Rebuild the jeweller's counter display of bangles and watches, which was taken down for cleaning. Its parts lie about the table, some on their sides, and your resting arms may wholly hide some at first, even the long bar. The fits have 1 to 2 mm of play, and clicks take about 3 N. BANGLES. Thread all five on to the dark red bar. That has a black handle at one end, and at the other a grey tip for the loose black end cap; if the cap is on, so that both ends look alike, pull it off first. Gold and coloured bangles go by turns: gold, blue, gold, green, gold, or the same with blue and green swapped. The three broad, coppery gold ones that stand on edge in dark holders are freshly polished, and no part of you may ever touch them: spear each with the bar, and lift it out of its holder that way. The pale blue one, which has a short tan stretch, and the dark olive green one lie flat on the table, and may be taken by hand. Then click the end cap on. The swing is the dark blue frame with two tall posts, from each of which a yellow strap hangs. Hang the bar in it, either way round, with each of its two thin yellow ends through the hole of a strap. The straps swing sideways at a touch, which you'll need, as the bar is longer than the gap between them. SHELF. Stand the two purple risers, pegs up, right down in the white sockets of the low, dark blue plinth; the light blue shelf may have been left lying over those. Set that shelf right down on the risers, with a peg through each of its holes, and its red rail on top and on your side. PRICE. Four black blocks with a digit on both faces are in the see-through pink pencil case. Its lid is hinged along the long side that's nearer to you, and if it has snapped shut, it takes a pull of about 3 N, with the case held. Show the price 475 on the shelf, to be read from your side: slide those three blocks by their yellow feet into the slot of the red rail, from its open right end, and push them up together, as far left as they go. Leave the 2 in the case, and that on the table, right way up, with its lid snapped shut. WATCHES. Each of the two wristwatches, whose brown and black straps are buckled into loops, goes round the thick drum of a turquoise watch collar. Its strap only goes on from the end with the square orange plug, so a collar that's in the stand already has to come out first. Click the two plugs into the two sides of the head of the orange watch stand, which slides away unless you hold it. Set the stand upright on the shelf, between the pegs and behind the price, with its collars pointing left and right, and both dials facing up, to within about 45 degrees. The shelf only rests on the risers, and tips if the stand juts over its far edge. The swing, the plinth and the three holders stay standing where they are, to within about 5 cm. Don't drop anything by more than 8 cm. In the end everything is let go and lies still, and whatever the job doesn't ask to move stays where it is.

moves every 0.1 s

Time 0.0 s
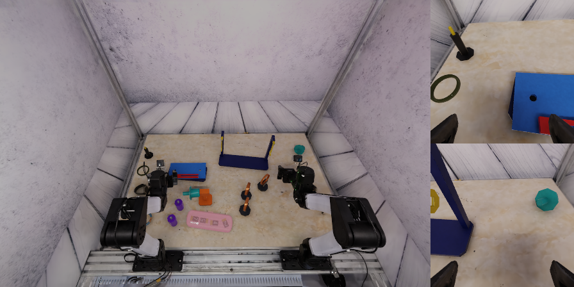C550 R593706381506543590600500494089 L430710377484545588599510512090

R503495492493501501500 L487495505494497497500
R506489483486502502500 L475491509488494495500
R509482477481503502500 L465487515484491492500
R511477476479504503500 L461485515483490491500
R511488471474504504500 L464496510480490489500
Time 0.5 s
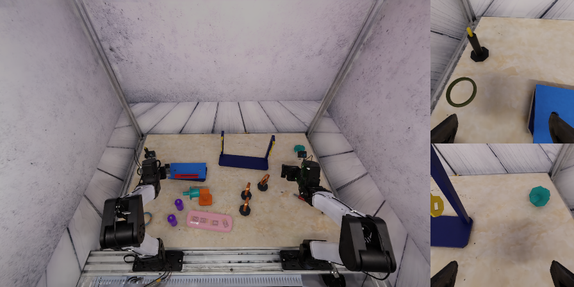C550 R596697377507554584600500492089 L419704384479556580598506521090

R510499465469504505500 L466510505476491488500
R509502461468504505500 L467523504474491488500
R508498459469504505500 L467526502474490487500
R507494460471504505500 L469525502476490488500
R506493463474503505500 L472522501479491489500
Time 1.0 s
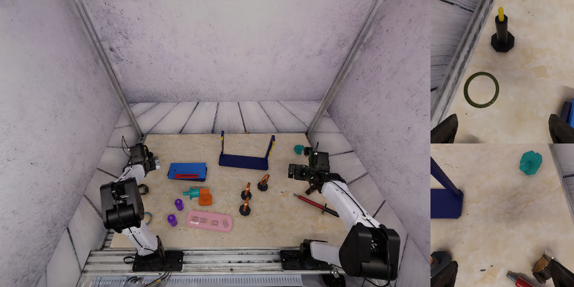C550 R600693367509578562599499486089 L404709389478577559594502533090

R505495467478503505500 L478518500482493491500
R503500471481502504500 L483517498485494492500
R501503476483502504500 L487515497488495493500
R501501481486501503500 L489513498490496494500
R502497486490501503500 L491510498492496495500
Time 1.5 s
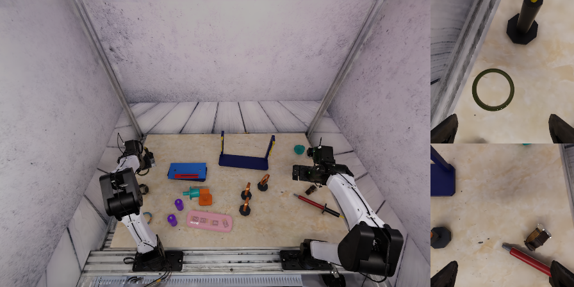C550 R602691359508588546599499484089 L397715390481587545592501539090

R502496489492501502500 L491507500494497496500
R501496490493501502500 L492506500495497497500
R501495492494501502500 L491506501495497497500
R502495492494501502500 L491506502495496497500
R502495493495501502500 L492505502496497497500
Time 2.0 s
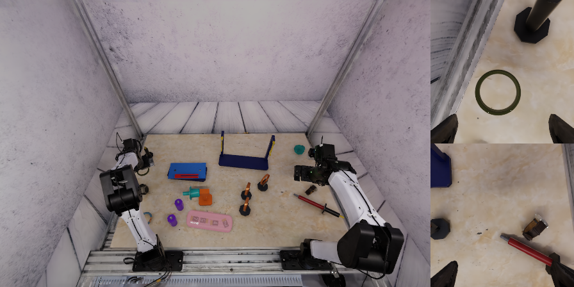C550 R602690356508592540598499483089 L395717391482590540591500541090

R501496495496500501500 L494503500497497498500
R500498497 L496502499498498498500
R500498498 L497501499
R500497500 L496500500
R500496500 L496500501
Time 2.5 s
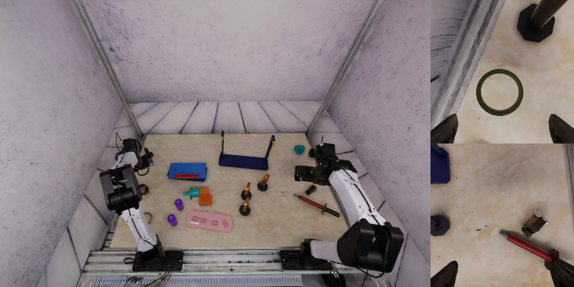C550 R602690356507593537598499482089 L394717391482591538591500542090

R500497500 L497500501
hold
hold
hold
hold
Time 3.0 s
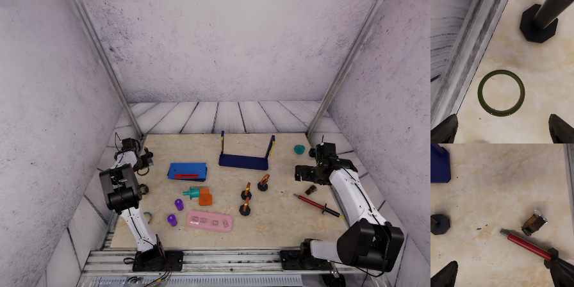C550 R602690355507593537599499483089 L393718391483591537590499543090

hold
R505503496503507504495
R510507491505513508495
R513511487507518510491
R511512484508520512494
R509511487510521512491
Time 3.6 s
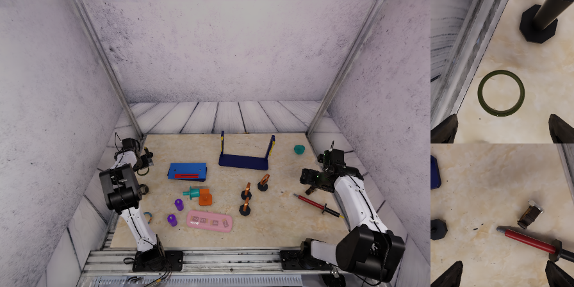C550 R607693350505592539594509466078 L393718391483591537590499543090

R510511489511521513494
R510511490511521513491
R511511490511521513494
R510511491511521513492
R511511490511521512494
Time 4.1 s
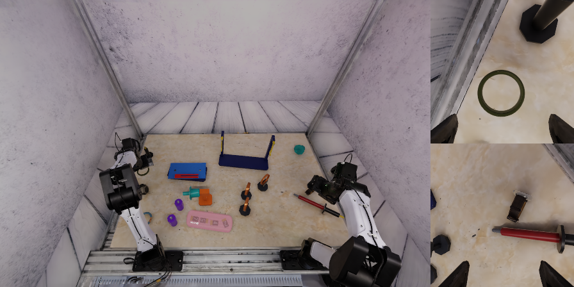C550 R614698343503588547576528441064 L393718391483591537590499543090

R511511490511521512491
R511511490511521512494
R511510490511520512492
R511510491511520512494
R511511491511520512491
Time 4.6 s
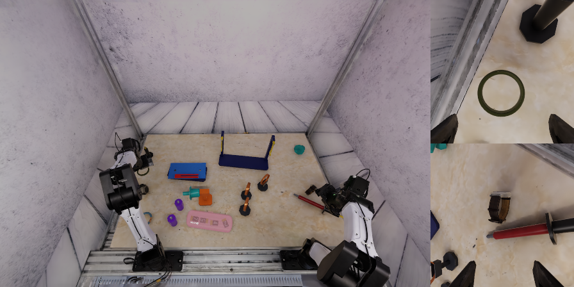C550 R619702338505584554554543428053 L393718391483591537590499543090

R511511491511520512494
R511512490510520512493
R511511490511520512500
R511511490511519512495
R511511489511519512500
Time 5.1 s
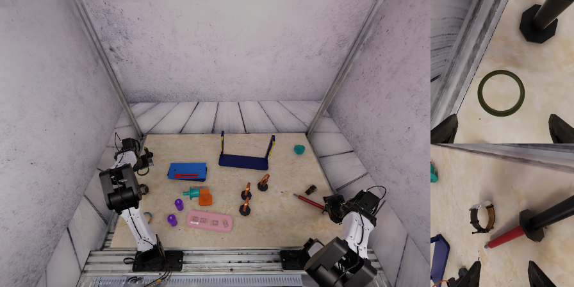C550 R625707332508580559524556421043 L393718391483591537590499543090

R511511490511519511500
R511511490511519511500
R511511490511519511500
R512511490511519511500
R511511491510518510500
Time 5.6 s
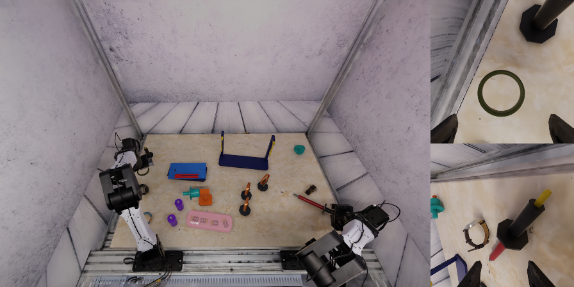C550 R631711325514575564494565425043 L393718391483591537590499543090

R508511493509516509500
R506509495508513508500
R503506498506508505500
R503506498505507505500
R502507498505506504500
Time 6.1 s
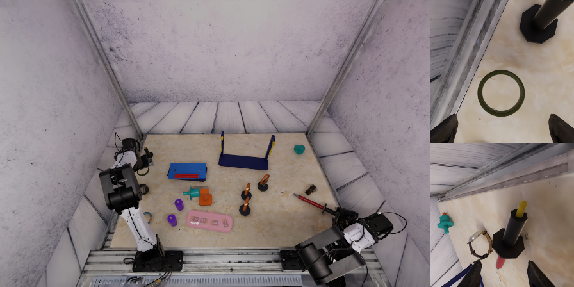C550 R634713323518573566477569431043 L393718391483591537590499543090

R502509496505507505500
R501509496504507505500
R502508496504507505500
R501507498504506504500
R499507499503504503500
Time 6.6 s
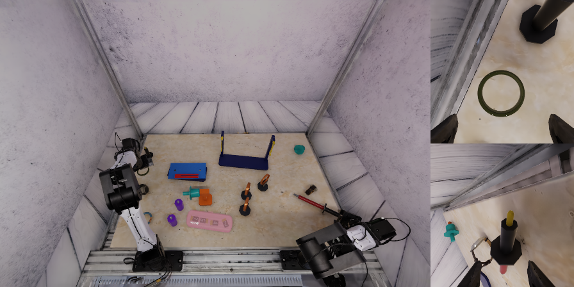C550 R637715321521571567468569436043 L393718391483591537590499543090

R496506501502502501500
R496505501
R496504501
R497503501
R497502501
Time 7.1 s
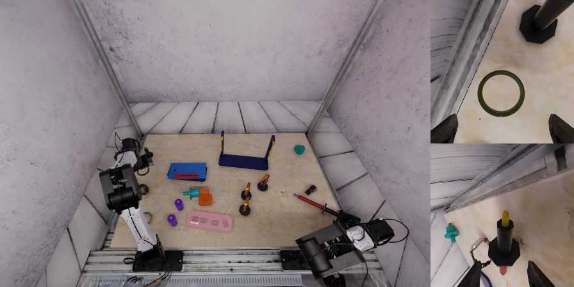C550 R636716321521571567466570437043 L393718391483591537590499543090

hold
hold
hold
hold
hold
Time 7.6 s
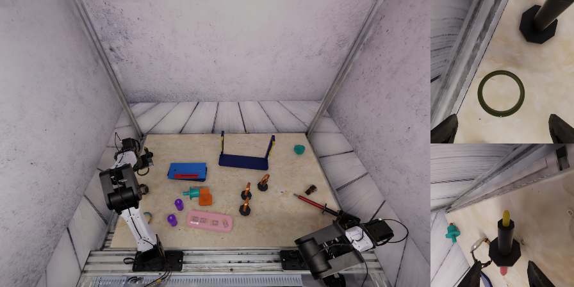C550 R636716321522570568466570438043 L393718391483591537590499543090

hold
R501509507
R503515513
R505519515
R510516513
R514510510499502497500
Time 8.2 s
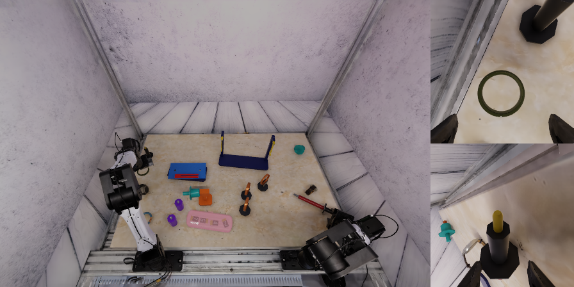C550 R634722326517571569465569437043 L393718391483591537590499543090

R515507509499502496500
R513507506499503496500
R512506506499503497500
R510506505499503497500
R509507505498502498500
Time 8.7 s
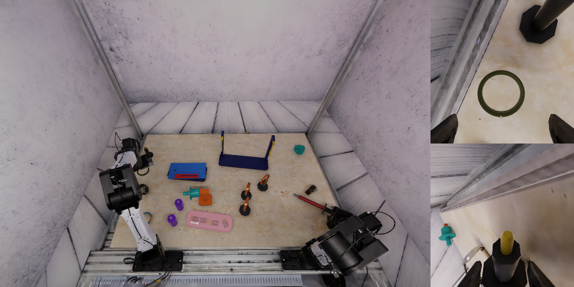C550 R637724329518570569466571438043 L393718391483591537590499543090

R508508504498502498500
R507506502498502498500
R507504500498502498500
R506503499498502498500
R504504498498502499500
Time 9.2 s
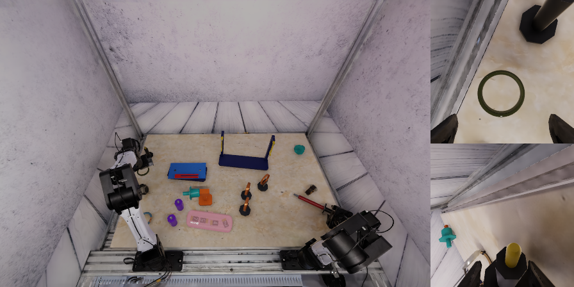C550 R638725330519569570467571438043 L393718391483591537590499543090

R503504498498502499500
R503504497497502500500
R502504498
R502502499
R502501499499500500460
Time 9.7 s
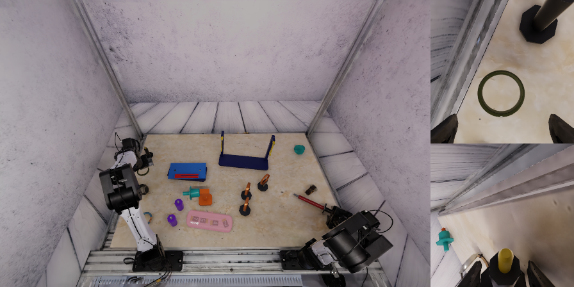C550 R638726330521571568466570437032 L393718391483591537590499543090

R502499500500500500460
R502499500500500500479
R501499500500500500481
R501499500500500500481
R501499500500500500481
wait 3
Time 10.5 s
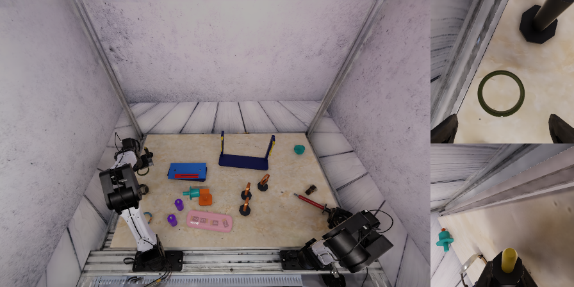C550 R638726330521571567466570437019 L393718391483591537590499543090

hold
R500496501
R500492501
R500489500
R501485500
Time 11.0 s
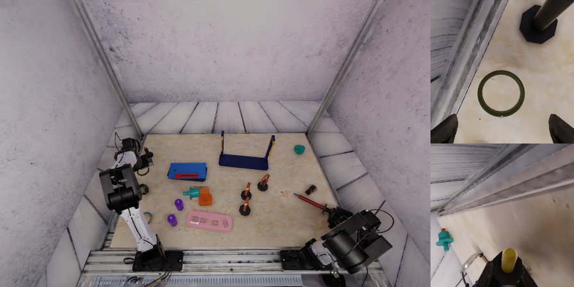C550 R638725330520572567465569437019 L393718391483591537590499543090

R501484501
R501485501
R500486500
R500486500
R499486501
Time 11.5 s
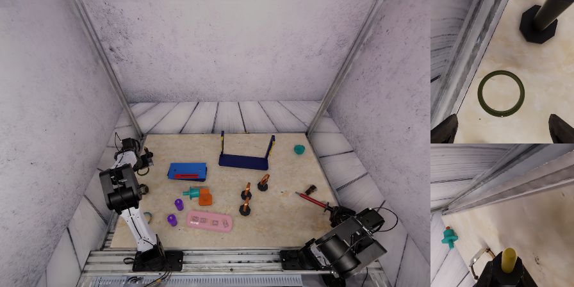C550 R638720330520571567465569437019 L393718391483591537590499543090

R498485502500499500490
R497485503
R496484504500499501490
R490488506498498503490
R485491509496498506490
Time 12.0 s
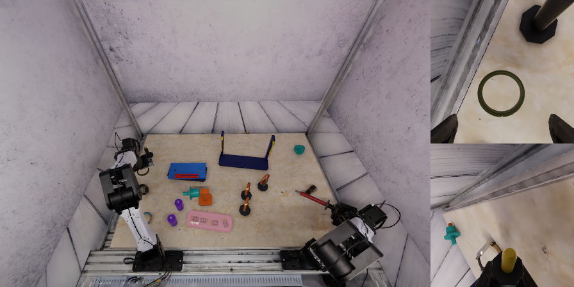C550 R637716331518573566466568434019 L393718391483591537590499543090

R474495514492496511490
R468497517489496514490
R469499514489498514490
R474503508489500514490
R478505504490501513490
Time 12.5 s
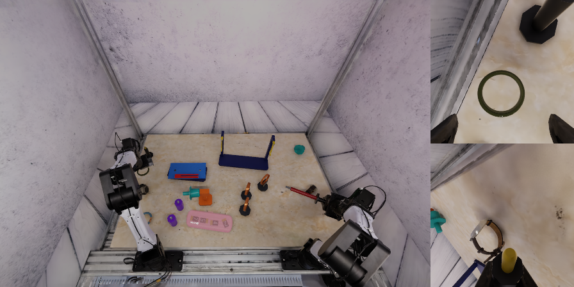C550 R626714338502581558465555424019 L393718391483591537590499543090

R479504505491501512490
R479501507492500510490
R479500507492500510490
R480500508492500510490
R480501508492500510490
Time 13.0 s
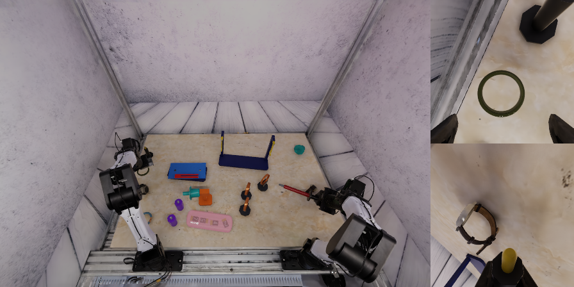C550 R618715342489587549462541417019 L393718391483591537590499543090

R486501504494501508490
R486501503494501507490
R487500502494501507490
R486500504494500507490
R490500502496501505490
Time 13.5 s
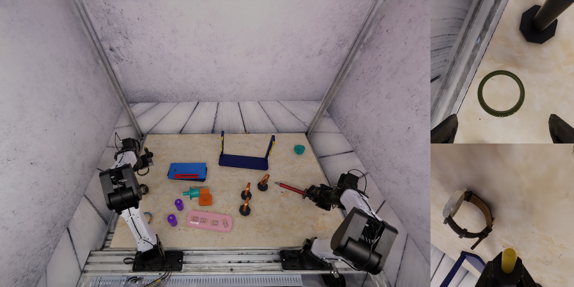C550 R614715344483588543461534414019 L393718391483591537590499543090

R491500501496501505490
R490500501496501505490
R489499503496500505490
R488499503496500506490
R489500502496500506490
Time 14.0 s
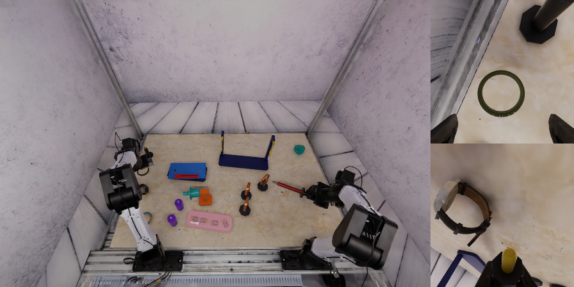C550 R611715346479589539461529413019 L393718391483591537590499543090

R492500500497501505490
R493500499498501504490
R494499499499501503490
R494499499
R495499500
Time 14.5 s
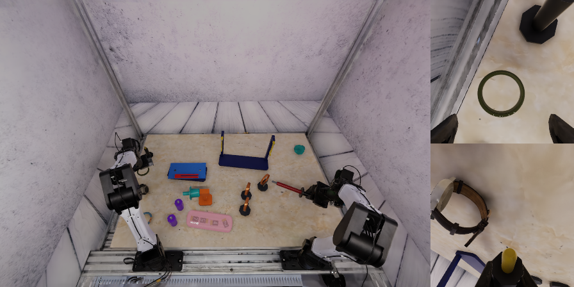C550 R611715346478590538461527412019 L393718391483591537590499543090

R495499499
R496498499
R496498500
R497498500
R499498501
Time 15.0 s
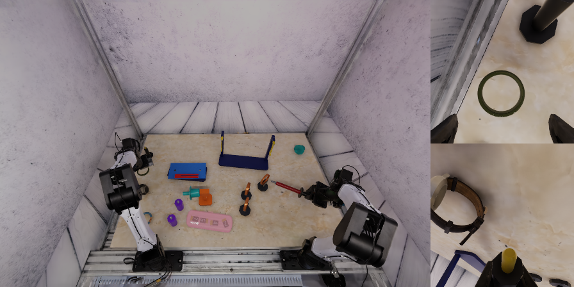C550 R609716346476590537459526412019 L393718391483591537590499543090

hold
hold
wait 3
R490499505
R479498510
R470498514
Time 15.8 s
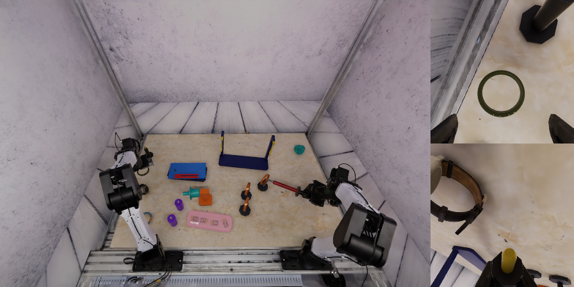C550 R604714348474589537461526411019 L393718391483591537590499543090

R470499515501502500490
R473501514500504499490
R474503514500505499490
R477500512500505499490
R482497511501505500490
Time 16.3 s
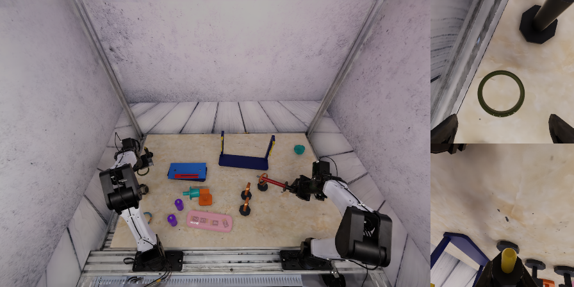C550 R591713353472589537463525411019 L393718391483591537590499543090

R493497507501505500490
R499491506502505501490
R503485506504504502490
R502476506506503507490
R499471504508501511490
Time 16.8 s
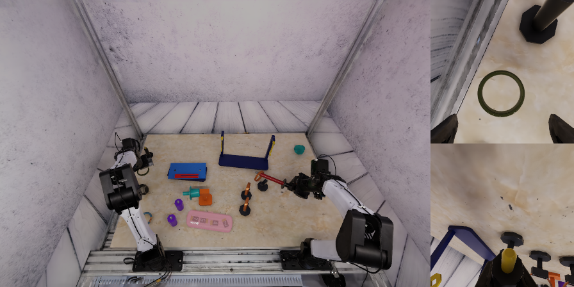C550 R589708355469586540458526413019 L393718391483591537590499543090

R499478502505501510490
R497488500503499507490
R496496500501499504490
R498499500
hold
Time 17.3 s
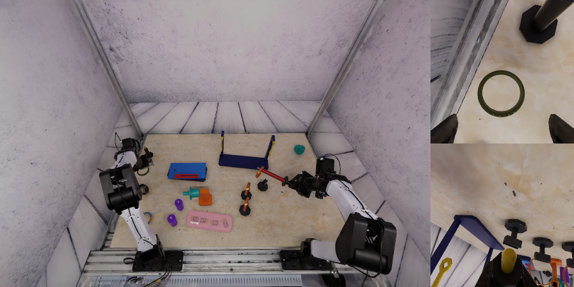C550 R588704355463582543456525414020 L393718391483591537590499543090

hold
hold
hold
hold
hold
R502503497497500502490 L500499500500492500500
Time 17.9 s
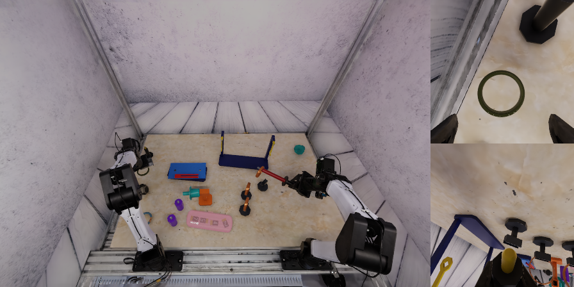C550 R589704355463582543455525414020 L393718391483591537590499543090

R503506492493501505490 L500499500500484500500
R503508488489502507490 L499499500500477499500
R502511486486502508490 L499499500500474499500
R500511484485501509490 L498500499499480499500
R500510483485501510490 L498502496499486500500
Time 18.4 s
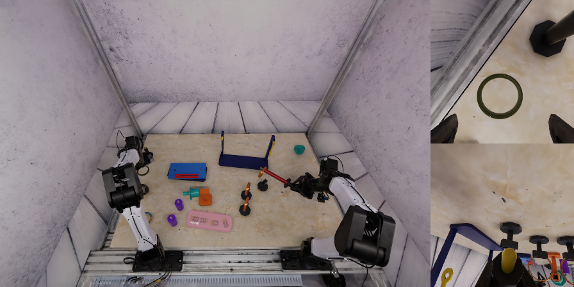C550 R591707352458584536450512414020 L393717392476591535579498561090

R499510481484501510490 L497502494498492500500
R498509480484501511490 L498502494498495500500
R497509478483501511490 L499503494498496500500
R497508478483501511490 L499502495498497501500
R495506481486501509490 L499502496498498501500
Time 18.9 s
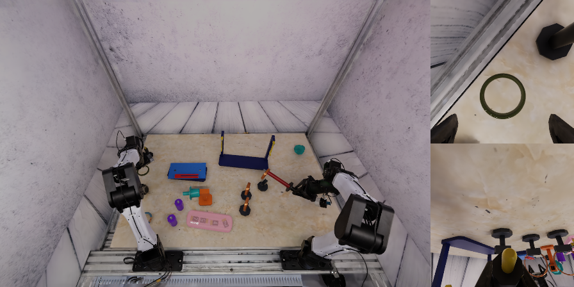C550 R593710348451584524447493416020 L392717392474591533575498566090

R495505482487500509490 L500502497
R495504483487500509490 L501502498
R496505483487501509490
R496505482486501509490
R495504481486501509490
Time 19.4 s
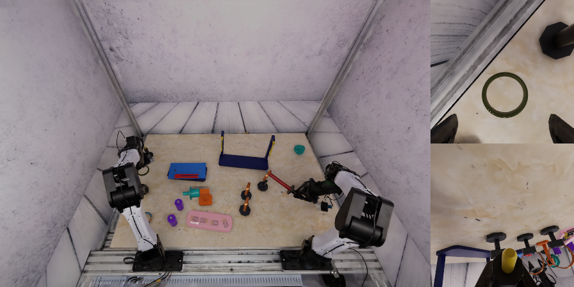C550 R594711344445582517446481418020 L392717391473591532575499566090

R495504481486501510490
R494503484488500508490
R493501486490500507490
R493500488493499505490
R493499489494499505490
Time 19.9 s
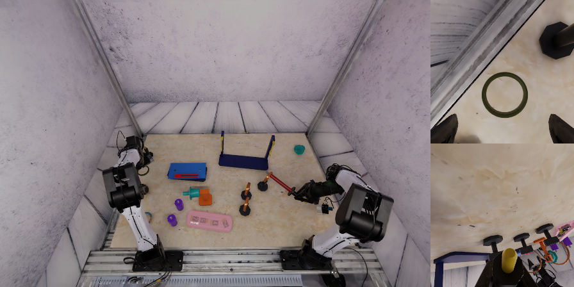C550 R594712343442580512446473420020 L392717391473591532575499566090

R493500490494499504490
R493500490494500504490
R494500491494500504490
R496500494496500503490
R497500496497500502490
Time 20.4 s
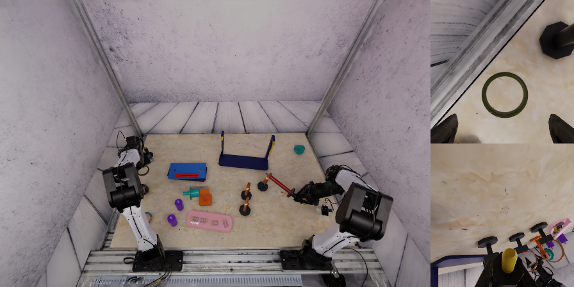C550 R593712340439579508447468421020 L392717391473591532575499566090

R499500498
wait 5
R499502502
R498503503
R498504504
R498506505
R498506505
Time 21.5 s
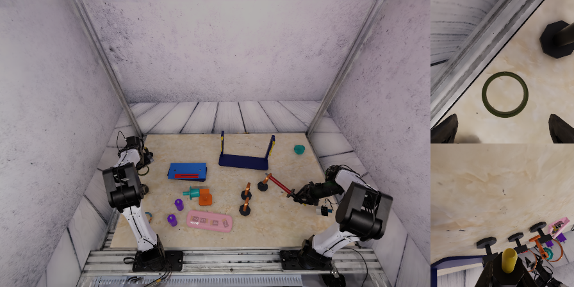C550 R593712340438578508448467422020 L393717391473591532575499566090

R498505504
R498506503
R499508502
R498510501
R498512500
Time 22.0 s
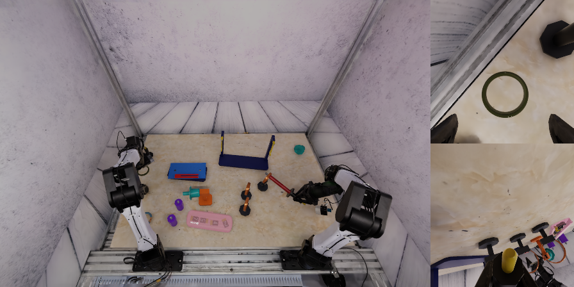C550 R593713341439579508447468421020 L393717391473591532575499566090

R497513499
R497514499
R497511499
R497508499
R497506499
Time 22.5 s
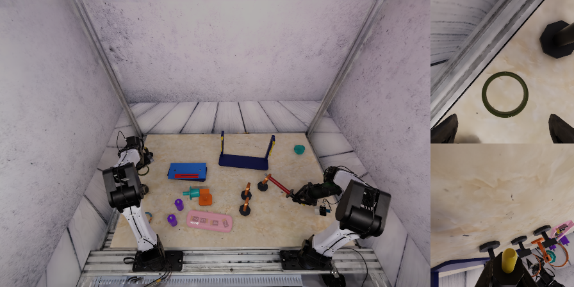C550 R593716341439579509447468421020 L393717391473591532575499566090

R497506499
R497506498
R497506498
R497505498
R498503499
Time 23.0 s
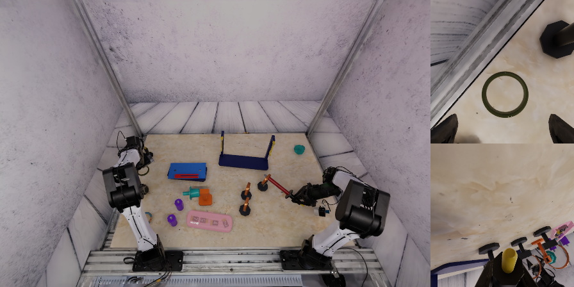C550 R592717341439579508447467422019 L393717391473591532575499566090

hold
hold
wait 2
R500503500
R500507500
R500511500
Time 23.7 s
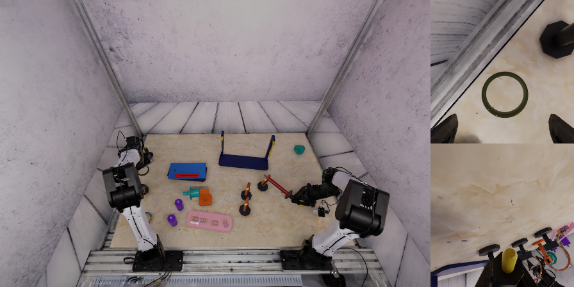C550 R592718341439579508447467422020 L393717391473591532575499566090

R500513500
R501509501
R502504502
R498501506
R493500508
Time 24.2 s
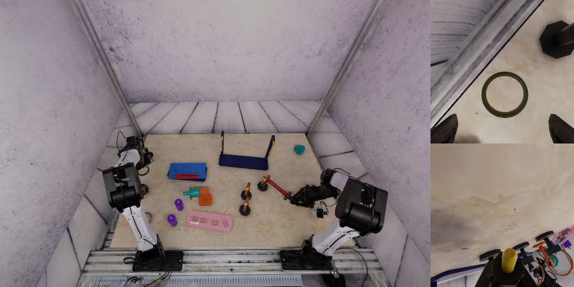C550 R591721341439579508447467422019 L393717391473591532575499566090

R489500511
R489500513
R490499514
R490499514
R491498516
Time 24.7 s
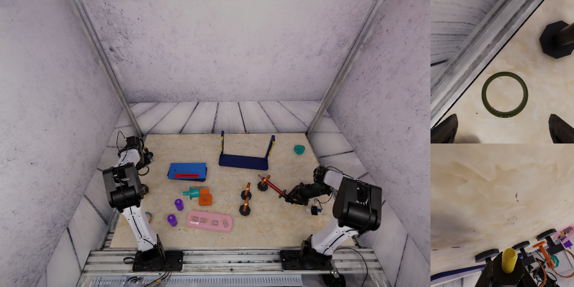C550 R585721344438578506449466421019 L393717391473591532575499566090

R491498517
R495498514
R500497512
R503490510503501499490
R504484509503501499490
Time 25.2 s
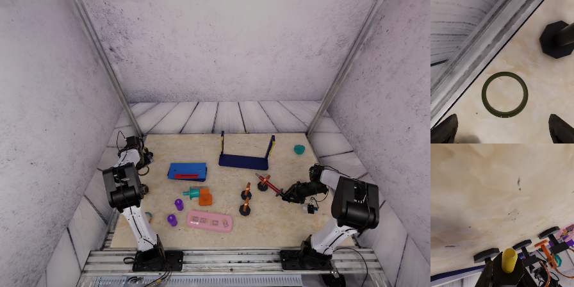C550 R583722346438578506448465422020 L393717391473591532575499566090

R504479509
R503475506
R502469504
R502465502
R501461502
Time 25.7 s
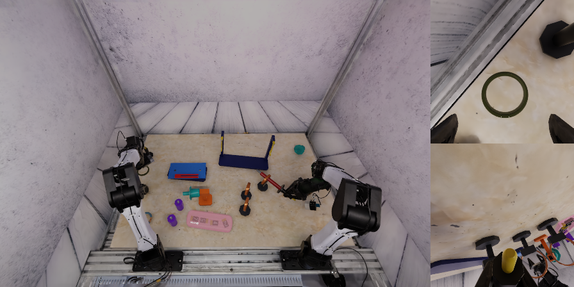C550 R584715348439579507448466422020 L393717391473591532575499566090

R501459501
R500468500
R500478498
R499487497
R500489499
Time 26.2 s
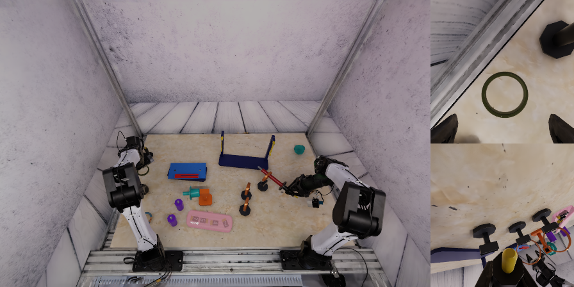C550 R584708347438578507448465422020 L393717391473591532575499566090

R501489501
R501490502
R501491503
R501493502
R501496501
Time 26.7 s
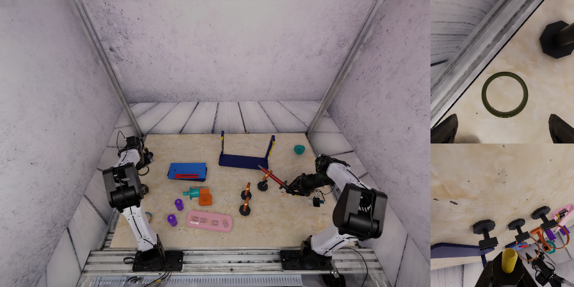C550 R584706348439579508447467422020 L393717391473591532575499566090

hold
hold
hold
hold
L499510503
L498519505
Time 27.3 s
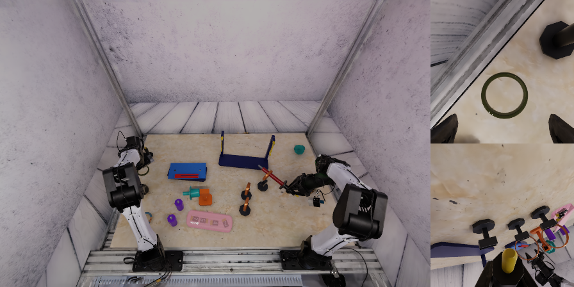C550 R584705348439579508447467422020 L392718391473591532575499566090

L498524506
L498524505500501499500
L497517506
L496510507
L496507506
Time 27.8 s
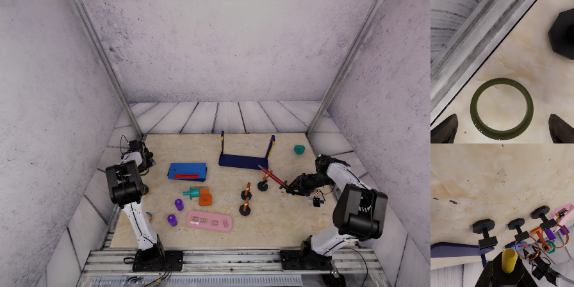C550 R584705348439579508447467422020 L392727393475592531576499565090

L497507505
L497508504
L497509503
L497510503
L497506502
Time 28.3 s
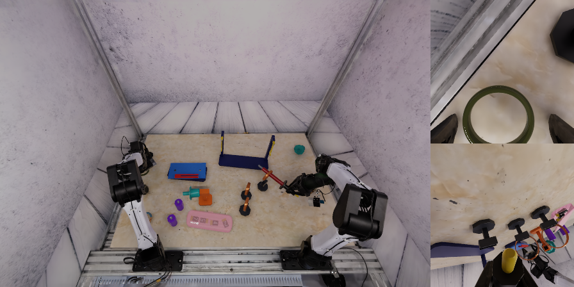C550 R584705348439579508447467422020 L392730394475591532576498565090

L497503501
L498501500
L498501500
L498501499
L498501499
L498501499
L498501499
L498501499
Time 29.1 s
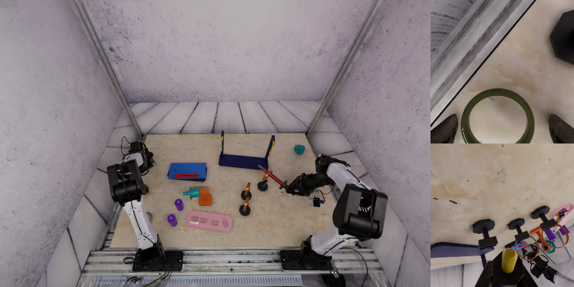C550 R584705348439579508447467422020 L392730395474591533576498565090

L499501499499500500460
L499501499499500500460
L500501499499500500460
L501501500499500500460
L501501500499500500460
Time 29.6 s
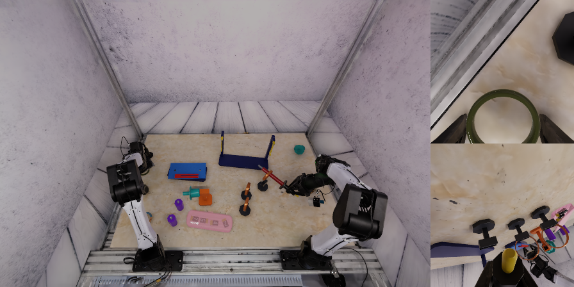C550 R584705348439579508447467422020 L391730395474591533576498565069

L501501499499500500460
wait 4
R498498499505496500490 L502485499
R497496497510492501490 L502471498
R497496497510492501490 L502470499
R496495495511491502490 L513467498502500498490
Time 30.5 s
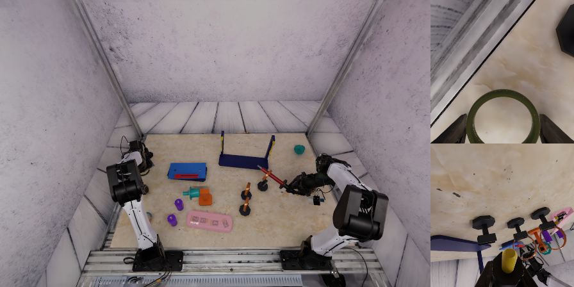C550 R583704348439578511453475415020 L392730392476593527576501565069

R495496493511491502490 L526463497503500496490
R495497491511491503490 L535459496504501494490
R494497491512490503490 L543455496506501492490
R494496492512490503490 L545457494506500490490
R494496493513490503490 L546463490504499489490
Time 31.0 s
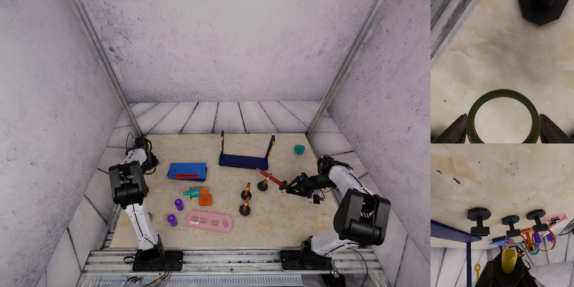C550 R582703347436576514463485408020 L405722390484595527578495563069

R495497494510493503490 L532472492504499492490
R496497493510493503490 L533473491503499492490
R495497493510492503490 L536472489503499491490
R495496493511491503490 L543468489503499490490
R495497493509493502490 L533469492505499492490
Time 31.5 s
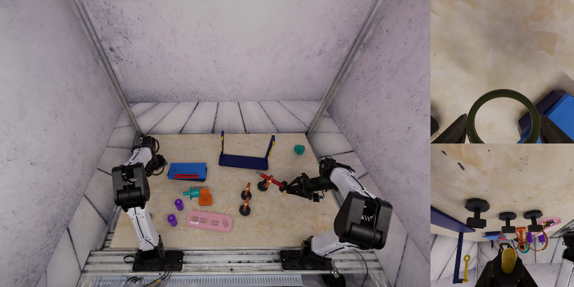C550 R582701346434573517473497404020 L419719387494597524578490562069

R495498494505496502490 L535469492505499491490
R496500494502498502490 L536471490504499490490
R497501495 L542470487503499489490
R497501495 L532472491504498492490
R497501495 L536471490504499491490
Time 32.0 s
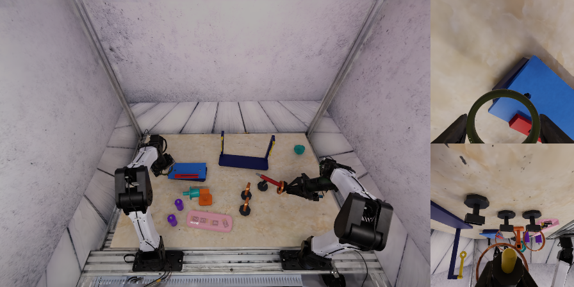C550 R581701345433572517476500403020 L432714384503597523577483561069

R497501495 L537471489503499490490
R498500497 L543470487502499488490
L532472490503499491490
L535472489503499490490
L537470489503499490490
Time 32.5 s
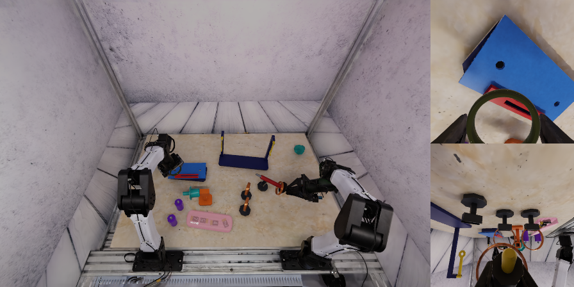C550 R581701345432571517475500403020 L445711381513597520576477561069

L543468487503499488490
L533471490504499490490
L535470490504499490490
L536470489503498489490
L542469486502499488490
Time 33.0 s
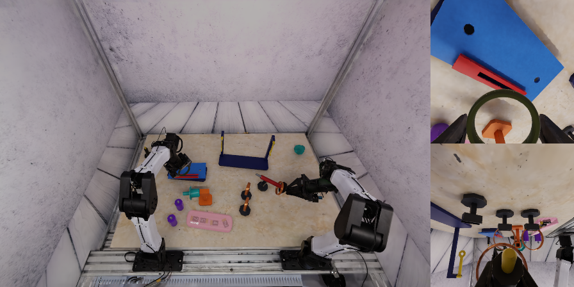C550 R581701345432571517475500403020 L458707377522596518574471561069

L533471489503499490490
L535470489503499489490
L537468490503498488490
L542466489503499487490
L533467491504499489490
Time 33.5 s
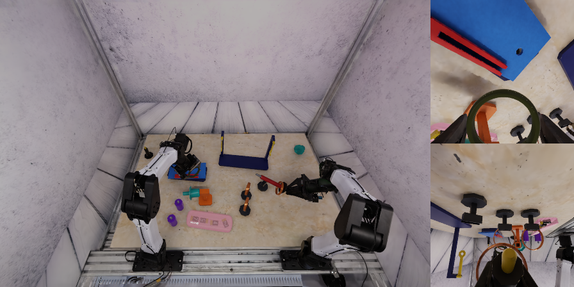C550 R581701345432571517475500403020 L472704373531594515572467561069

L535465492505499488490
L537463492505499487490
L543461491504499486490
L535463494505499488490
L537461495506499487490
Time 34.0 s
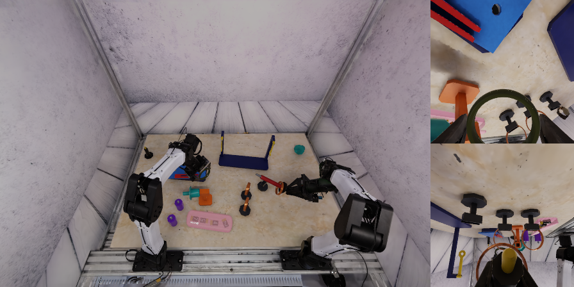C550 R581701345432571517475500403020 L485701368539591511570463561069

L538460496506499486490
L544457495506499485490
L535459498507499486490
L538459497506499485490
L539458496506499485490
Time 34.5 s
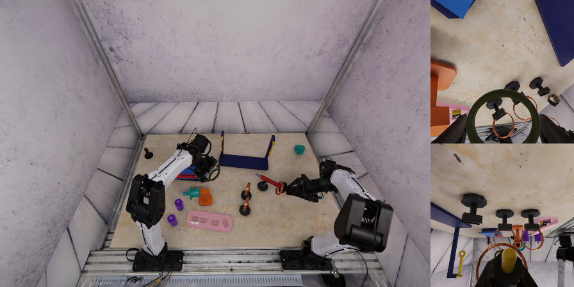C550 R581701345432571517475500403020 L497697365547588509567458562069

L545456495506499484490
L537459497506500486490
L538459495505500485490
L539459495505499484490
L545458494504499483490
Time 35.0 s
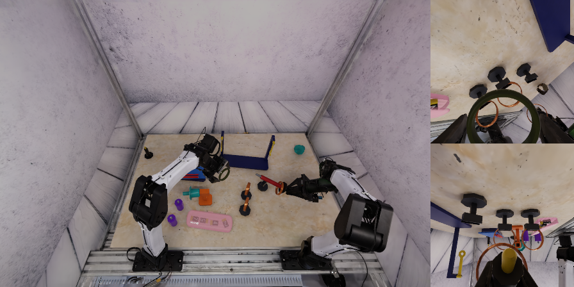C550 R581701345432571517475500403020 L510692362555583508562452562069

L537461496505500485490
L539460496505500484490
L540461496504500484490
L543461495503500484490
L537463497504501485490
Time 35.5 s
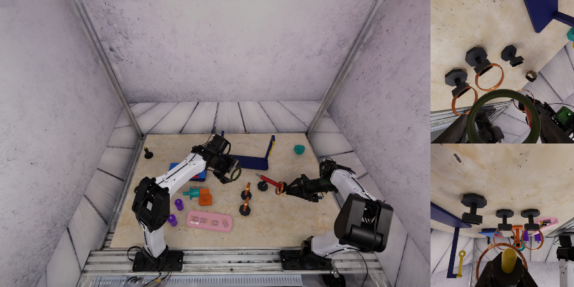C550 R581701345432571517475500403020 L524686358564577508557446561069

L534468497503501486490
L529472498502500488490
L527472499502500488490
L525471500503500488490
L523471499503501489490
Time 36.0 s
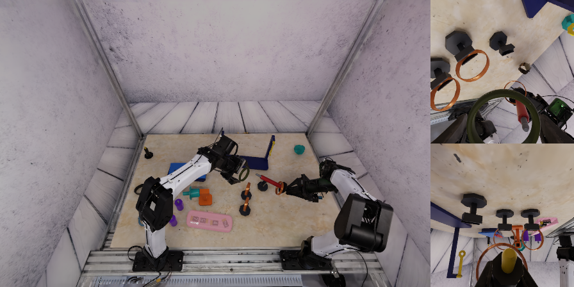C550 R581701345432571517475500403020 L532684356568573507554443562069

L520472499503501489490
L519473500504501490490
L517474500504501490490
L518474499504501490490
L517474500504501490490
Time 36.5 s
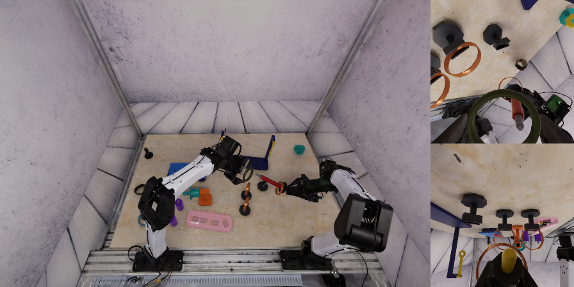C550 R581701345432571517475500403020 L536683356571570506552442563069

L515474501504501491490
L512474501504501491490
L510475502504501492490
L509476501504501492490
L508476501504501492490
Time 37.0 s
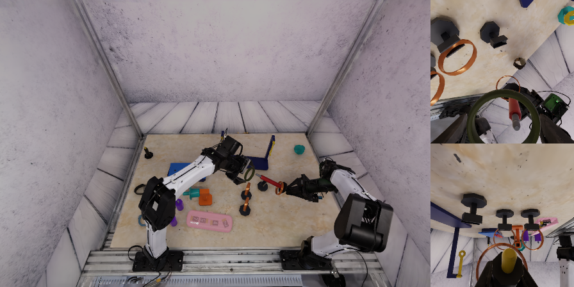C550 R581701345432571517475500403020 L537682356572569507551441563069

L508476501504501492490
L507477501504501493490
L505481500503501495490
L502485499503501496490
L500490498
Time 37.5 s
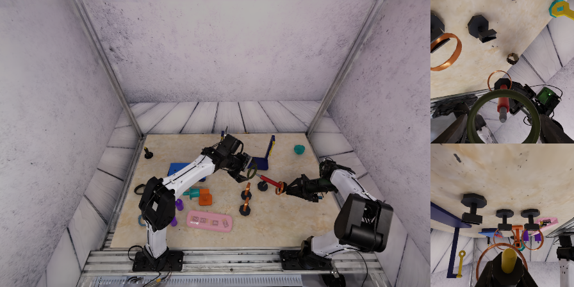C550 R581701345432571517475500403020 L539678356576565507548437561069

L498493498
L498495498
L498498498
L498503499
L498505499
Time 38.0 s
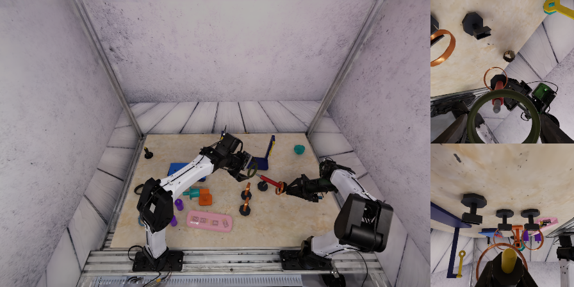C550 R581701345432571517475500403020 L539675356577563509547435559069

L498505499
L499505499
L499505499
L499504500
L499503500
hold
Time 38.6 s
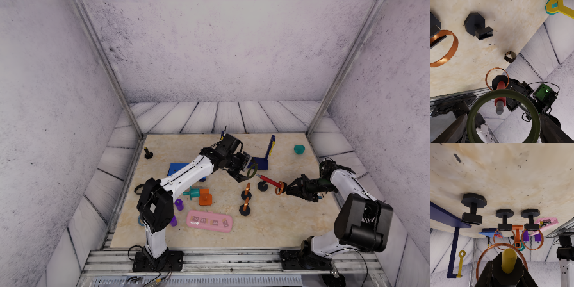C550 R581701345432571517475500403020 L539676356576564508547436560069

hold
L506506497500497502490
L512511494501495504490
L518513493501495504490
L521513496501495502490
L520514503501495501490
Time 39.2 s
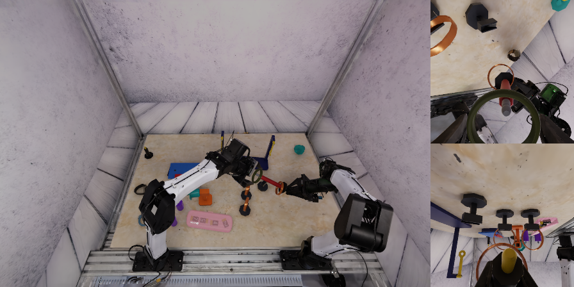C550 R581701345432571517475500403020 L545678350575565509548436560069

L518517506501496501490
L514520507500496502490
L511523508500497502490
L510522507500497502490
L510523506
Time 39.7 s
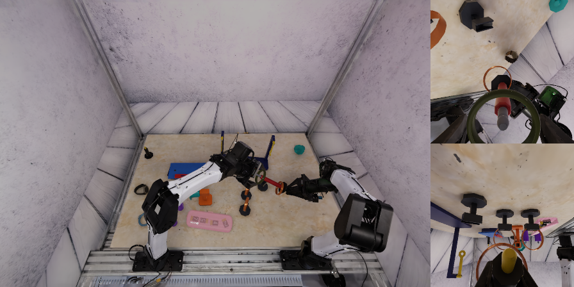C550 R581701345432571517475500403020 L548680351575565512547435561069

L508521506
L507522506499498502490
L507522506
L508523505
L508524505
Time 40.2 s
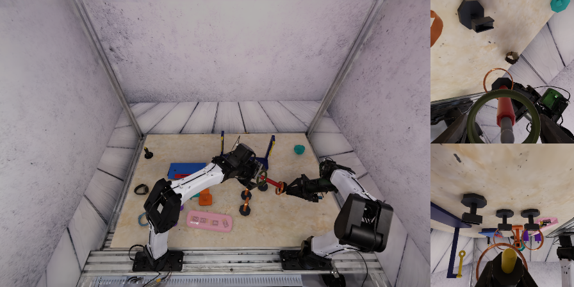C550 R581701345432571517475500403020 L550683351575565512546435561069

L506522505500499503490
L505519506
L504516506
L503515505
L503515505500499502514
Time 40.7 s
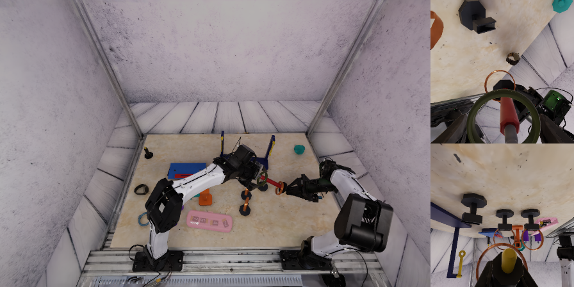C550 R581701345432571517475500403020 L551684351575565512546436561069

L503515505500499502512
L503514504499499502511
L501511503
L500505501
hold
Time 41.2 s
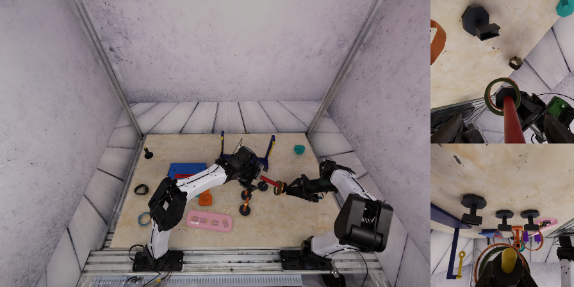C550 R581701344432571517475500403020 L551688352574567512547437561080

hold
hold
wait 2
L487491500
L475483501
R503505487497499498490 L463480498502499502500
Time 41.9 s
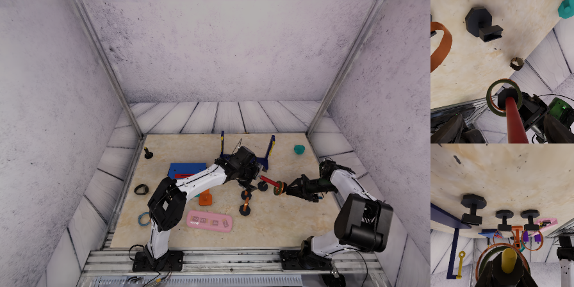C550 R581701344432571517475499403020 L549689352573568512547438563080

R506511473493499495490 L454474496504499503500
R508516463490498493490 L455472494506500503500
R509518466489497490490 L455481491507499506500
R510518473488496489490 L452494490508498509500
R511519478488496488490 L448503488508497512500
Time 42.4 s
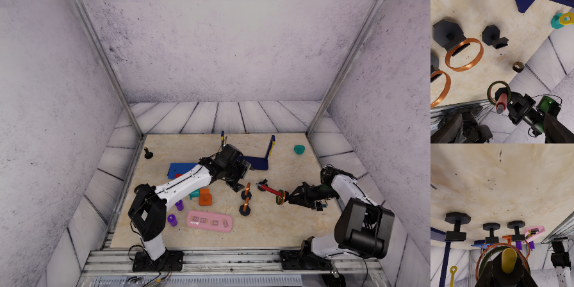C550 R583706335437577509476492403019 L533683350569570518549437560080

R509516482490496490490 L458502492507498510500
R509517489489496490490 L458499494508498510500
R509518495488496489490 L456500494508498511500
R509520500486496488490 L449504491508498514500
R509515503489497489490 L458502492507498511500
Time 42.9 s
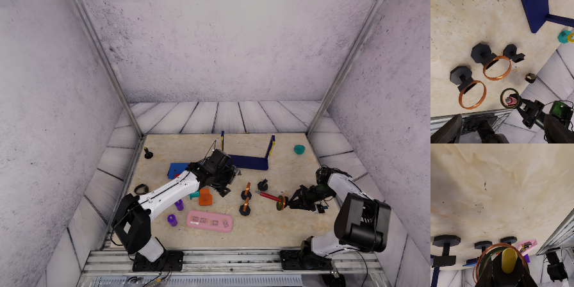C550 R584712332445583496480482404019 L518685347559577526555439557080

R512513515491498488490 L458502492506499511500
R513513525491498487490 L455505491505499512500
R513516533490497486490 L448508490505498514500
R511514526492498488490 L457505491504499512500
R509510513495499491490 L457505490503500512500
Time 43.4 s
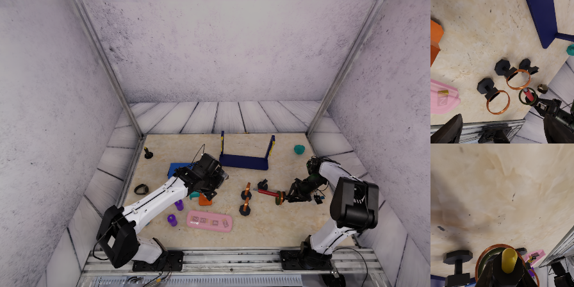C550 R586716341454588487481476405019 L504687345549582531560443556080

R508505503496500493490 L455508490503500513500
R507503501497500495490 L448512487502500515500
R506503501497500496490 L457508488501500513500
R505503501498500496490 L458507489501501513505
R505503501498500496490 L456510488500502513505
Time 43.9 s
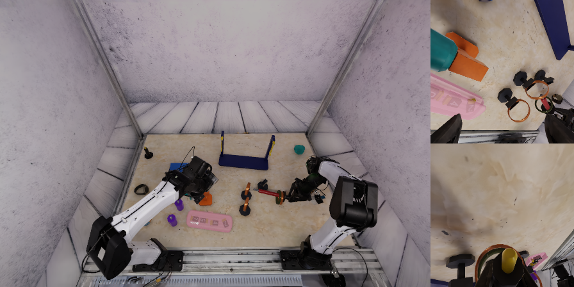C550 R588716341457589486479475405019 L490690342537586534566450555083

R504502501498500497490 L448514485499502515500
R502502501 L457510486499502512500
L459509486498503512500
L457511485498503512500
L451514483497503513500
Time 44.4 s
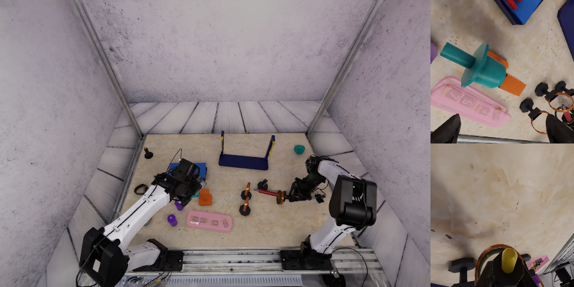C550 R588717342459590485479474406020 L473695340525591533572460557085

L460511484497503512500
L461510484496504511500
L459513484495505511500
L451516482494504512500
L462512482495505510500
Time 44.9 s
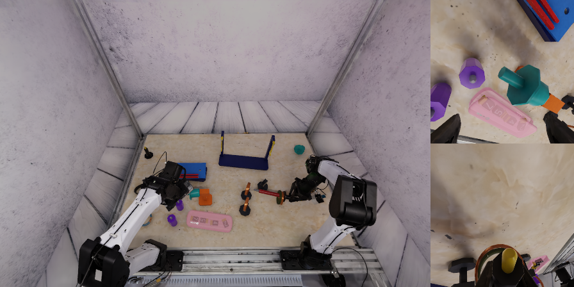C550 R588717342459590485479474406020 L459699337516594529575469558085

L464511481494507509500
L462512481494507509500
L455515480492506509500
L467512481493507508500
L468512481493508507500
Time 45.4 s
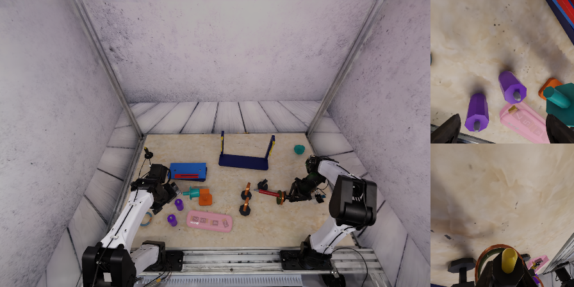C550 R588717342459590484479474406020 L445703334508597524579479558085

L466514481492508506500
L458517480490507507500
L469514482491507505500
L471516482490509505500
L468516481490509504500
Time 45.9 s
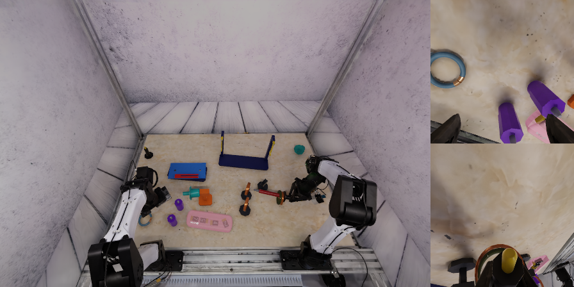C550 R588717342459590484479474406020 L431708331503599516581488557085

L462518480489508504500
L469515483491508503500
L476513486493509503500
L480511488494509502500
L481511488494507501500
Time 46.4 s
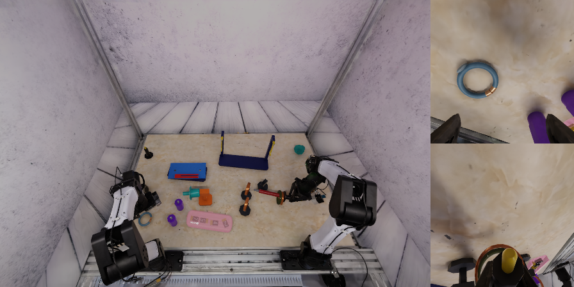C550 R588717342459590484479474406020 L419714327501600508584495555085

L483510489494506501500
L487508490495506501500
L490506491496505501500
L491505491496504500500
L492505491496503500500
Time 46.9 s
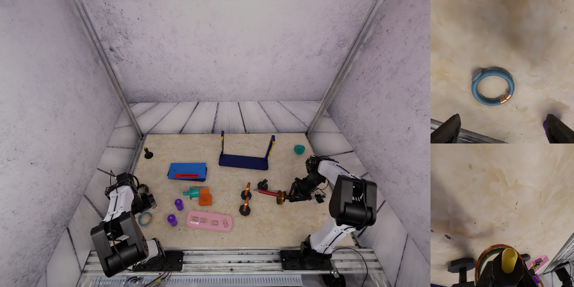C550 R588717342459590484479474406020 L414717326500600504586498552085

L493505491496503500500
L493504492496503500500
L495503492497502500500
L497501492497502499500
L499500493498502499500
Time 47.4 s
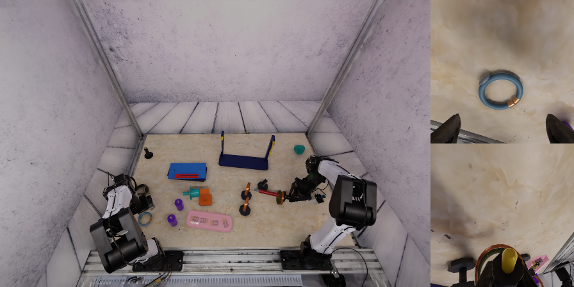C550 R588717342459590484479474406020 L412718325500600503586499550085

L500500493497501499500
L501500494
L502499494
L502499494
L501499496
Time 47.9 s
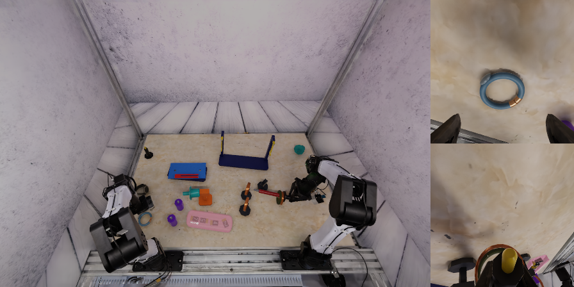C550 R588717342459590484479474406020 L411718325500600502587499550085

L501499497
L500499498
L500499499
hold
hold
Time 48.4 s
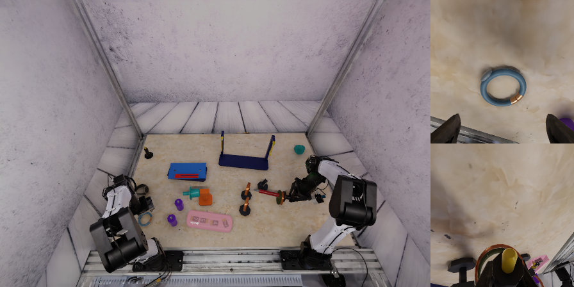C550 R588717342459590484479474406020 L412718324500600500587500550085

L500498502
L499498502
L499498502
L499499502
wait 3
R491499503500502500490
R482499507499504500490
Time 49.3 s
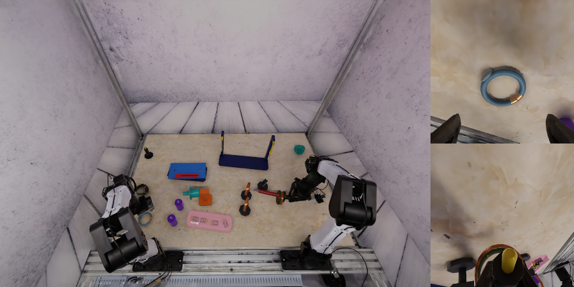C550 R587717341459590484479473406019 L412718324500600500587500550085

R476498508500504501490
R474498510501504500490
R476498512502504500490
R476497512502504500490
R476497513502504500490
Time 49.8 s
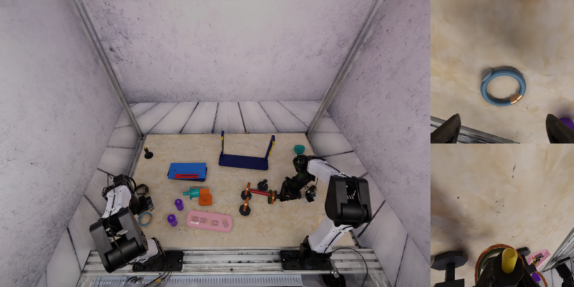C550 R576717342459589481480471407019 L412718324500600500587500550085

R476496514503504500490
R476496515504503500490
R476495516504502500490
R485495515505501500490
R493495514505500500490
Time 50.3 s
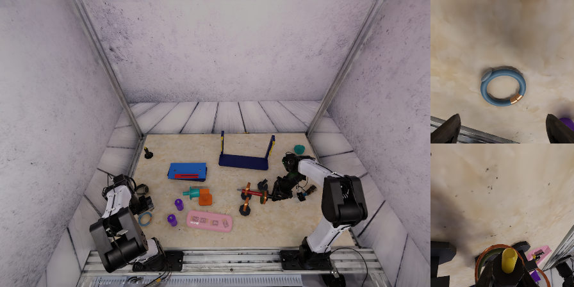C550 R567717343459589480481470407020 L412718324500600500587500550085

R499490514505501502490
R500485514506501504490
R499480513506501506490
R499476510505501508490
R499471509506501511490
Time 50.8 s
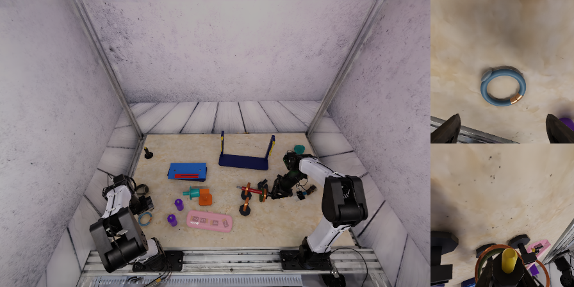C550 R567714344455587481482470406020 L412718324500600500587500550085

R498467509507501514490
R498472508507501511490
R497478507507500508490
R497484507506500504490
R498486507506500503490
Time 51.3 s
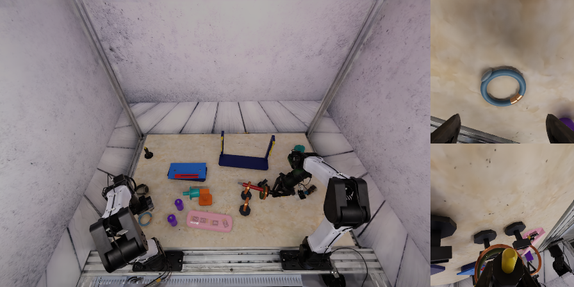C550 R566709344447583482484470406020 L412718324500600500587500550085

R499487508506500502490
R500488508506500502490
R500489508505500502490
R500493506503501501490
R501497503
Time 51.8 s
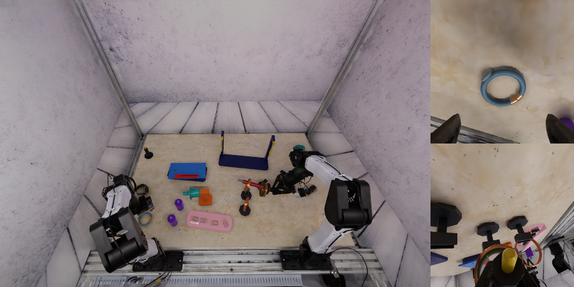C550 R566706346446583486485474405020 L412718324500600500587500550085

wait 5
L500510500500501500500
L500519500500502500500
L501525499
L502527497
L502524498
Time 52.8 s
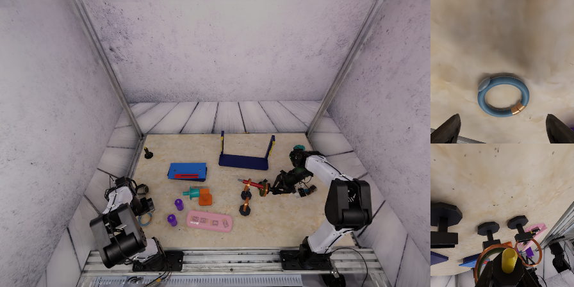C550 R566706346446583486484474405020 L411723324500600500587500549085

L501520499
L501517498
L502515497
L502515497
L503516496
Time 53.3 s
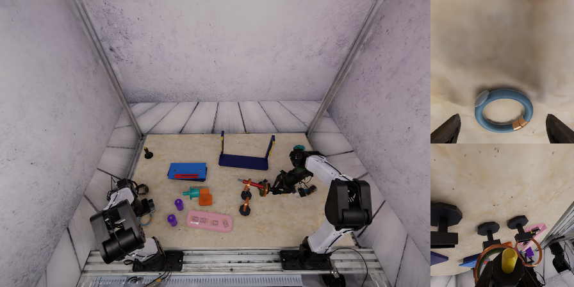C550 R566706346446583486484474405020 L411728325500600501587500549085

L504516495
L504513495
L504509495
L503507495
L504507494
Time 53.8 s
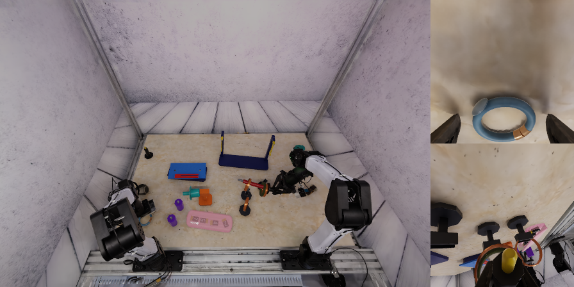C550 R566706346446583486484474405020 L411729325499600502587500549085

L504507494
L505507493
L504506494
L503503496
L501501499500501500460
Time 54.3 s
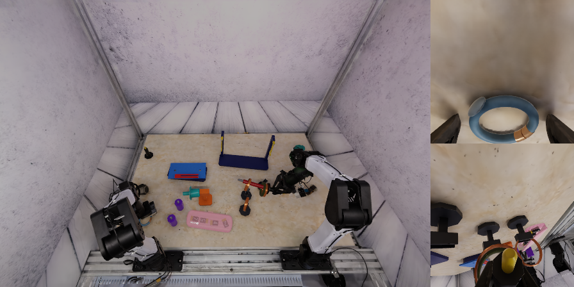C550 R566706346446583486484474405020 L412731324500600500587500548076

L500500500500501500460
L500500500500501500460
L500500500500500500460
L500500500500500500460
L500500500500500500460
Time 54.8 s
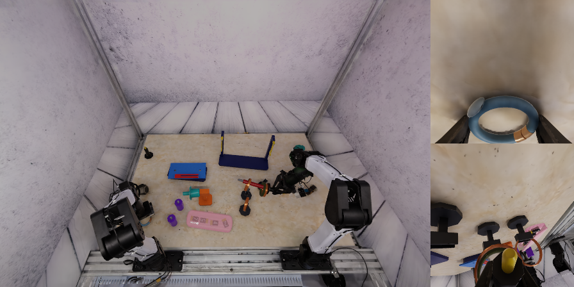C550 R566706346446583487484474405020 L412731324500600500588500548063

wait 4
R503499498502499501490 L501485500
R506498496504499503490 L502470500
R506499495504499503490 L501469501
R505500493504498503490 L511466503503500497490
R502502492504497504490 L525469501502501493490
R502502492504497505490 L536469500500501490490
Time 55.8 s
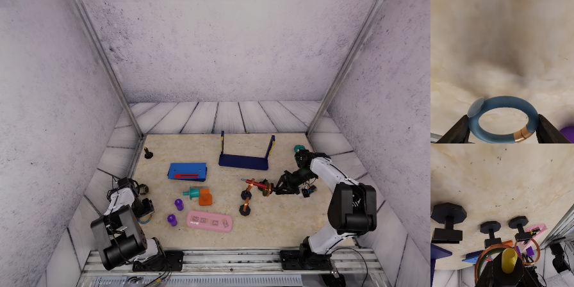C550 R570704345445583491483479404020 L415723324503600501589497545063

R503501493504497505490 L541468502501500489490
R503500494505497505490 L543469503502499488490
R502500494505497505490 L546470501502498487490
R500501494503497505490 L533477500501497489490
R500501495504497505490 L533477501501496489490
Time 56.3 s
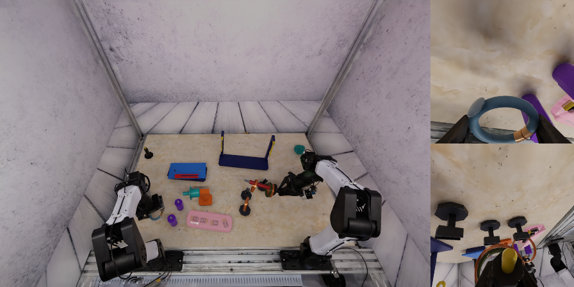C550 R572703344442582495485484403020 L430715325514599502590486541063

R500501494504497505490 L536476502501497488490
R501501492504497505490 L543472504502498487490
R499501494504497504490 L533475504503497490490
R499501494504497505490 L533476503502496489490
R499502494504498505490 L536476502502496488490
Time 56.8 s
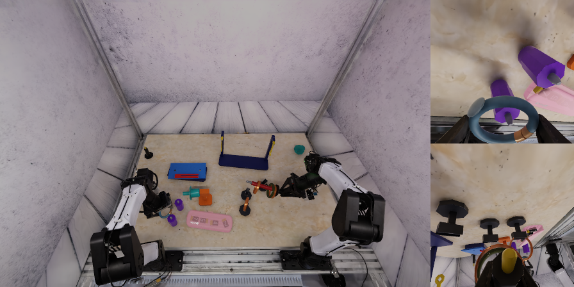C550 R574703342440580498486488402020 L442709325525597502588476540063

R500502493504498505490 L543472504502498487490
R499502495504498504490 L534476504502498489490
R499501496504497504490 L534475504502497489490
R499501495505497505490 L536476503502496488490
R500501494505498505490 L543472504502498486490
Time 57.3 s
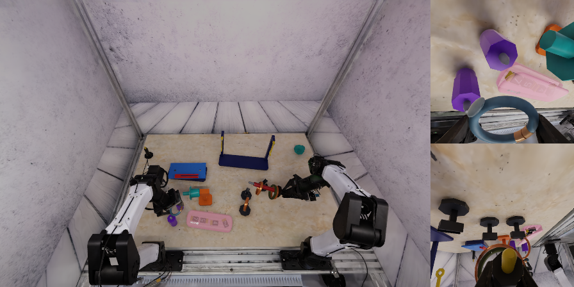C550 R576702341439579502487492401020 L456704326536593502586466538063

R499502494504498505490 L534475505503497488490
R499501495504498504490 L534475506503497488490
R499501495505498505490 L538474506503497487490
R499501494505498505490 L545471508504498486490
R498501496504498504490 L535474509504498488490
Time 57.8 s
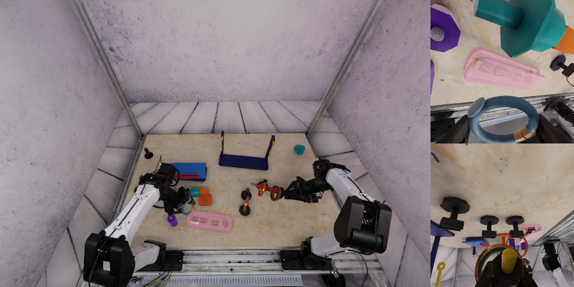C550 R578702339437578506487497401020 L469699325546589500583457536063

R497501496504497504490 L535473510504497487490
R498502495505497504490 L538473510504497486490
R499502494505498505490 L546470510505498484490
R498502495504498504490 L536473509504498487490
R497502496505498504490 L537472511504498486490
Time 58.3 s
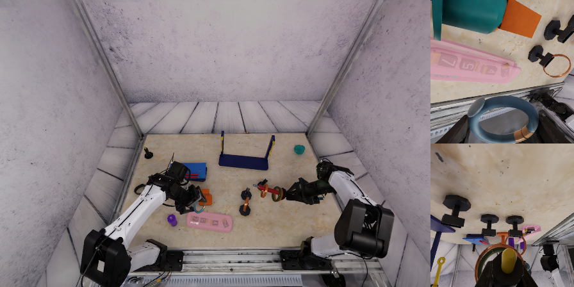C550 R579701338436576509488501401020 L482694325556583501578448535063

R497502496505498504490 L540471511504498485490
R499501495506498505490 L548470511504499484490
R498501497505498504490 L538474510504499486490
R498502496505498504490 L539474513504499486490
R497502495505498504490 L542473512504499485490
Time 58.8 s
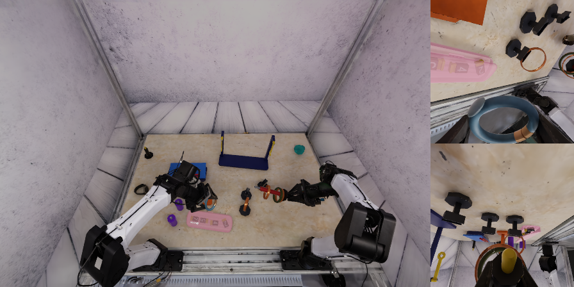C550 R580701337435575513488506401020 L494690326565576502571439534063

R498502495506498504490 L549471512504500483490
R498501497505498504490 L539472510504500485490
R497501497505498504490 L540470513504499484490
R497502497505498504490 L544468512505500483490
R497502495506498504490 L552467512505500482490
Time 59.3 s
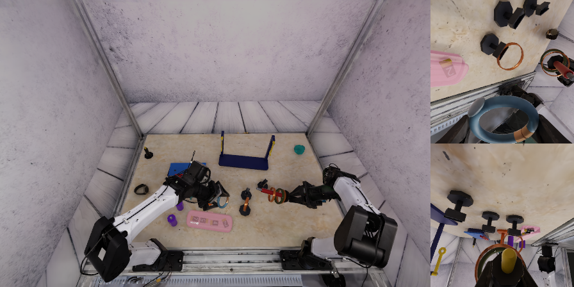C550 R581701335434574516488511401020 L508688327573568501564431532063

R498502495506498504490 L556466511505501481490
R498501496507498504490 L556464513505501480490
R498501496507498504490 L553463513505500480490
R496501497505498504490 L541465512505500482490
R496501497505498504490 L536466510505500483490
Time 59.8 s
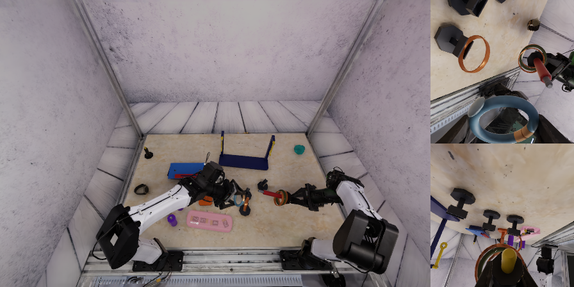C550 R582700334434572521489518402020 L525684329582557501554422531063

R496502498504498504490 L533468510505500484490
R496502497504498504490 L532470509505501486490
R496502498503498504490 L530471507505502487490
R496502498503498504490 L526470508505501488490
R495502498503499504490 L522471507505501488490
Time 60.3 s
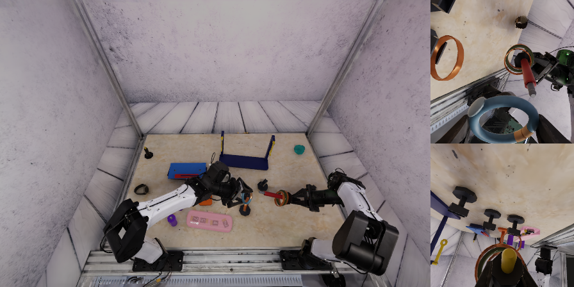C550 R583700333434571523489521403020 L532683330586551501549418530063

R495502497502499504490 L520473506505501489490
R495502498502499504490 L519474506505501489490
R495501499502499504490 L519475505504501490490
R495502498502499504490 L519475505504501490490
R495502498502499504490 L516475505504501491490
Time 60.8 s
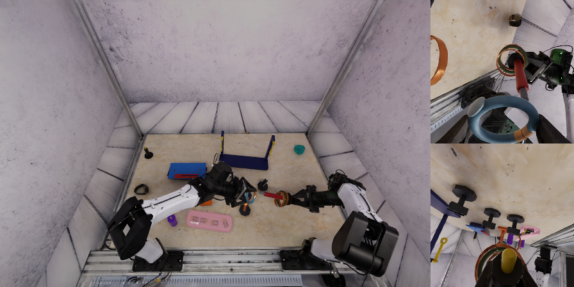C550 R582701333433570524489522403020 L536682330588548501546416529063

R496501499501499503490 L513475505504500491490
R498500501 L511475505504500492490
L510476505504500492490
L509477505504501493490
L509478505504501493490
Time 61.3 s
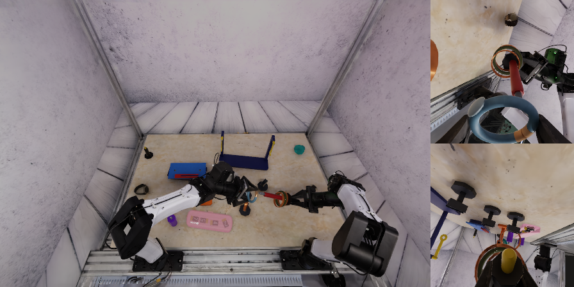C550 R582700333431568524489523403020 L537680331589546501543415528063

L507481504504501494490
L505488502502501496490
L502495500
L501498499
hold
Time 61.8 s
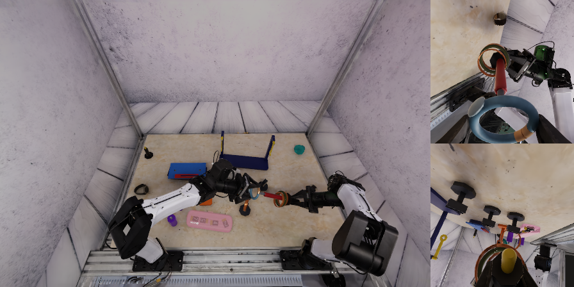C550 R582701333431568524489523403020 L539676331591541502540412526063

hold
hold
L508506499501499500490
L516512499
L523515500
L523515503501497500490
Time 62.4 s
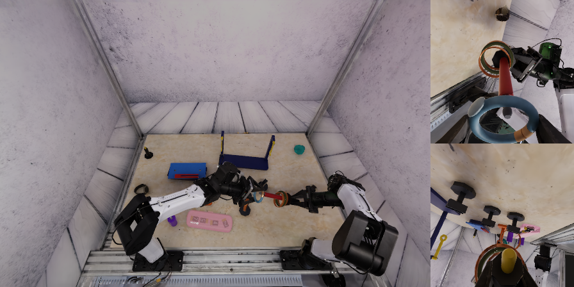C550 R582701333431568524489523403020 L544680329591542499541413526063

L516507506502496499490
L513502507503496498490
L511500508503496498490
L512503507502497499490
L509504505501497500490
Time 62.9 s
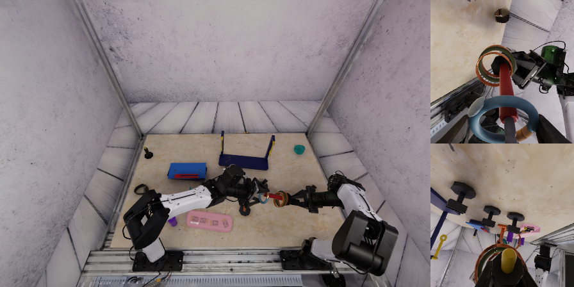C550 R582701333431568524489523403020 L549683330591541501540412526063

L506505505
L505505505
L505506505
L506507505
L505506504
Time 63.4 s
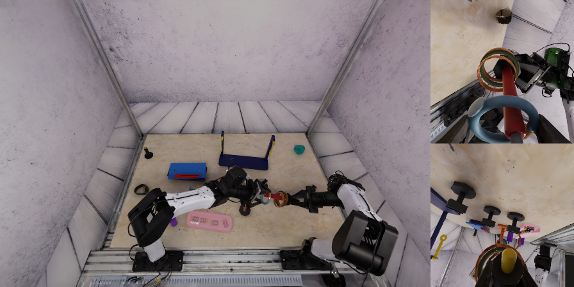C550 R582701333431568524489523403020 L551686330591542501540412526063

L504503504
L502500504
L501499504
L500500504
L500500504502498500514
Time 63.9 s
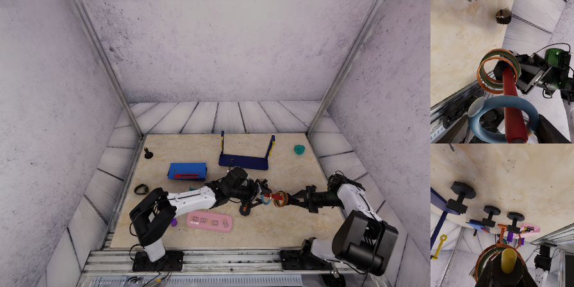C550 R582701333431568524489523403020 L552686330591541502540412526063

L500501504501498500512
L500501503501499500511
L499501502
L499502501
L499502501
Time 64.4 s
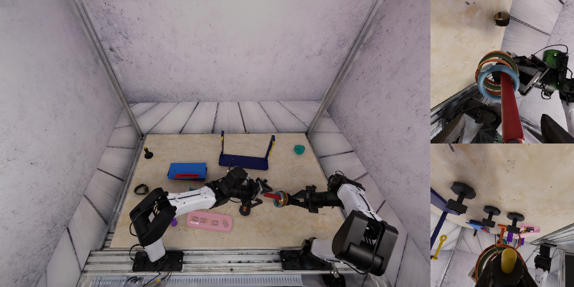C550 R582701333431568524489523403020 L552686331591541503539411525074

L499502501
L499502500
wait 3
L486495499
L473489499
L460488501501500502500
L450487504502499504500
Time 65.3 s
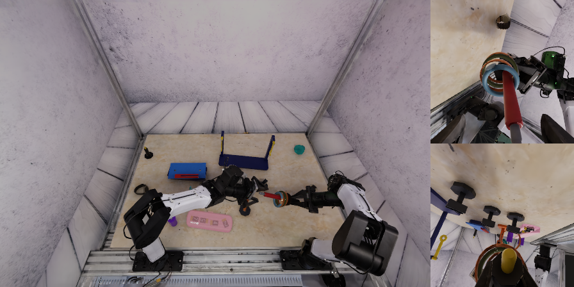C550 R582701333431568524489523403020 L546684333591541505539411525074

L456490502502500504500
L458502504502500508495
L458513507502501511495
L455518511502500513500
L463515506501500511500
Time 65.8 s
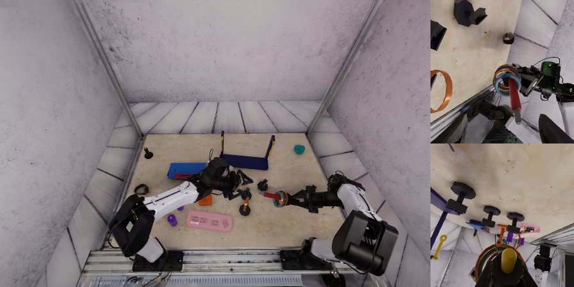C550 R582701333431568524489523403020 L531683341587548511545414523070

L464511504502501510500
L462509505503501510500
L456509511504500511500
L465506507503500509500
L466504506504501509493
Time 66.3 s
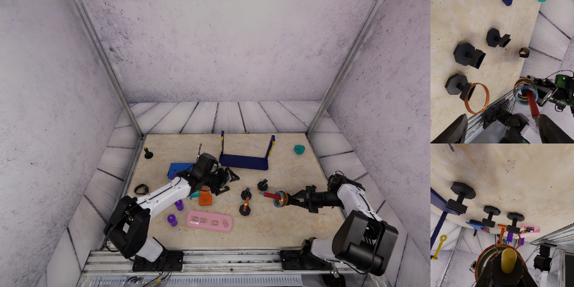C550 R582701333431568524489523403020 L518688347580558516555419521069

L465502508504501509493
L459501513506499510500
L467498510505499508500
L468499508505500509500
L466500510505500509500
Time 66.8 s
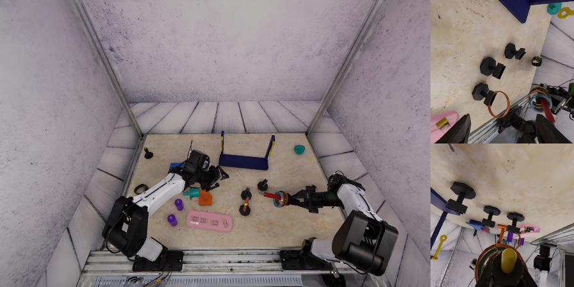C550 R582701333431568524489523403020 L506691353573565521562424518064

L458501516506498511500
L466502512505499509500
L467504510504499510493
L466506511504499510493
L459508516504498512500
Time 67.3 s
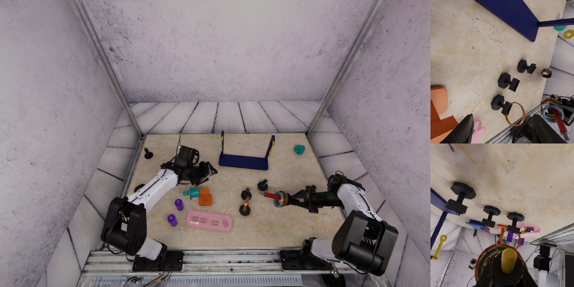C550 R582701333431568524489523403020 L493691361565570529569429515057

L467508512503499510500
L468510511502499510500
L466510511502499511500
L459510516503498512500
L467508512502499510500
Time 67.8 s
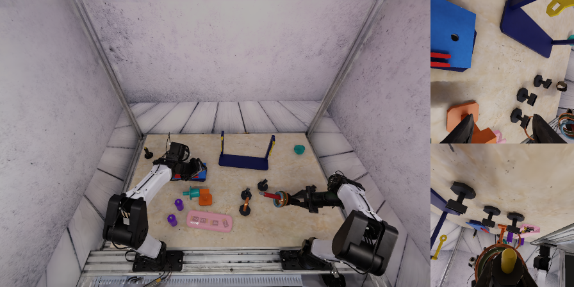C550 R582701333431568524489523403020 L480694369556575536576437514057

R502507501500500495490 L468508512502499510492
R503513502501500490490 L467509512502499511492
R504519504501500486490 L460510516503498512500
R504517503501500488490 L467508512502498510500
R505514504501501489490 L467508511502498510500
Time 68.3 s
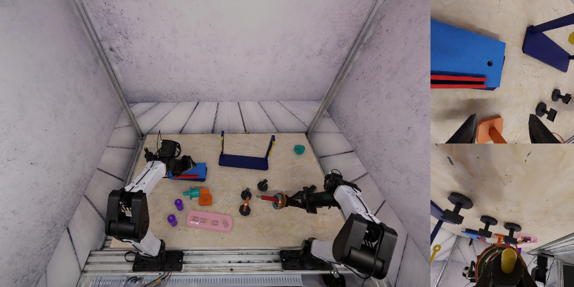C550 R582705333438575522493523403019 L467697376545579542583445514050

R506512505502502490490 L466507513503499510500
R505512504502501490490 L460508518503498511500
R504509504502501492490 L468507514502498509500
R504508504502501493490 L469506514503498509493
R504507503502501494490 L467505516504499510493
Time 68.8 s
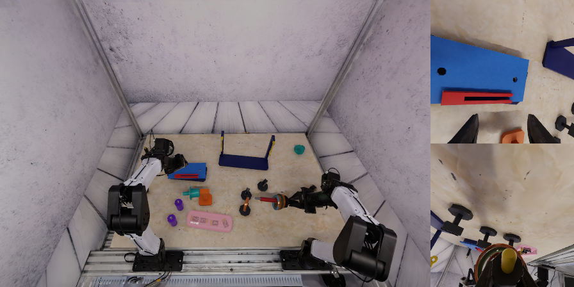C550 R583709334445580523494523403019 L455701382536582546587454515046

R503507503502500494490 L460505521506498511500
R503505503503500495490 L467504518505498509500
R502505503503500495490 L468504517505498510500
R503505503503500495490 L467503519505498510500
R502506503502500494490 L460504523506497512500
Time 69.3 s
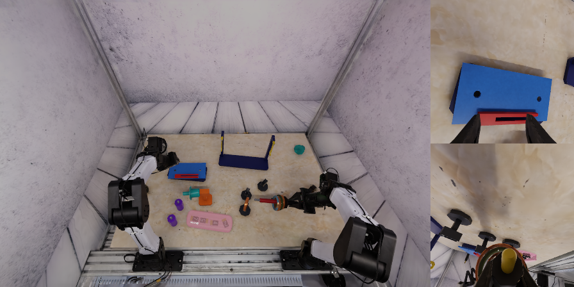C550 R584710334448582522495523403020 L442703389525582552592463515044

R502505503502500495490 L466503518505498509500
R502505503502500495490 L467504517504498510500
R503505503503501494490 L466503519505498510500
R503506503503501494490 L460503524506497511500
R503504503503501495490 L467503518505497509500
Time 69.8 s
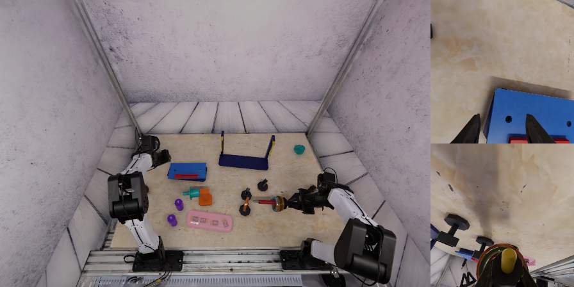C550 R584712333452585522496523403020 L429706397513581557595473517044

R503504504503500495490 L466503518505497510500
R503505504503500494490 L465502519505498510500
R503506504503500494490 L459503524506497512500
R503505503502500495490 L466502519505497509500
R504505504503501495490 L466503518505497510500
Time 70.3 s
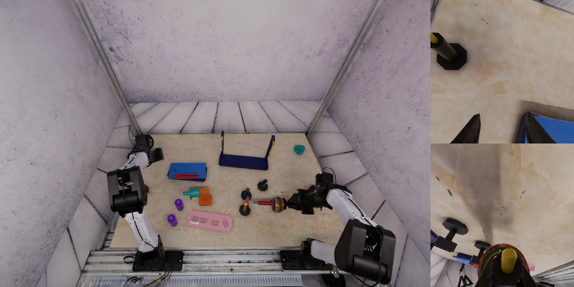C550 R584714334455587521497523403020 L416709404502579562597482519044

R504505505503501494490 L465502519505498510500
R503506504503500494490 L460502523506497511500
R503504505503500495490 L465502518505497509500
R504503505503500495490 L470502515504497509500
R504503505503501495490 L475500514504498508500
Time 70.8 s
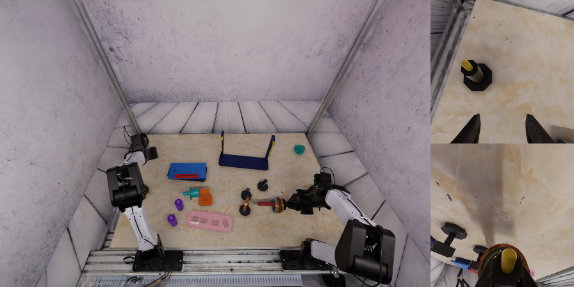C550 R584715334458588521498523403020 L405711411493575566597491521044

R503503504503501495490 L477498514504498507500
R503503504503501496490 L478499511503498506500
R503503504503500496490 L480500508503498505500
R503502504504500497490 L483500507502498504500
R503502504503500497490 L485500507502499504500
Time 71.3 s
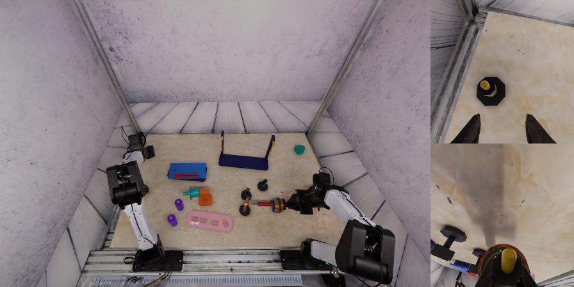C550 R585716334460589521499522403020 L399712415488572568597496522044

R502502504503500497490 L487500507502499503500
R503501504503500497490 L487500506502499503500
R502502504503500497490 L486500505501498503500
R502501504503500497490 L488500504501498503500
R502500503502500498490 L491499502
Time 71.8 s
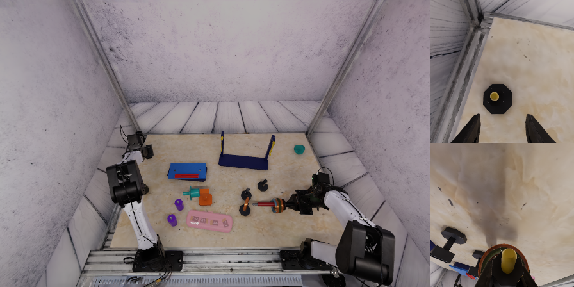C550 R585717334462590523500524403020 L396712417485570569597498523044

R501500502 L494500501
L495500500
L495500500
L495501500
L496501500
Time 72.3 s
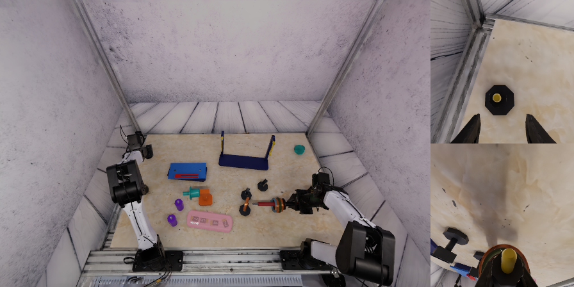C550 R585717335463590524500525403020 L396712417484570569597499523044

L497501500
L498500500
hold
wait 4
R493499502500504500490
R485498504499507501490
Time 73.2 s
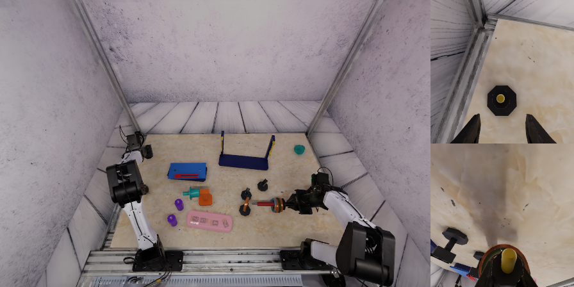C550 R584717335463590523499525403019 L395712417483570569597500524044

R479498505500507501490
R478498506500507501490
R478498505500506500490
R478498506501505500490
R479497506501505500490
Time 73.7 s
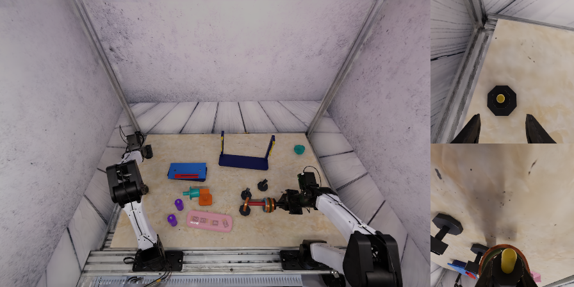C550 R573716334463590523498524403019 L395712417483570569597500524044

R479498507501505500490
R478497506502503500490
R476497505502501500490
R485498504502500500490
R493498504502499500490
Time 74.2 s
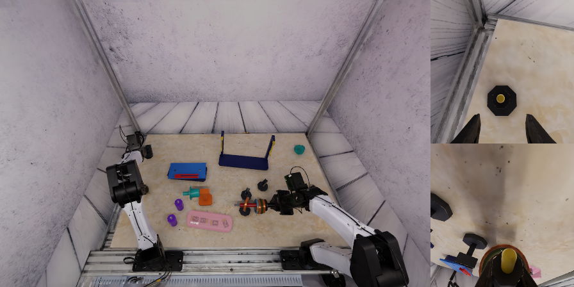C550 R564716333462590521500523403019 L395712417483570569597500524044

R500493505502500501490
R501488505502500503490
R500482505502501505490
R499476506503500508490
R496470507503499512490
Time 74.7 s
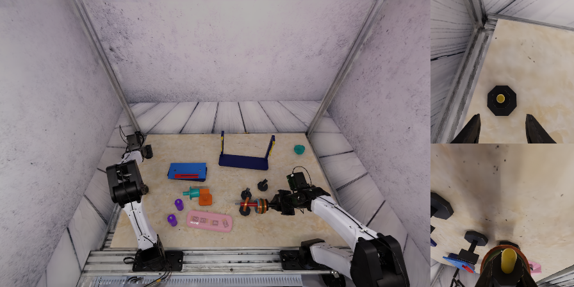C550 R564713333459589522497523403019 L395712417483570569597500524044

R494466507503499515490
R494473506503498512490
R493480504503497509490
R494486504502497505490
R495488505502497504490
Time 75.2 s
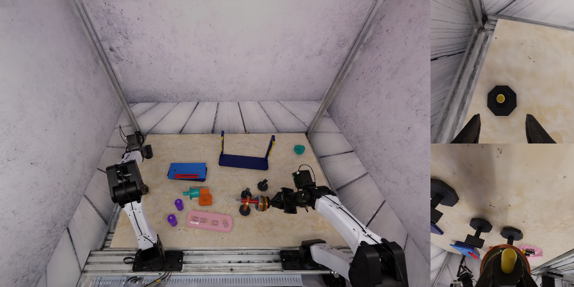C550 R564708333452585522495522403020 L395712417483570569597500524044

R496488507503498503490
R497489508504498503490
R498491507503499503490
R499495504
R499498502
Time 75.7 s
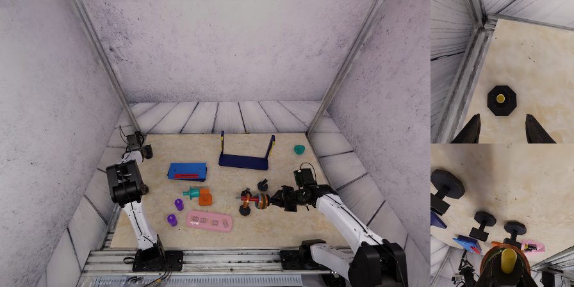C550 R563706334449583523496525403020 L395712417483570569597500524044

hold
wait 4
L498509505
L496516510
L494520512
L495519511
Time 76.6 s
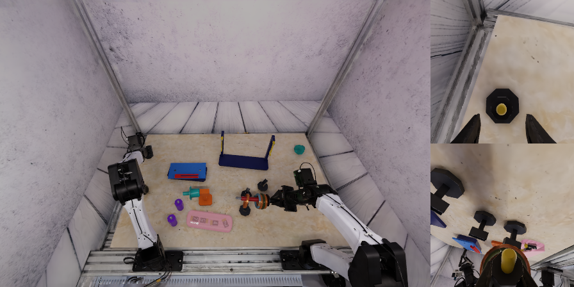C550 R563706334448583523496524403020 L394718419484571569597500524044

L496513510
L497506510
L497503510
L498504508
L498506508
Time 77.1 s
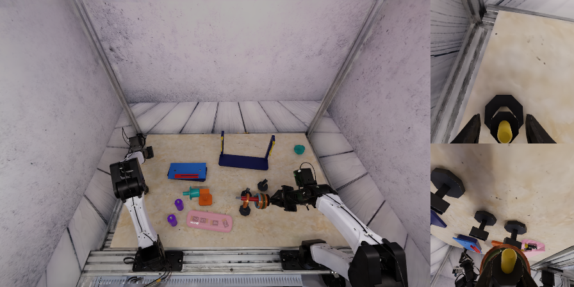C550 R563706335448582523496525403020 L393722422483571569597500524044

L499507507
L499507507
L499504505
L500501504
L500499503
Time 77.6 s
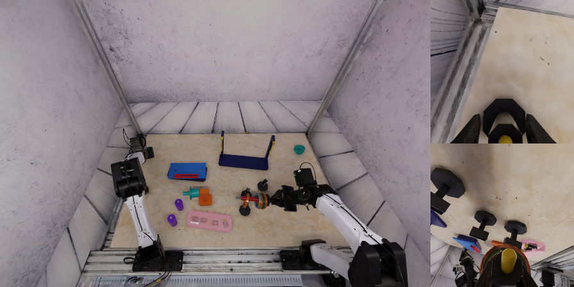C550 R563706335448582523496525403020 L392724423483571569597500524044

L500498503
L500499502
hold
L501502500
L501502499
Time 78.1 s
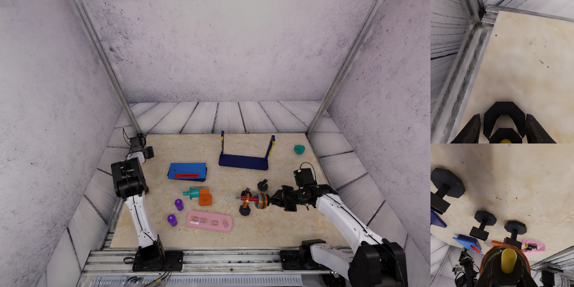C550 R563706335448582523496525403020 L392724424483570569597500524044

L501501500500500500460
L501500500500500500460
L501500500500500500478
L501500499500500500482
L501500499500500499482
L501500499500500500482
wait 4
R494498513500496502490 L501488499
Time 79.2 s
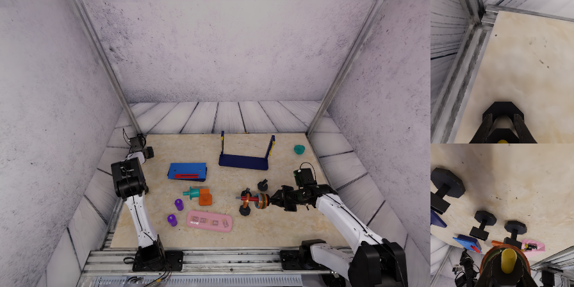C550 R563706335448583523496524403020 L392724424483570570597500524019

R488496527499493504490 L503476498500500499490
R483493536500491506490 L503468497
R479489539503489508490 L514463489501500495490
R478487536503488510490 L524459482503500492490
R476487534502486510490 L533457476505500489490
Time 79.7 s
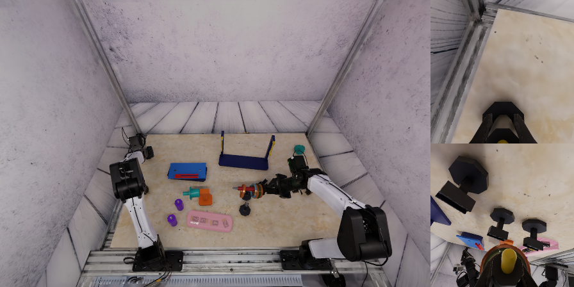C550 R559705349443580517502522402020 L395719420485571568597497525019

R480490522502489508490 L529465482504501491490
R480491519501489508490 L531470483505501490490
R479491518499488509490 L533475481504500488490
R477490527498487510490 L538477474504500486490
R480492518498489508490 L531473483506500489490
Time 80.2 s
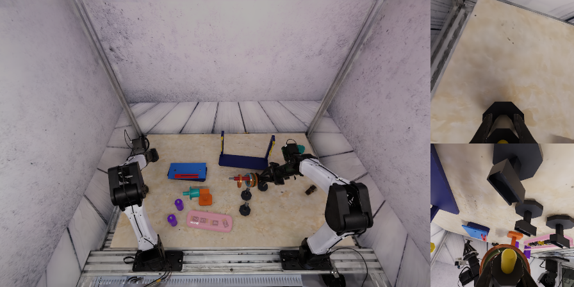C550 R553703363436576512511525404020 L407715410494572569596484525019

R486494502498492506490 L531468485507500489490
R490496490497494505490 L532468484508500489490
R492497488497495504490 L537469478507500487490
R492497490497496504490 L531472484507501489490
R493497491497497503490 L530471486507500489490
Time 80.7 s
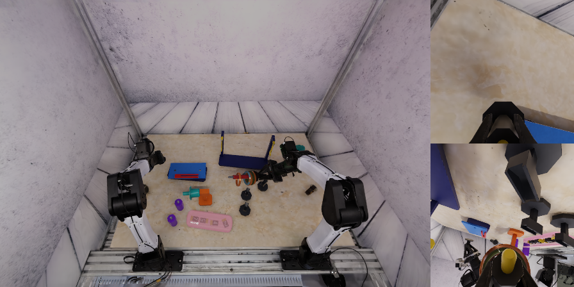C550 R552702364434574510514525404020 L419709403503570572593472524019

R493497491497497503490 L531472484507500488490
R494498493498497503490 L536473477507500487490
R496498496498498502490 L531474482506501489490
R498499498 L530472483507500488490
L531473483507500488490
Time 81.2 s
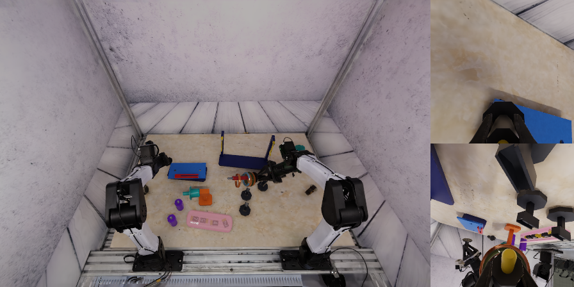C550 R550701362432573506516523404020 L430704395511566575589460523019

L537475476506500486490
L531476482506500489490
L530475483506500488490
L530476481506499488490
L535477476505500486490
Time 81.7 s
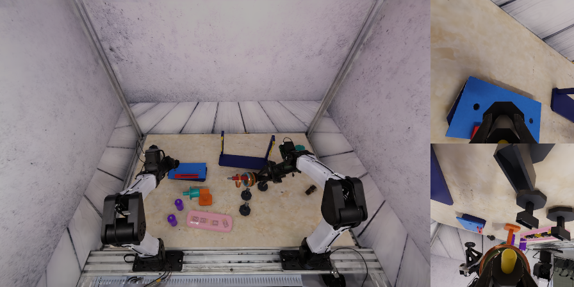C550 R550702362432573506516523404020 L442700387519561577583448521020

L529478481505500489490
L527476482506499488490
L529477480506499487490
L533478475505499486490
L527479482505499489490
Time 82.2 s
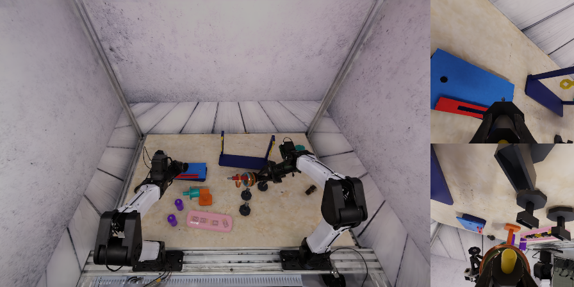C550 R550701362432573506516523404020 L455694378529555578575436518020

L525478483505498489490
L525480481504497488490
L529480475504497487490
L523481481504497489490
L522480482505496489490
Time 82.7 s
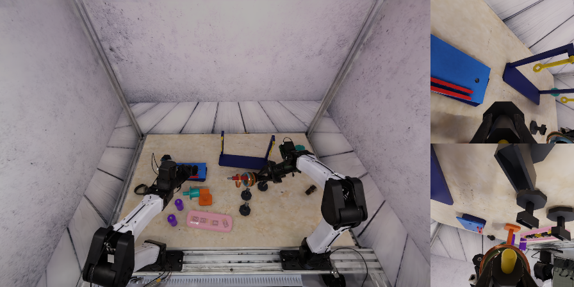C550 R550701362432573506516523404020 L467689370536548580566427515020

L523481482504496488490
L527481477504496487490
L521481482504496489490
L519480483505495488490
L520481482504494487490
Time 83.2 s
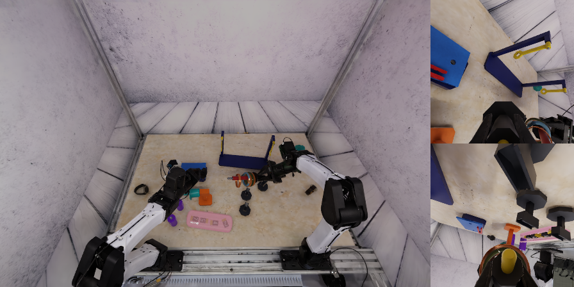C550 R550701362432573506516523404020 L479685362541542581557419513020

L525481478504495486490
L519482483504495488490
L516481485504494488490
L515482486504494488490
L516482484504494488490
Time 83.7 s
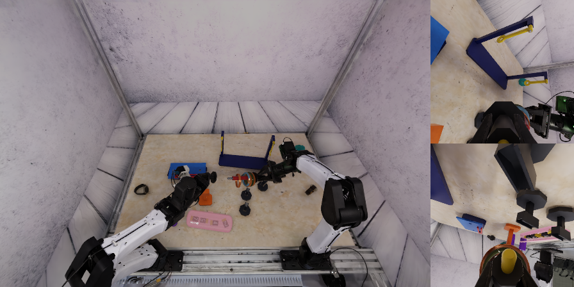C550 R550701362432573506516523404020 L491681353546534582547412511019

L515482485504495489490
L507484491503494490490
L505488497503494492490
L504492500502495494490
L506495501502496495490
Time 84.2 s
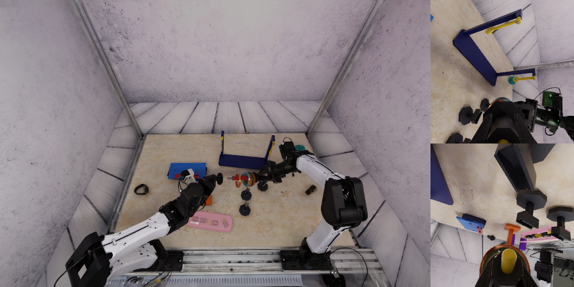C550 R550701362432573506516523404020 L497678350547529584539409510019

L507497501502497497490
L506495501502497497490
L506494501502497497490
L506493502502498496490
L505492502502498496490
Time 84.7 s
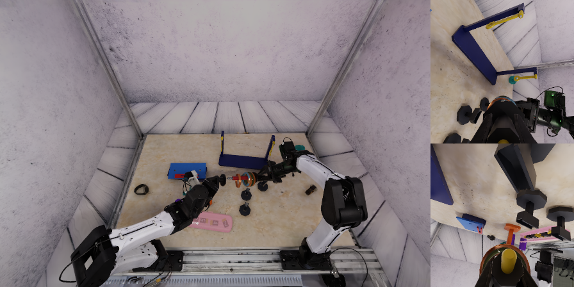C550 R550701362432573506516523404020 L500680349546529584539408510019

L503490502502498496490
L501489502502498497490
L500489502502498497490
L500490502502498497490
L500489502502499497490
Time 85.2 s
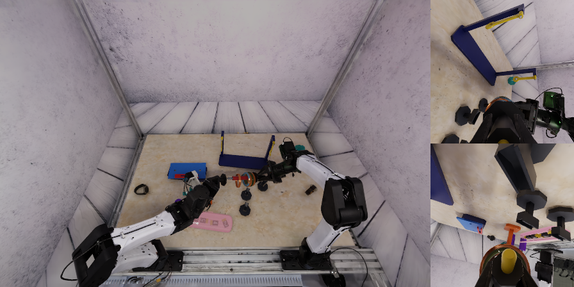C550 R550702362432573506516523404019 L500680349546528585537408510019

L501490501502499498490
L501491501
L501493501
L500496501
hold
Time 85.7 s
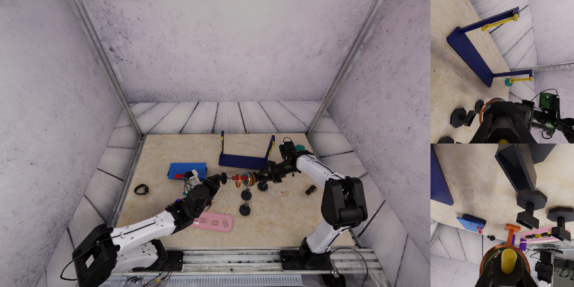C550 R550702362432573506516523404019 L500678350545526585536407509020

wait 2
L504501500
L507503501
L509504502
L508506502500500499490
L505504501
L503502501
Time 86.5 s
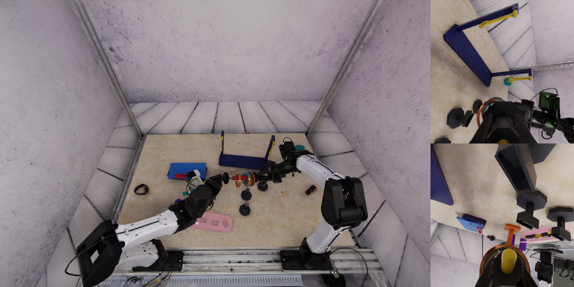C550 R550702362432573506516523404019 L503678350546525585535407509020

L501503500
L501505500
L501506500
L501506500
L502506500
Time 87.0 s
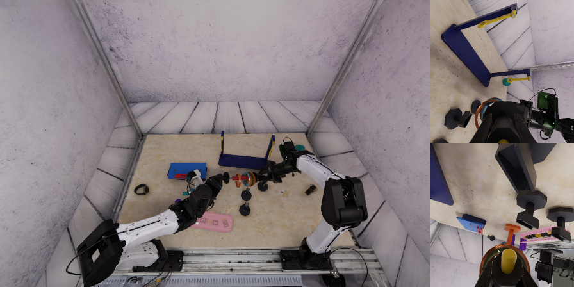C550 R550702362432573506516523404019 L503678350546524586534406508020

L502505500
L503504500
L504503501
L504503501
L504502501
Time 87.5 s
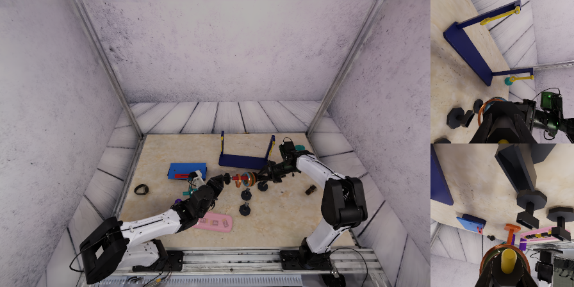C550 R550702362432573506516523404019 L504680351546526585535407509020

L503500501
L502499501
L501499501
hold
hold
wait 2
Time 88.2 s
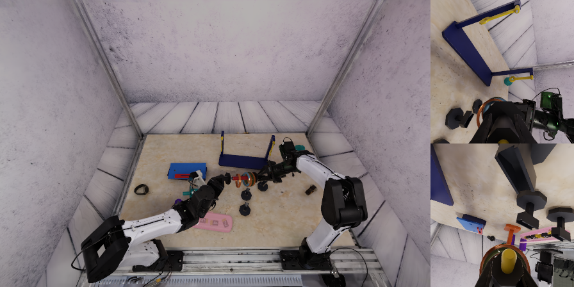C550 R550702362432573506516523404019 L505680351546525585535407509020

hold
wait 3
L503501501
L506503502
L509504502
L509504502
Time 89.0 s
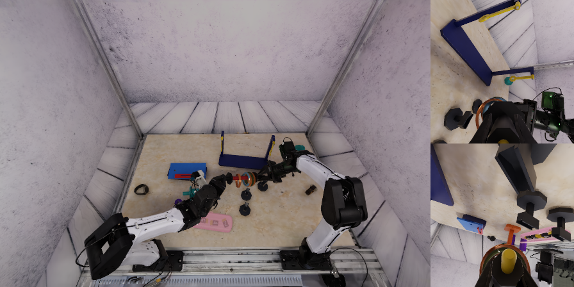C550 R550702363432573506516523404019 L508681351546526585535407509020

L509504502500500500490
L509504502
R495496498500499503490 L510505499499503501490
R490492494500497506490 L512505495498506500490
R486489492499496508490 L512506492498507500490
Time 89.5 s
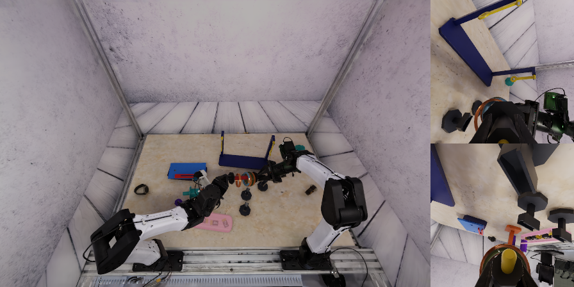C550 R550702363432573507516523404019 L509682352545526585536407509020

R484487492499496509490 L512507491497508501490
R484486491499496509490 L512508490497508501490
R484486491499496509490 L512508490497508501490
R482484490499495511490 L514509489497509501490
R480482490499495512490 L515510488496510501490
R477481488499494513490 L517511487496511501490
R476479488499494514490 L518512486496512501490
R476479488499494514490 L518512486496512501490
R476479488499494514490 L518512486496512502490
R476479488499494514490 L518512486496512501490
R476479488499494514490 L518512486496512501490
R476479488499494514490 L518512486496512501490
R476479488499493514490 L518512486496512502490
R476479488499493514490 L518512486496512501490
R476479488499494514490 L518512486496512501490
R481483490499495511490 L515509488496509501490
R485486492499496509490 L512507490497508501490
R488489493499497507490 L510505492498506501490
R488489493499497507490 L510505492498506501490
R490491494499497506490 L508503493498505501490
R492493495500498505490 L507502494498504501490
R494494496500498504490 L505501496499503501490
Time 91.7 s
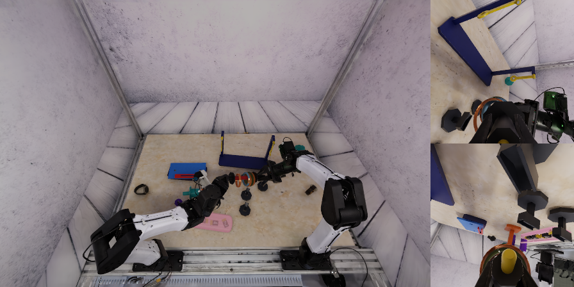C550 R550702363432573506516523404020 L510682352545526585536407509020

R496496497500499502490 L504500497499502501490
R499498498500500501490 L502498498500501500490
R499499498 L502498498
R499498498 L502498498500502500516
R499498498 L502498498500502500516
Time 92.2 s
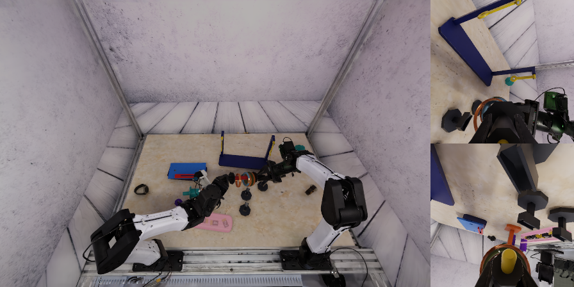C550 R550702363432573506516523404020 L510682352545526586536407509027

R499498498 L502498497500502500514
R499498498 L502500497
R499498498 L502501497
R499498498 L501501497
R499498498 L501501498
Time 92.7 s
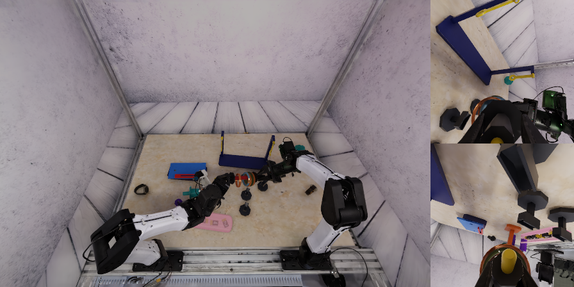C550 R550702363432573506516523404020 L510681352546526585536407509034

R499499498
R499499498
R499499498
hold
hold
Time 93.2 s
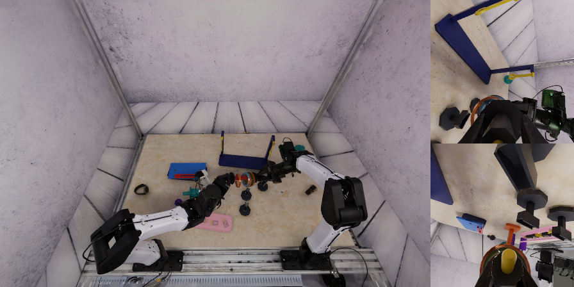C550 R549702362431572506516523404019 L511681352547526585536407509034

hold
R500498500
R500498501 L499502500
L499502500
L499502500
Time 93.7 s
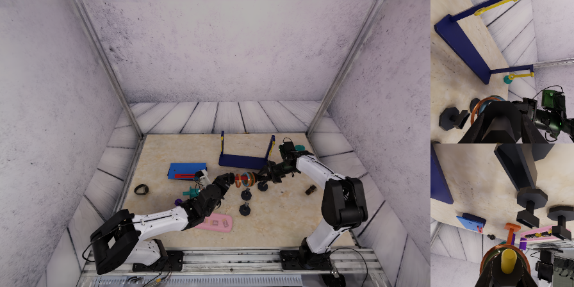C550 R549701362431572506516523404019 L511681352547526585536407508034

L499502500
L499502500
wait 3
L491497487
L483494475
L483494477
R503487504504504499490 L473499487
R506474507508507499490 L464509496497497502500
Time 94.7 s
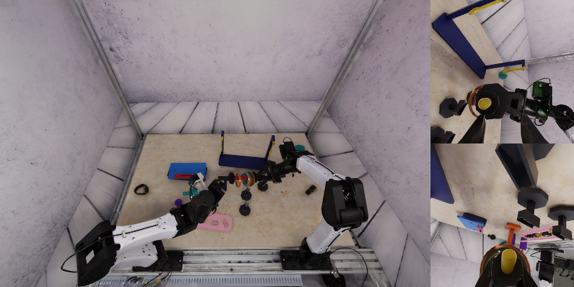C550 R549700362431572508515525404019 L505676344549523584534406506034

R508464509512510498490 L456514497496497504500
R511461513515514496490 L458514498493502500500
R515466516516517495490 L465516498489508498500
R517474519517520493490 L479525503483513496500
R518479522518521493490 L495529505479518494500
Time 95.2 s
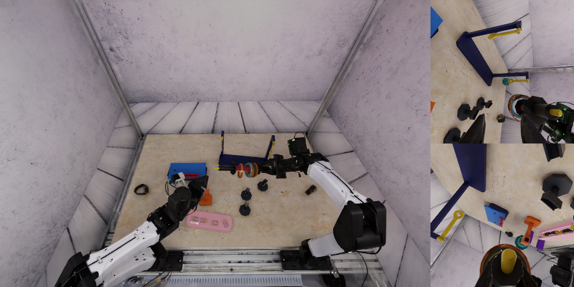C550 R552684364434568532502544410019 L487677347549527583529405513034

R519483526519521492490 L510531508477522492500
R520484530521522491490 L517525511477523489500
R521487532523522491490 L522516518478523486500
R522489533525523490490 L525505524481522483500
R523491534526522490490 L527496530484521482500
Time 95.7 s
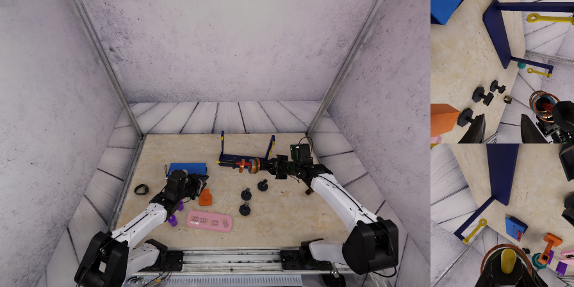C550 R556682368450564558490562423019 L489692357568546557525412540034

R523491535527522490490 L529494534486519482500
R521489533523519492490 L524492526490515485500
R521489532523518492490 L523493527491514486500
R521488532524518493490 L522495530490513487500
R520490530525518493490 L521497536490511488500
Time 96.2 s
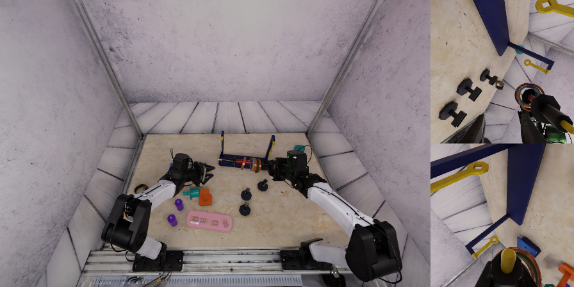C550 R560687373463558572487574434019 L497693368581542540520415549034

R520493529524517492490 L521501537489510489500
R520492529525517492490 L522502535488510490500
R520493530526517492490 L522503538487510490500
R519491528522515493490 L516505527489508493500
R519493526521515493490 L508506512491505495500
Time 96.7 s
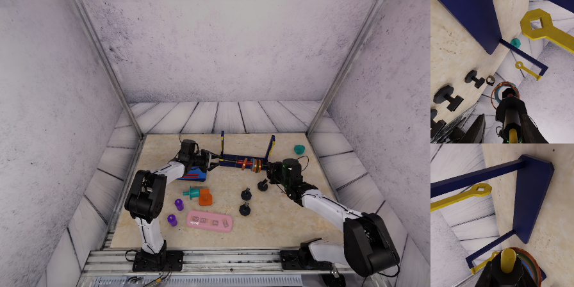C550 R563693376475549583488584447019 L505693383589537528518418555034

R519491525522514494490 L502506500492503497500
R518498524522514493490 L500504499494501498500
R519504523521515493490 L500504501495501498500
R518502524521514493490 L500503503496500498500
R518496526522514494490 L500503503496500498500
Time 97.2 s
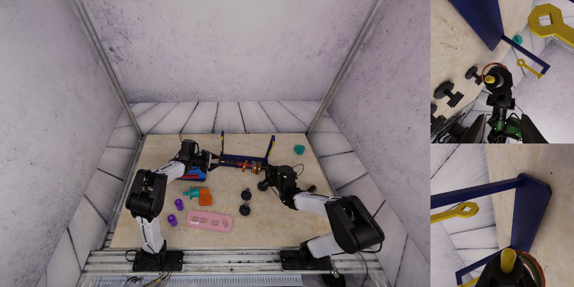C550 R565704380484542589493589456019 L505693382590537525517420557034

R516485523521512496490 L500504503497500499500
R515477524519511498490 L500504502
R513474524517510499490 L500502501
R513476521514509500490
R513478521512509500490
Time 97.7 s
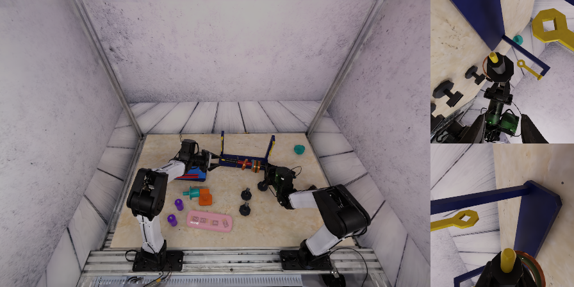C550 R565706384487536592494593463019 L505694383590537524517421559034

R513476521512509500490
R512476523512509500490
R512477523511509500490
R513479522510509500490
R514479521510509500490
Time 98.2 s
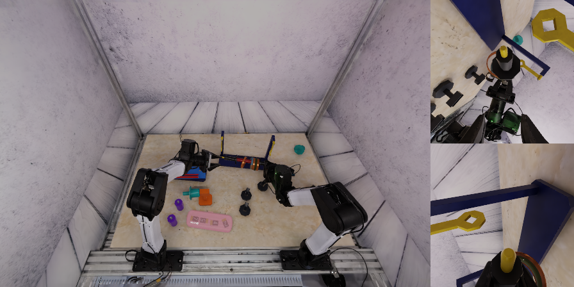C550 R564704387487534593494593465019 L505694383590537524517421559034

R515481521510509500490
R515483521509509499490
R514483519509508499490
R513481516509508500490
R513482514509508500490
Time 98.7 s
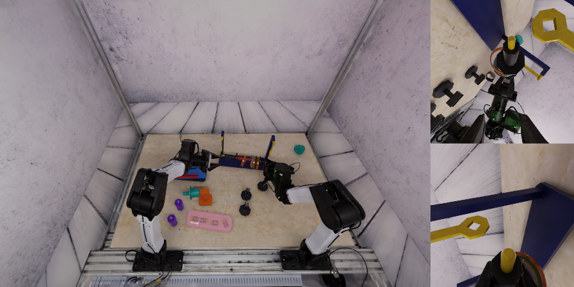C550 R565704390487534593494594465019 L505694383590537524517421559034

R513483513509508500490
R513483513509508500490
R513483513509508500490
R512483512508508500490
R510483509508506500490
R507487506506504500490
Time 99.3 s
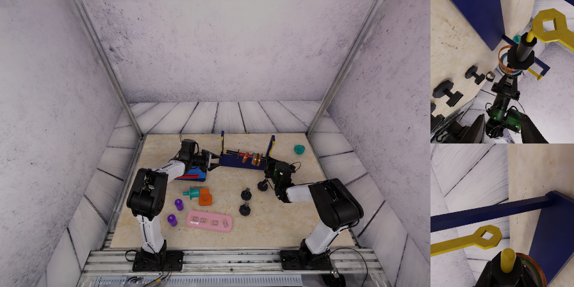C550 R567701393493528596493595471019 L505694383590537524517421559034

R504492503504502500490
R501498501
hold
R498502499
R498502499
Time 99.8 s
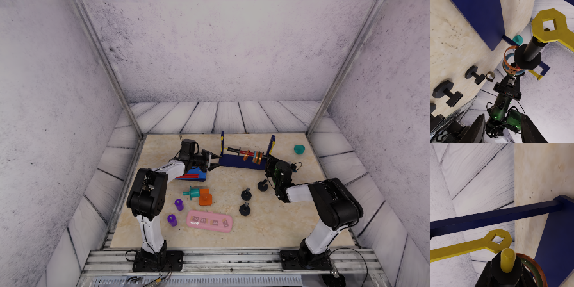C550 R568700393494525597492596474019 L505694383590537524517421559034

R498502499
R498502499
R498502499
R498501499
R499502499
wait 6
R497502498
R494502498
R493503497
R490503496
R493503497
R496503499
R498503500499503501490
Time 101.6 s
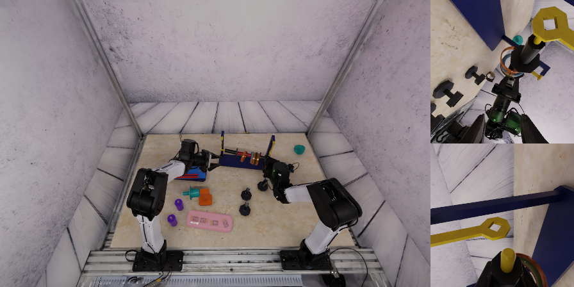C550 R565700393492526596493596474019 L505694383590537524517421559034

R498502501499503501490
R497501502
R496500503
R496500504
R495499503
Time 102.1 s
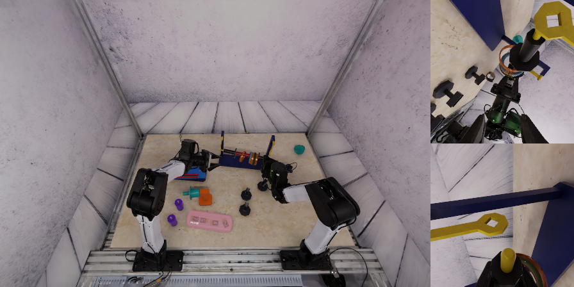C550 R563700393493526596493596473019 L505694383590537524517421559034

R496499503
R496499503
R498499503
R499498502
R500500501
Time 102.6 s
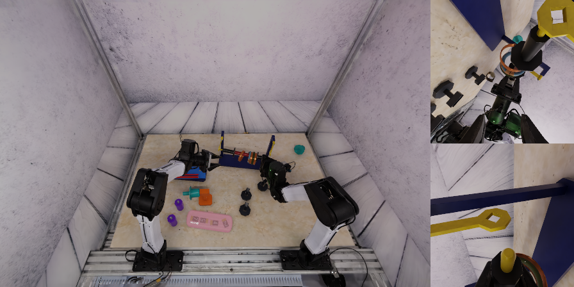C550 R562700393493526596493596473019 L505694383590537524517421559034

R500501499
R500502500
R501503502
R501502503
R501499504
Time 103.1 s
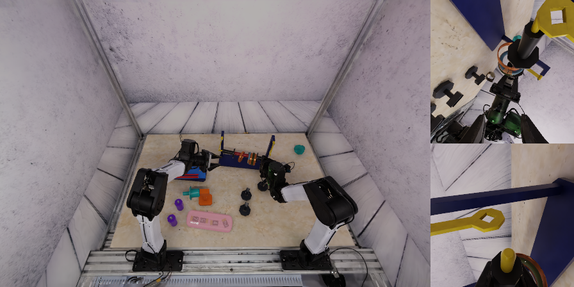C550 R561702393493527596494596472019 L505694383590537524517421559034

R501496503
R501495502
R501496501
R501496501
R501496501
R501496501
R501496501
R501496501
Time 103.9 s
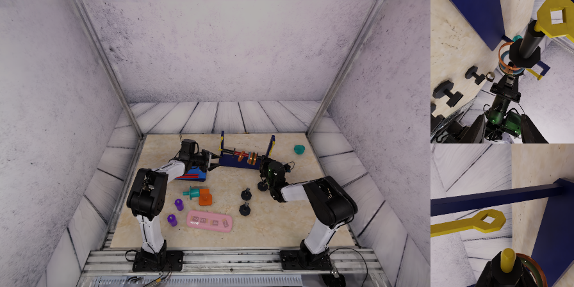C550 R562701394494527596493596473019 L505694383590537524517421559034

R501496501
R500497500
R500497500
R500497500
R500497500
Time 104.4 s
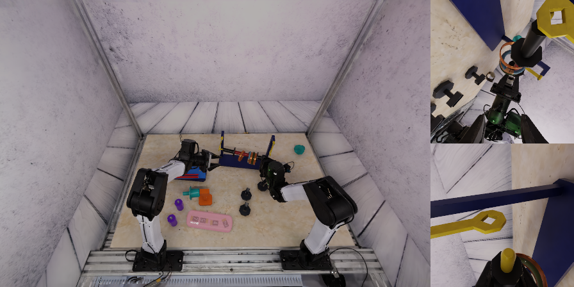C550 R562701394495527596492596473019 L505694383590537524517421559034

R500497500
R500497500
R500497500
R500497500
R500497500
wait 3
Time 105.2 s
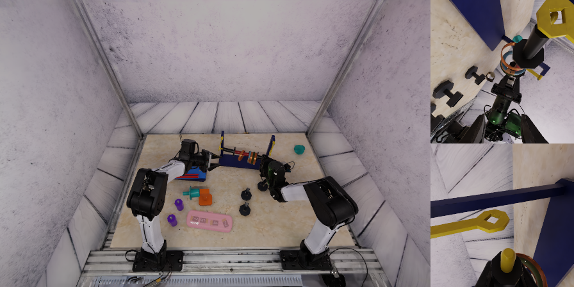C550 R562700394495527596492596473019 L505694383590537524517421559034

hold
R500499498
R499498497
R499498497
R499500497
R500502497
R501503498
R501503498
R501503498
R500503498
R500503498
R501503498
R501503498
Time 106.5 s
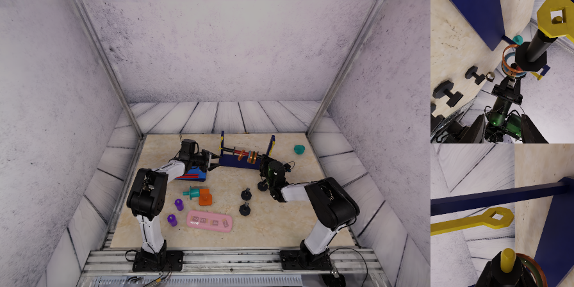C550 R561699393495526596492596473019 L505694383590537524517421559034

R501502498
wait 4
R501500501
R501500502
R501499502
R501498502
R500499501
R499500500
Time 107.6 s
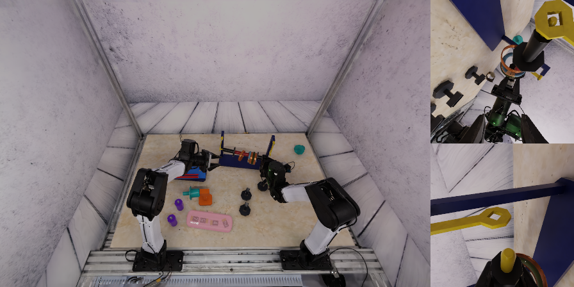C550 R561699393495527596492596473019 L505694383590537524517421559034

R499501501
R501502502
R501501503
R501500504
R499500503
R499499502
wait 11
R500499502
R501499502
R502498502
R501498502
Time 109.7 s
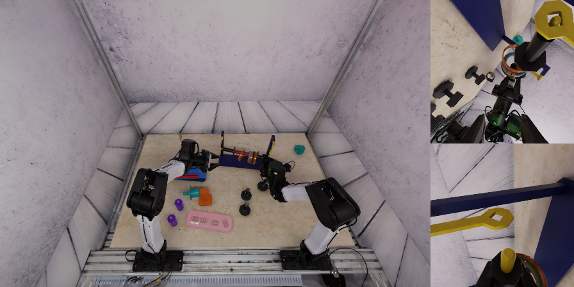C550 R561699393494527596492596473019 L505694383590537524517421559034

R501499500
R500501498
R500501499
R501502500
R501501501
R501500502
R501500501
R500500500
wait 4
R500501499
hold
R501500499
R501500499
R500501498
R500502497
R500503498
R501504499
R502503500
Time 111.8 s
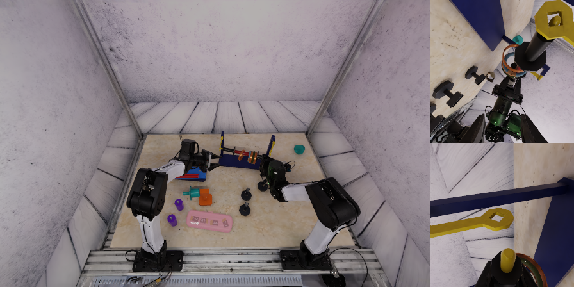C550 R561699394494527596492596473019 L505694383590537524517421559034

R502501501
R501501499
R500501498
hold
hold
R501501499
R501501499
R501501499
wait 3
R501501499
R501501499
hold
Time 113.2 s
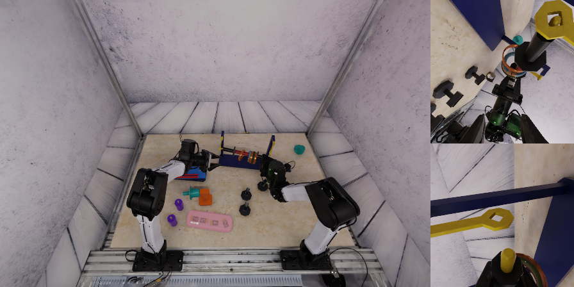C550 R562699393494526596492596473019 L505694383590537524517421559034

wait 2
R500502499
R500502498
R500501499
R500500499
R500501498
R500502497
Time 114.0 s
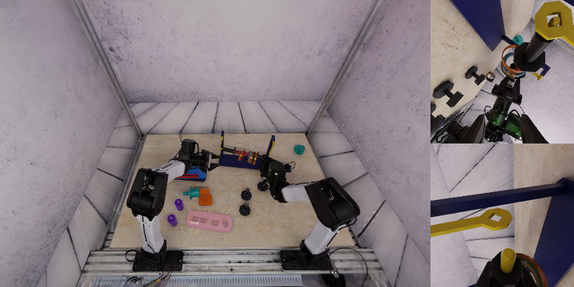C550 R562699393494526596492596473019 L505694383590537524517421559034

R500503499
R500503501
R500501502
R500500503
R500500502
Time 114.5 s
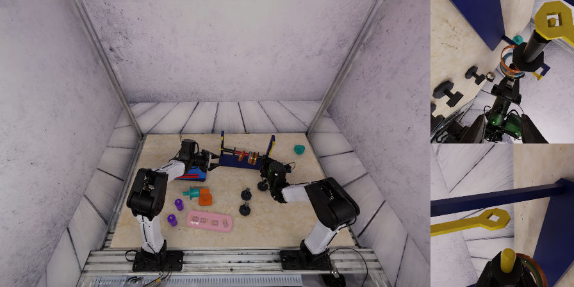C550 R562700393494526596492596474019 L505694383590537524517421559034

R499500501
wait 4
R499499502
R500498503
R500497503
R499496503
R499498502
R499499501
R499500502
R500501503
R500500504
R500499504
R500498504
R500499502
R500499502
R500499502
R500499502
R500499502
R500499502
hold
hold
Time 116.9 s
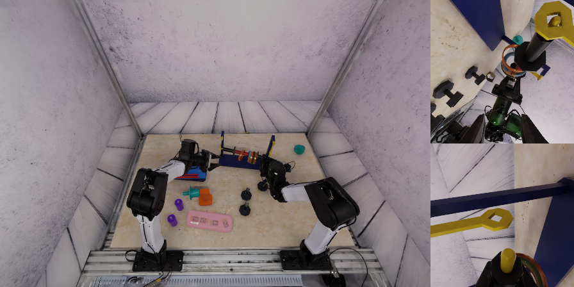C550 R562699393494526596492596473019 L505694383590537524517421559034

hold
hold
R495501501
R489501503500499500490
R484501504
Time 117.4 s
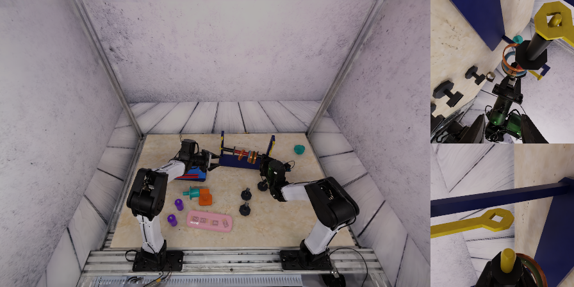C550 R561699394494526596492596473019 L505694383590537524517421559034

R481501504500498500490
R484501506500497501490
R489501508500496501490
R494502510500495501490
R495503512500493501490
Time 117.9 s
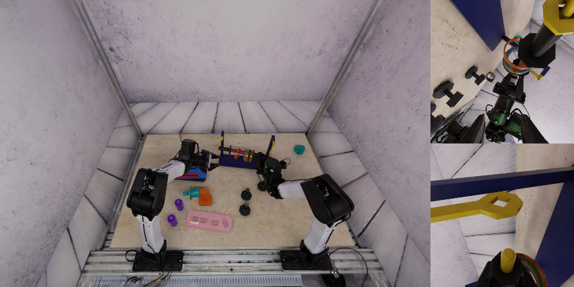C550 R556699397490526596493596473019 L505694383590537524517421559034

R498503512500493501490
R499502511501493500490
R498501509501493500490
R498500509501493500490
R497500509501493500490
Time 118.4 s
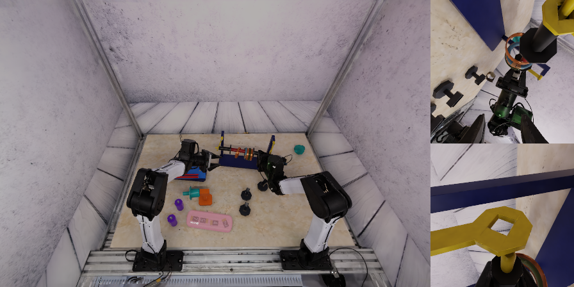C550 R557700402482527595494596472019 L505694383590537524517421559034

R497500509501493500490
R497500506501495500490
R497500504501496500490
R496500501
R497500501
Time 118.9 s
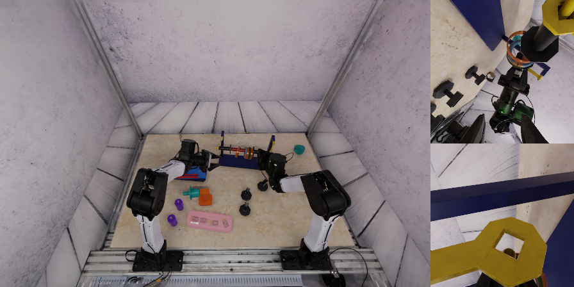C550 R557700403480526594494596472019 L505694383590537524517421559034

R497501501
R497501501
R498500500
hold
R499497500
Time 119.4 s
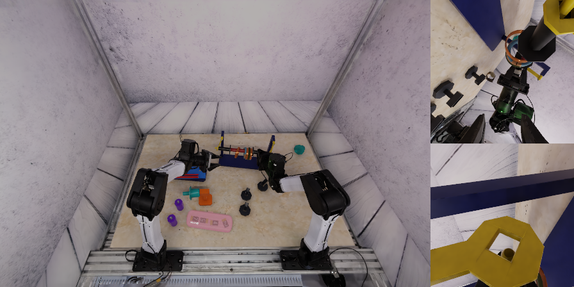C550 R557701404478527594495596472019 L505694383590537524517421559034

R500498500
hold
hold
hold
hold
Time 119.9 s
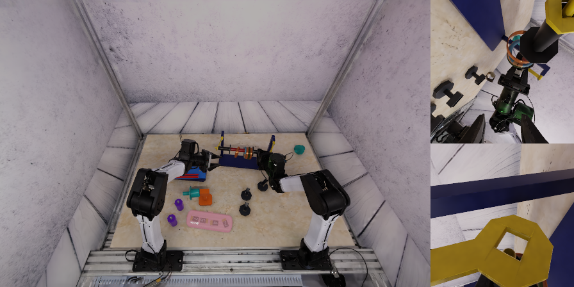C550 R557700404478525594495596473019 L505694383590537524517421559034

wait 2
R502502499
R503502498
R505502498
R505502498
R506503497
R506503497
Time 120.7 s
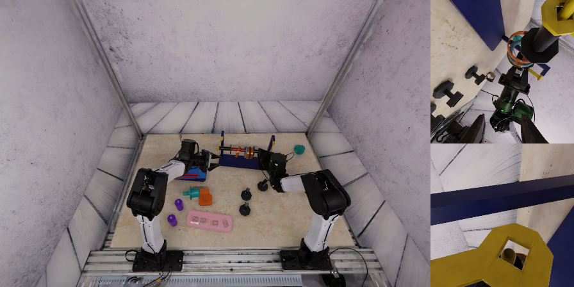C550 R558700404478525594495596473019 L505694383590537524517421559034

R507503496
R507502496
R508502496
R509501496
R510500495
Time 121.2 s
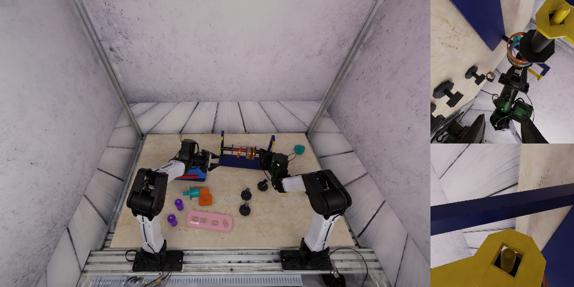C550 R560701404478525594495596473019 L505694383590537524517421559034

R510500495
R507498495
R504495495
R501495495
R501497494
R501498495
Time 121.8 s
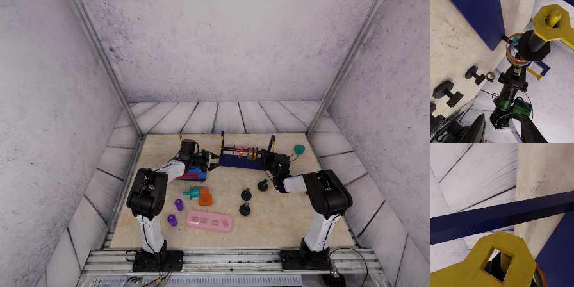C550 R562702404478526594494596472019 L505694383590537524517421559034

R501498496
R501496498
R501495499
R501496498
R501495497
R501495497
R501495497
R501495497
R501496497
R501496497
R501496497
R500497497
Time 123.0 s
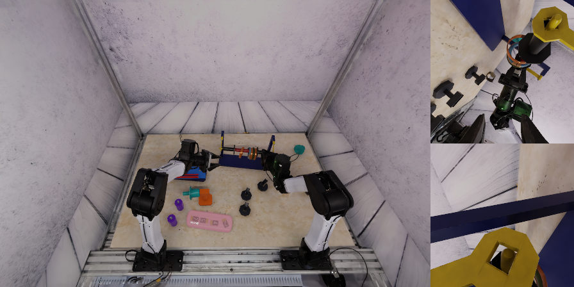C550 R563700403478525594495596473019 L505694383590537524517421559034

hold
hold
hold
hold
hold
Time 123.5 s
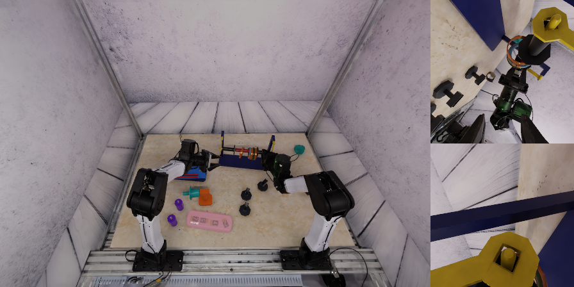C550 R563700403478525594495596473019 L505694383590537524517421559034

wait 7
R500501501
R500502501
R500502501
R500502501
R500502501500500500518
R499502501500500500518
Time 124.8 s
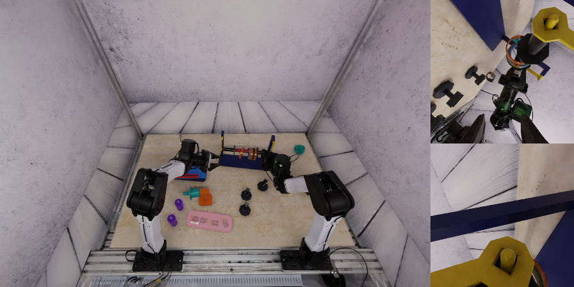C550 R563700403478525594494596473028 L505694383590537524517421559034

R499502501500500500516
R500505500
R501507500
R500507500
R500507500
R500507500
R500507500
R500507500
R500507500
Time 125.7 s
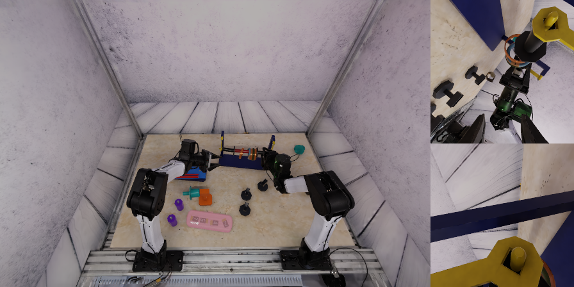C550 R563699403478524595494596475036 L505694383590537524517421559034

R500507500
R500506500
R500505500
R500503500
hold
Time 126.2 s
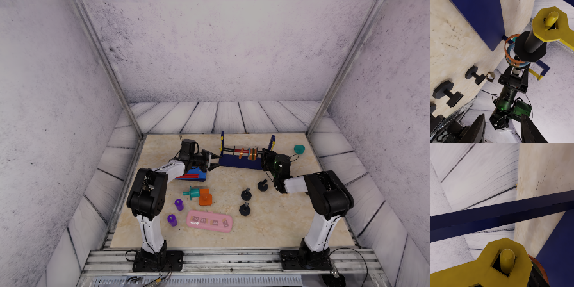C550 R563701403478526594495596473036 L505694383590537524517421559034

hold
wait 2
R502497489 L489504500495496505500
R505494478 L479508499490493510500
R507492467 L469511499486489514500
R508484462 L464507500485488516500
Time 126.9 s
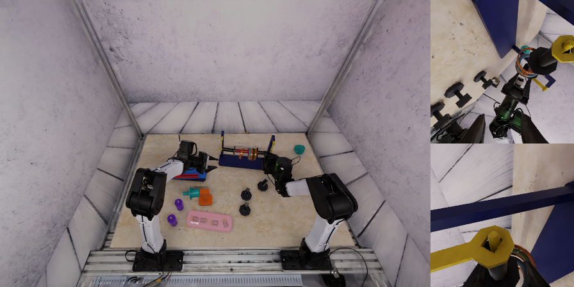C550 R564701397478527594495596471036 L499700383585547525519430569034

R508482462 L464502499486488517505
R508485463 L464500497486488518505
R506492474 L463502494485488519505
R504497484 L462504492484488519500
R502500492 L461505492483487519500
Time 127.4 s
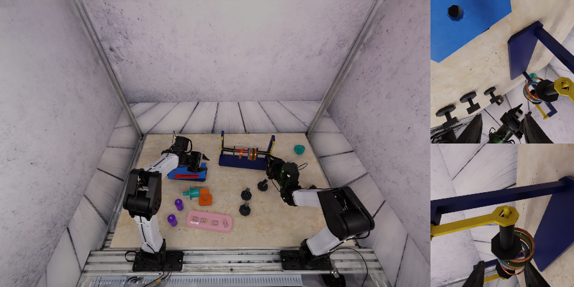C550 R566696388478525594494596473036 L485703384567570525520450585040

R502502493 L460506491483487519500
R502501493 L460509490482487519500
R502501493 L460512489480487519500
R502499495 L460516489479487520500
R501497497 L459520488477486520500
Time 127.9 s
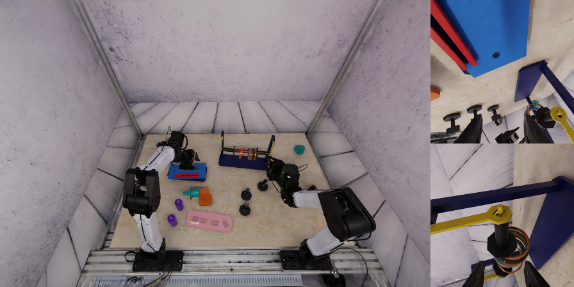C550 R566697387478526594495596472036 L473704384549584522516467593040

R501497499 L461520485477486519500
L464517484479487517500
L469513485482489515500
L478509486486492511500
L481507487487493509500
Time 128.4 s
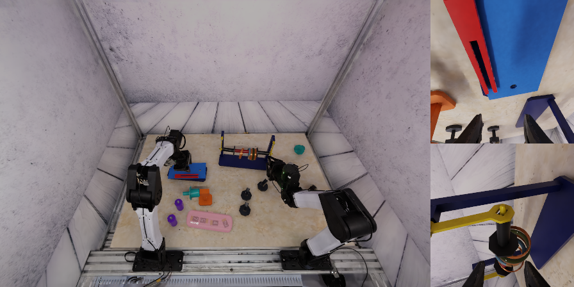C550 R566696386478525594494596473036 L464709383533594512509484598040

L483506488488494508500
L484506490489494508500
L484506489489494508500
L485506489490494507500
L485505489490494507500
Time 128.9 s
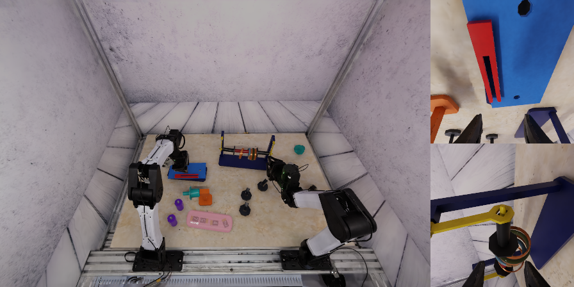C550 R566696386478525594494596473036 L460710382526596507505491600040

L485505490490495507500
L488503490491496506500
L491503490492497504500
L494502489493497503500
L494501490494498503500
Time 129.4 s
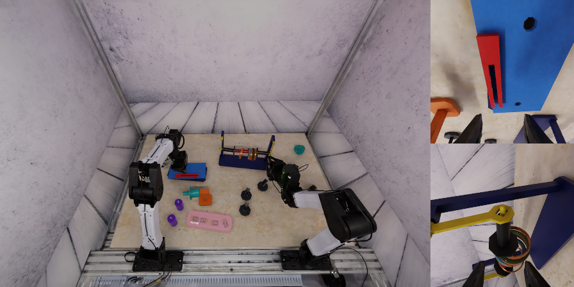C550 R566696386478525594494596473036 L458711382523597505502495600040

L495501491495498503500
L495501491495498502500
L496501493495498502500
L497501495497499501500
L498501497
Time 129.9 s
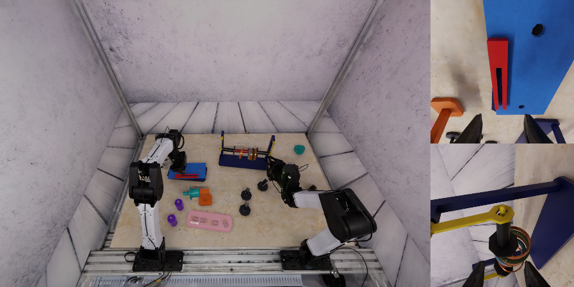C550 R566696386478525594494596473036 L456711380521598501501499600040

L500501498
hold
hold
hold
L502511498
L503520498
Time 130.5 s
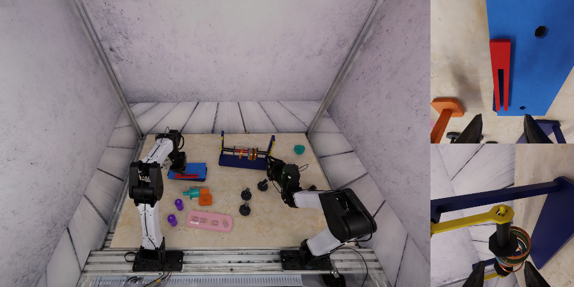C550 R566696386478525594494596473036 L456712379521598500501500600040

L504525497500499500500
L505523501
L506520505
L505517506
L504516504
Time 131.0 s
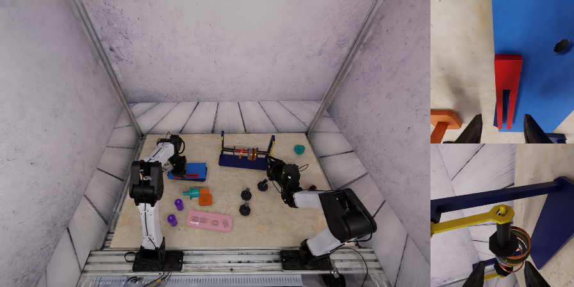C550 R566696386478525594494596473036 L456719379520598500499500600040

L505514503
L505513502
L506513502
L506514501
L505512501
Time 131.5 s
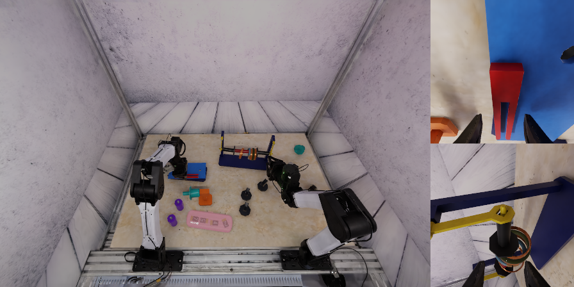C550 R566696386478525594494596473036 L457723379520598501498500600040

L505509501
L504506500
L504505500
L504504499
L504504499
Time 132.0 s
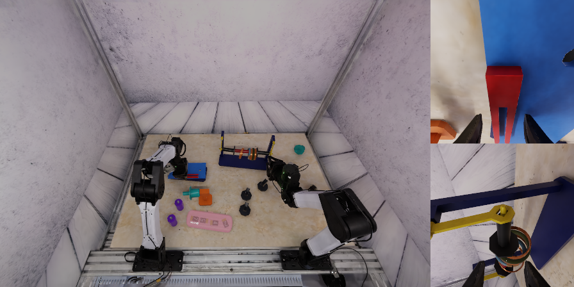C550 R566696386478525594494596473036 L457724379520598501498499600040

L503504499
L502502500
L501501501500501500460
L500501500500500500460
L500501500500500500481
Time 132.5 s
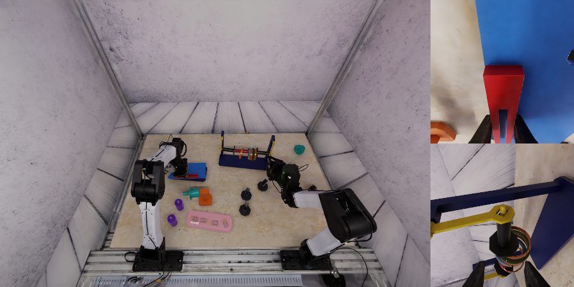C550 R566696386478525594494596473036 L457724379520598501499499600021

L500500500500500500481
L500500499500500500481
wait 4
L499485499
L498469498
L486463492499497500490
L474458489501494500490
L467457487503492500490
L460458483504490500490
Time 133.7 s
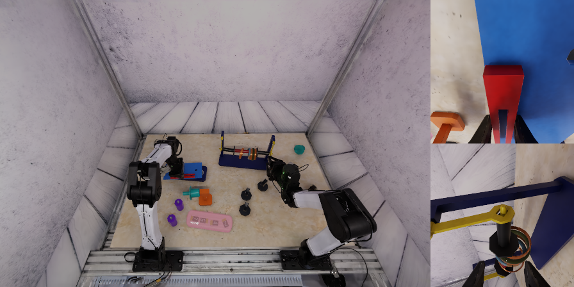C550 R566696386478525594494596473036 L449717375520598500491502600021

L460465479503490500490
L461471475502491500490
L474478482502494500490
L475479481503494500490
L474479478504494500490
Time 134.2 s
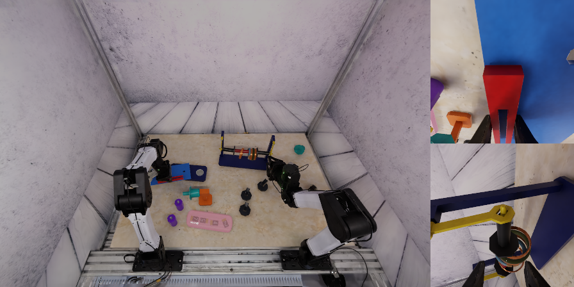C550 R566696386478525594494596473036 L438714367520598500480504598021

L469479473504492500490
L474479483506494501490
L477481482506493501490
L478485477505493501490
L474488470504491501490
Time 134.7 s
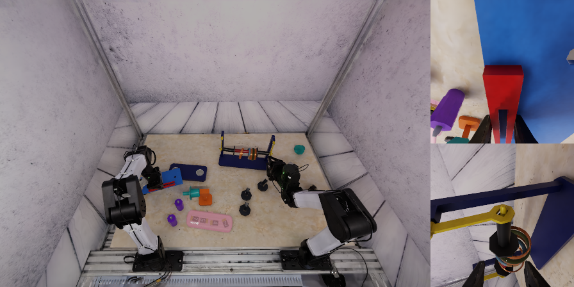C550 R566696386478525594494596473036 L429712356520598501468505595021

L478486481505493501490
L480488481506493501490
L482492478506493501490
L480496468505491501490
L483493479506493501490
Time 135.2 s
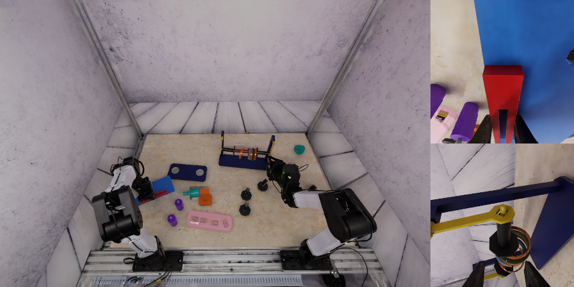C550 R566696386478525594494596473036 L421714343520598503455506589021

L486495481507493502490
L487500479507493502490
L487504469506490502490
L488499480505493502490
L490499486506494503490
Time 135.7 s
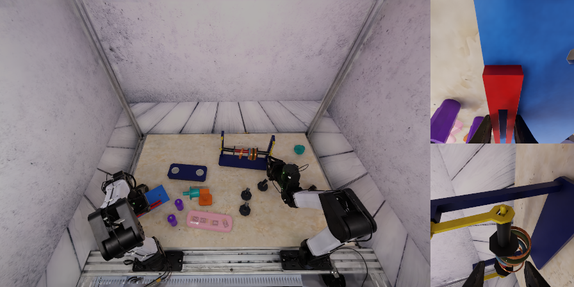C550 R566696386478525594494596473036 L417718331519598506444506583021

L491502487506495503490
L493508480505493502490
L493509480505493502490
L493504491506496503490
L493501499506499503490
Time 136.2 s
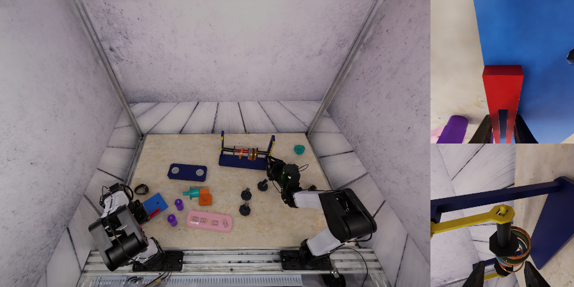C550 R566696386478525594494596473036 L417724322519598508436506577021

L493499505506500504490
L493501505506500503490
L495503503505499503490
L495503503505500502490
L495502505504500502490
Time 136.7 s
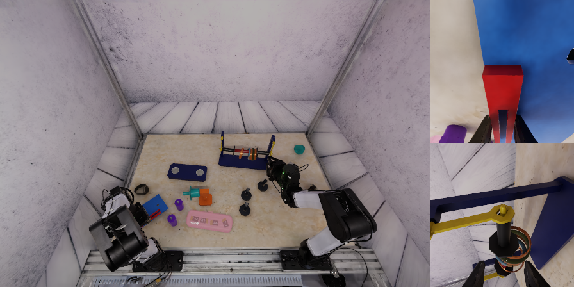C550 R566696386478525594494596473036 L416727321518598509436504577021

L494501506504500502490
L494502507504500502490
L495503505503500501490
L496504505503500501490
L496504505503500501490
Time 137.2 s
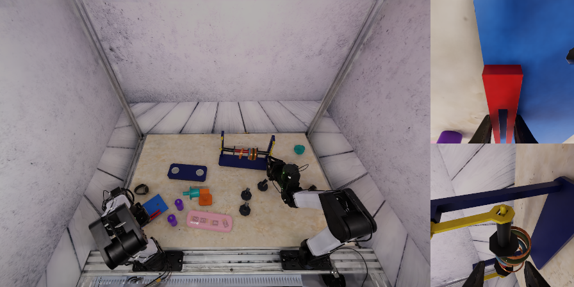C550 R566696386478525594494596473036 L416729322517598511436503577021

L496504504503500501490
L497504502
L497504502
L497504502
L496504502
L496504502
L496503502
L496503502
L496503502
L498502501
L499501500500500500490
L499501500500500500516
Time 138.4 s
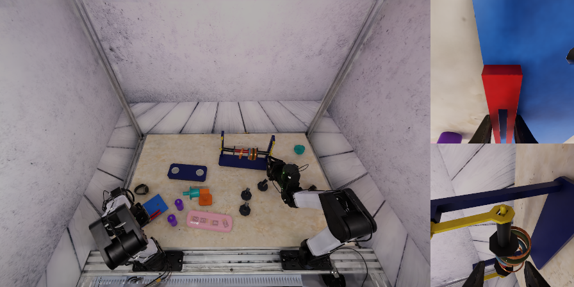C550 R566696386478525594494596473036 L416729322517598511436502577021

L499501500500500500516
L499501501500500500514
L499499502
L498499502
L498499502
L498499502
L498499502
L497499502
L497499502
L498499502
L498499502
L498499502
L497499501
L498496501
L498492501502499501500
L498489501
L497486500
L497483500
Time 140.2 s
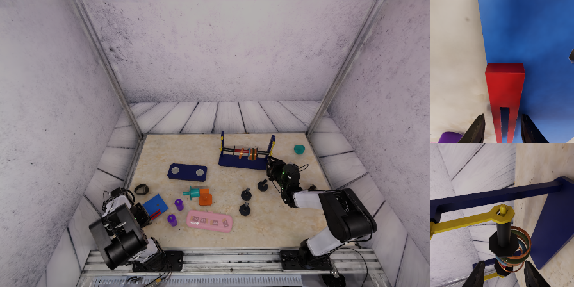C550 R566696386478525594494596473036 L416729321517598511436503577035

L496481501
L495479502
L493478503502500502500
L496474505503502502505
L498471506503505501505
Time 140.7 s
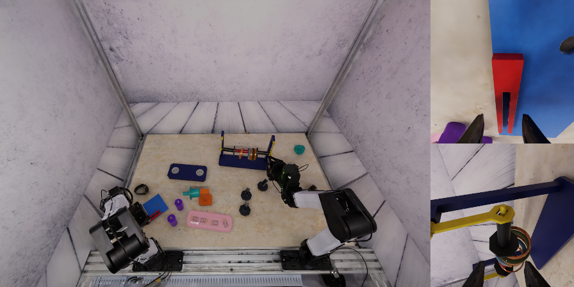C550 R566696386478525594494596473036 L416725321518598511436503576038

L504473510503508501500
L509477513503511501500
L520480519502516500507
L525480523503520500507
L530480526504522499510
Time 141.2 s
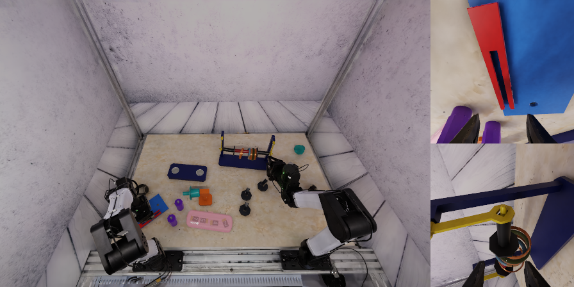C550 R566696386478525594494596473036 L422719327519598509451501587047

L533481525503522498507
L537482522503522498509
L539481521503522498505
L526484514503515498500
L525485511502513497500
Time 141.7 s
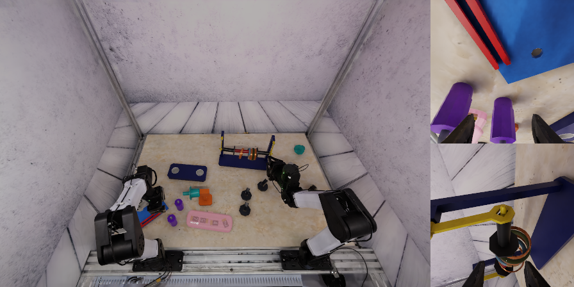C550 R566696386478525594494596473036 L436716334522597505477500597056

L524486509501512497500
L527485510502514498500
L520486509502510498500
L515487507502508498500
L514487505502507498500
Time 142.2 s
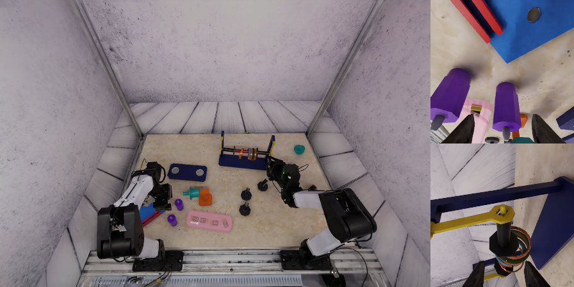C550 R566696386478525594494596473036 L444714336523597501491501600056

L515487505502507498500
L515487505502507498500
L512488506502506498500
L510488506502505498500
L510488505502505498500
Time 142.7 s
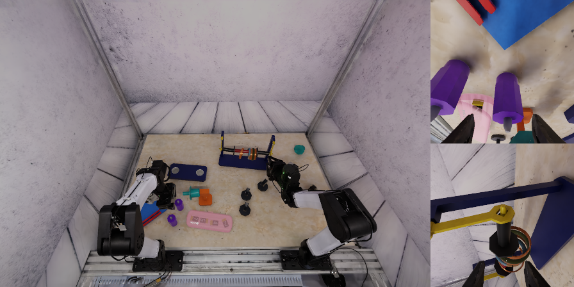C550 R566696386478525594494596473036 L448713337524597500498501600056

L511488505502505498500
L510488505502505498500
L507489505502503498500
L503490505502502498500
L502490504502502498500
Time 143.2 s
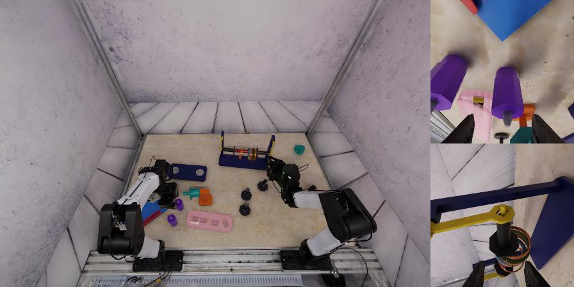C550 R566696386478525594494596473036 L451713337524597499502501600056

L502490504502502498500
L502490504502501498500
L502491504
L501495502
L501497500
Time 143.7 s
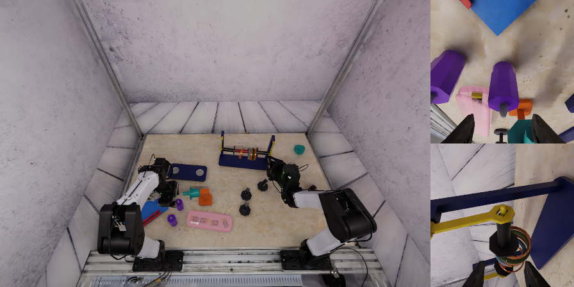C550 R566696386478525594494596473036 L451711338526597500503500600056

hold
hold
L500498501
L500498501
L500498501
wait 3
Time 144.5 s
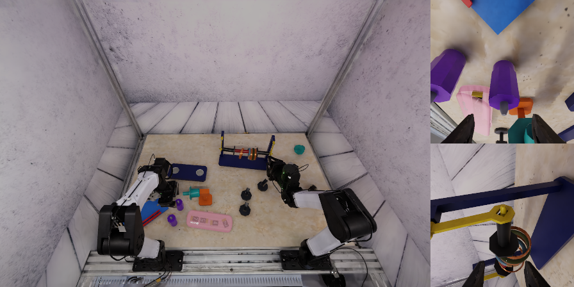C550 R566696386478525594494596473036 L451710338526597500503499600056

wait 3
L501511501500501500500
L502520501500502500500
L503526501500503501500
L503530498498503501500
L503528499
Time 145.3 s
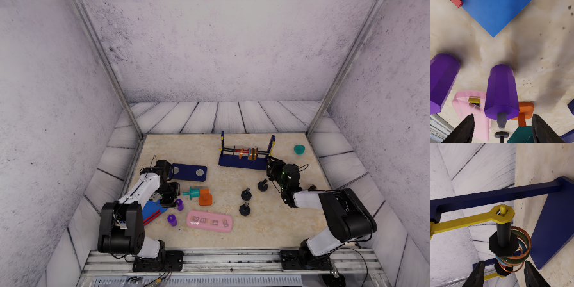C550 R566696386478525594494596473036 L452715338526597501505498600056

L502525499
L501522499
L501521498
L501521497
L501521496
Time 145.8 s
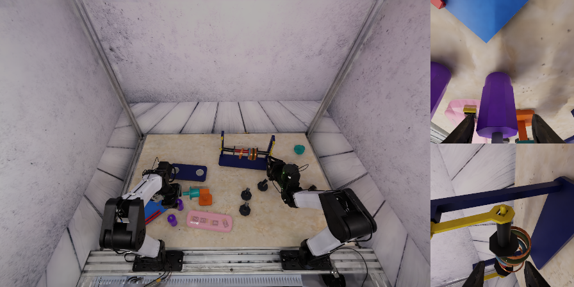C550 R566696386478525594494596473036 L453719339526597501506497600056

L501521495
L501518495
L500515495
L500512495
L499512494497499500500
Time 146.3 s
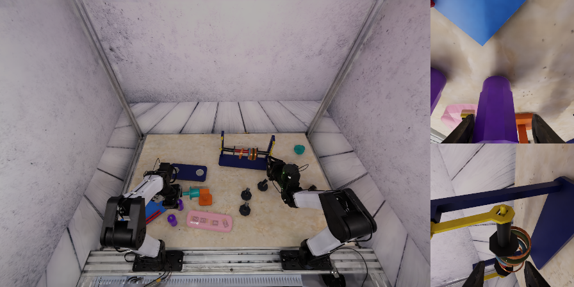C550 R566696386478525594494596473036 L453721340526597502507496600056

L499512494497499500500
L499512493496499500500
L500510494497499500500
L500506497
L500502499500499500460
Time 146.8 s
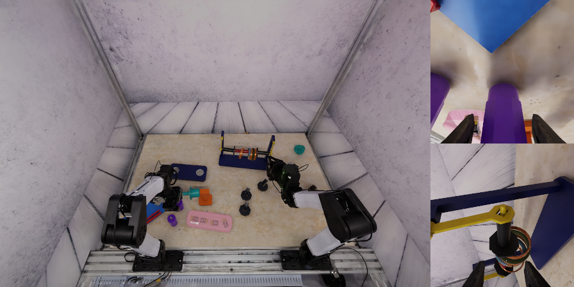C550 R566696386478525594494596473036 L453724338526597499506499600047

L500500501500500500460
L500500500500500500462
L500500500499500500466
L500500500499500500466
L500500500500500500466
L500500500
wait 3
L500496500
L500492499
L500489499
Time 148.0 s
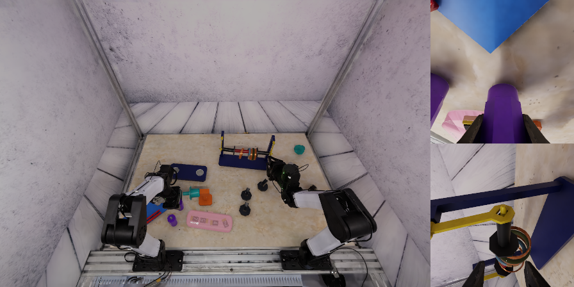C550 R566696386478525594494596473036 L453724338526597499506499600036

L500485499
L500482502
L500479504
L500478505
L500477504
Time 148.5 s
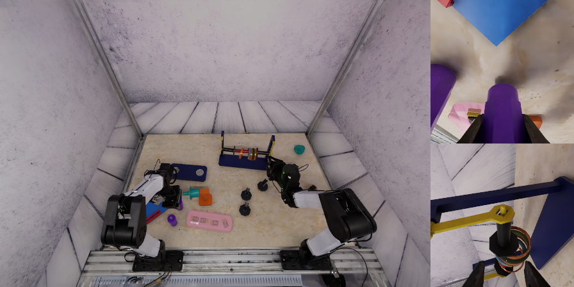C550 R566696386478525594494596473036 L453721337526597497506502600036

L500479505
L499481506
L499483507
L499484507
L498483509
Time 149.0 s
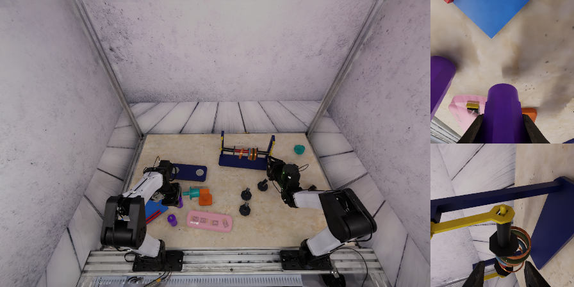C550 R566696386478525594494596473036 L453717339526597498506501600036

L497482511
L496482514
L495485515501502500490
L495488515
L495488514
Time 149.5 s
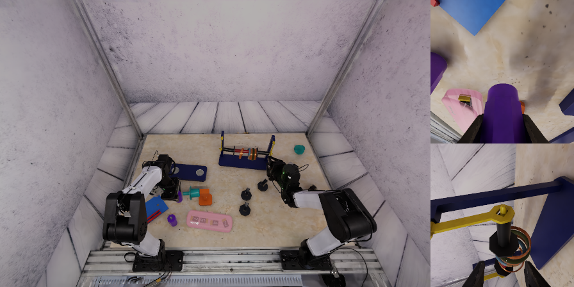C550 R566696386478525594494596473036 L453713344526597498505500600036

L493486519
L492484525
L491484530501503501490
L491485530501503501490
L489487532501503501490
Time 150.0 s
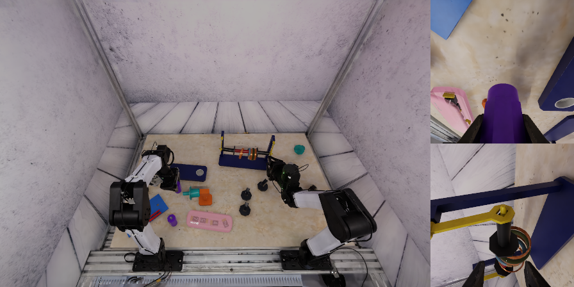C550 R566696386478525594494596473036 L450709356526597499506500600036

L487487535500503501490
L486488537500503501490
L486491539500504501490
L487494537500504501490
L487495535500504501490
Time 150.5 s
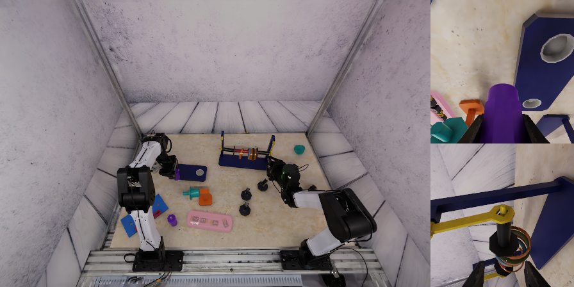C550 R566696386478525594494596473036 L446708373526597499508499600036

L487498534500504501490
L487499531499504501490
L488500527499503501490
L489501521499503501490
L492499511499502501490
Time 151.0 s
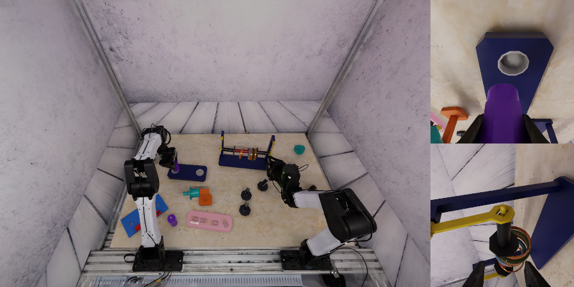C550 R566696386478525594494596473036 L443710387526597499510499600036

L493501506
L494503503
L494505504
L494506506
L494505508
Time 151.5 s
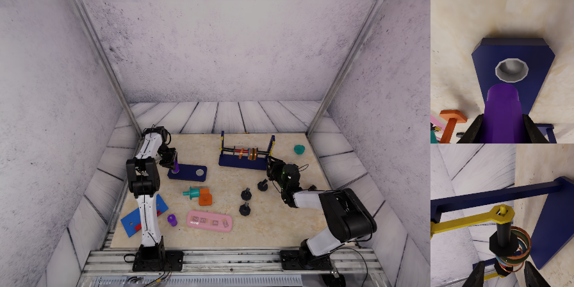C550 R566696386478525594494596473036 L443713388526596496510501599036

L494503509502502502490
L493503510503502502490
L494502509503502502490
L494500508503502501490
L494498507503502501490
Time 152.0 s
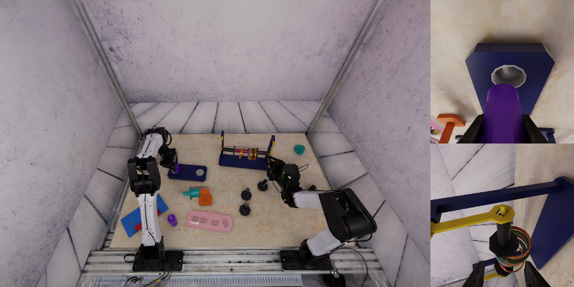C550 R566696386478525594494596473036 L443715389526596495511502599036

L494497507503501501490
L494496506503501501490
L495496505503501501490
L496497504
L497498503
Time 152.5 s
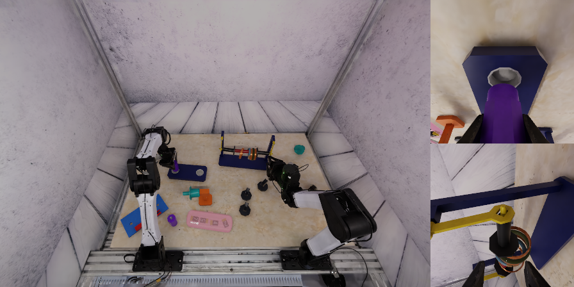C550 R566696386478525594494596473036 L441715390526597497511500599036

L499498502
hold
hold
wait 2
L499507499
L498513499500500501490
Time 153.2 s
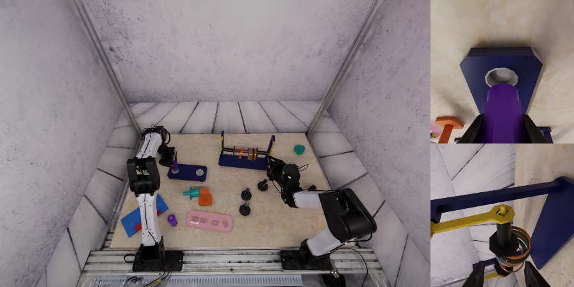C550 R566696386478525594494596473036 L441715391525597498512499599036

L498513498
L499510497
L499505498
L499505497
L500507496
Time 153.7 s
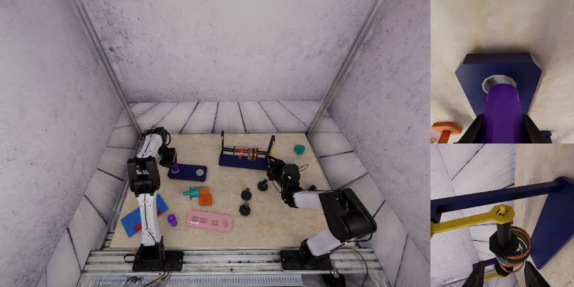C550 R566696386478525594494596473036 L441717392525597499512498599036

L500509495
L500509495
L499508495
L498506496
L499506497
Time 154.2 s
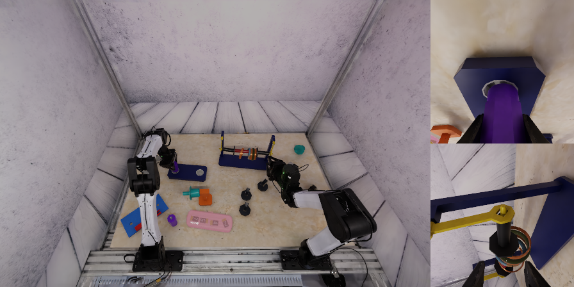C550 R566696386478525594494596473036 L440719391525597499512498599036

L501506497
L502506496
L504507496
L503508495
L502509494
L502512494
L502515494
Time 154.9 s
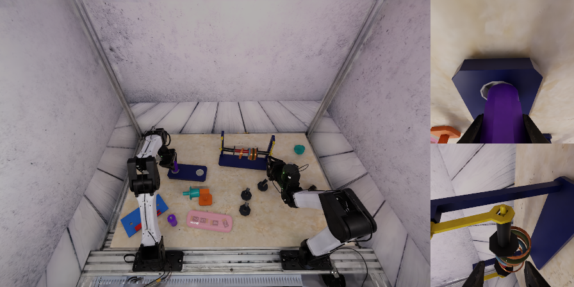C550 R566696386478525594494596473036 L440719392525597500512497599036

L502517494
L502517493497500500490
L502517493497500500490
L502517493496500501490
L502517493496500501490
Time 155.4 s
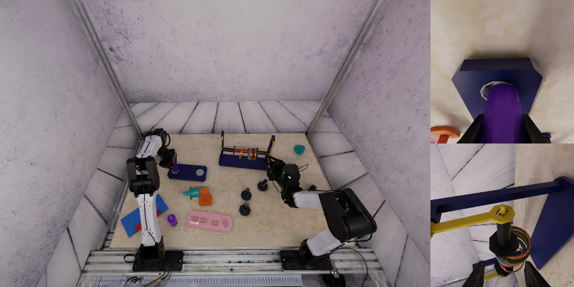C550 R566696386478525594494596473036 L440719392525597501511496599036

L502517493496500501490
L501516493496500501490
L501517493496500501490
L501517493496500501490
L501509493496500501490
L501501494496500500490
L502493494496500500490
L502486496
L502487495
L502492494
L503499492496500500490
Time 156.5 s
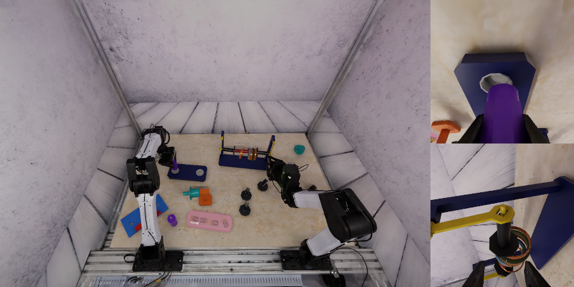C550 R566696386478525594494596473036 L440715392525597500511497599036

L502500493497500500490
L502500495
L502500495
L503500495
L502500496
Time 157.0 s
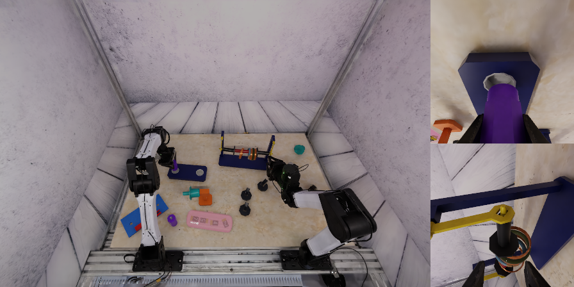C550 R566696386478525594494596473036 L440715391525597499511498599036

L501500497
L501500498
L501500498
hold
hold
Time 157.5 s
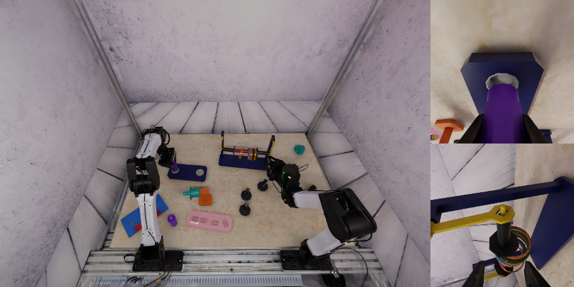C550 R566696386478525594494596473036 L440716391525597498511499599036

hold
hold
hold
L501502501
L501505501
L501504502
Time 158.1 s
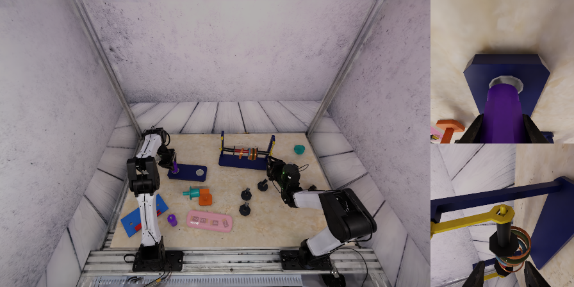C550 R566696386478525594494596473036 L440717390525597496511501599036

L501501504
L500500505504500500490
L501501504503500500490
L501501504503500500490
L501500505503500500490
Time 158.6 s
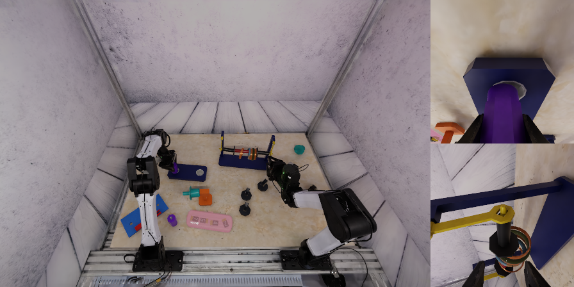C550 R566696386478525594494596473036 L440719389525597496511501599036

L502500505503500500490
L503501505503500500490
L501502506503500500490
L500502507503501500490
L499503506503501500490
L498504506503501500490
L499505506503501500490
L501506505503501500490
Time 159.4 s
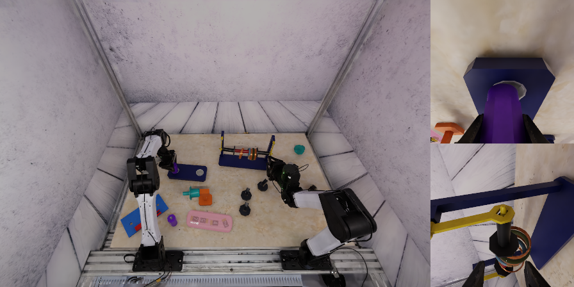C550 R566696386478525594494596473036 L440719389525597497511501599036

L502509505
L501512505
L501514505
L501514505
L501514505
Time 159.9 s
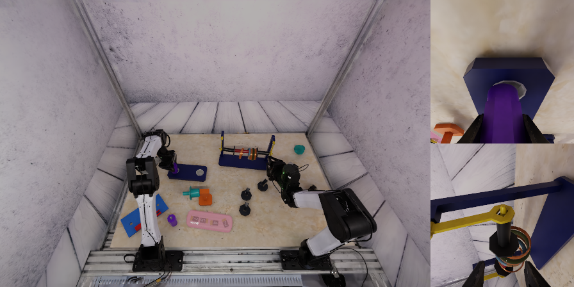C550 R566696386478525594494596473036 L440719389525597498511500599036

L501514505
L501514505
L501514505
L501514505
L501514505
L501514505
L501507505
L501500505
L501493505
L502486506
L502487506
L502492504
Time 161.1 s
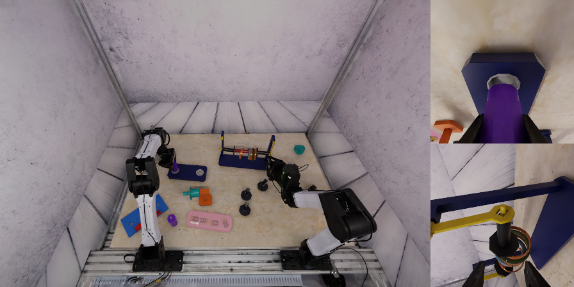C550 R566696386478525594494596473036 L440716390525597499511498599036

L502497502
L501498503
L501498504
L501500504
L501503501
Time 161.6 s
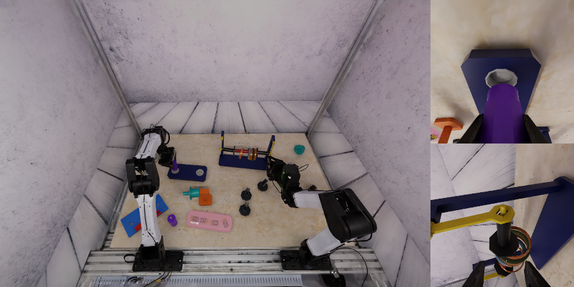C550 R566696386478525594494596473036 L440714391525597500511497599036

L501505500
L500504500
L500502501
hold
hold
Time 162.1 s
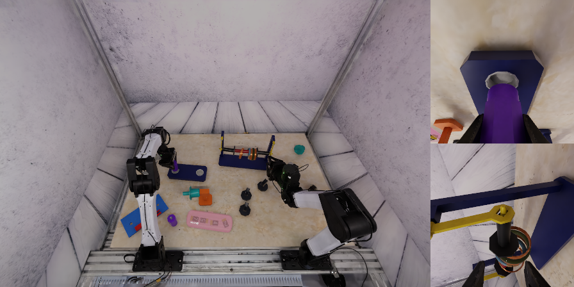C550 R566696386478525594494596473036 L441715391525597499511498599036

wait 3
L500504499499499500490
L499509498
L500508498
L500508498
L500509498
L500511498
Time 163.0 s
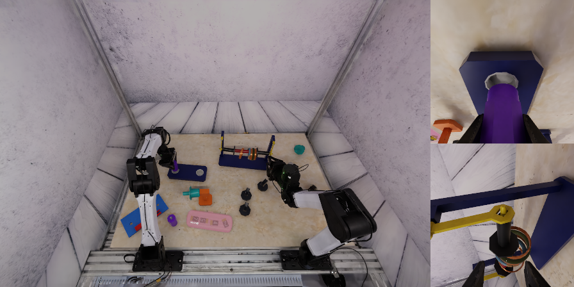C550 R566696386478525594494596473036 L441716391525597499511498599036

L499512498
L499511498
L498510499
L498510498
L499510499
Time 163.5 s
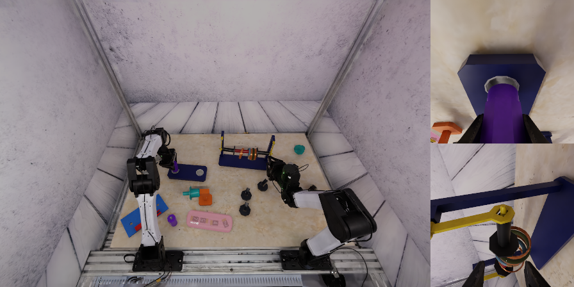C550 R566696386478525594494596473036 L441717391525597499511498599036

L501510499
L502510499
L502510499
L501511497
L500512497
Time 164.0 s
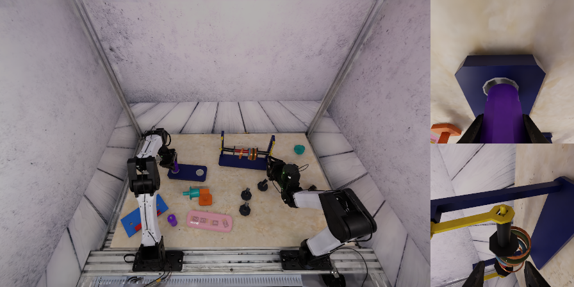C550 R566696386478525594494596473036 L441718391525597499511498599036

L499514497
L499514498
L499515499
L499513499
L499510499
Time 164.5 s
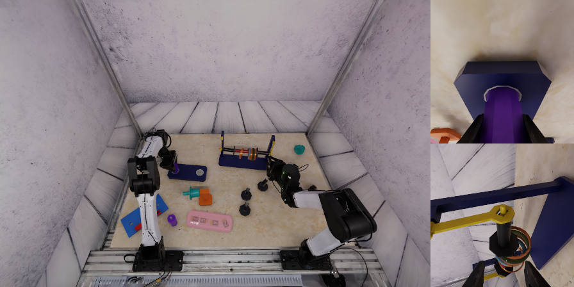C550 R566696386478525594494596473036 L441721391524597499511499599036

L500509499
L500508499
L500508499
L500507499
L501504499
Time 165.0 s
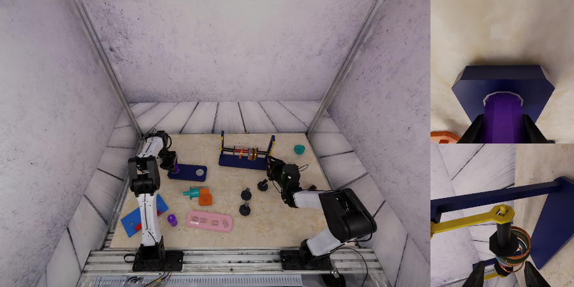C550 R566696386478525594494596473036 L441722391524597498511499599036

hold
hold
hold
hold
L500501499
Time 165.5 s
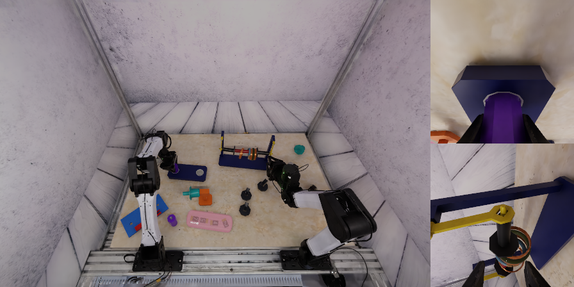C550 R566696386478525594494596473036 L440722390525597498510499599036

L500500499
L500500499500500501516
L499500499500500501516
L499500499500500501515
L499497501
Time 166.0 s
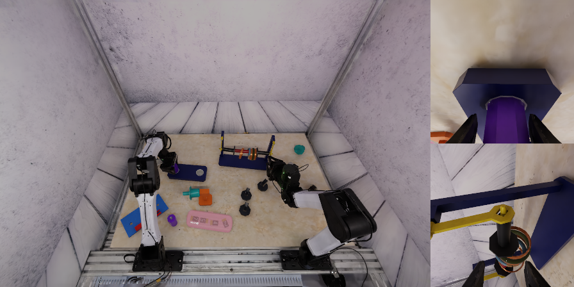C550 R566696386478525594494596473036 L440724390525597498510500600050

L499496502
L499496502
L500496502
L500496502
L499496502
L499496502
L499496501
L499497500
L499498499
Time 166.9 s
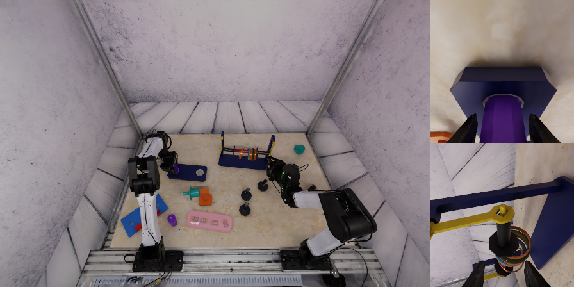C550 R566696386478525594494596473036 L441723390525597498510499599050

L499498499
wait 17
L500495501
L499492501
L498489501
L497489499
L498489498
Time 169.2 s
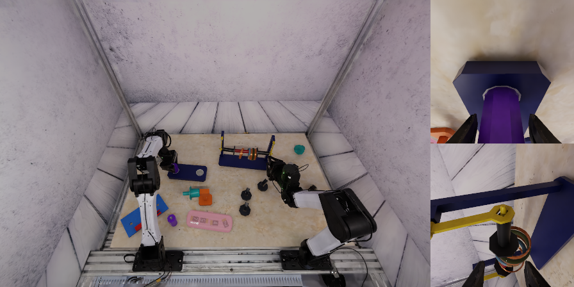C550 R566696386478525594494596473036 L441720391525597499510499599050

L498488498
L497487498
L496487498
L496487496
L496487495
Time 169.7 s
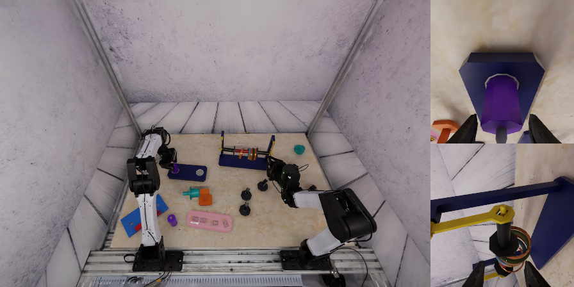C550 R566696386478525594494596473036 L441716391525597499510499599050

L496486495499502500500
L496485495
L498486493500502501500
L500488488
L501488486499502502500
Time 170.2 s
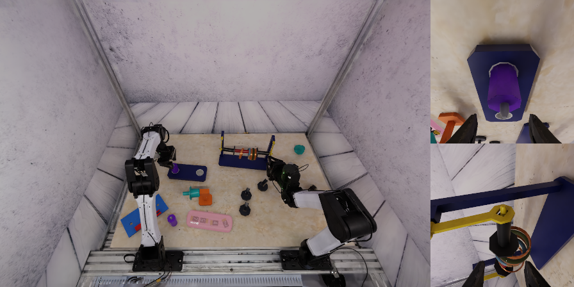C550 R566696386478525594494596473036 L440709389524597500511497599050

L503490484498503502500
L509485471498506503500
L515479457497508504500
L518477450498509505500
L516477454500509505500
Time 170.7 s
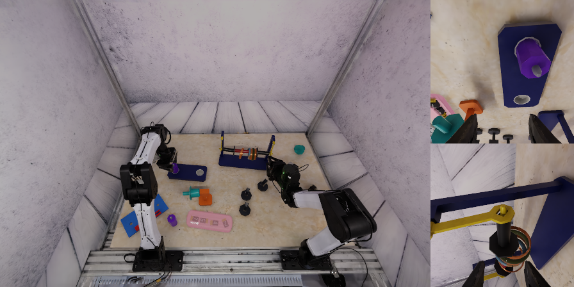C550 R566696386478525594494596473036 L445699377520598499518497598050

L511485458499508505500
L507496458498507506506
L506502456497507506506
L505503456498507506500
L504503459500507505500
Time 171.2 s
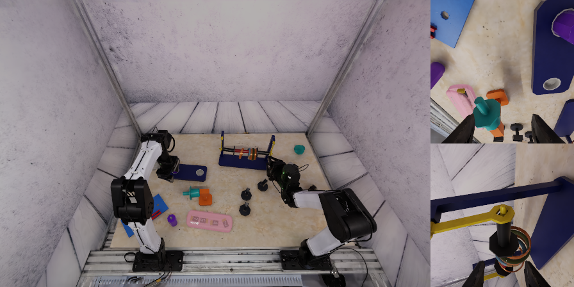C550 R566696386478525594494596473036 L449693359514599498526499597055

L503506459501507505500
L502510460500507505500
L501514461500508506500
L499518463501508506500
L498520463501508506500
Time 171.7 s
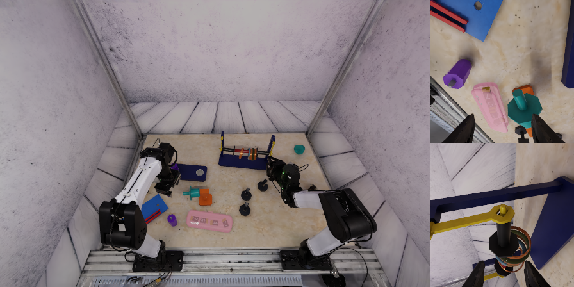C550 R566696386478525594494596473036 L450695341509600498534499594055

L496523464501507505500
L495525467501507505500
L495526470501507505500
L496521480501505504500
L496520486501505504500
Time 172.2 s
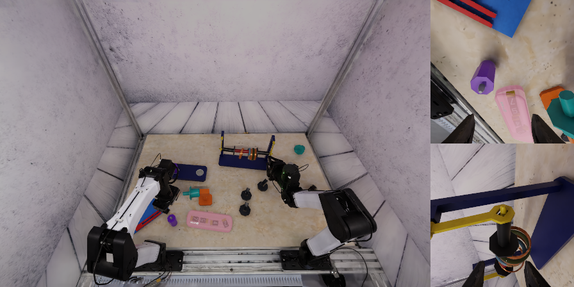C550 R566696386478525594494596473036 L449701326504600500541498591055

L496520489501504503500
L496522488500504503500
L497520489500504503500
L497517492500503503500
L498515494500503503500
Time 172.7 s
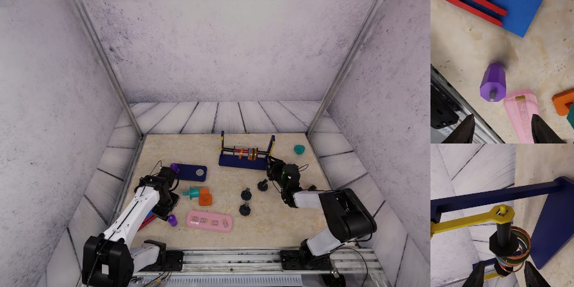C550 R566696386478525594494596473036 L448705322502600501544498590055

L497514494499502503500
L497514494499502502500
L497514493499502502500
L497514493499502502500
L498512496499502502500
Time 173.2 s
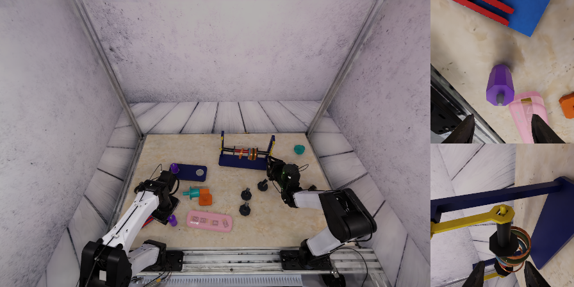C550 R566696386478525594494596473036 L448708319501600502545498589055

L498510498498502502500
L498509499498502502500
L498509499498501502500
L498509499498501502500
L498509499498501502500
L499508499498501502500
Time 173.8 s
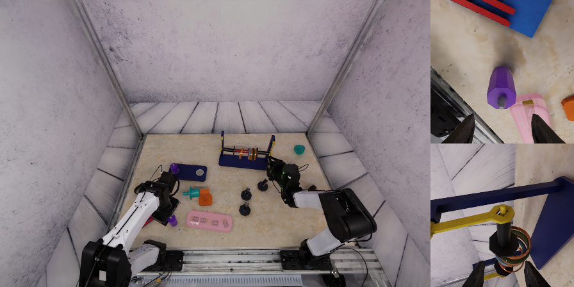C550 R566696386478525594494596473036 L447709319500600502545498589055

L499505499
L500503500
hold
hold
hold
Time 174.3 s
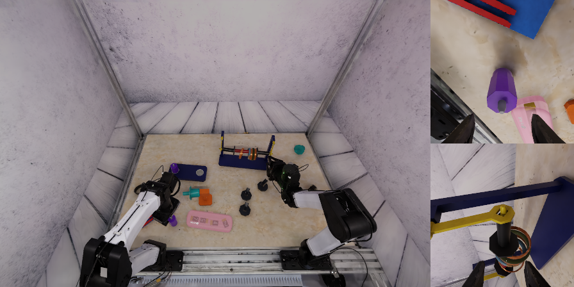C550 R566696386478525594494596473036 L447710319499600501546499589055

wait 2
L499511499499501499500
L499520500499502499500
L499524500
L501520504
L502515507503501498500
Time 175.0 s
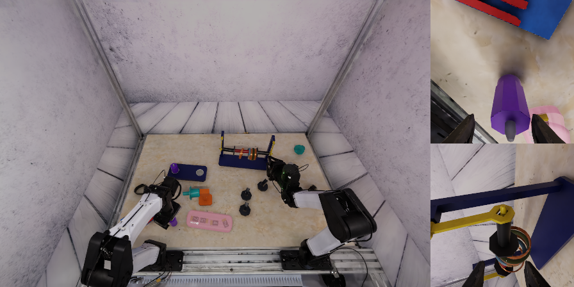C550 R566696386478525594494596473036 L447718317498600498549503587055

L502512507503500498500
L502510506502500498500
L502509505
L502509505
L501509504
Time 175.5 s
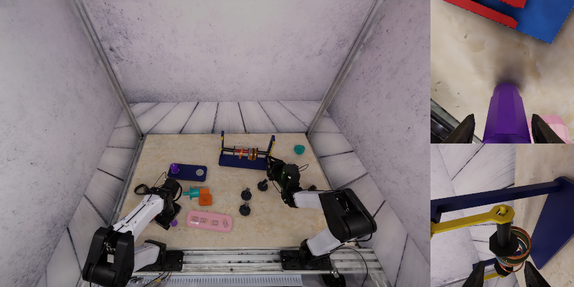C550 R566696386478525594494596473036 L447722318499600499550502587055

L501509504
L501505503
L502502503
L502500503
L502500502
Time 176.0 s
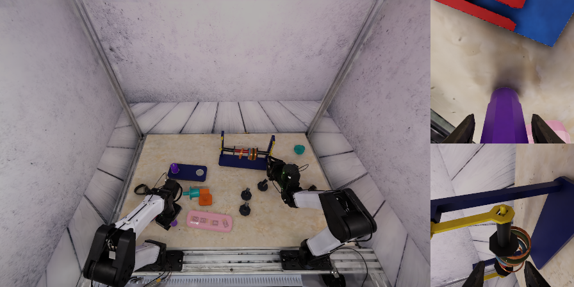C550 R566696386478525594494596473036 L447724319499600500550501587055

hold
hold
hold
hold
hold
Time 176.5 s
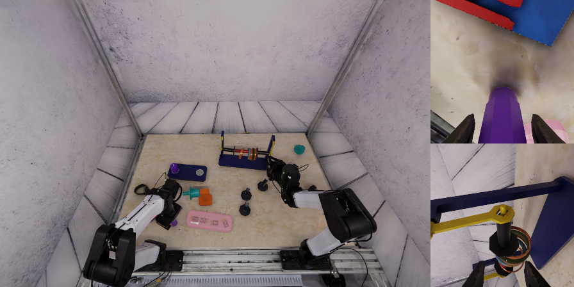C550 R566696386478525594494596473036 L447724319500600500549500587055

L500500500500499500460
L500500500500500500460
L500500500500500500463
L500500500500500500466
L500500500500500500466
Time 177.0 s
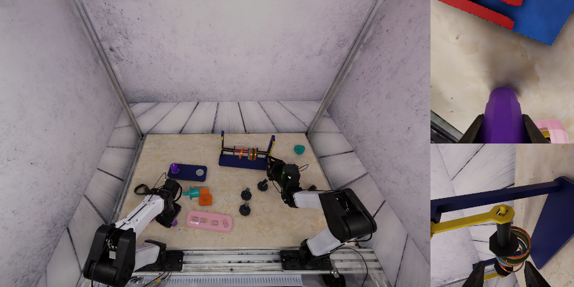C550 R566696386478525594494596473036 L447724319500600500549500587036

L500500500500500500466
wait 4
L500496500
L500492500
L500488500
L500484500
L499476503
L499469505
L492469516
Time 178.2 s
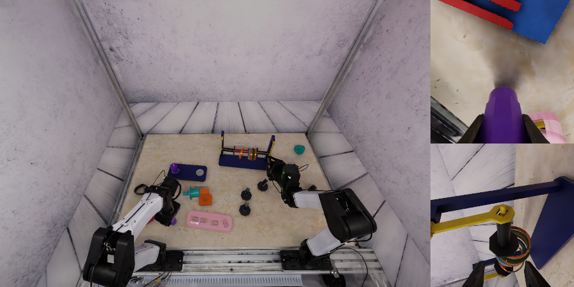C550 R566696386478525594494596473036 L447719320500600499548500588036

L486471526501502500490
L482475533500503501490
L487483524500505501490
L491484527500506501490
L492484531500506501490
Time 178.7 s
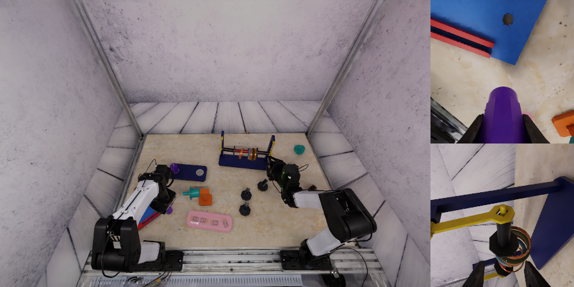C550 R566696386478525594494596473036 L442712331500600499548500588036

L491482541501505501490
L493485533502504501490
L497486532501504501490
L500486534500504501490
L501485543501504501490
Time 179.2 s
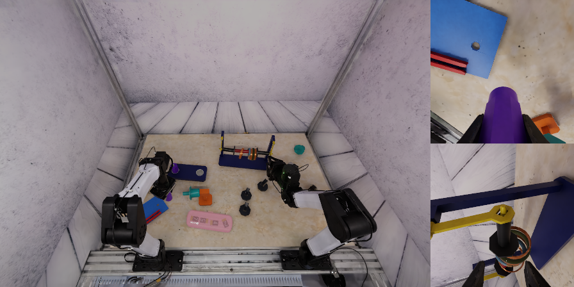C550 R566696386478525594494596473036 L440708346501600500551500586036

L501488533501504501490
L506489531501504501490
L511490531500504501490
L515490540500504501490
L513492531500503501490
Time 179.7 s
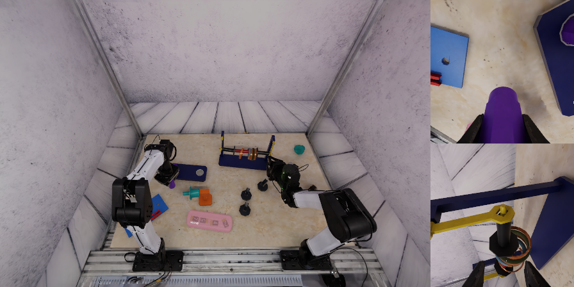C550 R566696386478525594494596473036 L443706361501600501554499584036

L517494527
L521495525499502501490
L527495532
L522496525
L523498522500500501490
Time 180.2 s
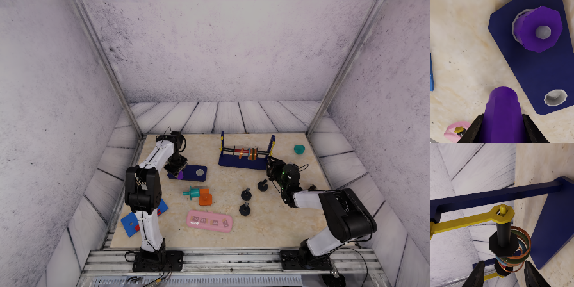C550 R566696386478525594494596473036 L452707373501600501558499582036

L526498520500500501490
L533499526
L527500520
L529502516499500501490
L528501512
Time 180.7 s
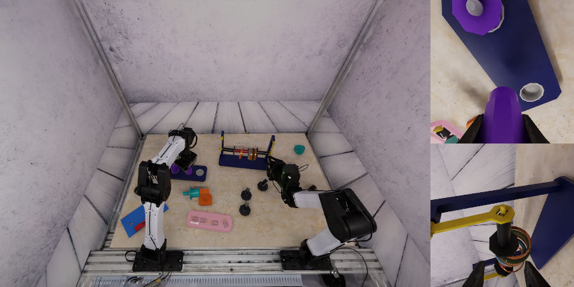C550 R566696386478525594494596473036 L463708381501600501559499581036

L530501515500500501490
L527502512
L520501506
L514503504
L510505503
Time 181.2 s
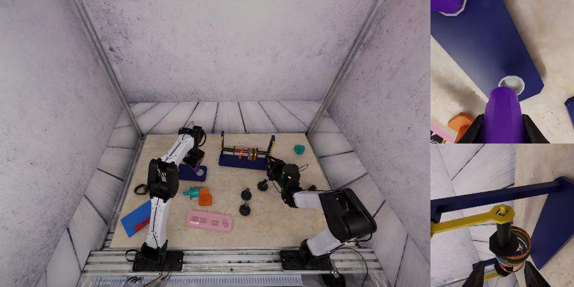C550 R566696386478525594494596473036 L472710385501600501560498580036

L509507503
L509507504
L508505505
L510504506
L510504507
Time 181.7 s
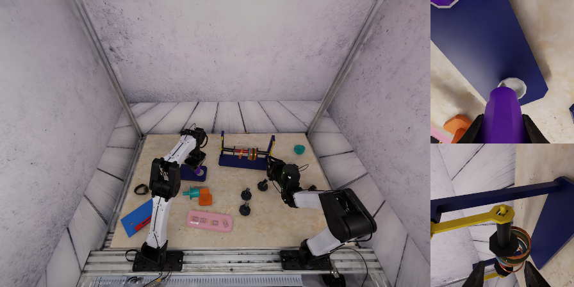C550 R566696386478525594494596473036 L473714385500600499559501581036

L510504508
L508502507
L507500507
L505498506
L505497506
L505498505
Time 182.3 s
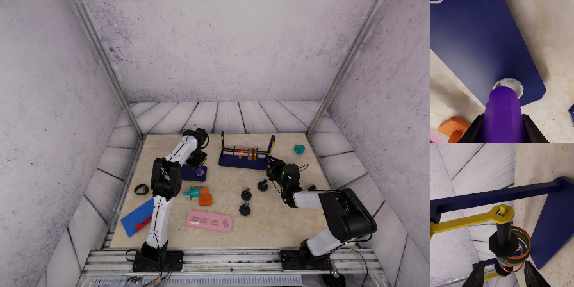C550 R566696386478525594494596473036 L474715386500600500559500581036

L505498505
L504498504
L501499502
hold
L498500501
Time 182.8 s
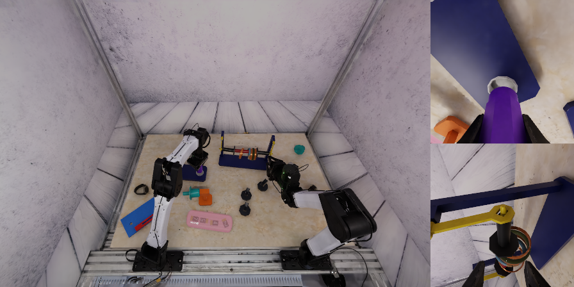C550 R566696386478525594494596473036 L476714387500600501559499581036

hold
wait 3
L501503500500501499490
L501505501
L502507501
L502510500
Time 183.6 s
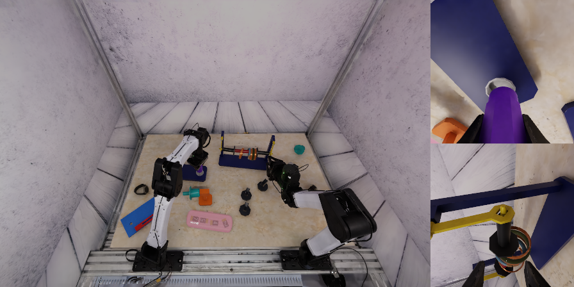C550 R566696386478525594494596473036 L476715388500600503559498581036

L501512497498501500490
L500514494497501500490
L499512493496501500490
L499510494497501500490
L500507495
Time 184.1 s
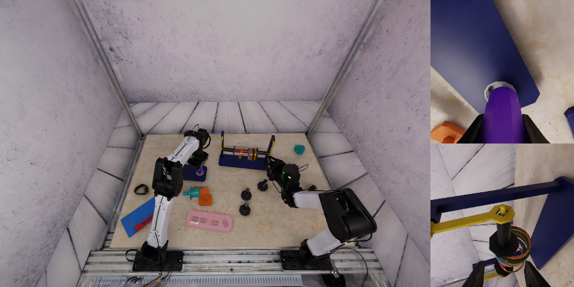C550 R566696386478525594494596473036 L476717388500600502559499581036

L500506495
L500506495
L500506495
L500504496
L501501498
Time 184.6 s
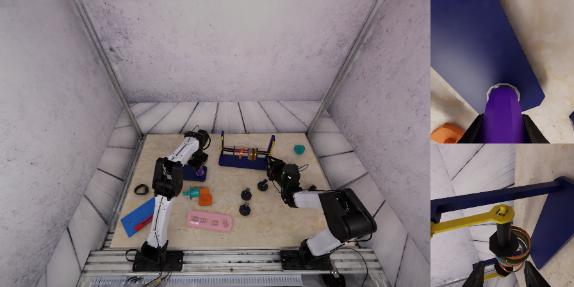C550 R566696386478525594494596473036 L476719387499600500559500581036

hold
hold
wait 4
L500500501
L501500502502499501490
L501502502
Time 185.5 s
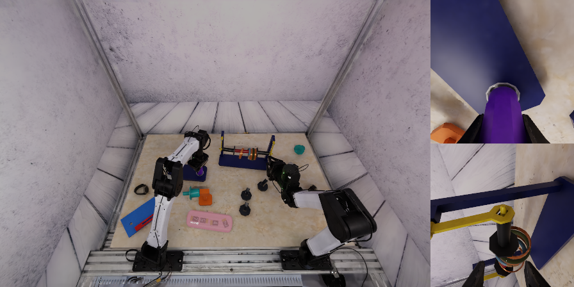C550 R566696386478525594494596473036 L476719387500600500559500580036

L501504502
L501503502
L501503502
L500504503
L501505503
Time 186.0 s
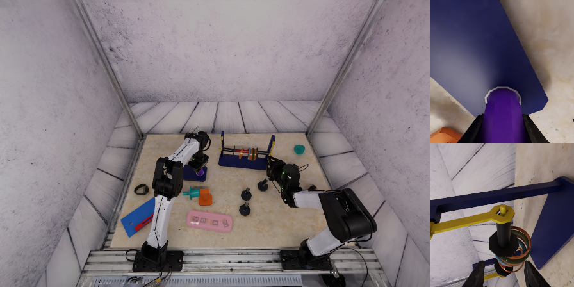C550 R566696386478525594494596473036 L476721386500600500560500580036

L500506501
L500507500500499501490
L500505500
hold
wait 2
L500501500500499501516
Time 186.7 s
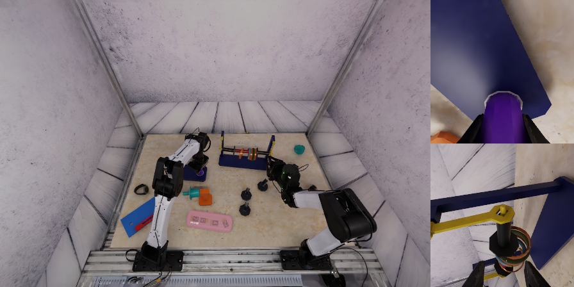C550 R566696386478525594494596473036 L476722386500600500560500580036

L500501500500499501516
L500501500500499501515
hold
hold
L498501501
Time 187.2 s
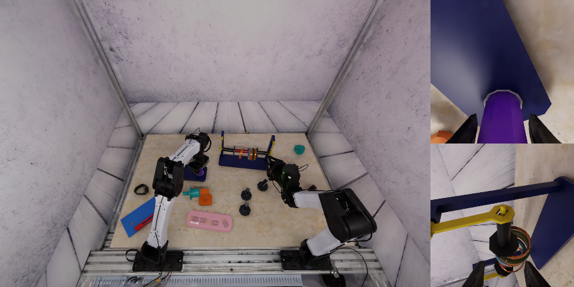C550 R566696386478525594494596473036 L476722386499600501559500581050

hold
hold
hold
hold
hold
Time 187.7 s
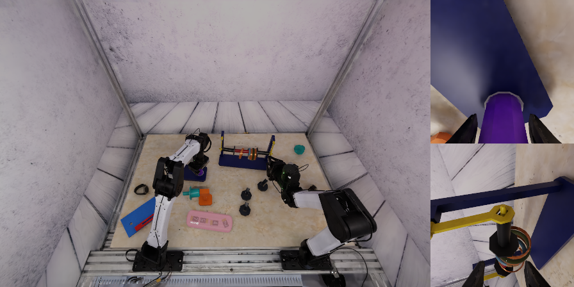C550 R566696386478525594494596473036 L476723386499600500559500581050

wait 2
L500495500
L500492500
L500490499
L500488499
L499488497
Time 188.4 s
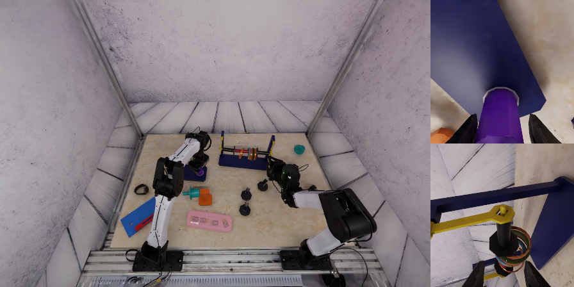C550 R566696386478525594494596473036 L476720387499600501559500581050

L499487497
L499488496
L499486497
L499486497
L498486497
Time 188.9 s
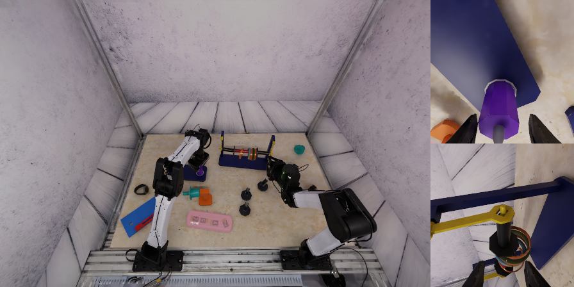C550 R566696386478525594494596473036 L476716387499600501559500581050

L498486496
L499485496
L499484496
L498483495500499499500
L497483495499498499500
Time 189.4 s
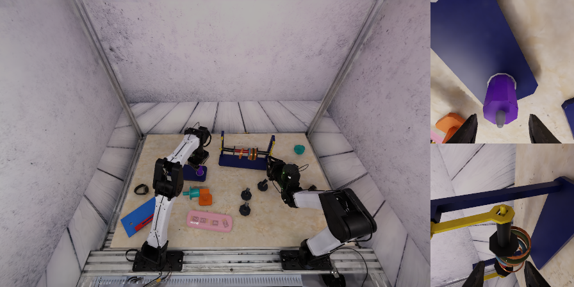C550 R566696386478525594494596473036 L476713387499600500559500581050

L497481494500497499500
L496477493500494498500
L492476490500491498500
L488473488500488497500
L484469488502486496500
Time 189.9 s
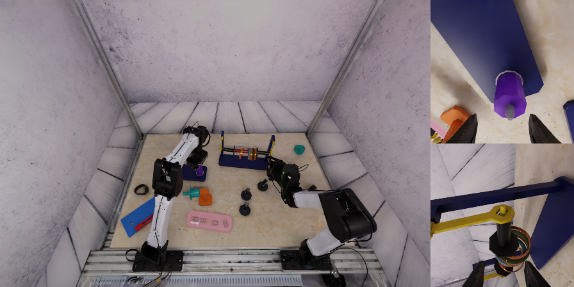C550 R566696386478525594494596473036 L474710385498600498552503585050

L477466481502482495500
L471465474501479494500
L477471479502483494500
L477475478503483494500
L477480475502482494500
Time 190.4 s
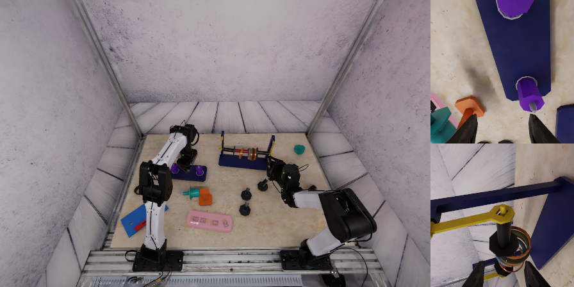C550 R566696386478525594494596473036 L464702377501600497532502595050

L481484476502484494500
L478483477504483494500
L478484475505482494500
L480486474504484494500
L478487473504483494496
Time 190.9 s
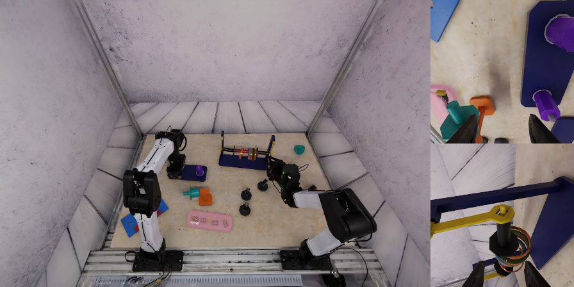C550 R566696386478525594494596473036 L453699367505600498511502599050

L478490472504483494500
L479494471504484494500
L479496470504483494500
L479497470505483494500
L480499470504484495500
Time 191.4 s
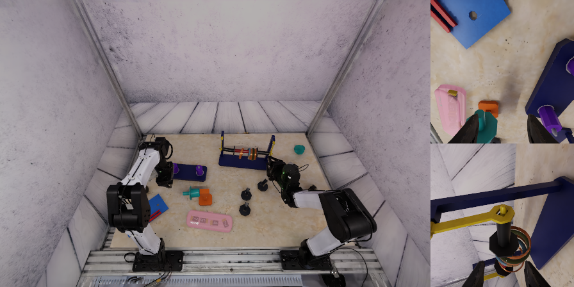C550 R566696386478525594494596473036 L443699354509600499489501599047

L479501470505484495500
L479504469505484495500
L480506469504484495500
L480508469504484495500
L481510470505484495500
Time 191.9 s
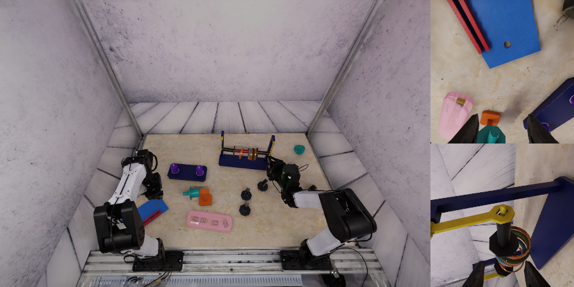C550 R566696386478525594494596473036 L432702341511599503468501595047

L481512470505485496500
L481514471505485496500
L481515472505485496500
L482517474505487496500
L489511482505492497500
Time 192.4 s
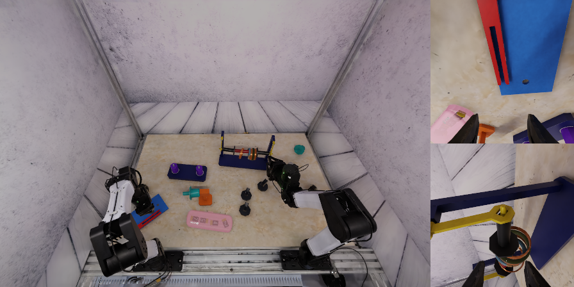C550 R566696386478525594494596473036 L422709328514599506446502584047

L491510488506495498500
L492509492506496498500
L491511490505496498500
L493509492505497498500
L495507493505499499500
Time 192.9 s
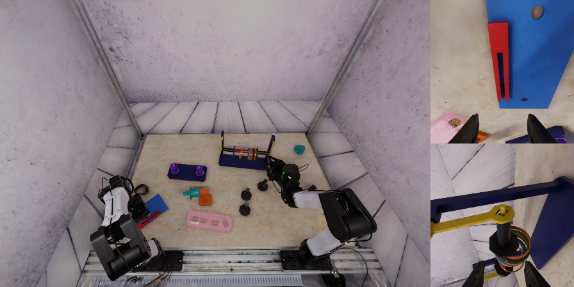C550 R566696386478525594494596473036 L417713324515599509439502579047

L497506495505499499500
L498505495505500499500
L499505496504500499500
L499505495504500499500
L499505495504499499500
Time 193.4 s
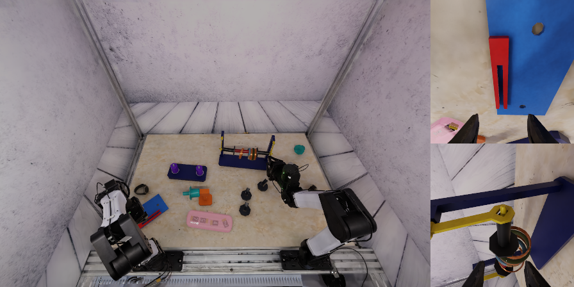C550 R566696386478525594494596473036 L415715322515598510436501577047

L501504496504500499500
L503502498504501499500
L504501500504502499500
L504500500503501499500
L504500499503501499500
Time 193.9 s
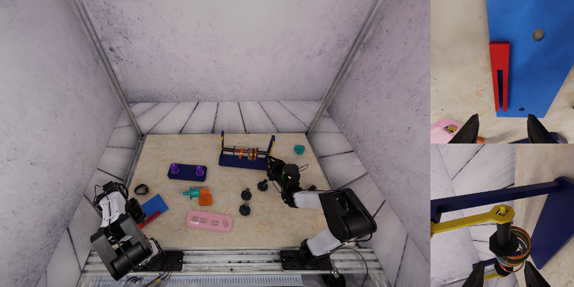C550 R566696386478525594494596473036 L414716321515598511435501576047

L504500499503501499500
L504500499503501500500
L503500500
hold
hold
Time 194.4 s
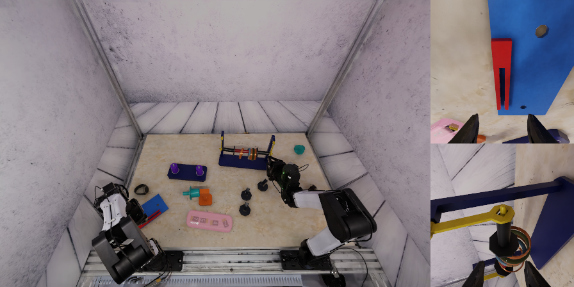C550 R566696386478525594494596473036 L415716321515598514436499577047

hold
hold
hold
L502511500
L503520501
L503524501
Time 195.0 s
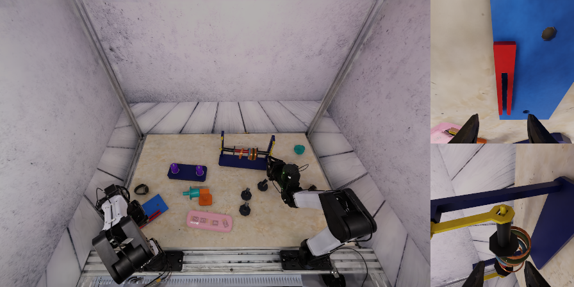C550 R566696386478525594494596473036 L416719320516598513436500577047

L501522504
L499518507
L498516507
L498513506
L499512504
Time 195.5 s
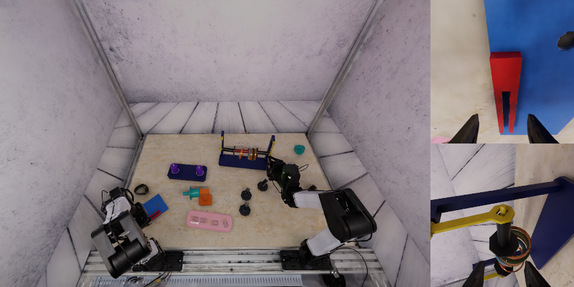C550 R566696386478525594494596473036 L416726321515598514437499578047

L499511504
L500511503
L500511503
L500508502
L500505502
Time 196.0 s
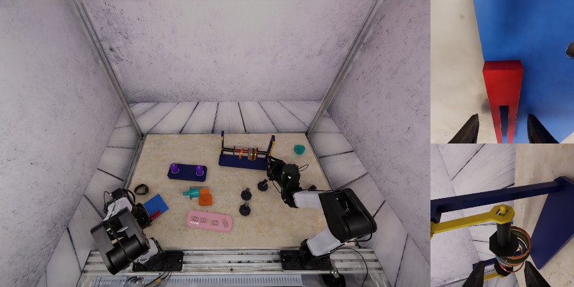C550 R566696386478525594494596473036 L416729322515598514437498578047

L500503502
L501502501
L501502500
L501502499
L501502499
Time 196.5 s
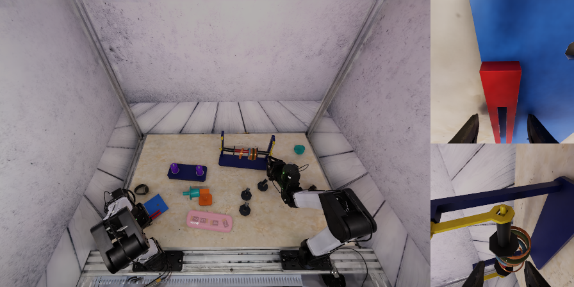C550 R566696386478525594494596473036 L416729322515598514436498577047

hold
hold
L500500500501500500460
L500500500501500500460
L500500500501500500473
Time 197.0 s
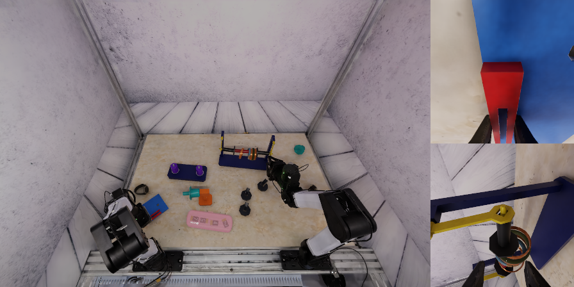C550 R566696386478525594494596473036 L416730322515598514436499577020

L501500500500500500481
L501500500500500500481
L500500500500500500481
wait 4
L500496500
L500492500
L500488500
L500484500
L499477503
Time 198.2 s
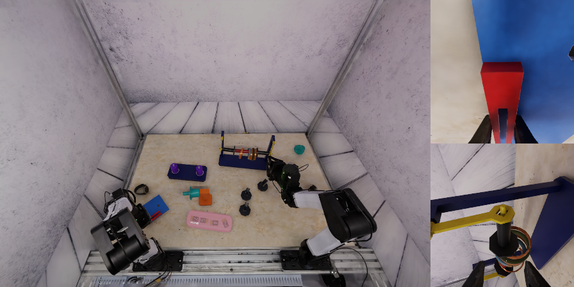C550 R566696386478525594494596473036 L418728321516598513436501577021

L497470506
L497461526502508501490
L500456543502515501490
L504461550501518501490
L508470546500517500490
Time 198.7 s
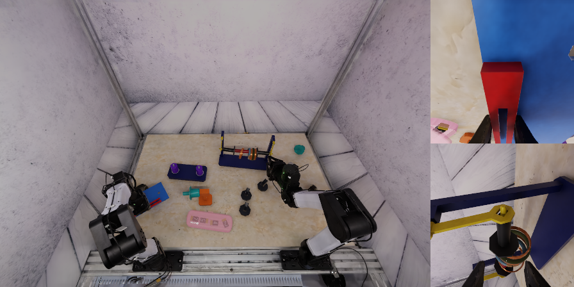C550 R566696386478525594494596473036 L417716335516598514447496585021

L511477537498515499490
L508483524498511499490
L509483526499511500490
L513482528499513500490
L516480536499515500490
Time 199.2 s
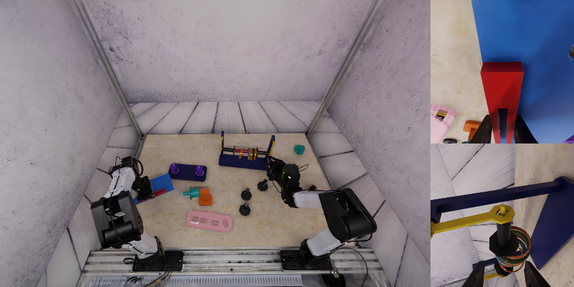C550 R566696386478525594494596473036 L422710347519598509461499592021

L513483530500512500490
L515485527500512500490
L519486526499512500490
L523484532500514500490
L518487526501512500490
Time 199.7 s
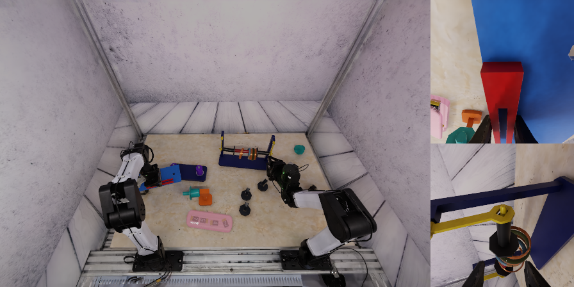C550 R566696386478525594494596473036 L430706360520598506476499597021

L520488523500512500490
L524489523499512500490
L529488529500514501490
L524490523500512501490
L525491519500512500490
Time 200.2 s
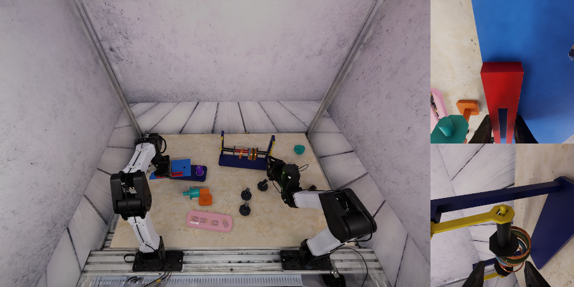C550 R566696386478525594494596473036 L441703369521598503492498600021

L524492516499511500490
L525493518500511501490
L525494517500511501490
L518494511500508500490
L512497509500506500490
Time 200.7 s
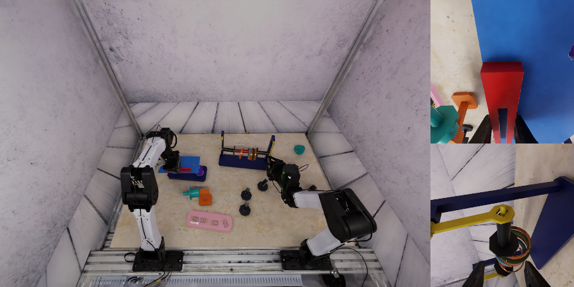C550 R566696386478525594494596473036 L451702375521598501503499600021

L510499507500506500490
L510501508500505501490
L509501508500505501490
L510500507501505501490
L508499508501505501490
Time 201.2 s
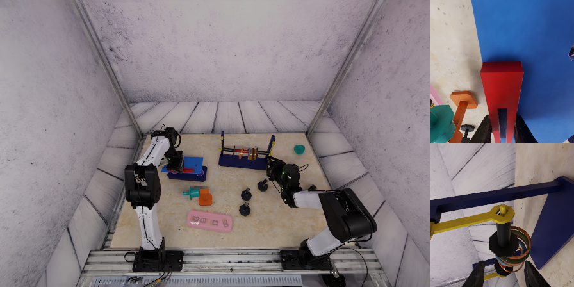C550 R566696386478525594494596473036 L455704376521598498507500600021

L506499508501504500490
L506500509501504500490
L505500507501504500490
L504498506501503500490
L502496506502503500490
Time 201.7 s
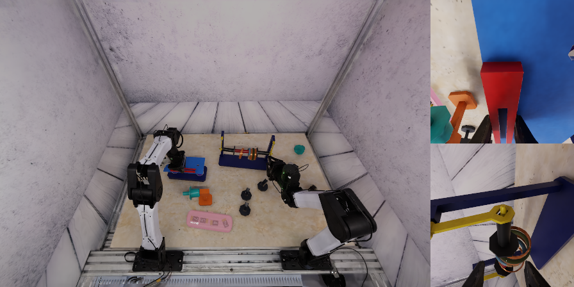C550 R566696386478525594494596473036 L456705377521598497509501600021

L501496506502502500490
L501496506
L501496506
L501497505
L501499502
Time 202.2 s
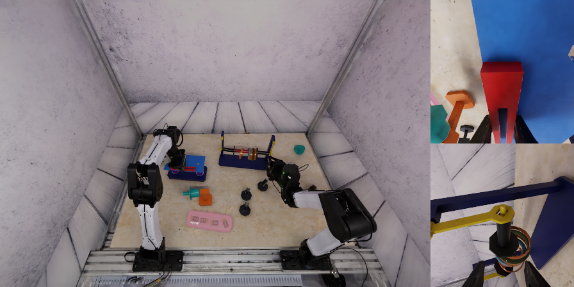C550 R566696386478525594494596473036 L456704379521598499511499599021

hold
hold
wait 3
L499502502501500501490
L500505503
L500506504502501501490
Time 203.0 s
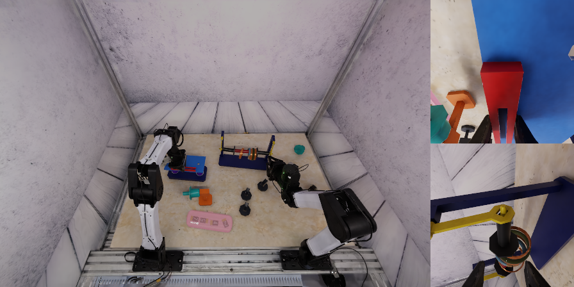C550 R566696386478525594494596473036 L457705378521598498511499599021

L500509502
L499511500500501501490
L499512497
L499509497
L499509497
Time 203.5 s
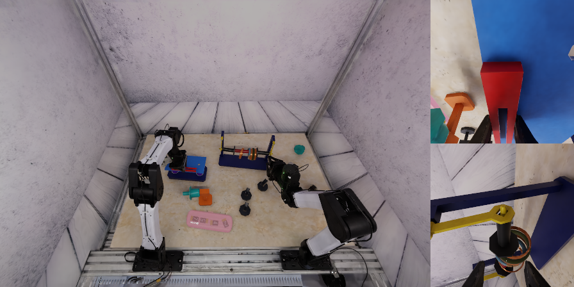C550 R566696386478525594494596473036 L457706379521598499512499599021

L499507498
L498507499
L498506498
L498506498
L498505498
L499503500
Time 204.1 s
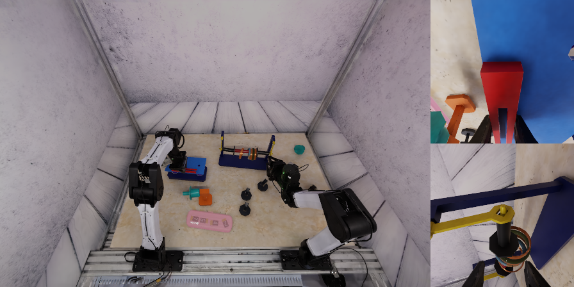C550 R566696386478525594494596473036 L457708378521598498513499599021

hold
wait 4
L499501500
L498502501500498500490
L498504501
L499505502
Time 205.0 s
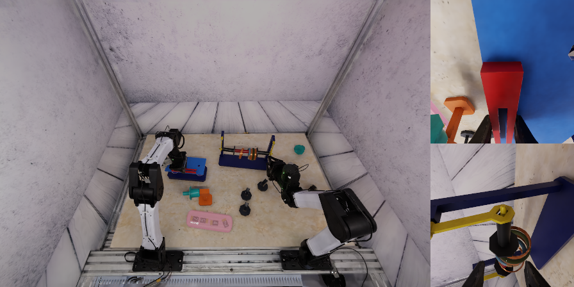C550 R566696386478525594494596473036 L457709378521598498513499599021

L500505502
L500505504
L500508501
L500510499
L499511497498499500490
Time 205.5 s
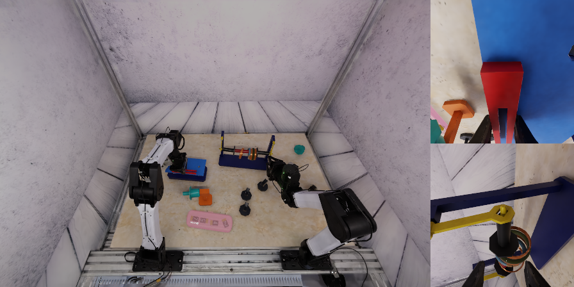C550 R566696386478525594494596473036 L457711378521598498513499599021

L499506500
L500503501
L500502501
L500502500
L500502500
L500502500
hold
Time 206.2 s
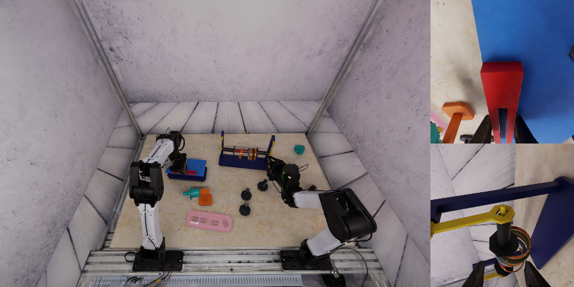C550 R566696386478525594494596473036 L457712378520598498513499599021

hold
hold
hold
L500500500500499500516
L500500500500499500516
L500500500500500500515
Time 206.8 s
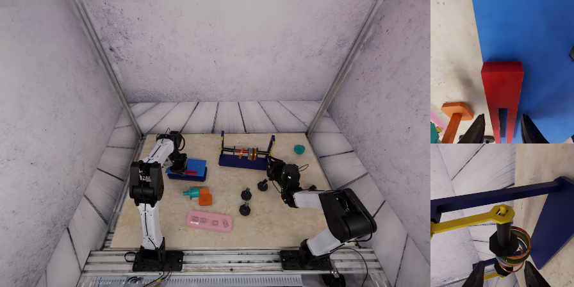C550 R566696386478525594494596473036 L457712378520598498512500599035

hold
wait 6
R490494492502493497505 L499494500
R480488484505486495505 L498487500
R472485477507480493509 L497482500
R468484472508476491506 L496478500
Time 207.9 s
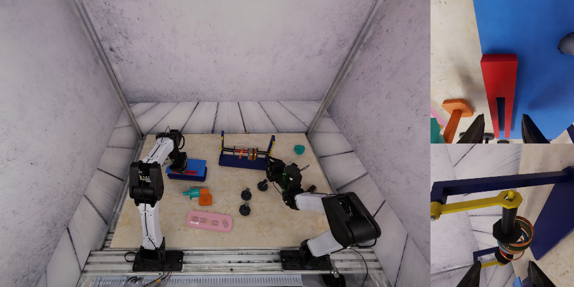C550 R561693382467522592502597478046 L457709379521598499512499599036

R464487471509474490509 L494476487499499496500
R463490470509473490506 L493474474499497492500
R464495470508474490509 L495477460499495488500
R466495471508474491506 L499476452501495484500
R472496476507479493500 L503478461503496485500
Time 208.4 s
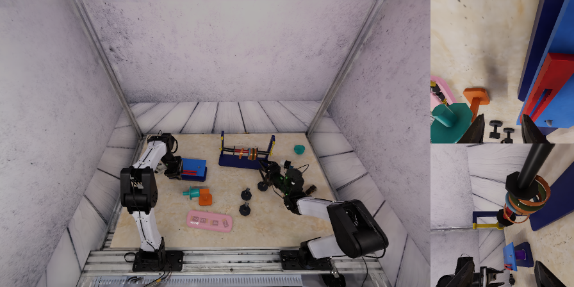C550 R551690374445518582515598489057 L454705366530595494507504600036

R473497476507480493506 L505482466505496484500
R472499474506479493506 L506487467505495483500
R475498476506481493500 L505490469504496484500
R475499476506481493506 L505487468505495483500
R474500475506480493506 L506486467506495482500
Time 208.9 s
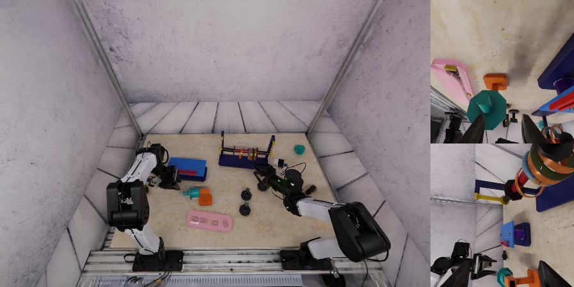C550 R543689367430517569524597500066 L454703352546589497499504600036

R476501477506482494500 L506488468505496484500
R474501474507480493506 L506487482505498489500
R472501472508477492506 L506489495505500493500
R468502469509475492508 L505493499504500495500
R467501469509473492506 L504494499503500497500
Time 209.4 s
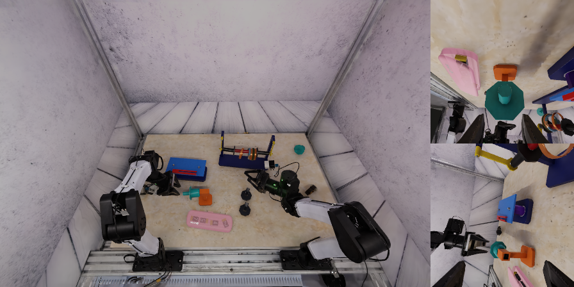C550 R533690358416519551530594514076 L455701346555584500497503600036

R466501470510473492509 L503495499503500497500
R466503471510473492506 L502495499503500498500
R467509470509473491507 L502495499503500498500
R468512469509473491505 L501495499
R469513469509473491500 L500497500
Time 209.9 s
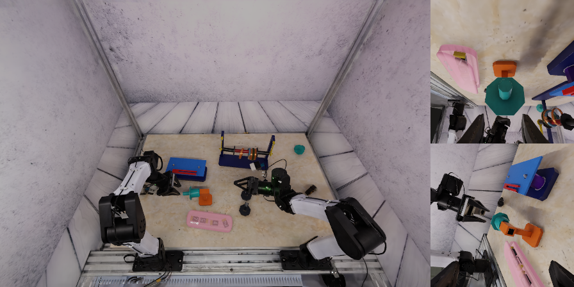C550 R520692347406523525531588535087 L456700346556583502497500600036

R469514469509473491500
R470516469508473491500
R471518469508473491500
R472521468508473491500
R472522467507473491500
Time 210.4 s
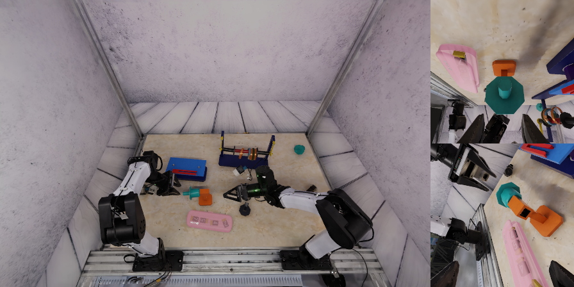C550 R508697337405532498526580554087 L456700346557582502497499600036

R474523468506475492500
R478521470506477493500
R484519474504481494500
R488516479503484495500
R490513482502486496500
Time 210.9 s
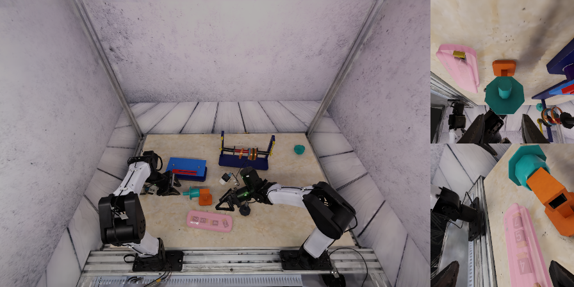C550 R500704329411541479518573566087 L456700346557582502497499600036

R492512485501488497500
R493510485500490497500
R494509487499491498500
R494507487499492498500
R494507489499492498500
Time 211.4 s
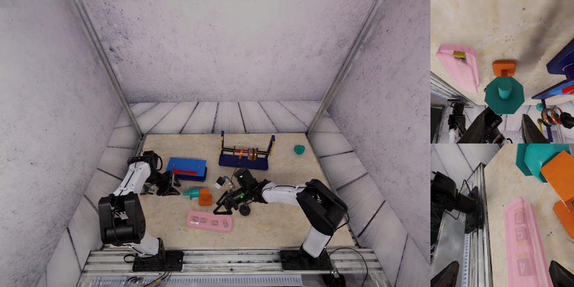C550 R497707326415545472514570570087 L456700346557582502497499600036

R494507488499492498500
R496505490498494498500
R498504491498495499500
R499503493497497499500
R499502494497497499500
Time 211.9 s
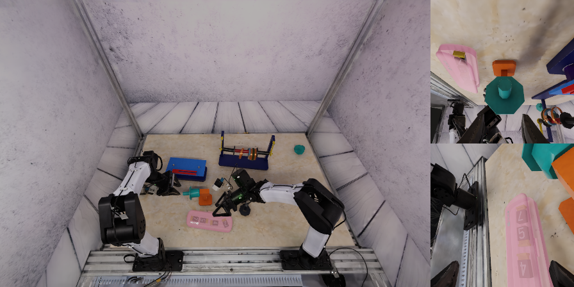C550 R496708325417546470512569572087 L456700346557582502497499600036

R499502495497497499500
R499502495497497499500
R499501495497498500500
R500500495
R500499496
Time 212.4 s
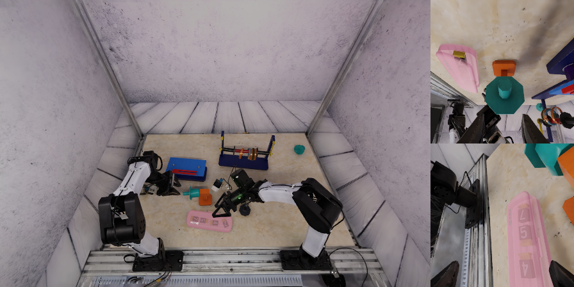C550 R496709324417546467511570571087 L456700346557582502497499600036

R500500498
hold
hold
hold
R500510498
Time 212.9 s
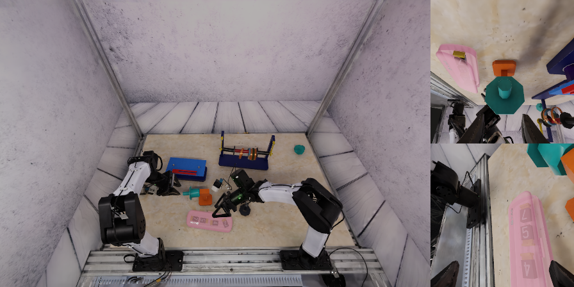C550 R496708324417545467510571570087 L456700346557582502497500600036

R500519497
R500527495
R500531494
R499520497
R498508501503500501500
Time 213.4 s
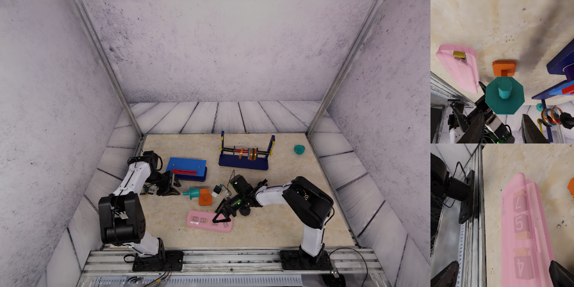C550 R496718321419546465512573568087 L456700346557582502497500600036

R498499500503501502500
R498498496503501502500
R497498492503501501500
R498498490503501501500
R498496496504502501500
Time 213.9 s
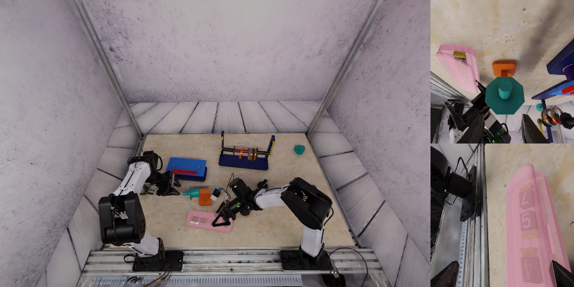C550 R495719317419545462510574567087 L456700346557582502497500600036

R499494502505503502500
R499487505505503502500
R498481503505503502500
R498477500505502502500
R499477496504502501500
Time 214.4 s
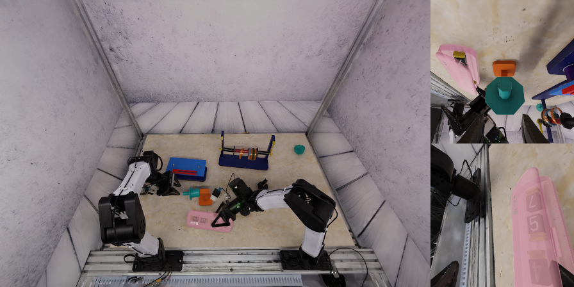C550 R495715316418544463509573568087 L456700346557582502497500600036

R499480492504502500500
R500484491503503499500
R500486489502503498500
R501488489502503498500
R501489489502504498500
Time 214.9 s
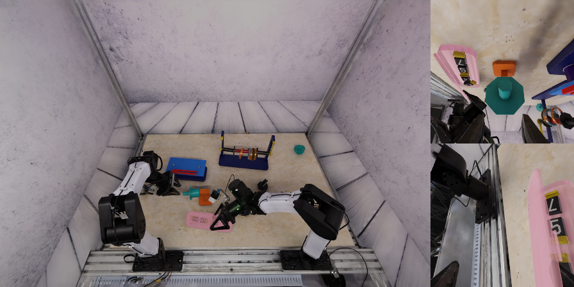C550 R493709310418544463508572569087 L456700346557582502497500600036

R501489488502504499500
R500490488502504499500
R499490489503504500500
R498491489504504501500
R498491490504504501500
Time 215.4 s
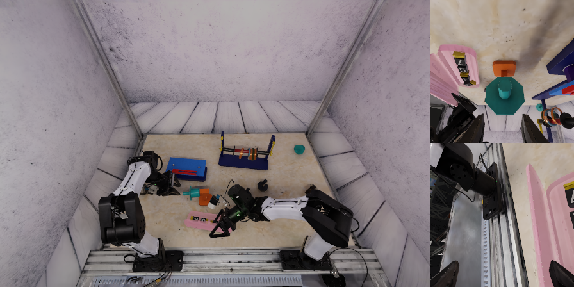C550 R493708303420546462509573567087 L456700346557582502497500600036

R497492490504504502500
R496492491504504502500
R496494491504505502500
R496494491505505503500
R495495492505505503500
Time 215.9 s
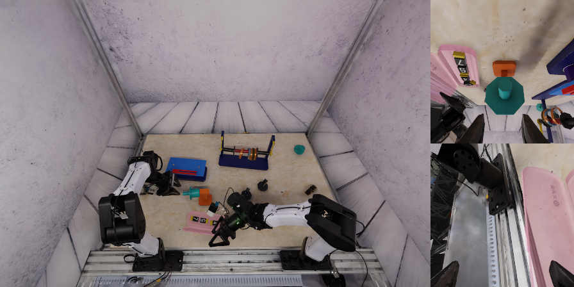C550 R493708295421547461510574567087 L456700346557582502497500600036

R495495492505505504500
R494495493505505504500
R494496493505505504500
R494493500505505504500
R495491505505505505500
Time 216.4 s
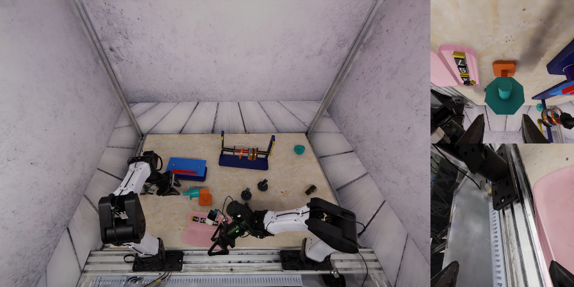C550 R492710289421547461511573567087 L456700346557582502497500600036

R496483509505506505500
R497476509505505504500
R498470508504504504500
R498468507504504503500
R497475508504504502500
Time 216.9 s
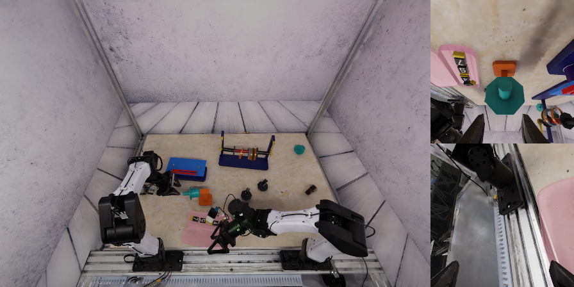C550 R492703289419546463510573568087 L456700346557582502497500600036

R497483507503504502500
R498491507503503501500
R498493507503503501500
R497492507504503502500
R496491507504503503500
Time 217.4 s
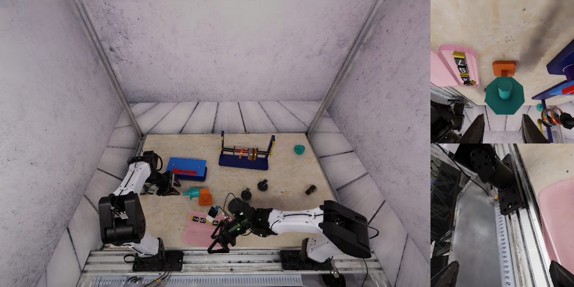C550 R492703290420547463511573568087 L456700346557582502497500600036

R496490507504503503500
R496491506503502503500
R497493504502501502500
R499497502
hold
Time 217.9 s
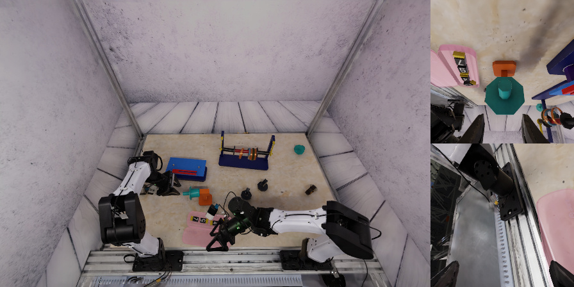C550 R491700291418546466511571569087 L456700346557582502497500600036

hold
hold
R503498514503500501494
R505496529506500501494
R506493541508499502500
R505494529506497501500
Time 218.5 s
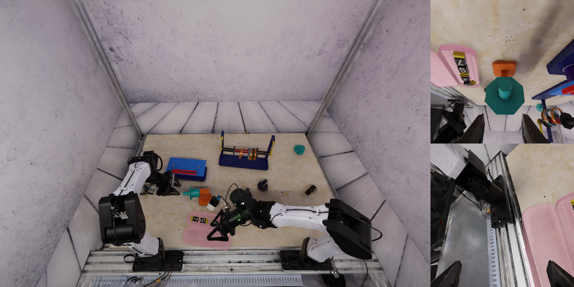C550 R491697302415546473512566574082 L456700346557582502497500600036

R506500524505495500490
R507506524505494498490
R508508532506494498495
R507508525504496498500
R506509523505495499489
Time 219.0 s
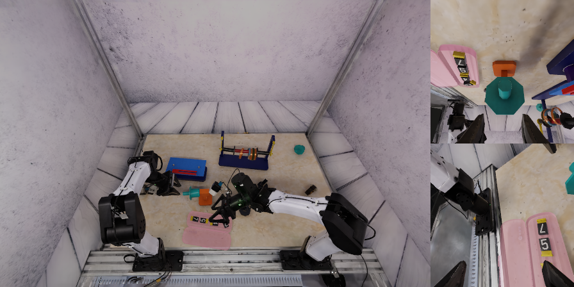C550 R493694316415547478510557582071 L456700346557582502497500600036

R506510524506494498489
R504509534508494499493
R505508526506495499500
R504511524507494499486
R504514525508493499486
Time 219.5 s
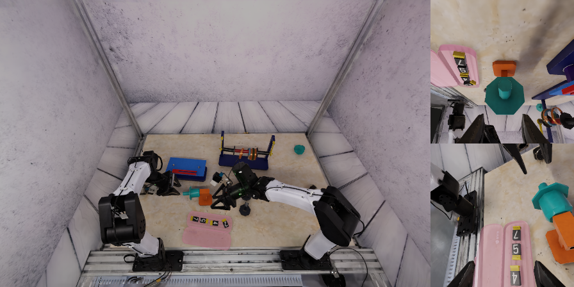C550 R493694329415550482507545589053 L456700346557582502497500600036

R502515533510494499492
R504516533510495499487
R503517525509494498487
R501519519509494498493
R500521517509495498500
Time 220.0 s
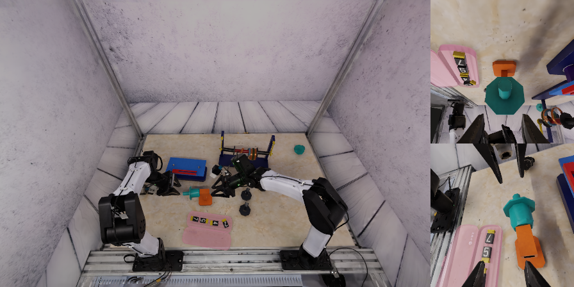C550 R493696342415552487502527596037 L456700346557582502497500600036

R500524516509496498500
R500525516509497497500
R499523514508497498500
R498520512507498498500
R498518510506498499500
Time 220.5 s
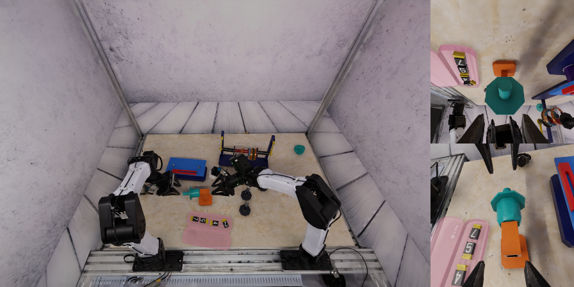C550 R493701346417554490499517599037 L456700346557582502497500600036

R498518509506499499500
R497519508506499499500
R497521506505499499500
R497523503504498498500
R498526501504498498500
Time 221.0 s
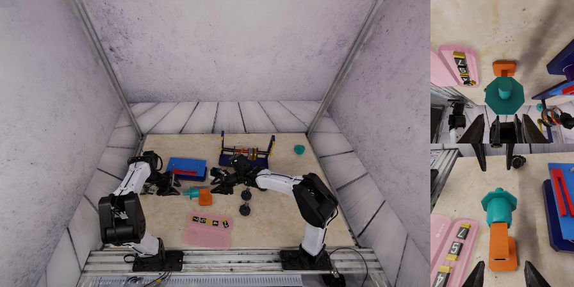C550 R492703349416555495498507600037 L456700346557582502497500600036

R499526498502499497500
R499526496501499497500
R499527493500499497500
R499528491499499497500
R499529491499499497500
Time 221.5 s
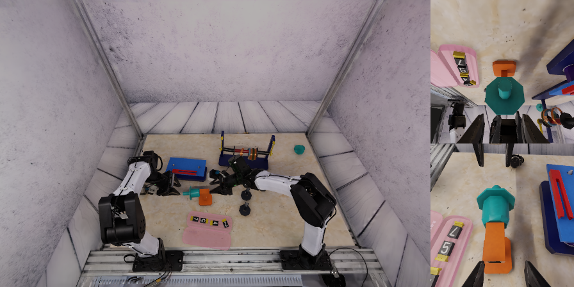C550 R491705350416555498498500600037 L456700346557582502497500600036

R499528492499499497500
R499527492499499497500
R500527492499499497500
R501526492498499497500
R501524492497499497500
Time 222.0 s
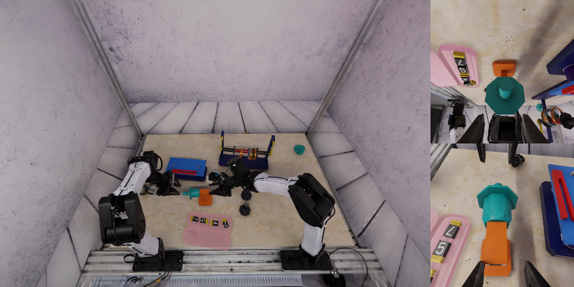C550 R490706349416554500497496600037 L456700346557582502497500600036

R502524492496499496500
R502524492495499496500
R503524492495499496500
R503524492495499496500
R503522492495499496500
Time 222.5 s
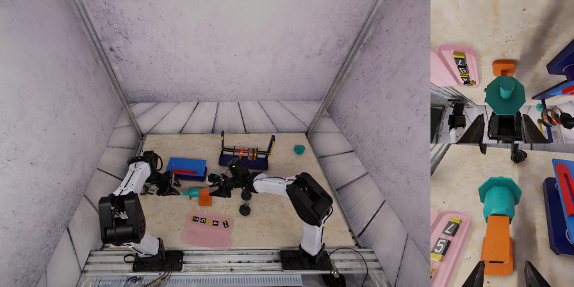C550 R490711348417556498496498600037 L456700346557582502497500600036

R502513494497500498500
R500502498
R500497500
R499496502
R500496501
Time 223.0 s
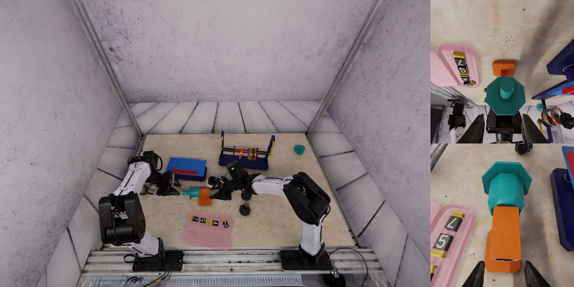C550 R491713347418558496496500600037 L456700346557582502497500600036

R500496501
R500497501
R500497501
R500497501
R500497501
R500497500
R500497500
R500497500
R500498500
R500498500
R500498500
R500498500
R500498501
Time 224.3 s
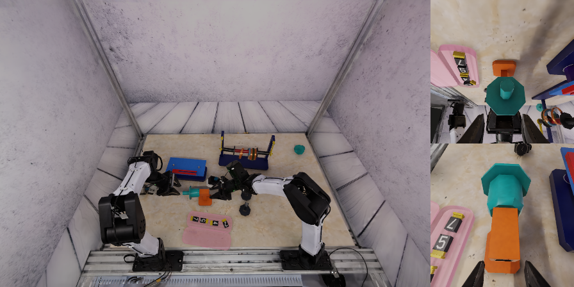C550 R490713347418557497496500600037 L456700346557582502497500600036

hold
hold
hold
R492507500500501500500
R486514499500503500500
R483518499500504499500
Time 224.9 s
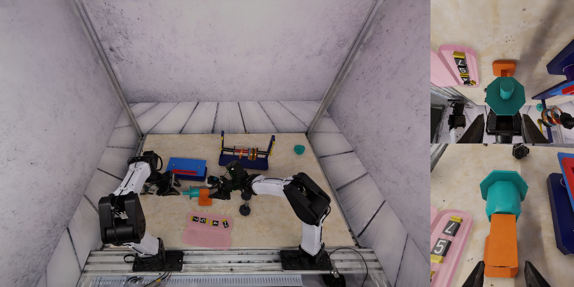C550 R488712347417556499497498600037 L456700346557582502497500600036

R484525499498503498500
R488530500497503497500
R491529503497503497500
R491523503
R490518502
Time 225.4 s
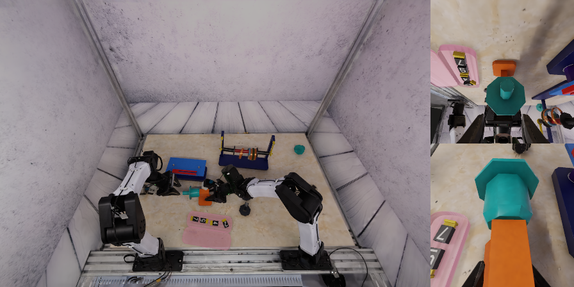C550 R485718346418557500500500600037 L456700346557582502497500600036

R490517503
R490517503
R490517503
R491514504
R492511503
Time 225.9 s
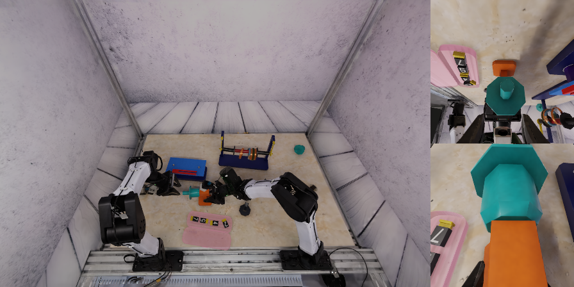C550 R483721346418557500500500600037 L456700346557582502497500600036

R494509504
R495509503
R495509503
R495509503
R496508502
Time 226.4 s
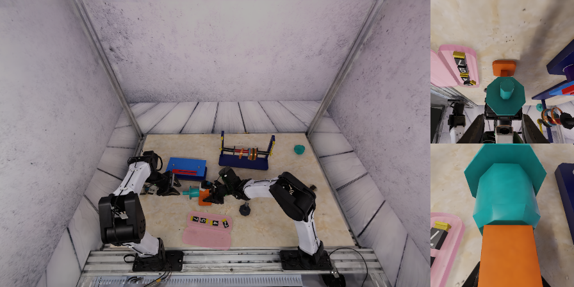C550 R482723347418558500500500600037 L456700346557582502497500600036

R498506500
R499502500
R499500501500500501463
R499499501501500501463
R500500500500500500480
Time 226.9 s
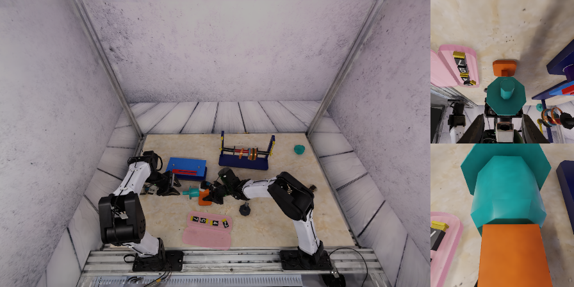C550 R482723347418558500500500600020 L456700346557582502497500600036

R500500500500499500480
R500500500500499500480
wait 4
L498502501500501495500
L496504503500502490500
L496505503499502487500
L499503503500504485500
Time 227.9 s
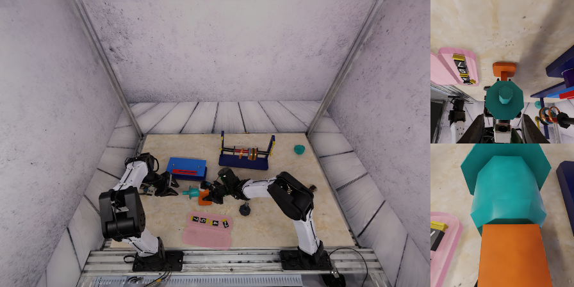C550 R481723347418558500500500600020 L453702346562578501496502600036

L501500503502504484500
L501497505502504483500
L502495505503504486500
L504493504503503490500
L505492501503502494500
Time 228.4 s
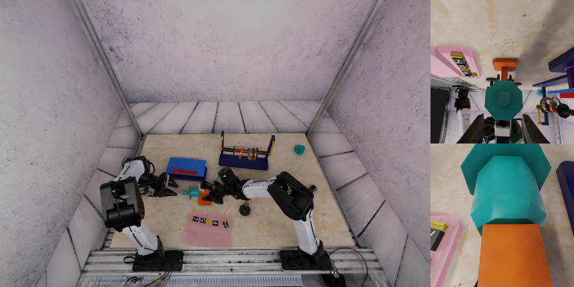C550 R481723347418558500500500600020 L452704347572569498500502600036

L504492501502501496500
L503493501501500497500
L503493501501500497500
L502494501
L501496501
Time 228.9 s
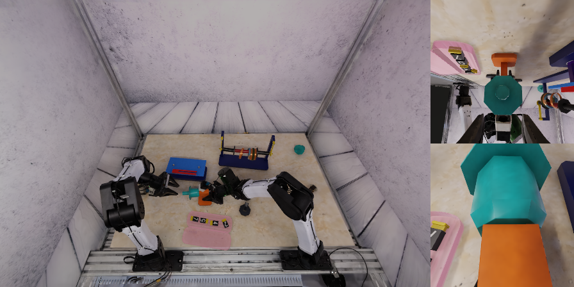C550 R481723347418558500499500600020 L453703347574567499501501600036

L501498501
hold
hold
hold
L507508499500499501500
L514514499500499502500
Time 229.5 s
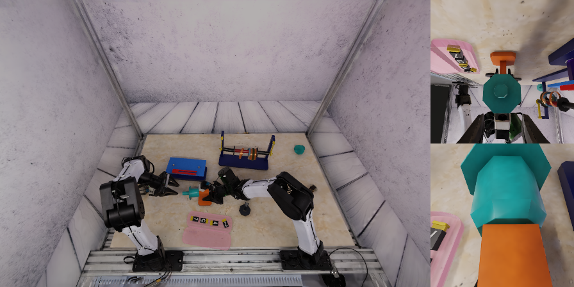C550 R481723347418558500499500600020 L453703347575566499500501600036

L517517498
L517516499
L513512503503497502500
L510510504503497502500
L509509503503498501500
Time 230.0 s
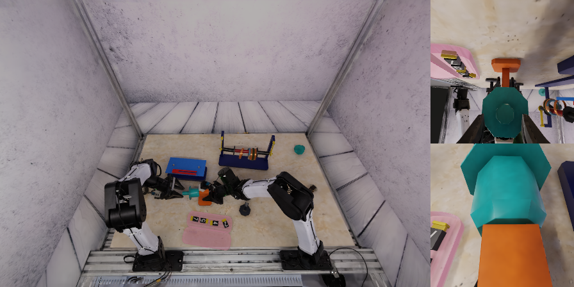C550 R481723347418558500499500600020 L459708346574568498500503600036

L508507503503498501500
L508508502
L508507501
L508507501
L506504501
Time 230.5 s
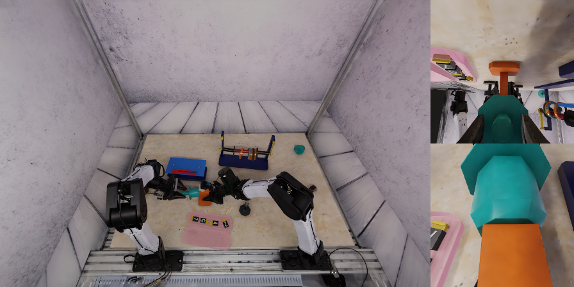C550 R481723347418558500499500600020 L461711347573568499499502600036

L504502501
L502501500
L502501499
L502501499
L502500499
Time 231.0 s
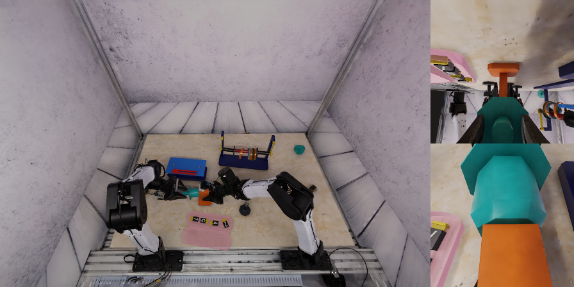C550 R481723347418558500499500600020 L462712347573568501498501600036

hold
hold
L500501500500500500464
L500500500500500500464
L500500500500500500485
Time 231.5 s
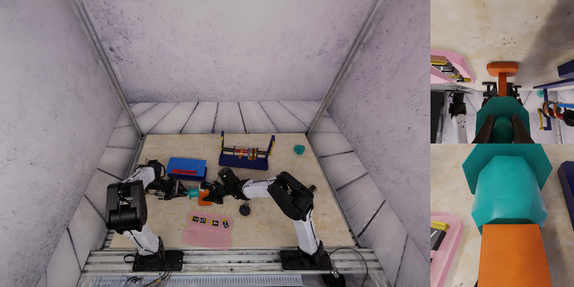C550 R481723347418558500499500600020 L462712347573568501498500600016

L500500500500500500485
L500500500500500500485
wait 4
L500499500500500501490
L500499500499500503490
L500498500499500504490
L499498500499500504490
R502501500499501499490 L498499501500501504490
R503502501 L496501501500501504490
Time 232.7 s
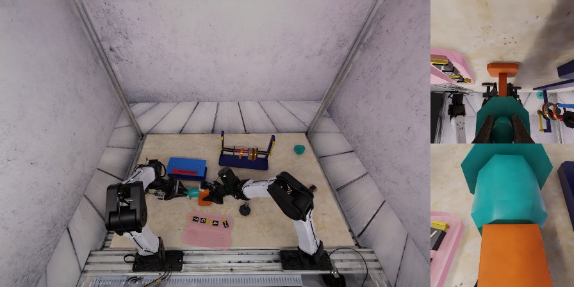C550 R481723347418558499499500600020 L462711347572570502497501600016

R504504501 L495502501500501505490
R505505501498501498490 L494502502500500505490
R506505501498502498490 L493503502500500506490
R506506501498502497490 L492503502500500506490
R507507501498502497490 L490504502500500507490
R508508502497502497490 L489505502500500507490
R510509502497503496490 L489505503500500508490
R511510502497503496490 L488506503500500508490
R511510502497503496490 L489506502500500508490
R511510502497503496490 L489506503500500508490
R511510502497503496490 L489506502500500508490
R511510502497503496490 L489506502500500508490
R510510502497503496490 L489506502500500508490
R510510502497503496490 L489506502500500508490
R509510502497503496490 L489506502500500508490
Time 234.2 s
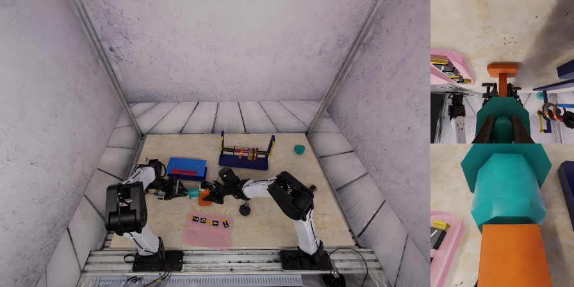C550 R482723347418557499499501600020 L462711347571570502497500600016

R509509501498503496490 L490506502500500507490
R508510501498503496490 L491507501500500507490
R508510501498503496490 L492507501500500506490
R508510501498503496490 L493507501500500505490
R508510501498503496490 L493507501500500505490
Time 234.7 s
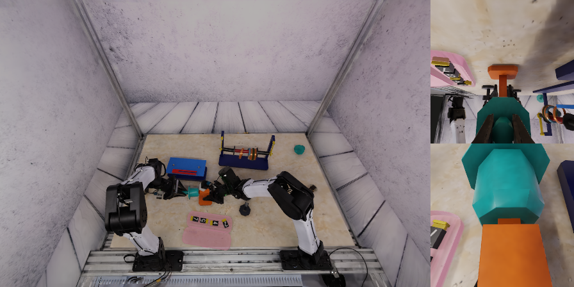C550 R482723347418557499499501600020 L461711347569572501498500600017

R508510501498503496490 L494506501500500504490
R508510500498503496490 L494506501500500504490
R508510500498503496490 L494506501500500504490
R505507500498502497490 L496505500500500502490
R503504499499501498490 L497504500500500499490
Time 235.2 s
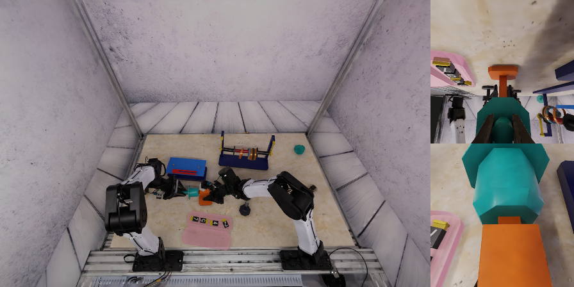C550 R482723347418557499499501600020 L461711347569573501497501600017

R501502499499500499490 L498503500500500498490
R499500499 L500503499500501497490
R501502499 L500504500500501498490
R503503500 L499505500
R504504500499501498490 L498505500500500500490
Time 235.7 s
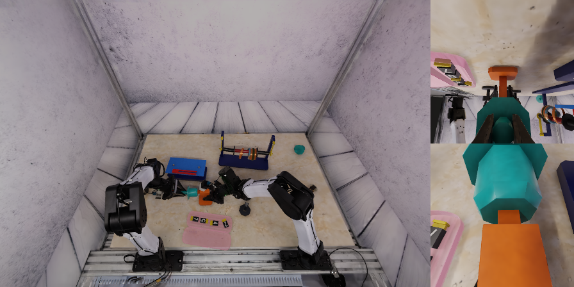C550 R482723347418557499499501600020 L460711347569573502497500600017

R505505501498501498490 L497506501
R505506501498502497490 L497507501
R506507501498502497490 L496507501499500501490
R507508501498502496490 L495508501499500502490
R508509502498503496490 L494509501
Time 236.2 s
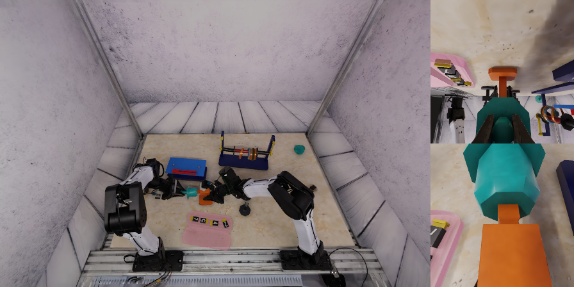C550 R482723348418557499499501600020 L459711347568573502496500600017

R509510502497503495490 L493509501500500503490
R509511502497503495490 L495509501500501503490
R508511500498503495490 L504503501500501497490
R506511499498503495490 L510499500500501493490
R506511498498503495490 L512497500499501491490
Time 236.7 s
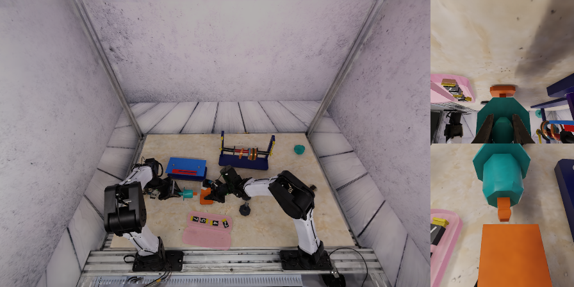C550 R483723348418557498499502600020 L453715348558581503496500600017

R506511498498503495490 L514496500499501490490
R506511499498503495490 L515495500499501489490
R506511498498503495490 L515494500500500489490
R505511499498502495490 L515493500500500489490
R505511498498502495490 L514492500501500489490
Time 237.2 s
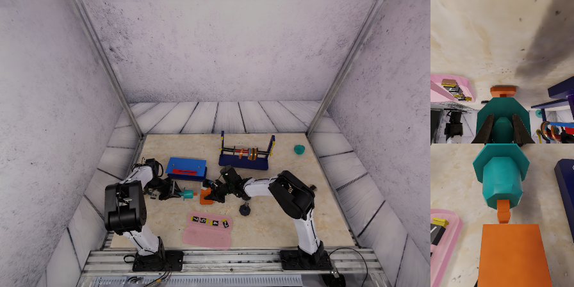C550 R483723348418557498500502600020 L454715348559580502496501600017

R505511498498502495490 L512493500501500491490
R505510499499502495490 L510494500500500493490
R505510499499502496490 L507496499500500495490
R505510499499502496490 L504498499500500497490
R505510499499502495490 L502499499
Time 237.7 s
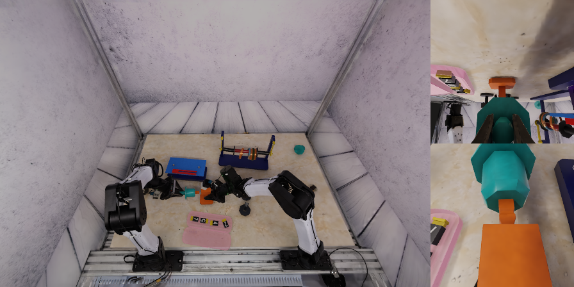C550 R483723348418557498500502600020 L457713348565576503496500600017

R505510499499502495490
R505510499499502496490 L500501498
R505510499499502495490 L499501498
R505510499499502495490
R505510499499502496490
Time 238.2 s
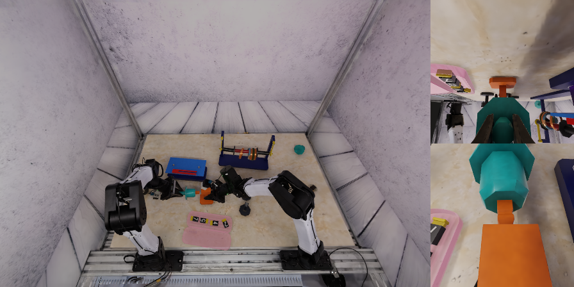C550 R483723348418557498500502600020 L457714348565576502496500600017

R505510499499502496490
R505510499499502495490 L496500500
R505510499499502495490 L493501500
R505510499499502496490 L491501499
R505510499499502496490 L489501499
R505510499499502496490 L489500499
R505510499499502495490 L492500500
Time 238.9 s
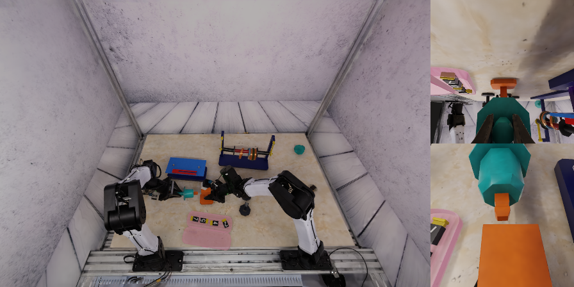C550 R483723348418557498500502600020 L455714347566575503496500600017

R505510499499502495490 L494499501
R505510499499502495490 L496499502
R505510499499502496490 L496499503
R505510499499502496490 L496499503
R504510499499502495490 L496499503
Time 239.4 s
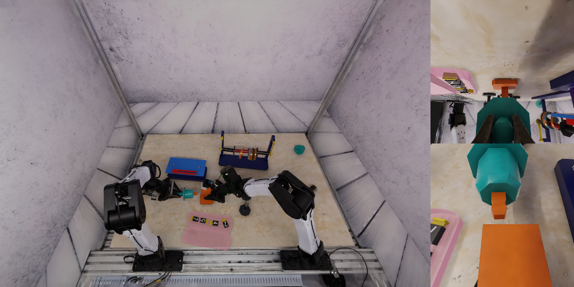C550 R483723348418557498500502600020 L454714347566575502497500600017

R504510499499502495490 L496498503
R505510499499502495490 L497499503
R505510499499502496490 L498499501
R505510499499502496490
R505510499499502495490
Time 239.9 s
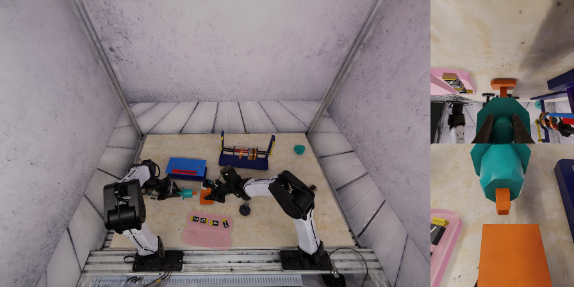C550 R483723348418557498500502600020 L453714347565576502497500600017

R505510499499502495490
R503506499499501497490
R501502500500500499490
R501502500500500499516
R501503500500500499516
R501503499500500499514
R494494501502499503500
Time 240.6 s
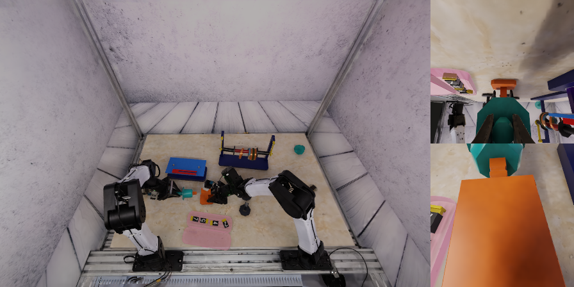C550 R487727348421562498503506600035 L453714347565576502497500600017

R488489501504498505500
R487487502504497506500
R487487502505497506500
R489488503504498505500
R490489502504498505500
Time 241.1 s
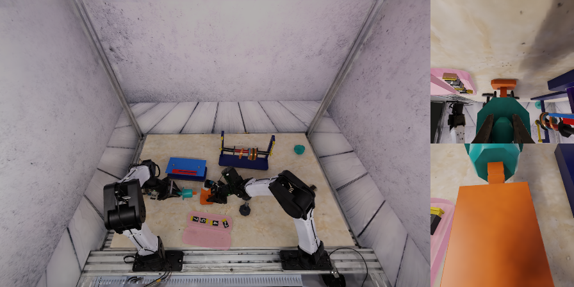C550 R487726349420560499503505600035 L453714347565576502497500600017

R492491501503498504500
R494493500502498503500
R496495500
R498498499
hold
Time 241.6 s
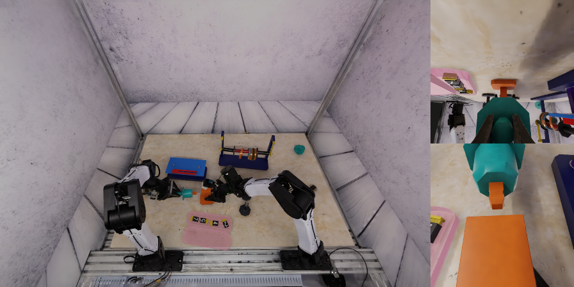C550 R484724349418558500501502600035 L453714347565576502497500600017

R501502498
R501502499
R502502499
R501502500
R501502500
R502502500
R501502499
R501502499
R501502499
R501502500
R501502500
R501502499
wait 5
R504499500
R507497500
R510495500
R511492499
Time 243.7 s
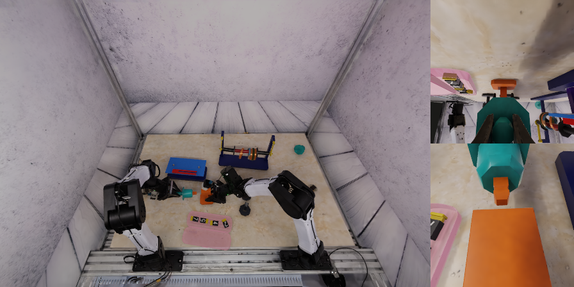C550 R485725348419559498501504600035 L453714347565576502497500600017

R512488500
R512483502
R511478502
R511476502502500503500
R512476502502500502505
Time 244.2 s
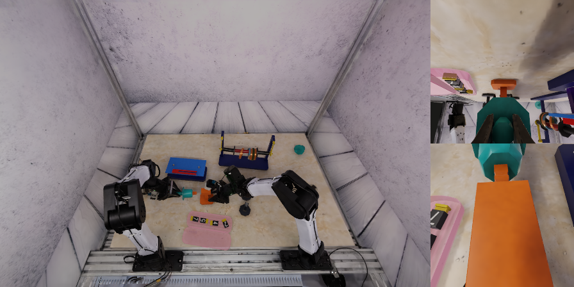C550 R489724348420560498501505600036 L453714347565576502497500600017

R514477501502501502505
R515478501502501502500
R515478500502501502500
R521476501503503501500
R528474501504505501500
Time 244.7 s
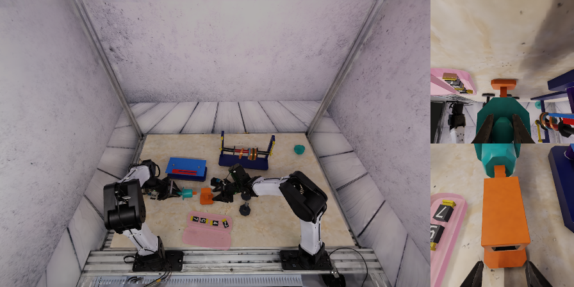C550 R495720348420560500503505600039 L453714347565576502497500600017

R537473502504508500507
R542473504505510500507
R545475505506511498500
R533482505505509498500
R533484505505509498507
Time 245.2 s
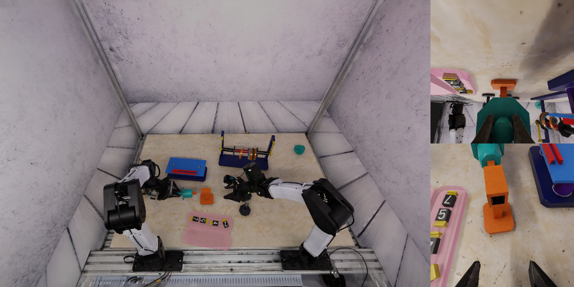C550 R509712348421560510513501599047 L453714347565576502497500600017

R537487504504509497507
R547487503504511496500
R536486505504509497500
R535487504505509497507
R538490502504509496507
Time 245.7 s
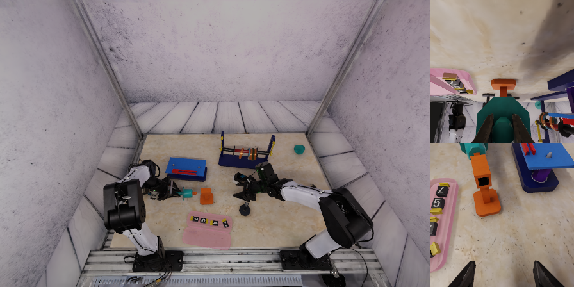C550 R522709349424562519524498597056 L453714347565576502497500600017

R548492501503511495500
R537491502503509496500
R536492501503508496507
R539495499503509496507
R548496498502511495500
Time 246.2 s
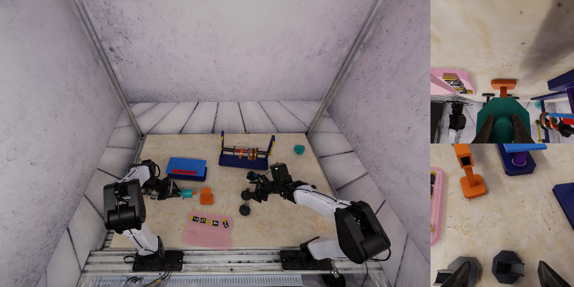C550 R538706350429564530535495593064 L453714347565576502497500600017

R537494499503508496500
R535495498503507496507
R538498497502508496507
R546498496501510496500
R534496497501507497500
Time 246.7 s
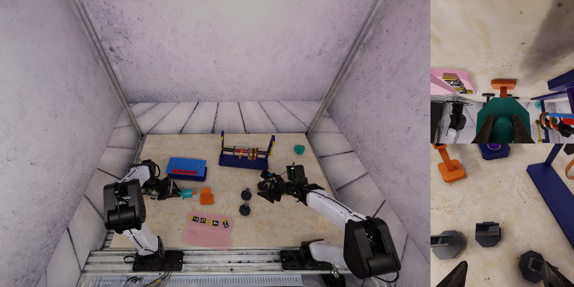C550 R554705352437566541547492588070 L453714347565576502497500600017

R532497495501505497507
R535499494501506497507
R543498495501508497500
R531497494502505498500
R529499493501504498507
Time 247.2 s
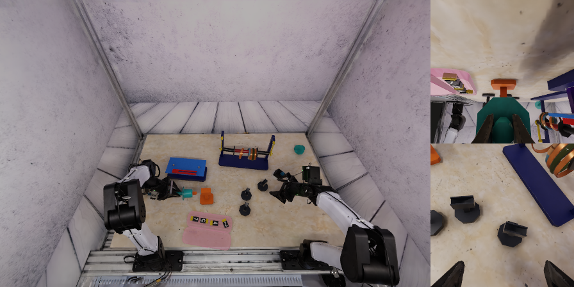C550 R569705352445568548556489582078 L453714347565576502497500600017

R532500493501504498507
R540500494501507498500
R529498495501505499500
R527498495502504499500
R531499497502504499500
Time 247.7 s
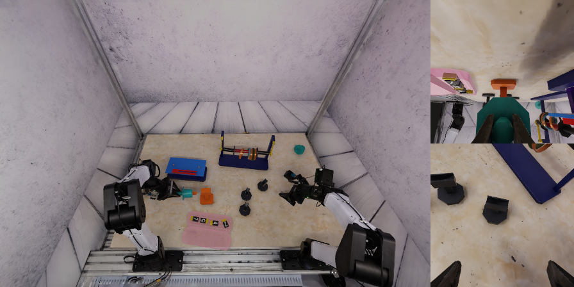C550 R582706351451570553564488576083 L453714347565576502497500600017

R540500498502507498500
R529499499501504498500
R528497500502503498500
R532496502503504498500
R541499501503507498500
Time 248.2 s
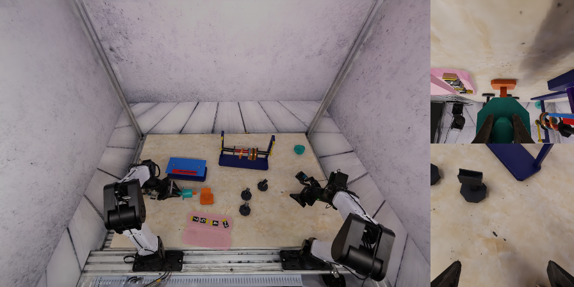C550 R597709351459572556571487569083 L453714347565576502497500600017

R530498501503505498500
R529498501503504498500
R532499502503505498500
R539500503503507498500
R531499503502505498500
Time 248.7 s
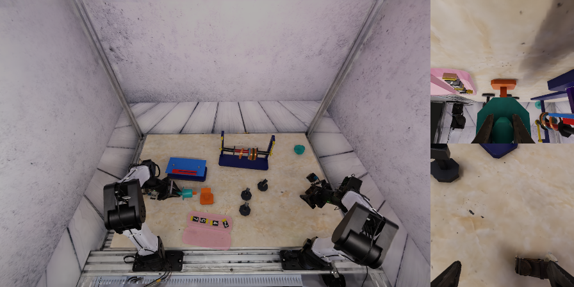C550 R612713350466573560578487561083 L453714347565576502497500600017

R526498504503503497500
R523498505504503497500
R524499504503504497500
R521499504503503498500
R518497505503502498500
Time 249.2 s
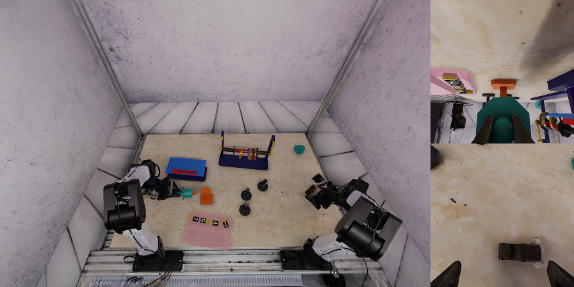C550 R618715350470573561580486558083 L453714347565576502497500600017

R516496504503502498500
R514495503503502498500
R513495503503502498500
R513495504503502498500
R513496504503502498500
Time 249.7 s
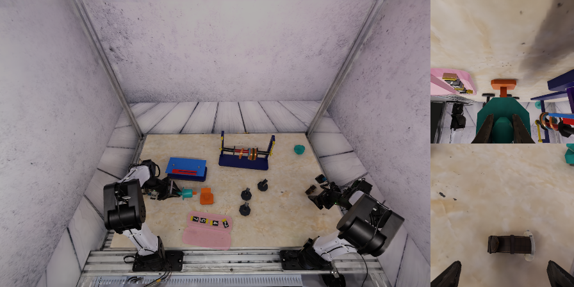C550 R622717351472573562582484556083 L453714347565576502497500600017

R511495503503502498500
R508494503503501498500
R506493503
R505493503
R504494502
R504494502
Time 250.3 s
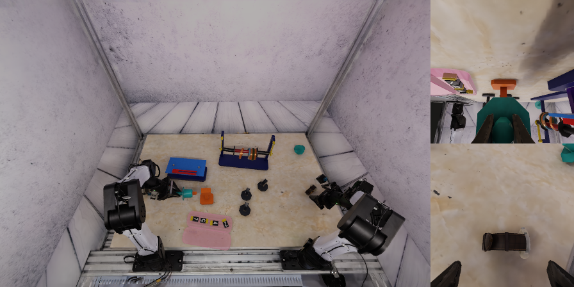C550 R624717351473573563582483555083 L453714347565576502497500600017

R504494502
R502495502
R501496502
R499497501
R500498500
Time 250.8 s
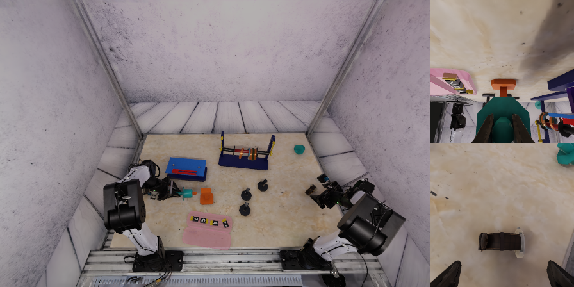C550 R625716351474572564582482554083 L453714347565576502497500600017

hold
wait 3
R498508506501501499500
R496515511503502498500
R494521513503502497500
R491526511
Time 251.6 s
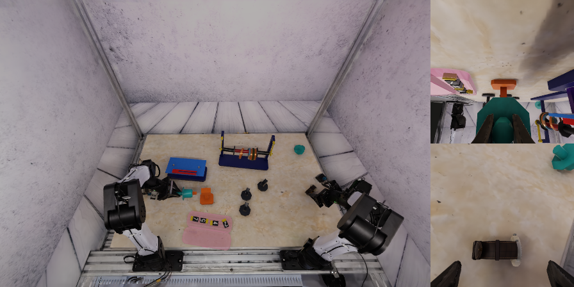C550 R624717355476570567581477553083 L453714347565576502497500600017

R495526510
R499524508498503500500
R499523505498503500500
R497522503497503500500
R497520500496502501500
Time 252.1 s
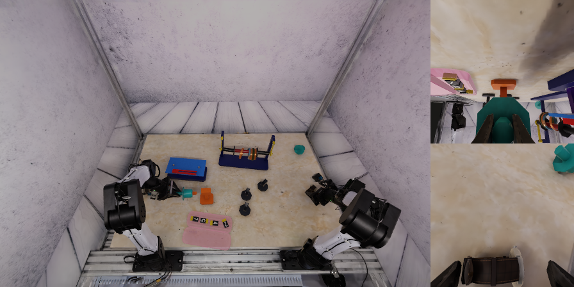C550 R624721359476568569581475552083 L453714347565576502497500600017

R497520499496502501500
R497521499495502501500
R496521500495502501500
R496520499495502501500
R497517497496502500500
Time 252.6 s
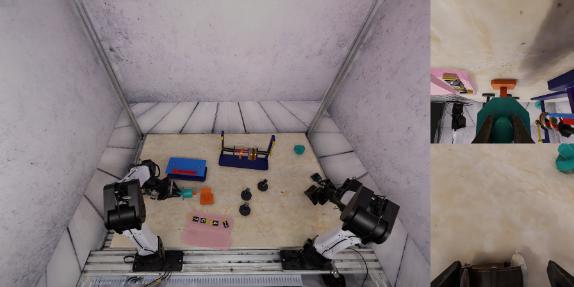C550 R623724360476568569581475552083 L453714347565576502497500600017

R498516496496502500500
R497515495495502500500
R496516495495502501500
R496516494495502501500
R497514495495502501500
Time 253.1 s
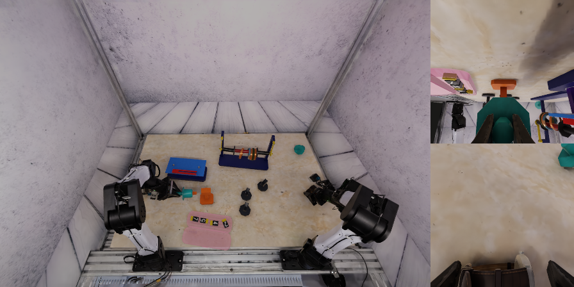C550 R623726360477569568582476552083 L453714347565576502497500600017

R498508496497501501500
R500503499
R500501499500500500460
R499501499500500500460
R499501499500500500460
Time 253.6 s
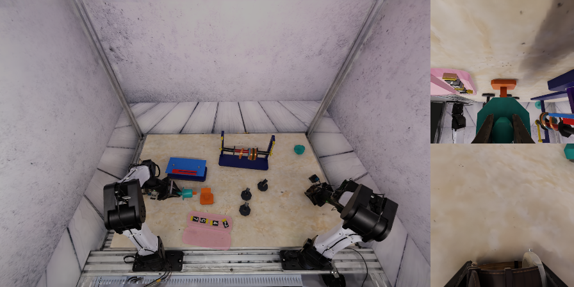C550 R623727359477571567583477552060 L453714347565576502497500600017

R500499500500500500460
R499500500500500500460
R499500500500500500460
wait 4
R498484500 L498484517500496496490
R497468500 L497468534501491492490
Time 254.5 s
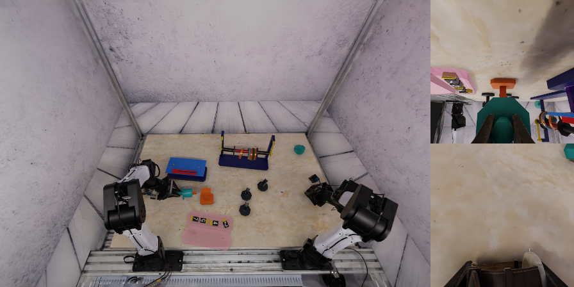C550 R622727359477571567583478552060 L453712349566575504495499600017

R485464502504496498490 L496459544501489490490
R476464508509493496490 L497462542499489489490
R467471510511491495490 L500470533495489488490
R472484505508493498490 L502483519493492490490
R473484506509493497490 L501482521494492490490
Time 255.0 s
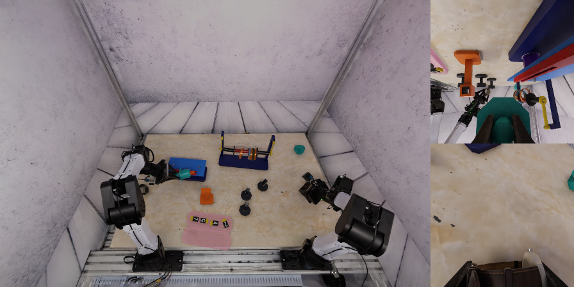C550 R612719359473568568577473558060 L451697364571568516484494598017

R473481511513493495490 L500478525495491490490
R466477513515491494490 L498473534496490490490
R476479512513493495490 L499479527497492492490
R478477514514494494490 L500490515496495493490
R474477515516494494490 L501501505494497495490
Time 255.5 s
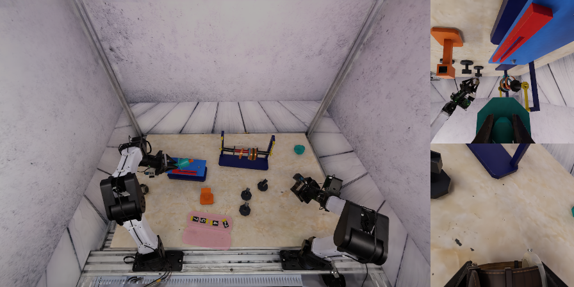C550 R599717361468562572569464562060 L451689373575563522476495597017

R466477514517492493490 L501504503494498496490
R464475515518491493490 L500504504495498497490
R466473517519492493490 L500503505497499498490
R468472518519493493490 L500503504498499498490
R471472517518494493490 L500501503
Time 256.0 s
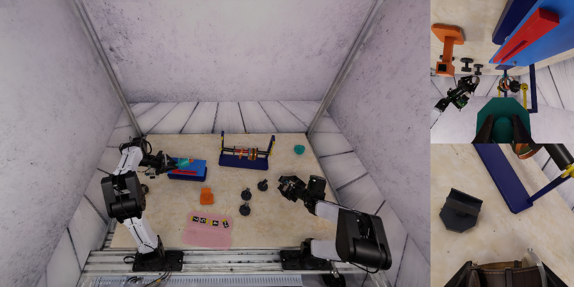C550 R581714363460554574556451567060 L451690373576562521474499597017

R475472517518495494490
R476472517518496494490
R476473516518496495490
R475475515517496495490
R476476515516496496490
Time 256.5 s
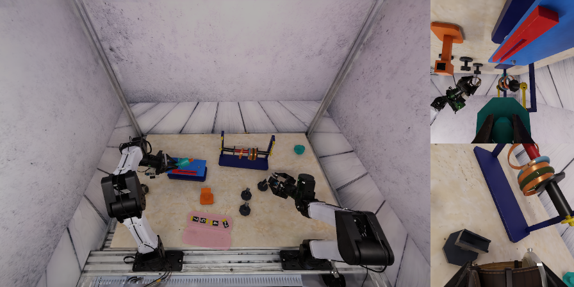C550 R568709366454546576545438564060 L451690373576561521474500597017

R475478515516496496490
R475478515516496496490
R474476515516495496490
R474474515517495496490
R473472517518495496490
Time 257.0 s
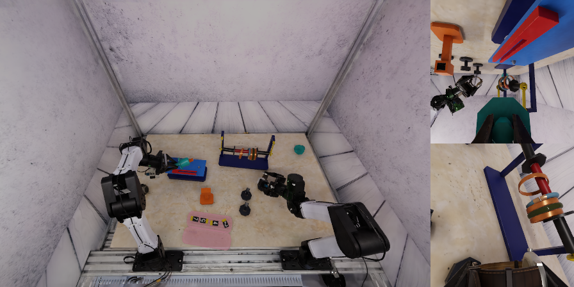C550 R557709366449542575536431563060 L451690373576561521474500597017

R472470518519495496490
R467466521521494496490
R463462523523493496490
R462462523523492496490
R461462522523492496490
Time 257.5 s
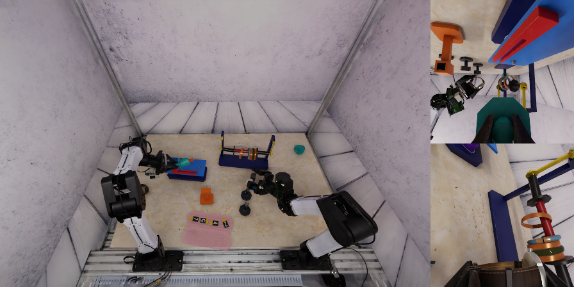C550 R542706369441535573524422557060 L451690373576561521474500597017

R460462521523492496490
R460463520522492496490
R459463519522492497490
R459464519523492497490
R460465518522492497490
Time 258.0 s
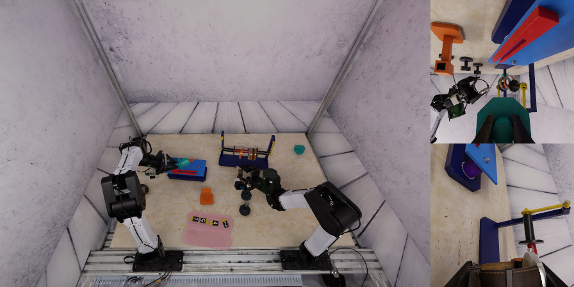C550 R525702372433528569511412546060 L451690373576561521474500597017

R459465517522492497490
R458464517522492497490
R458465516521492498490
R457466515521491497490
R457467515521491497490
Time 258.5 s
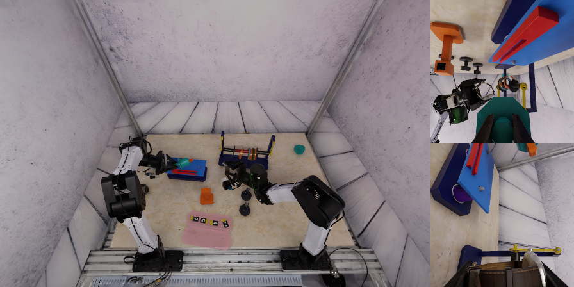C550 R509697376425521563500405531060 L451690373576561521474500597017

R459468514520491497490
R458471513519491497490
R456473511518490496490
R457476510517489496490
R457477508517489495490
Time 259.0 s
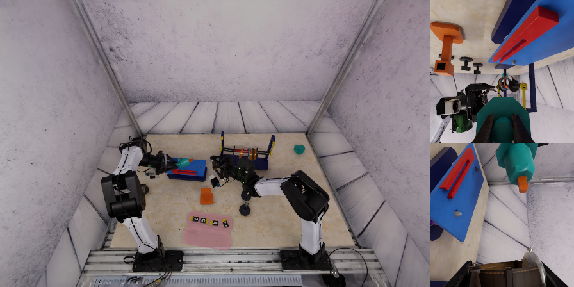C550 R492691380419514556492401513060 L451690373576561521474500597017

R461478507516490496490
R465480506514491496490
R470482505512492497490
R479484504510494498490
R483486503508496499490
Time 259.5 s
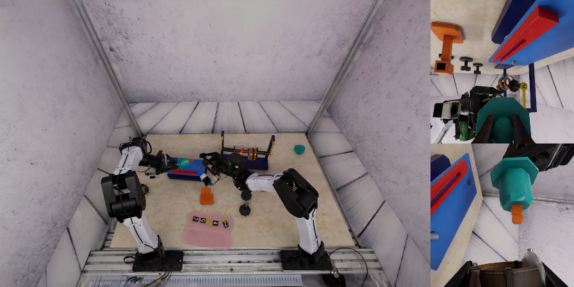C550 R481688381414512549486401501060 L451690374576561521474500597017

R484488502507497500490
R484487501506498501490
R484487501506498501490
R486486502505499502490
R487484504506500502490
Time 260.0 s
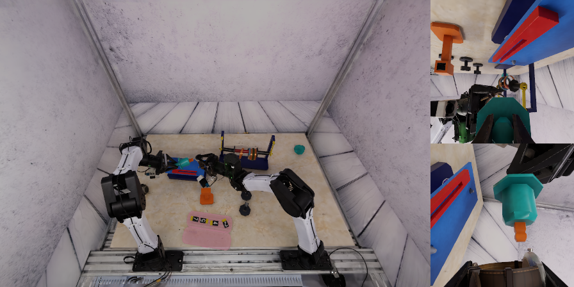C550 R476689380413513547484401499060 L451690374576561521474500597017

R488484504506500502490
R490485505505500502490
R493485505505501502490
R495485506505501502490
R496485506505501502490
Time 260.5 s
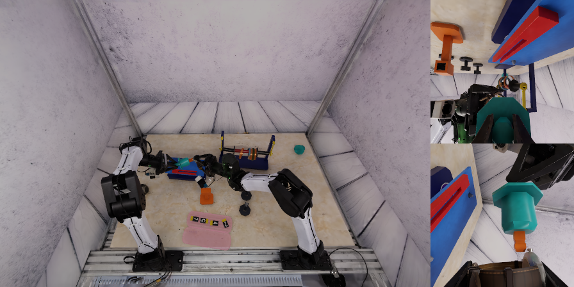C550 R474689379412514545484401498060 L451690374576561521474500597017

R496484506505501503490
R496484506505501503490
R497485505504501503490
R499489504503501502490
R500494502
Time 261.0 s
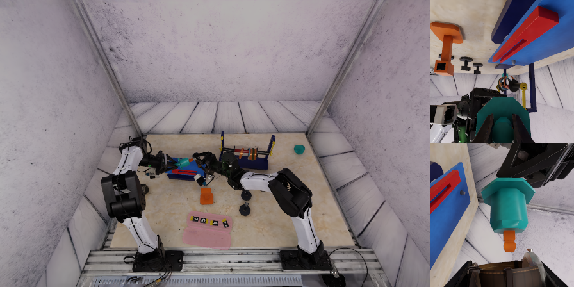C550 R473686381412511546485401496060 L451690374576561521474500597017

R500496501
R500497501
R500497500
R500498500
hold
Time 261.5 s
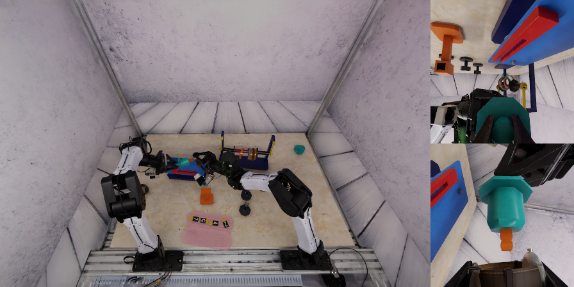C550 R473685381412510547486401495060 L451690374576561521474500597017

hold
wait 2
R494499499
R488498498
R483498497499501500490
R483501496
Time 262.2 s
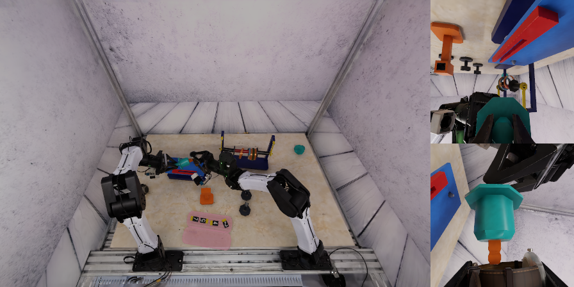C550 R469683380412507547488401492060 L451690374576561521474500597017

R489505498497501499490
R494510500496501498490
R497512501496501498490
R497513501496501498490
R497514500496501498490
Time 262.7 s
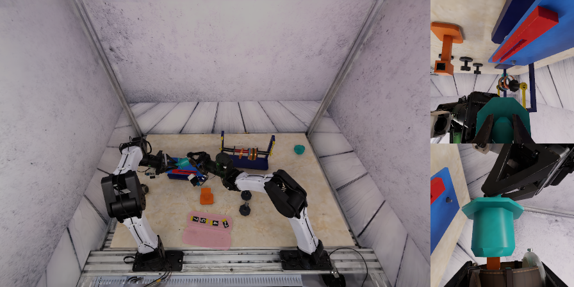C550 R466684379412507547488401492060 L451690374576561521474500597017

R497511500496501499490
R499508500497501499490
R500505500
R500504501
R500504500
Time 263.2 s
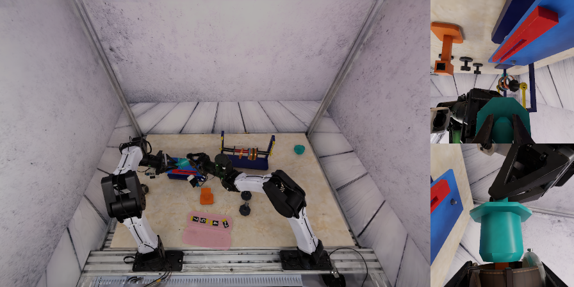C550 R466685379412508548487401493060 L451690374576561521474500597017

R500503500
R498504500
R496504499
R494504498
R493504498
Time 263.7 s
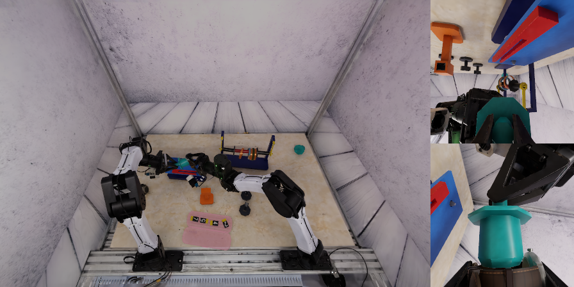C550 R465685379413508548487401494060 L451690374576561521474500597017

R496504499
R498503499
R499503498
R499504498
R499504499
R499503498
R499503498
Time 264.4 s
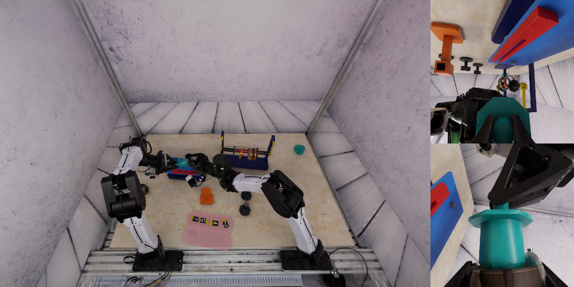C550 R464686379413509548487401495060 L451690374576561521474500597017

R499502499
hold
hold
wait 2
R496500499
R492501498499499501490
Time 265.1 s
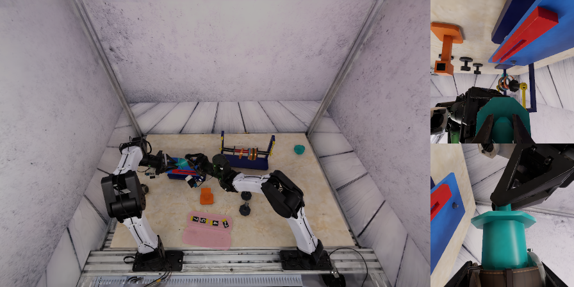C550 R464686379413510548486401495060 L451690374576561521474500597017

R493501498
R492501497
R492501496
R492500496
R492500496
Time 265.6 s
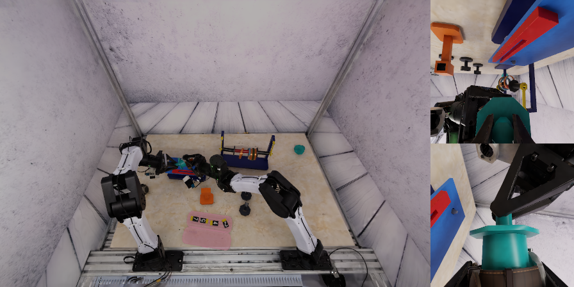C550 R461687379413510548487401496060 L451690373576561521474500597017

R491500496
R491500496500498501490
R493499497
R496499497
R498499498
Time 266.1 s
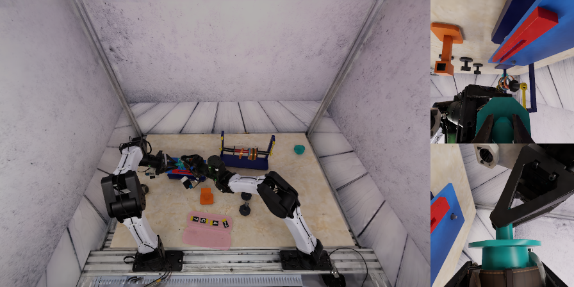C550 R459688378412510547487401496060 L451690373576561521474500597017

R499499498
R499499498
R499499498
R499499498
R499499498
R499499498
R499499498
R499499498
R499499498
R499499498
R499499498
R499499499
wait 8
R500499499500500500516
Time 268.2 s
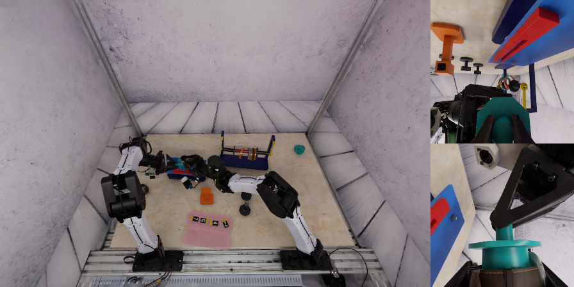C550 R458688378412509547487401496060 L451690373576561521474500597017

R500499500500500500516
R500499499500500500515
R503501504500503499500
R505502508499505499500
R506502508499505499500
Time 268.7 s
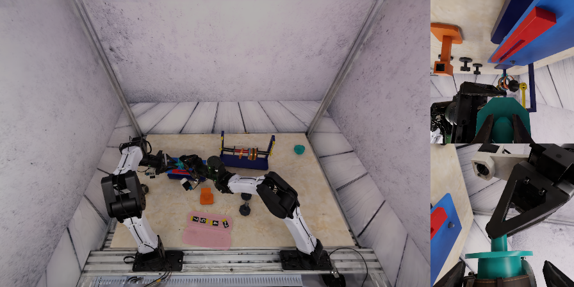C550 R457687375410508543489401495074 L451690374576561521474499597017

R505502507499504499500
R504502506499503499500
R503502504
R502502502
R502502501
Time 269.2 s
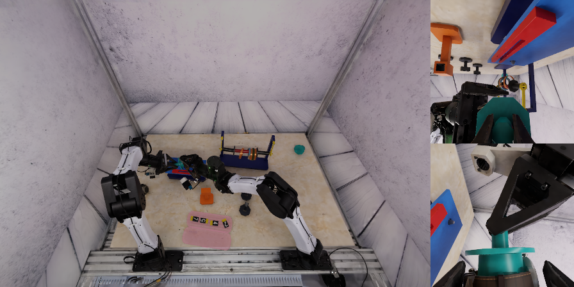C550 R457687376411508545488401496074 L451690374576561521474499597017

R501502501
hold
hold
hold
hold
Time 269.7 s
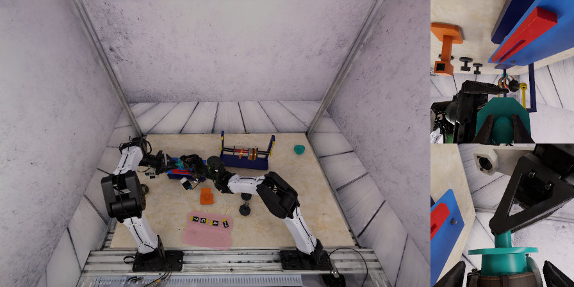C550 R457688376411509546488401497074 L451690374576561521474499597017

hold
R514498493
R527497487
R537493478495501500500
R539482475492501501500
R532481478491501502500 L499497502
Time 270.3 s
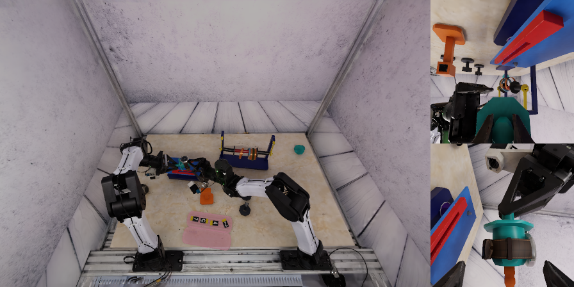C550 R468688371413514547486401503075 L451691373576562520474501597017

R529482477486501502491 L499497502
R530489474481501501491 L499497502
R531497471476501500489 L499497502
R531500471473502500494 L500497502
R528504473472501500491 L500498501
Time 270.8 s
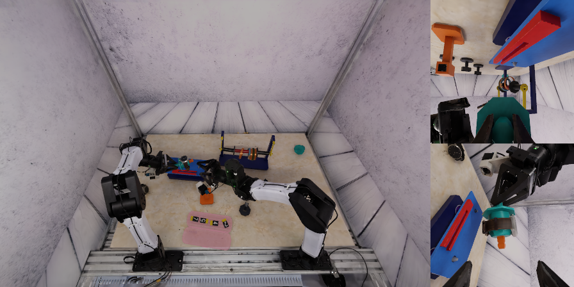C550 R479681363414522546489404525060 L451690373576562520474500597017

R526509473471501499494 L500498501
R524514474470501499491
R523517474470501499494
R521520474469500499491
R520520475469500499494
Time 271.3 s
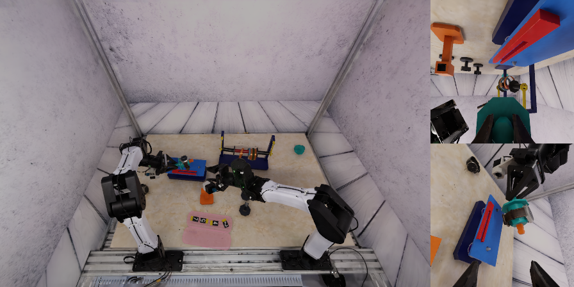C550 R488683356416536540491417555047 L451690373576561520474500597017

R517521476469500499491
R515522476469500499494
R513525476469500500493
R512526477470500500495
R510527479470500500495
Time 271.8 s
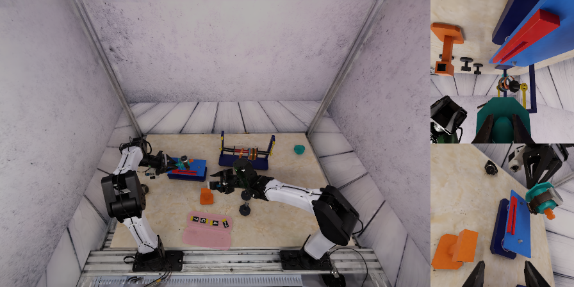C550 R493690352418548530494440580036 L451690373576561520474500597017

R508527480470500500500
R505526483473499500500
R502526485476499500500
R500527486479498500500
R499523488481498500500
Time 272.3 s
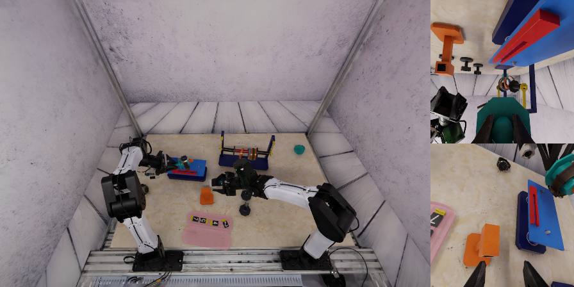C550 R495697349418554519497464593034 L451690373576561520474500597017

R498521490483498501500
R497520491483498501500
R496517492485498501500
R495513493488498501500
R495509494490498501500
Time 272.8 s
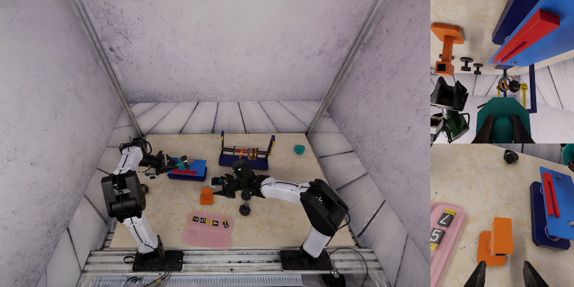C550 R495704348419557511499479598034 L451690373576561520474500597017

R495508495491498502500
R495510495490498501500
R496511496490497501500
R495511496491497501500
R495511496491497502500
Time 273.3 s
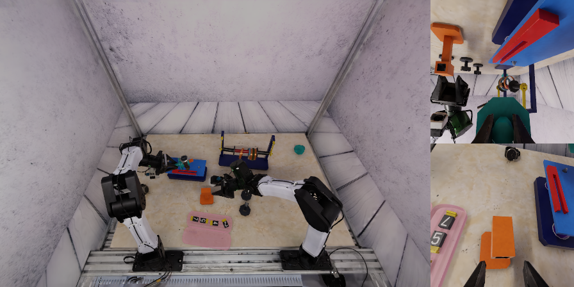C550 R494707349419558507500487599034 L451690373576561521474500597017

R495512495491497501500
R494511495491497502500
R495508495493497502500
R495507495493498502500
R495507496493498502500
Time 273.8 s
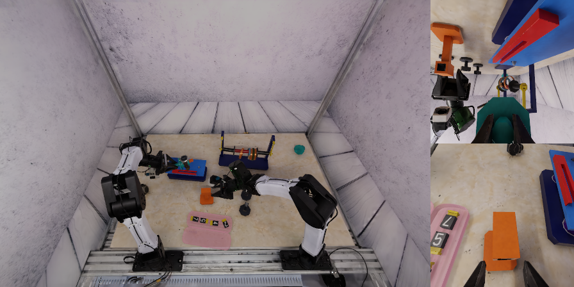C550 R493711348419559503501495600034 L451690373576561521474500597017

R495506497494497502500
R495504497495497502500
R496502496497497502500
R497501495498497502500
R497502494498497502500
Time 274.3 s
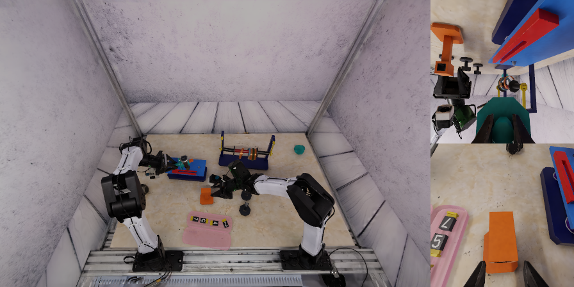C550 R492712349419558502501498600034 L451690373576561521474500597017

R497502494498497502500
R498502495498497502500
R498502497
R499501498
hold
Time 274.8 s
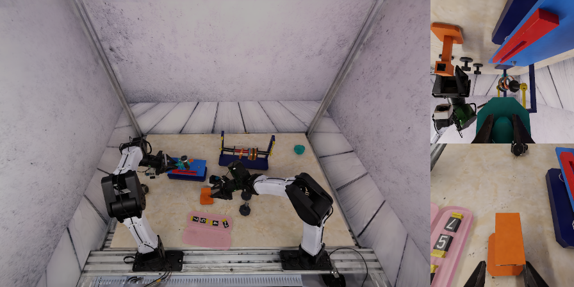C550 R492712348418557499499500600034 L451690373576561521474500597017

hold
hold
hold
hold
R494509502500499499500
R489517503
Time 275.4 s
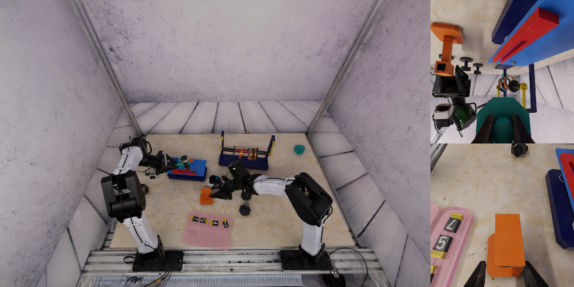C550 R491713348418557498498500600034 L451690373576561521474500597017

R486520503
R487518502
R486510500
R485505502
R487504503
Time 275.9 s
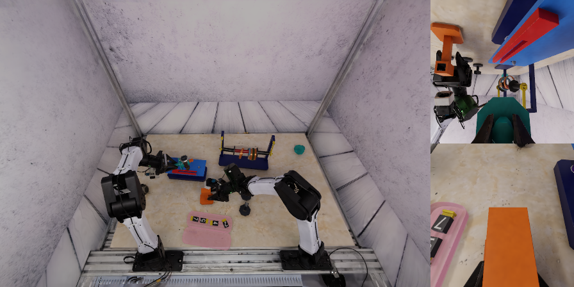C550 R487720348418557496497502600034 L451690373576561521474500597017

R489505503
R491506502
R491506502
R490506502
R492504503
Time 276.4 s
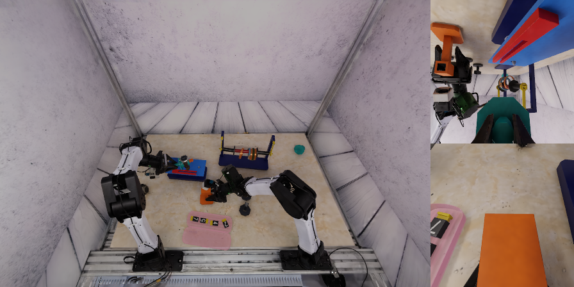C550 R485723348418557496496501600034 L451690373576561521474500597017

R494503503
R496501503
R497500503
R497501502
R497501502
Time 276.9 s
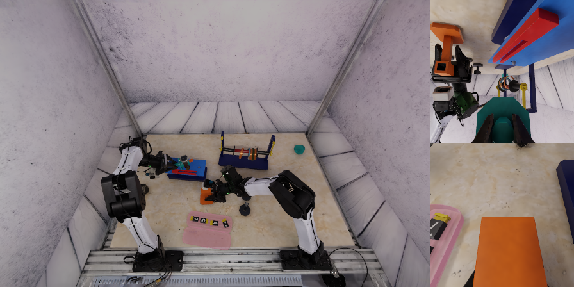C550 R484723348418557497497501600034 L451690373576561521474500597017

R497501502
R498501501
hold
R501501500500500499465
R501501500500499499465
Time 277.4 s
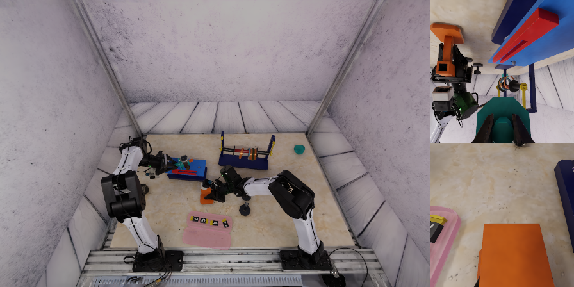C550 R484723349418557498498500600020 L451690373576561521474500597017

R501500499500499499480
R501501499500499499480
R501501499500499499480
hold
hold
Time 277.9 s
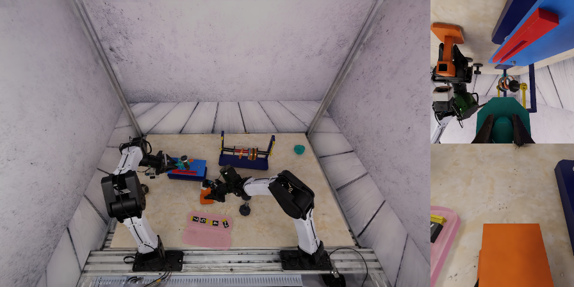C550 R484723349418558498498500600020 L451690373576561521474500597017

hold
hold
hold
L501510488499503502490
L501520477499506504490
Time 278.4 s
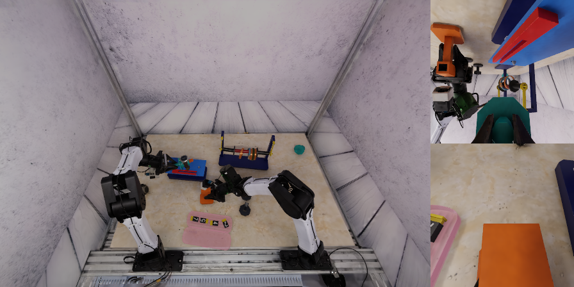C550 R484723349418558498497499600020 L451690373576561520475499597017

L501527468498508506490
L500534463497510507490
L500537462498511508490
L499536463498510508490
L499535464498510509490
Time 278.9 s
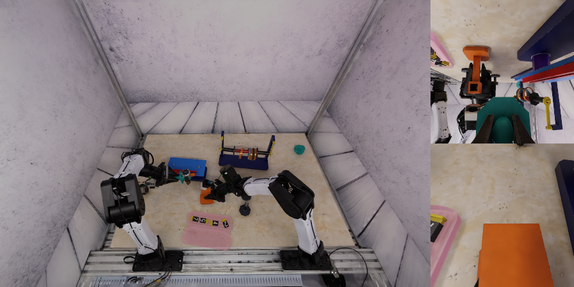C550 R484723349419558498497499600020 L452700360574566511485500599017

L498531469500510509490
L498529473500509508490
L499526476500508507490
L499523480499507506490
L503518485499505504490
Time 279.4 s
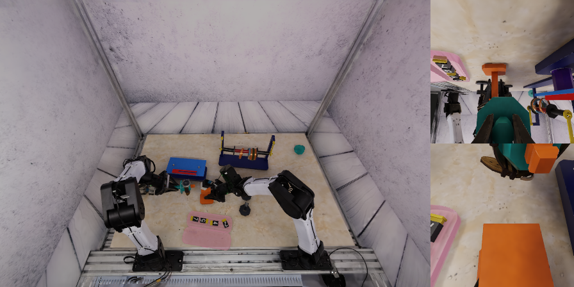C550 R484723349419558498497499600020 L452707352571570506494498600017

L506515489499504503490
L509513490498503503490
L510512490498503503490
L510511490497502503490
L509512490496501502490
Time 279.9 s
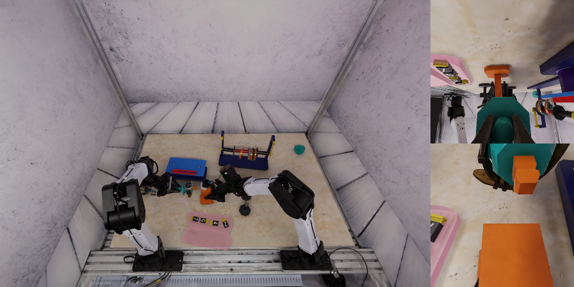C550 R484723349419558498497499600020 L454708350570571505497496600017

L508512491496500502490
L505512492496500502490
L503511493496500502490
L501510493496500502490
L501510493496500502490
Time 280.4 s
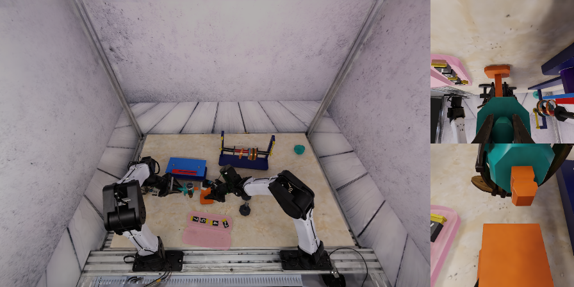C550 R484723349419558498497499600020 L456708350570572505497495600017

L501510492495500502490
L501510492496500502490
L501508493496500501490
L501506495497500501490
L500503498
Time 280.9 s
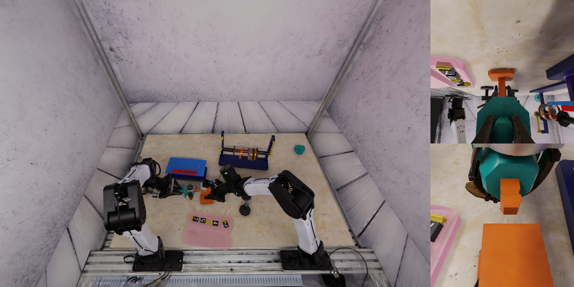C550 R484723349419558498497499600020 L456710349568573503497498600017

L500502499
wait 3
L504501499
L508501499498500499490
L510500499
L508499500
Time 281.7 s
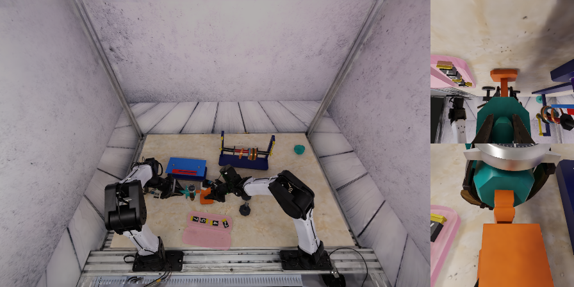C550 R484723349419558498497499600020 L458711348568573501498500600017

L505499501
L502498502
L501497502
L501497502
L501497502
L501497502
L503497501
L504497502
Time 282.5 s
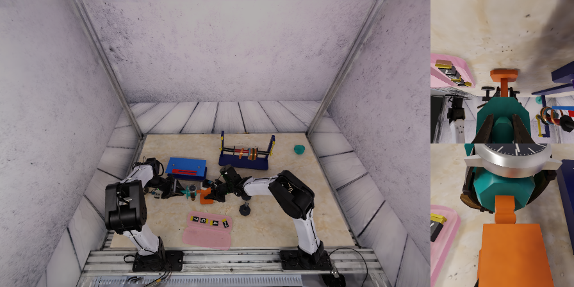C550 R484723349419558498497499600020 L459711348568573501497501600017

L505497501
L506497501
L506497501
L507498501
L506498500
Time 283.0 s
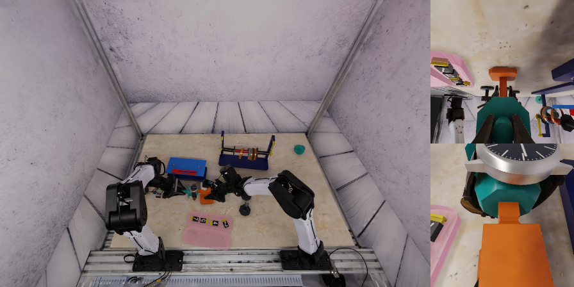C550 R484723349419558498497499600020 L460711348568573501497501600017

L504499499
L502500499
hold
hold
hold
L504499500
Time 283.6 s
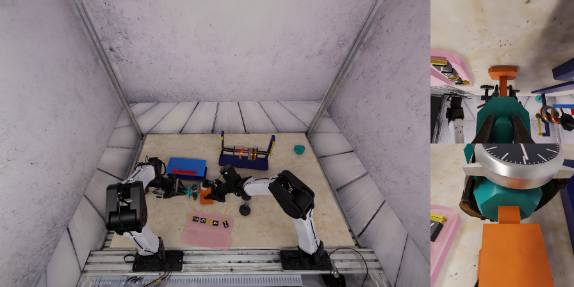C550 R484723349419558498497499600020 L461711348569573502497501600017

L508498500
L511498500
L512497500501499500490
R497497498500500501490 L512496499501499497490
R495496498501499502490 L511495499500500496490
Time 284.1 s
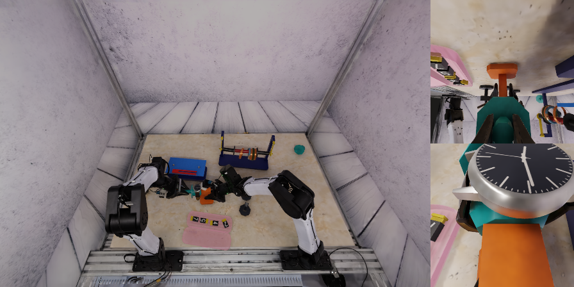C550 R484723349419558497497500600020 L464710348568573503497499600017

R493494497502499503490 L510493499500500495490
R491492496502498503490 L512492499500501493490
R489490496503498504490 L515490499500502492490
R487489495503497505490 L517489498500503490490
R487488495503497505490 L517489498501503490490
R487488495503497505490 L517489498500503490490
R487489495503497505490 L517489498500503490490
R487488495503497505490 L517489498500503490490
R487488495503497505490 L517489498501503490490
R487488495503497505490 L517489498500503490490
R487489495503497505490 L517489498500503490490
R487488495503497505490 L517489499501503490490
R487488495503497505490 L517489498500503490490
R490491496502498504490 L514491499500502492490
R492492497502498503490 L511492499500502494490
R494494497501499503490 L508494499500501496490
R496496498500499502490 L506496500500501497490
R498497499500500501490 L504497500500501499490
R500499500 L501499500499500500490
L501499500499500500516
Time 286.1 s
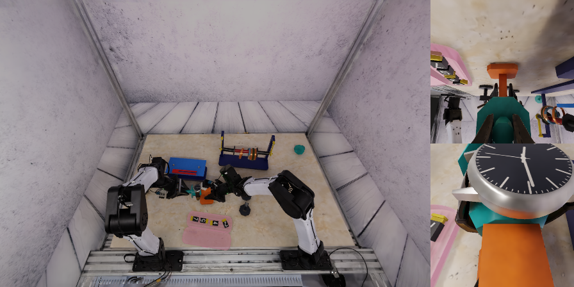C550 R484723349419558497497500600020 L464710348568573503495500600017

L502498500499500500516
L502498500500501500514
hold
L499499501
L498499501
L498499501
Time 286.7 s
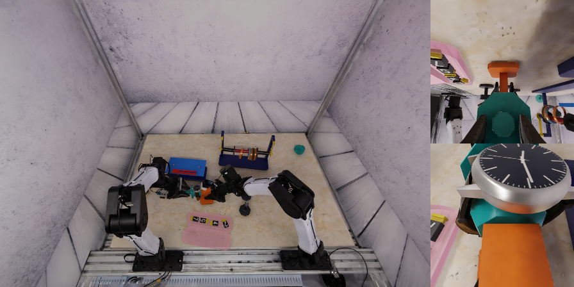C550 R484723349418558497497500600020 L465710348569573502496501600031

hold
L499499502
L499499502
L499500502
hold
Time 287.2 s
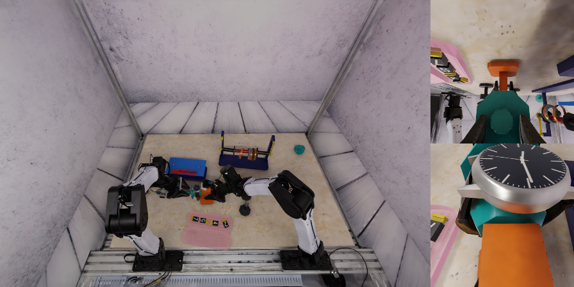C550 R484723349418557497496500600020 L465710348569573502496501600031

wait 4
R500499500499500500516 L493496500
R500499500499500500516 L489491499
R500499500500500500514 L487488499499499501500
R499499503 L489492497
R499498504 L492493495
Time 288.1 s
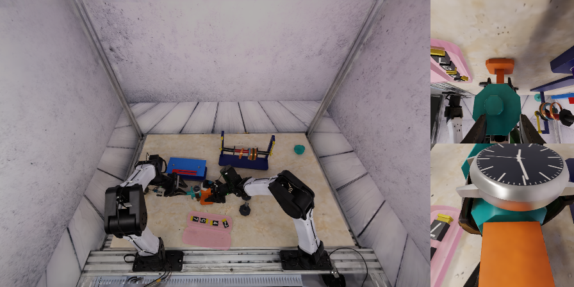C550 R484723347418557495496503600035 L462707348568574502496501600031

R499498504 L493493495
R499498505 L492491497
R499498505 L492491498
R499498505 L492492497
R499498504 L493492496
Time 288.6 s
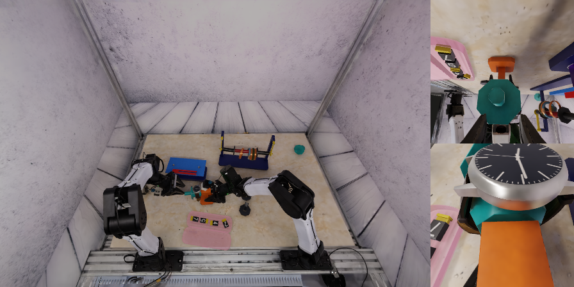C550 R484723348418557496496502600035 L460704348568574502496501600031

R499498503 L494493497
R499498503 L496495497
R499498502 L498497497
R499497502 L498498497
R498497501 L498498498
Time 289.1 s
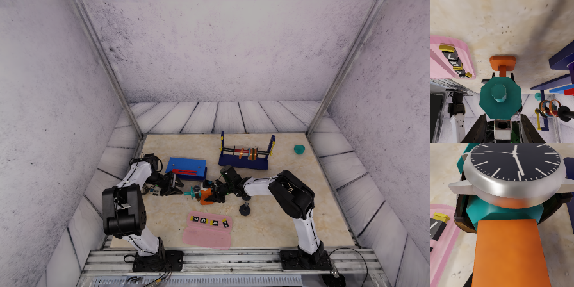C550 R484724348419558497497501600035 L459703348568574501497501600031

R498497501 L498499499
R499497501
R499498501
R499498501
R499498501
R499498501
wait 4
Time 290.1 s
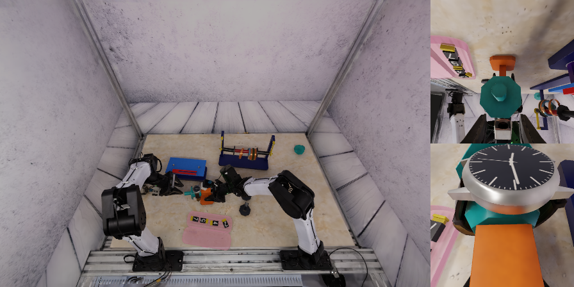C550 R484723349418557497497500600035 L458703348568574502496501600031

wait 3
R511493499 L486504503500502506510
R522486500 L471508506501503513510
R523485498 L470508507501503513506
R533481497498504499500 L466512508500504515511
R538483493496508499500 L465516506498506516511
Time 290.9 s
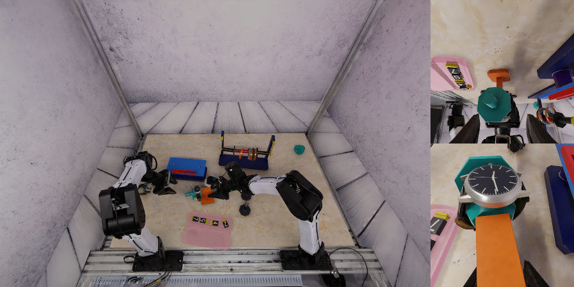C550 R490717350418557501499498600035 L449703350558582504498497600048

R538488490495509498500 L467516506498505516506
R539489495495514498500 L463516507498506518510
R541491501494518498500 L459517508498506519510
R535497501494517498500 L464515508498505516506
R536496506495519499500 L462516508498505517511
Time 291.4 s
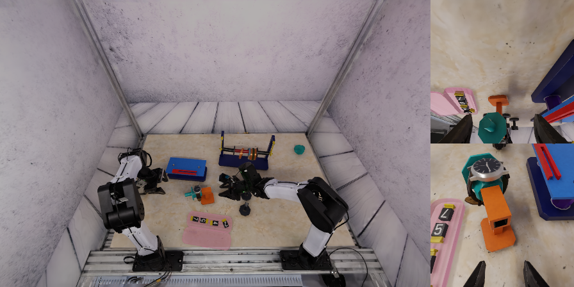C550 R503711350419557512516501599035 L436707353540592502503497600062

R537495508496521499500 L460516508499506519511
R533497506496518499500 L465514509499505517506
R535495509497519499500 L460515511500505518506
R536495510497521499500 L457516513500505520506
R533499507496518499500 L461515513501505517500
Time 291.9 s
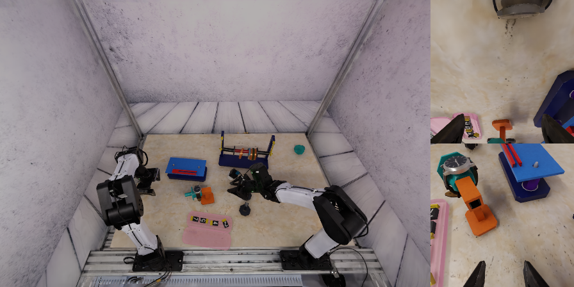C550 R515707353424558528537503593035 L423710355521598500509498600076

R535499508496520499500 L458516515501505519500
R538499510495521499500 L455516517502506520500
R535503507495519498500 L460514516502505518500
R537502508494520498500 L456514517502505520500
R539504508494521498500 L453514518502505521500
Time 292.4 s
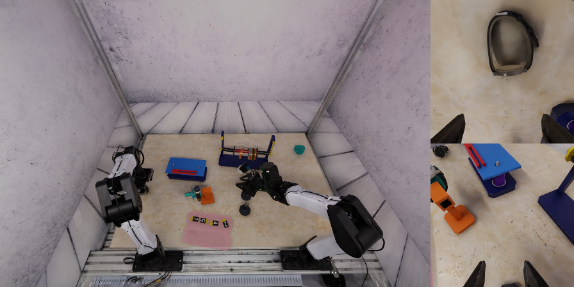C550 R527703358431558544556504583035 L410714358502600500514499599076

R535508505493518498500 L458513517501505519500
R539508506493520498500 L470510515501503514500
R542507508493522498500 L482506512501503509500
R535508505494518498500 L488504511501502506500
R537507507494520498500 L491505510501501504500
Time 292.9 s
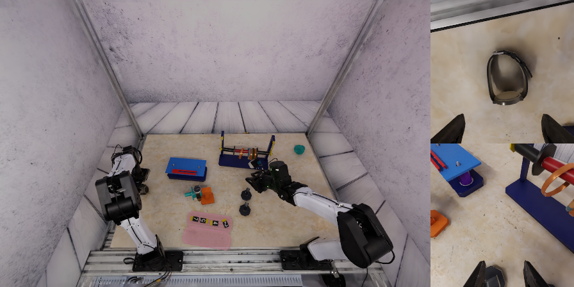C550 R539701363443559557574506567035 L403716359491600501517501599076

R539509508493522498500 L493505509501501503500
R534510505493518499500 L494506508501501503500
R537508508494520499500 L495505506
R539507510494522499500 L496503505
R532507508495518499500 L498501503
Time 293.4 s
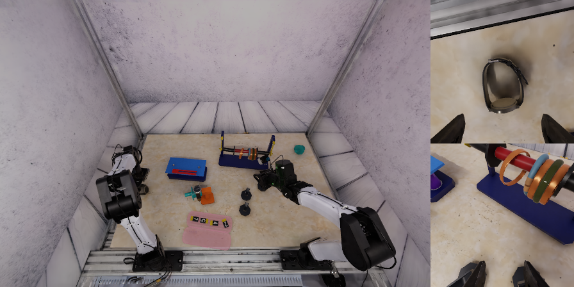C550 R551702368457563565587508549035 L401717361488599501518501598076

R535504511496520499500
R538501515496522499500
R531500513497518499500
R534500517498520499500
R537504518496522499500
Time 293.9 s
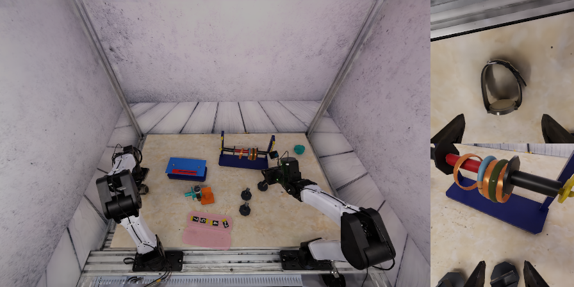C550 R562701373472564571595509529035 L401717361488599502518500598076

R532506515496519499500
R535506517496521499500
R537507518496522499500
R532507515496519499500
R535507517496521499500
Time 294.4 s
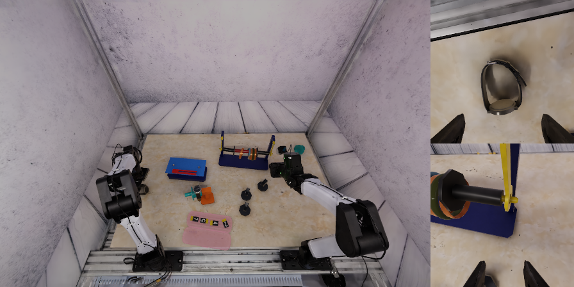C550 R573701381489566574599509507035 L401717361488599502518500598076

R537508518496522499500
R532507516496519499500
R535509517496521499500
R537509518496523499500
R532509515497520499500
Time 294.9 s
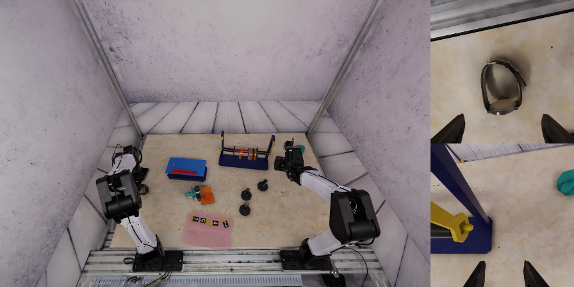C550 R584702389506568573598508485035 L401717361488599502518500598076

R535510516496521499500
R538511517496523499500
R533510515496520499500
R535512516496521499500
R536513516495523499500
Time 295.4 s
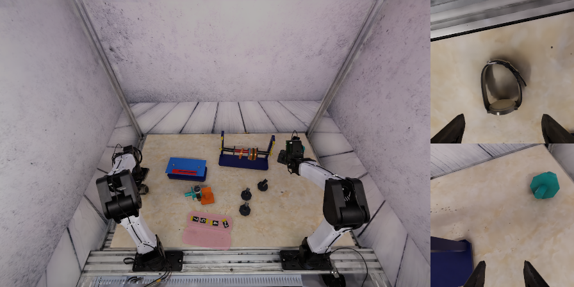C550 R594703398521570569593508464035 L401717361488599502518500598076

R532512514496520499500
R535514515496522498500
R537516514495523498500
R532515513495520498500
R534517514495521498500
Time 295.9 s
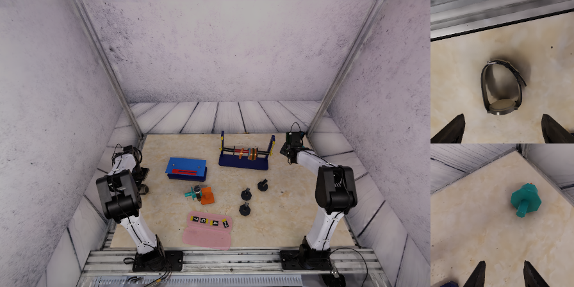C550 R604705408535570562583508444035 L401717361488599502518500598076

R533518511494521498500
R532517513494521498500
R529519509494519498500
R525519503494516498500
R521518501494514498500
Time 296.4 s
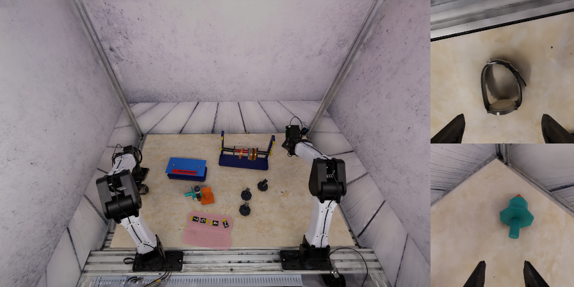C550 R612707417545571553571507430035 L401717361488599502518500598076

R519517499494512498500
R517516498494511498500
R516516497494510498500
R515516496494509498500
R515516497495509497500
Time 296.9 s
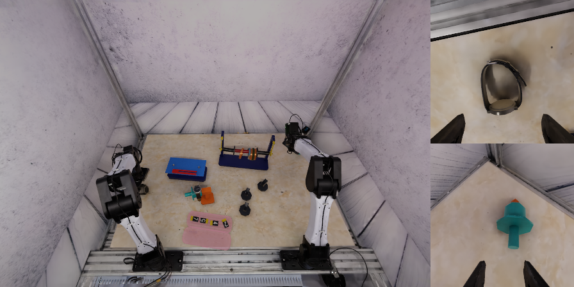C550 R615709420549572549565507425035 L401717361488599502518500598076

R515516496495509497500
R513515495495507497500
R511514493495506497500
R510513492495505497500
R510512493496505497500
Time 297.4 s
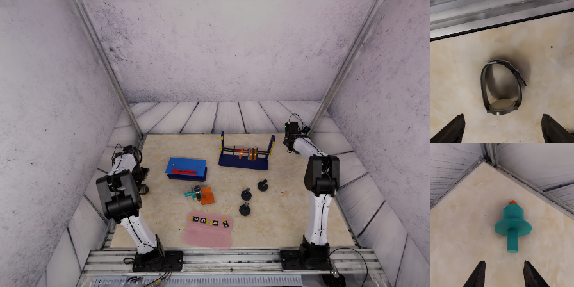C550 R616710421551573547563506423035 L401717362488599502518500598076

R509512493496505497500
R509513493496504498500
R508511493496504498500
R506507495497502499500
R503502497
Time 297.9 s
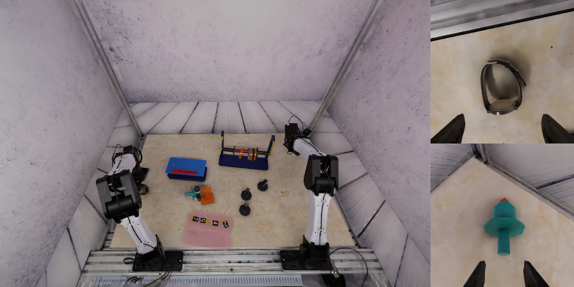C550 R619713419554573542560501420035 L401717362488599502518500598076

hold
R499498501
R499498501
R499498501
R499498501
R499498501
R499499501
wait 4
R504509504500501499500 L498509500500495497500
R507516508499502499500 L497517499500491495500
R510521509499502499500 L496522498500489494500
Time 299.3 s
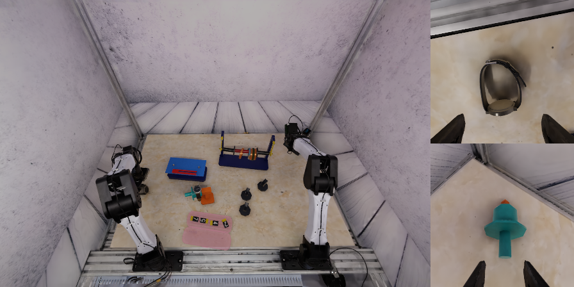C550 R619714421554573542560501420035 L401718362490599502515499599076

R512524507499502499500 L496525498500490495500
R511522503 L499525498500493497500
R510516505 L500522499499495498500
R507512506 L499519500499496499500
R506511506 L499518500499497499500
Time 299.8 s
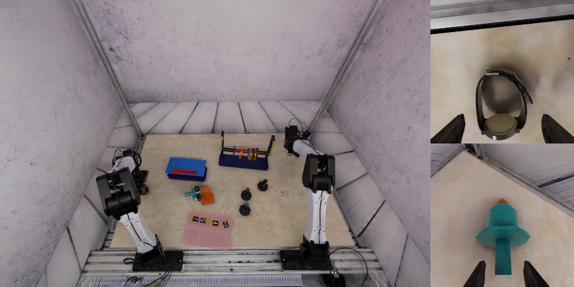C550 R622721421555574539558500419035 L400724362493600502509499600076

R505509505 L499514498
R505509505 L500514497
R506509505 L500515496
R506511506 L500517496
R505510505 L500516496
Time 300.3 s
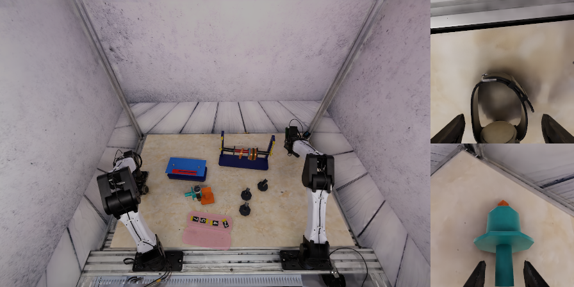C550 R624723423555573540558500418035 L400727362493600502508498600076

R504509503 L500513496
R502506502 L499509497
R502505502 L500508496
R502505502 L500508496
R502505502 L500508495
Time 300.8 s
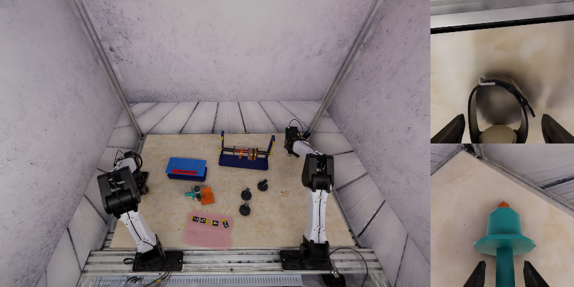C550 R624723423555573540558501419035 L400728362493600502508498600076

R501505501 L500507496
R501505501 L500505496
R500503500 L500502499
R500501500500500500465 L500500499500500500460
R500500500500501500465 L500500500500500500460
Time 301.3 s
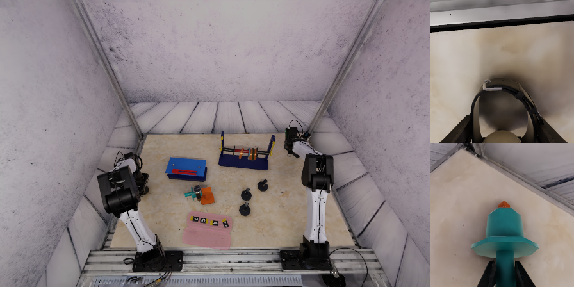C550 R624725423556573540558500419016 L400730361493600501507500600055

R500500500499501500484 L500500500500500500460
R500500500499501500484 L500500500500500500460
R500500499499500500484 L500500500500500500460
R499500497 L500500500500500500460
R500500497
R500500497
R500500497
R500500497
R500500497
R500500497
R499501497
R499500497
R500500497
R500501497
R499501497
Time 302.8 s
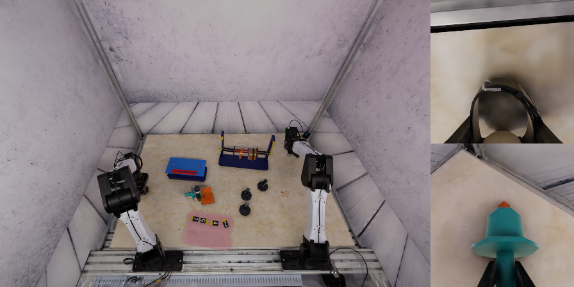C550 R625725424556573540558500419016 L400730361493600501507499600052

R499501498
hold
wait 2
R499484498 L501484500
R498468496 L502467499
R491461486502495502490 L515460500502503496490
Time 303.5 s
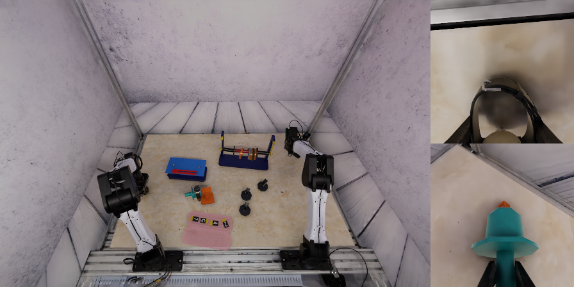C550 R624724421555575537558497419016 L400729360495600499506501600052

R485456481506490503490 L527455504504506493490
R480452479511487504490 L537454505506508491490
R485455500515489503490 L531464505505507493490
R484458508518488503490 L534468505505508492490
R481464508518487504490 L536470504505508491490
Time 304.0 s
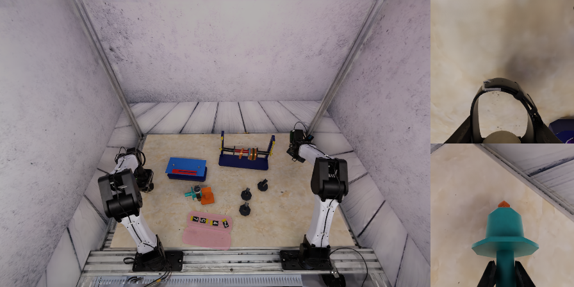C550 R619716407547578541567499426016 L411720361505600501512498599052

R476468496516484505490 L543467505505509489490
R481466505516487504490 L535469506506508491490
R479460510519486504490 L537468506506508490490
R477460510520485505490 L538468505505508490490
R473464501518483505490 L544466505505509488490
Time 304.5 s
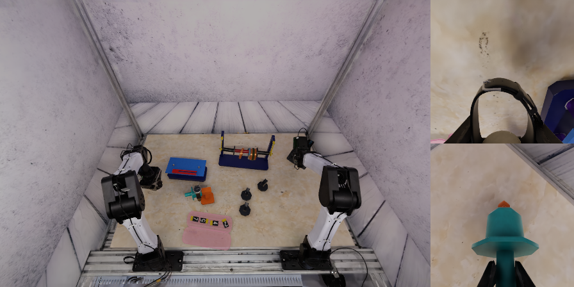C550 R613713396535579550576507436016 L424715361517599502520495598052

R478465507517486504490 L536469505506508491490
R477463510518486504490 L538469504505508490490
R475464509518484505490 L540469503505508489490
R472465501517482506490 L546467504505509487490
R477466507517485504490 L537470503505507489490
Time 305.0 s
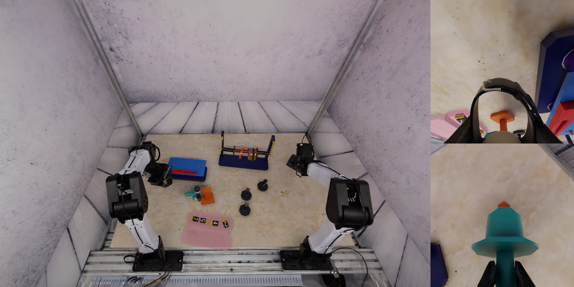C550 R605710388521578559584516449016 L439710362529596501529491595052

R476464508518485505490 L539469502504507488490
R475465507518484505490 L541469502504507488490
R472466501518483506490 L547467503503508486490
R477466507517486504490 L539472502503507489490
R477465508517485504490 L540473501502506488490
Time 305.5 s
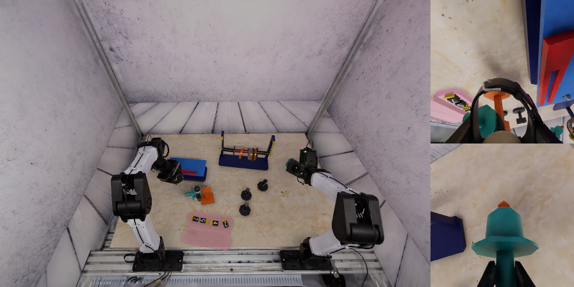C550 R598707382507575565589524462016 L453704363541591499536485592052

R475466507518484505490 L542476500500506487490
R471467501518482506490 L547475500499507485490
R476468505517485505490 L539479501499506488490
R476466507517485505490 L540482499498507487490
R474466506518484505490 L542482499497507487490
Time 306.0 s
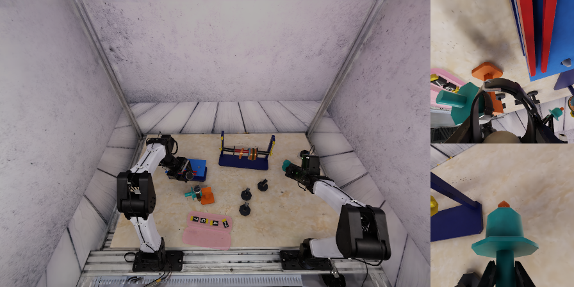C550 R591704376493572570592532477016 L466699364552585494541481589052

R471467501518482506490 L548480500497508485490
R476468505517485505490 L539482500498506487490
R475467506517484505490 L541482498497506487490
R474468505518483505490 L543481498496506486490
R470469500518481506490 L549480500496507485490
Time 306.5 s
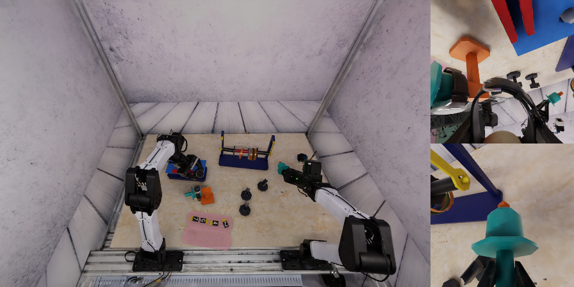C550 R584703370477567571592539492016 L481696365562578487546478586052

R475469504517484505490 L540482499496506487490
R474468505518484505490 L541482497495507487490
R473468504518483506490 L542481497494507486490
R469469499518481507490 L548481498494507485490
R473469503517484505490 L539483496495506487490
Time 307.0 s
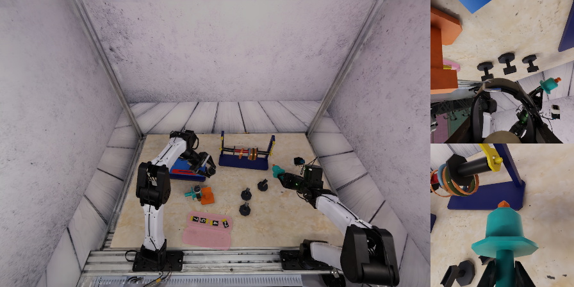C550 R577702364463561570589545508016 L496694366569568477551476582052

R472469503518483505490 L541483494494506487490
R471470502519482506490 L542482496493507486490
R468471499519480507490 L548482498492507485490
R473470502518483506490 L537485497493506488490
R468469500519480507490 L536489488494505490490
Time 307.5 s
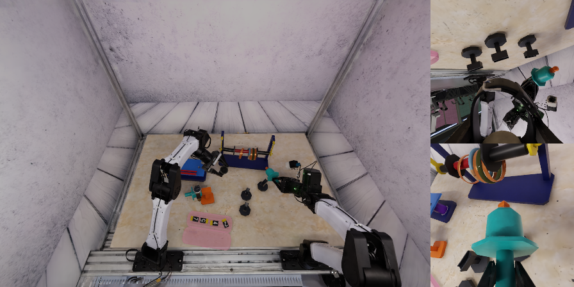C550 R569702360449555566583551523016 L511693366574558467555474579052

R462469497521477508490 L535490484495503491490
R456472493522473510490 L528490487497501493490
R453473491522471511490 L518491492498500494490
R453474493523471511490 L510487497499500495490
R452475493523470512490 L506484499501500494490
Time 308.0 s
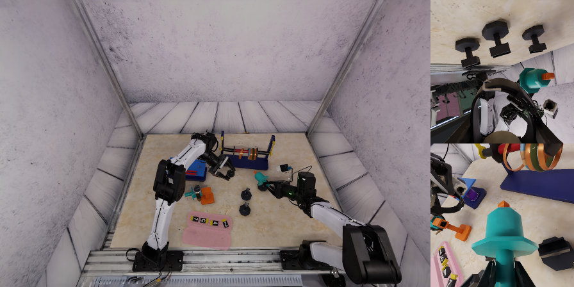C550 R555702354427542554568556547017 L518694362575555463556477579052

R455477494523472512490 L505484499501500495490
R460476496523474511490 L505484499501500495490
R465475498522477510490 L504485499501500496490
R471474501522481510490 L503486499501500496490
R475476502520483509490 L502488500502500497490
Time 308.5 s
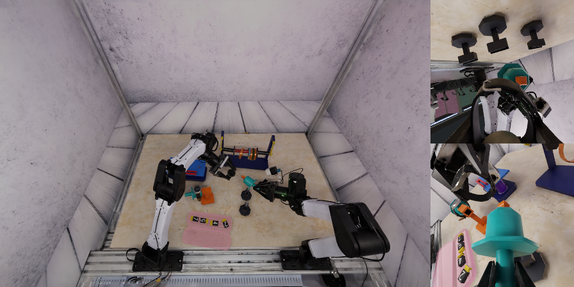C550 R544704351413530539549557566016 L518693362577552463555476580052

R479478503518486508490 L501489500
R482479503516487507490 L501491500
R483479503516488507490 L500494500
R484480504515489507490
R484480505515489506490
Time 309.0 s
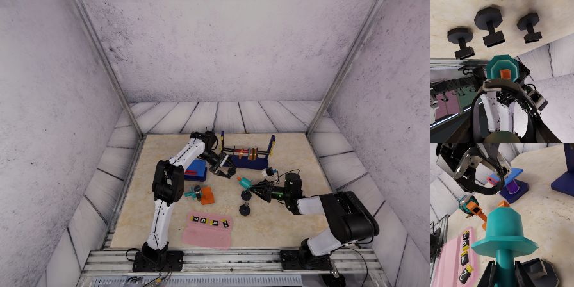C550 R539705350409525532540555573016 L519690362578552464555473579052

R485479505514490506490 L500503500
R488477506514491506490 L500503500
R490476507513493505490 L500503500
R492477507513494505490 L500503500
R492478507512494504490 L500503500
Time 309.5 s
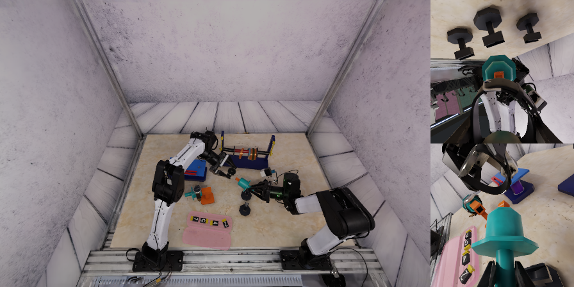C550 R538705350407523529537554576016 L519690362578552464555473579052

R493478507511494504490 L500503500
R493479506511495504490 L500503500
R494482505510496503490 L500503500
R496489502507497502490 L500503500
R498493502504498502490 L499503500
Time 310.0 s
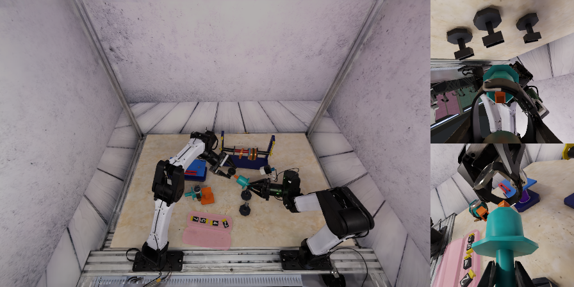C550 R536700351405518526532549581016 L519690362578552464555473579052

R499496502503499501490 L499502500
R500498501 L499502500
L500502500
L500502500
L500502500
L500502500
L500502500
L500502500
L499502500
L499502500
L500502500
L500502500
L500502500
L500502500
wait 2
L504503497
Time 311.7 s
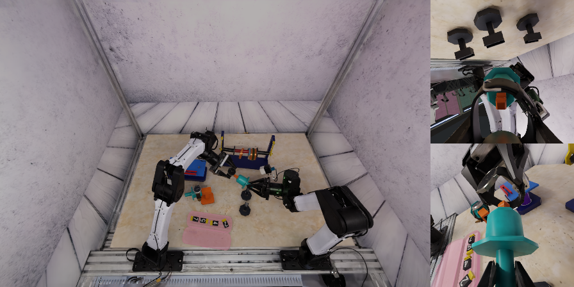C550 R536700352405516526530547583016 L519690362578552464555473579052

L509503494
L513504491500500501490
L514504489
L511500491
L506497496
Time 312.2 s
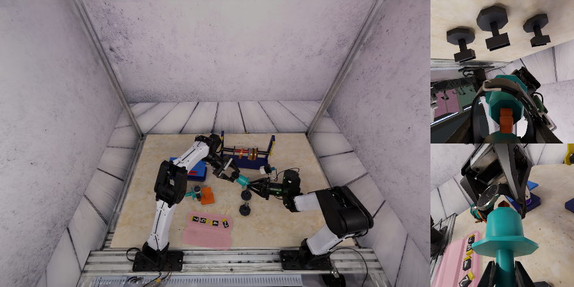C550 R536700352405516526531547582016 L523694359576553462556477580052

L504495499503499499490
L503495499503499499490
L503496499503500499490
L501495499503500498490
L500495499503500498490
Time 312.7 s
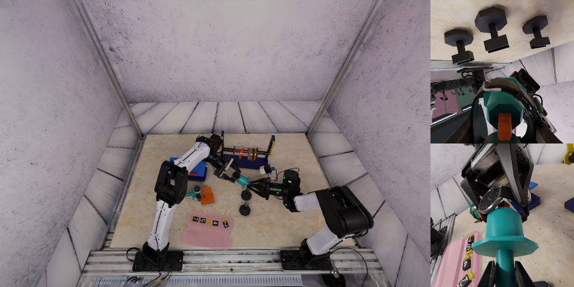C550 R536700352405517526531548582016 L524695359576553462555477580052

L500495499503500499490
L500495498
L500494498
L500494498
L502494497
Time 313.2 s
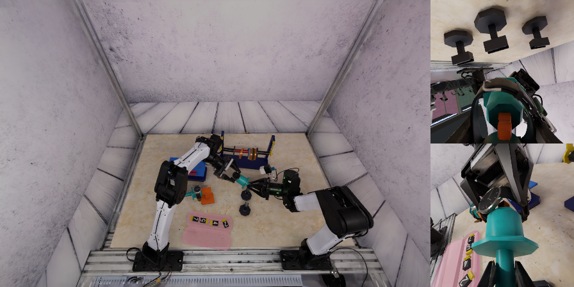C550 R536700352405517526531548582016 L524695359576553463555477580052

L504495497
L505495496
L506496496
L504495498
L502495499
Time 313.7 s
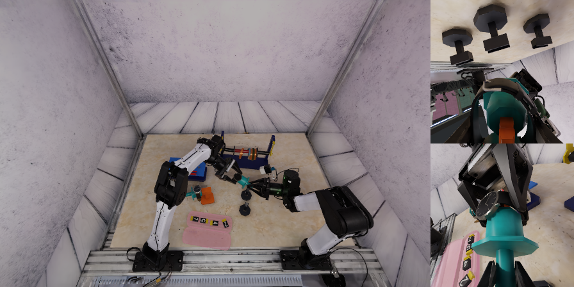C550 R536700352405517527531548582016 L526695358576553463556476580052

L501495500
L500494500
L500495500
L500495500
L500495500
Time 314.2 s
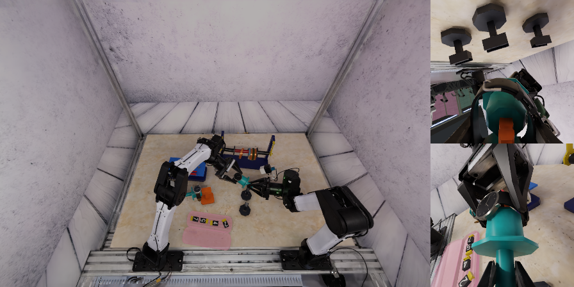C550 R536700352405516527531547582016 L526695358576553463555476580052

L500496500
L500498500
hold
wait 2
L503500498500500499490
L507500496
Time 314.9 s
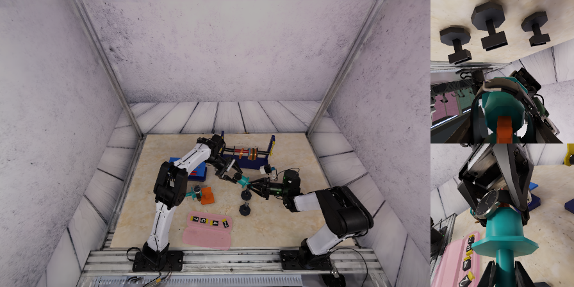C550 R536699352405516526531547583016 L526694358576553464555475580052

L506500496
L508499496500500498490
L508500496
L508500497
L509500496500499498490
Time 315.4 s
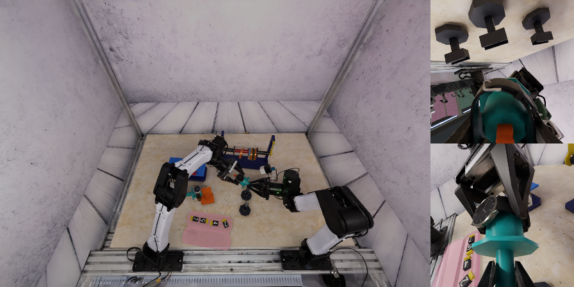C550 R536699352405516526531547583016 L529695356577553464555474580052

L509499496
L508499497
L507498499
L504499500
hold
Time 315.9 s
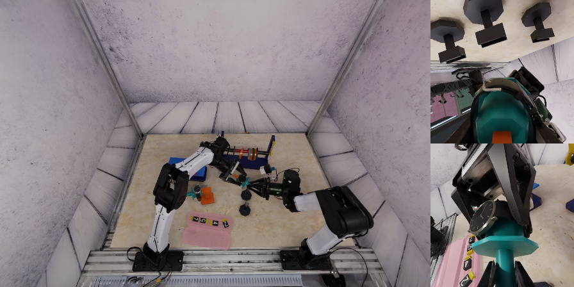C550 R536699351405516526530547583016 L531694355577553465554474580052

hold
hold
hold
hold
L501500500500500499516
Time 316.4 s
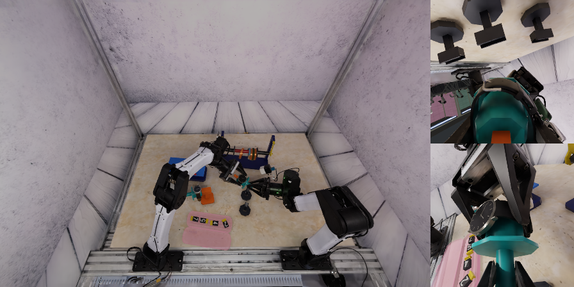C550 R536700352405516526531548582016 L531695355578553465554474580052

L501500499500500499516
L500499499500500499515
hold
hold
hold
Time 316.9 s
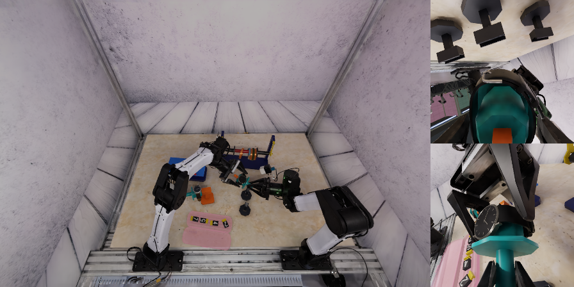C550 R536700352405517526531548582016 L531694355578552465554473580067

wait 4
L492496504
L485491507
L479486509
L474481513
L476477506507501504500
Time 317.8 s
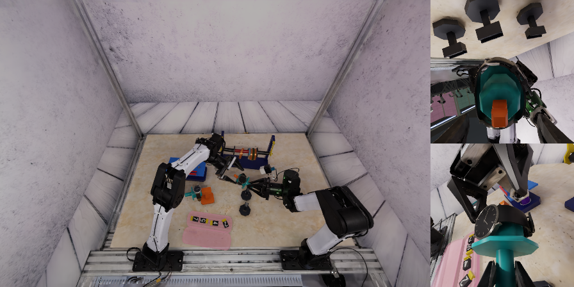C550 R536700352405517526531548582016 L525690358579552467553472580067

L480476496512502510500
L483479489517503515493
L484477489522503517493
L484483491524503518492
L482490494524502519500
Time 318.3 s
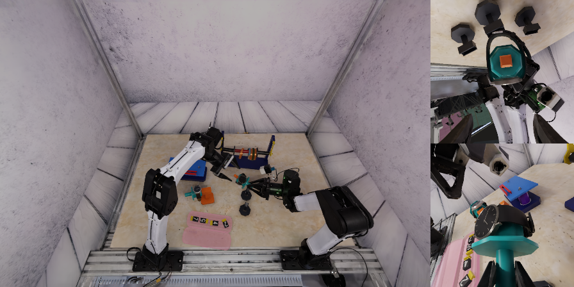C550 R536700352405517526531548582016 L520679354570567477559463572058

L481498496523501521494
L479503497522500522500
L478508497522500522494
L478509498523499522500
L478509500524499522494
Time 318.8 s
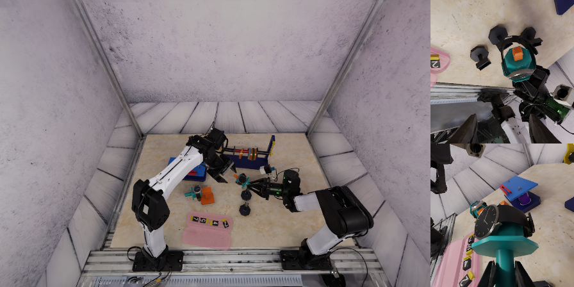C550 R536700352405517526531548582016 L515677348554584495568460561049

L480507503526500521500
L480507506526500520494
L480509508527499520495
L480510509527499520493
L481510509528499520500
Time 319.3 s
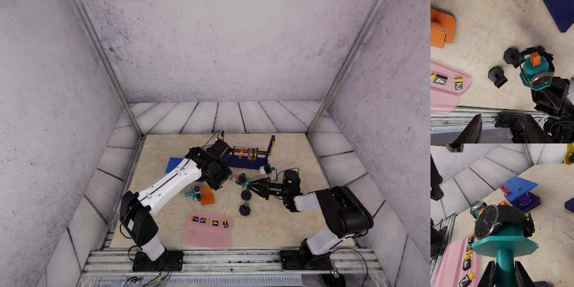C550 R536700352405517526531548582016 L509680343536592517578461548040

L482509510528499520494
L482510511529499519500
L482510512529498519494
L481511512529498519500
L482510512530498519495
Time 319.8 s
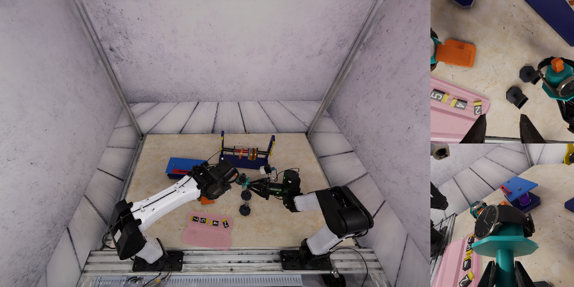C550 R536700352405516526531548582016 L503686339518590540588467535032

L483511512530498518500
L483512512531498518500
L484512512531498518500
L484512511531498518500
L485512510531498517500
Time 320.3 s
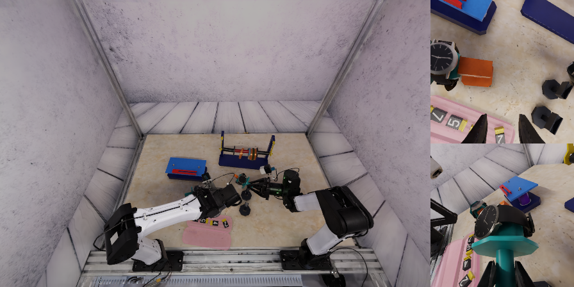C550 R536700352405516526531548582016 L497697336502578563595479524030

L485513509532497516500
L486513508532497516500
L487515508532497515500
L489516508530497514500
L491513508525497512500
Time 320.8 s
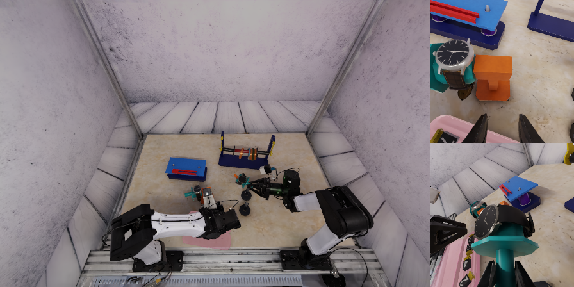C550 R536700352405516526531548582016 L492708334492557582598492516030

L494508508522497509500
L496504508519497507500
L495505506517497507500
L494505505515497507500
L494503504514498506500
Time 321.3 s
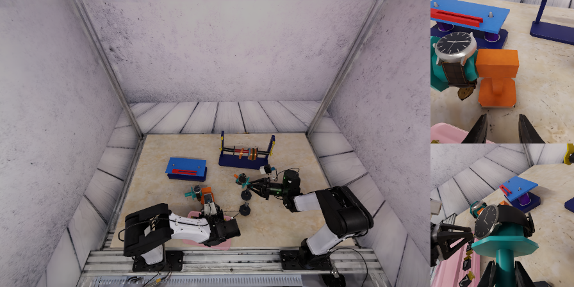C550 R536700352405516526531548582016 L491713334488545588599495516030

L495502504513498506500
L495502503512498507500
L495503503511499507500
L494503503511499508500
L494500503510499507500
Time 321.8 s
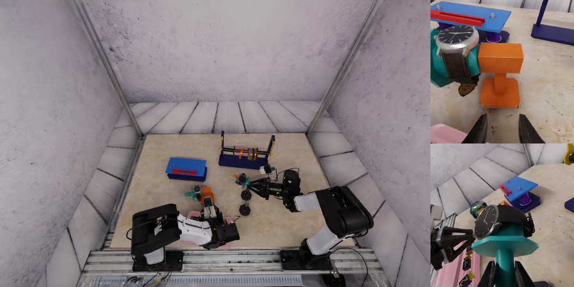C550 R536700352405516526531548582016 L490715334487540591599496515030

L496498503509499506500
L496497503508499506500
L495497503507499506500
L495497503507499506500
L495497503507499507500
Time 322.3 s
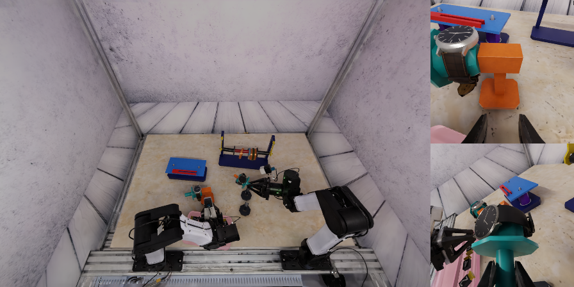C550 R536700352405516526531548582016 L490716334487538592599496515030

L495497503506499506500
L497496502505499504500
L498496502503499502500
L499497501
hold
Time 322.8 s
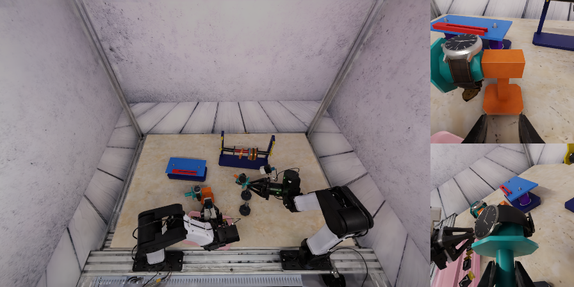C550 R536700352405516526531548582016 L489715335485532593599499516030

hold
hold
hold
hold
hold
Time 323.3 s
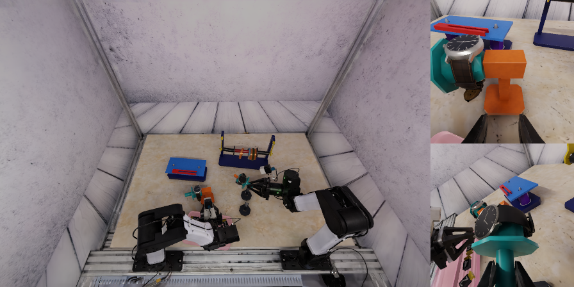C550 R536700352405516526531548582016 L489715335485532593599500516030

L502500500
hold
hold
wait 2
L505503506500501499500
L510504512501503497500
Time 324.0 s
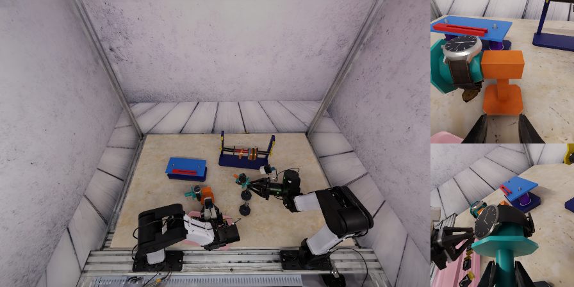C550 R536700352405516526531548582016 L490715335485532594599499516030

L509506516501503498500
L503508518
L500510517
L500510516
L501510515
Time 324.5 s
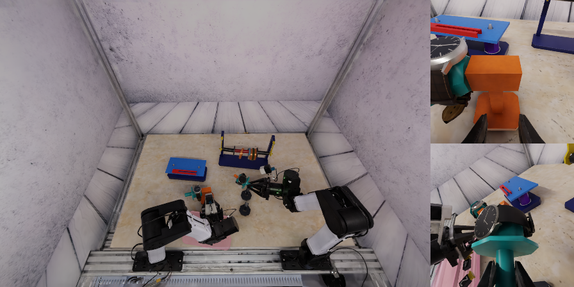C550 R536700352405516526531548582016 L490717342486531594599499516030

L501509516500502499500
L500509516
L499509516
L500506510
L500505509500502499500
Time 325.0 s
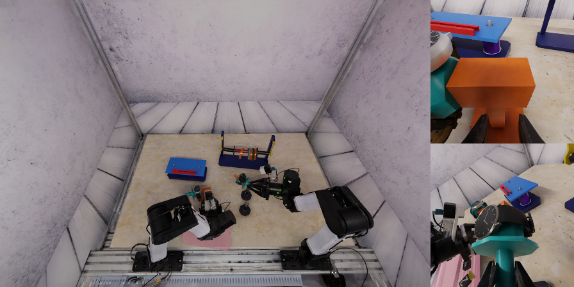C550 R536700352405516526531548582016 L489721347485531594599499516030

L500505508
L499506508
L497507507
L497506506499501500500
L496506505
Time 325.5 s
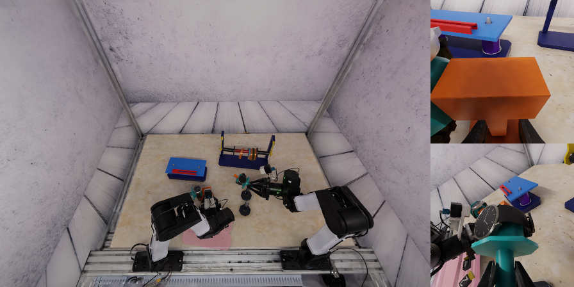C550 R536700352405516526531548582016 L488723350484532594599500516030

L497505504
L497504502500500500500
L496503500
L497502500
L497501500
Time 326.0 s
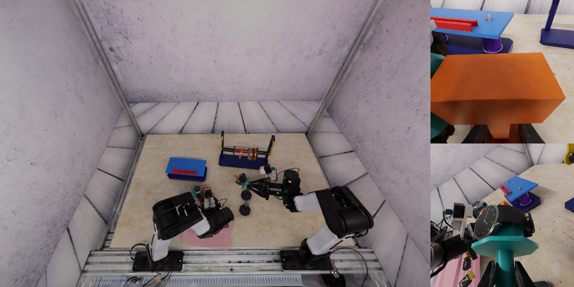C550 R536700352405516526531548582016 L488724350484532593599501517030

L497501500500500499471
L497501500500500499471
L498501500500500499486
L498501500500500499486
L498501500500500500486
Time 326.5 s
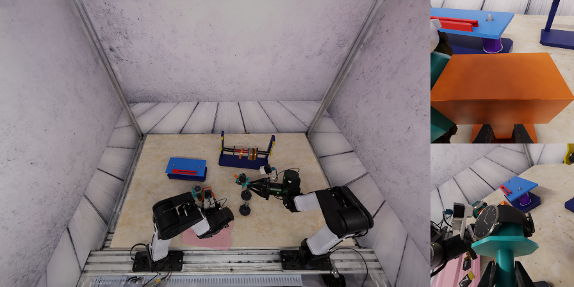C550 R536700352405516526531548582016 L488724350484532593599500517016

L498501500
L498501500
L498501500
L499501500
L499501499
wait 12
R498501497495497498490 L499488500
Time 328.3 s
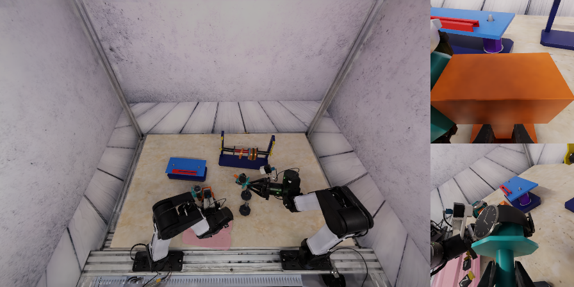C550 R536700351405517526531548582016 L487724350484532593599501517016

R495501493490493495490 L499474500
R493501491486489493490 L506470502500506499490
R491500489484487492490 L515467506502512497490
R491506484480485492490 L523473511504516495490
R492511478477485491490 L530475514506520493490
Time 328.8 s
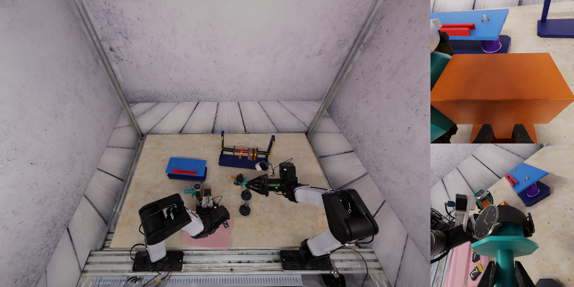C550 R533698351404527513526554580016 L486722349491539592599510506016

R492511476476485491490 L537473517508522491490
R493512475476485492490 L540470517509522489490
R495512477479488494490 L537469515510518488490
R494509480484492496490 L533470514510514488490
R492505484488495499490 L529470513510511488490
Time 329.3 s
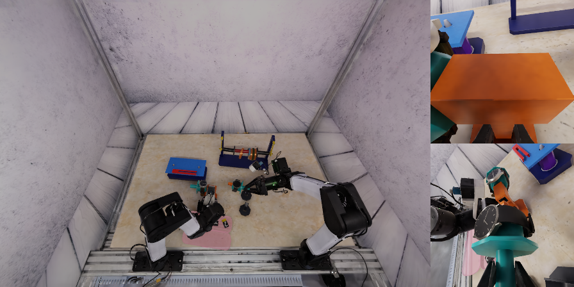C550 R531700346407536495522565572016 L492723351510542590598510484016

R490502491491496500490 L526470513510509488490
R489500496493497500490 L524470512510508487490
R489500499493498500490 L523470512510508487490
R489500501493499500490 L522469512510508487490
R491500502494499500490 L521469511510507488490
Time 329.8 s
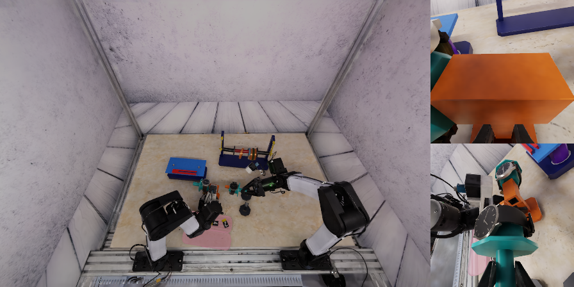C550 R528701344407536491520568570016 L495723352518542589597509476016

R494501503495500500490 L520469510510505488490
R496500503496500500490 L518469510510503488490
R497500503497500500490 L517469510510502488490
R497501502497499500490 L516469510510501487490
R497501502 L516470510510501487490
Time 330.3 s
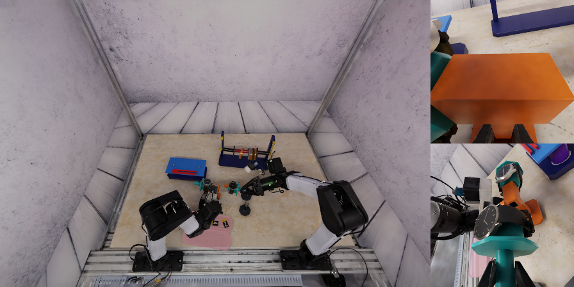C550 R527701345407536491520569570016 L496723352521542588596509473016

R497501501 L515470510510501487490
R499501498 L513472509509500488490
R500500497 L512475508508500490490
R500500498 L509479507506500491490
L507483506505500493490
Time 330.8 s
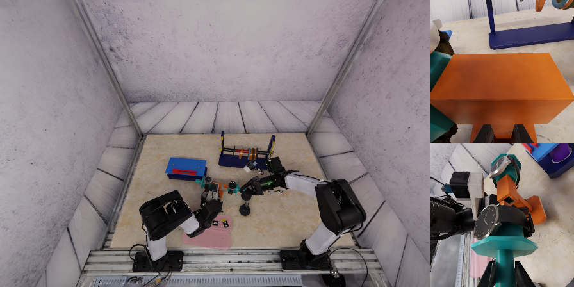C550 R526701345407536490520570568016 L499718354525535590596504472016

L504488504504500495490
L503492502502500497490
L502495501
hold
hold
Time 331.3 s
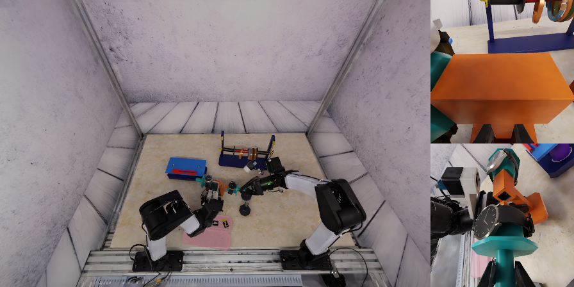C550 R526701345407536489520571568016 L500716354526532591596501472016

hold
hold
R497500501500500502490
R494501503
R493501504501501503490
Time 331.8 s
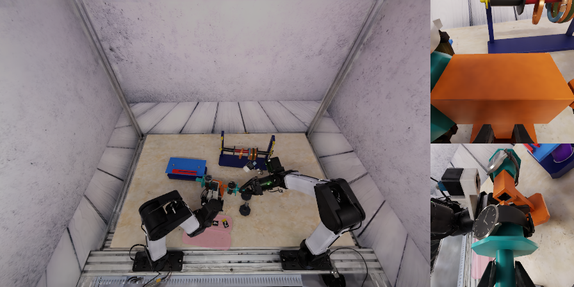C550 R525701345407535489519572567016 L500715355526532591596501472016

R495501503
R498501502 L499502500
R500503500 L499502500
R501504498
R501505497
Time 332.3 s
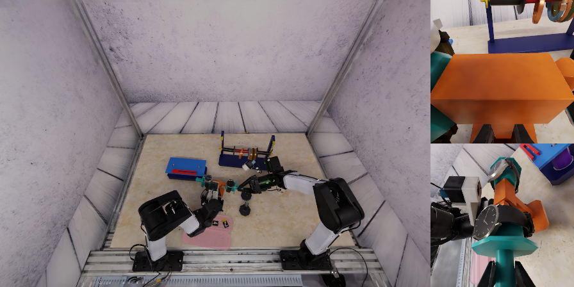C550 R524700347406533490518571568016 L500715354526532591596501472016

R501505496
R500505497
R498502499
R496500502
R496500502
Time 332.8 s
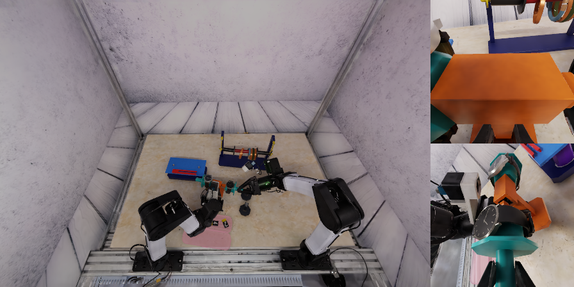C550 R523701346406533490517571568016 L500715355526532591596501472016

R496501503
R496501503
R497501503
R497501503
R498501502 L501501499
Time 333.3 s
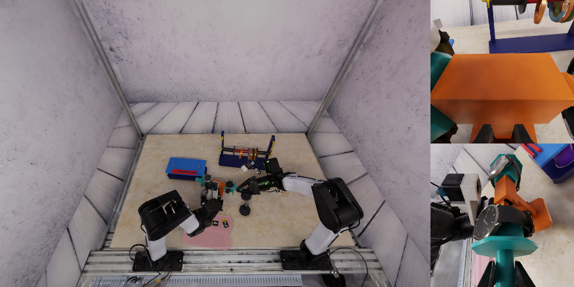C550 R523701346406532489517572567016 L500715355525532591596501473016

R498501502
R498501502
R498501502
R498501502
hold
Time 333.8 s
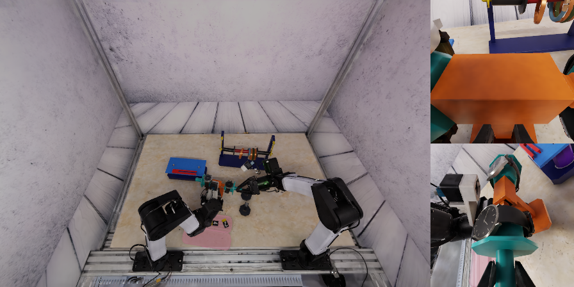C550 R522701347406533490518571568016 L500715355525532591596501473016

hold
hold
hold
R497500502
R495499503499499500490
R492499504
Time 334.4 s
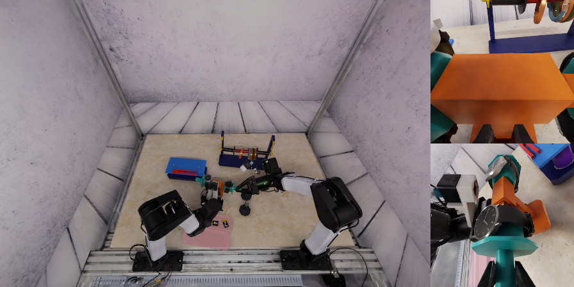C550 R521702347406533490518571568016 L500715355526532591596501473016

R491498504
R491498504
R491498504499500499490
R489494504502499500490 L505500498500502500490
R487491504504498501490 L510500495500505500490
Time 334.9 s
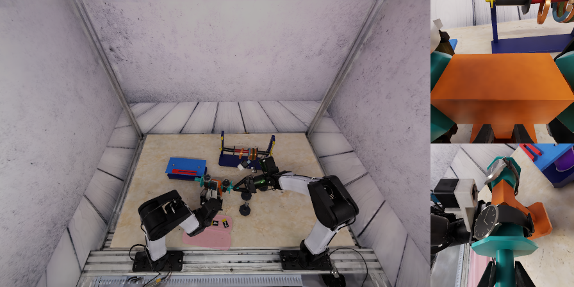C550 R518701348407534489518571568016 L499715355524532591596501474016

R490492503504498502490 L511500495500506500490
R493492502503498502490 L513500495500507500490
R495492503503498502490 L516500494500508500490
R495492502503498502490 L518499493500510500490
R495492502503498502490 L521499491500511500490
R495492502504498502490 L524498490500513500490
R495492502504498503490 L527498489500514500490
R495492503504498503490 L527498489500514500490
R495492503504498502490 L527498489500514500490
R495492502504498502490 L527498489500514500490
R495492502504498502490 L527498489500514500490
R495492503504498503490 L527498489500514500490
R495492503504498503490 L527498489500514500490
R495492502504498502490 L527498489500514500490
R495492502503498502490 L527498489500514500490
R495492503504498503490 L527498489500514500490
R497495501502500501490 L522499491500512500490
R499498500501500500490 L518499493500509500490
R501500499501501499490 L515500494500508500490
L515500494500508500490
L512500495500506500490
L509500496500505499490
L507500498500503499490
L504500499500502499490
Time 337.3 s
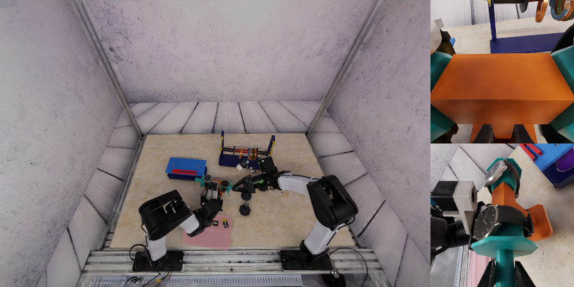C550 R518702348407535489518571568016 L499716355525533591596502473016

L503500499
R500498499500501500516 L503499499
R500498499500501500516 L503499499
R500499500500500500514 L503499499
R502499502
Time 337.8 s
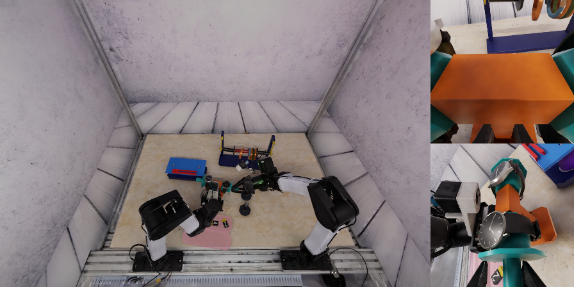C550 R517701347407535489518570569031 L500716354527533590596502471016

R503500503
R503500503
R502500502
R502500502
R502500502
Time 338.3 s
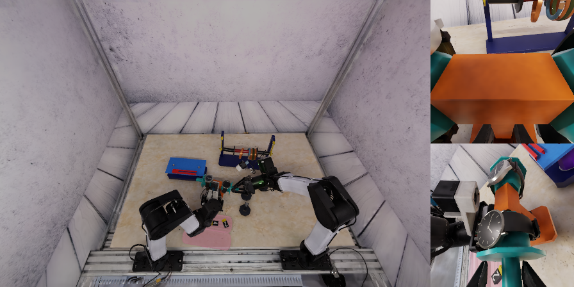C550 R517702347407535489519571568031 L500716354527533591596501471016

R501500502
hold
hold
hold
hold
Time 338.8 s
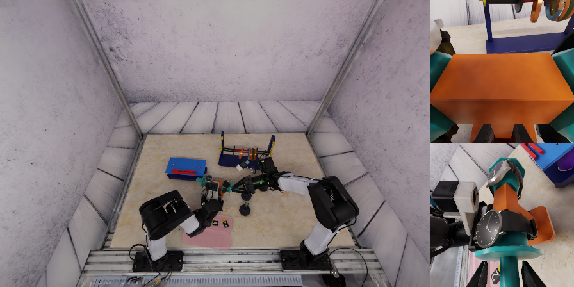C550 R517701347407535489519570569031 L500716354527533591596501471016

hold
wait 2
R510497502
R520494504500501500500
R528491504
R529488499
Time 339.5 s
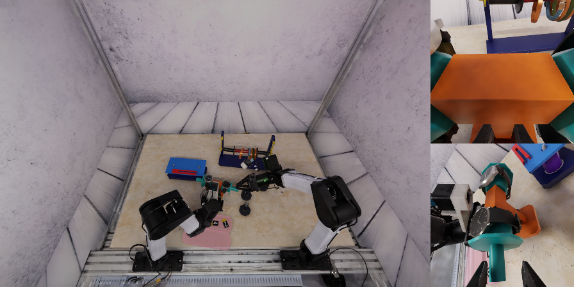C550 R524701351407537493522569569031 L500716354527532591596501471016

R531487494499501501515 L491491508500498500490
R533487492499504502515 L482481515501497500490
R528490491498505502508 L481478516
R528493490497506502515 L478471519501498500490
R529497489496507502515 L480470519500500501490
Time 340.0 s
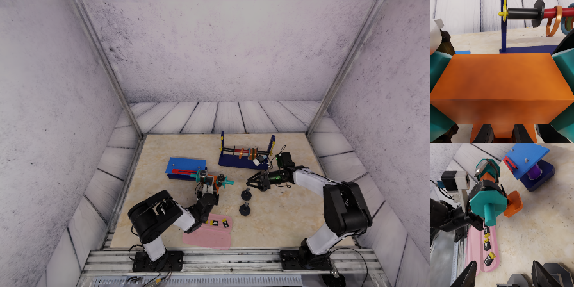C550 R538696353407537504529568568059 L492709361521530593597500477016

R526499489496507502508 L484477515498501502490
R528497490496507502515 L483477517498501502490
R529495490497508503515 L483476520498502502490
R525497490496507503509 L487477520
R527497490496507503513 L484474524501502500490
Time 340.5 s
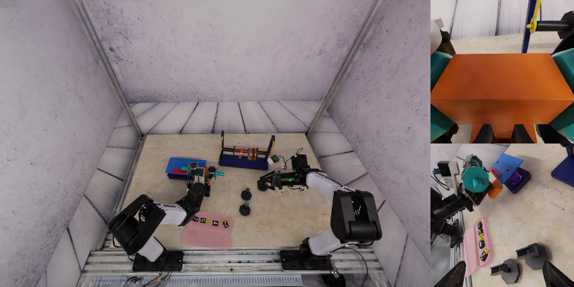C550 R550694354408537516538567563077 L482704367516533593598502482016

R527496490496507503512 L484475525501503499490
R523497490496506503506 L486478523501503499490
R526495491497507503500 L483479526502502499490
R526493491498508503500 L483480528503502499490
R523494492498507503500 L487481526503503498490
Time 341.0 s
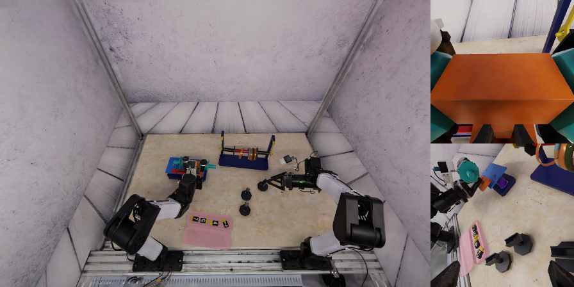C550 R562693355411537527546568557085 L471702375512534593599502487016

R524493493498507504500 L485484528503502499490
R522493493498506504500 L487489527503503499490
R522492494498507504500 L487490527503503499490
R513492495499504504500 L493486522504504498490
R502494494499501504500 L497482520505504498490
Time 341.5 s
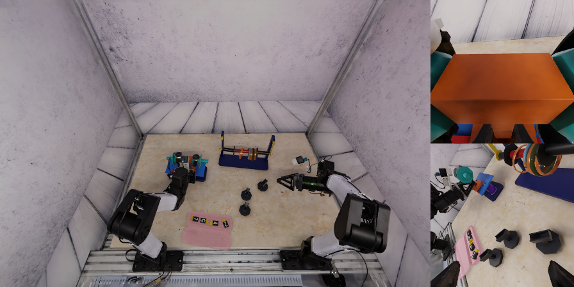C550 R572692355415538536552568551085 L463703383508536593599502490016

R496494495499499504500 L498483518505504498490
R496494496500499504500 L496484519505504499490
R496494496500499503500 L496484518505503499490
R496494496500499503500 L498484517505503499490
R497495497500499503500 L499484515505503499490
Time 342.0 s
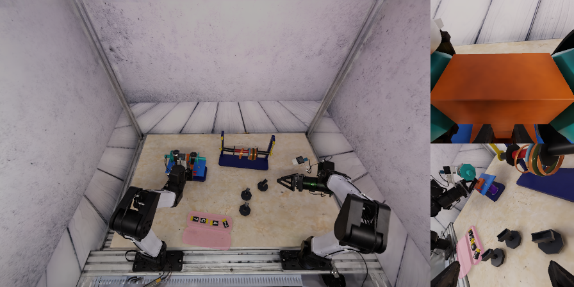C550 R572691354414536536551569552085 L459703386508536593600502491016

R497496498 L499484515505503499490
R498498499 L498484515505503499490
L498485515505503499490
L500485513504503499490
L503485511504504499490
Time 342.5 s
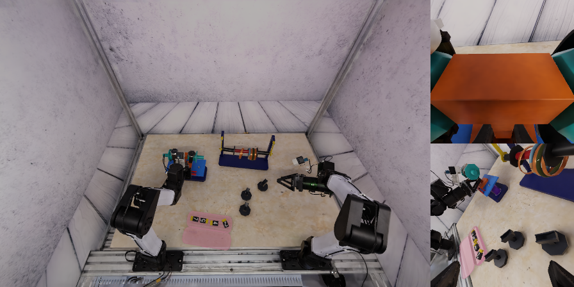C550 R572690354413535535549570552085 L457703388507535593600502492016

L505484510504504499490
L505485509504504499490
L505485509504504499490
L505485509504504499490
L504486508504503499490
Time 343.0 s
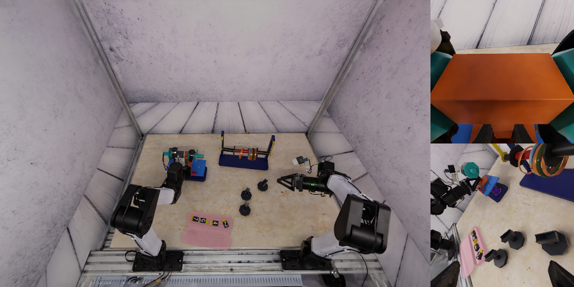C550 R572690354413535535549570552085 L458701390509533594599502490016

L503490505503502499490
L502495502
L501498500
L500498500
L499498500
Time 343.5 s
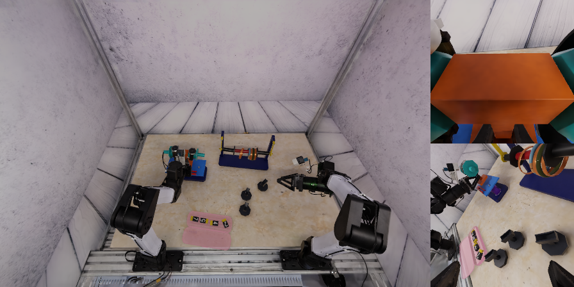C550 R572690354413535535549570552085 L458700391511532594599501488016

L499498500
L499498500
L500498500
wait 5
L500505499499501499490
L499509498
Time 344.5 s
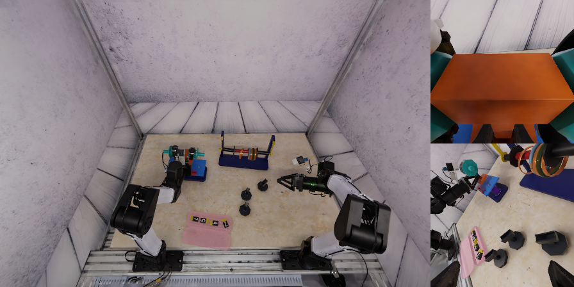C550 R572690354413535535549570552085 L458699391511531595599501488016

L499511498498501499490
L498515497
L499518496497501499490
L499517496497501499490
L499518495497501500490
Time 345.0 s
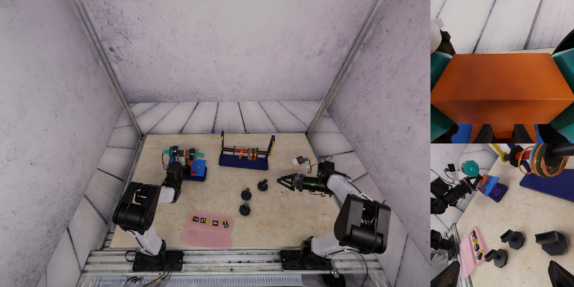C550 R572690354413535535549570552085 L458701391512531594599501487016

L499518495
L499515495
L498513495
L498510495
L498509496
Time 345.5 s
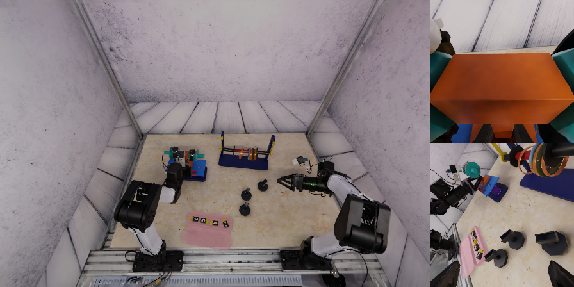C550 R572690354413535535549570552085 L458703391512531594599500487016

L498510495
L498510495
L499510496
L499508497
L500504499
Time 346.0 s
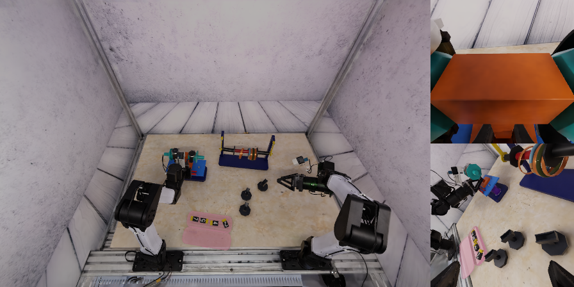C550 R572690354413535535549570552085 L458705390512532594599500487016

L500502499
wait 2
L500501499500500500514
L500501499500500500514
L500501500500500500513
L499510497495500500500
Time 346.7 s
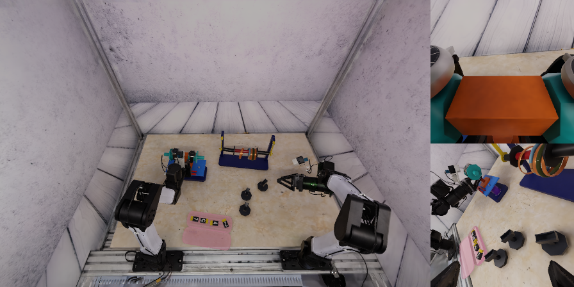C550 R572690354413535535549570552085 L458701392513526596599500487029

L499515496493500501500
L499516496493500501500
L499515496493500501500
L500512496494500501500
L500509497496500500500
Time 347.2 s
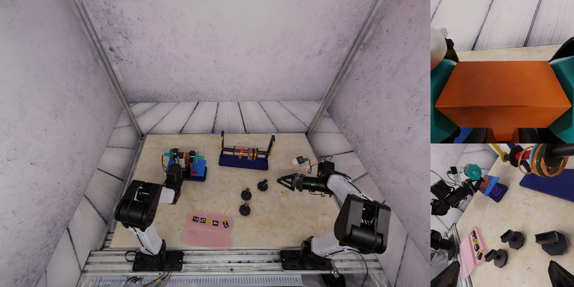C550 R572690354413535535549570552085 L458705391512531594599500487029

L500505499
hold
hold
hold
L499496489
L497492478
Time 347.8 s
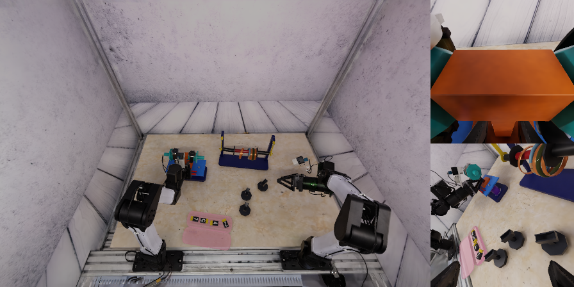C550 R572690354413535535549570552085 L458706389512533593599500487029

L496488468
L496481467
L497482468
L496487467
L504497469495504506500
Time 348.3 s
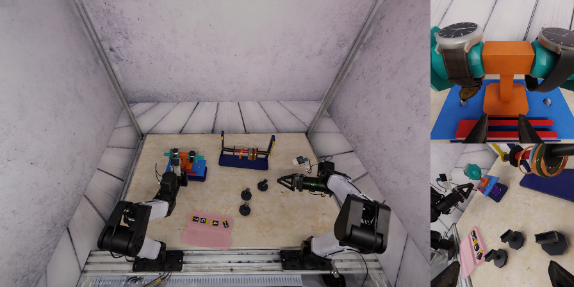C550 R572690354413535535549570552085 L455699376513531594599499487029

L512504472490508511500
L519510474487512515500
L520516474484514519500
L520516475484515520500
L520512476485515520500
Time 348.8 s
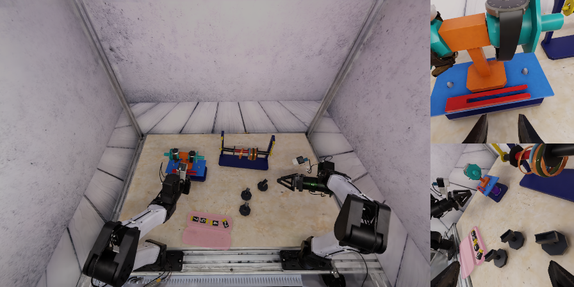C550 R572690354413535535549570552085 L462702366520547586595511472029

L520510476485516520500
L519510475485516520500
L518509475486516521500
L518509473486516521500
L516508473486515521505
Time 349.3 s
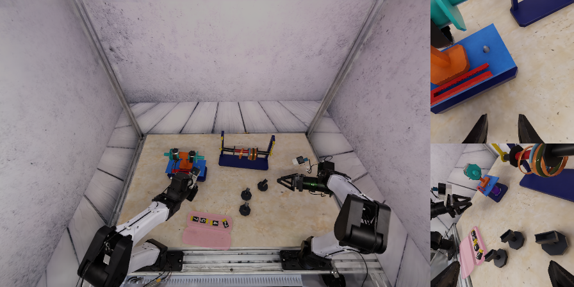C550 R572690354413535535549570552085 L471705357525566571583523449030

L515507474487515521505
L513508475487514521500
L513511474486514521500
L512513473486514522500
L511511473486515522500
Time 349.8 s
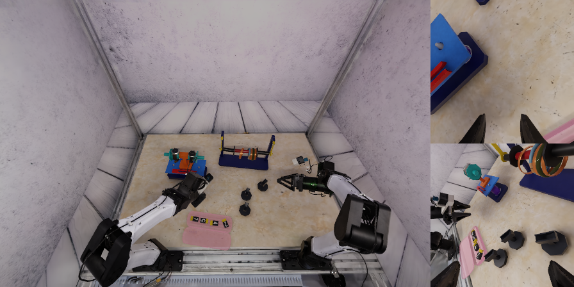C550 R572690354413535535549570552085 L479708348521582554565529430033

L511510473486515521500
L511509474486515521500
L511509473486515521500
L510509473487515521500
L509508472487515521500
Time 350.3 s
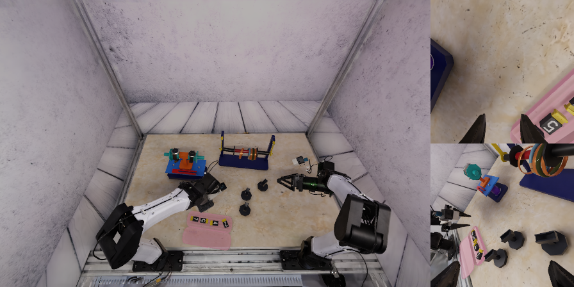C550 R572690354413535535549570552085 L488712337510594534541527413033

L508508472487515522500
L508507472486515522500
L508507472486516522500
L507507472486516522500
L506506471486516522500
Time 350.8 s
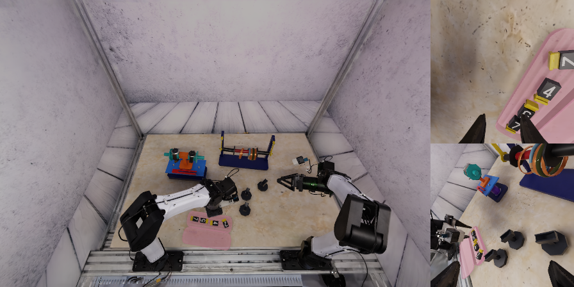C550 R572690354413535535549570552085 L495714329496598519520520404033

L499504478489512517500
L497503479490511516500
L497502479490510516500
L500502480489511515500
L499502483491509512500
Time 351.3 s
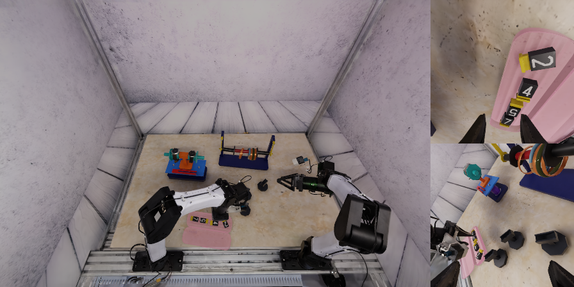C550 R572690354413535535549570552085 L499716324484598511506512401033

L495501484492508512500
L495499485493507511500
L497500486493507511500
L498501485493507511500
L497501485493507511500
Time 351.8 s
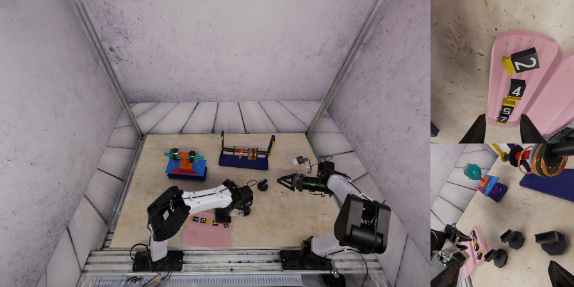C550 R572690354413535535549570552085 L501717321477597507499507400033

L497500486492507510500
L495499487493506509500
L493499490494504508500
L492498491496504507500
L492498492496503507500
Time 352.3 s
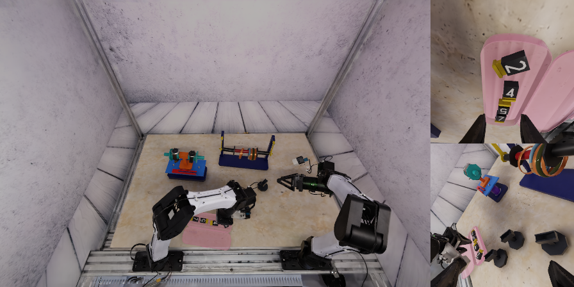C550 R572690354413535535549570552085 L502717319474596505496504400033

L492498493497503506500
L493498494497503506500
L493499494497502505500
L495499496498502504500
L496500498
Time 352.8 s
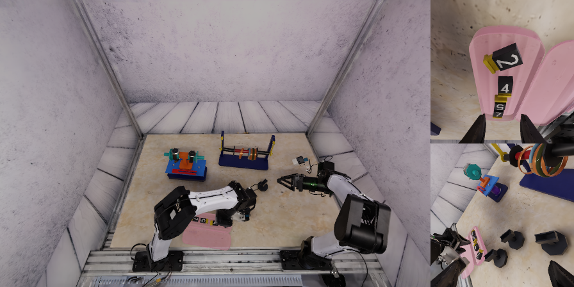C550 R572690354413535535549570552085 L500717317469595503493501400033

hold
hold
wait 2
L499511501
L498520500500502499500
L497526500
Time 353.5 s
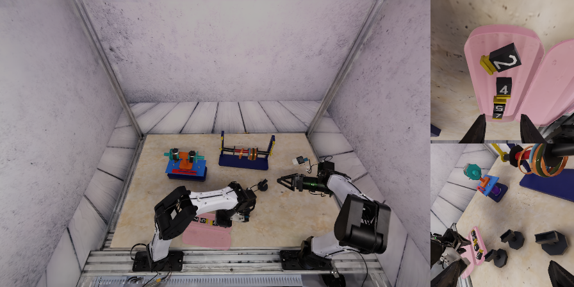C550 R572690354413535535549570552085 L499719317469595503492500400033

L496527500
L499523502
L500520502
L500517502
L499516501
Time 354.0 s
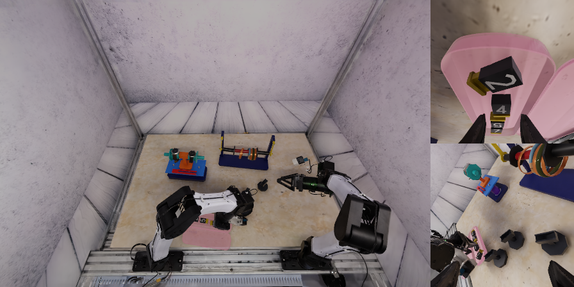C550 R572690354413535535549570552085 L498726317469595503490500400033

L499515501
L498514501
L497514501
L498512501
L498509501
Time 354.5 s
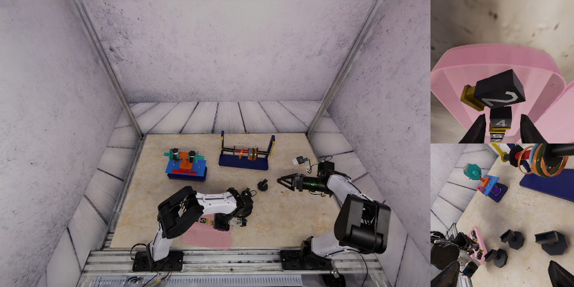C550 R572690354413535535549570552085 L498729317469595503490500401033

L498507501
L497505501
L497505500
L497505500
L497504500
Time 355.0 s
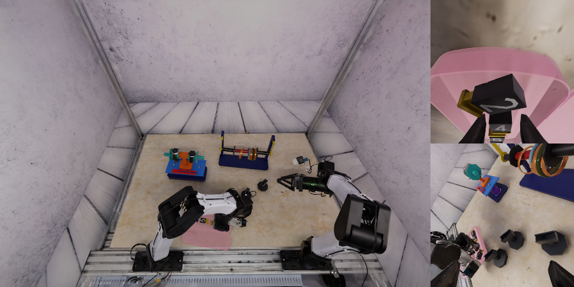C550 R572690354413535535549570552085 L498730317469595503490500401033

L499502501
hold
L500500501500500500467
L500500500500500500467
L500500500500500500482
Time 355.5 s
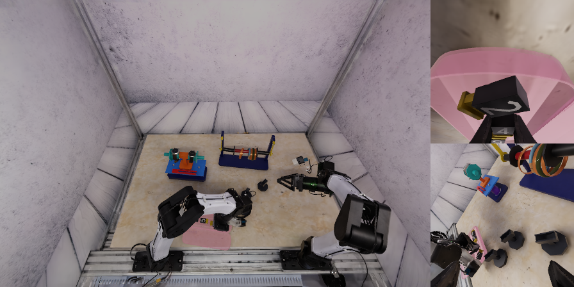C550 R572690354413535535549570552085 L498731317469595503490500400019

L500500500500500500482
L500500500500500500482
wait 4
L499484500
L499468501
L497464507505495494490
L498463514509491488490
L497469518513487484490
L496478520514485483490
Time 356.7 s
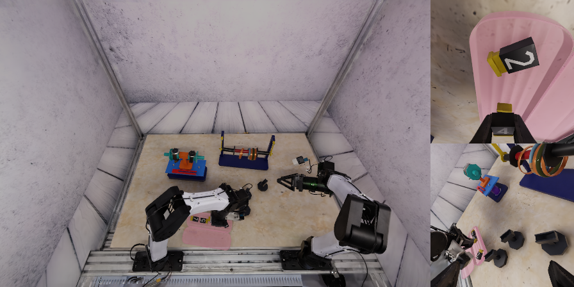C550 R572690354413535535549570552085 L495721320479597508500508400019

L498485521515485482490
L501486523516484481490
L504484526518484480490
L506482527518483479490
L505482528518483479490
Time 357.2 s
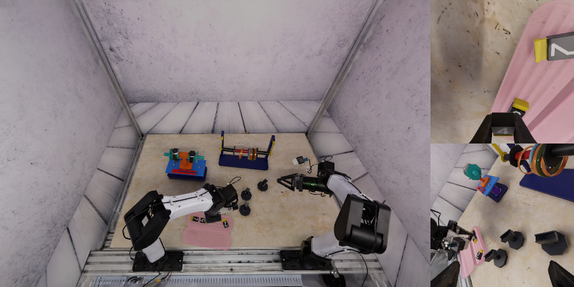C550 R572690354413535535549570552085 L491719326494598520521521404019

L505482528519483478490
L505481529519483478490
L506480529519483478490
L507479531519483477490
L506478531520483477490
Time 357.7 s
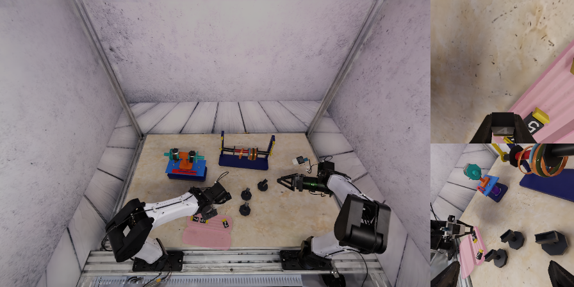C550 R572690354413535535549570552085 L489718332506594534541529414019

L506477531520483477490
L506475532520483477490
L507474533521483476490
L506473533521482476490
L505472532521482476490
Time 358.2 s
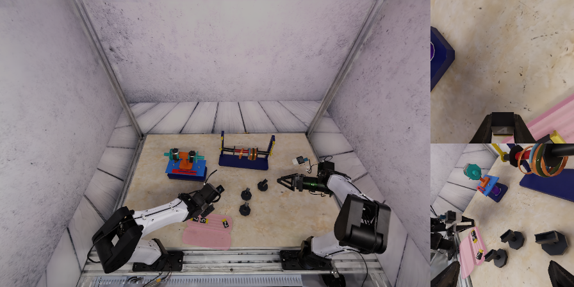C550 R572690354413535535549570552085 L487716339515584551562532428020

L505469533521482475490
L504468534522482475490
L504467534522482475490
L504466533523482475490
L503465533523482474490
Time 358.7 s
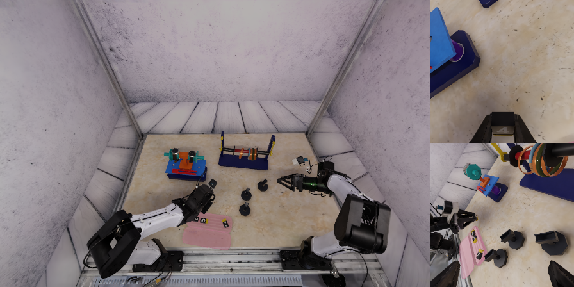C550 R572690354413535535549570552085 L485714347518571568580529447020

L502463533523482474490
L501462533524482473490
L501462533524482473490
L500465532523482474490
L499466531522482475490
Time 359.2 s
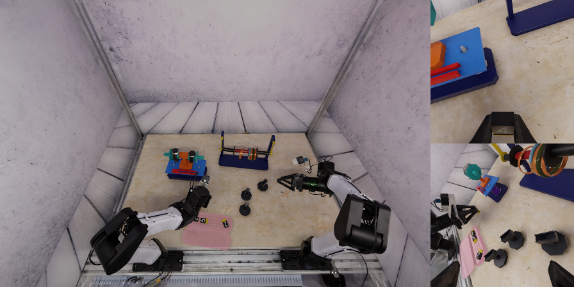C550 R572690354413535535549570552085 L483711355517554583593519469020

L498464530523482474490
L500465523520486478490
L501467522516490482490
L502469521514493486490
L502473520512494488490
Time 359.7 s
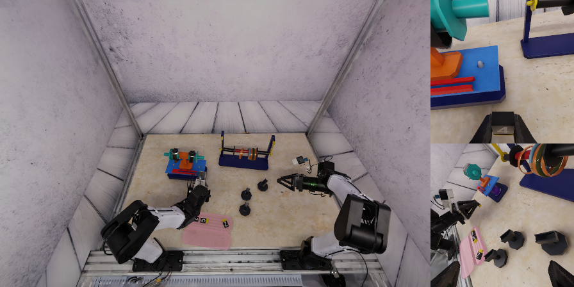C550 R572690354413535535549570552085 L482708361513541590598509482020

L504474519510495489490
L506472519510496489490
L506470520511496489490
L507471520511496490490
L507473517510497491490
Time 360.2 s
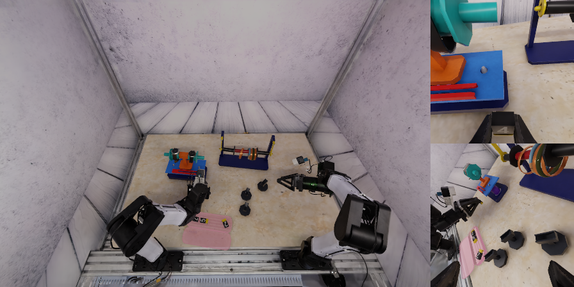C550 R572690354413535535549570552085 L481708365511539591599507485020

L507473515510498491490
L506473512509498491490
L506474511509498492490
L507475510508498492490
L507475510508499492490
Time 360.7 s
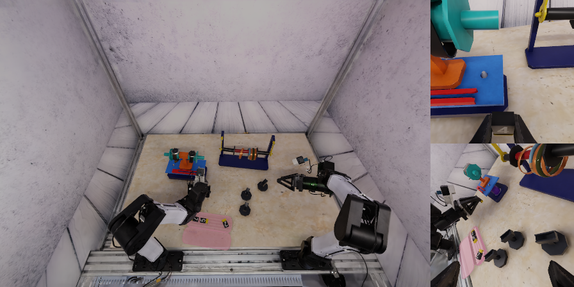C550 R572690354413535535549570552085 L482705367511536593599504487020

L506477509508499493490
L503484505506499495490
L501491502503499497490
L500495501
L500498500
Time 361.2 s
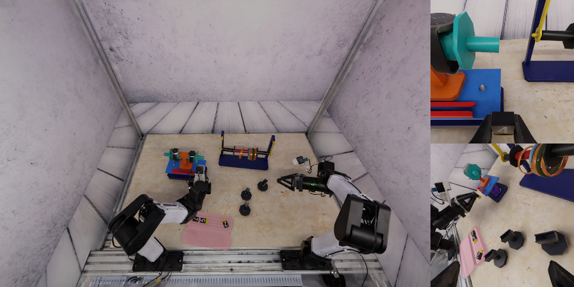C550 R572690354413535535549570552085 L483702368512531594599500488020

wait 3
L500501507
L501503515501500500490
L501505522
L504511523501501501490
L504511515500503502490
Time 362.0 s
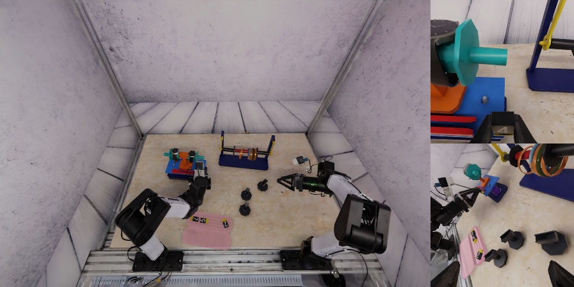C550 R572690354413535535549570552085 L482702375509529595600499491020

L505507507501503502490
L505504502500504501490
L501505501500503501490
L497509501499503502490
L493511501499502503490
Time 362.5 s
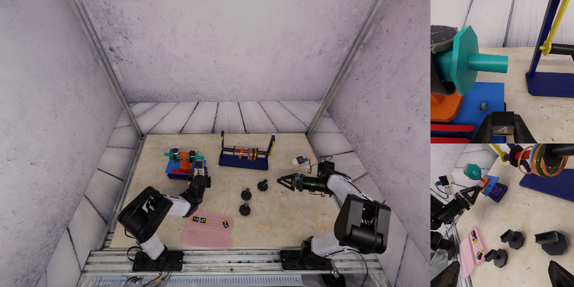C550 R572690354413535535549570552085 L482701377510527596600497490020

L491514500498503503490
L494516497497503504490
L494518495496503504490
L495519495496504504490
L494519495496503504490
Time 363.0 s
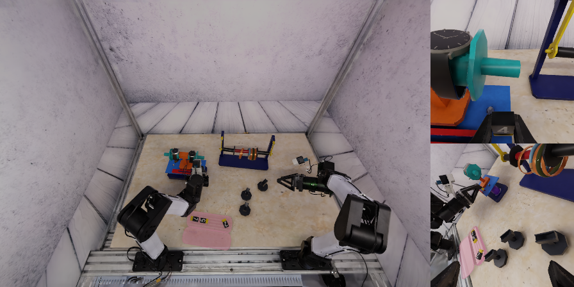C550 R572690354413535535549570552085 L479701378510526596599497490020

L493520495496503504490
L495521495496503504490
L496521495496503504490
L497520495496503504490
L499517495497503504490
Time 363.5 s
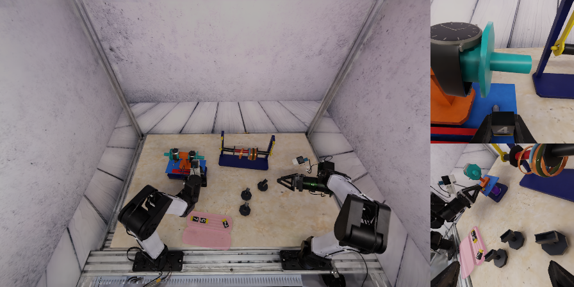C550 R572690354413535535549570552085 L477702378510526596599497490020

L499516494497503504490
L499517494496503504490
L499517494496503504490
L499515495496502503490
L500509497498501502490
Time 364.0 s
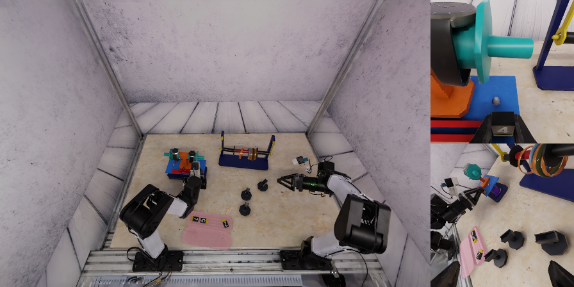C550 R572690354413535535549570552085 L477706377511529595599499488020

L500503499
hold
hold
hold
L498501500
L497501500500500501490
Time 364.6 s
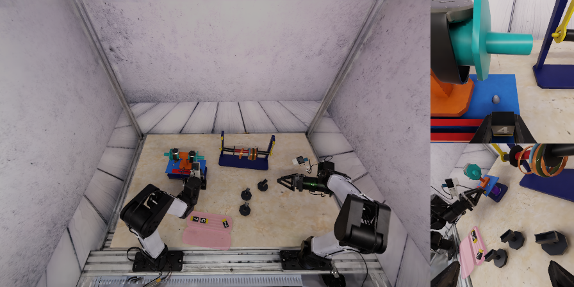C550 R572690354413535535549570552085 L477706376512529595599500488020

L495501500
L495501501
L496500502
L497500502
L498500501
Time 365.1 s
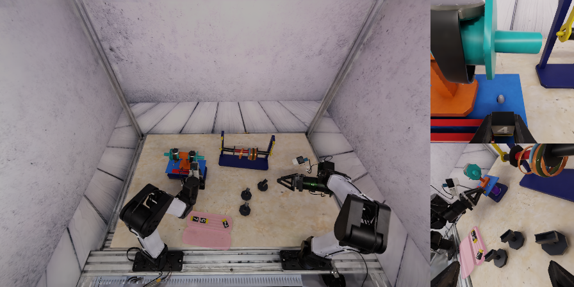C550 R572690354413535535549570552085 L475706377511529595599501488020

L498500499
L498500498
L498500498
L497500499
L496500501
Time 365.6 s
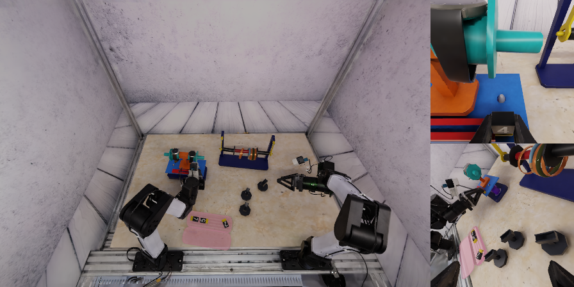C550 R572690354413535535549570552085 L475706377512528595599500488020

L496500501
L497500500
hold
hold
L495500500
L491500501
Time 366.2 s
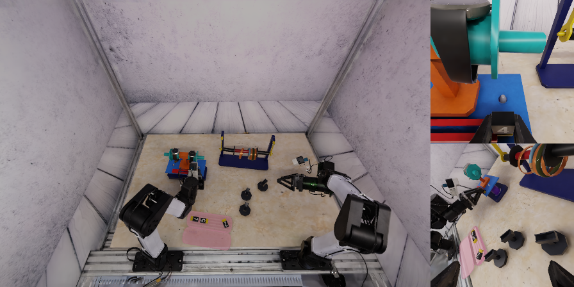C550 R572690354413535535549570552085 L475706377513528595599500487020

L489500501
L486500501
L486500501
L485500501
L486500501
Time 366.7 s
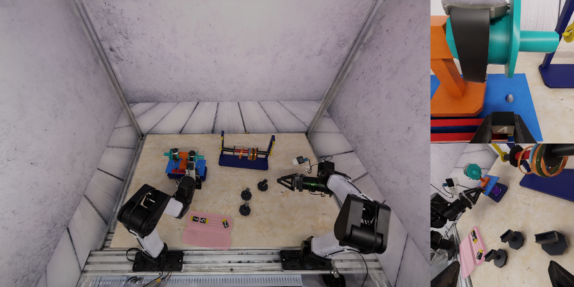C550 R572690354413535535549570552085 L471706377513528595599500486020

L489500500
L492500500
L495500500
L496500499
L496500499
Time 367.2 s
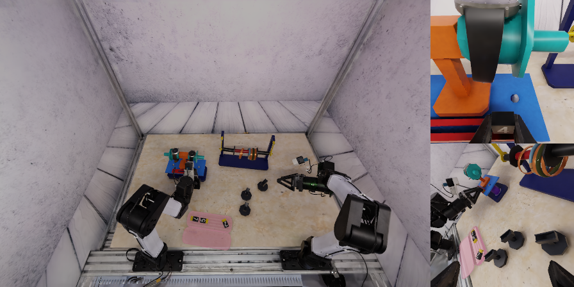C550 R572690354413535535549570552085 L470706378513528595599500487020

L496499499
L497500500
hold
hold
hold
L500500500500500500514
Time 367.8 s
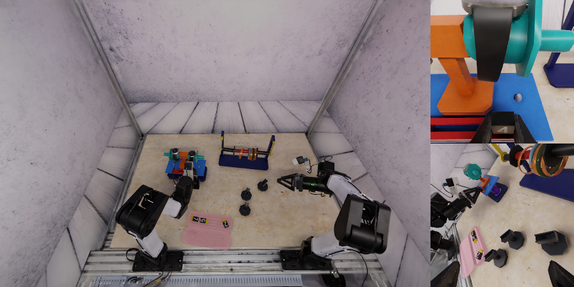C550 R572690354413535535549570552085 L469706377512529595599500487020

L500500500500500500510
L500499500500500500508
L501498500
L501497501
L501497501
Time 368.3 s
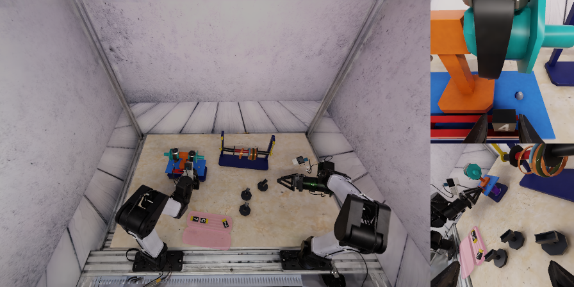C550 R572690354413535535549570552085 L468707377511530595599501488029

L501497501
L501497501
L501497501
L501497501
L501497501
L501497501
L501497501
L501498500
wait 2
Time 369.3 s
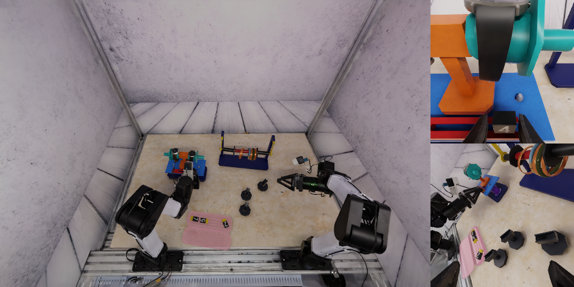C550 R572690354413535535549570552085 L468706377511529595599501488029

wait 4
L500499497
L500498493
L499497490
L499499489
L499501488
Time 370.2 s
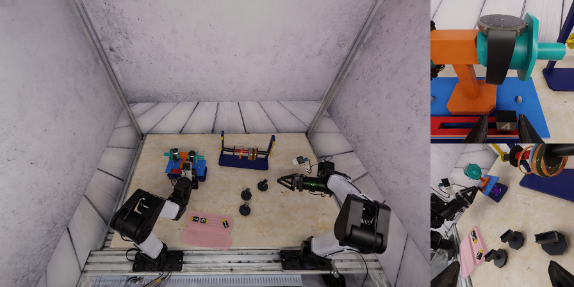C550 R572690354413535535549570552085 L468703376512526596599499488029

L499504487496501503500
L499506486495501503500
L499507485495501504500
L500510485493503506500
L501512484491505509500
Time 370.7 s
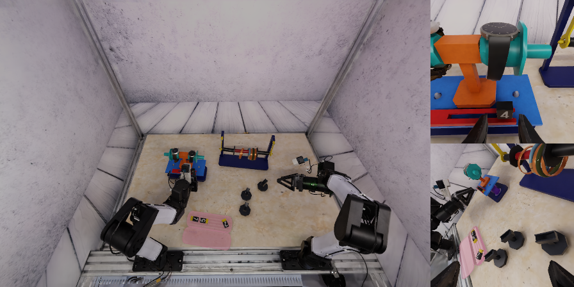C550 R572690354413535535549570552085 L467700371513526596599501486029

L502514486490506510500
L503517486489507511500
L504522483486510515500
L505523480484513518500
L506522478483515520500
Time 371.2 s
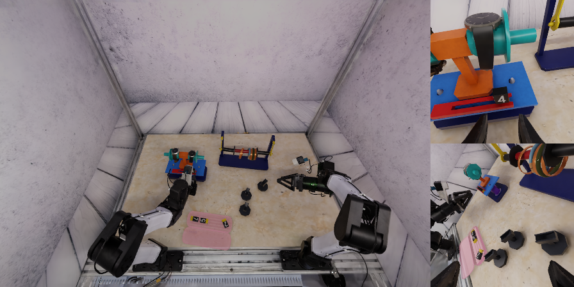C550 R572690354413535535549570552085 L468701366518536592596512476029

L507521478483516521500
L508521479482517521500
L508519479482517521500
L507518478482517521500
L506518476482517521500
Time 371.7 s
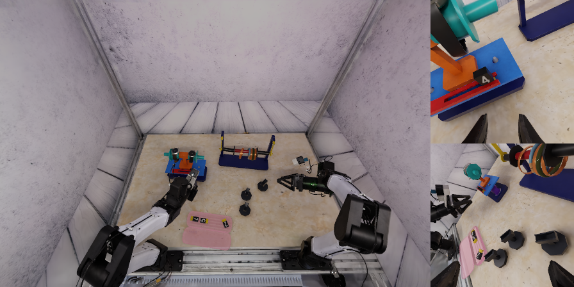C550 R572690354413535535549570552085 L470704360524554581585528456029

L505518475482517521504
L505517474482517521500
L506516474483517521500
L505515473483517520500
L503514473483516520500
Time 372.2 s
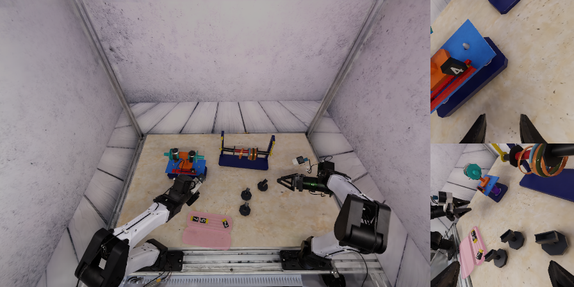C550 R572690354413535535549570552085 L472707352524571566567537436032

L502514473483516520500
L502515473482516521500
L501517472482516522500
L499517472482516522500
L497515471483515522500
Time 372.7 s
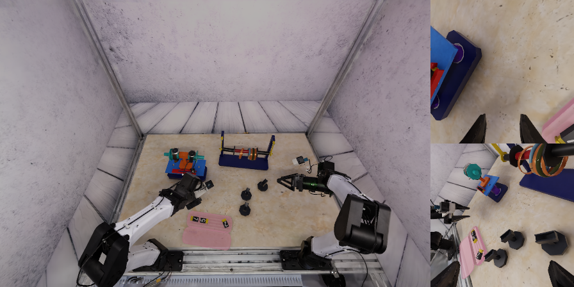C550 R572690354413535535549570552085 L475710344518586547541537417032

L496514472483515522505
L496513472483515523505
L495513473483514523500
L494512472483514523500
L493511472483514523500
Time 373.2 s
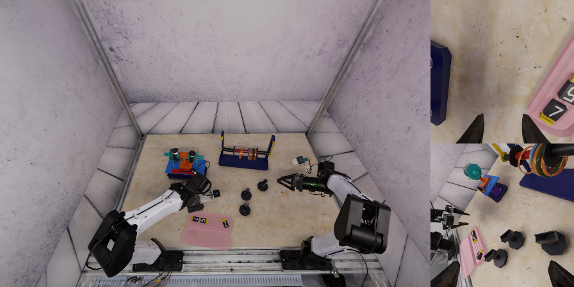C550 R572690354413535535549570552085 L477713337507594533519531407036

L492510472484515523500
L492510471484515524500
L491509471484515524500
L490508472484513523500
L489506475485511522500
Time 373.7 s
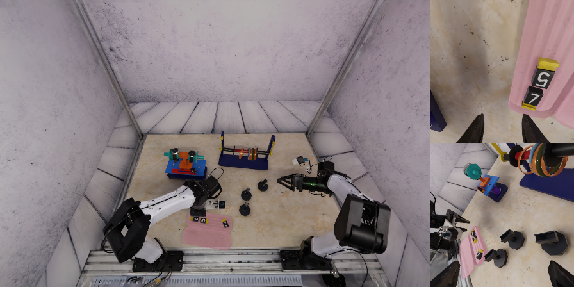C550 R572690354413535535549570552085 L478716330492598519495519402036

L488504477487510520500
L487502482490507516500
L487502483490506515500
L488501483490506515500
L490502483490507516500
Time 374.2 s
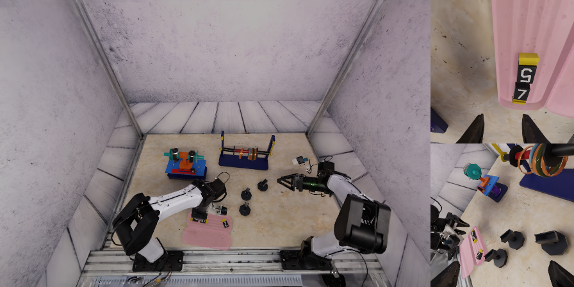C550 R572690354413535535549570552085 L479717326482597514484511402036

L490502482490507516500
L488501484491505514500
L488500487492503512500
L488499490494502510500
L488498491494501509500
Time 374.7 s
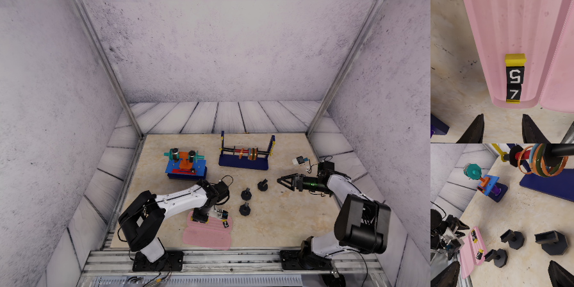C550 R572690354413535535549570552085 L479717324477597511478506403036

L489498491495501509500
L489499491495501508500
L490499492495501507500
L491499493496500506500
L493499495497500504500
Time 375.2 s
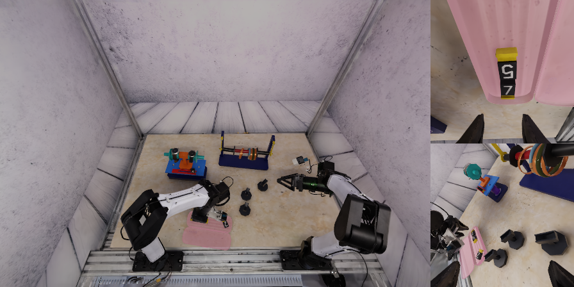C550 R572690354413535535549570552085 L477717323472596508477501403036

L496499497
L497499498
hold
hold
hold
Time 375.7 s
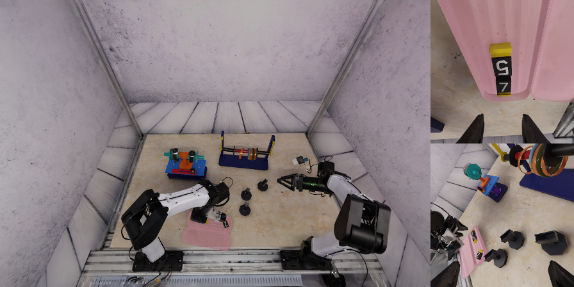C550 R572690354413535535549570552085 L476717322470595506477499403036

hold
L499511500501499500500
L498520500
L497525500501498500500
L496527500
L498523502
L499520502
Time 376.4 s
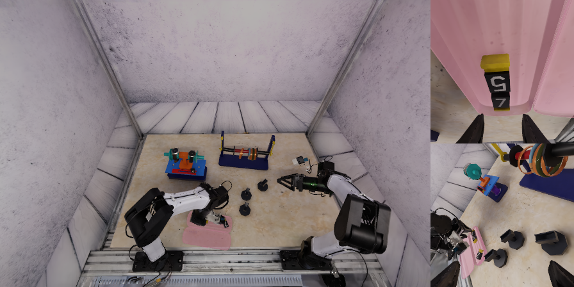C550 R572690354413535535549570552085 L475724321469595506477499403036

L499517503
L498516502
L497515502
L496515501
L496515501
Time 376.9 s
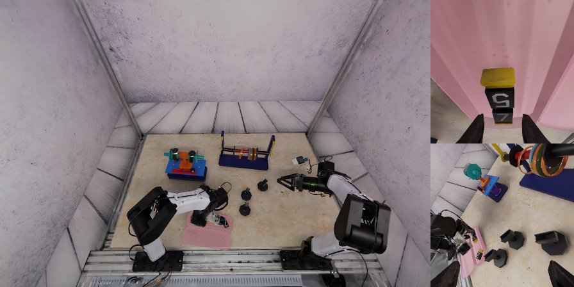C550 R572690354413535535549570552085 L475728322470595507477500403036

L496512501
L497509501
L497507500
L496506500
L496506499
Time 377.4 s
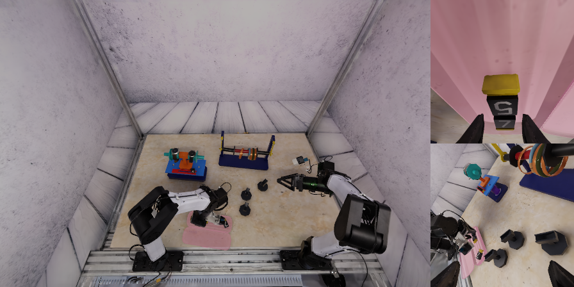C550 R572690354413535535549570552085 L475729322470595507478500403036

L496506499
L496505499
L498503500
L499501500500499500464
L500501500500499500464
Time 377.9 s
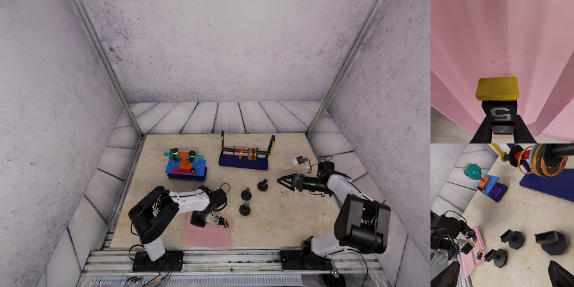C550 R572690354413535535549570552085 L474730322470595507478500402019

L500500500500499500482
L500500500500499500482
L500500500500500500482
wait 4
L500484500500499499490
L500468501
L502464506505494493490
L506465512509490487490
L506473515512486483490
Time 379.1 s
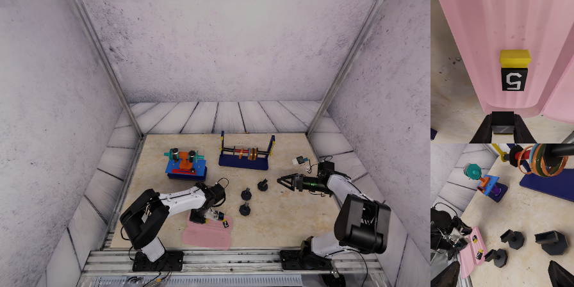C550 R572690354413535535549570552085 L474723325475596510484506401019

L506481515512484482490
L508487516512484481490
L510488517513484480490
L512487519514484479490
L514485520515484478490
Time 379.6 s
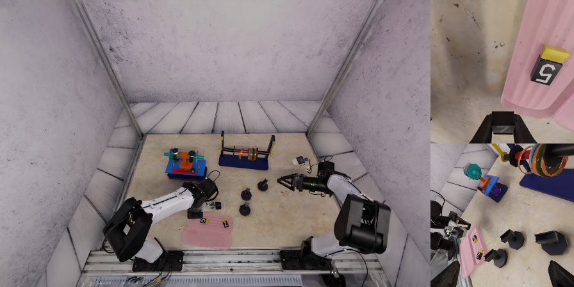C550 R572690354413535535549570552085 L473719330489597520506520402019

L515484521516484477490
L515483522516484477490
L515483523516483476490
L516482524516483476490
L516481525517483476490
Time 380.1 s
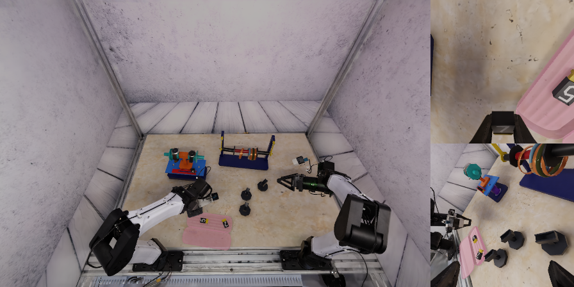C550 R572690354413535535549570552085 L474717335504594534531531410019

L517480526517484476490
L516478527518484475490
L516477528519484475490
L516475528519483475490
L517473529519483475490
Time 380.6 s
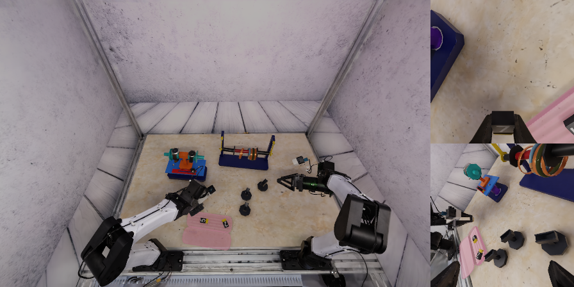C550 R572690354413535535549570552085 L476716341514586549554535423019

L516472530520483474490
L514471530521482474490
L512470531521482475490
L513467532522482474490
L513465532523482474490
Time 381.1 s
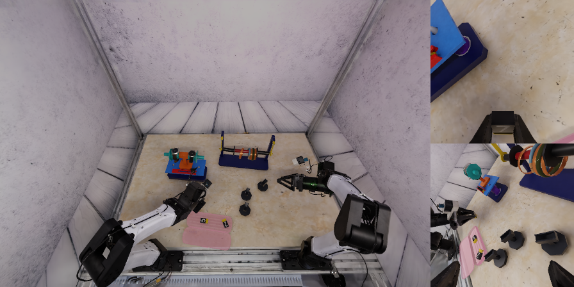C550 R572690354413535535549570552085 L478714347520573565575531442019

L513465531522481474490
L512466530522481474490
L512467529522482474490
L511468527522482475490
L511465527522482474490
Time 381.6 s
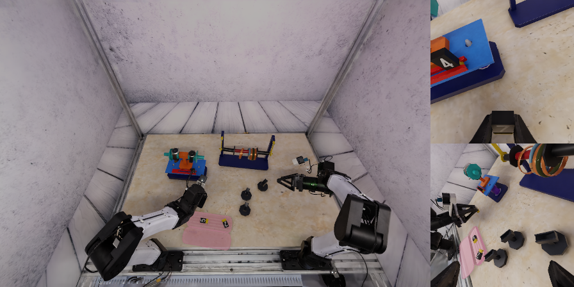C550 R572690354413535535549570552085 L479711355517557580591522465020

L511463528523482474490
L509462527523482473490
L507465525520485477490
L507467523516489481490
L506469520514493485490
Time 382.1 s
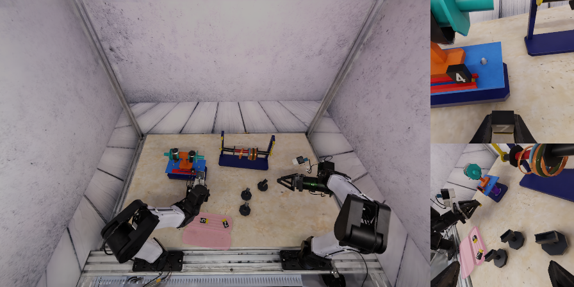C550 R572690354413535535549570552085 L480709361511543590598510483020

L508470519512495488490
L509469519512497489490
L509469520511497489490
L508470520511497489490
L509472517510498490490
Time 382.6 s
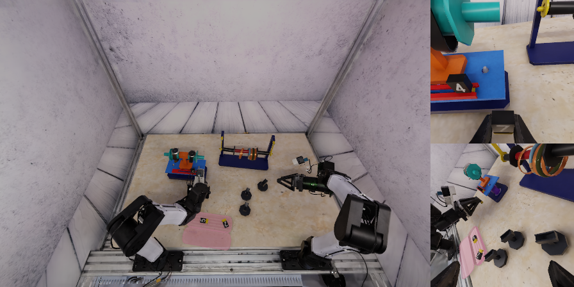C550 R572690354413535535549570552085 L481708365510540591599506487020

L509473514510498491490
L508474511509499492490
L508474510509499492490
L508474510509499493490
L507474509508499493490
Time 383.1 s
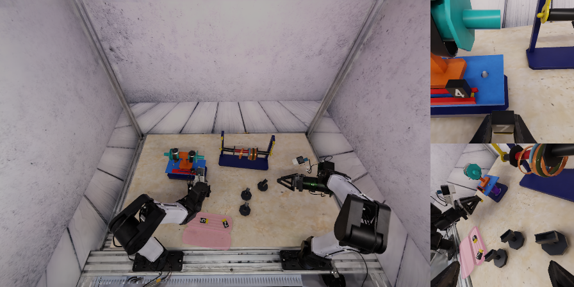C550 R572690354413535535549570552085 L482706367510537592599504488020

L506477508507499494490
L504484505505499495490
L502490502503500497490
L501494500
L501496499
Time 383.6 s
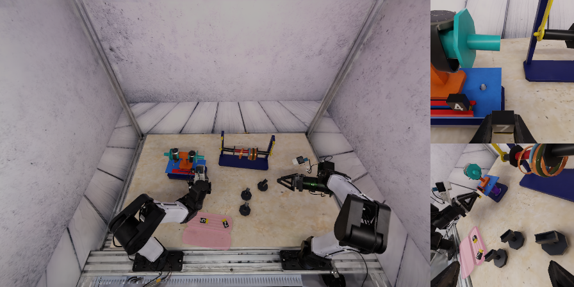C550 R572690354413535535549570552085 L483702369511532594599500489020

L501497499
L501498499
hold
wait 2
L501503507500500501490
L501506514
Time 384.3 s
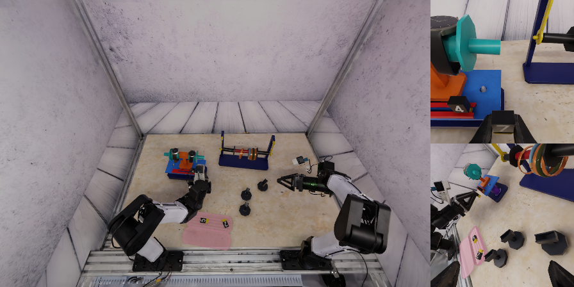C550 R572690354413535535549570552085 L483701369511531595599499489020

L502508521501501501490
L502512524
L503511516
L504507509
L504504504
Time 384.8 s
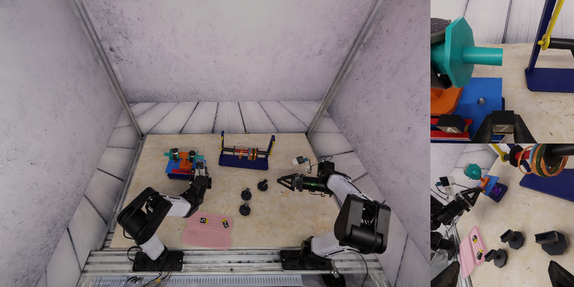C550 R572690354413535535549570552085 L483702375511529595599498489020

L499507503
L495509503
L491511503
L490514502499501503490
L493515499498501503490
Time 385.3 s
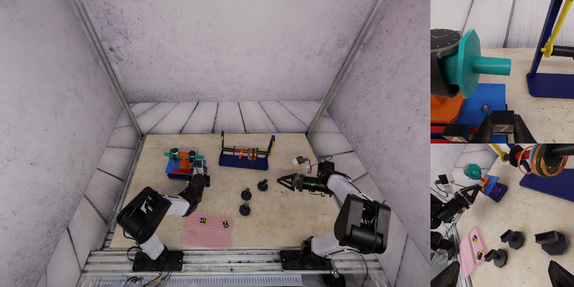C550 R572690354413535535549570552085 L481700377510527596599497490020

L493518497498502504490
L492519497497502504490
L491519497497502504490
L491520497497502504490
L492521497497502504490
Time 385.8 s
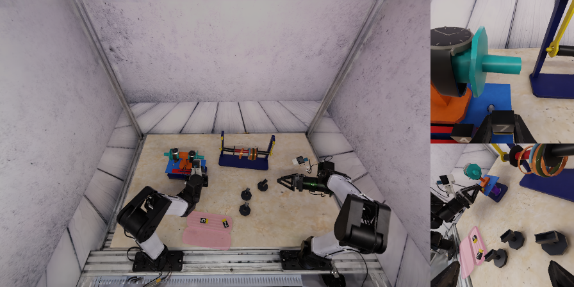C550 R572690354413535535549570552085 L479701377511526596599497490020

L493521497496502504490
L495519496496502504490
L497517496497502503490
L498517495497502504490
L498517496497501504490
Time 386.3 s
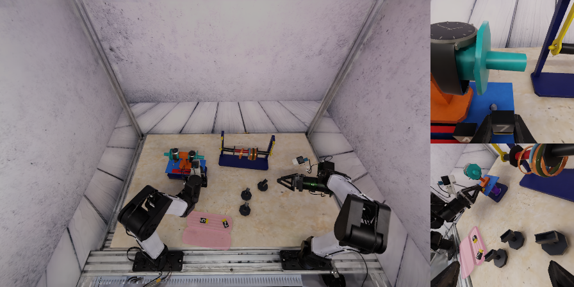C550 R572690354413535535549570552085 L478703377511526596599498489020

L497517496496501504490
L498515496496501503490
L498508498
L499504499
L499503500
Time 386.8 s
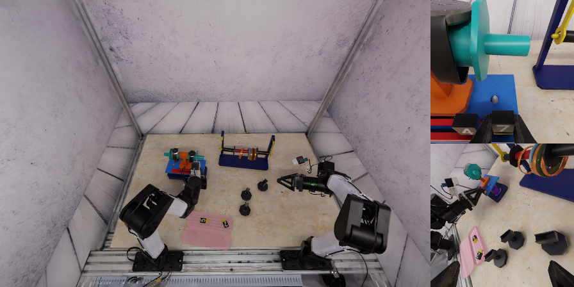C550 R572690354413535535549570552085 L477706377511529595599500488020

L500502499
L500502499
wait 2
L497502500
L495503500
L494503501
L495501501
L496501502
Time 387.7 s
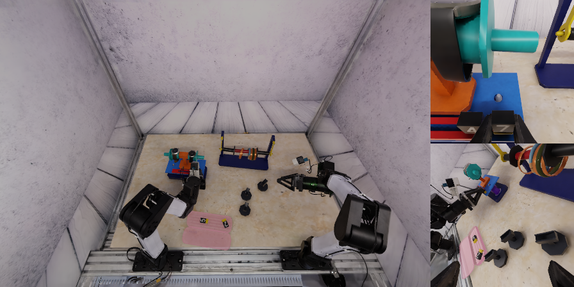C550 R572690354413535535549570552085 L476707377511530595599499488020

L497501502
L497501501
L497501499
L497501498
L496501497
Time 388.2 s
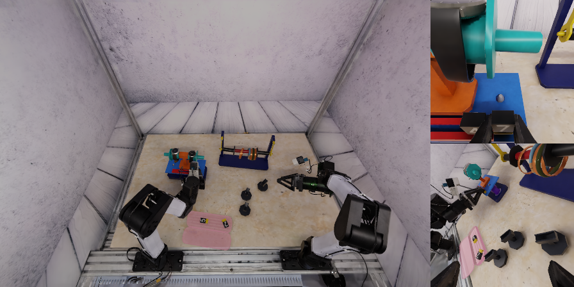C550 R572690354413535535549570552085 L475707377511530595599499488020

L496501499
L495501501
L496501501
L496501500
L498501500
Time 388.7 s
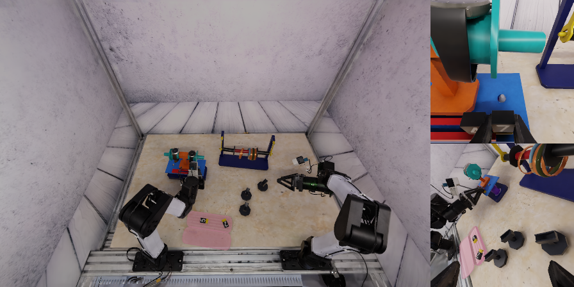C550 R572690354413535535549570552085 L475707377512529595599499488020

L497501500
L497501500
L498501500
L498501499
L498501499
L498501499
L498501499
L498501500
L498501500
L498501500
L498501500
L498501500
L498501500
L498501500
L498501500
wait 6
L495501500500500501490
L491501500
L489501501
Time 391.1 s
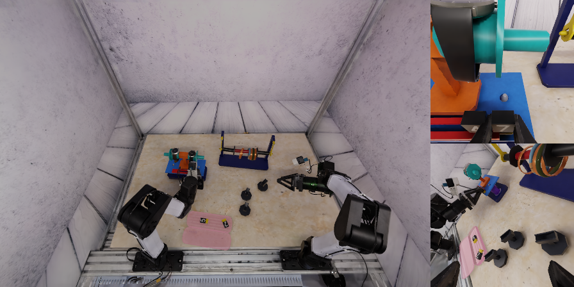C550 R572690354413535535549570552085 L473707377512530595599500488020

L489501501
L494500501
L495500501
L495500501
L495500501
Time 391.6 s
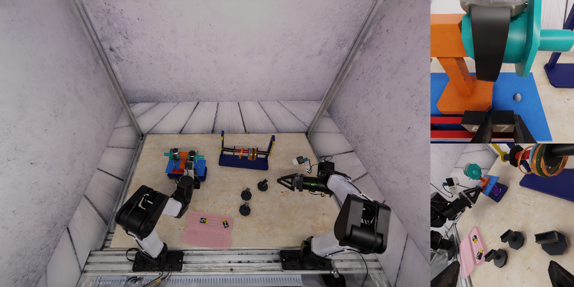C550 R572690354413535535549570552085 L469707377511530595599500489020

L498500500
hold
hold
L502500500
L502500500
L503500500
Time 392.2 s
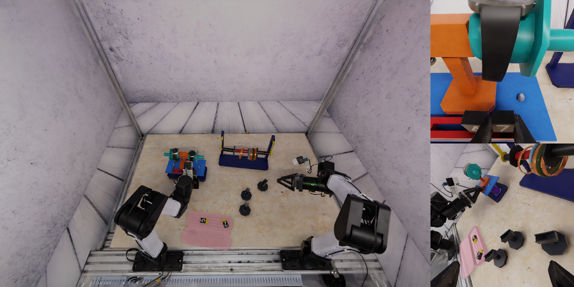C550 R572690354413535535549570552085 L468707378511530595599500489020

L503500500
L503500500
L502500500
L502500500
L502500500
L502500500
L502500500
L502500500
L502500500
L502500500
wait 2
L501500500500500501514
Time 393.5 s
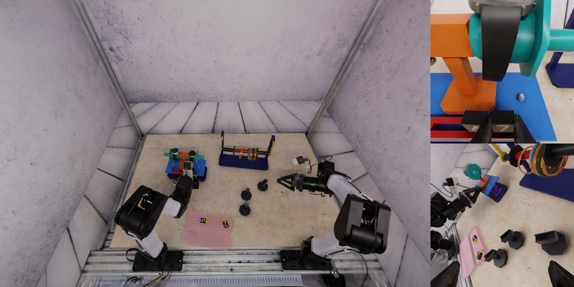C550 R572690354413535535549570552085 L468707378511530595599500489020

L501500500500500501510
L501500500500500500508
L502498500
L502496501
L502496501
L501496501
L501496501
L500496501
L500496501
L500496502
L500496501
L500496501
L500496501
L500496501
L500496501
L500496501
L500496501
L500496501
L500496501
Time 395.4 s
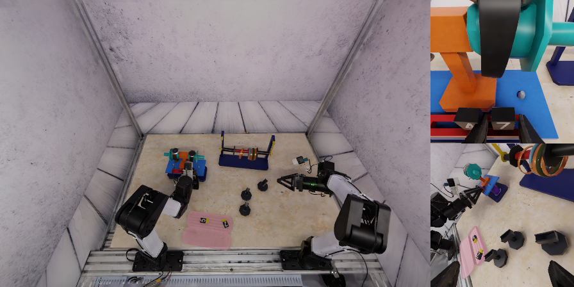C550 R572690354413535535549570552085 L468707377511531595599501488029

L501497501
L501498501
hold
hold
hold
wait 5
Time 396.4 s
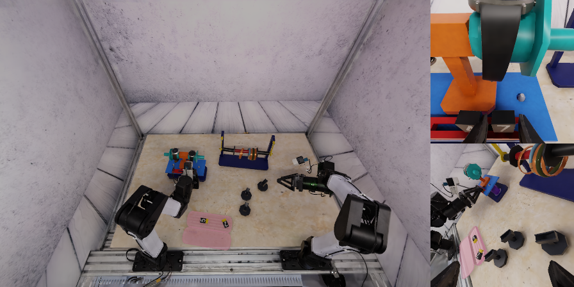C550 R572690354413535535549570552085 L468707378511530595599501489029

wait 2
L499499497
L499498493
L498496490
L498498487
L497504483496500501500
L497510480494499502500
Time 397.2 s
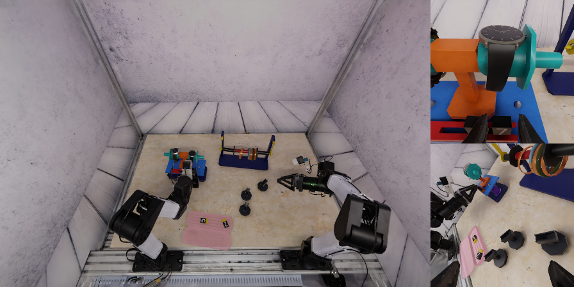C550 R572690354413535535549570552085 L468701376511525596599499489029

L497512479493499502500
L496513479492499502500
L495516479489496500500
L496519479487495498500
L497522480485493497500
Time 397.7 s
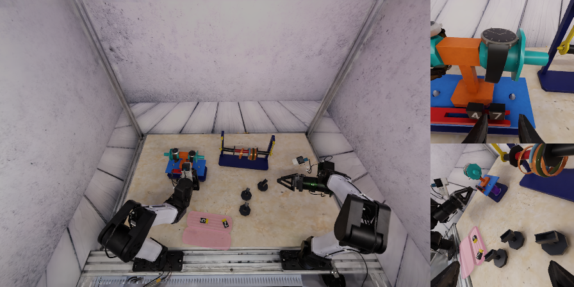C550 R572690354413535535549570552085 L469699371510528596599495491029

L496525481483492497500
L496525479480490495500
L497522477478487492500
L498521475477485490500
L496524472475484490500
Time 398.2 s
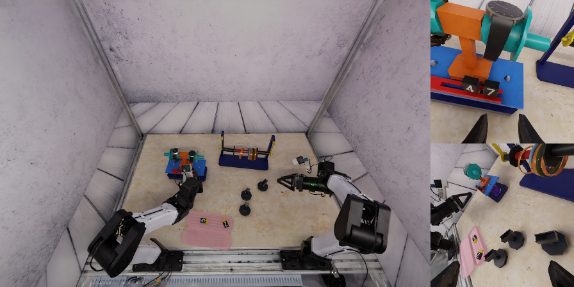C550 R572690354413535535549570552085 L472700365505543590598481504029

L494529469473483491500
L492529468472483491500
L492527467473483491504
L491525466473483491500
L493525464473484491500
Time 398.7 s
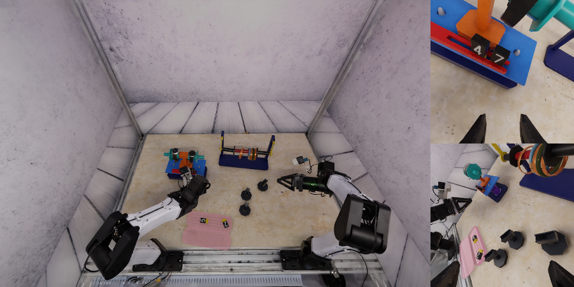C550 R572690354413535535549570552085 L474704358499564577591469528032

L494524463473484490500
L496524462472485490500
L496525462472485491500
L497526461471485491500
L497527460471486491500
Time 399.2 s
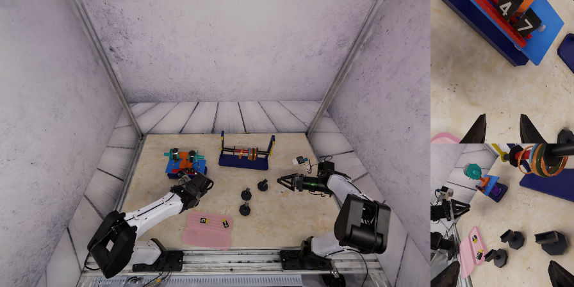C550 R572690354413535535549570552085 L475707350500581559578463551032

L497525459471486491500
L497523459471486491500
L498521460471486491505
L498521460471486490505
L497520460471485490500
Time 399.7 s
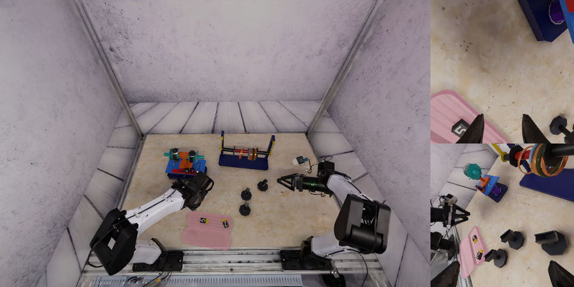C550 R572690354413535535549570552085 L478710341508592538562466571037

L497519459470485490500
L498518459470486490500
L499517459470486490500
L498514466476490494500
L498513466477491495500
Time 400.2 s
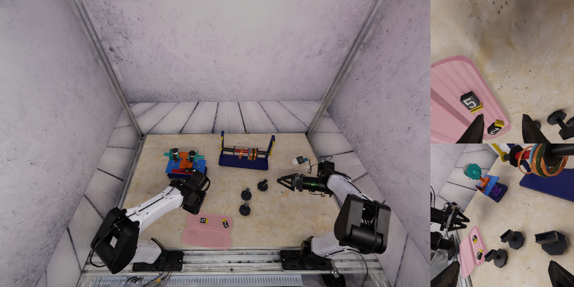C550 R572690354413535535549570552085 L480713333519597518545476586037

L497512467478491495500
L496513468478491495500
L494513471481493498500
L493514470481494499500
L492515469481495500500
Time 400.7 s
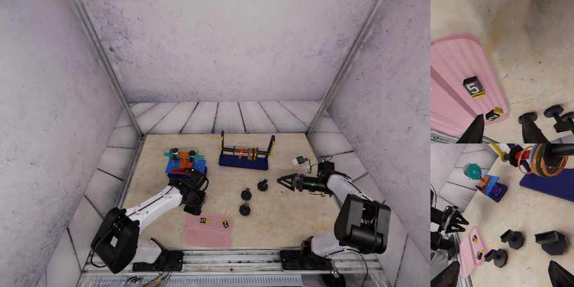C550 R572690354413535535549570552085 L482713330527596510535481592037

L491516468480494500500
L490517467480494499500
L490517467480494499500
L490515470482496501500
L491512473485498502500
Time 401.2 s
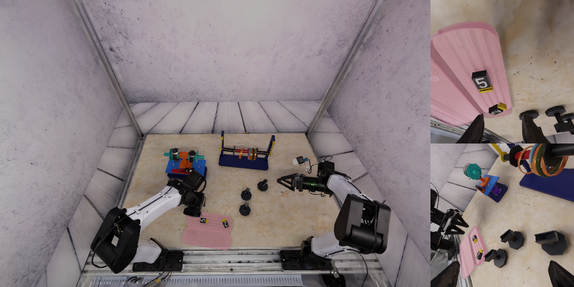C550 R572690354413535535549570552085 L482714327532595503529488595037

L491511476487499503500
L490512477487499504500
L489512477488499504500
L489512477488499504500
L490511479489499504500
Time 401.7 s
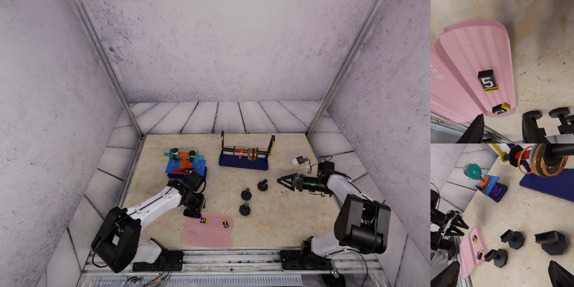C550 R572690354413535535549570552085 L482716324532595498528492596037

L492508484491499504500
L495504491495500502500
L497501495
L498500498
hold
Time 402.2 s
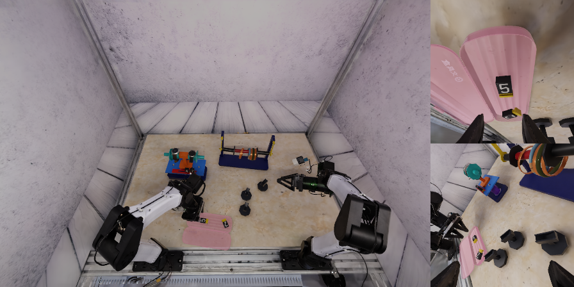C550 R572690354413535535549570552085 L480717321529595492528500596037

hold
L501498502
L501499502
L501499502
L501498502
L501498502
L501499502
L501499501
L501499501
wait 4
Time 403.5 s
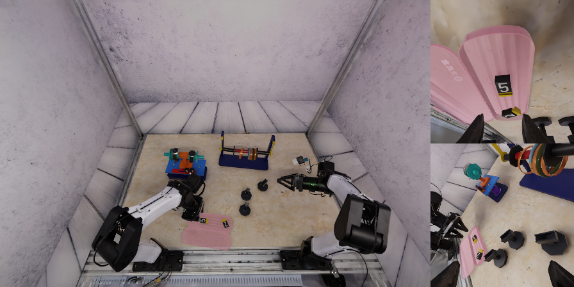C550 R572690354413535535549570552085 L480717321530595493528499596037

hold
hold
L502511500500499500500
L503519500
L503524499499497500500
L505523501499497500500
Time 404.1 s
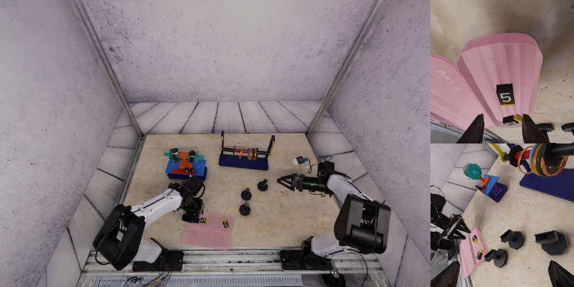C550 R572690354413535535549570552085 L480722320530595493527499596037

L506520502
L506517503
L505514503
L504513501
L503512501
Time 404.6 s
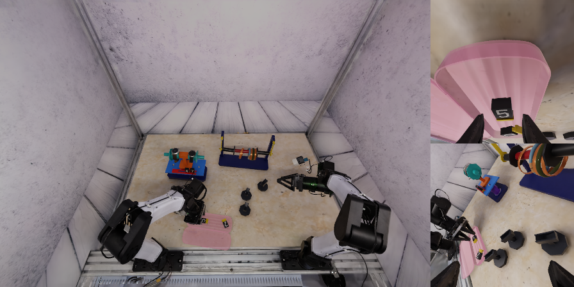C550 R572690354413535535549570552085 L482727321531595494527497596037

L503513500
L502513499
L502511499
L501508499
L501505499
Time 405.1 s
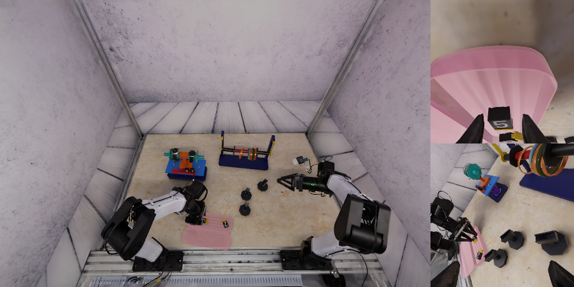C550 R572690354413535535549570552085 L482729321531595494527497596037

L500505498
L499505497498498502500
L499504498
L499503498
hold
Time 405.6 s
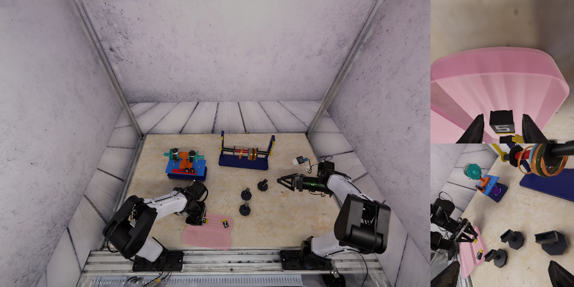C550 R572690354413535535549570552085 L482730321530595493525499597037

L499500500500500500464
L499500500500500500464
L499500500500500500481
L499500500500500500482
L499500500500500500482
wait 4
L500484500501501501490
L500467501502502501490
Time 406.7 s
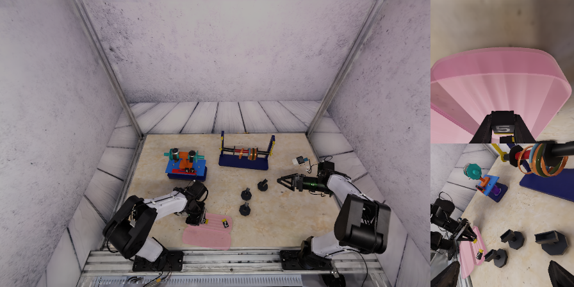C550 R572690354413535535549570552085 L482729320530595493525500597020

L500463508507506505490
L502465517514510507490
L499477518516513511490
L495485518517514514490
L495484521519514514490
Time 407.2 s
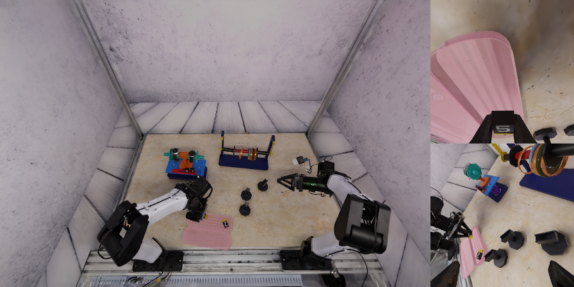C550 R572690354413535535549570552085 L482721324520598503538489592020

L498483525521514513490
L498482527522514513490
L499481529523515513490
L500479531523515513490
L501478532524515512490
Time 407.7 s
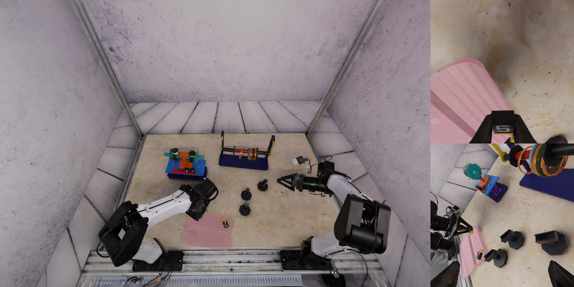C550 R572690354413535535549570552085 L481719330505598521557480580019

L502477533524515512490
L503477533525515512490
L504476533525515512490
L504476533525515511490
L503476533525515512490
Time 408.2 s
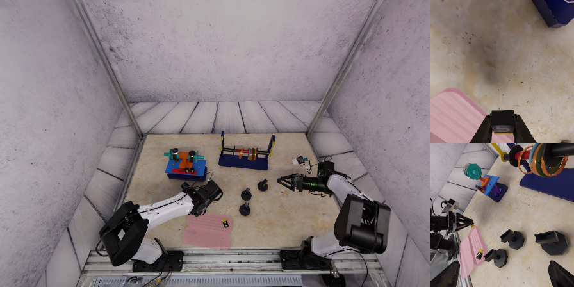C550 R572690354413535535549570552085 L481716338497590543574473561019

L502477531525515512490
L501477530525516513490
L502476530525516512490
L503474531526515512490
L504473531526515511490
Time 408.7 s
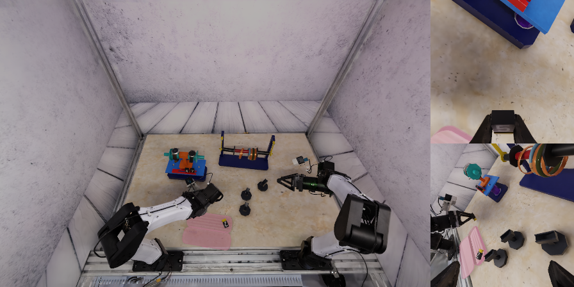C550 R572690354413535535549570552085 L480714345493578563589476539019

L505472531526515511490
L506470531526515511490
L507468532527515511490
L508467531527515510490
L507466532528515510490
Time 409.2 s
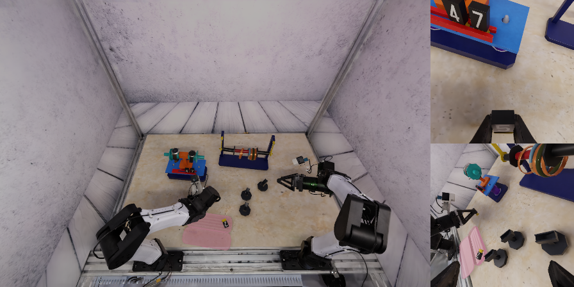C550 R572690354413535535549570552085 L480712352498562579598486514019

L507464532528515509490
L507462533529515509490
L508462532529515509490
L510466530523512506490
L513469527518509502490
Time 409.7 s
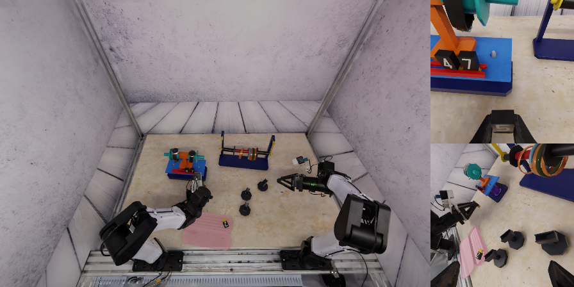C550 R572690354413535535549570552085 L479708360504543590600500495019

L514470524515507499490
L512473521512505498490
L511475520511504497490
L510476519510503497490
L510475520510503496490
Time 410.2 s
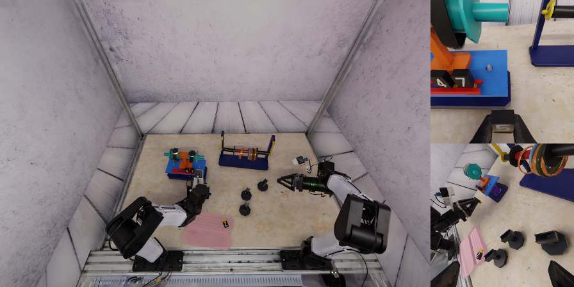C550 R572690354413535535549570552085 L480707364507539592599504490019

L511475519510503495490
L510474516509502495490
L510475513509502495490
L510475512508502495490
L509476512508501494490
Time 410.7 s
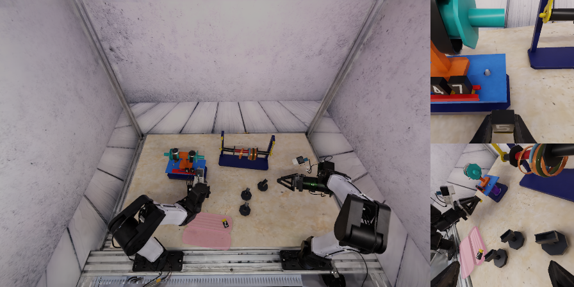C550 R572690354413535535549570552085 L481706366509537593599505489019

L509477512508501494490
L507479510507501495490
L505487506505500497490
L502494502
hold
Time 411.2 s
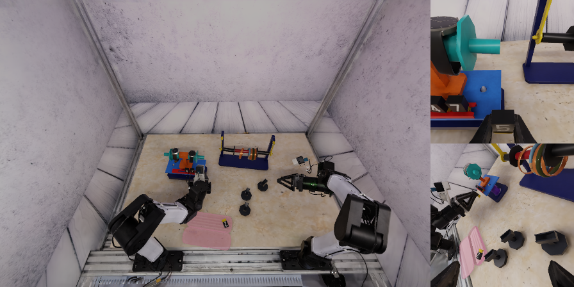C550 R572690354413535535549570552085 L483701368511530595599500488020

hold
hold
hold
L500504507
L500506515
L502507521
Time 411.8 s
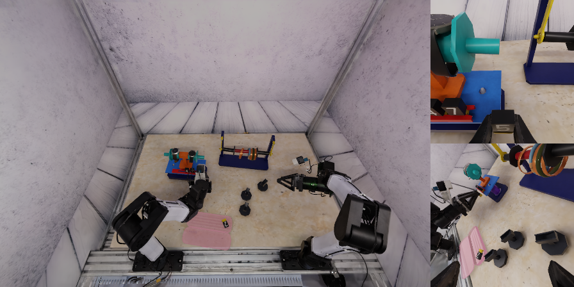C550 R572690354413535535549570552085 L483703371510531595599501489020

L502506522
L503502515
L503500508
L502498502
L498499501
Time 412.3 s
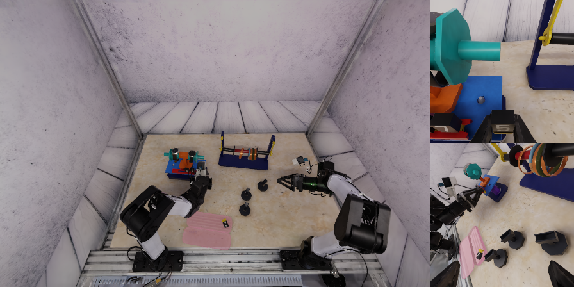C550 R572690354413535535549570552085 L483704376509530595599501490020

L494501502
L491503502
L490505500
L493507498
L493510496
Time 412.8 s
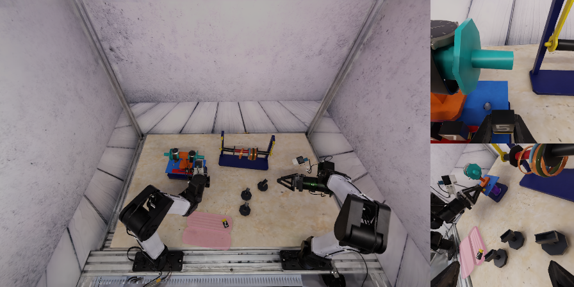C550 R572690354413535535549570552085 L481702378509528595600500490020

L492511496
L492511495
L491513495498502501490
L492514495498502501490
L493513496
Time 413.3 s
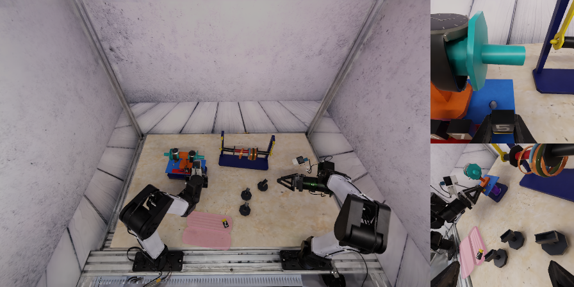C550 R572690354413535535549570552085 L478704378509528595599500490020

L496511496
L497508495
L498508495
L497509495
L497509495
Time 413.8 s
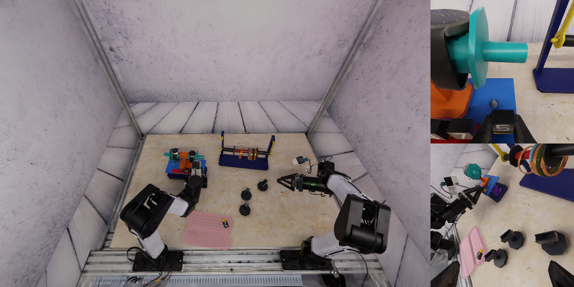C550 R572690354413535535549570552085 L478705377510528595599500489020

L497508495
L499505497
L500502499
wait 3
L497501500
L495501501
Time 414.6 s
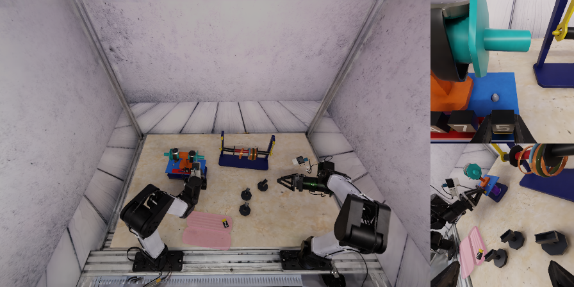C550 R572690354413535535549570552085 L477707377511530595599501489020

L495502501
L496501501
L498500501
L498500502
L498500500
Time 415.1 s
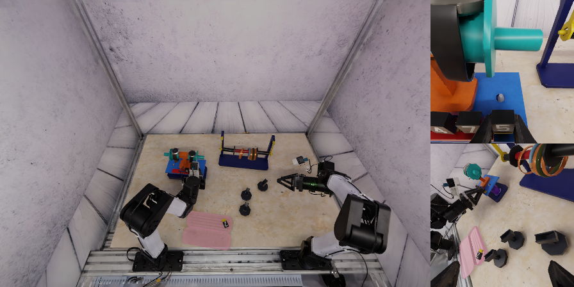C550 R572690354413535535549570552085 L475707377511530595599500489020

L498500499
L498500498
L497500497
L497500498
L496500500
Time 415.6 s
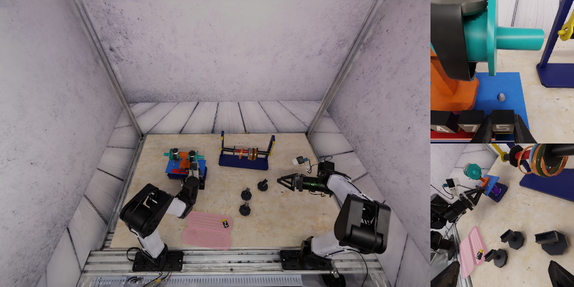C550 R572690354413535535549570552085 L475707377511529595599500488020

L497500500
L497500500
L498500500
L498500500
L498500500
L498500500
L498500500
L498500500
L498500500
L498500500
L498500500
L498500500
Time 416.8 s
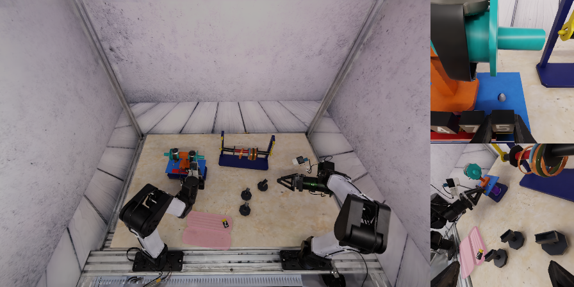C550 R572690354413535535549570552085 L475707377512530595599500488020

L498500500
hold
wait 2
L496500500
L493500500
L490500501
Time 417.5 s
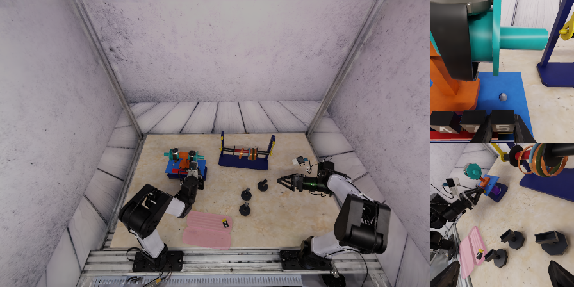C550 R572690354413535535549570552085 L474707377512530595599500487020

L487500501
L486500501
L485500501500499501490
L489500501
L491500501
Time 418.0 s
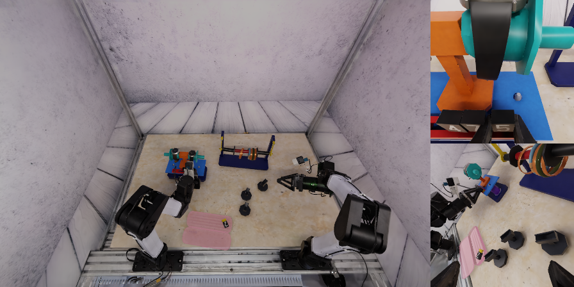C550 R572690354413535535549570552085 L469707378511531594599501489019

L495500500
L493499500
L492499500
L493499500
L498499500
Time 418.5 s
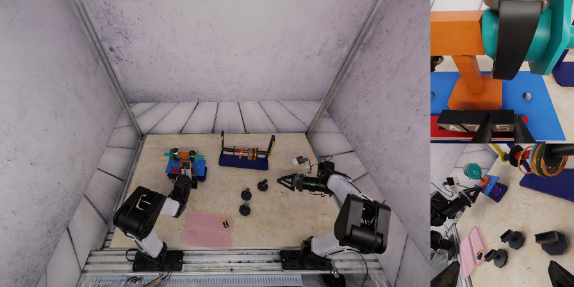C550 R572690354413535535549570552085 L466707378510531594599501489020

hold
L502499499
L502499499
L502499499
L502499499
L502499499
L502499500
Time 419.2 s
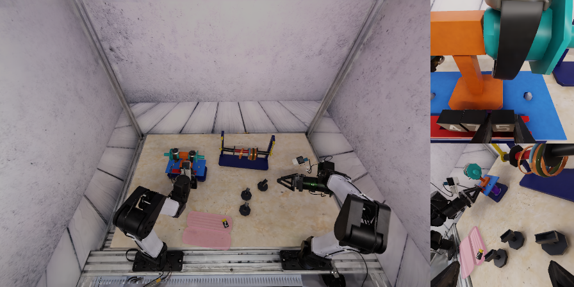C550 R572690354413535535549570552085 L466707378510531594599501489020

L503499500
L503499500
L502499500
L502499500
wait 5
L501499501500500500514
L501499501500500500510
L500499501500500500508
hold
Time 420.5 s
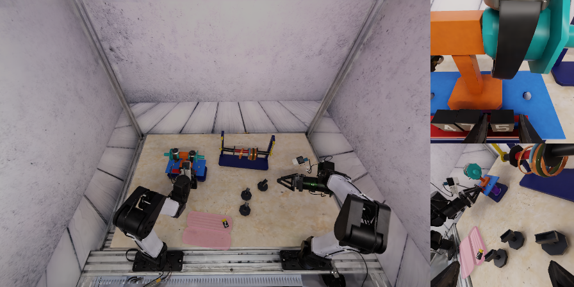C550 R572690354413535535549570552085 L466707378511531594599501488029

hold
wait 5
L500496493
L499492486
L498489480
L496492475
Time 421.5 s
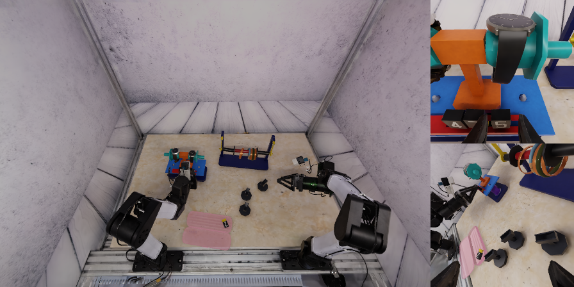C550 R572690354413535535549570552085 L466702375512528595599500487029

L495502481497498502500
L494510487496498502500
L505515493495498502500
L516516495496498502500
L525516497496498501500
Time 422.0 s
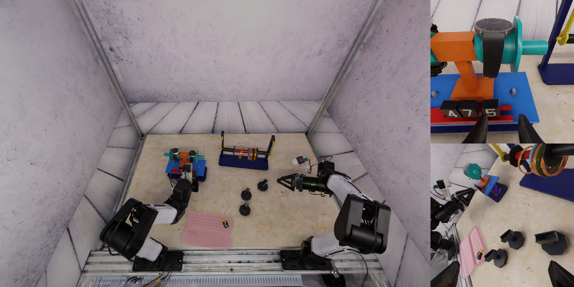C550 R572690354413535535549570552086 L470702371514529595599502485029

L526514501497496500500
L514506503499495499500
L503503503499495499500
L496506509499495499500
L495508516499495500500
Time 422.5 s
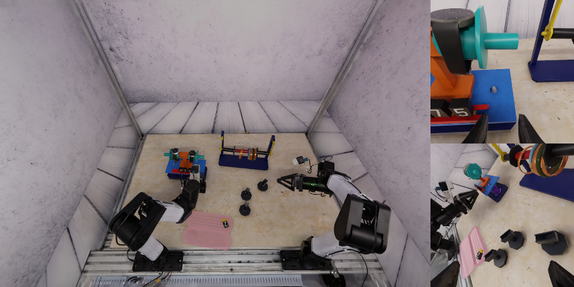C550 R572690354413535535549570552086 L477704371514530594599502485029

L497510521499496500500
L497509522500497499500
L494505516
L491503511
L488501506
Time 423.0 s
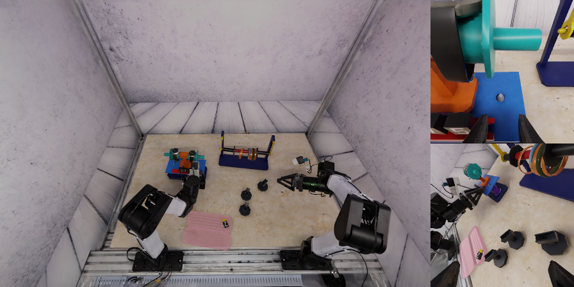C550 R572690354413535535549570552086 L475706377511531594599501488029

L488502504
L491505501
L493507499
L492509498
L490509498
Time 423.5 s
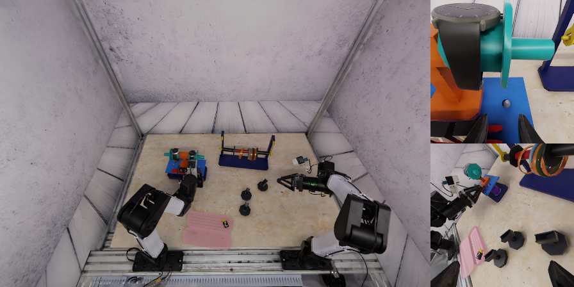C550 R572690354413535535549570552086 L473705379513529595599500487029

L488509499
L485510499498498502500
L483510499498497502500
L483510499498496503500
L483510499498495503500
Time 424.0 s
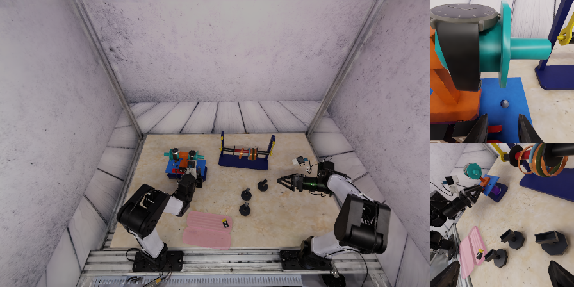C550 R572690354413535535549570552086 L473705379516529594599499483029

L483510499498495503500
L483510499498494502500
L483510499498494502500
L483510499498494502500
L484510499498494502500
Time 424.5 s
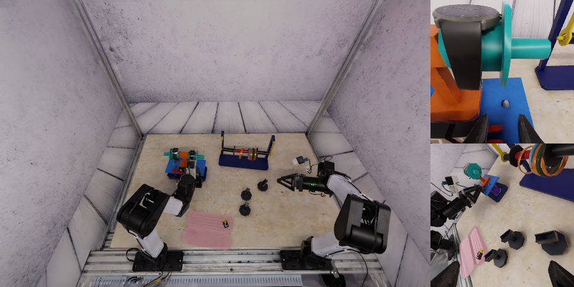C550 R572690354413535535549570552086 L473705379517528595599499483029

L485511499497495503500
L486511499497495503500
L486511499497495503500
L490511499497495502500
L494512498496495502500
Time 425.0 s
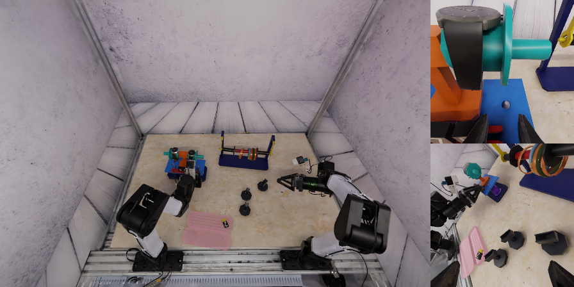C550 R572690354413535535549570552086 L472705379516527595599499483028

L497512498496495502500
L499511498496495503500
L502511497496495502500
L505510497496496502500
L505507493496497501500
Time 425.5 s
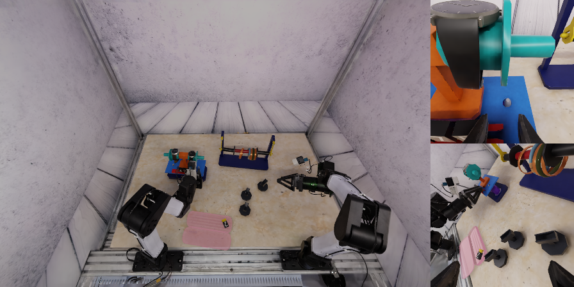C550 R572690354413535535549570552086 L472706378512529595599502487028

L504503489497497500500
L505499486
L508494484
L510491485500503497500
L511491487501504497500
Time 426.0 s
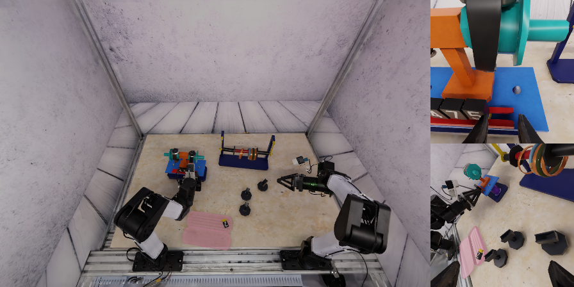C550 R572690354413535535549570552086 L469707374506531595600504493028

L511492487500504497500
L511494487500504498500
L512493487500505497500
L512494490500505497500
L513496493500505497500
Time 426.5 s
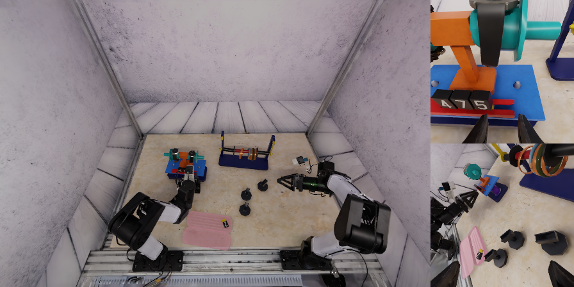C550 R572690354413535535549570552086 L469706371506531595600504493028

L514496495500504497500
L514496496500505497500
L513496496500505497500
L513496496500505497500
L512496497501504497500
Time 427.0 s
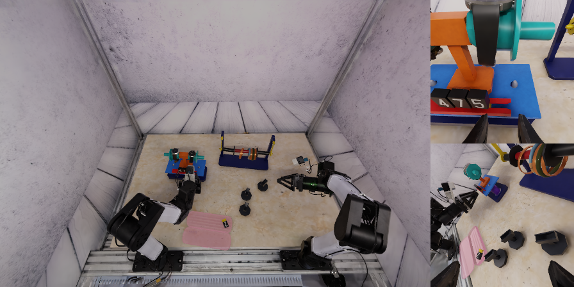C550 R572690354413535535549570552086 L470705370507531595600503491028

L510497498500504498500
L505499499
L502498500
hold
hold
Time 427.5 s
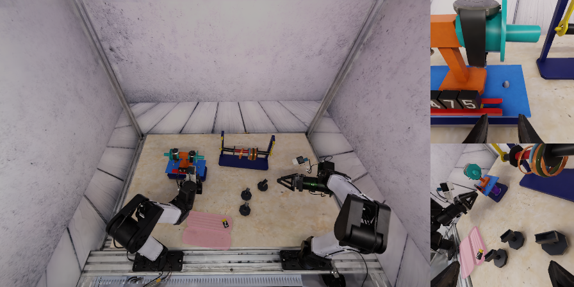C550 R572690354413535535549570552086 L472705370511531594599501488028

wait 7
L502499503
L503498505
L503498505
L502498505
L502502510
L502505516
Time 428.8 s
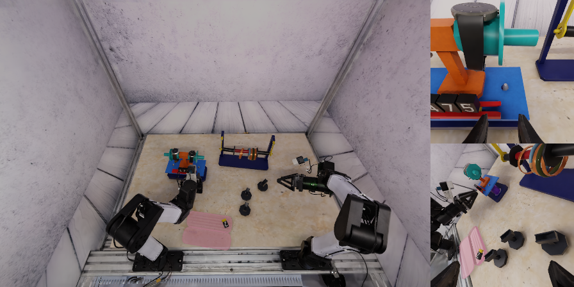C550 R572690354413535535549570552086 L473704371511531594599501488028

L504508522
L503508523
L502503518
L498500512
L494500508503500500500
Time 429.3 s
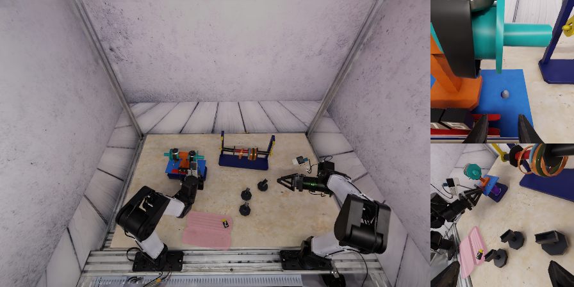C550 R572690354413535535549570552086 L473707376510533594599501489028

L494501506
L494503504
L494503503
L492504503
L491506502
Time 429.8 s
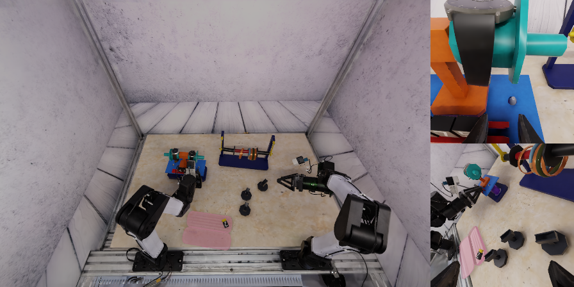C550 R572690354413535535549570552086 L471706378510531595599500489028

L491507501
L491508500
L493508499
L493508499
L493508499
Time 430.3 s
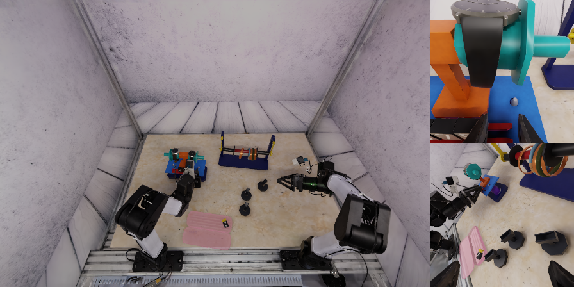C550 R572690354413535535549570552086 L470706378512530595599500487028

L493508499
L493508499
L493508499
L493508500
L493507500
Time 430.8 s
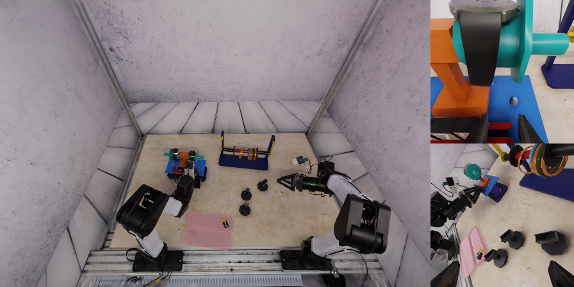C550 R572690354413535535549570552086 L470706378513529595599500486028

L493506500498498501500
L493505499498498501500
L494505499498498501500
L494505500498497501500
L498505499498497501500
L503505499498497501500
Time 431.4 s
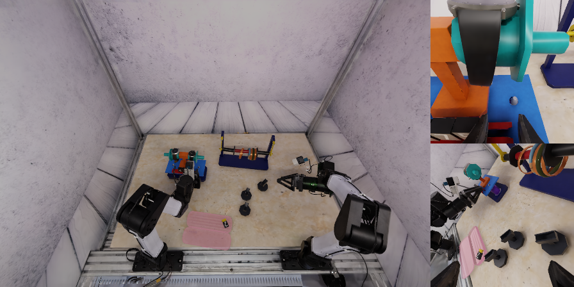C550 R572690354413535535549570552086 L470707378514529595599500485028

L508504498498497501500
L512504497498497501500
L513497492
L515490489
L515489486501503498500
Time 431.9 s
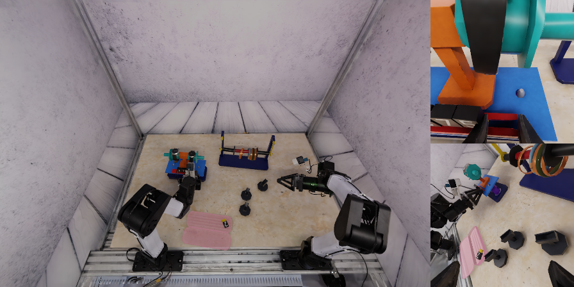C550 R572690354413535535549570552086 L469709376505532594600504493028

L515488484501504497500
L515488486502505496500
L515486489502505496500
L516484490503506495500
L518481491504506494500
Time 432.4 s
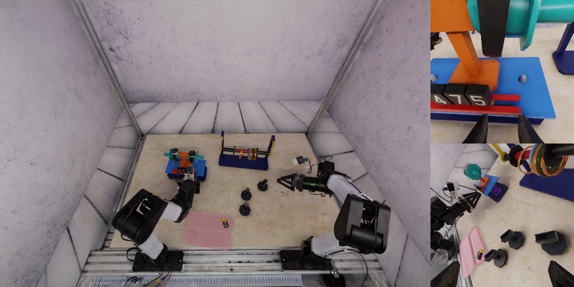C550 R572690354413535535549570552086 L467709372503535594600506494028

L518481490504506494500
L519483493504506494500
L519484496504506495500
L519485498504507495500
L519485499504507495500
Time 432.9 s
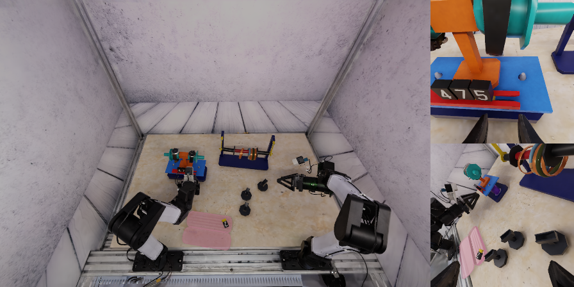C550 R572690354413535535549570552086 L467709370503534594600506495028

L519485499504507495500
L520485499504507494500
L518486499504506495500
L513489500503505496500
L508492501502503497500
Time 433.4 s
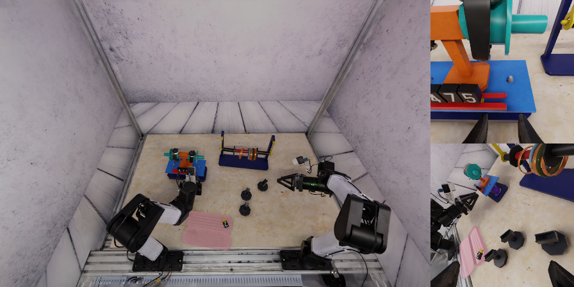C550 R572690354413535535549570552086 L471706369508533594599503490028

L504494502502501497500
L503494502
L502495502
L501496502
L500497502
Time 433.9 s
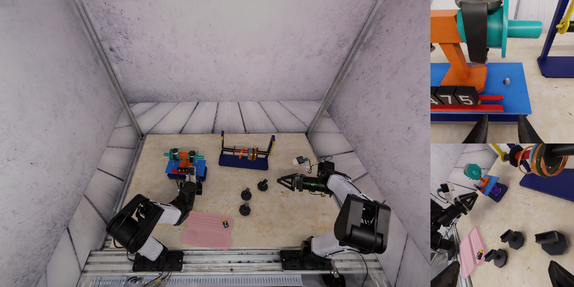C550 R572690354413535535549570552086 L472705369510531594599501489028

L500498502
L500498502
hold
hold
hold
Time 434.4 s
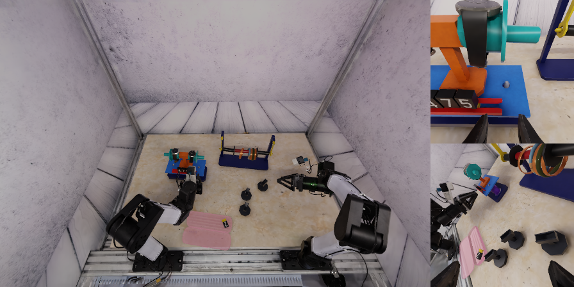C550 R572690354413535535549570552086 L472705369510530595599501489028

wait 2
L501498488498504508508
L503496476497508514508
L504495465496511520513
L502505458494513525508
L499519456491512530512
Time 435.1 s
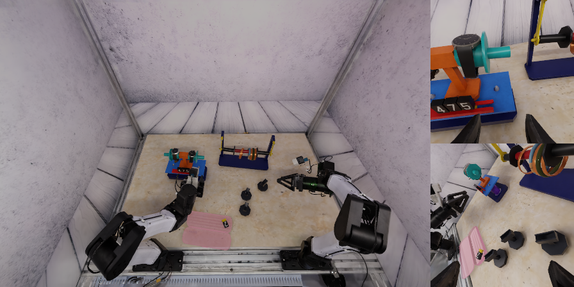C550 R572690354413535535549570552086 L476695361518527594597511478045

L497527455489512533508
L495529455489511533513
L493529456490511533509
L492531456490511534513
L491532456490511535508
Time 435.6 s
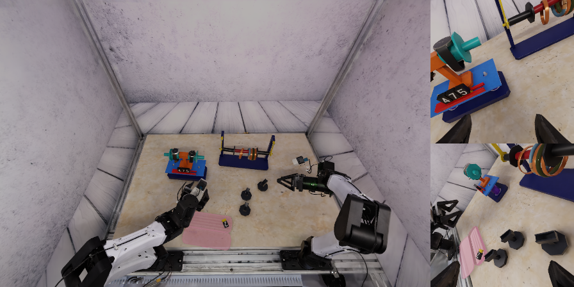C550 R572690354413535535549570552086 L480695346526536589585536461064

L490533456490510535512
L489531458491510535508
L489527460493509535513
L489521462494509533509
L489518463496509532511
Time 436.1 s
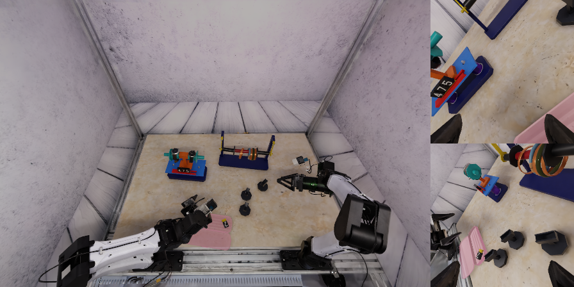C550 R572690354413535535549570552086 L483702329528552581559558443083

L486517464497508531507
L485517464497508530505
L485517465498507529500
L484517467499507529500
L484518468499507529500
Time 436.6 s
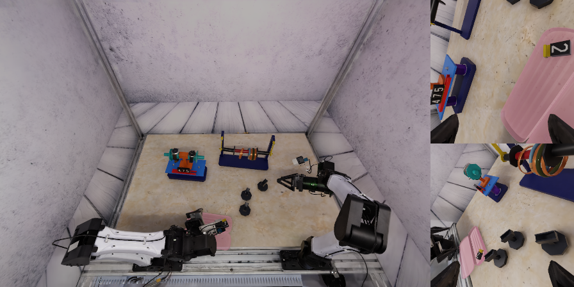C550 R572690354413535535549570552086 L486706313526563573527568432089

L483516471500506527500
L483512476501505523500
L483509482502504520500
L482506492502501515500
L483505494502501514500
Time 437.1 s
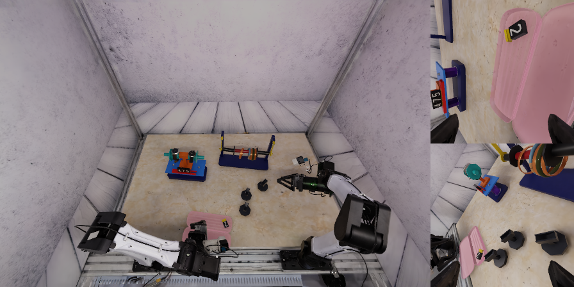C550 R572690354413535535549570552086 L486711303520568570506571430089

L485506494501501513500
L487507492501502514500
L487507493501502513500
L486506494501502513500
L486505495501502512500
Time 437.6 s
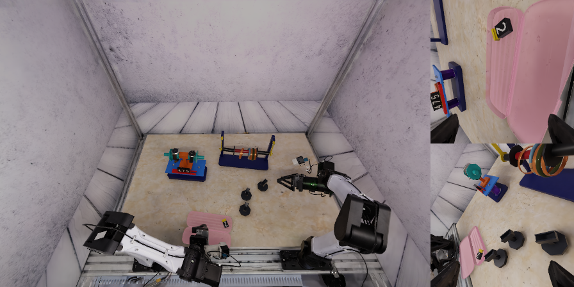C550 R572690354413535535549570552086 L486713299518570569498571429089

L487505495501502513500
L487504497502501512500
L486503500502500511500
L485501502502500509500
L485500504502500508500
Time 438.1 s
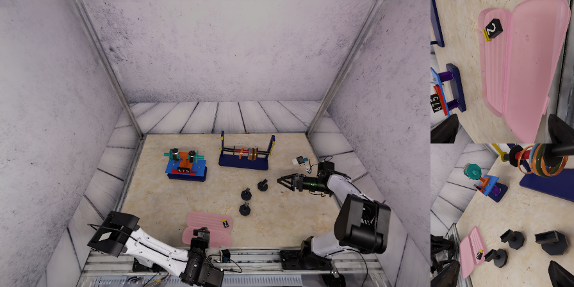C550 R572690354413535535549570552086 L486714297516571568493570429089

L485500504503500508500
L486500504503500508500
L487500504502500507500
L489500504502499506500
L492500503501499504500
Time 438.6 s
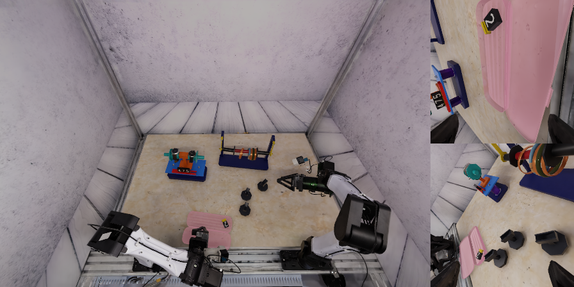C550 R572690354413535535549570552086 L483713297513571569490570430089

L495501501
L498501501
hold
hold
hold
L500509500
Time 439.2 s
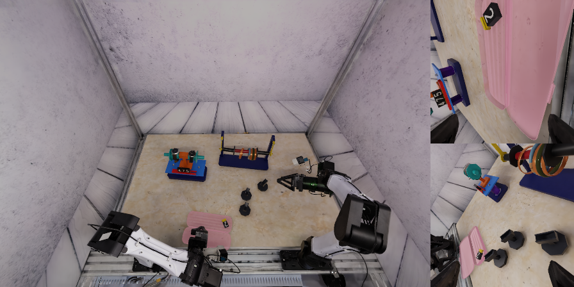C550 R572690354413535535549570552086 L482714297511571570489570430089

L500516500
L500522500
L500525500
L503518499
L504510499500500497500
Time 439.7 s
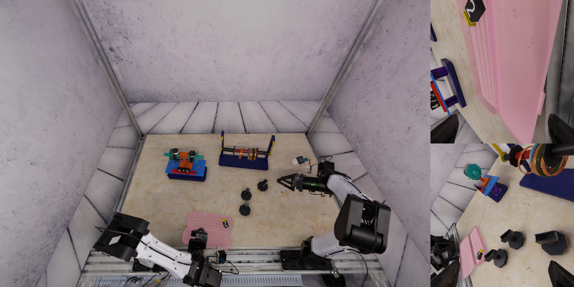C550 R572690354413535535549570552086 L481720298509571570487571430089

L505504499500500497500
L503502500
L503502506
L503501511
L503501515
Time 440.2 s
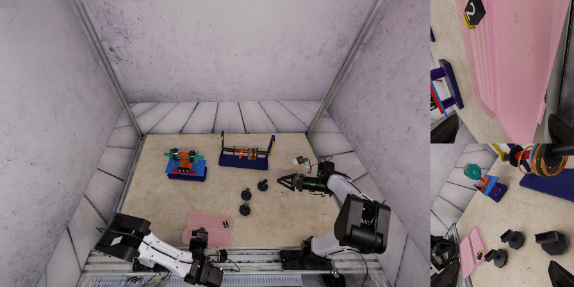C550 R572690354413535535549570552086 L482721299509571570489570430089

L504499517500501498500
L506498511501502498500
L506497506501503498500
L504494502501503499500
L502490502501503500500
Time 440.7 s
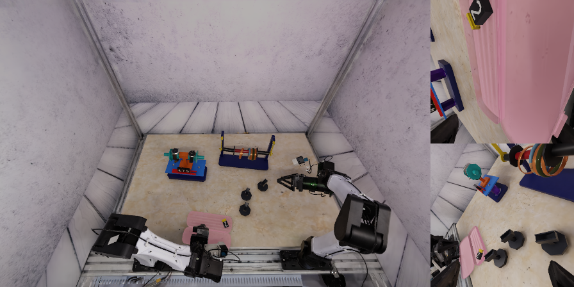C550 R572690354413535535549570552086 L483721302510572569490570429089

L502487503
L501485503
L502483504
L503482504
L504482506
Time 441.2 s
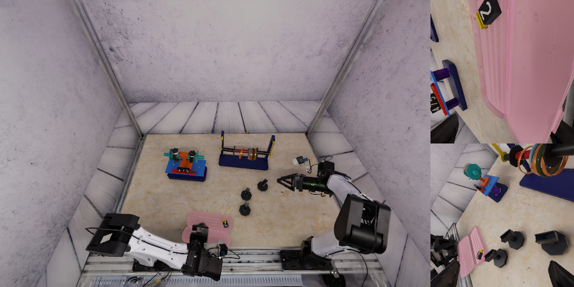C550 R572690354413535535549570552086 L483718303510572569489570429089

L504482507
L504483508
L504483507502501499500
L504483508
L504483509
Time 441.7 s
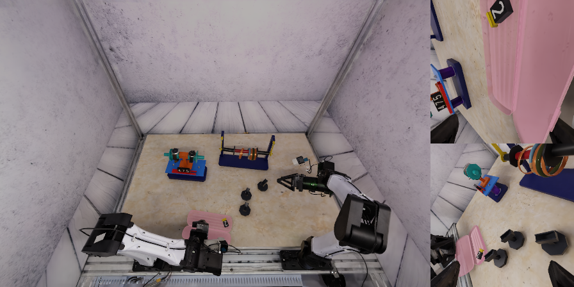C550 R572690354413535535549570552086 L483714305509572569489570429089

L505483511
L506483511
L506486508
L506489505502502498500
L505491502502502498500
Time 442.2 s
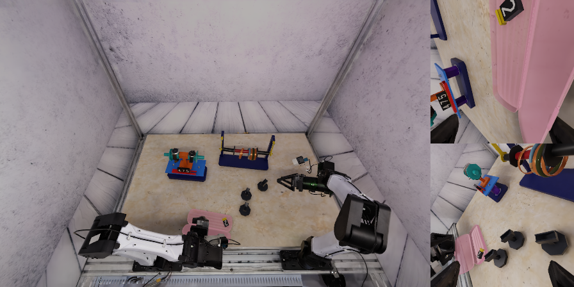C550 R572690354413535535549570552086 L483711307509572569488570429089

L505491502
L505491502
L505491502501501498500
L505492502
L503495502
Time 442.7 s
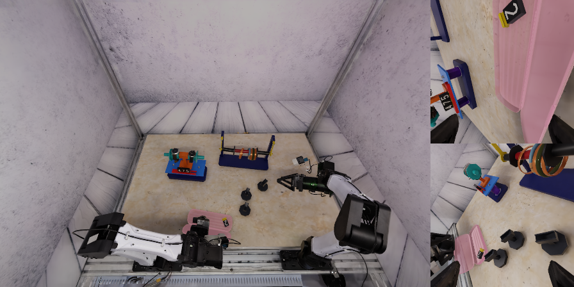C550 R572690354413535535549570552086 L484710307510571569488570430089

L501497502
hold
hold
L501497504
L502495507501500499500
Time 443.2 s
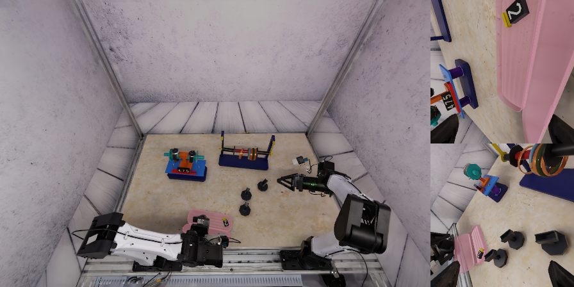C550 R572690354413535535549570552086 L483709309510571570488570430089

L502493509
L504493509
L505493509
L506494509
L507495509
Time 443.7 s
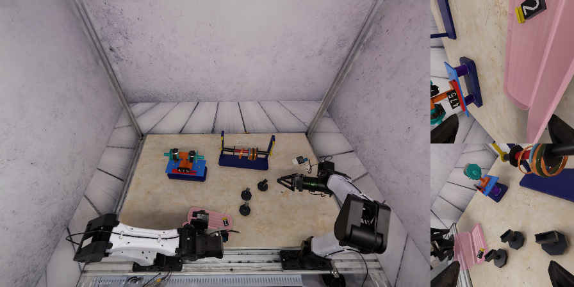C550 R572690354413535535549570552086 L483706313509570571489571431089

L507496509
L508497509
L508498509499502498500
L509499509498502498500
L510500508498502497500
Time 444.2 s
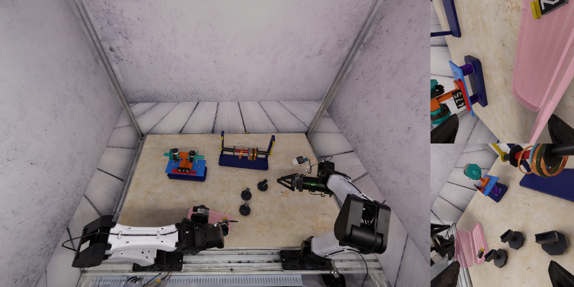C550 R572690354413535535549570552086 L483705318507569572489572432089

L511500508498503497500
L511501508497503497500
L511501508497503497500
L511502508497503497500
L512503508498503496500
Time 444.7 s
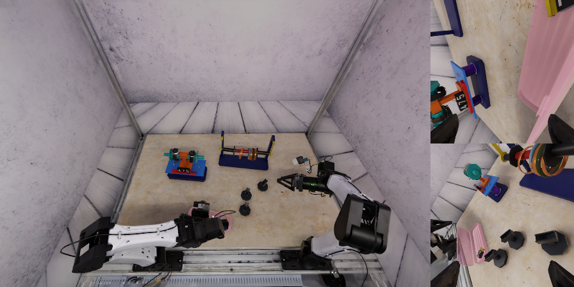C550 R572690354413535535549570552086 L483704322507569572489572432089

L513504508498503496500
L513506508498503497500
L512508508497503497500
L510509504497503498500
L510509503497503497500
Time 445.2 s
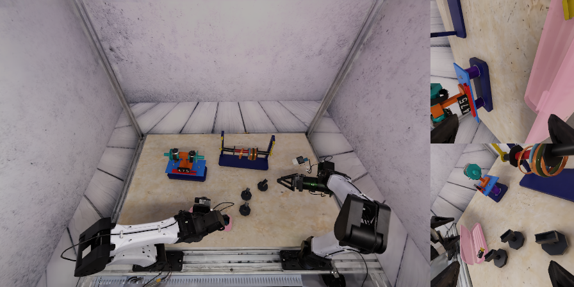C550 R572690354413535535549570552086 L485704326508569572490573432089

L510510503497504498500
L508511503497503498500
L508513503497503499500
L508514503497503499500
L507515503497503499500
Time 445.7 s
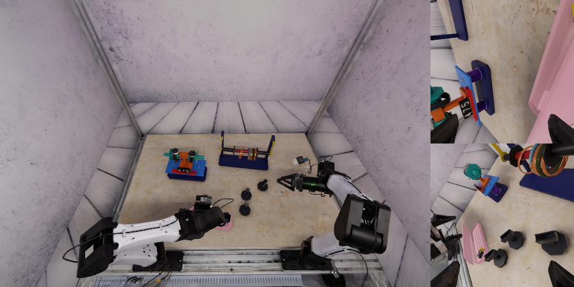C550 R572690354413535535549570552086 L486705329509568572489573432089

L506513501497502498500
L505512498497503498500
L505512496496503499500
L504513496496502499500
L503512496496502499500
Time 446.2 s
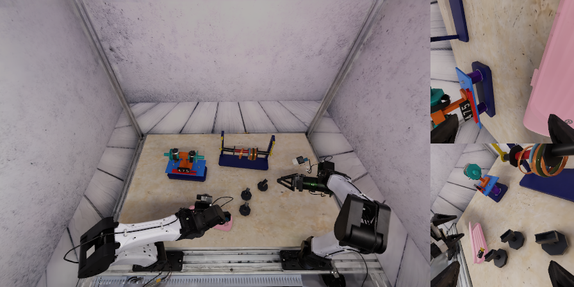C550 R572690354413535535549570552086 L487705330510569572489573432089

L503512496497502499500
L503510496497502499500
L503507497
L503503499
hold
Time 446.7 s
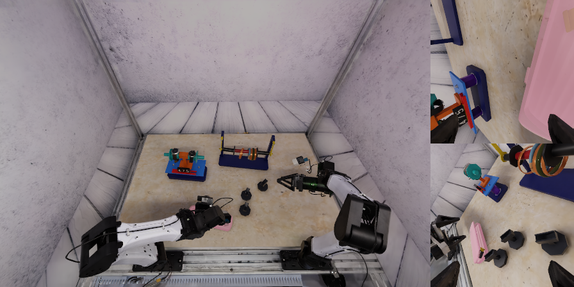C550 R572690354413535535549570552086 L488708329512571570489571430089

hold
hold
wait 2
L503503509500502501500
L507507518501505501500
L510510524501507501500
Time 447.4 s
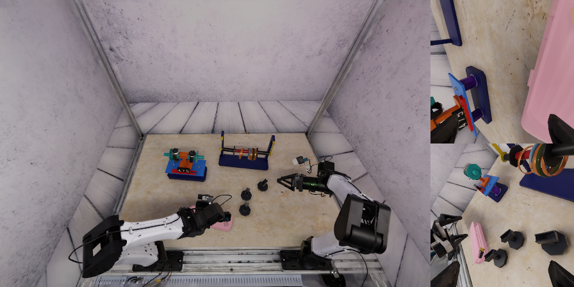C550 R572690354413535535549570552086 L487710332511571569487570430089

L514510524501510500500
L516509517501509498500
L515509511502507497500
L512510505501505497500
L509511504501503497500
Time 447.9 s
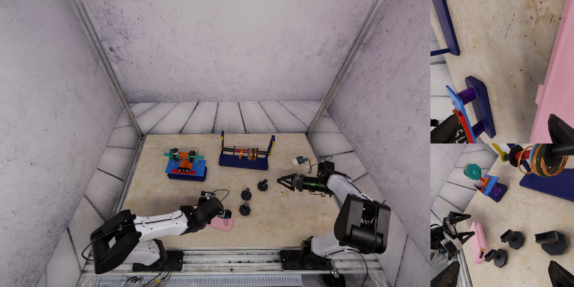C550 R572690354413535535549570552086 L490715338515570569482571432089

L505513502
L502515499498501500500
L500513497497501501500
L499510496497501502500
L499506496497501501500
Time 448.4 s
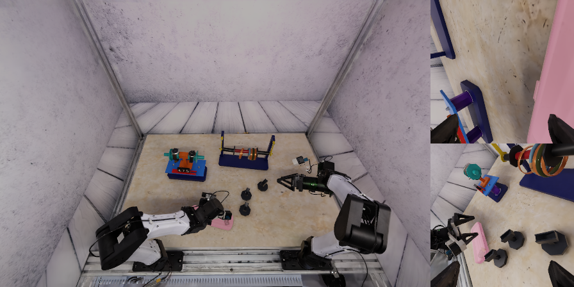C550 R572690354413535535549570552086 L491719338516571568481570431089

L498506496497501501500
L497509494496501502500
L495511493496501503500
L495512493495502503500
L495511493495502503500
L495511493495502503500
L495511493495501503500
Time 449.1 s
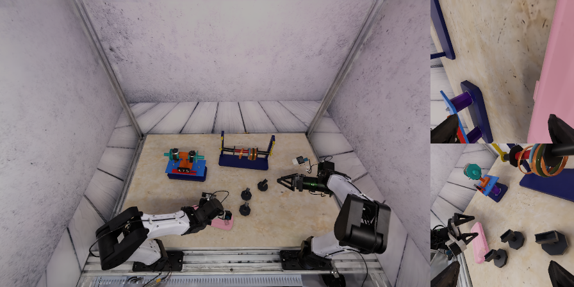C550 R572690354413535535549570552086 L491719338516571568481570431089

L495511493495501503500
L495511493495501503500
L495511493495501503500
L495511493495501503500
L495511493495501503500
L497500496498500501500
L500490499500500499500
L500478496
L500469494501500498500
L503464495502500497500
L503466495502499497500
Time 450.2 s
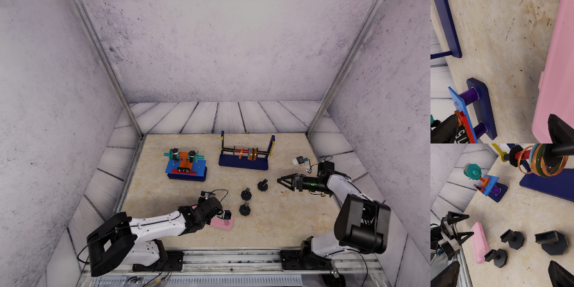C550 R572690354413535535549570552086 L490712336518571568481571432089

L500473494
L497478494
L497479495
L498479497
L500479497
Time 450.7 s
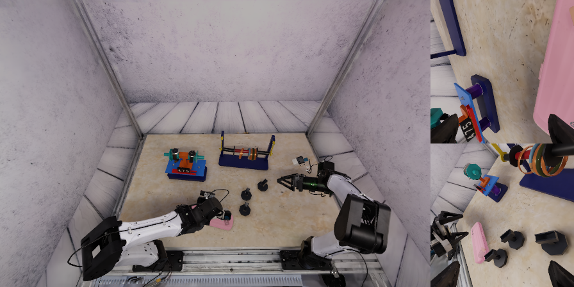C550 R572690354413535535549570552086 L489708334517571568480570431089

L500479498501498498500
L501479498501498498500
L501480498501498498500
L501483499502498497500
L501485500502498497500
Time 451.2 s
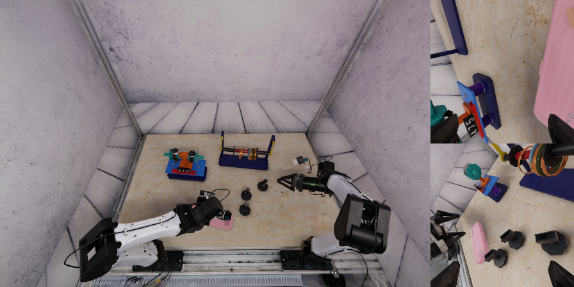C550 R572690354413535535549570552086 L489705333517572567480569431089

L501487501502498497500
L501487501502498497500
L502488501502498497500
L502487501502498497500
L502488502502498497500
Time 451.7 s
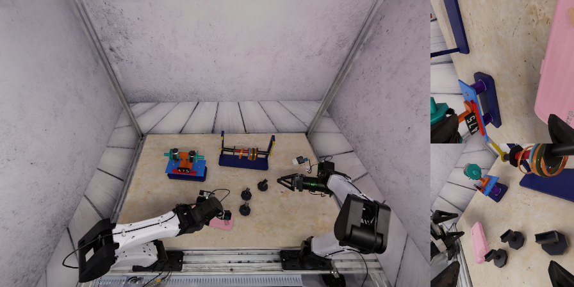C550 R572690354413535535549570552086 L489703333517571568481570431089

L502491502
L501496501
hold
hold
hold
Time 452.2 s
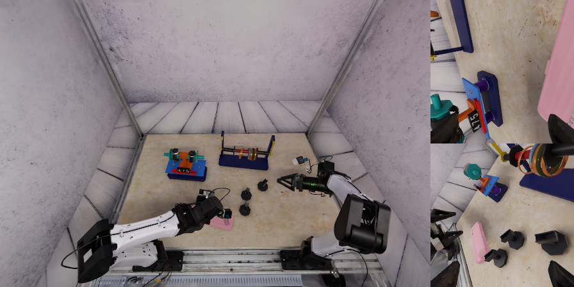C550 R572690354413535535549570552086 L489701333517570569483571432089

hold
hold
hold
hold
hold
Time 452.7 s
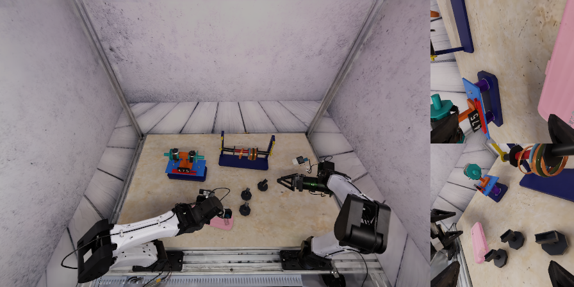C550 R572690354413535535549570552086 L490701333517570569483571432089

hold
hold
hold
hold
hold
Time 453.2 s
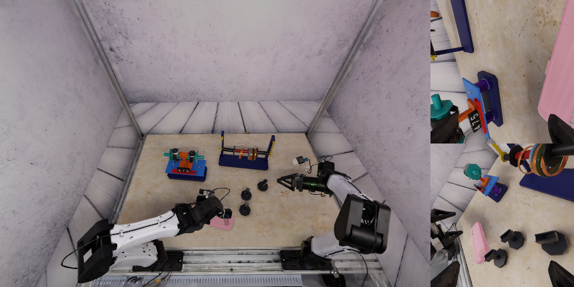C550 R572690354413535535549570552086 L490701333517570569483571432089

done
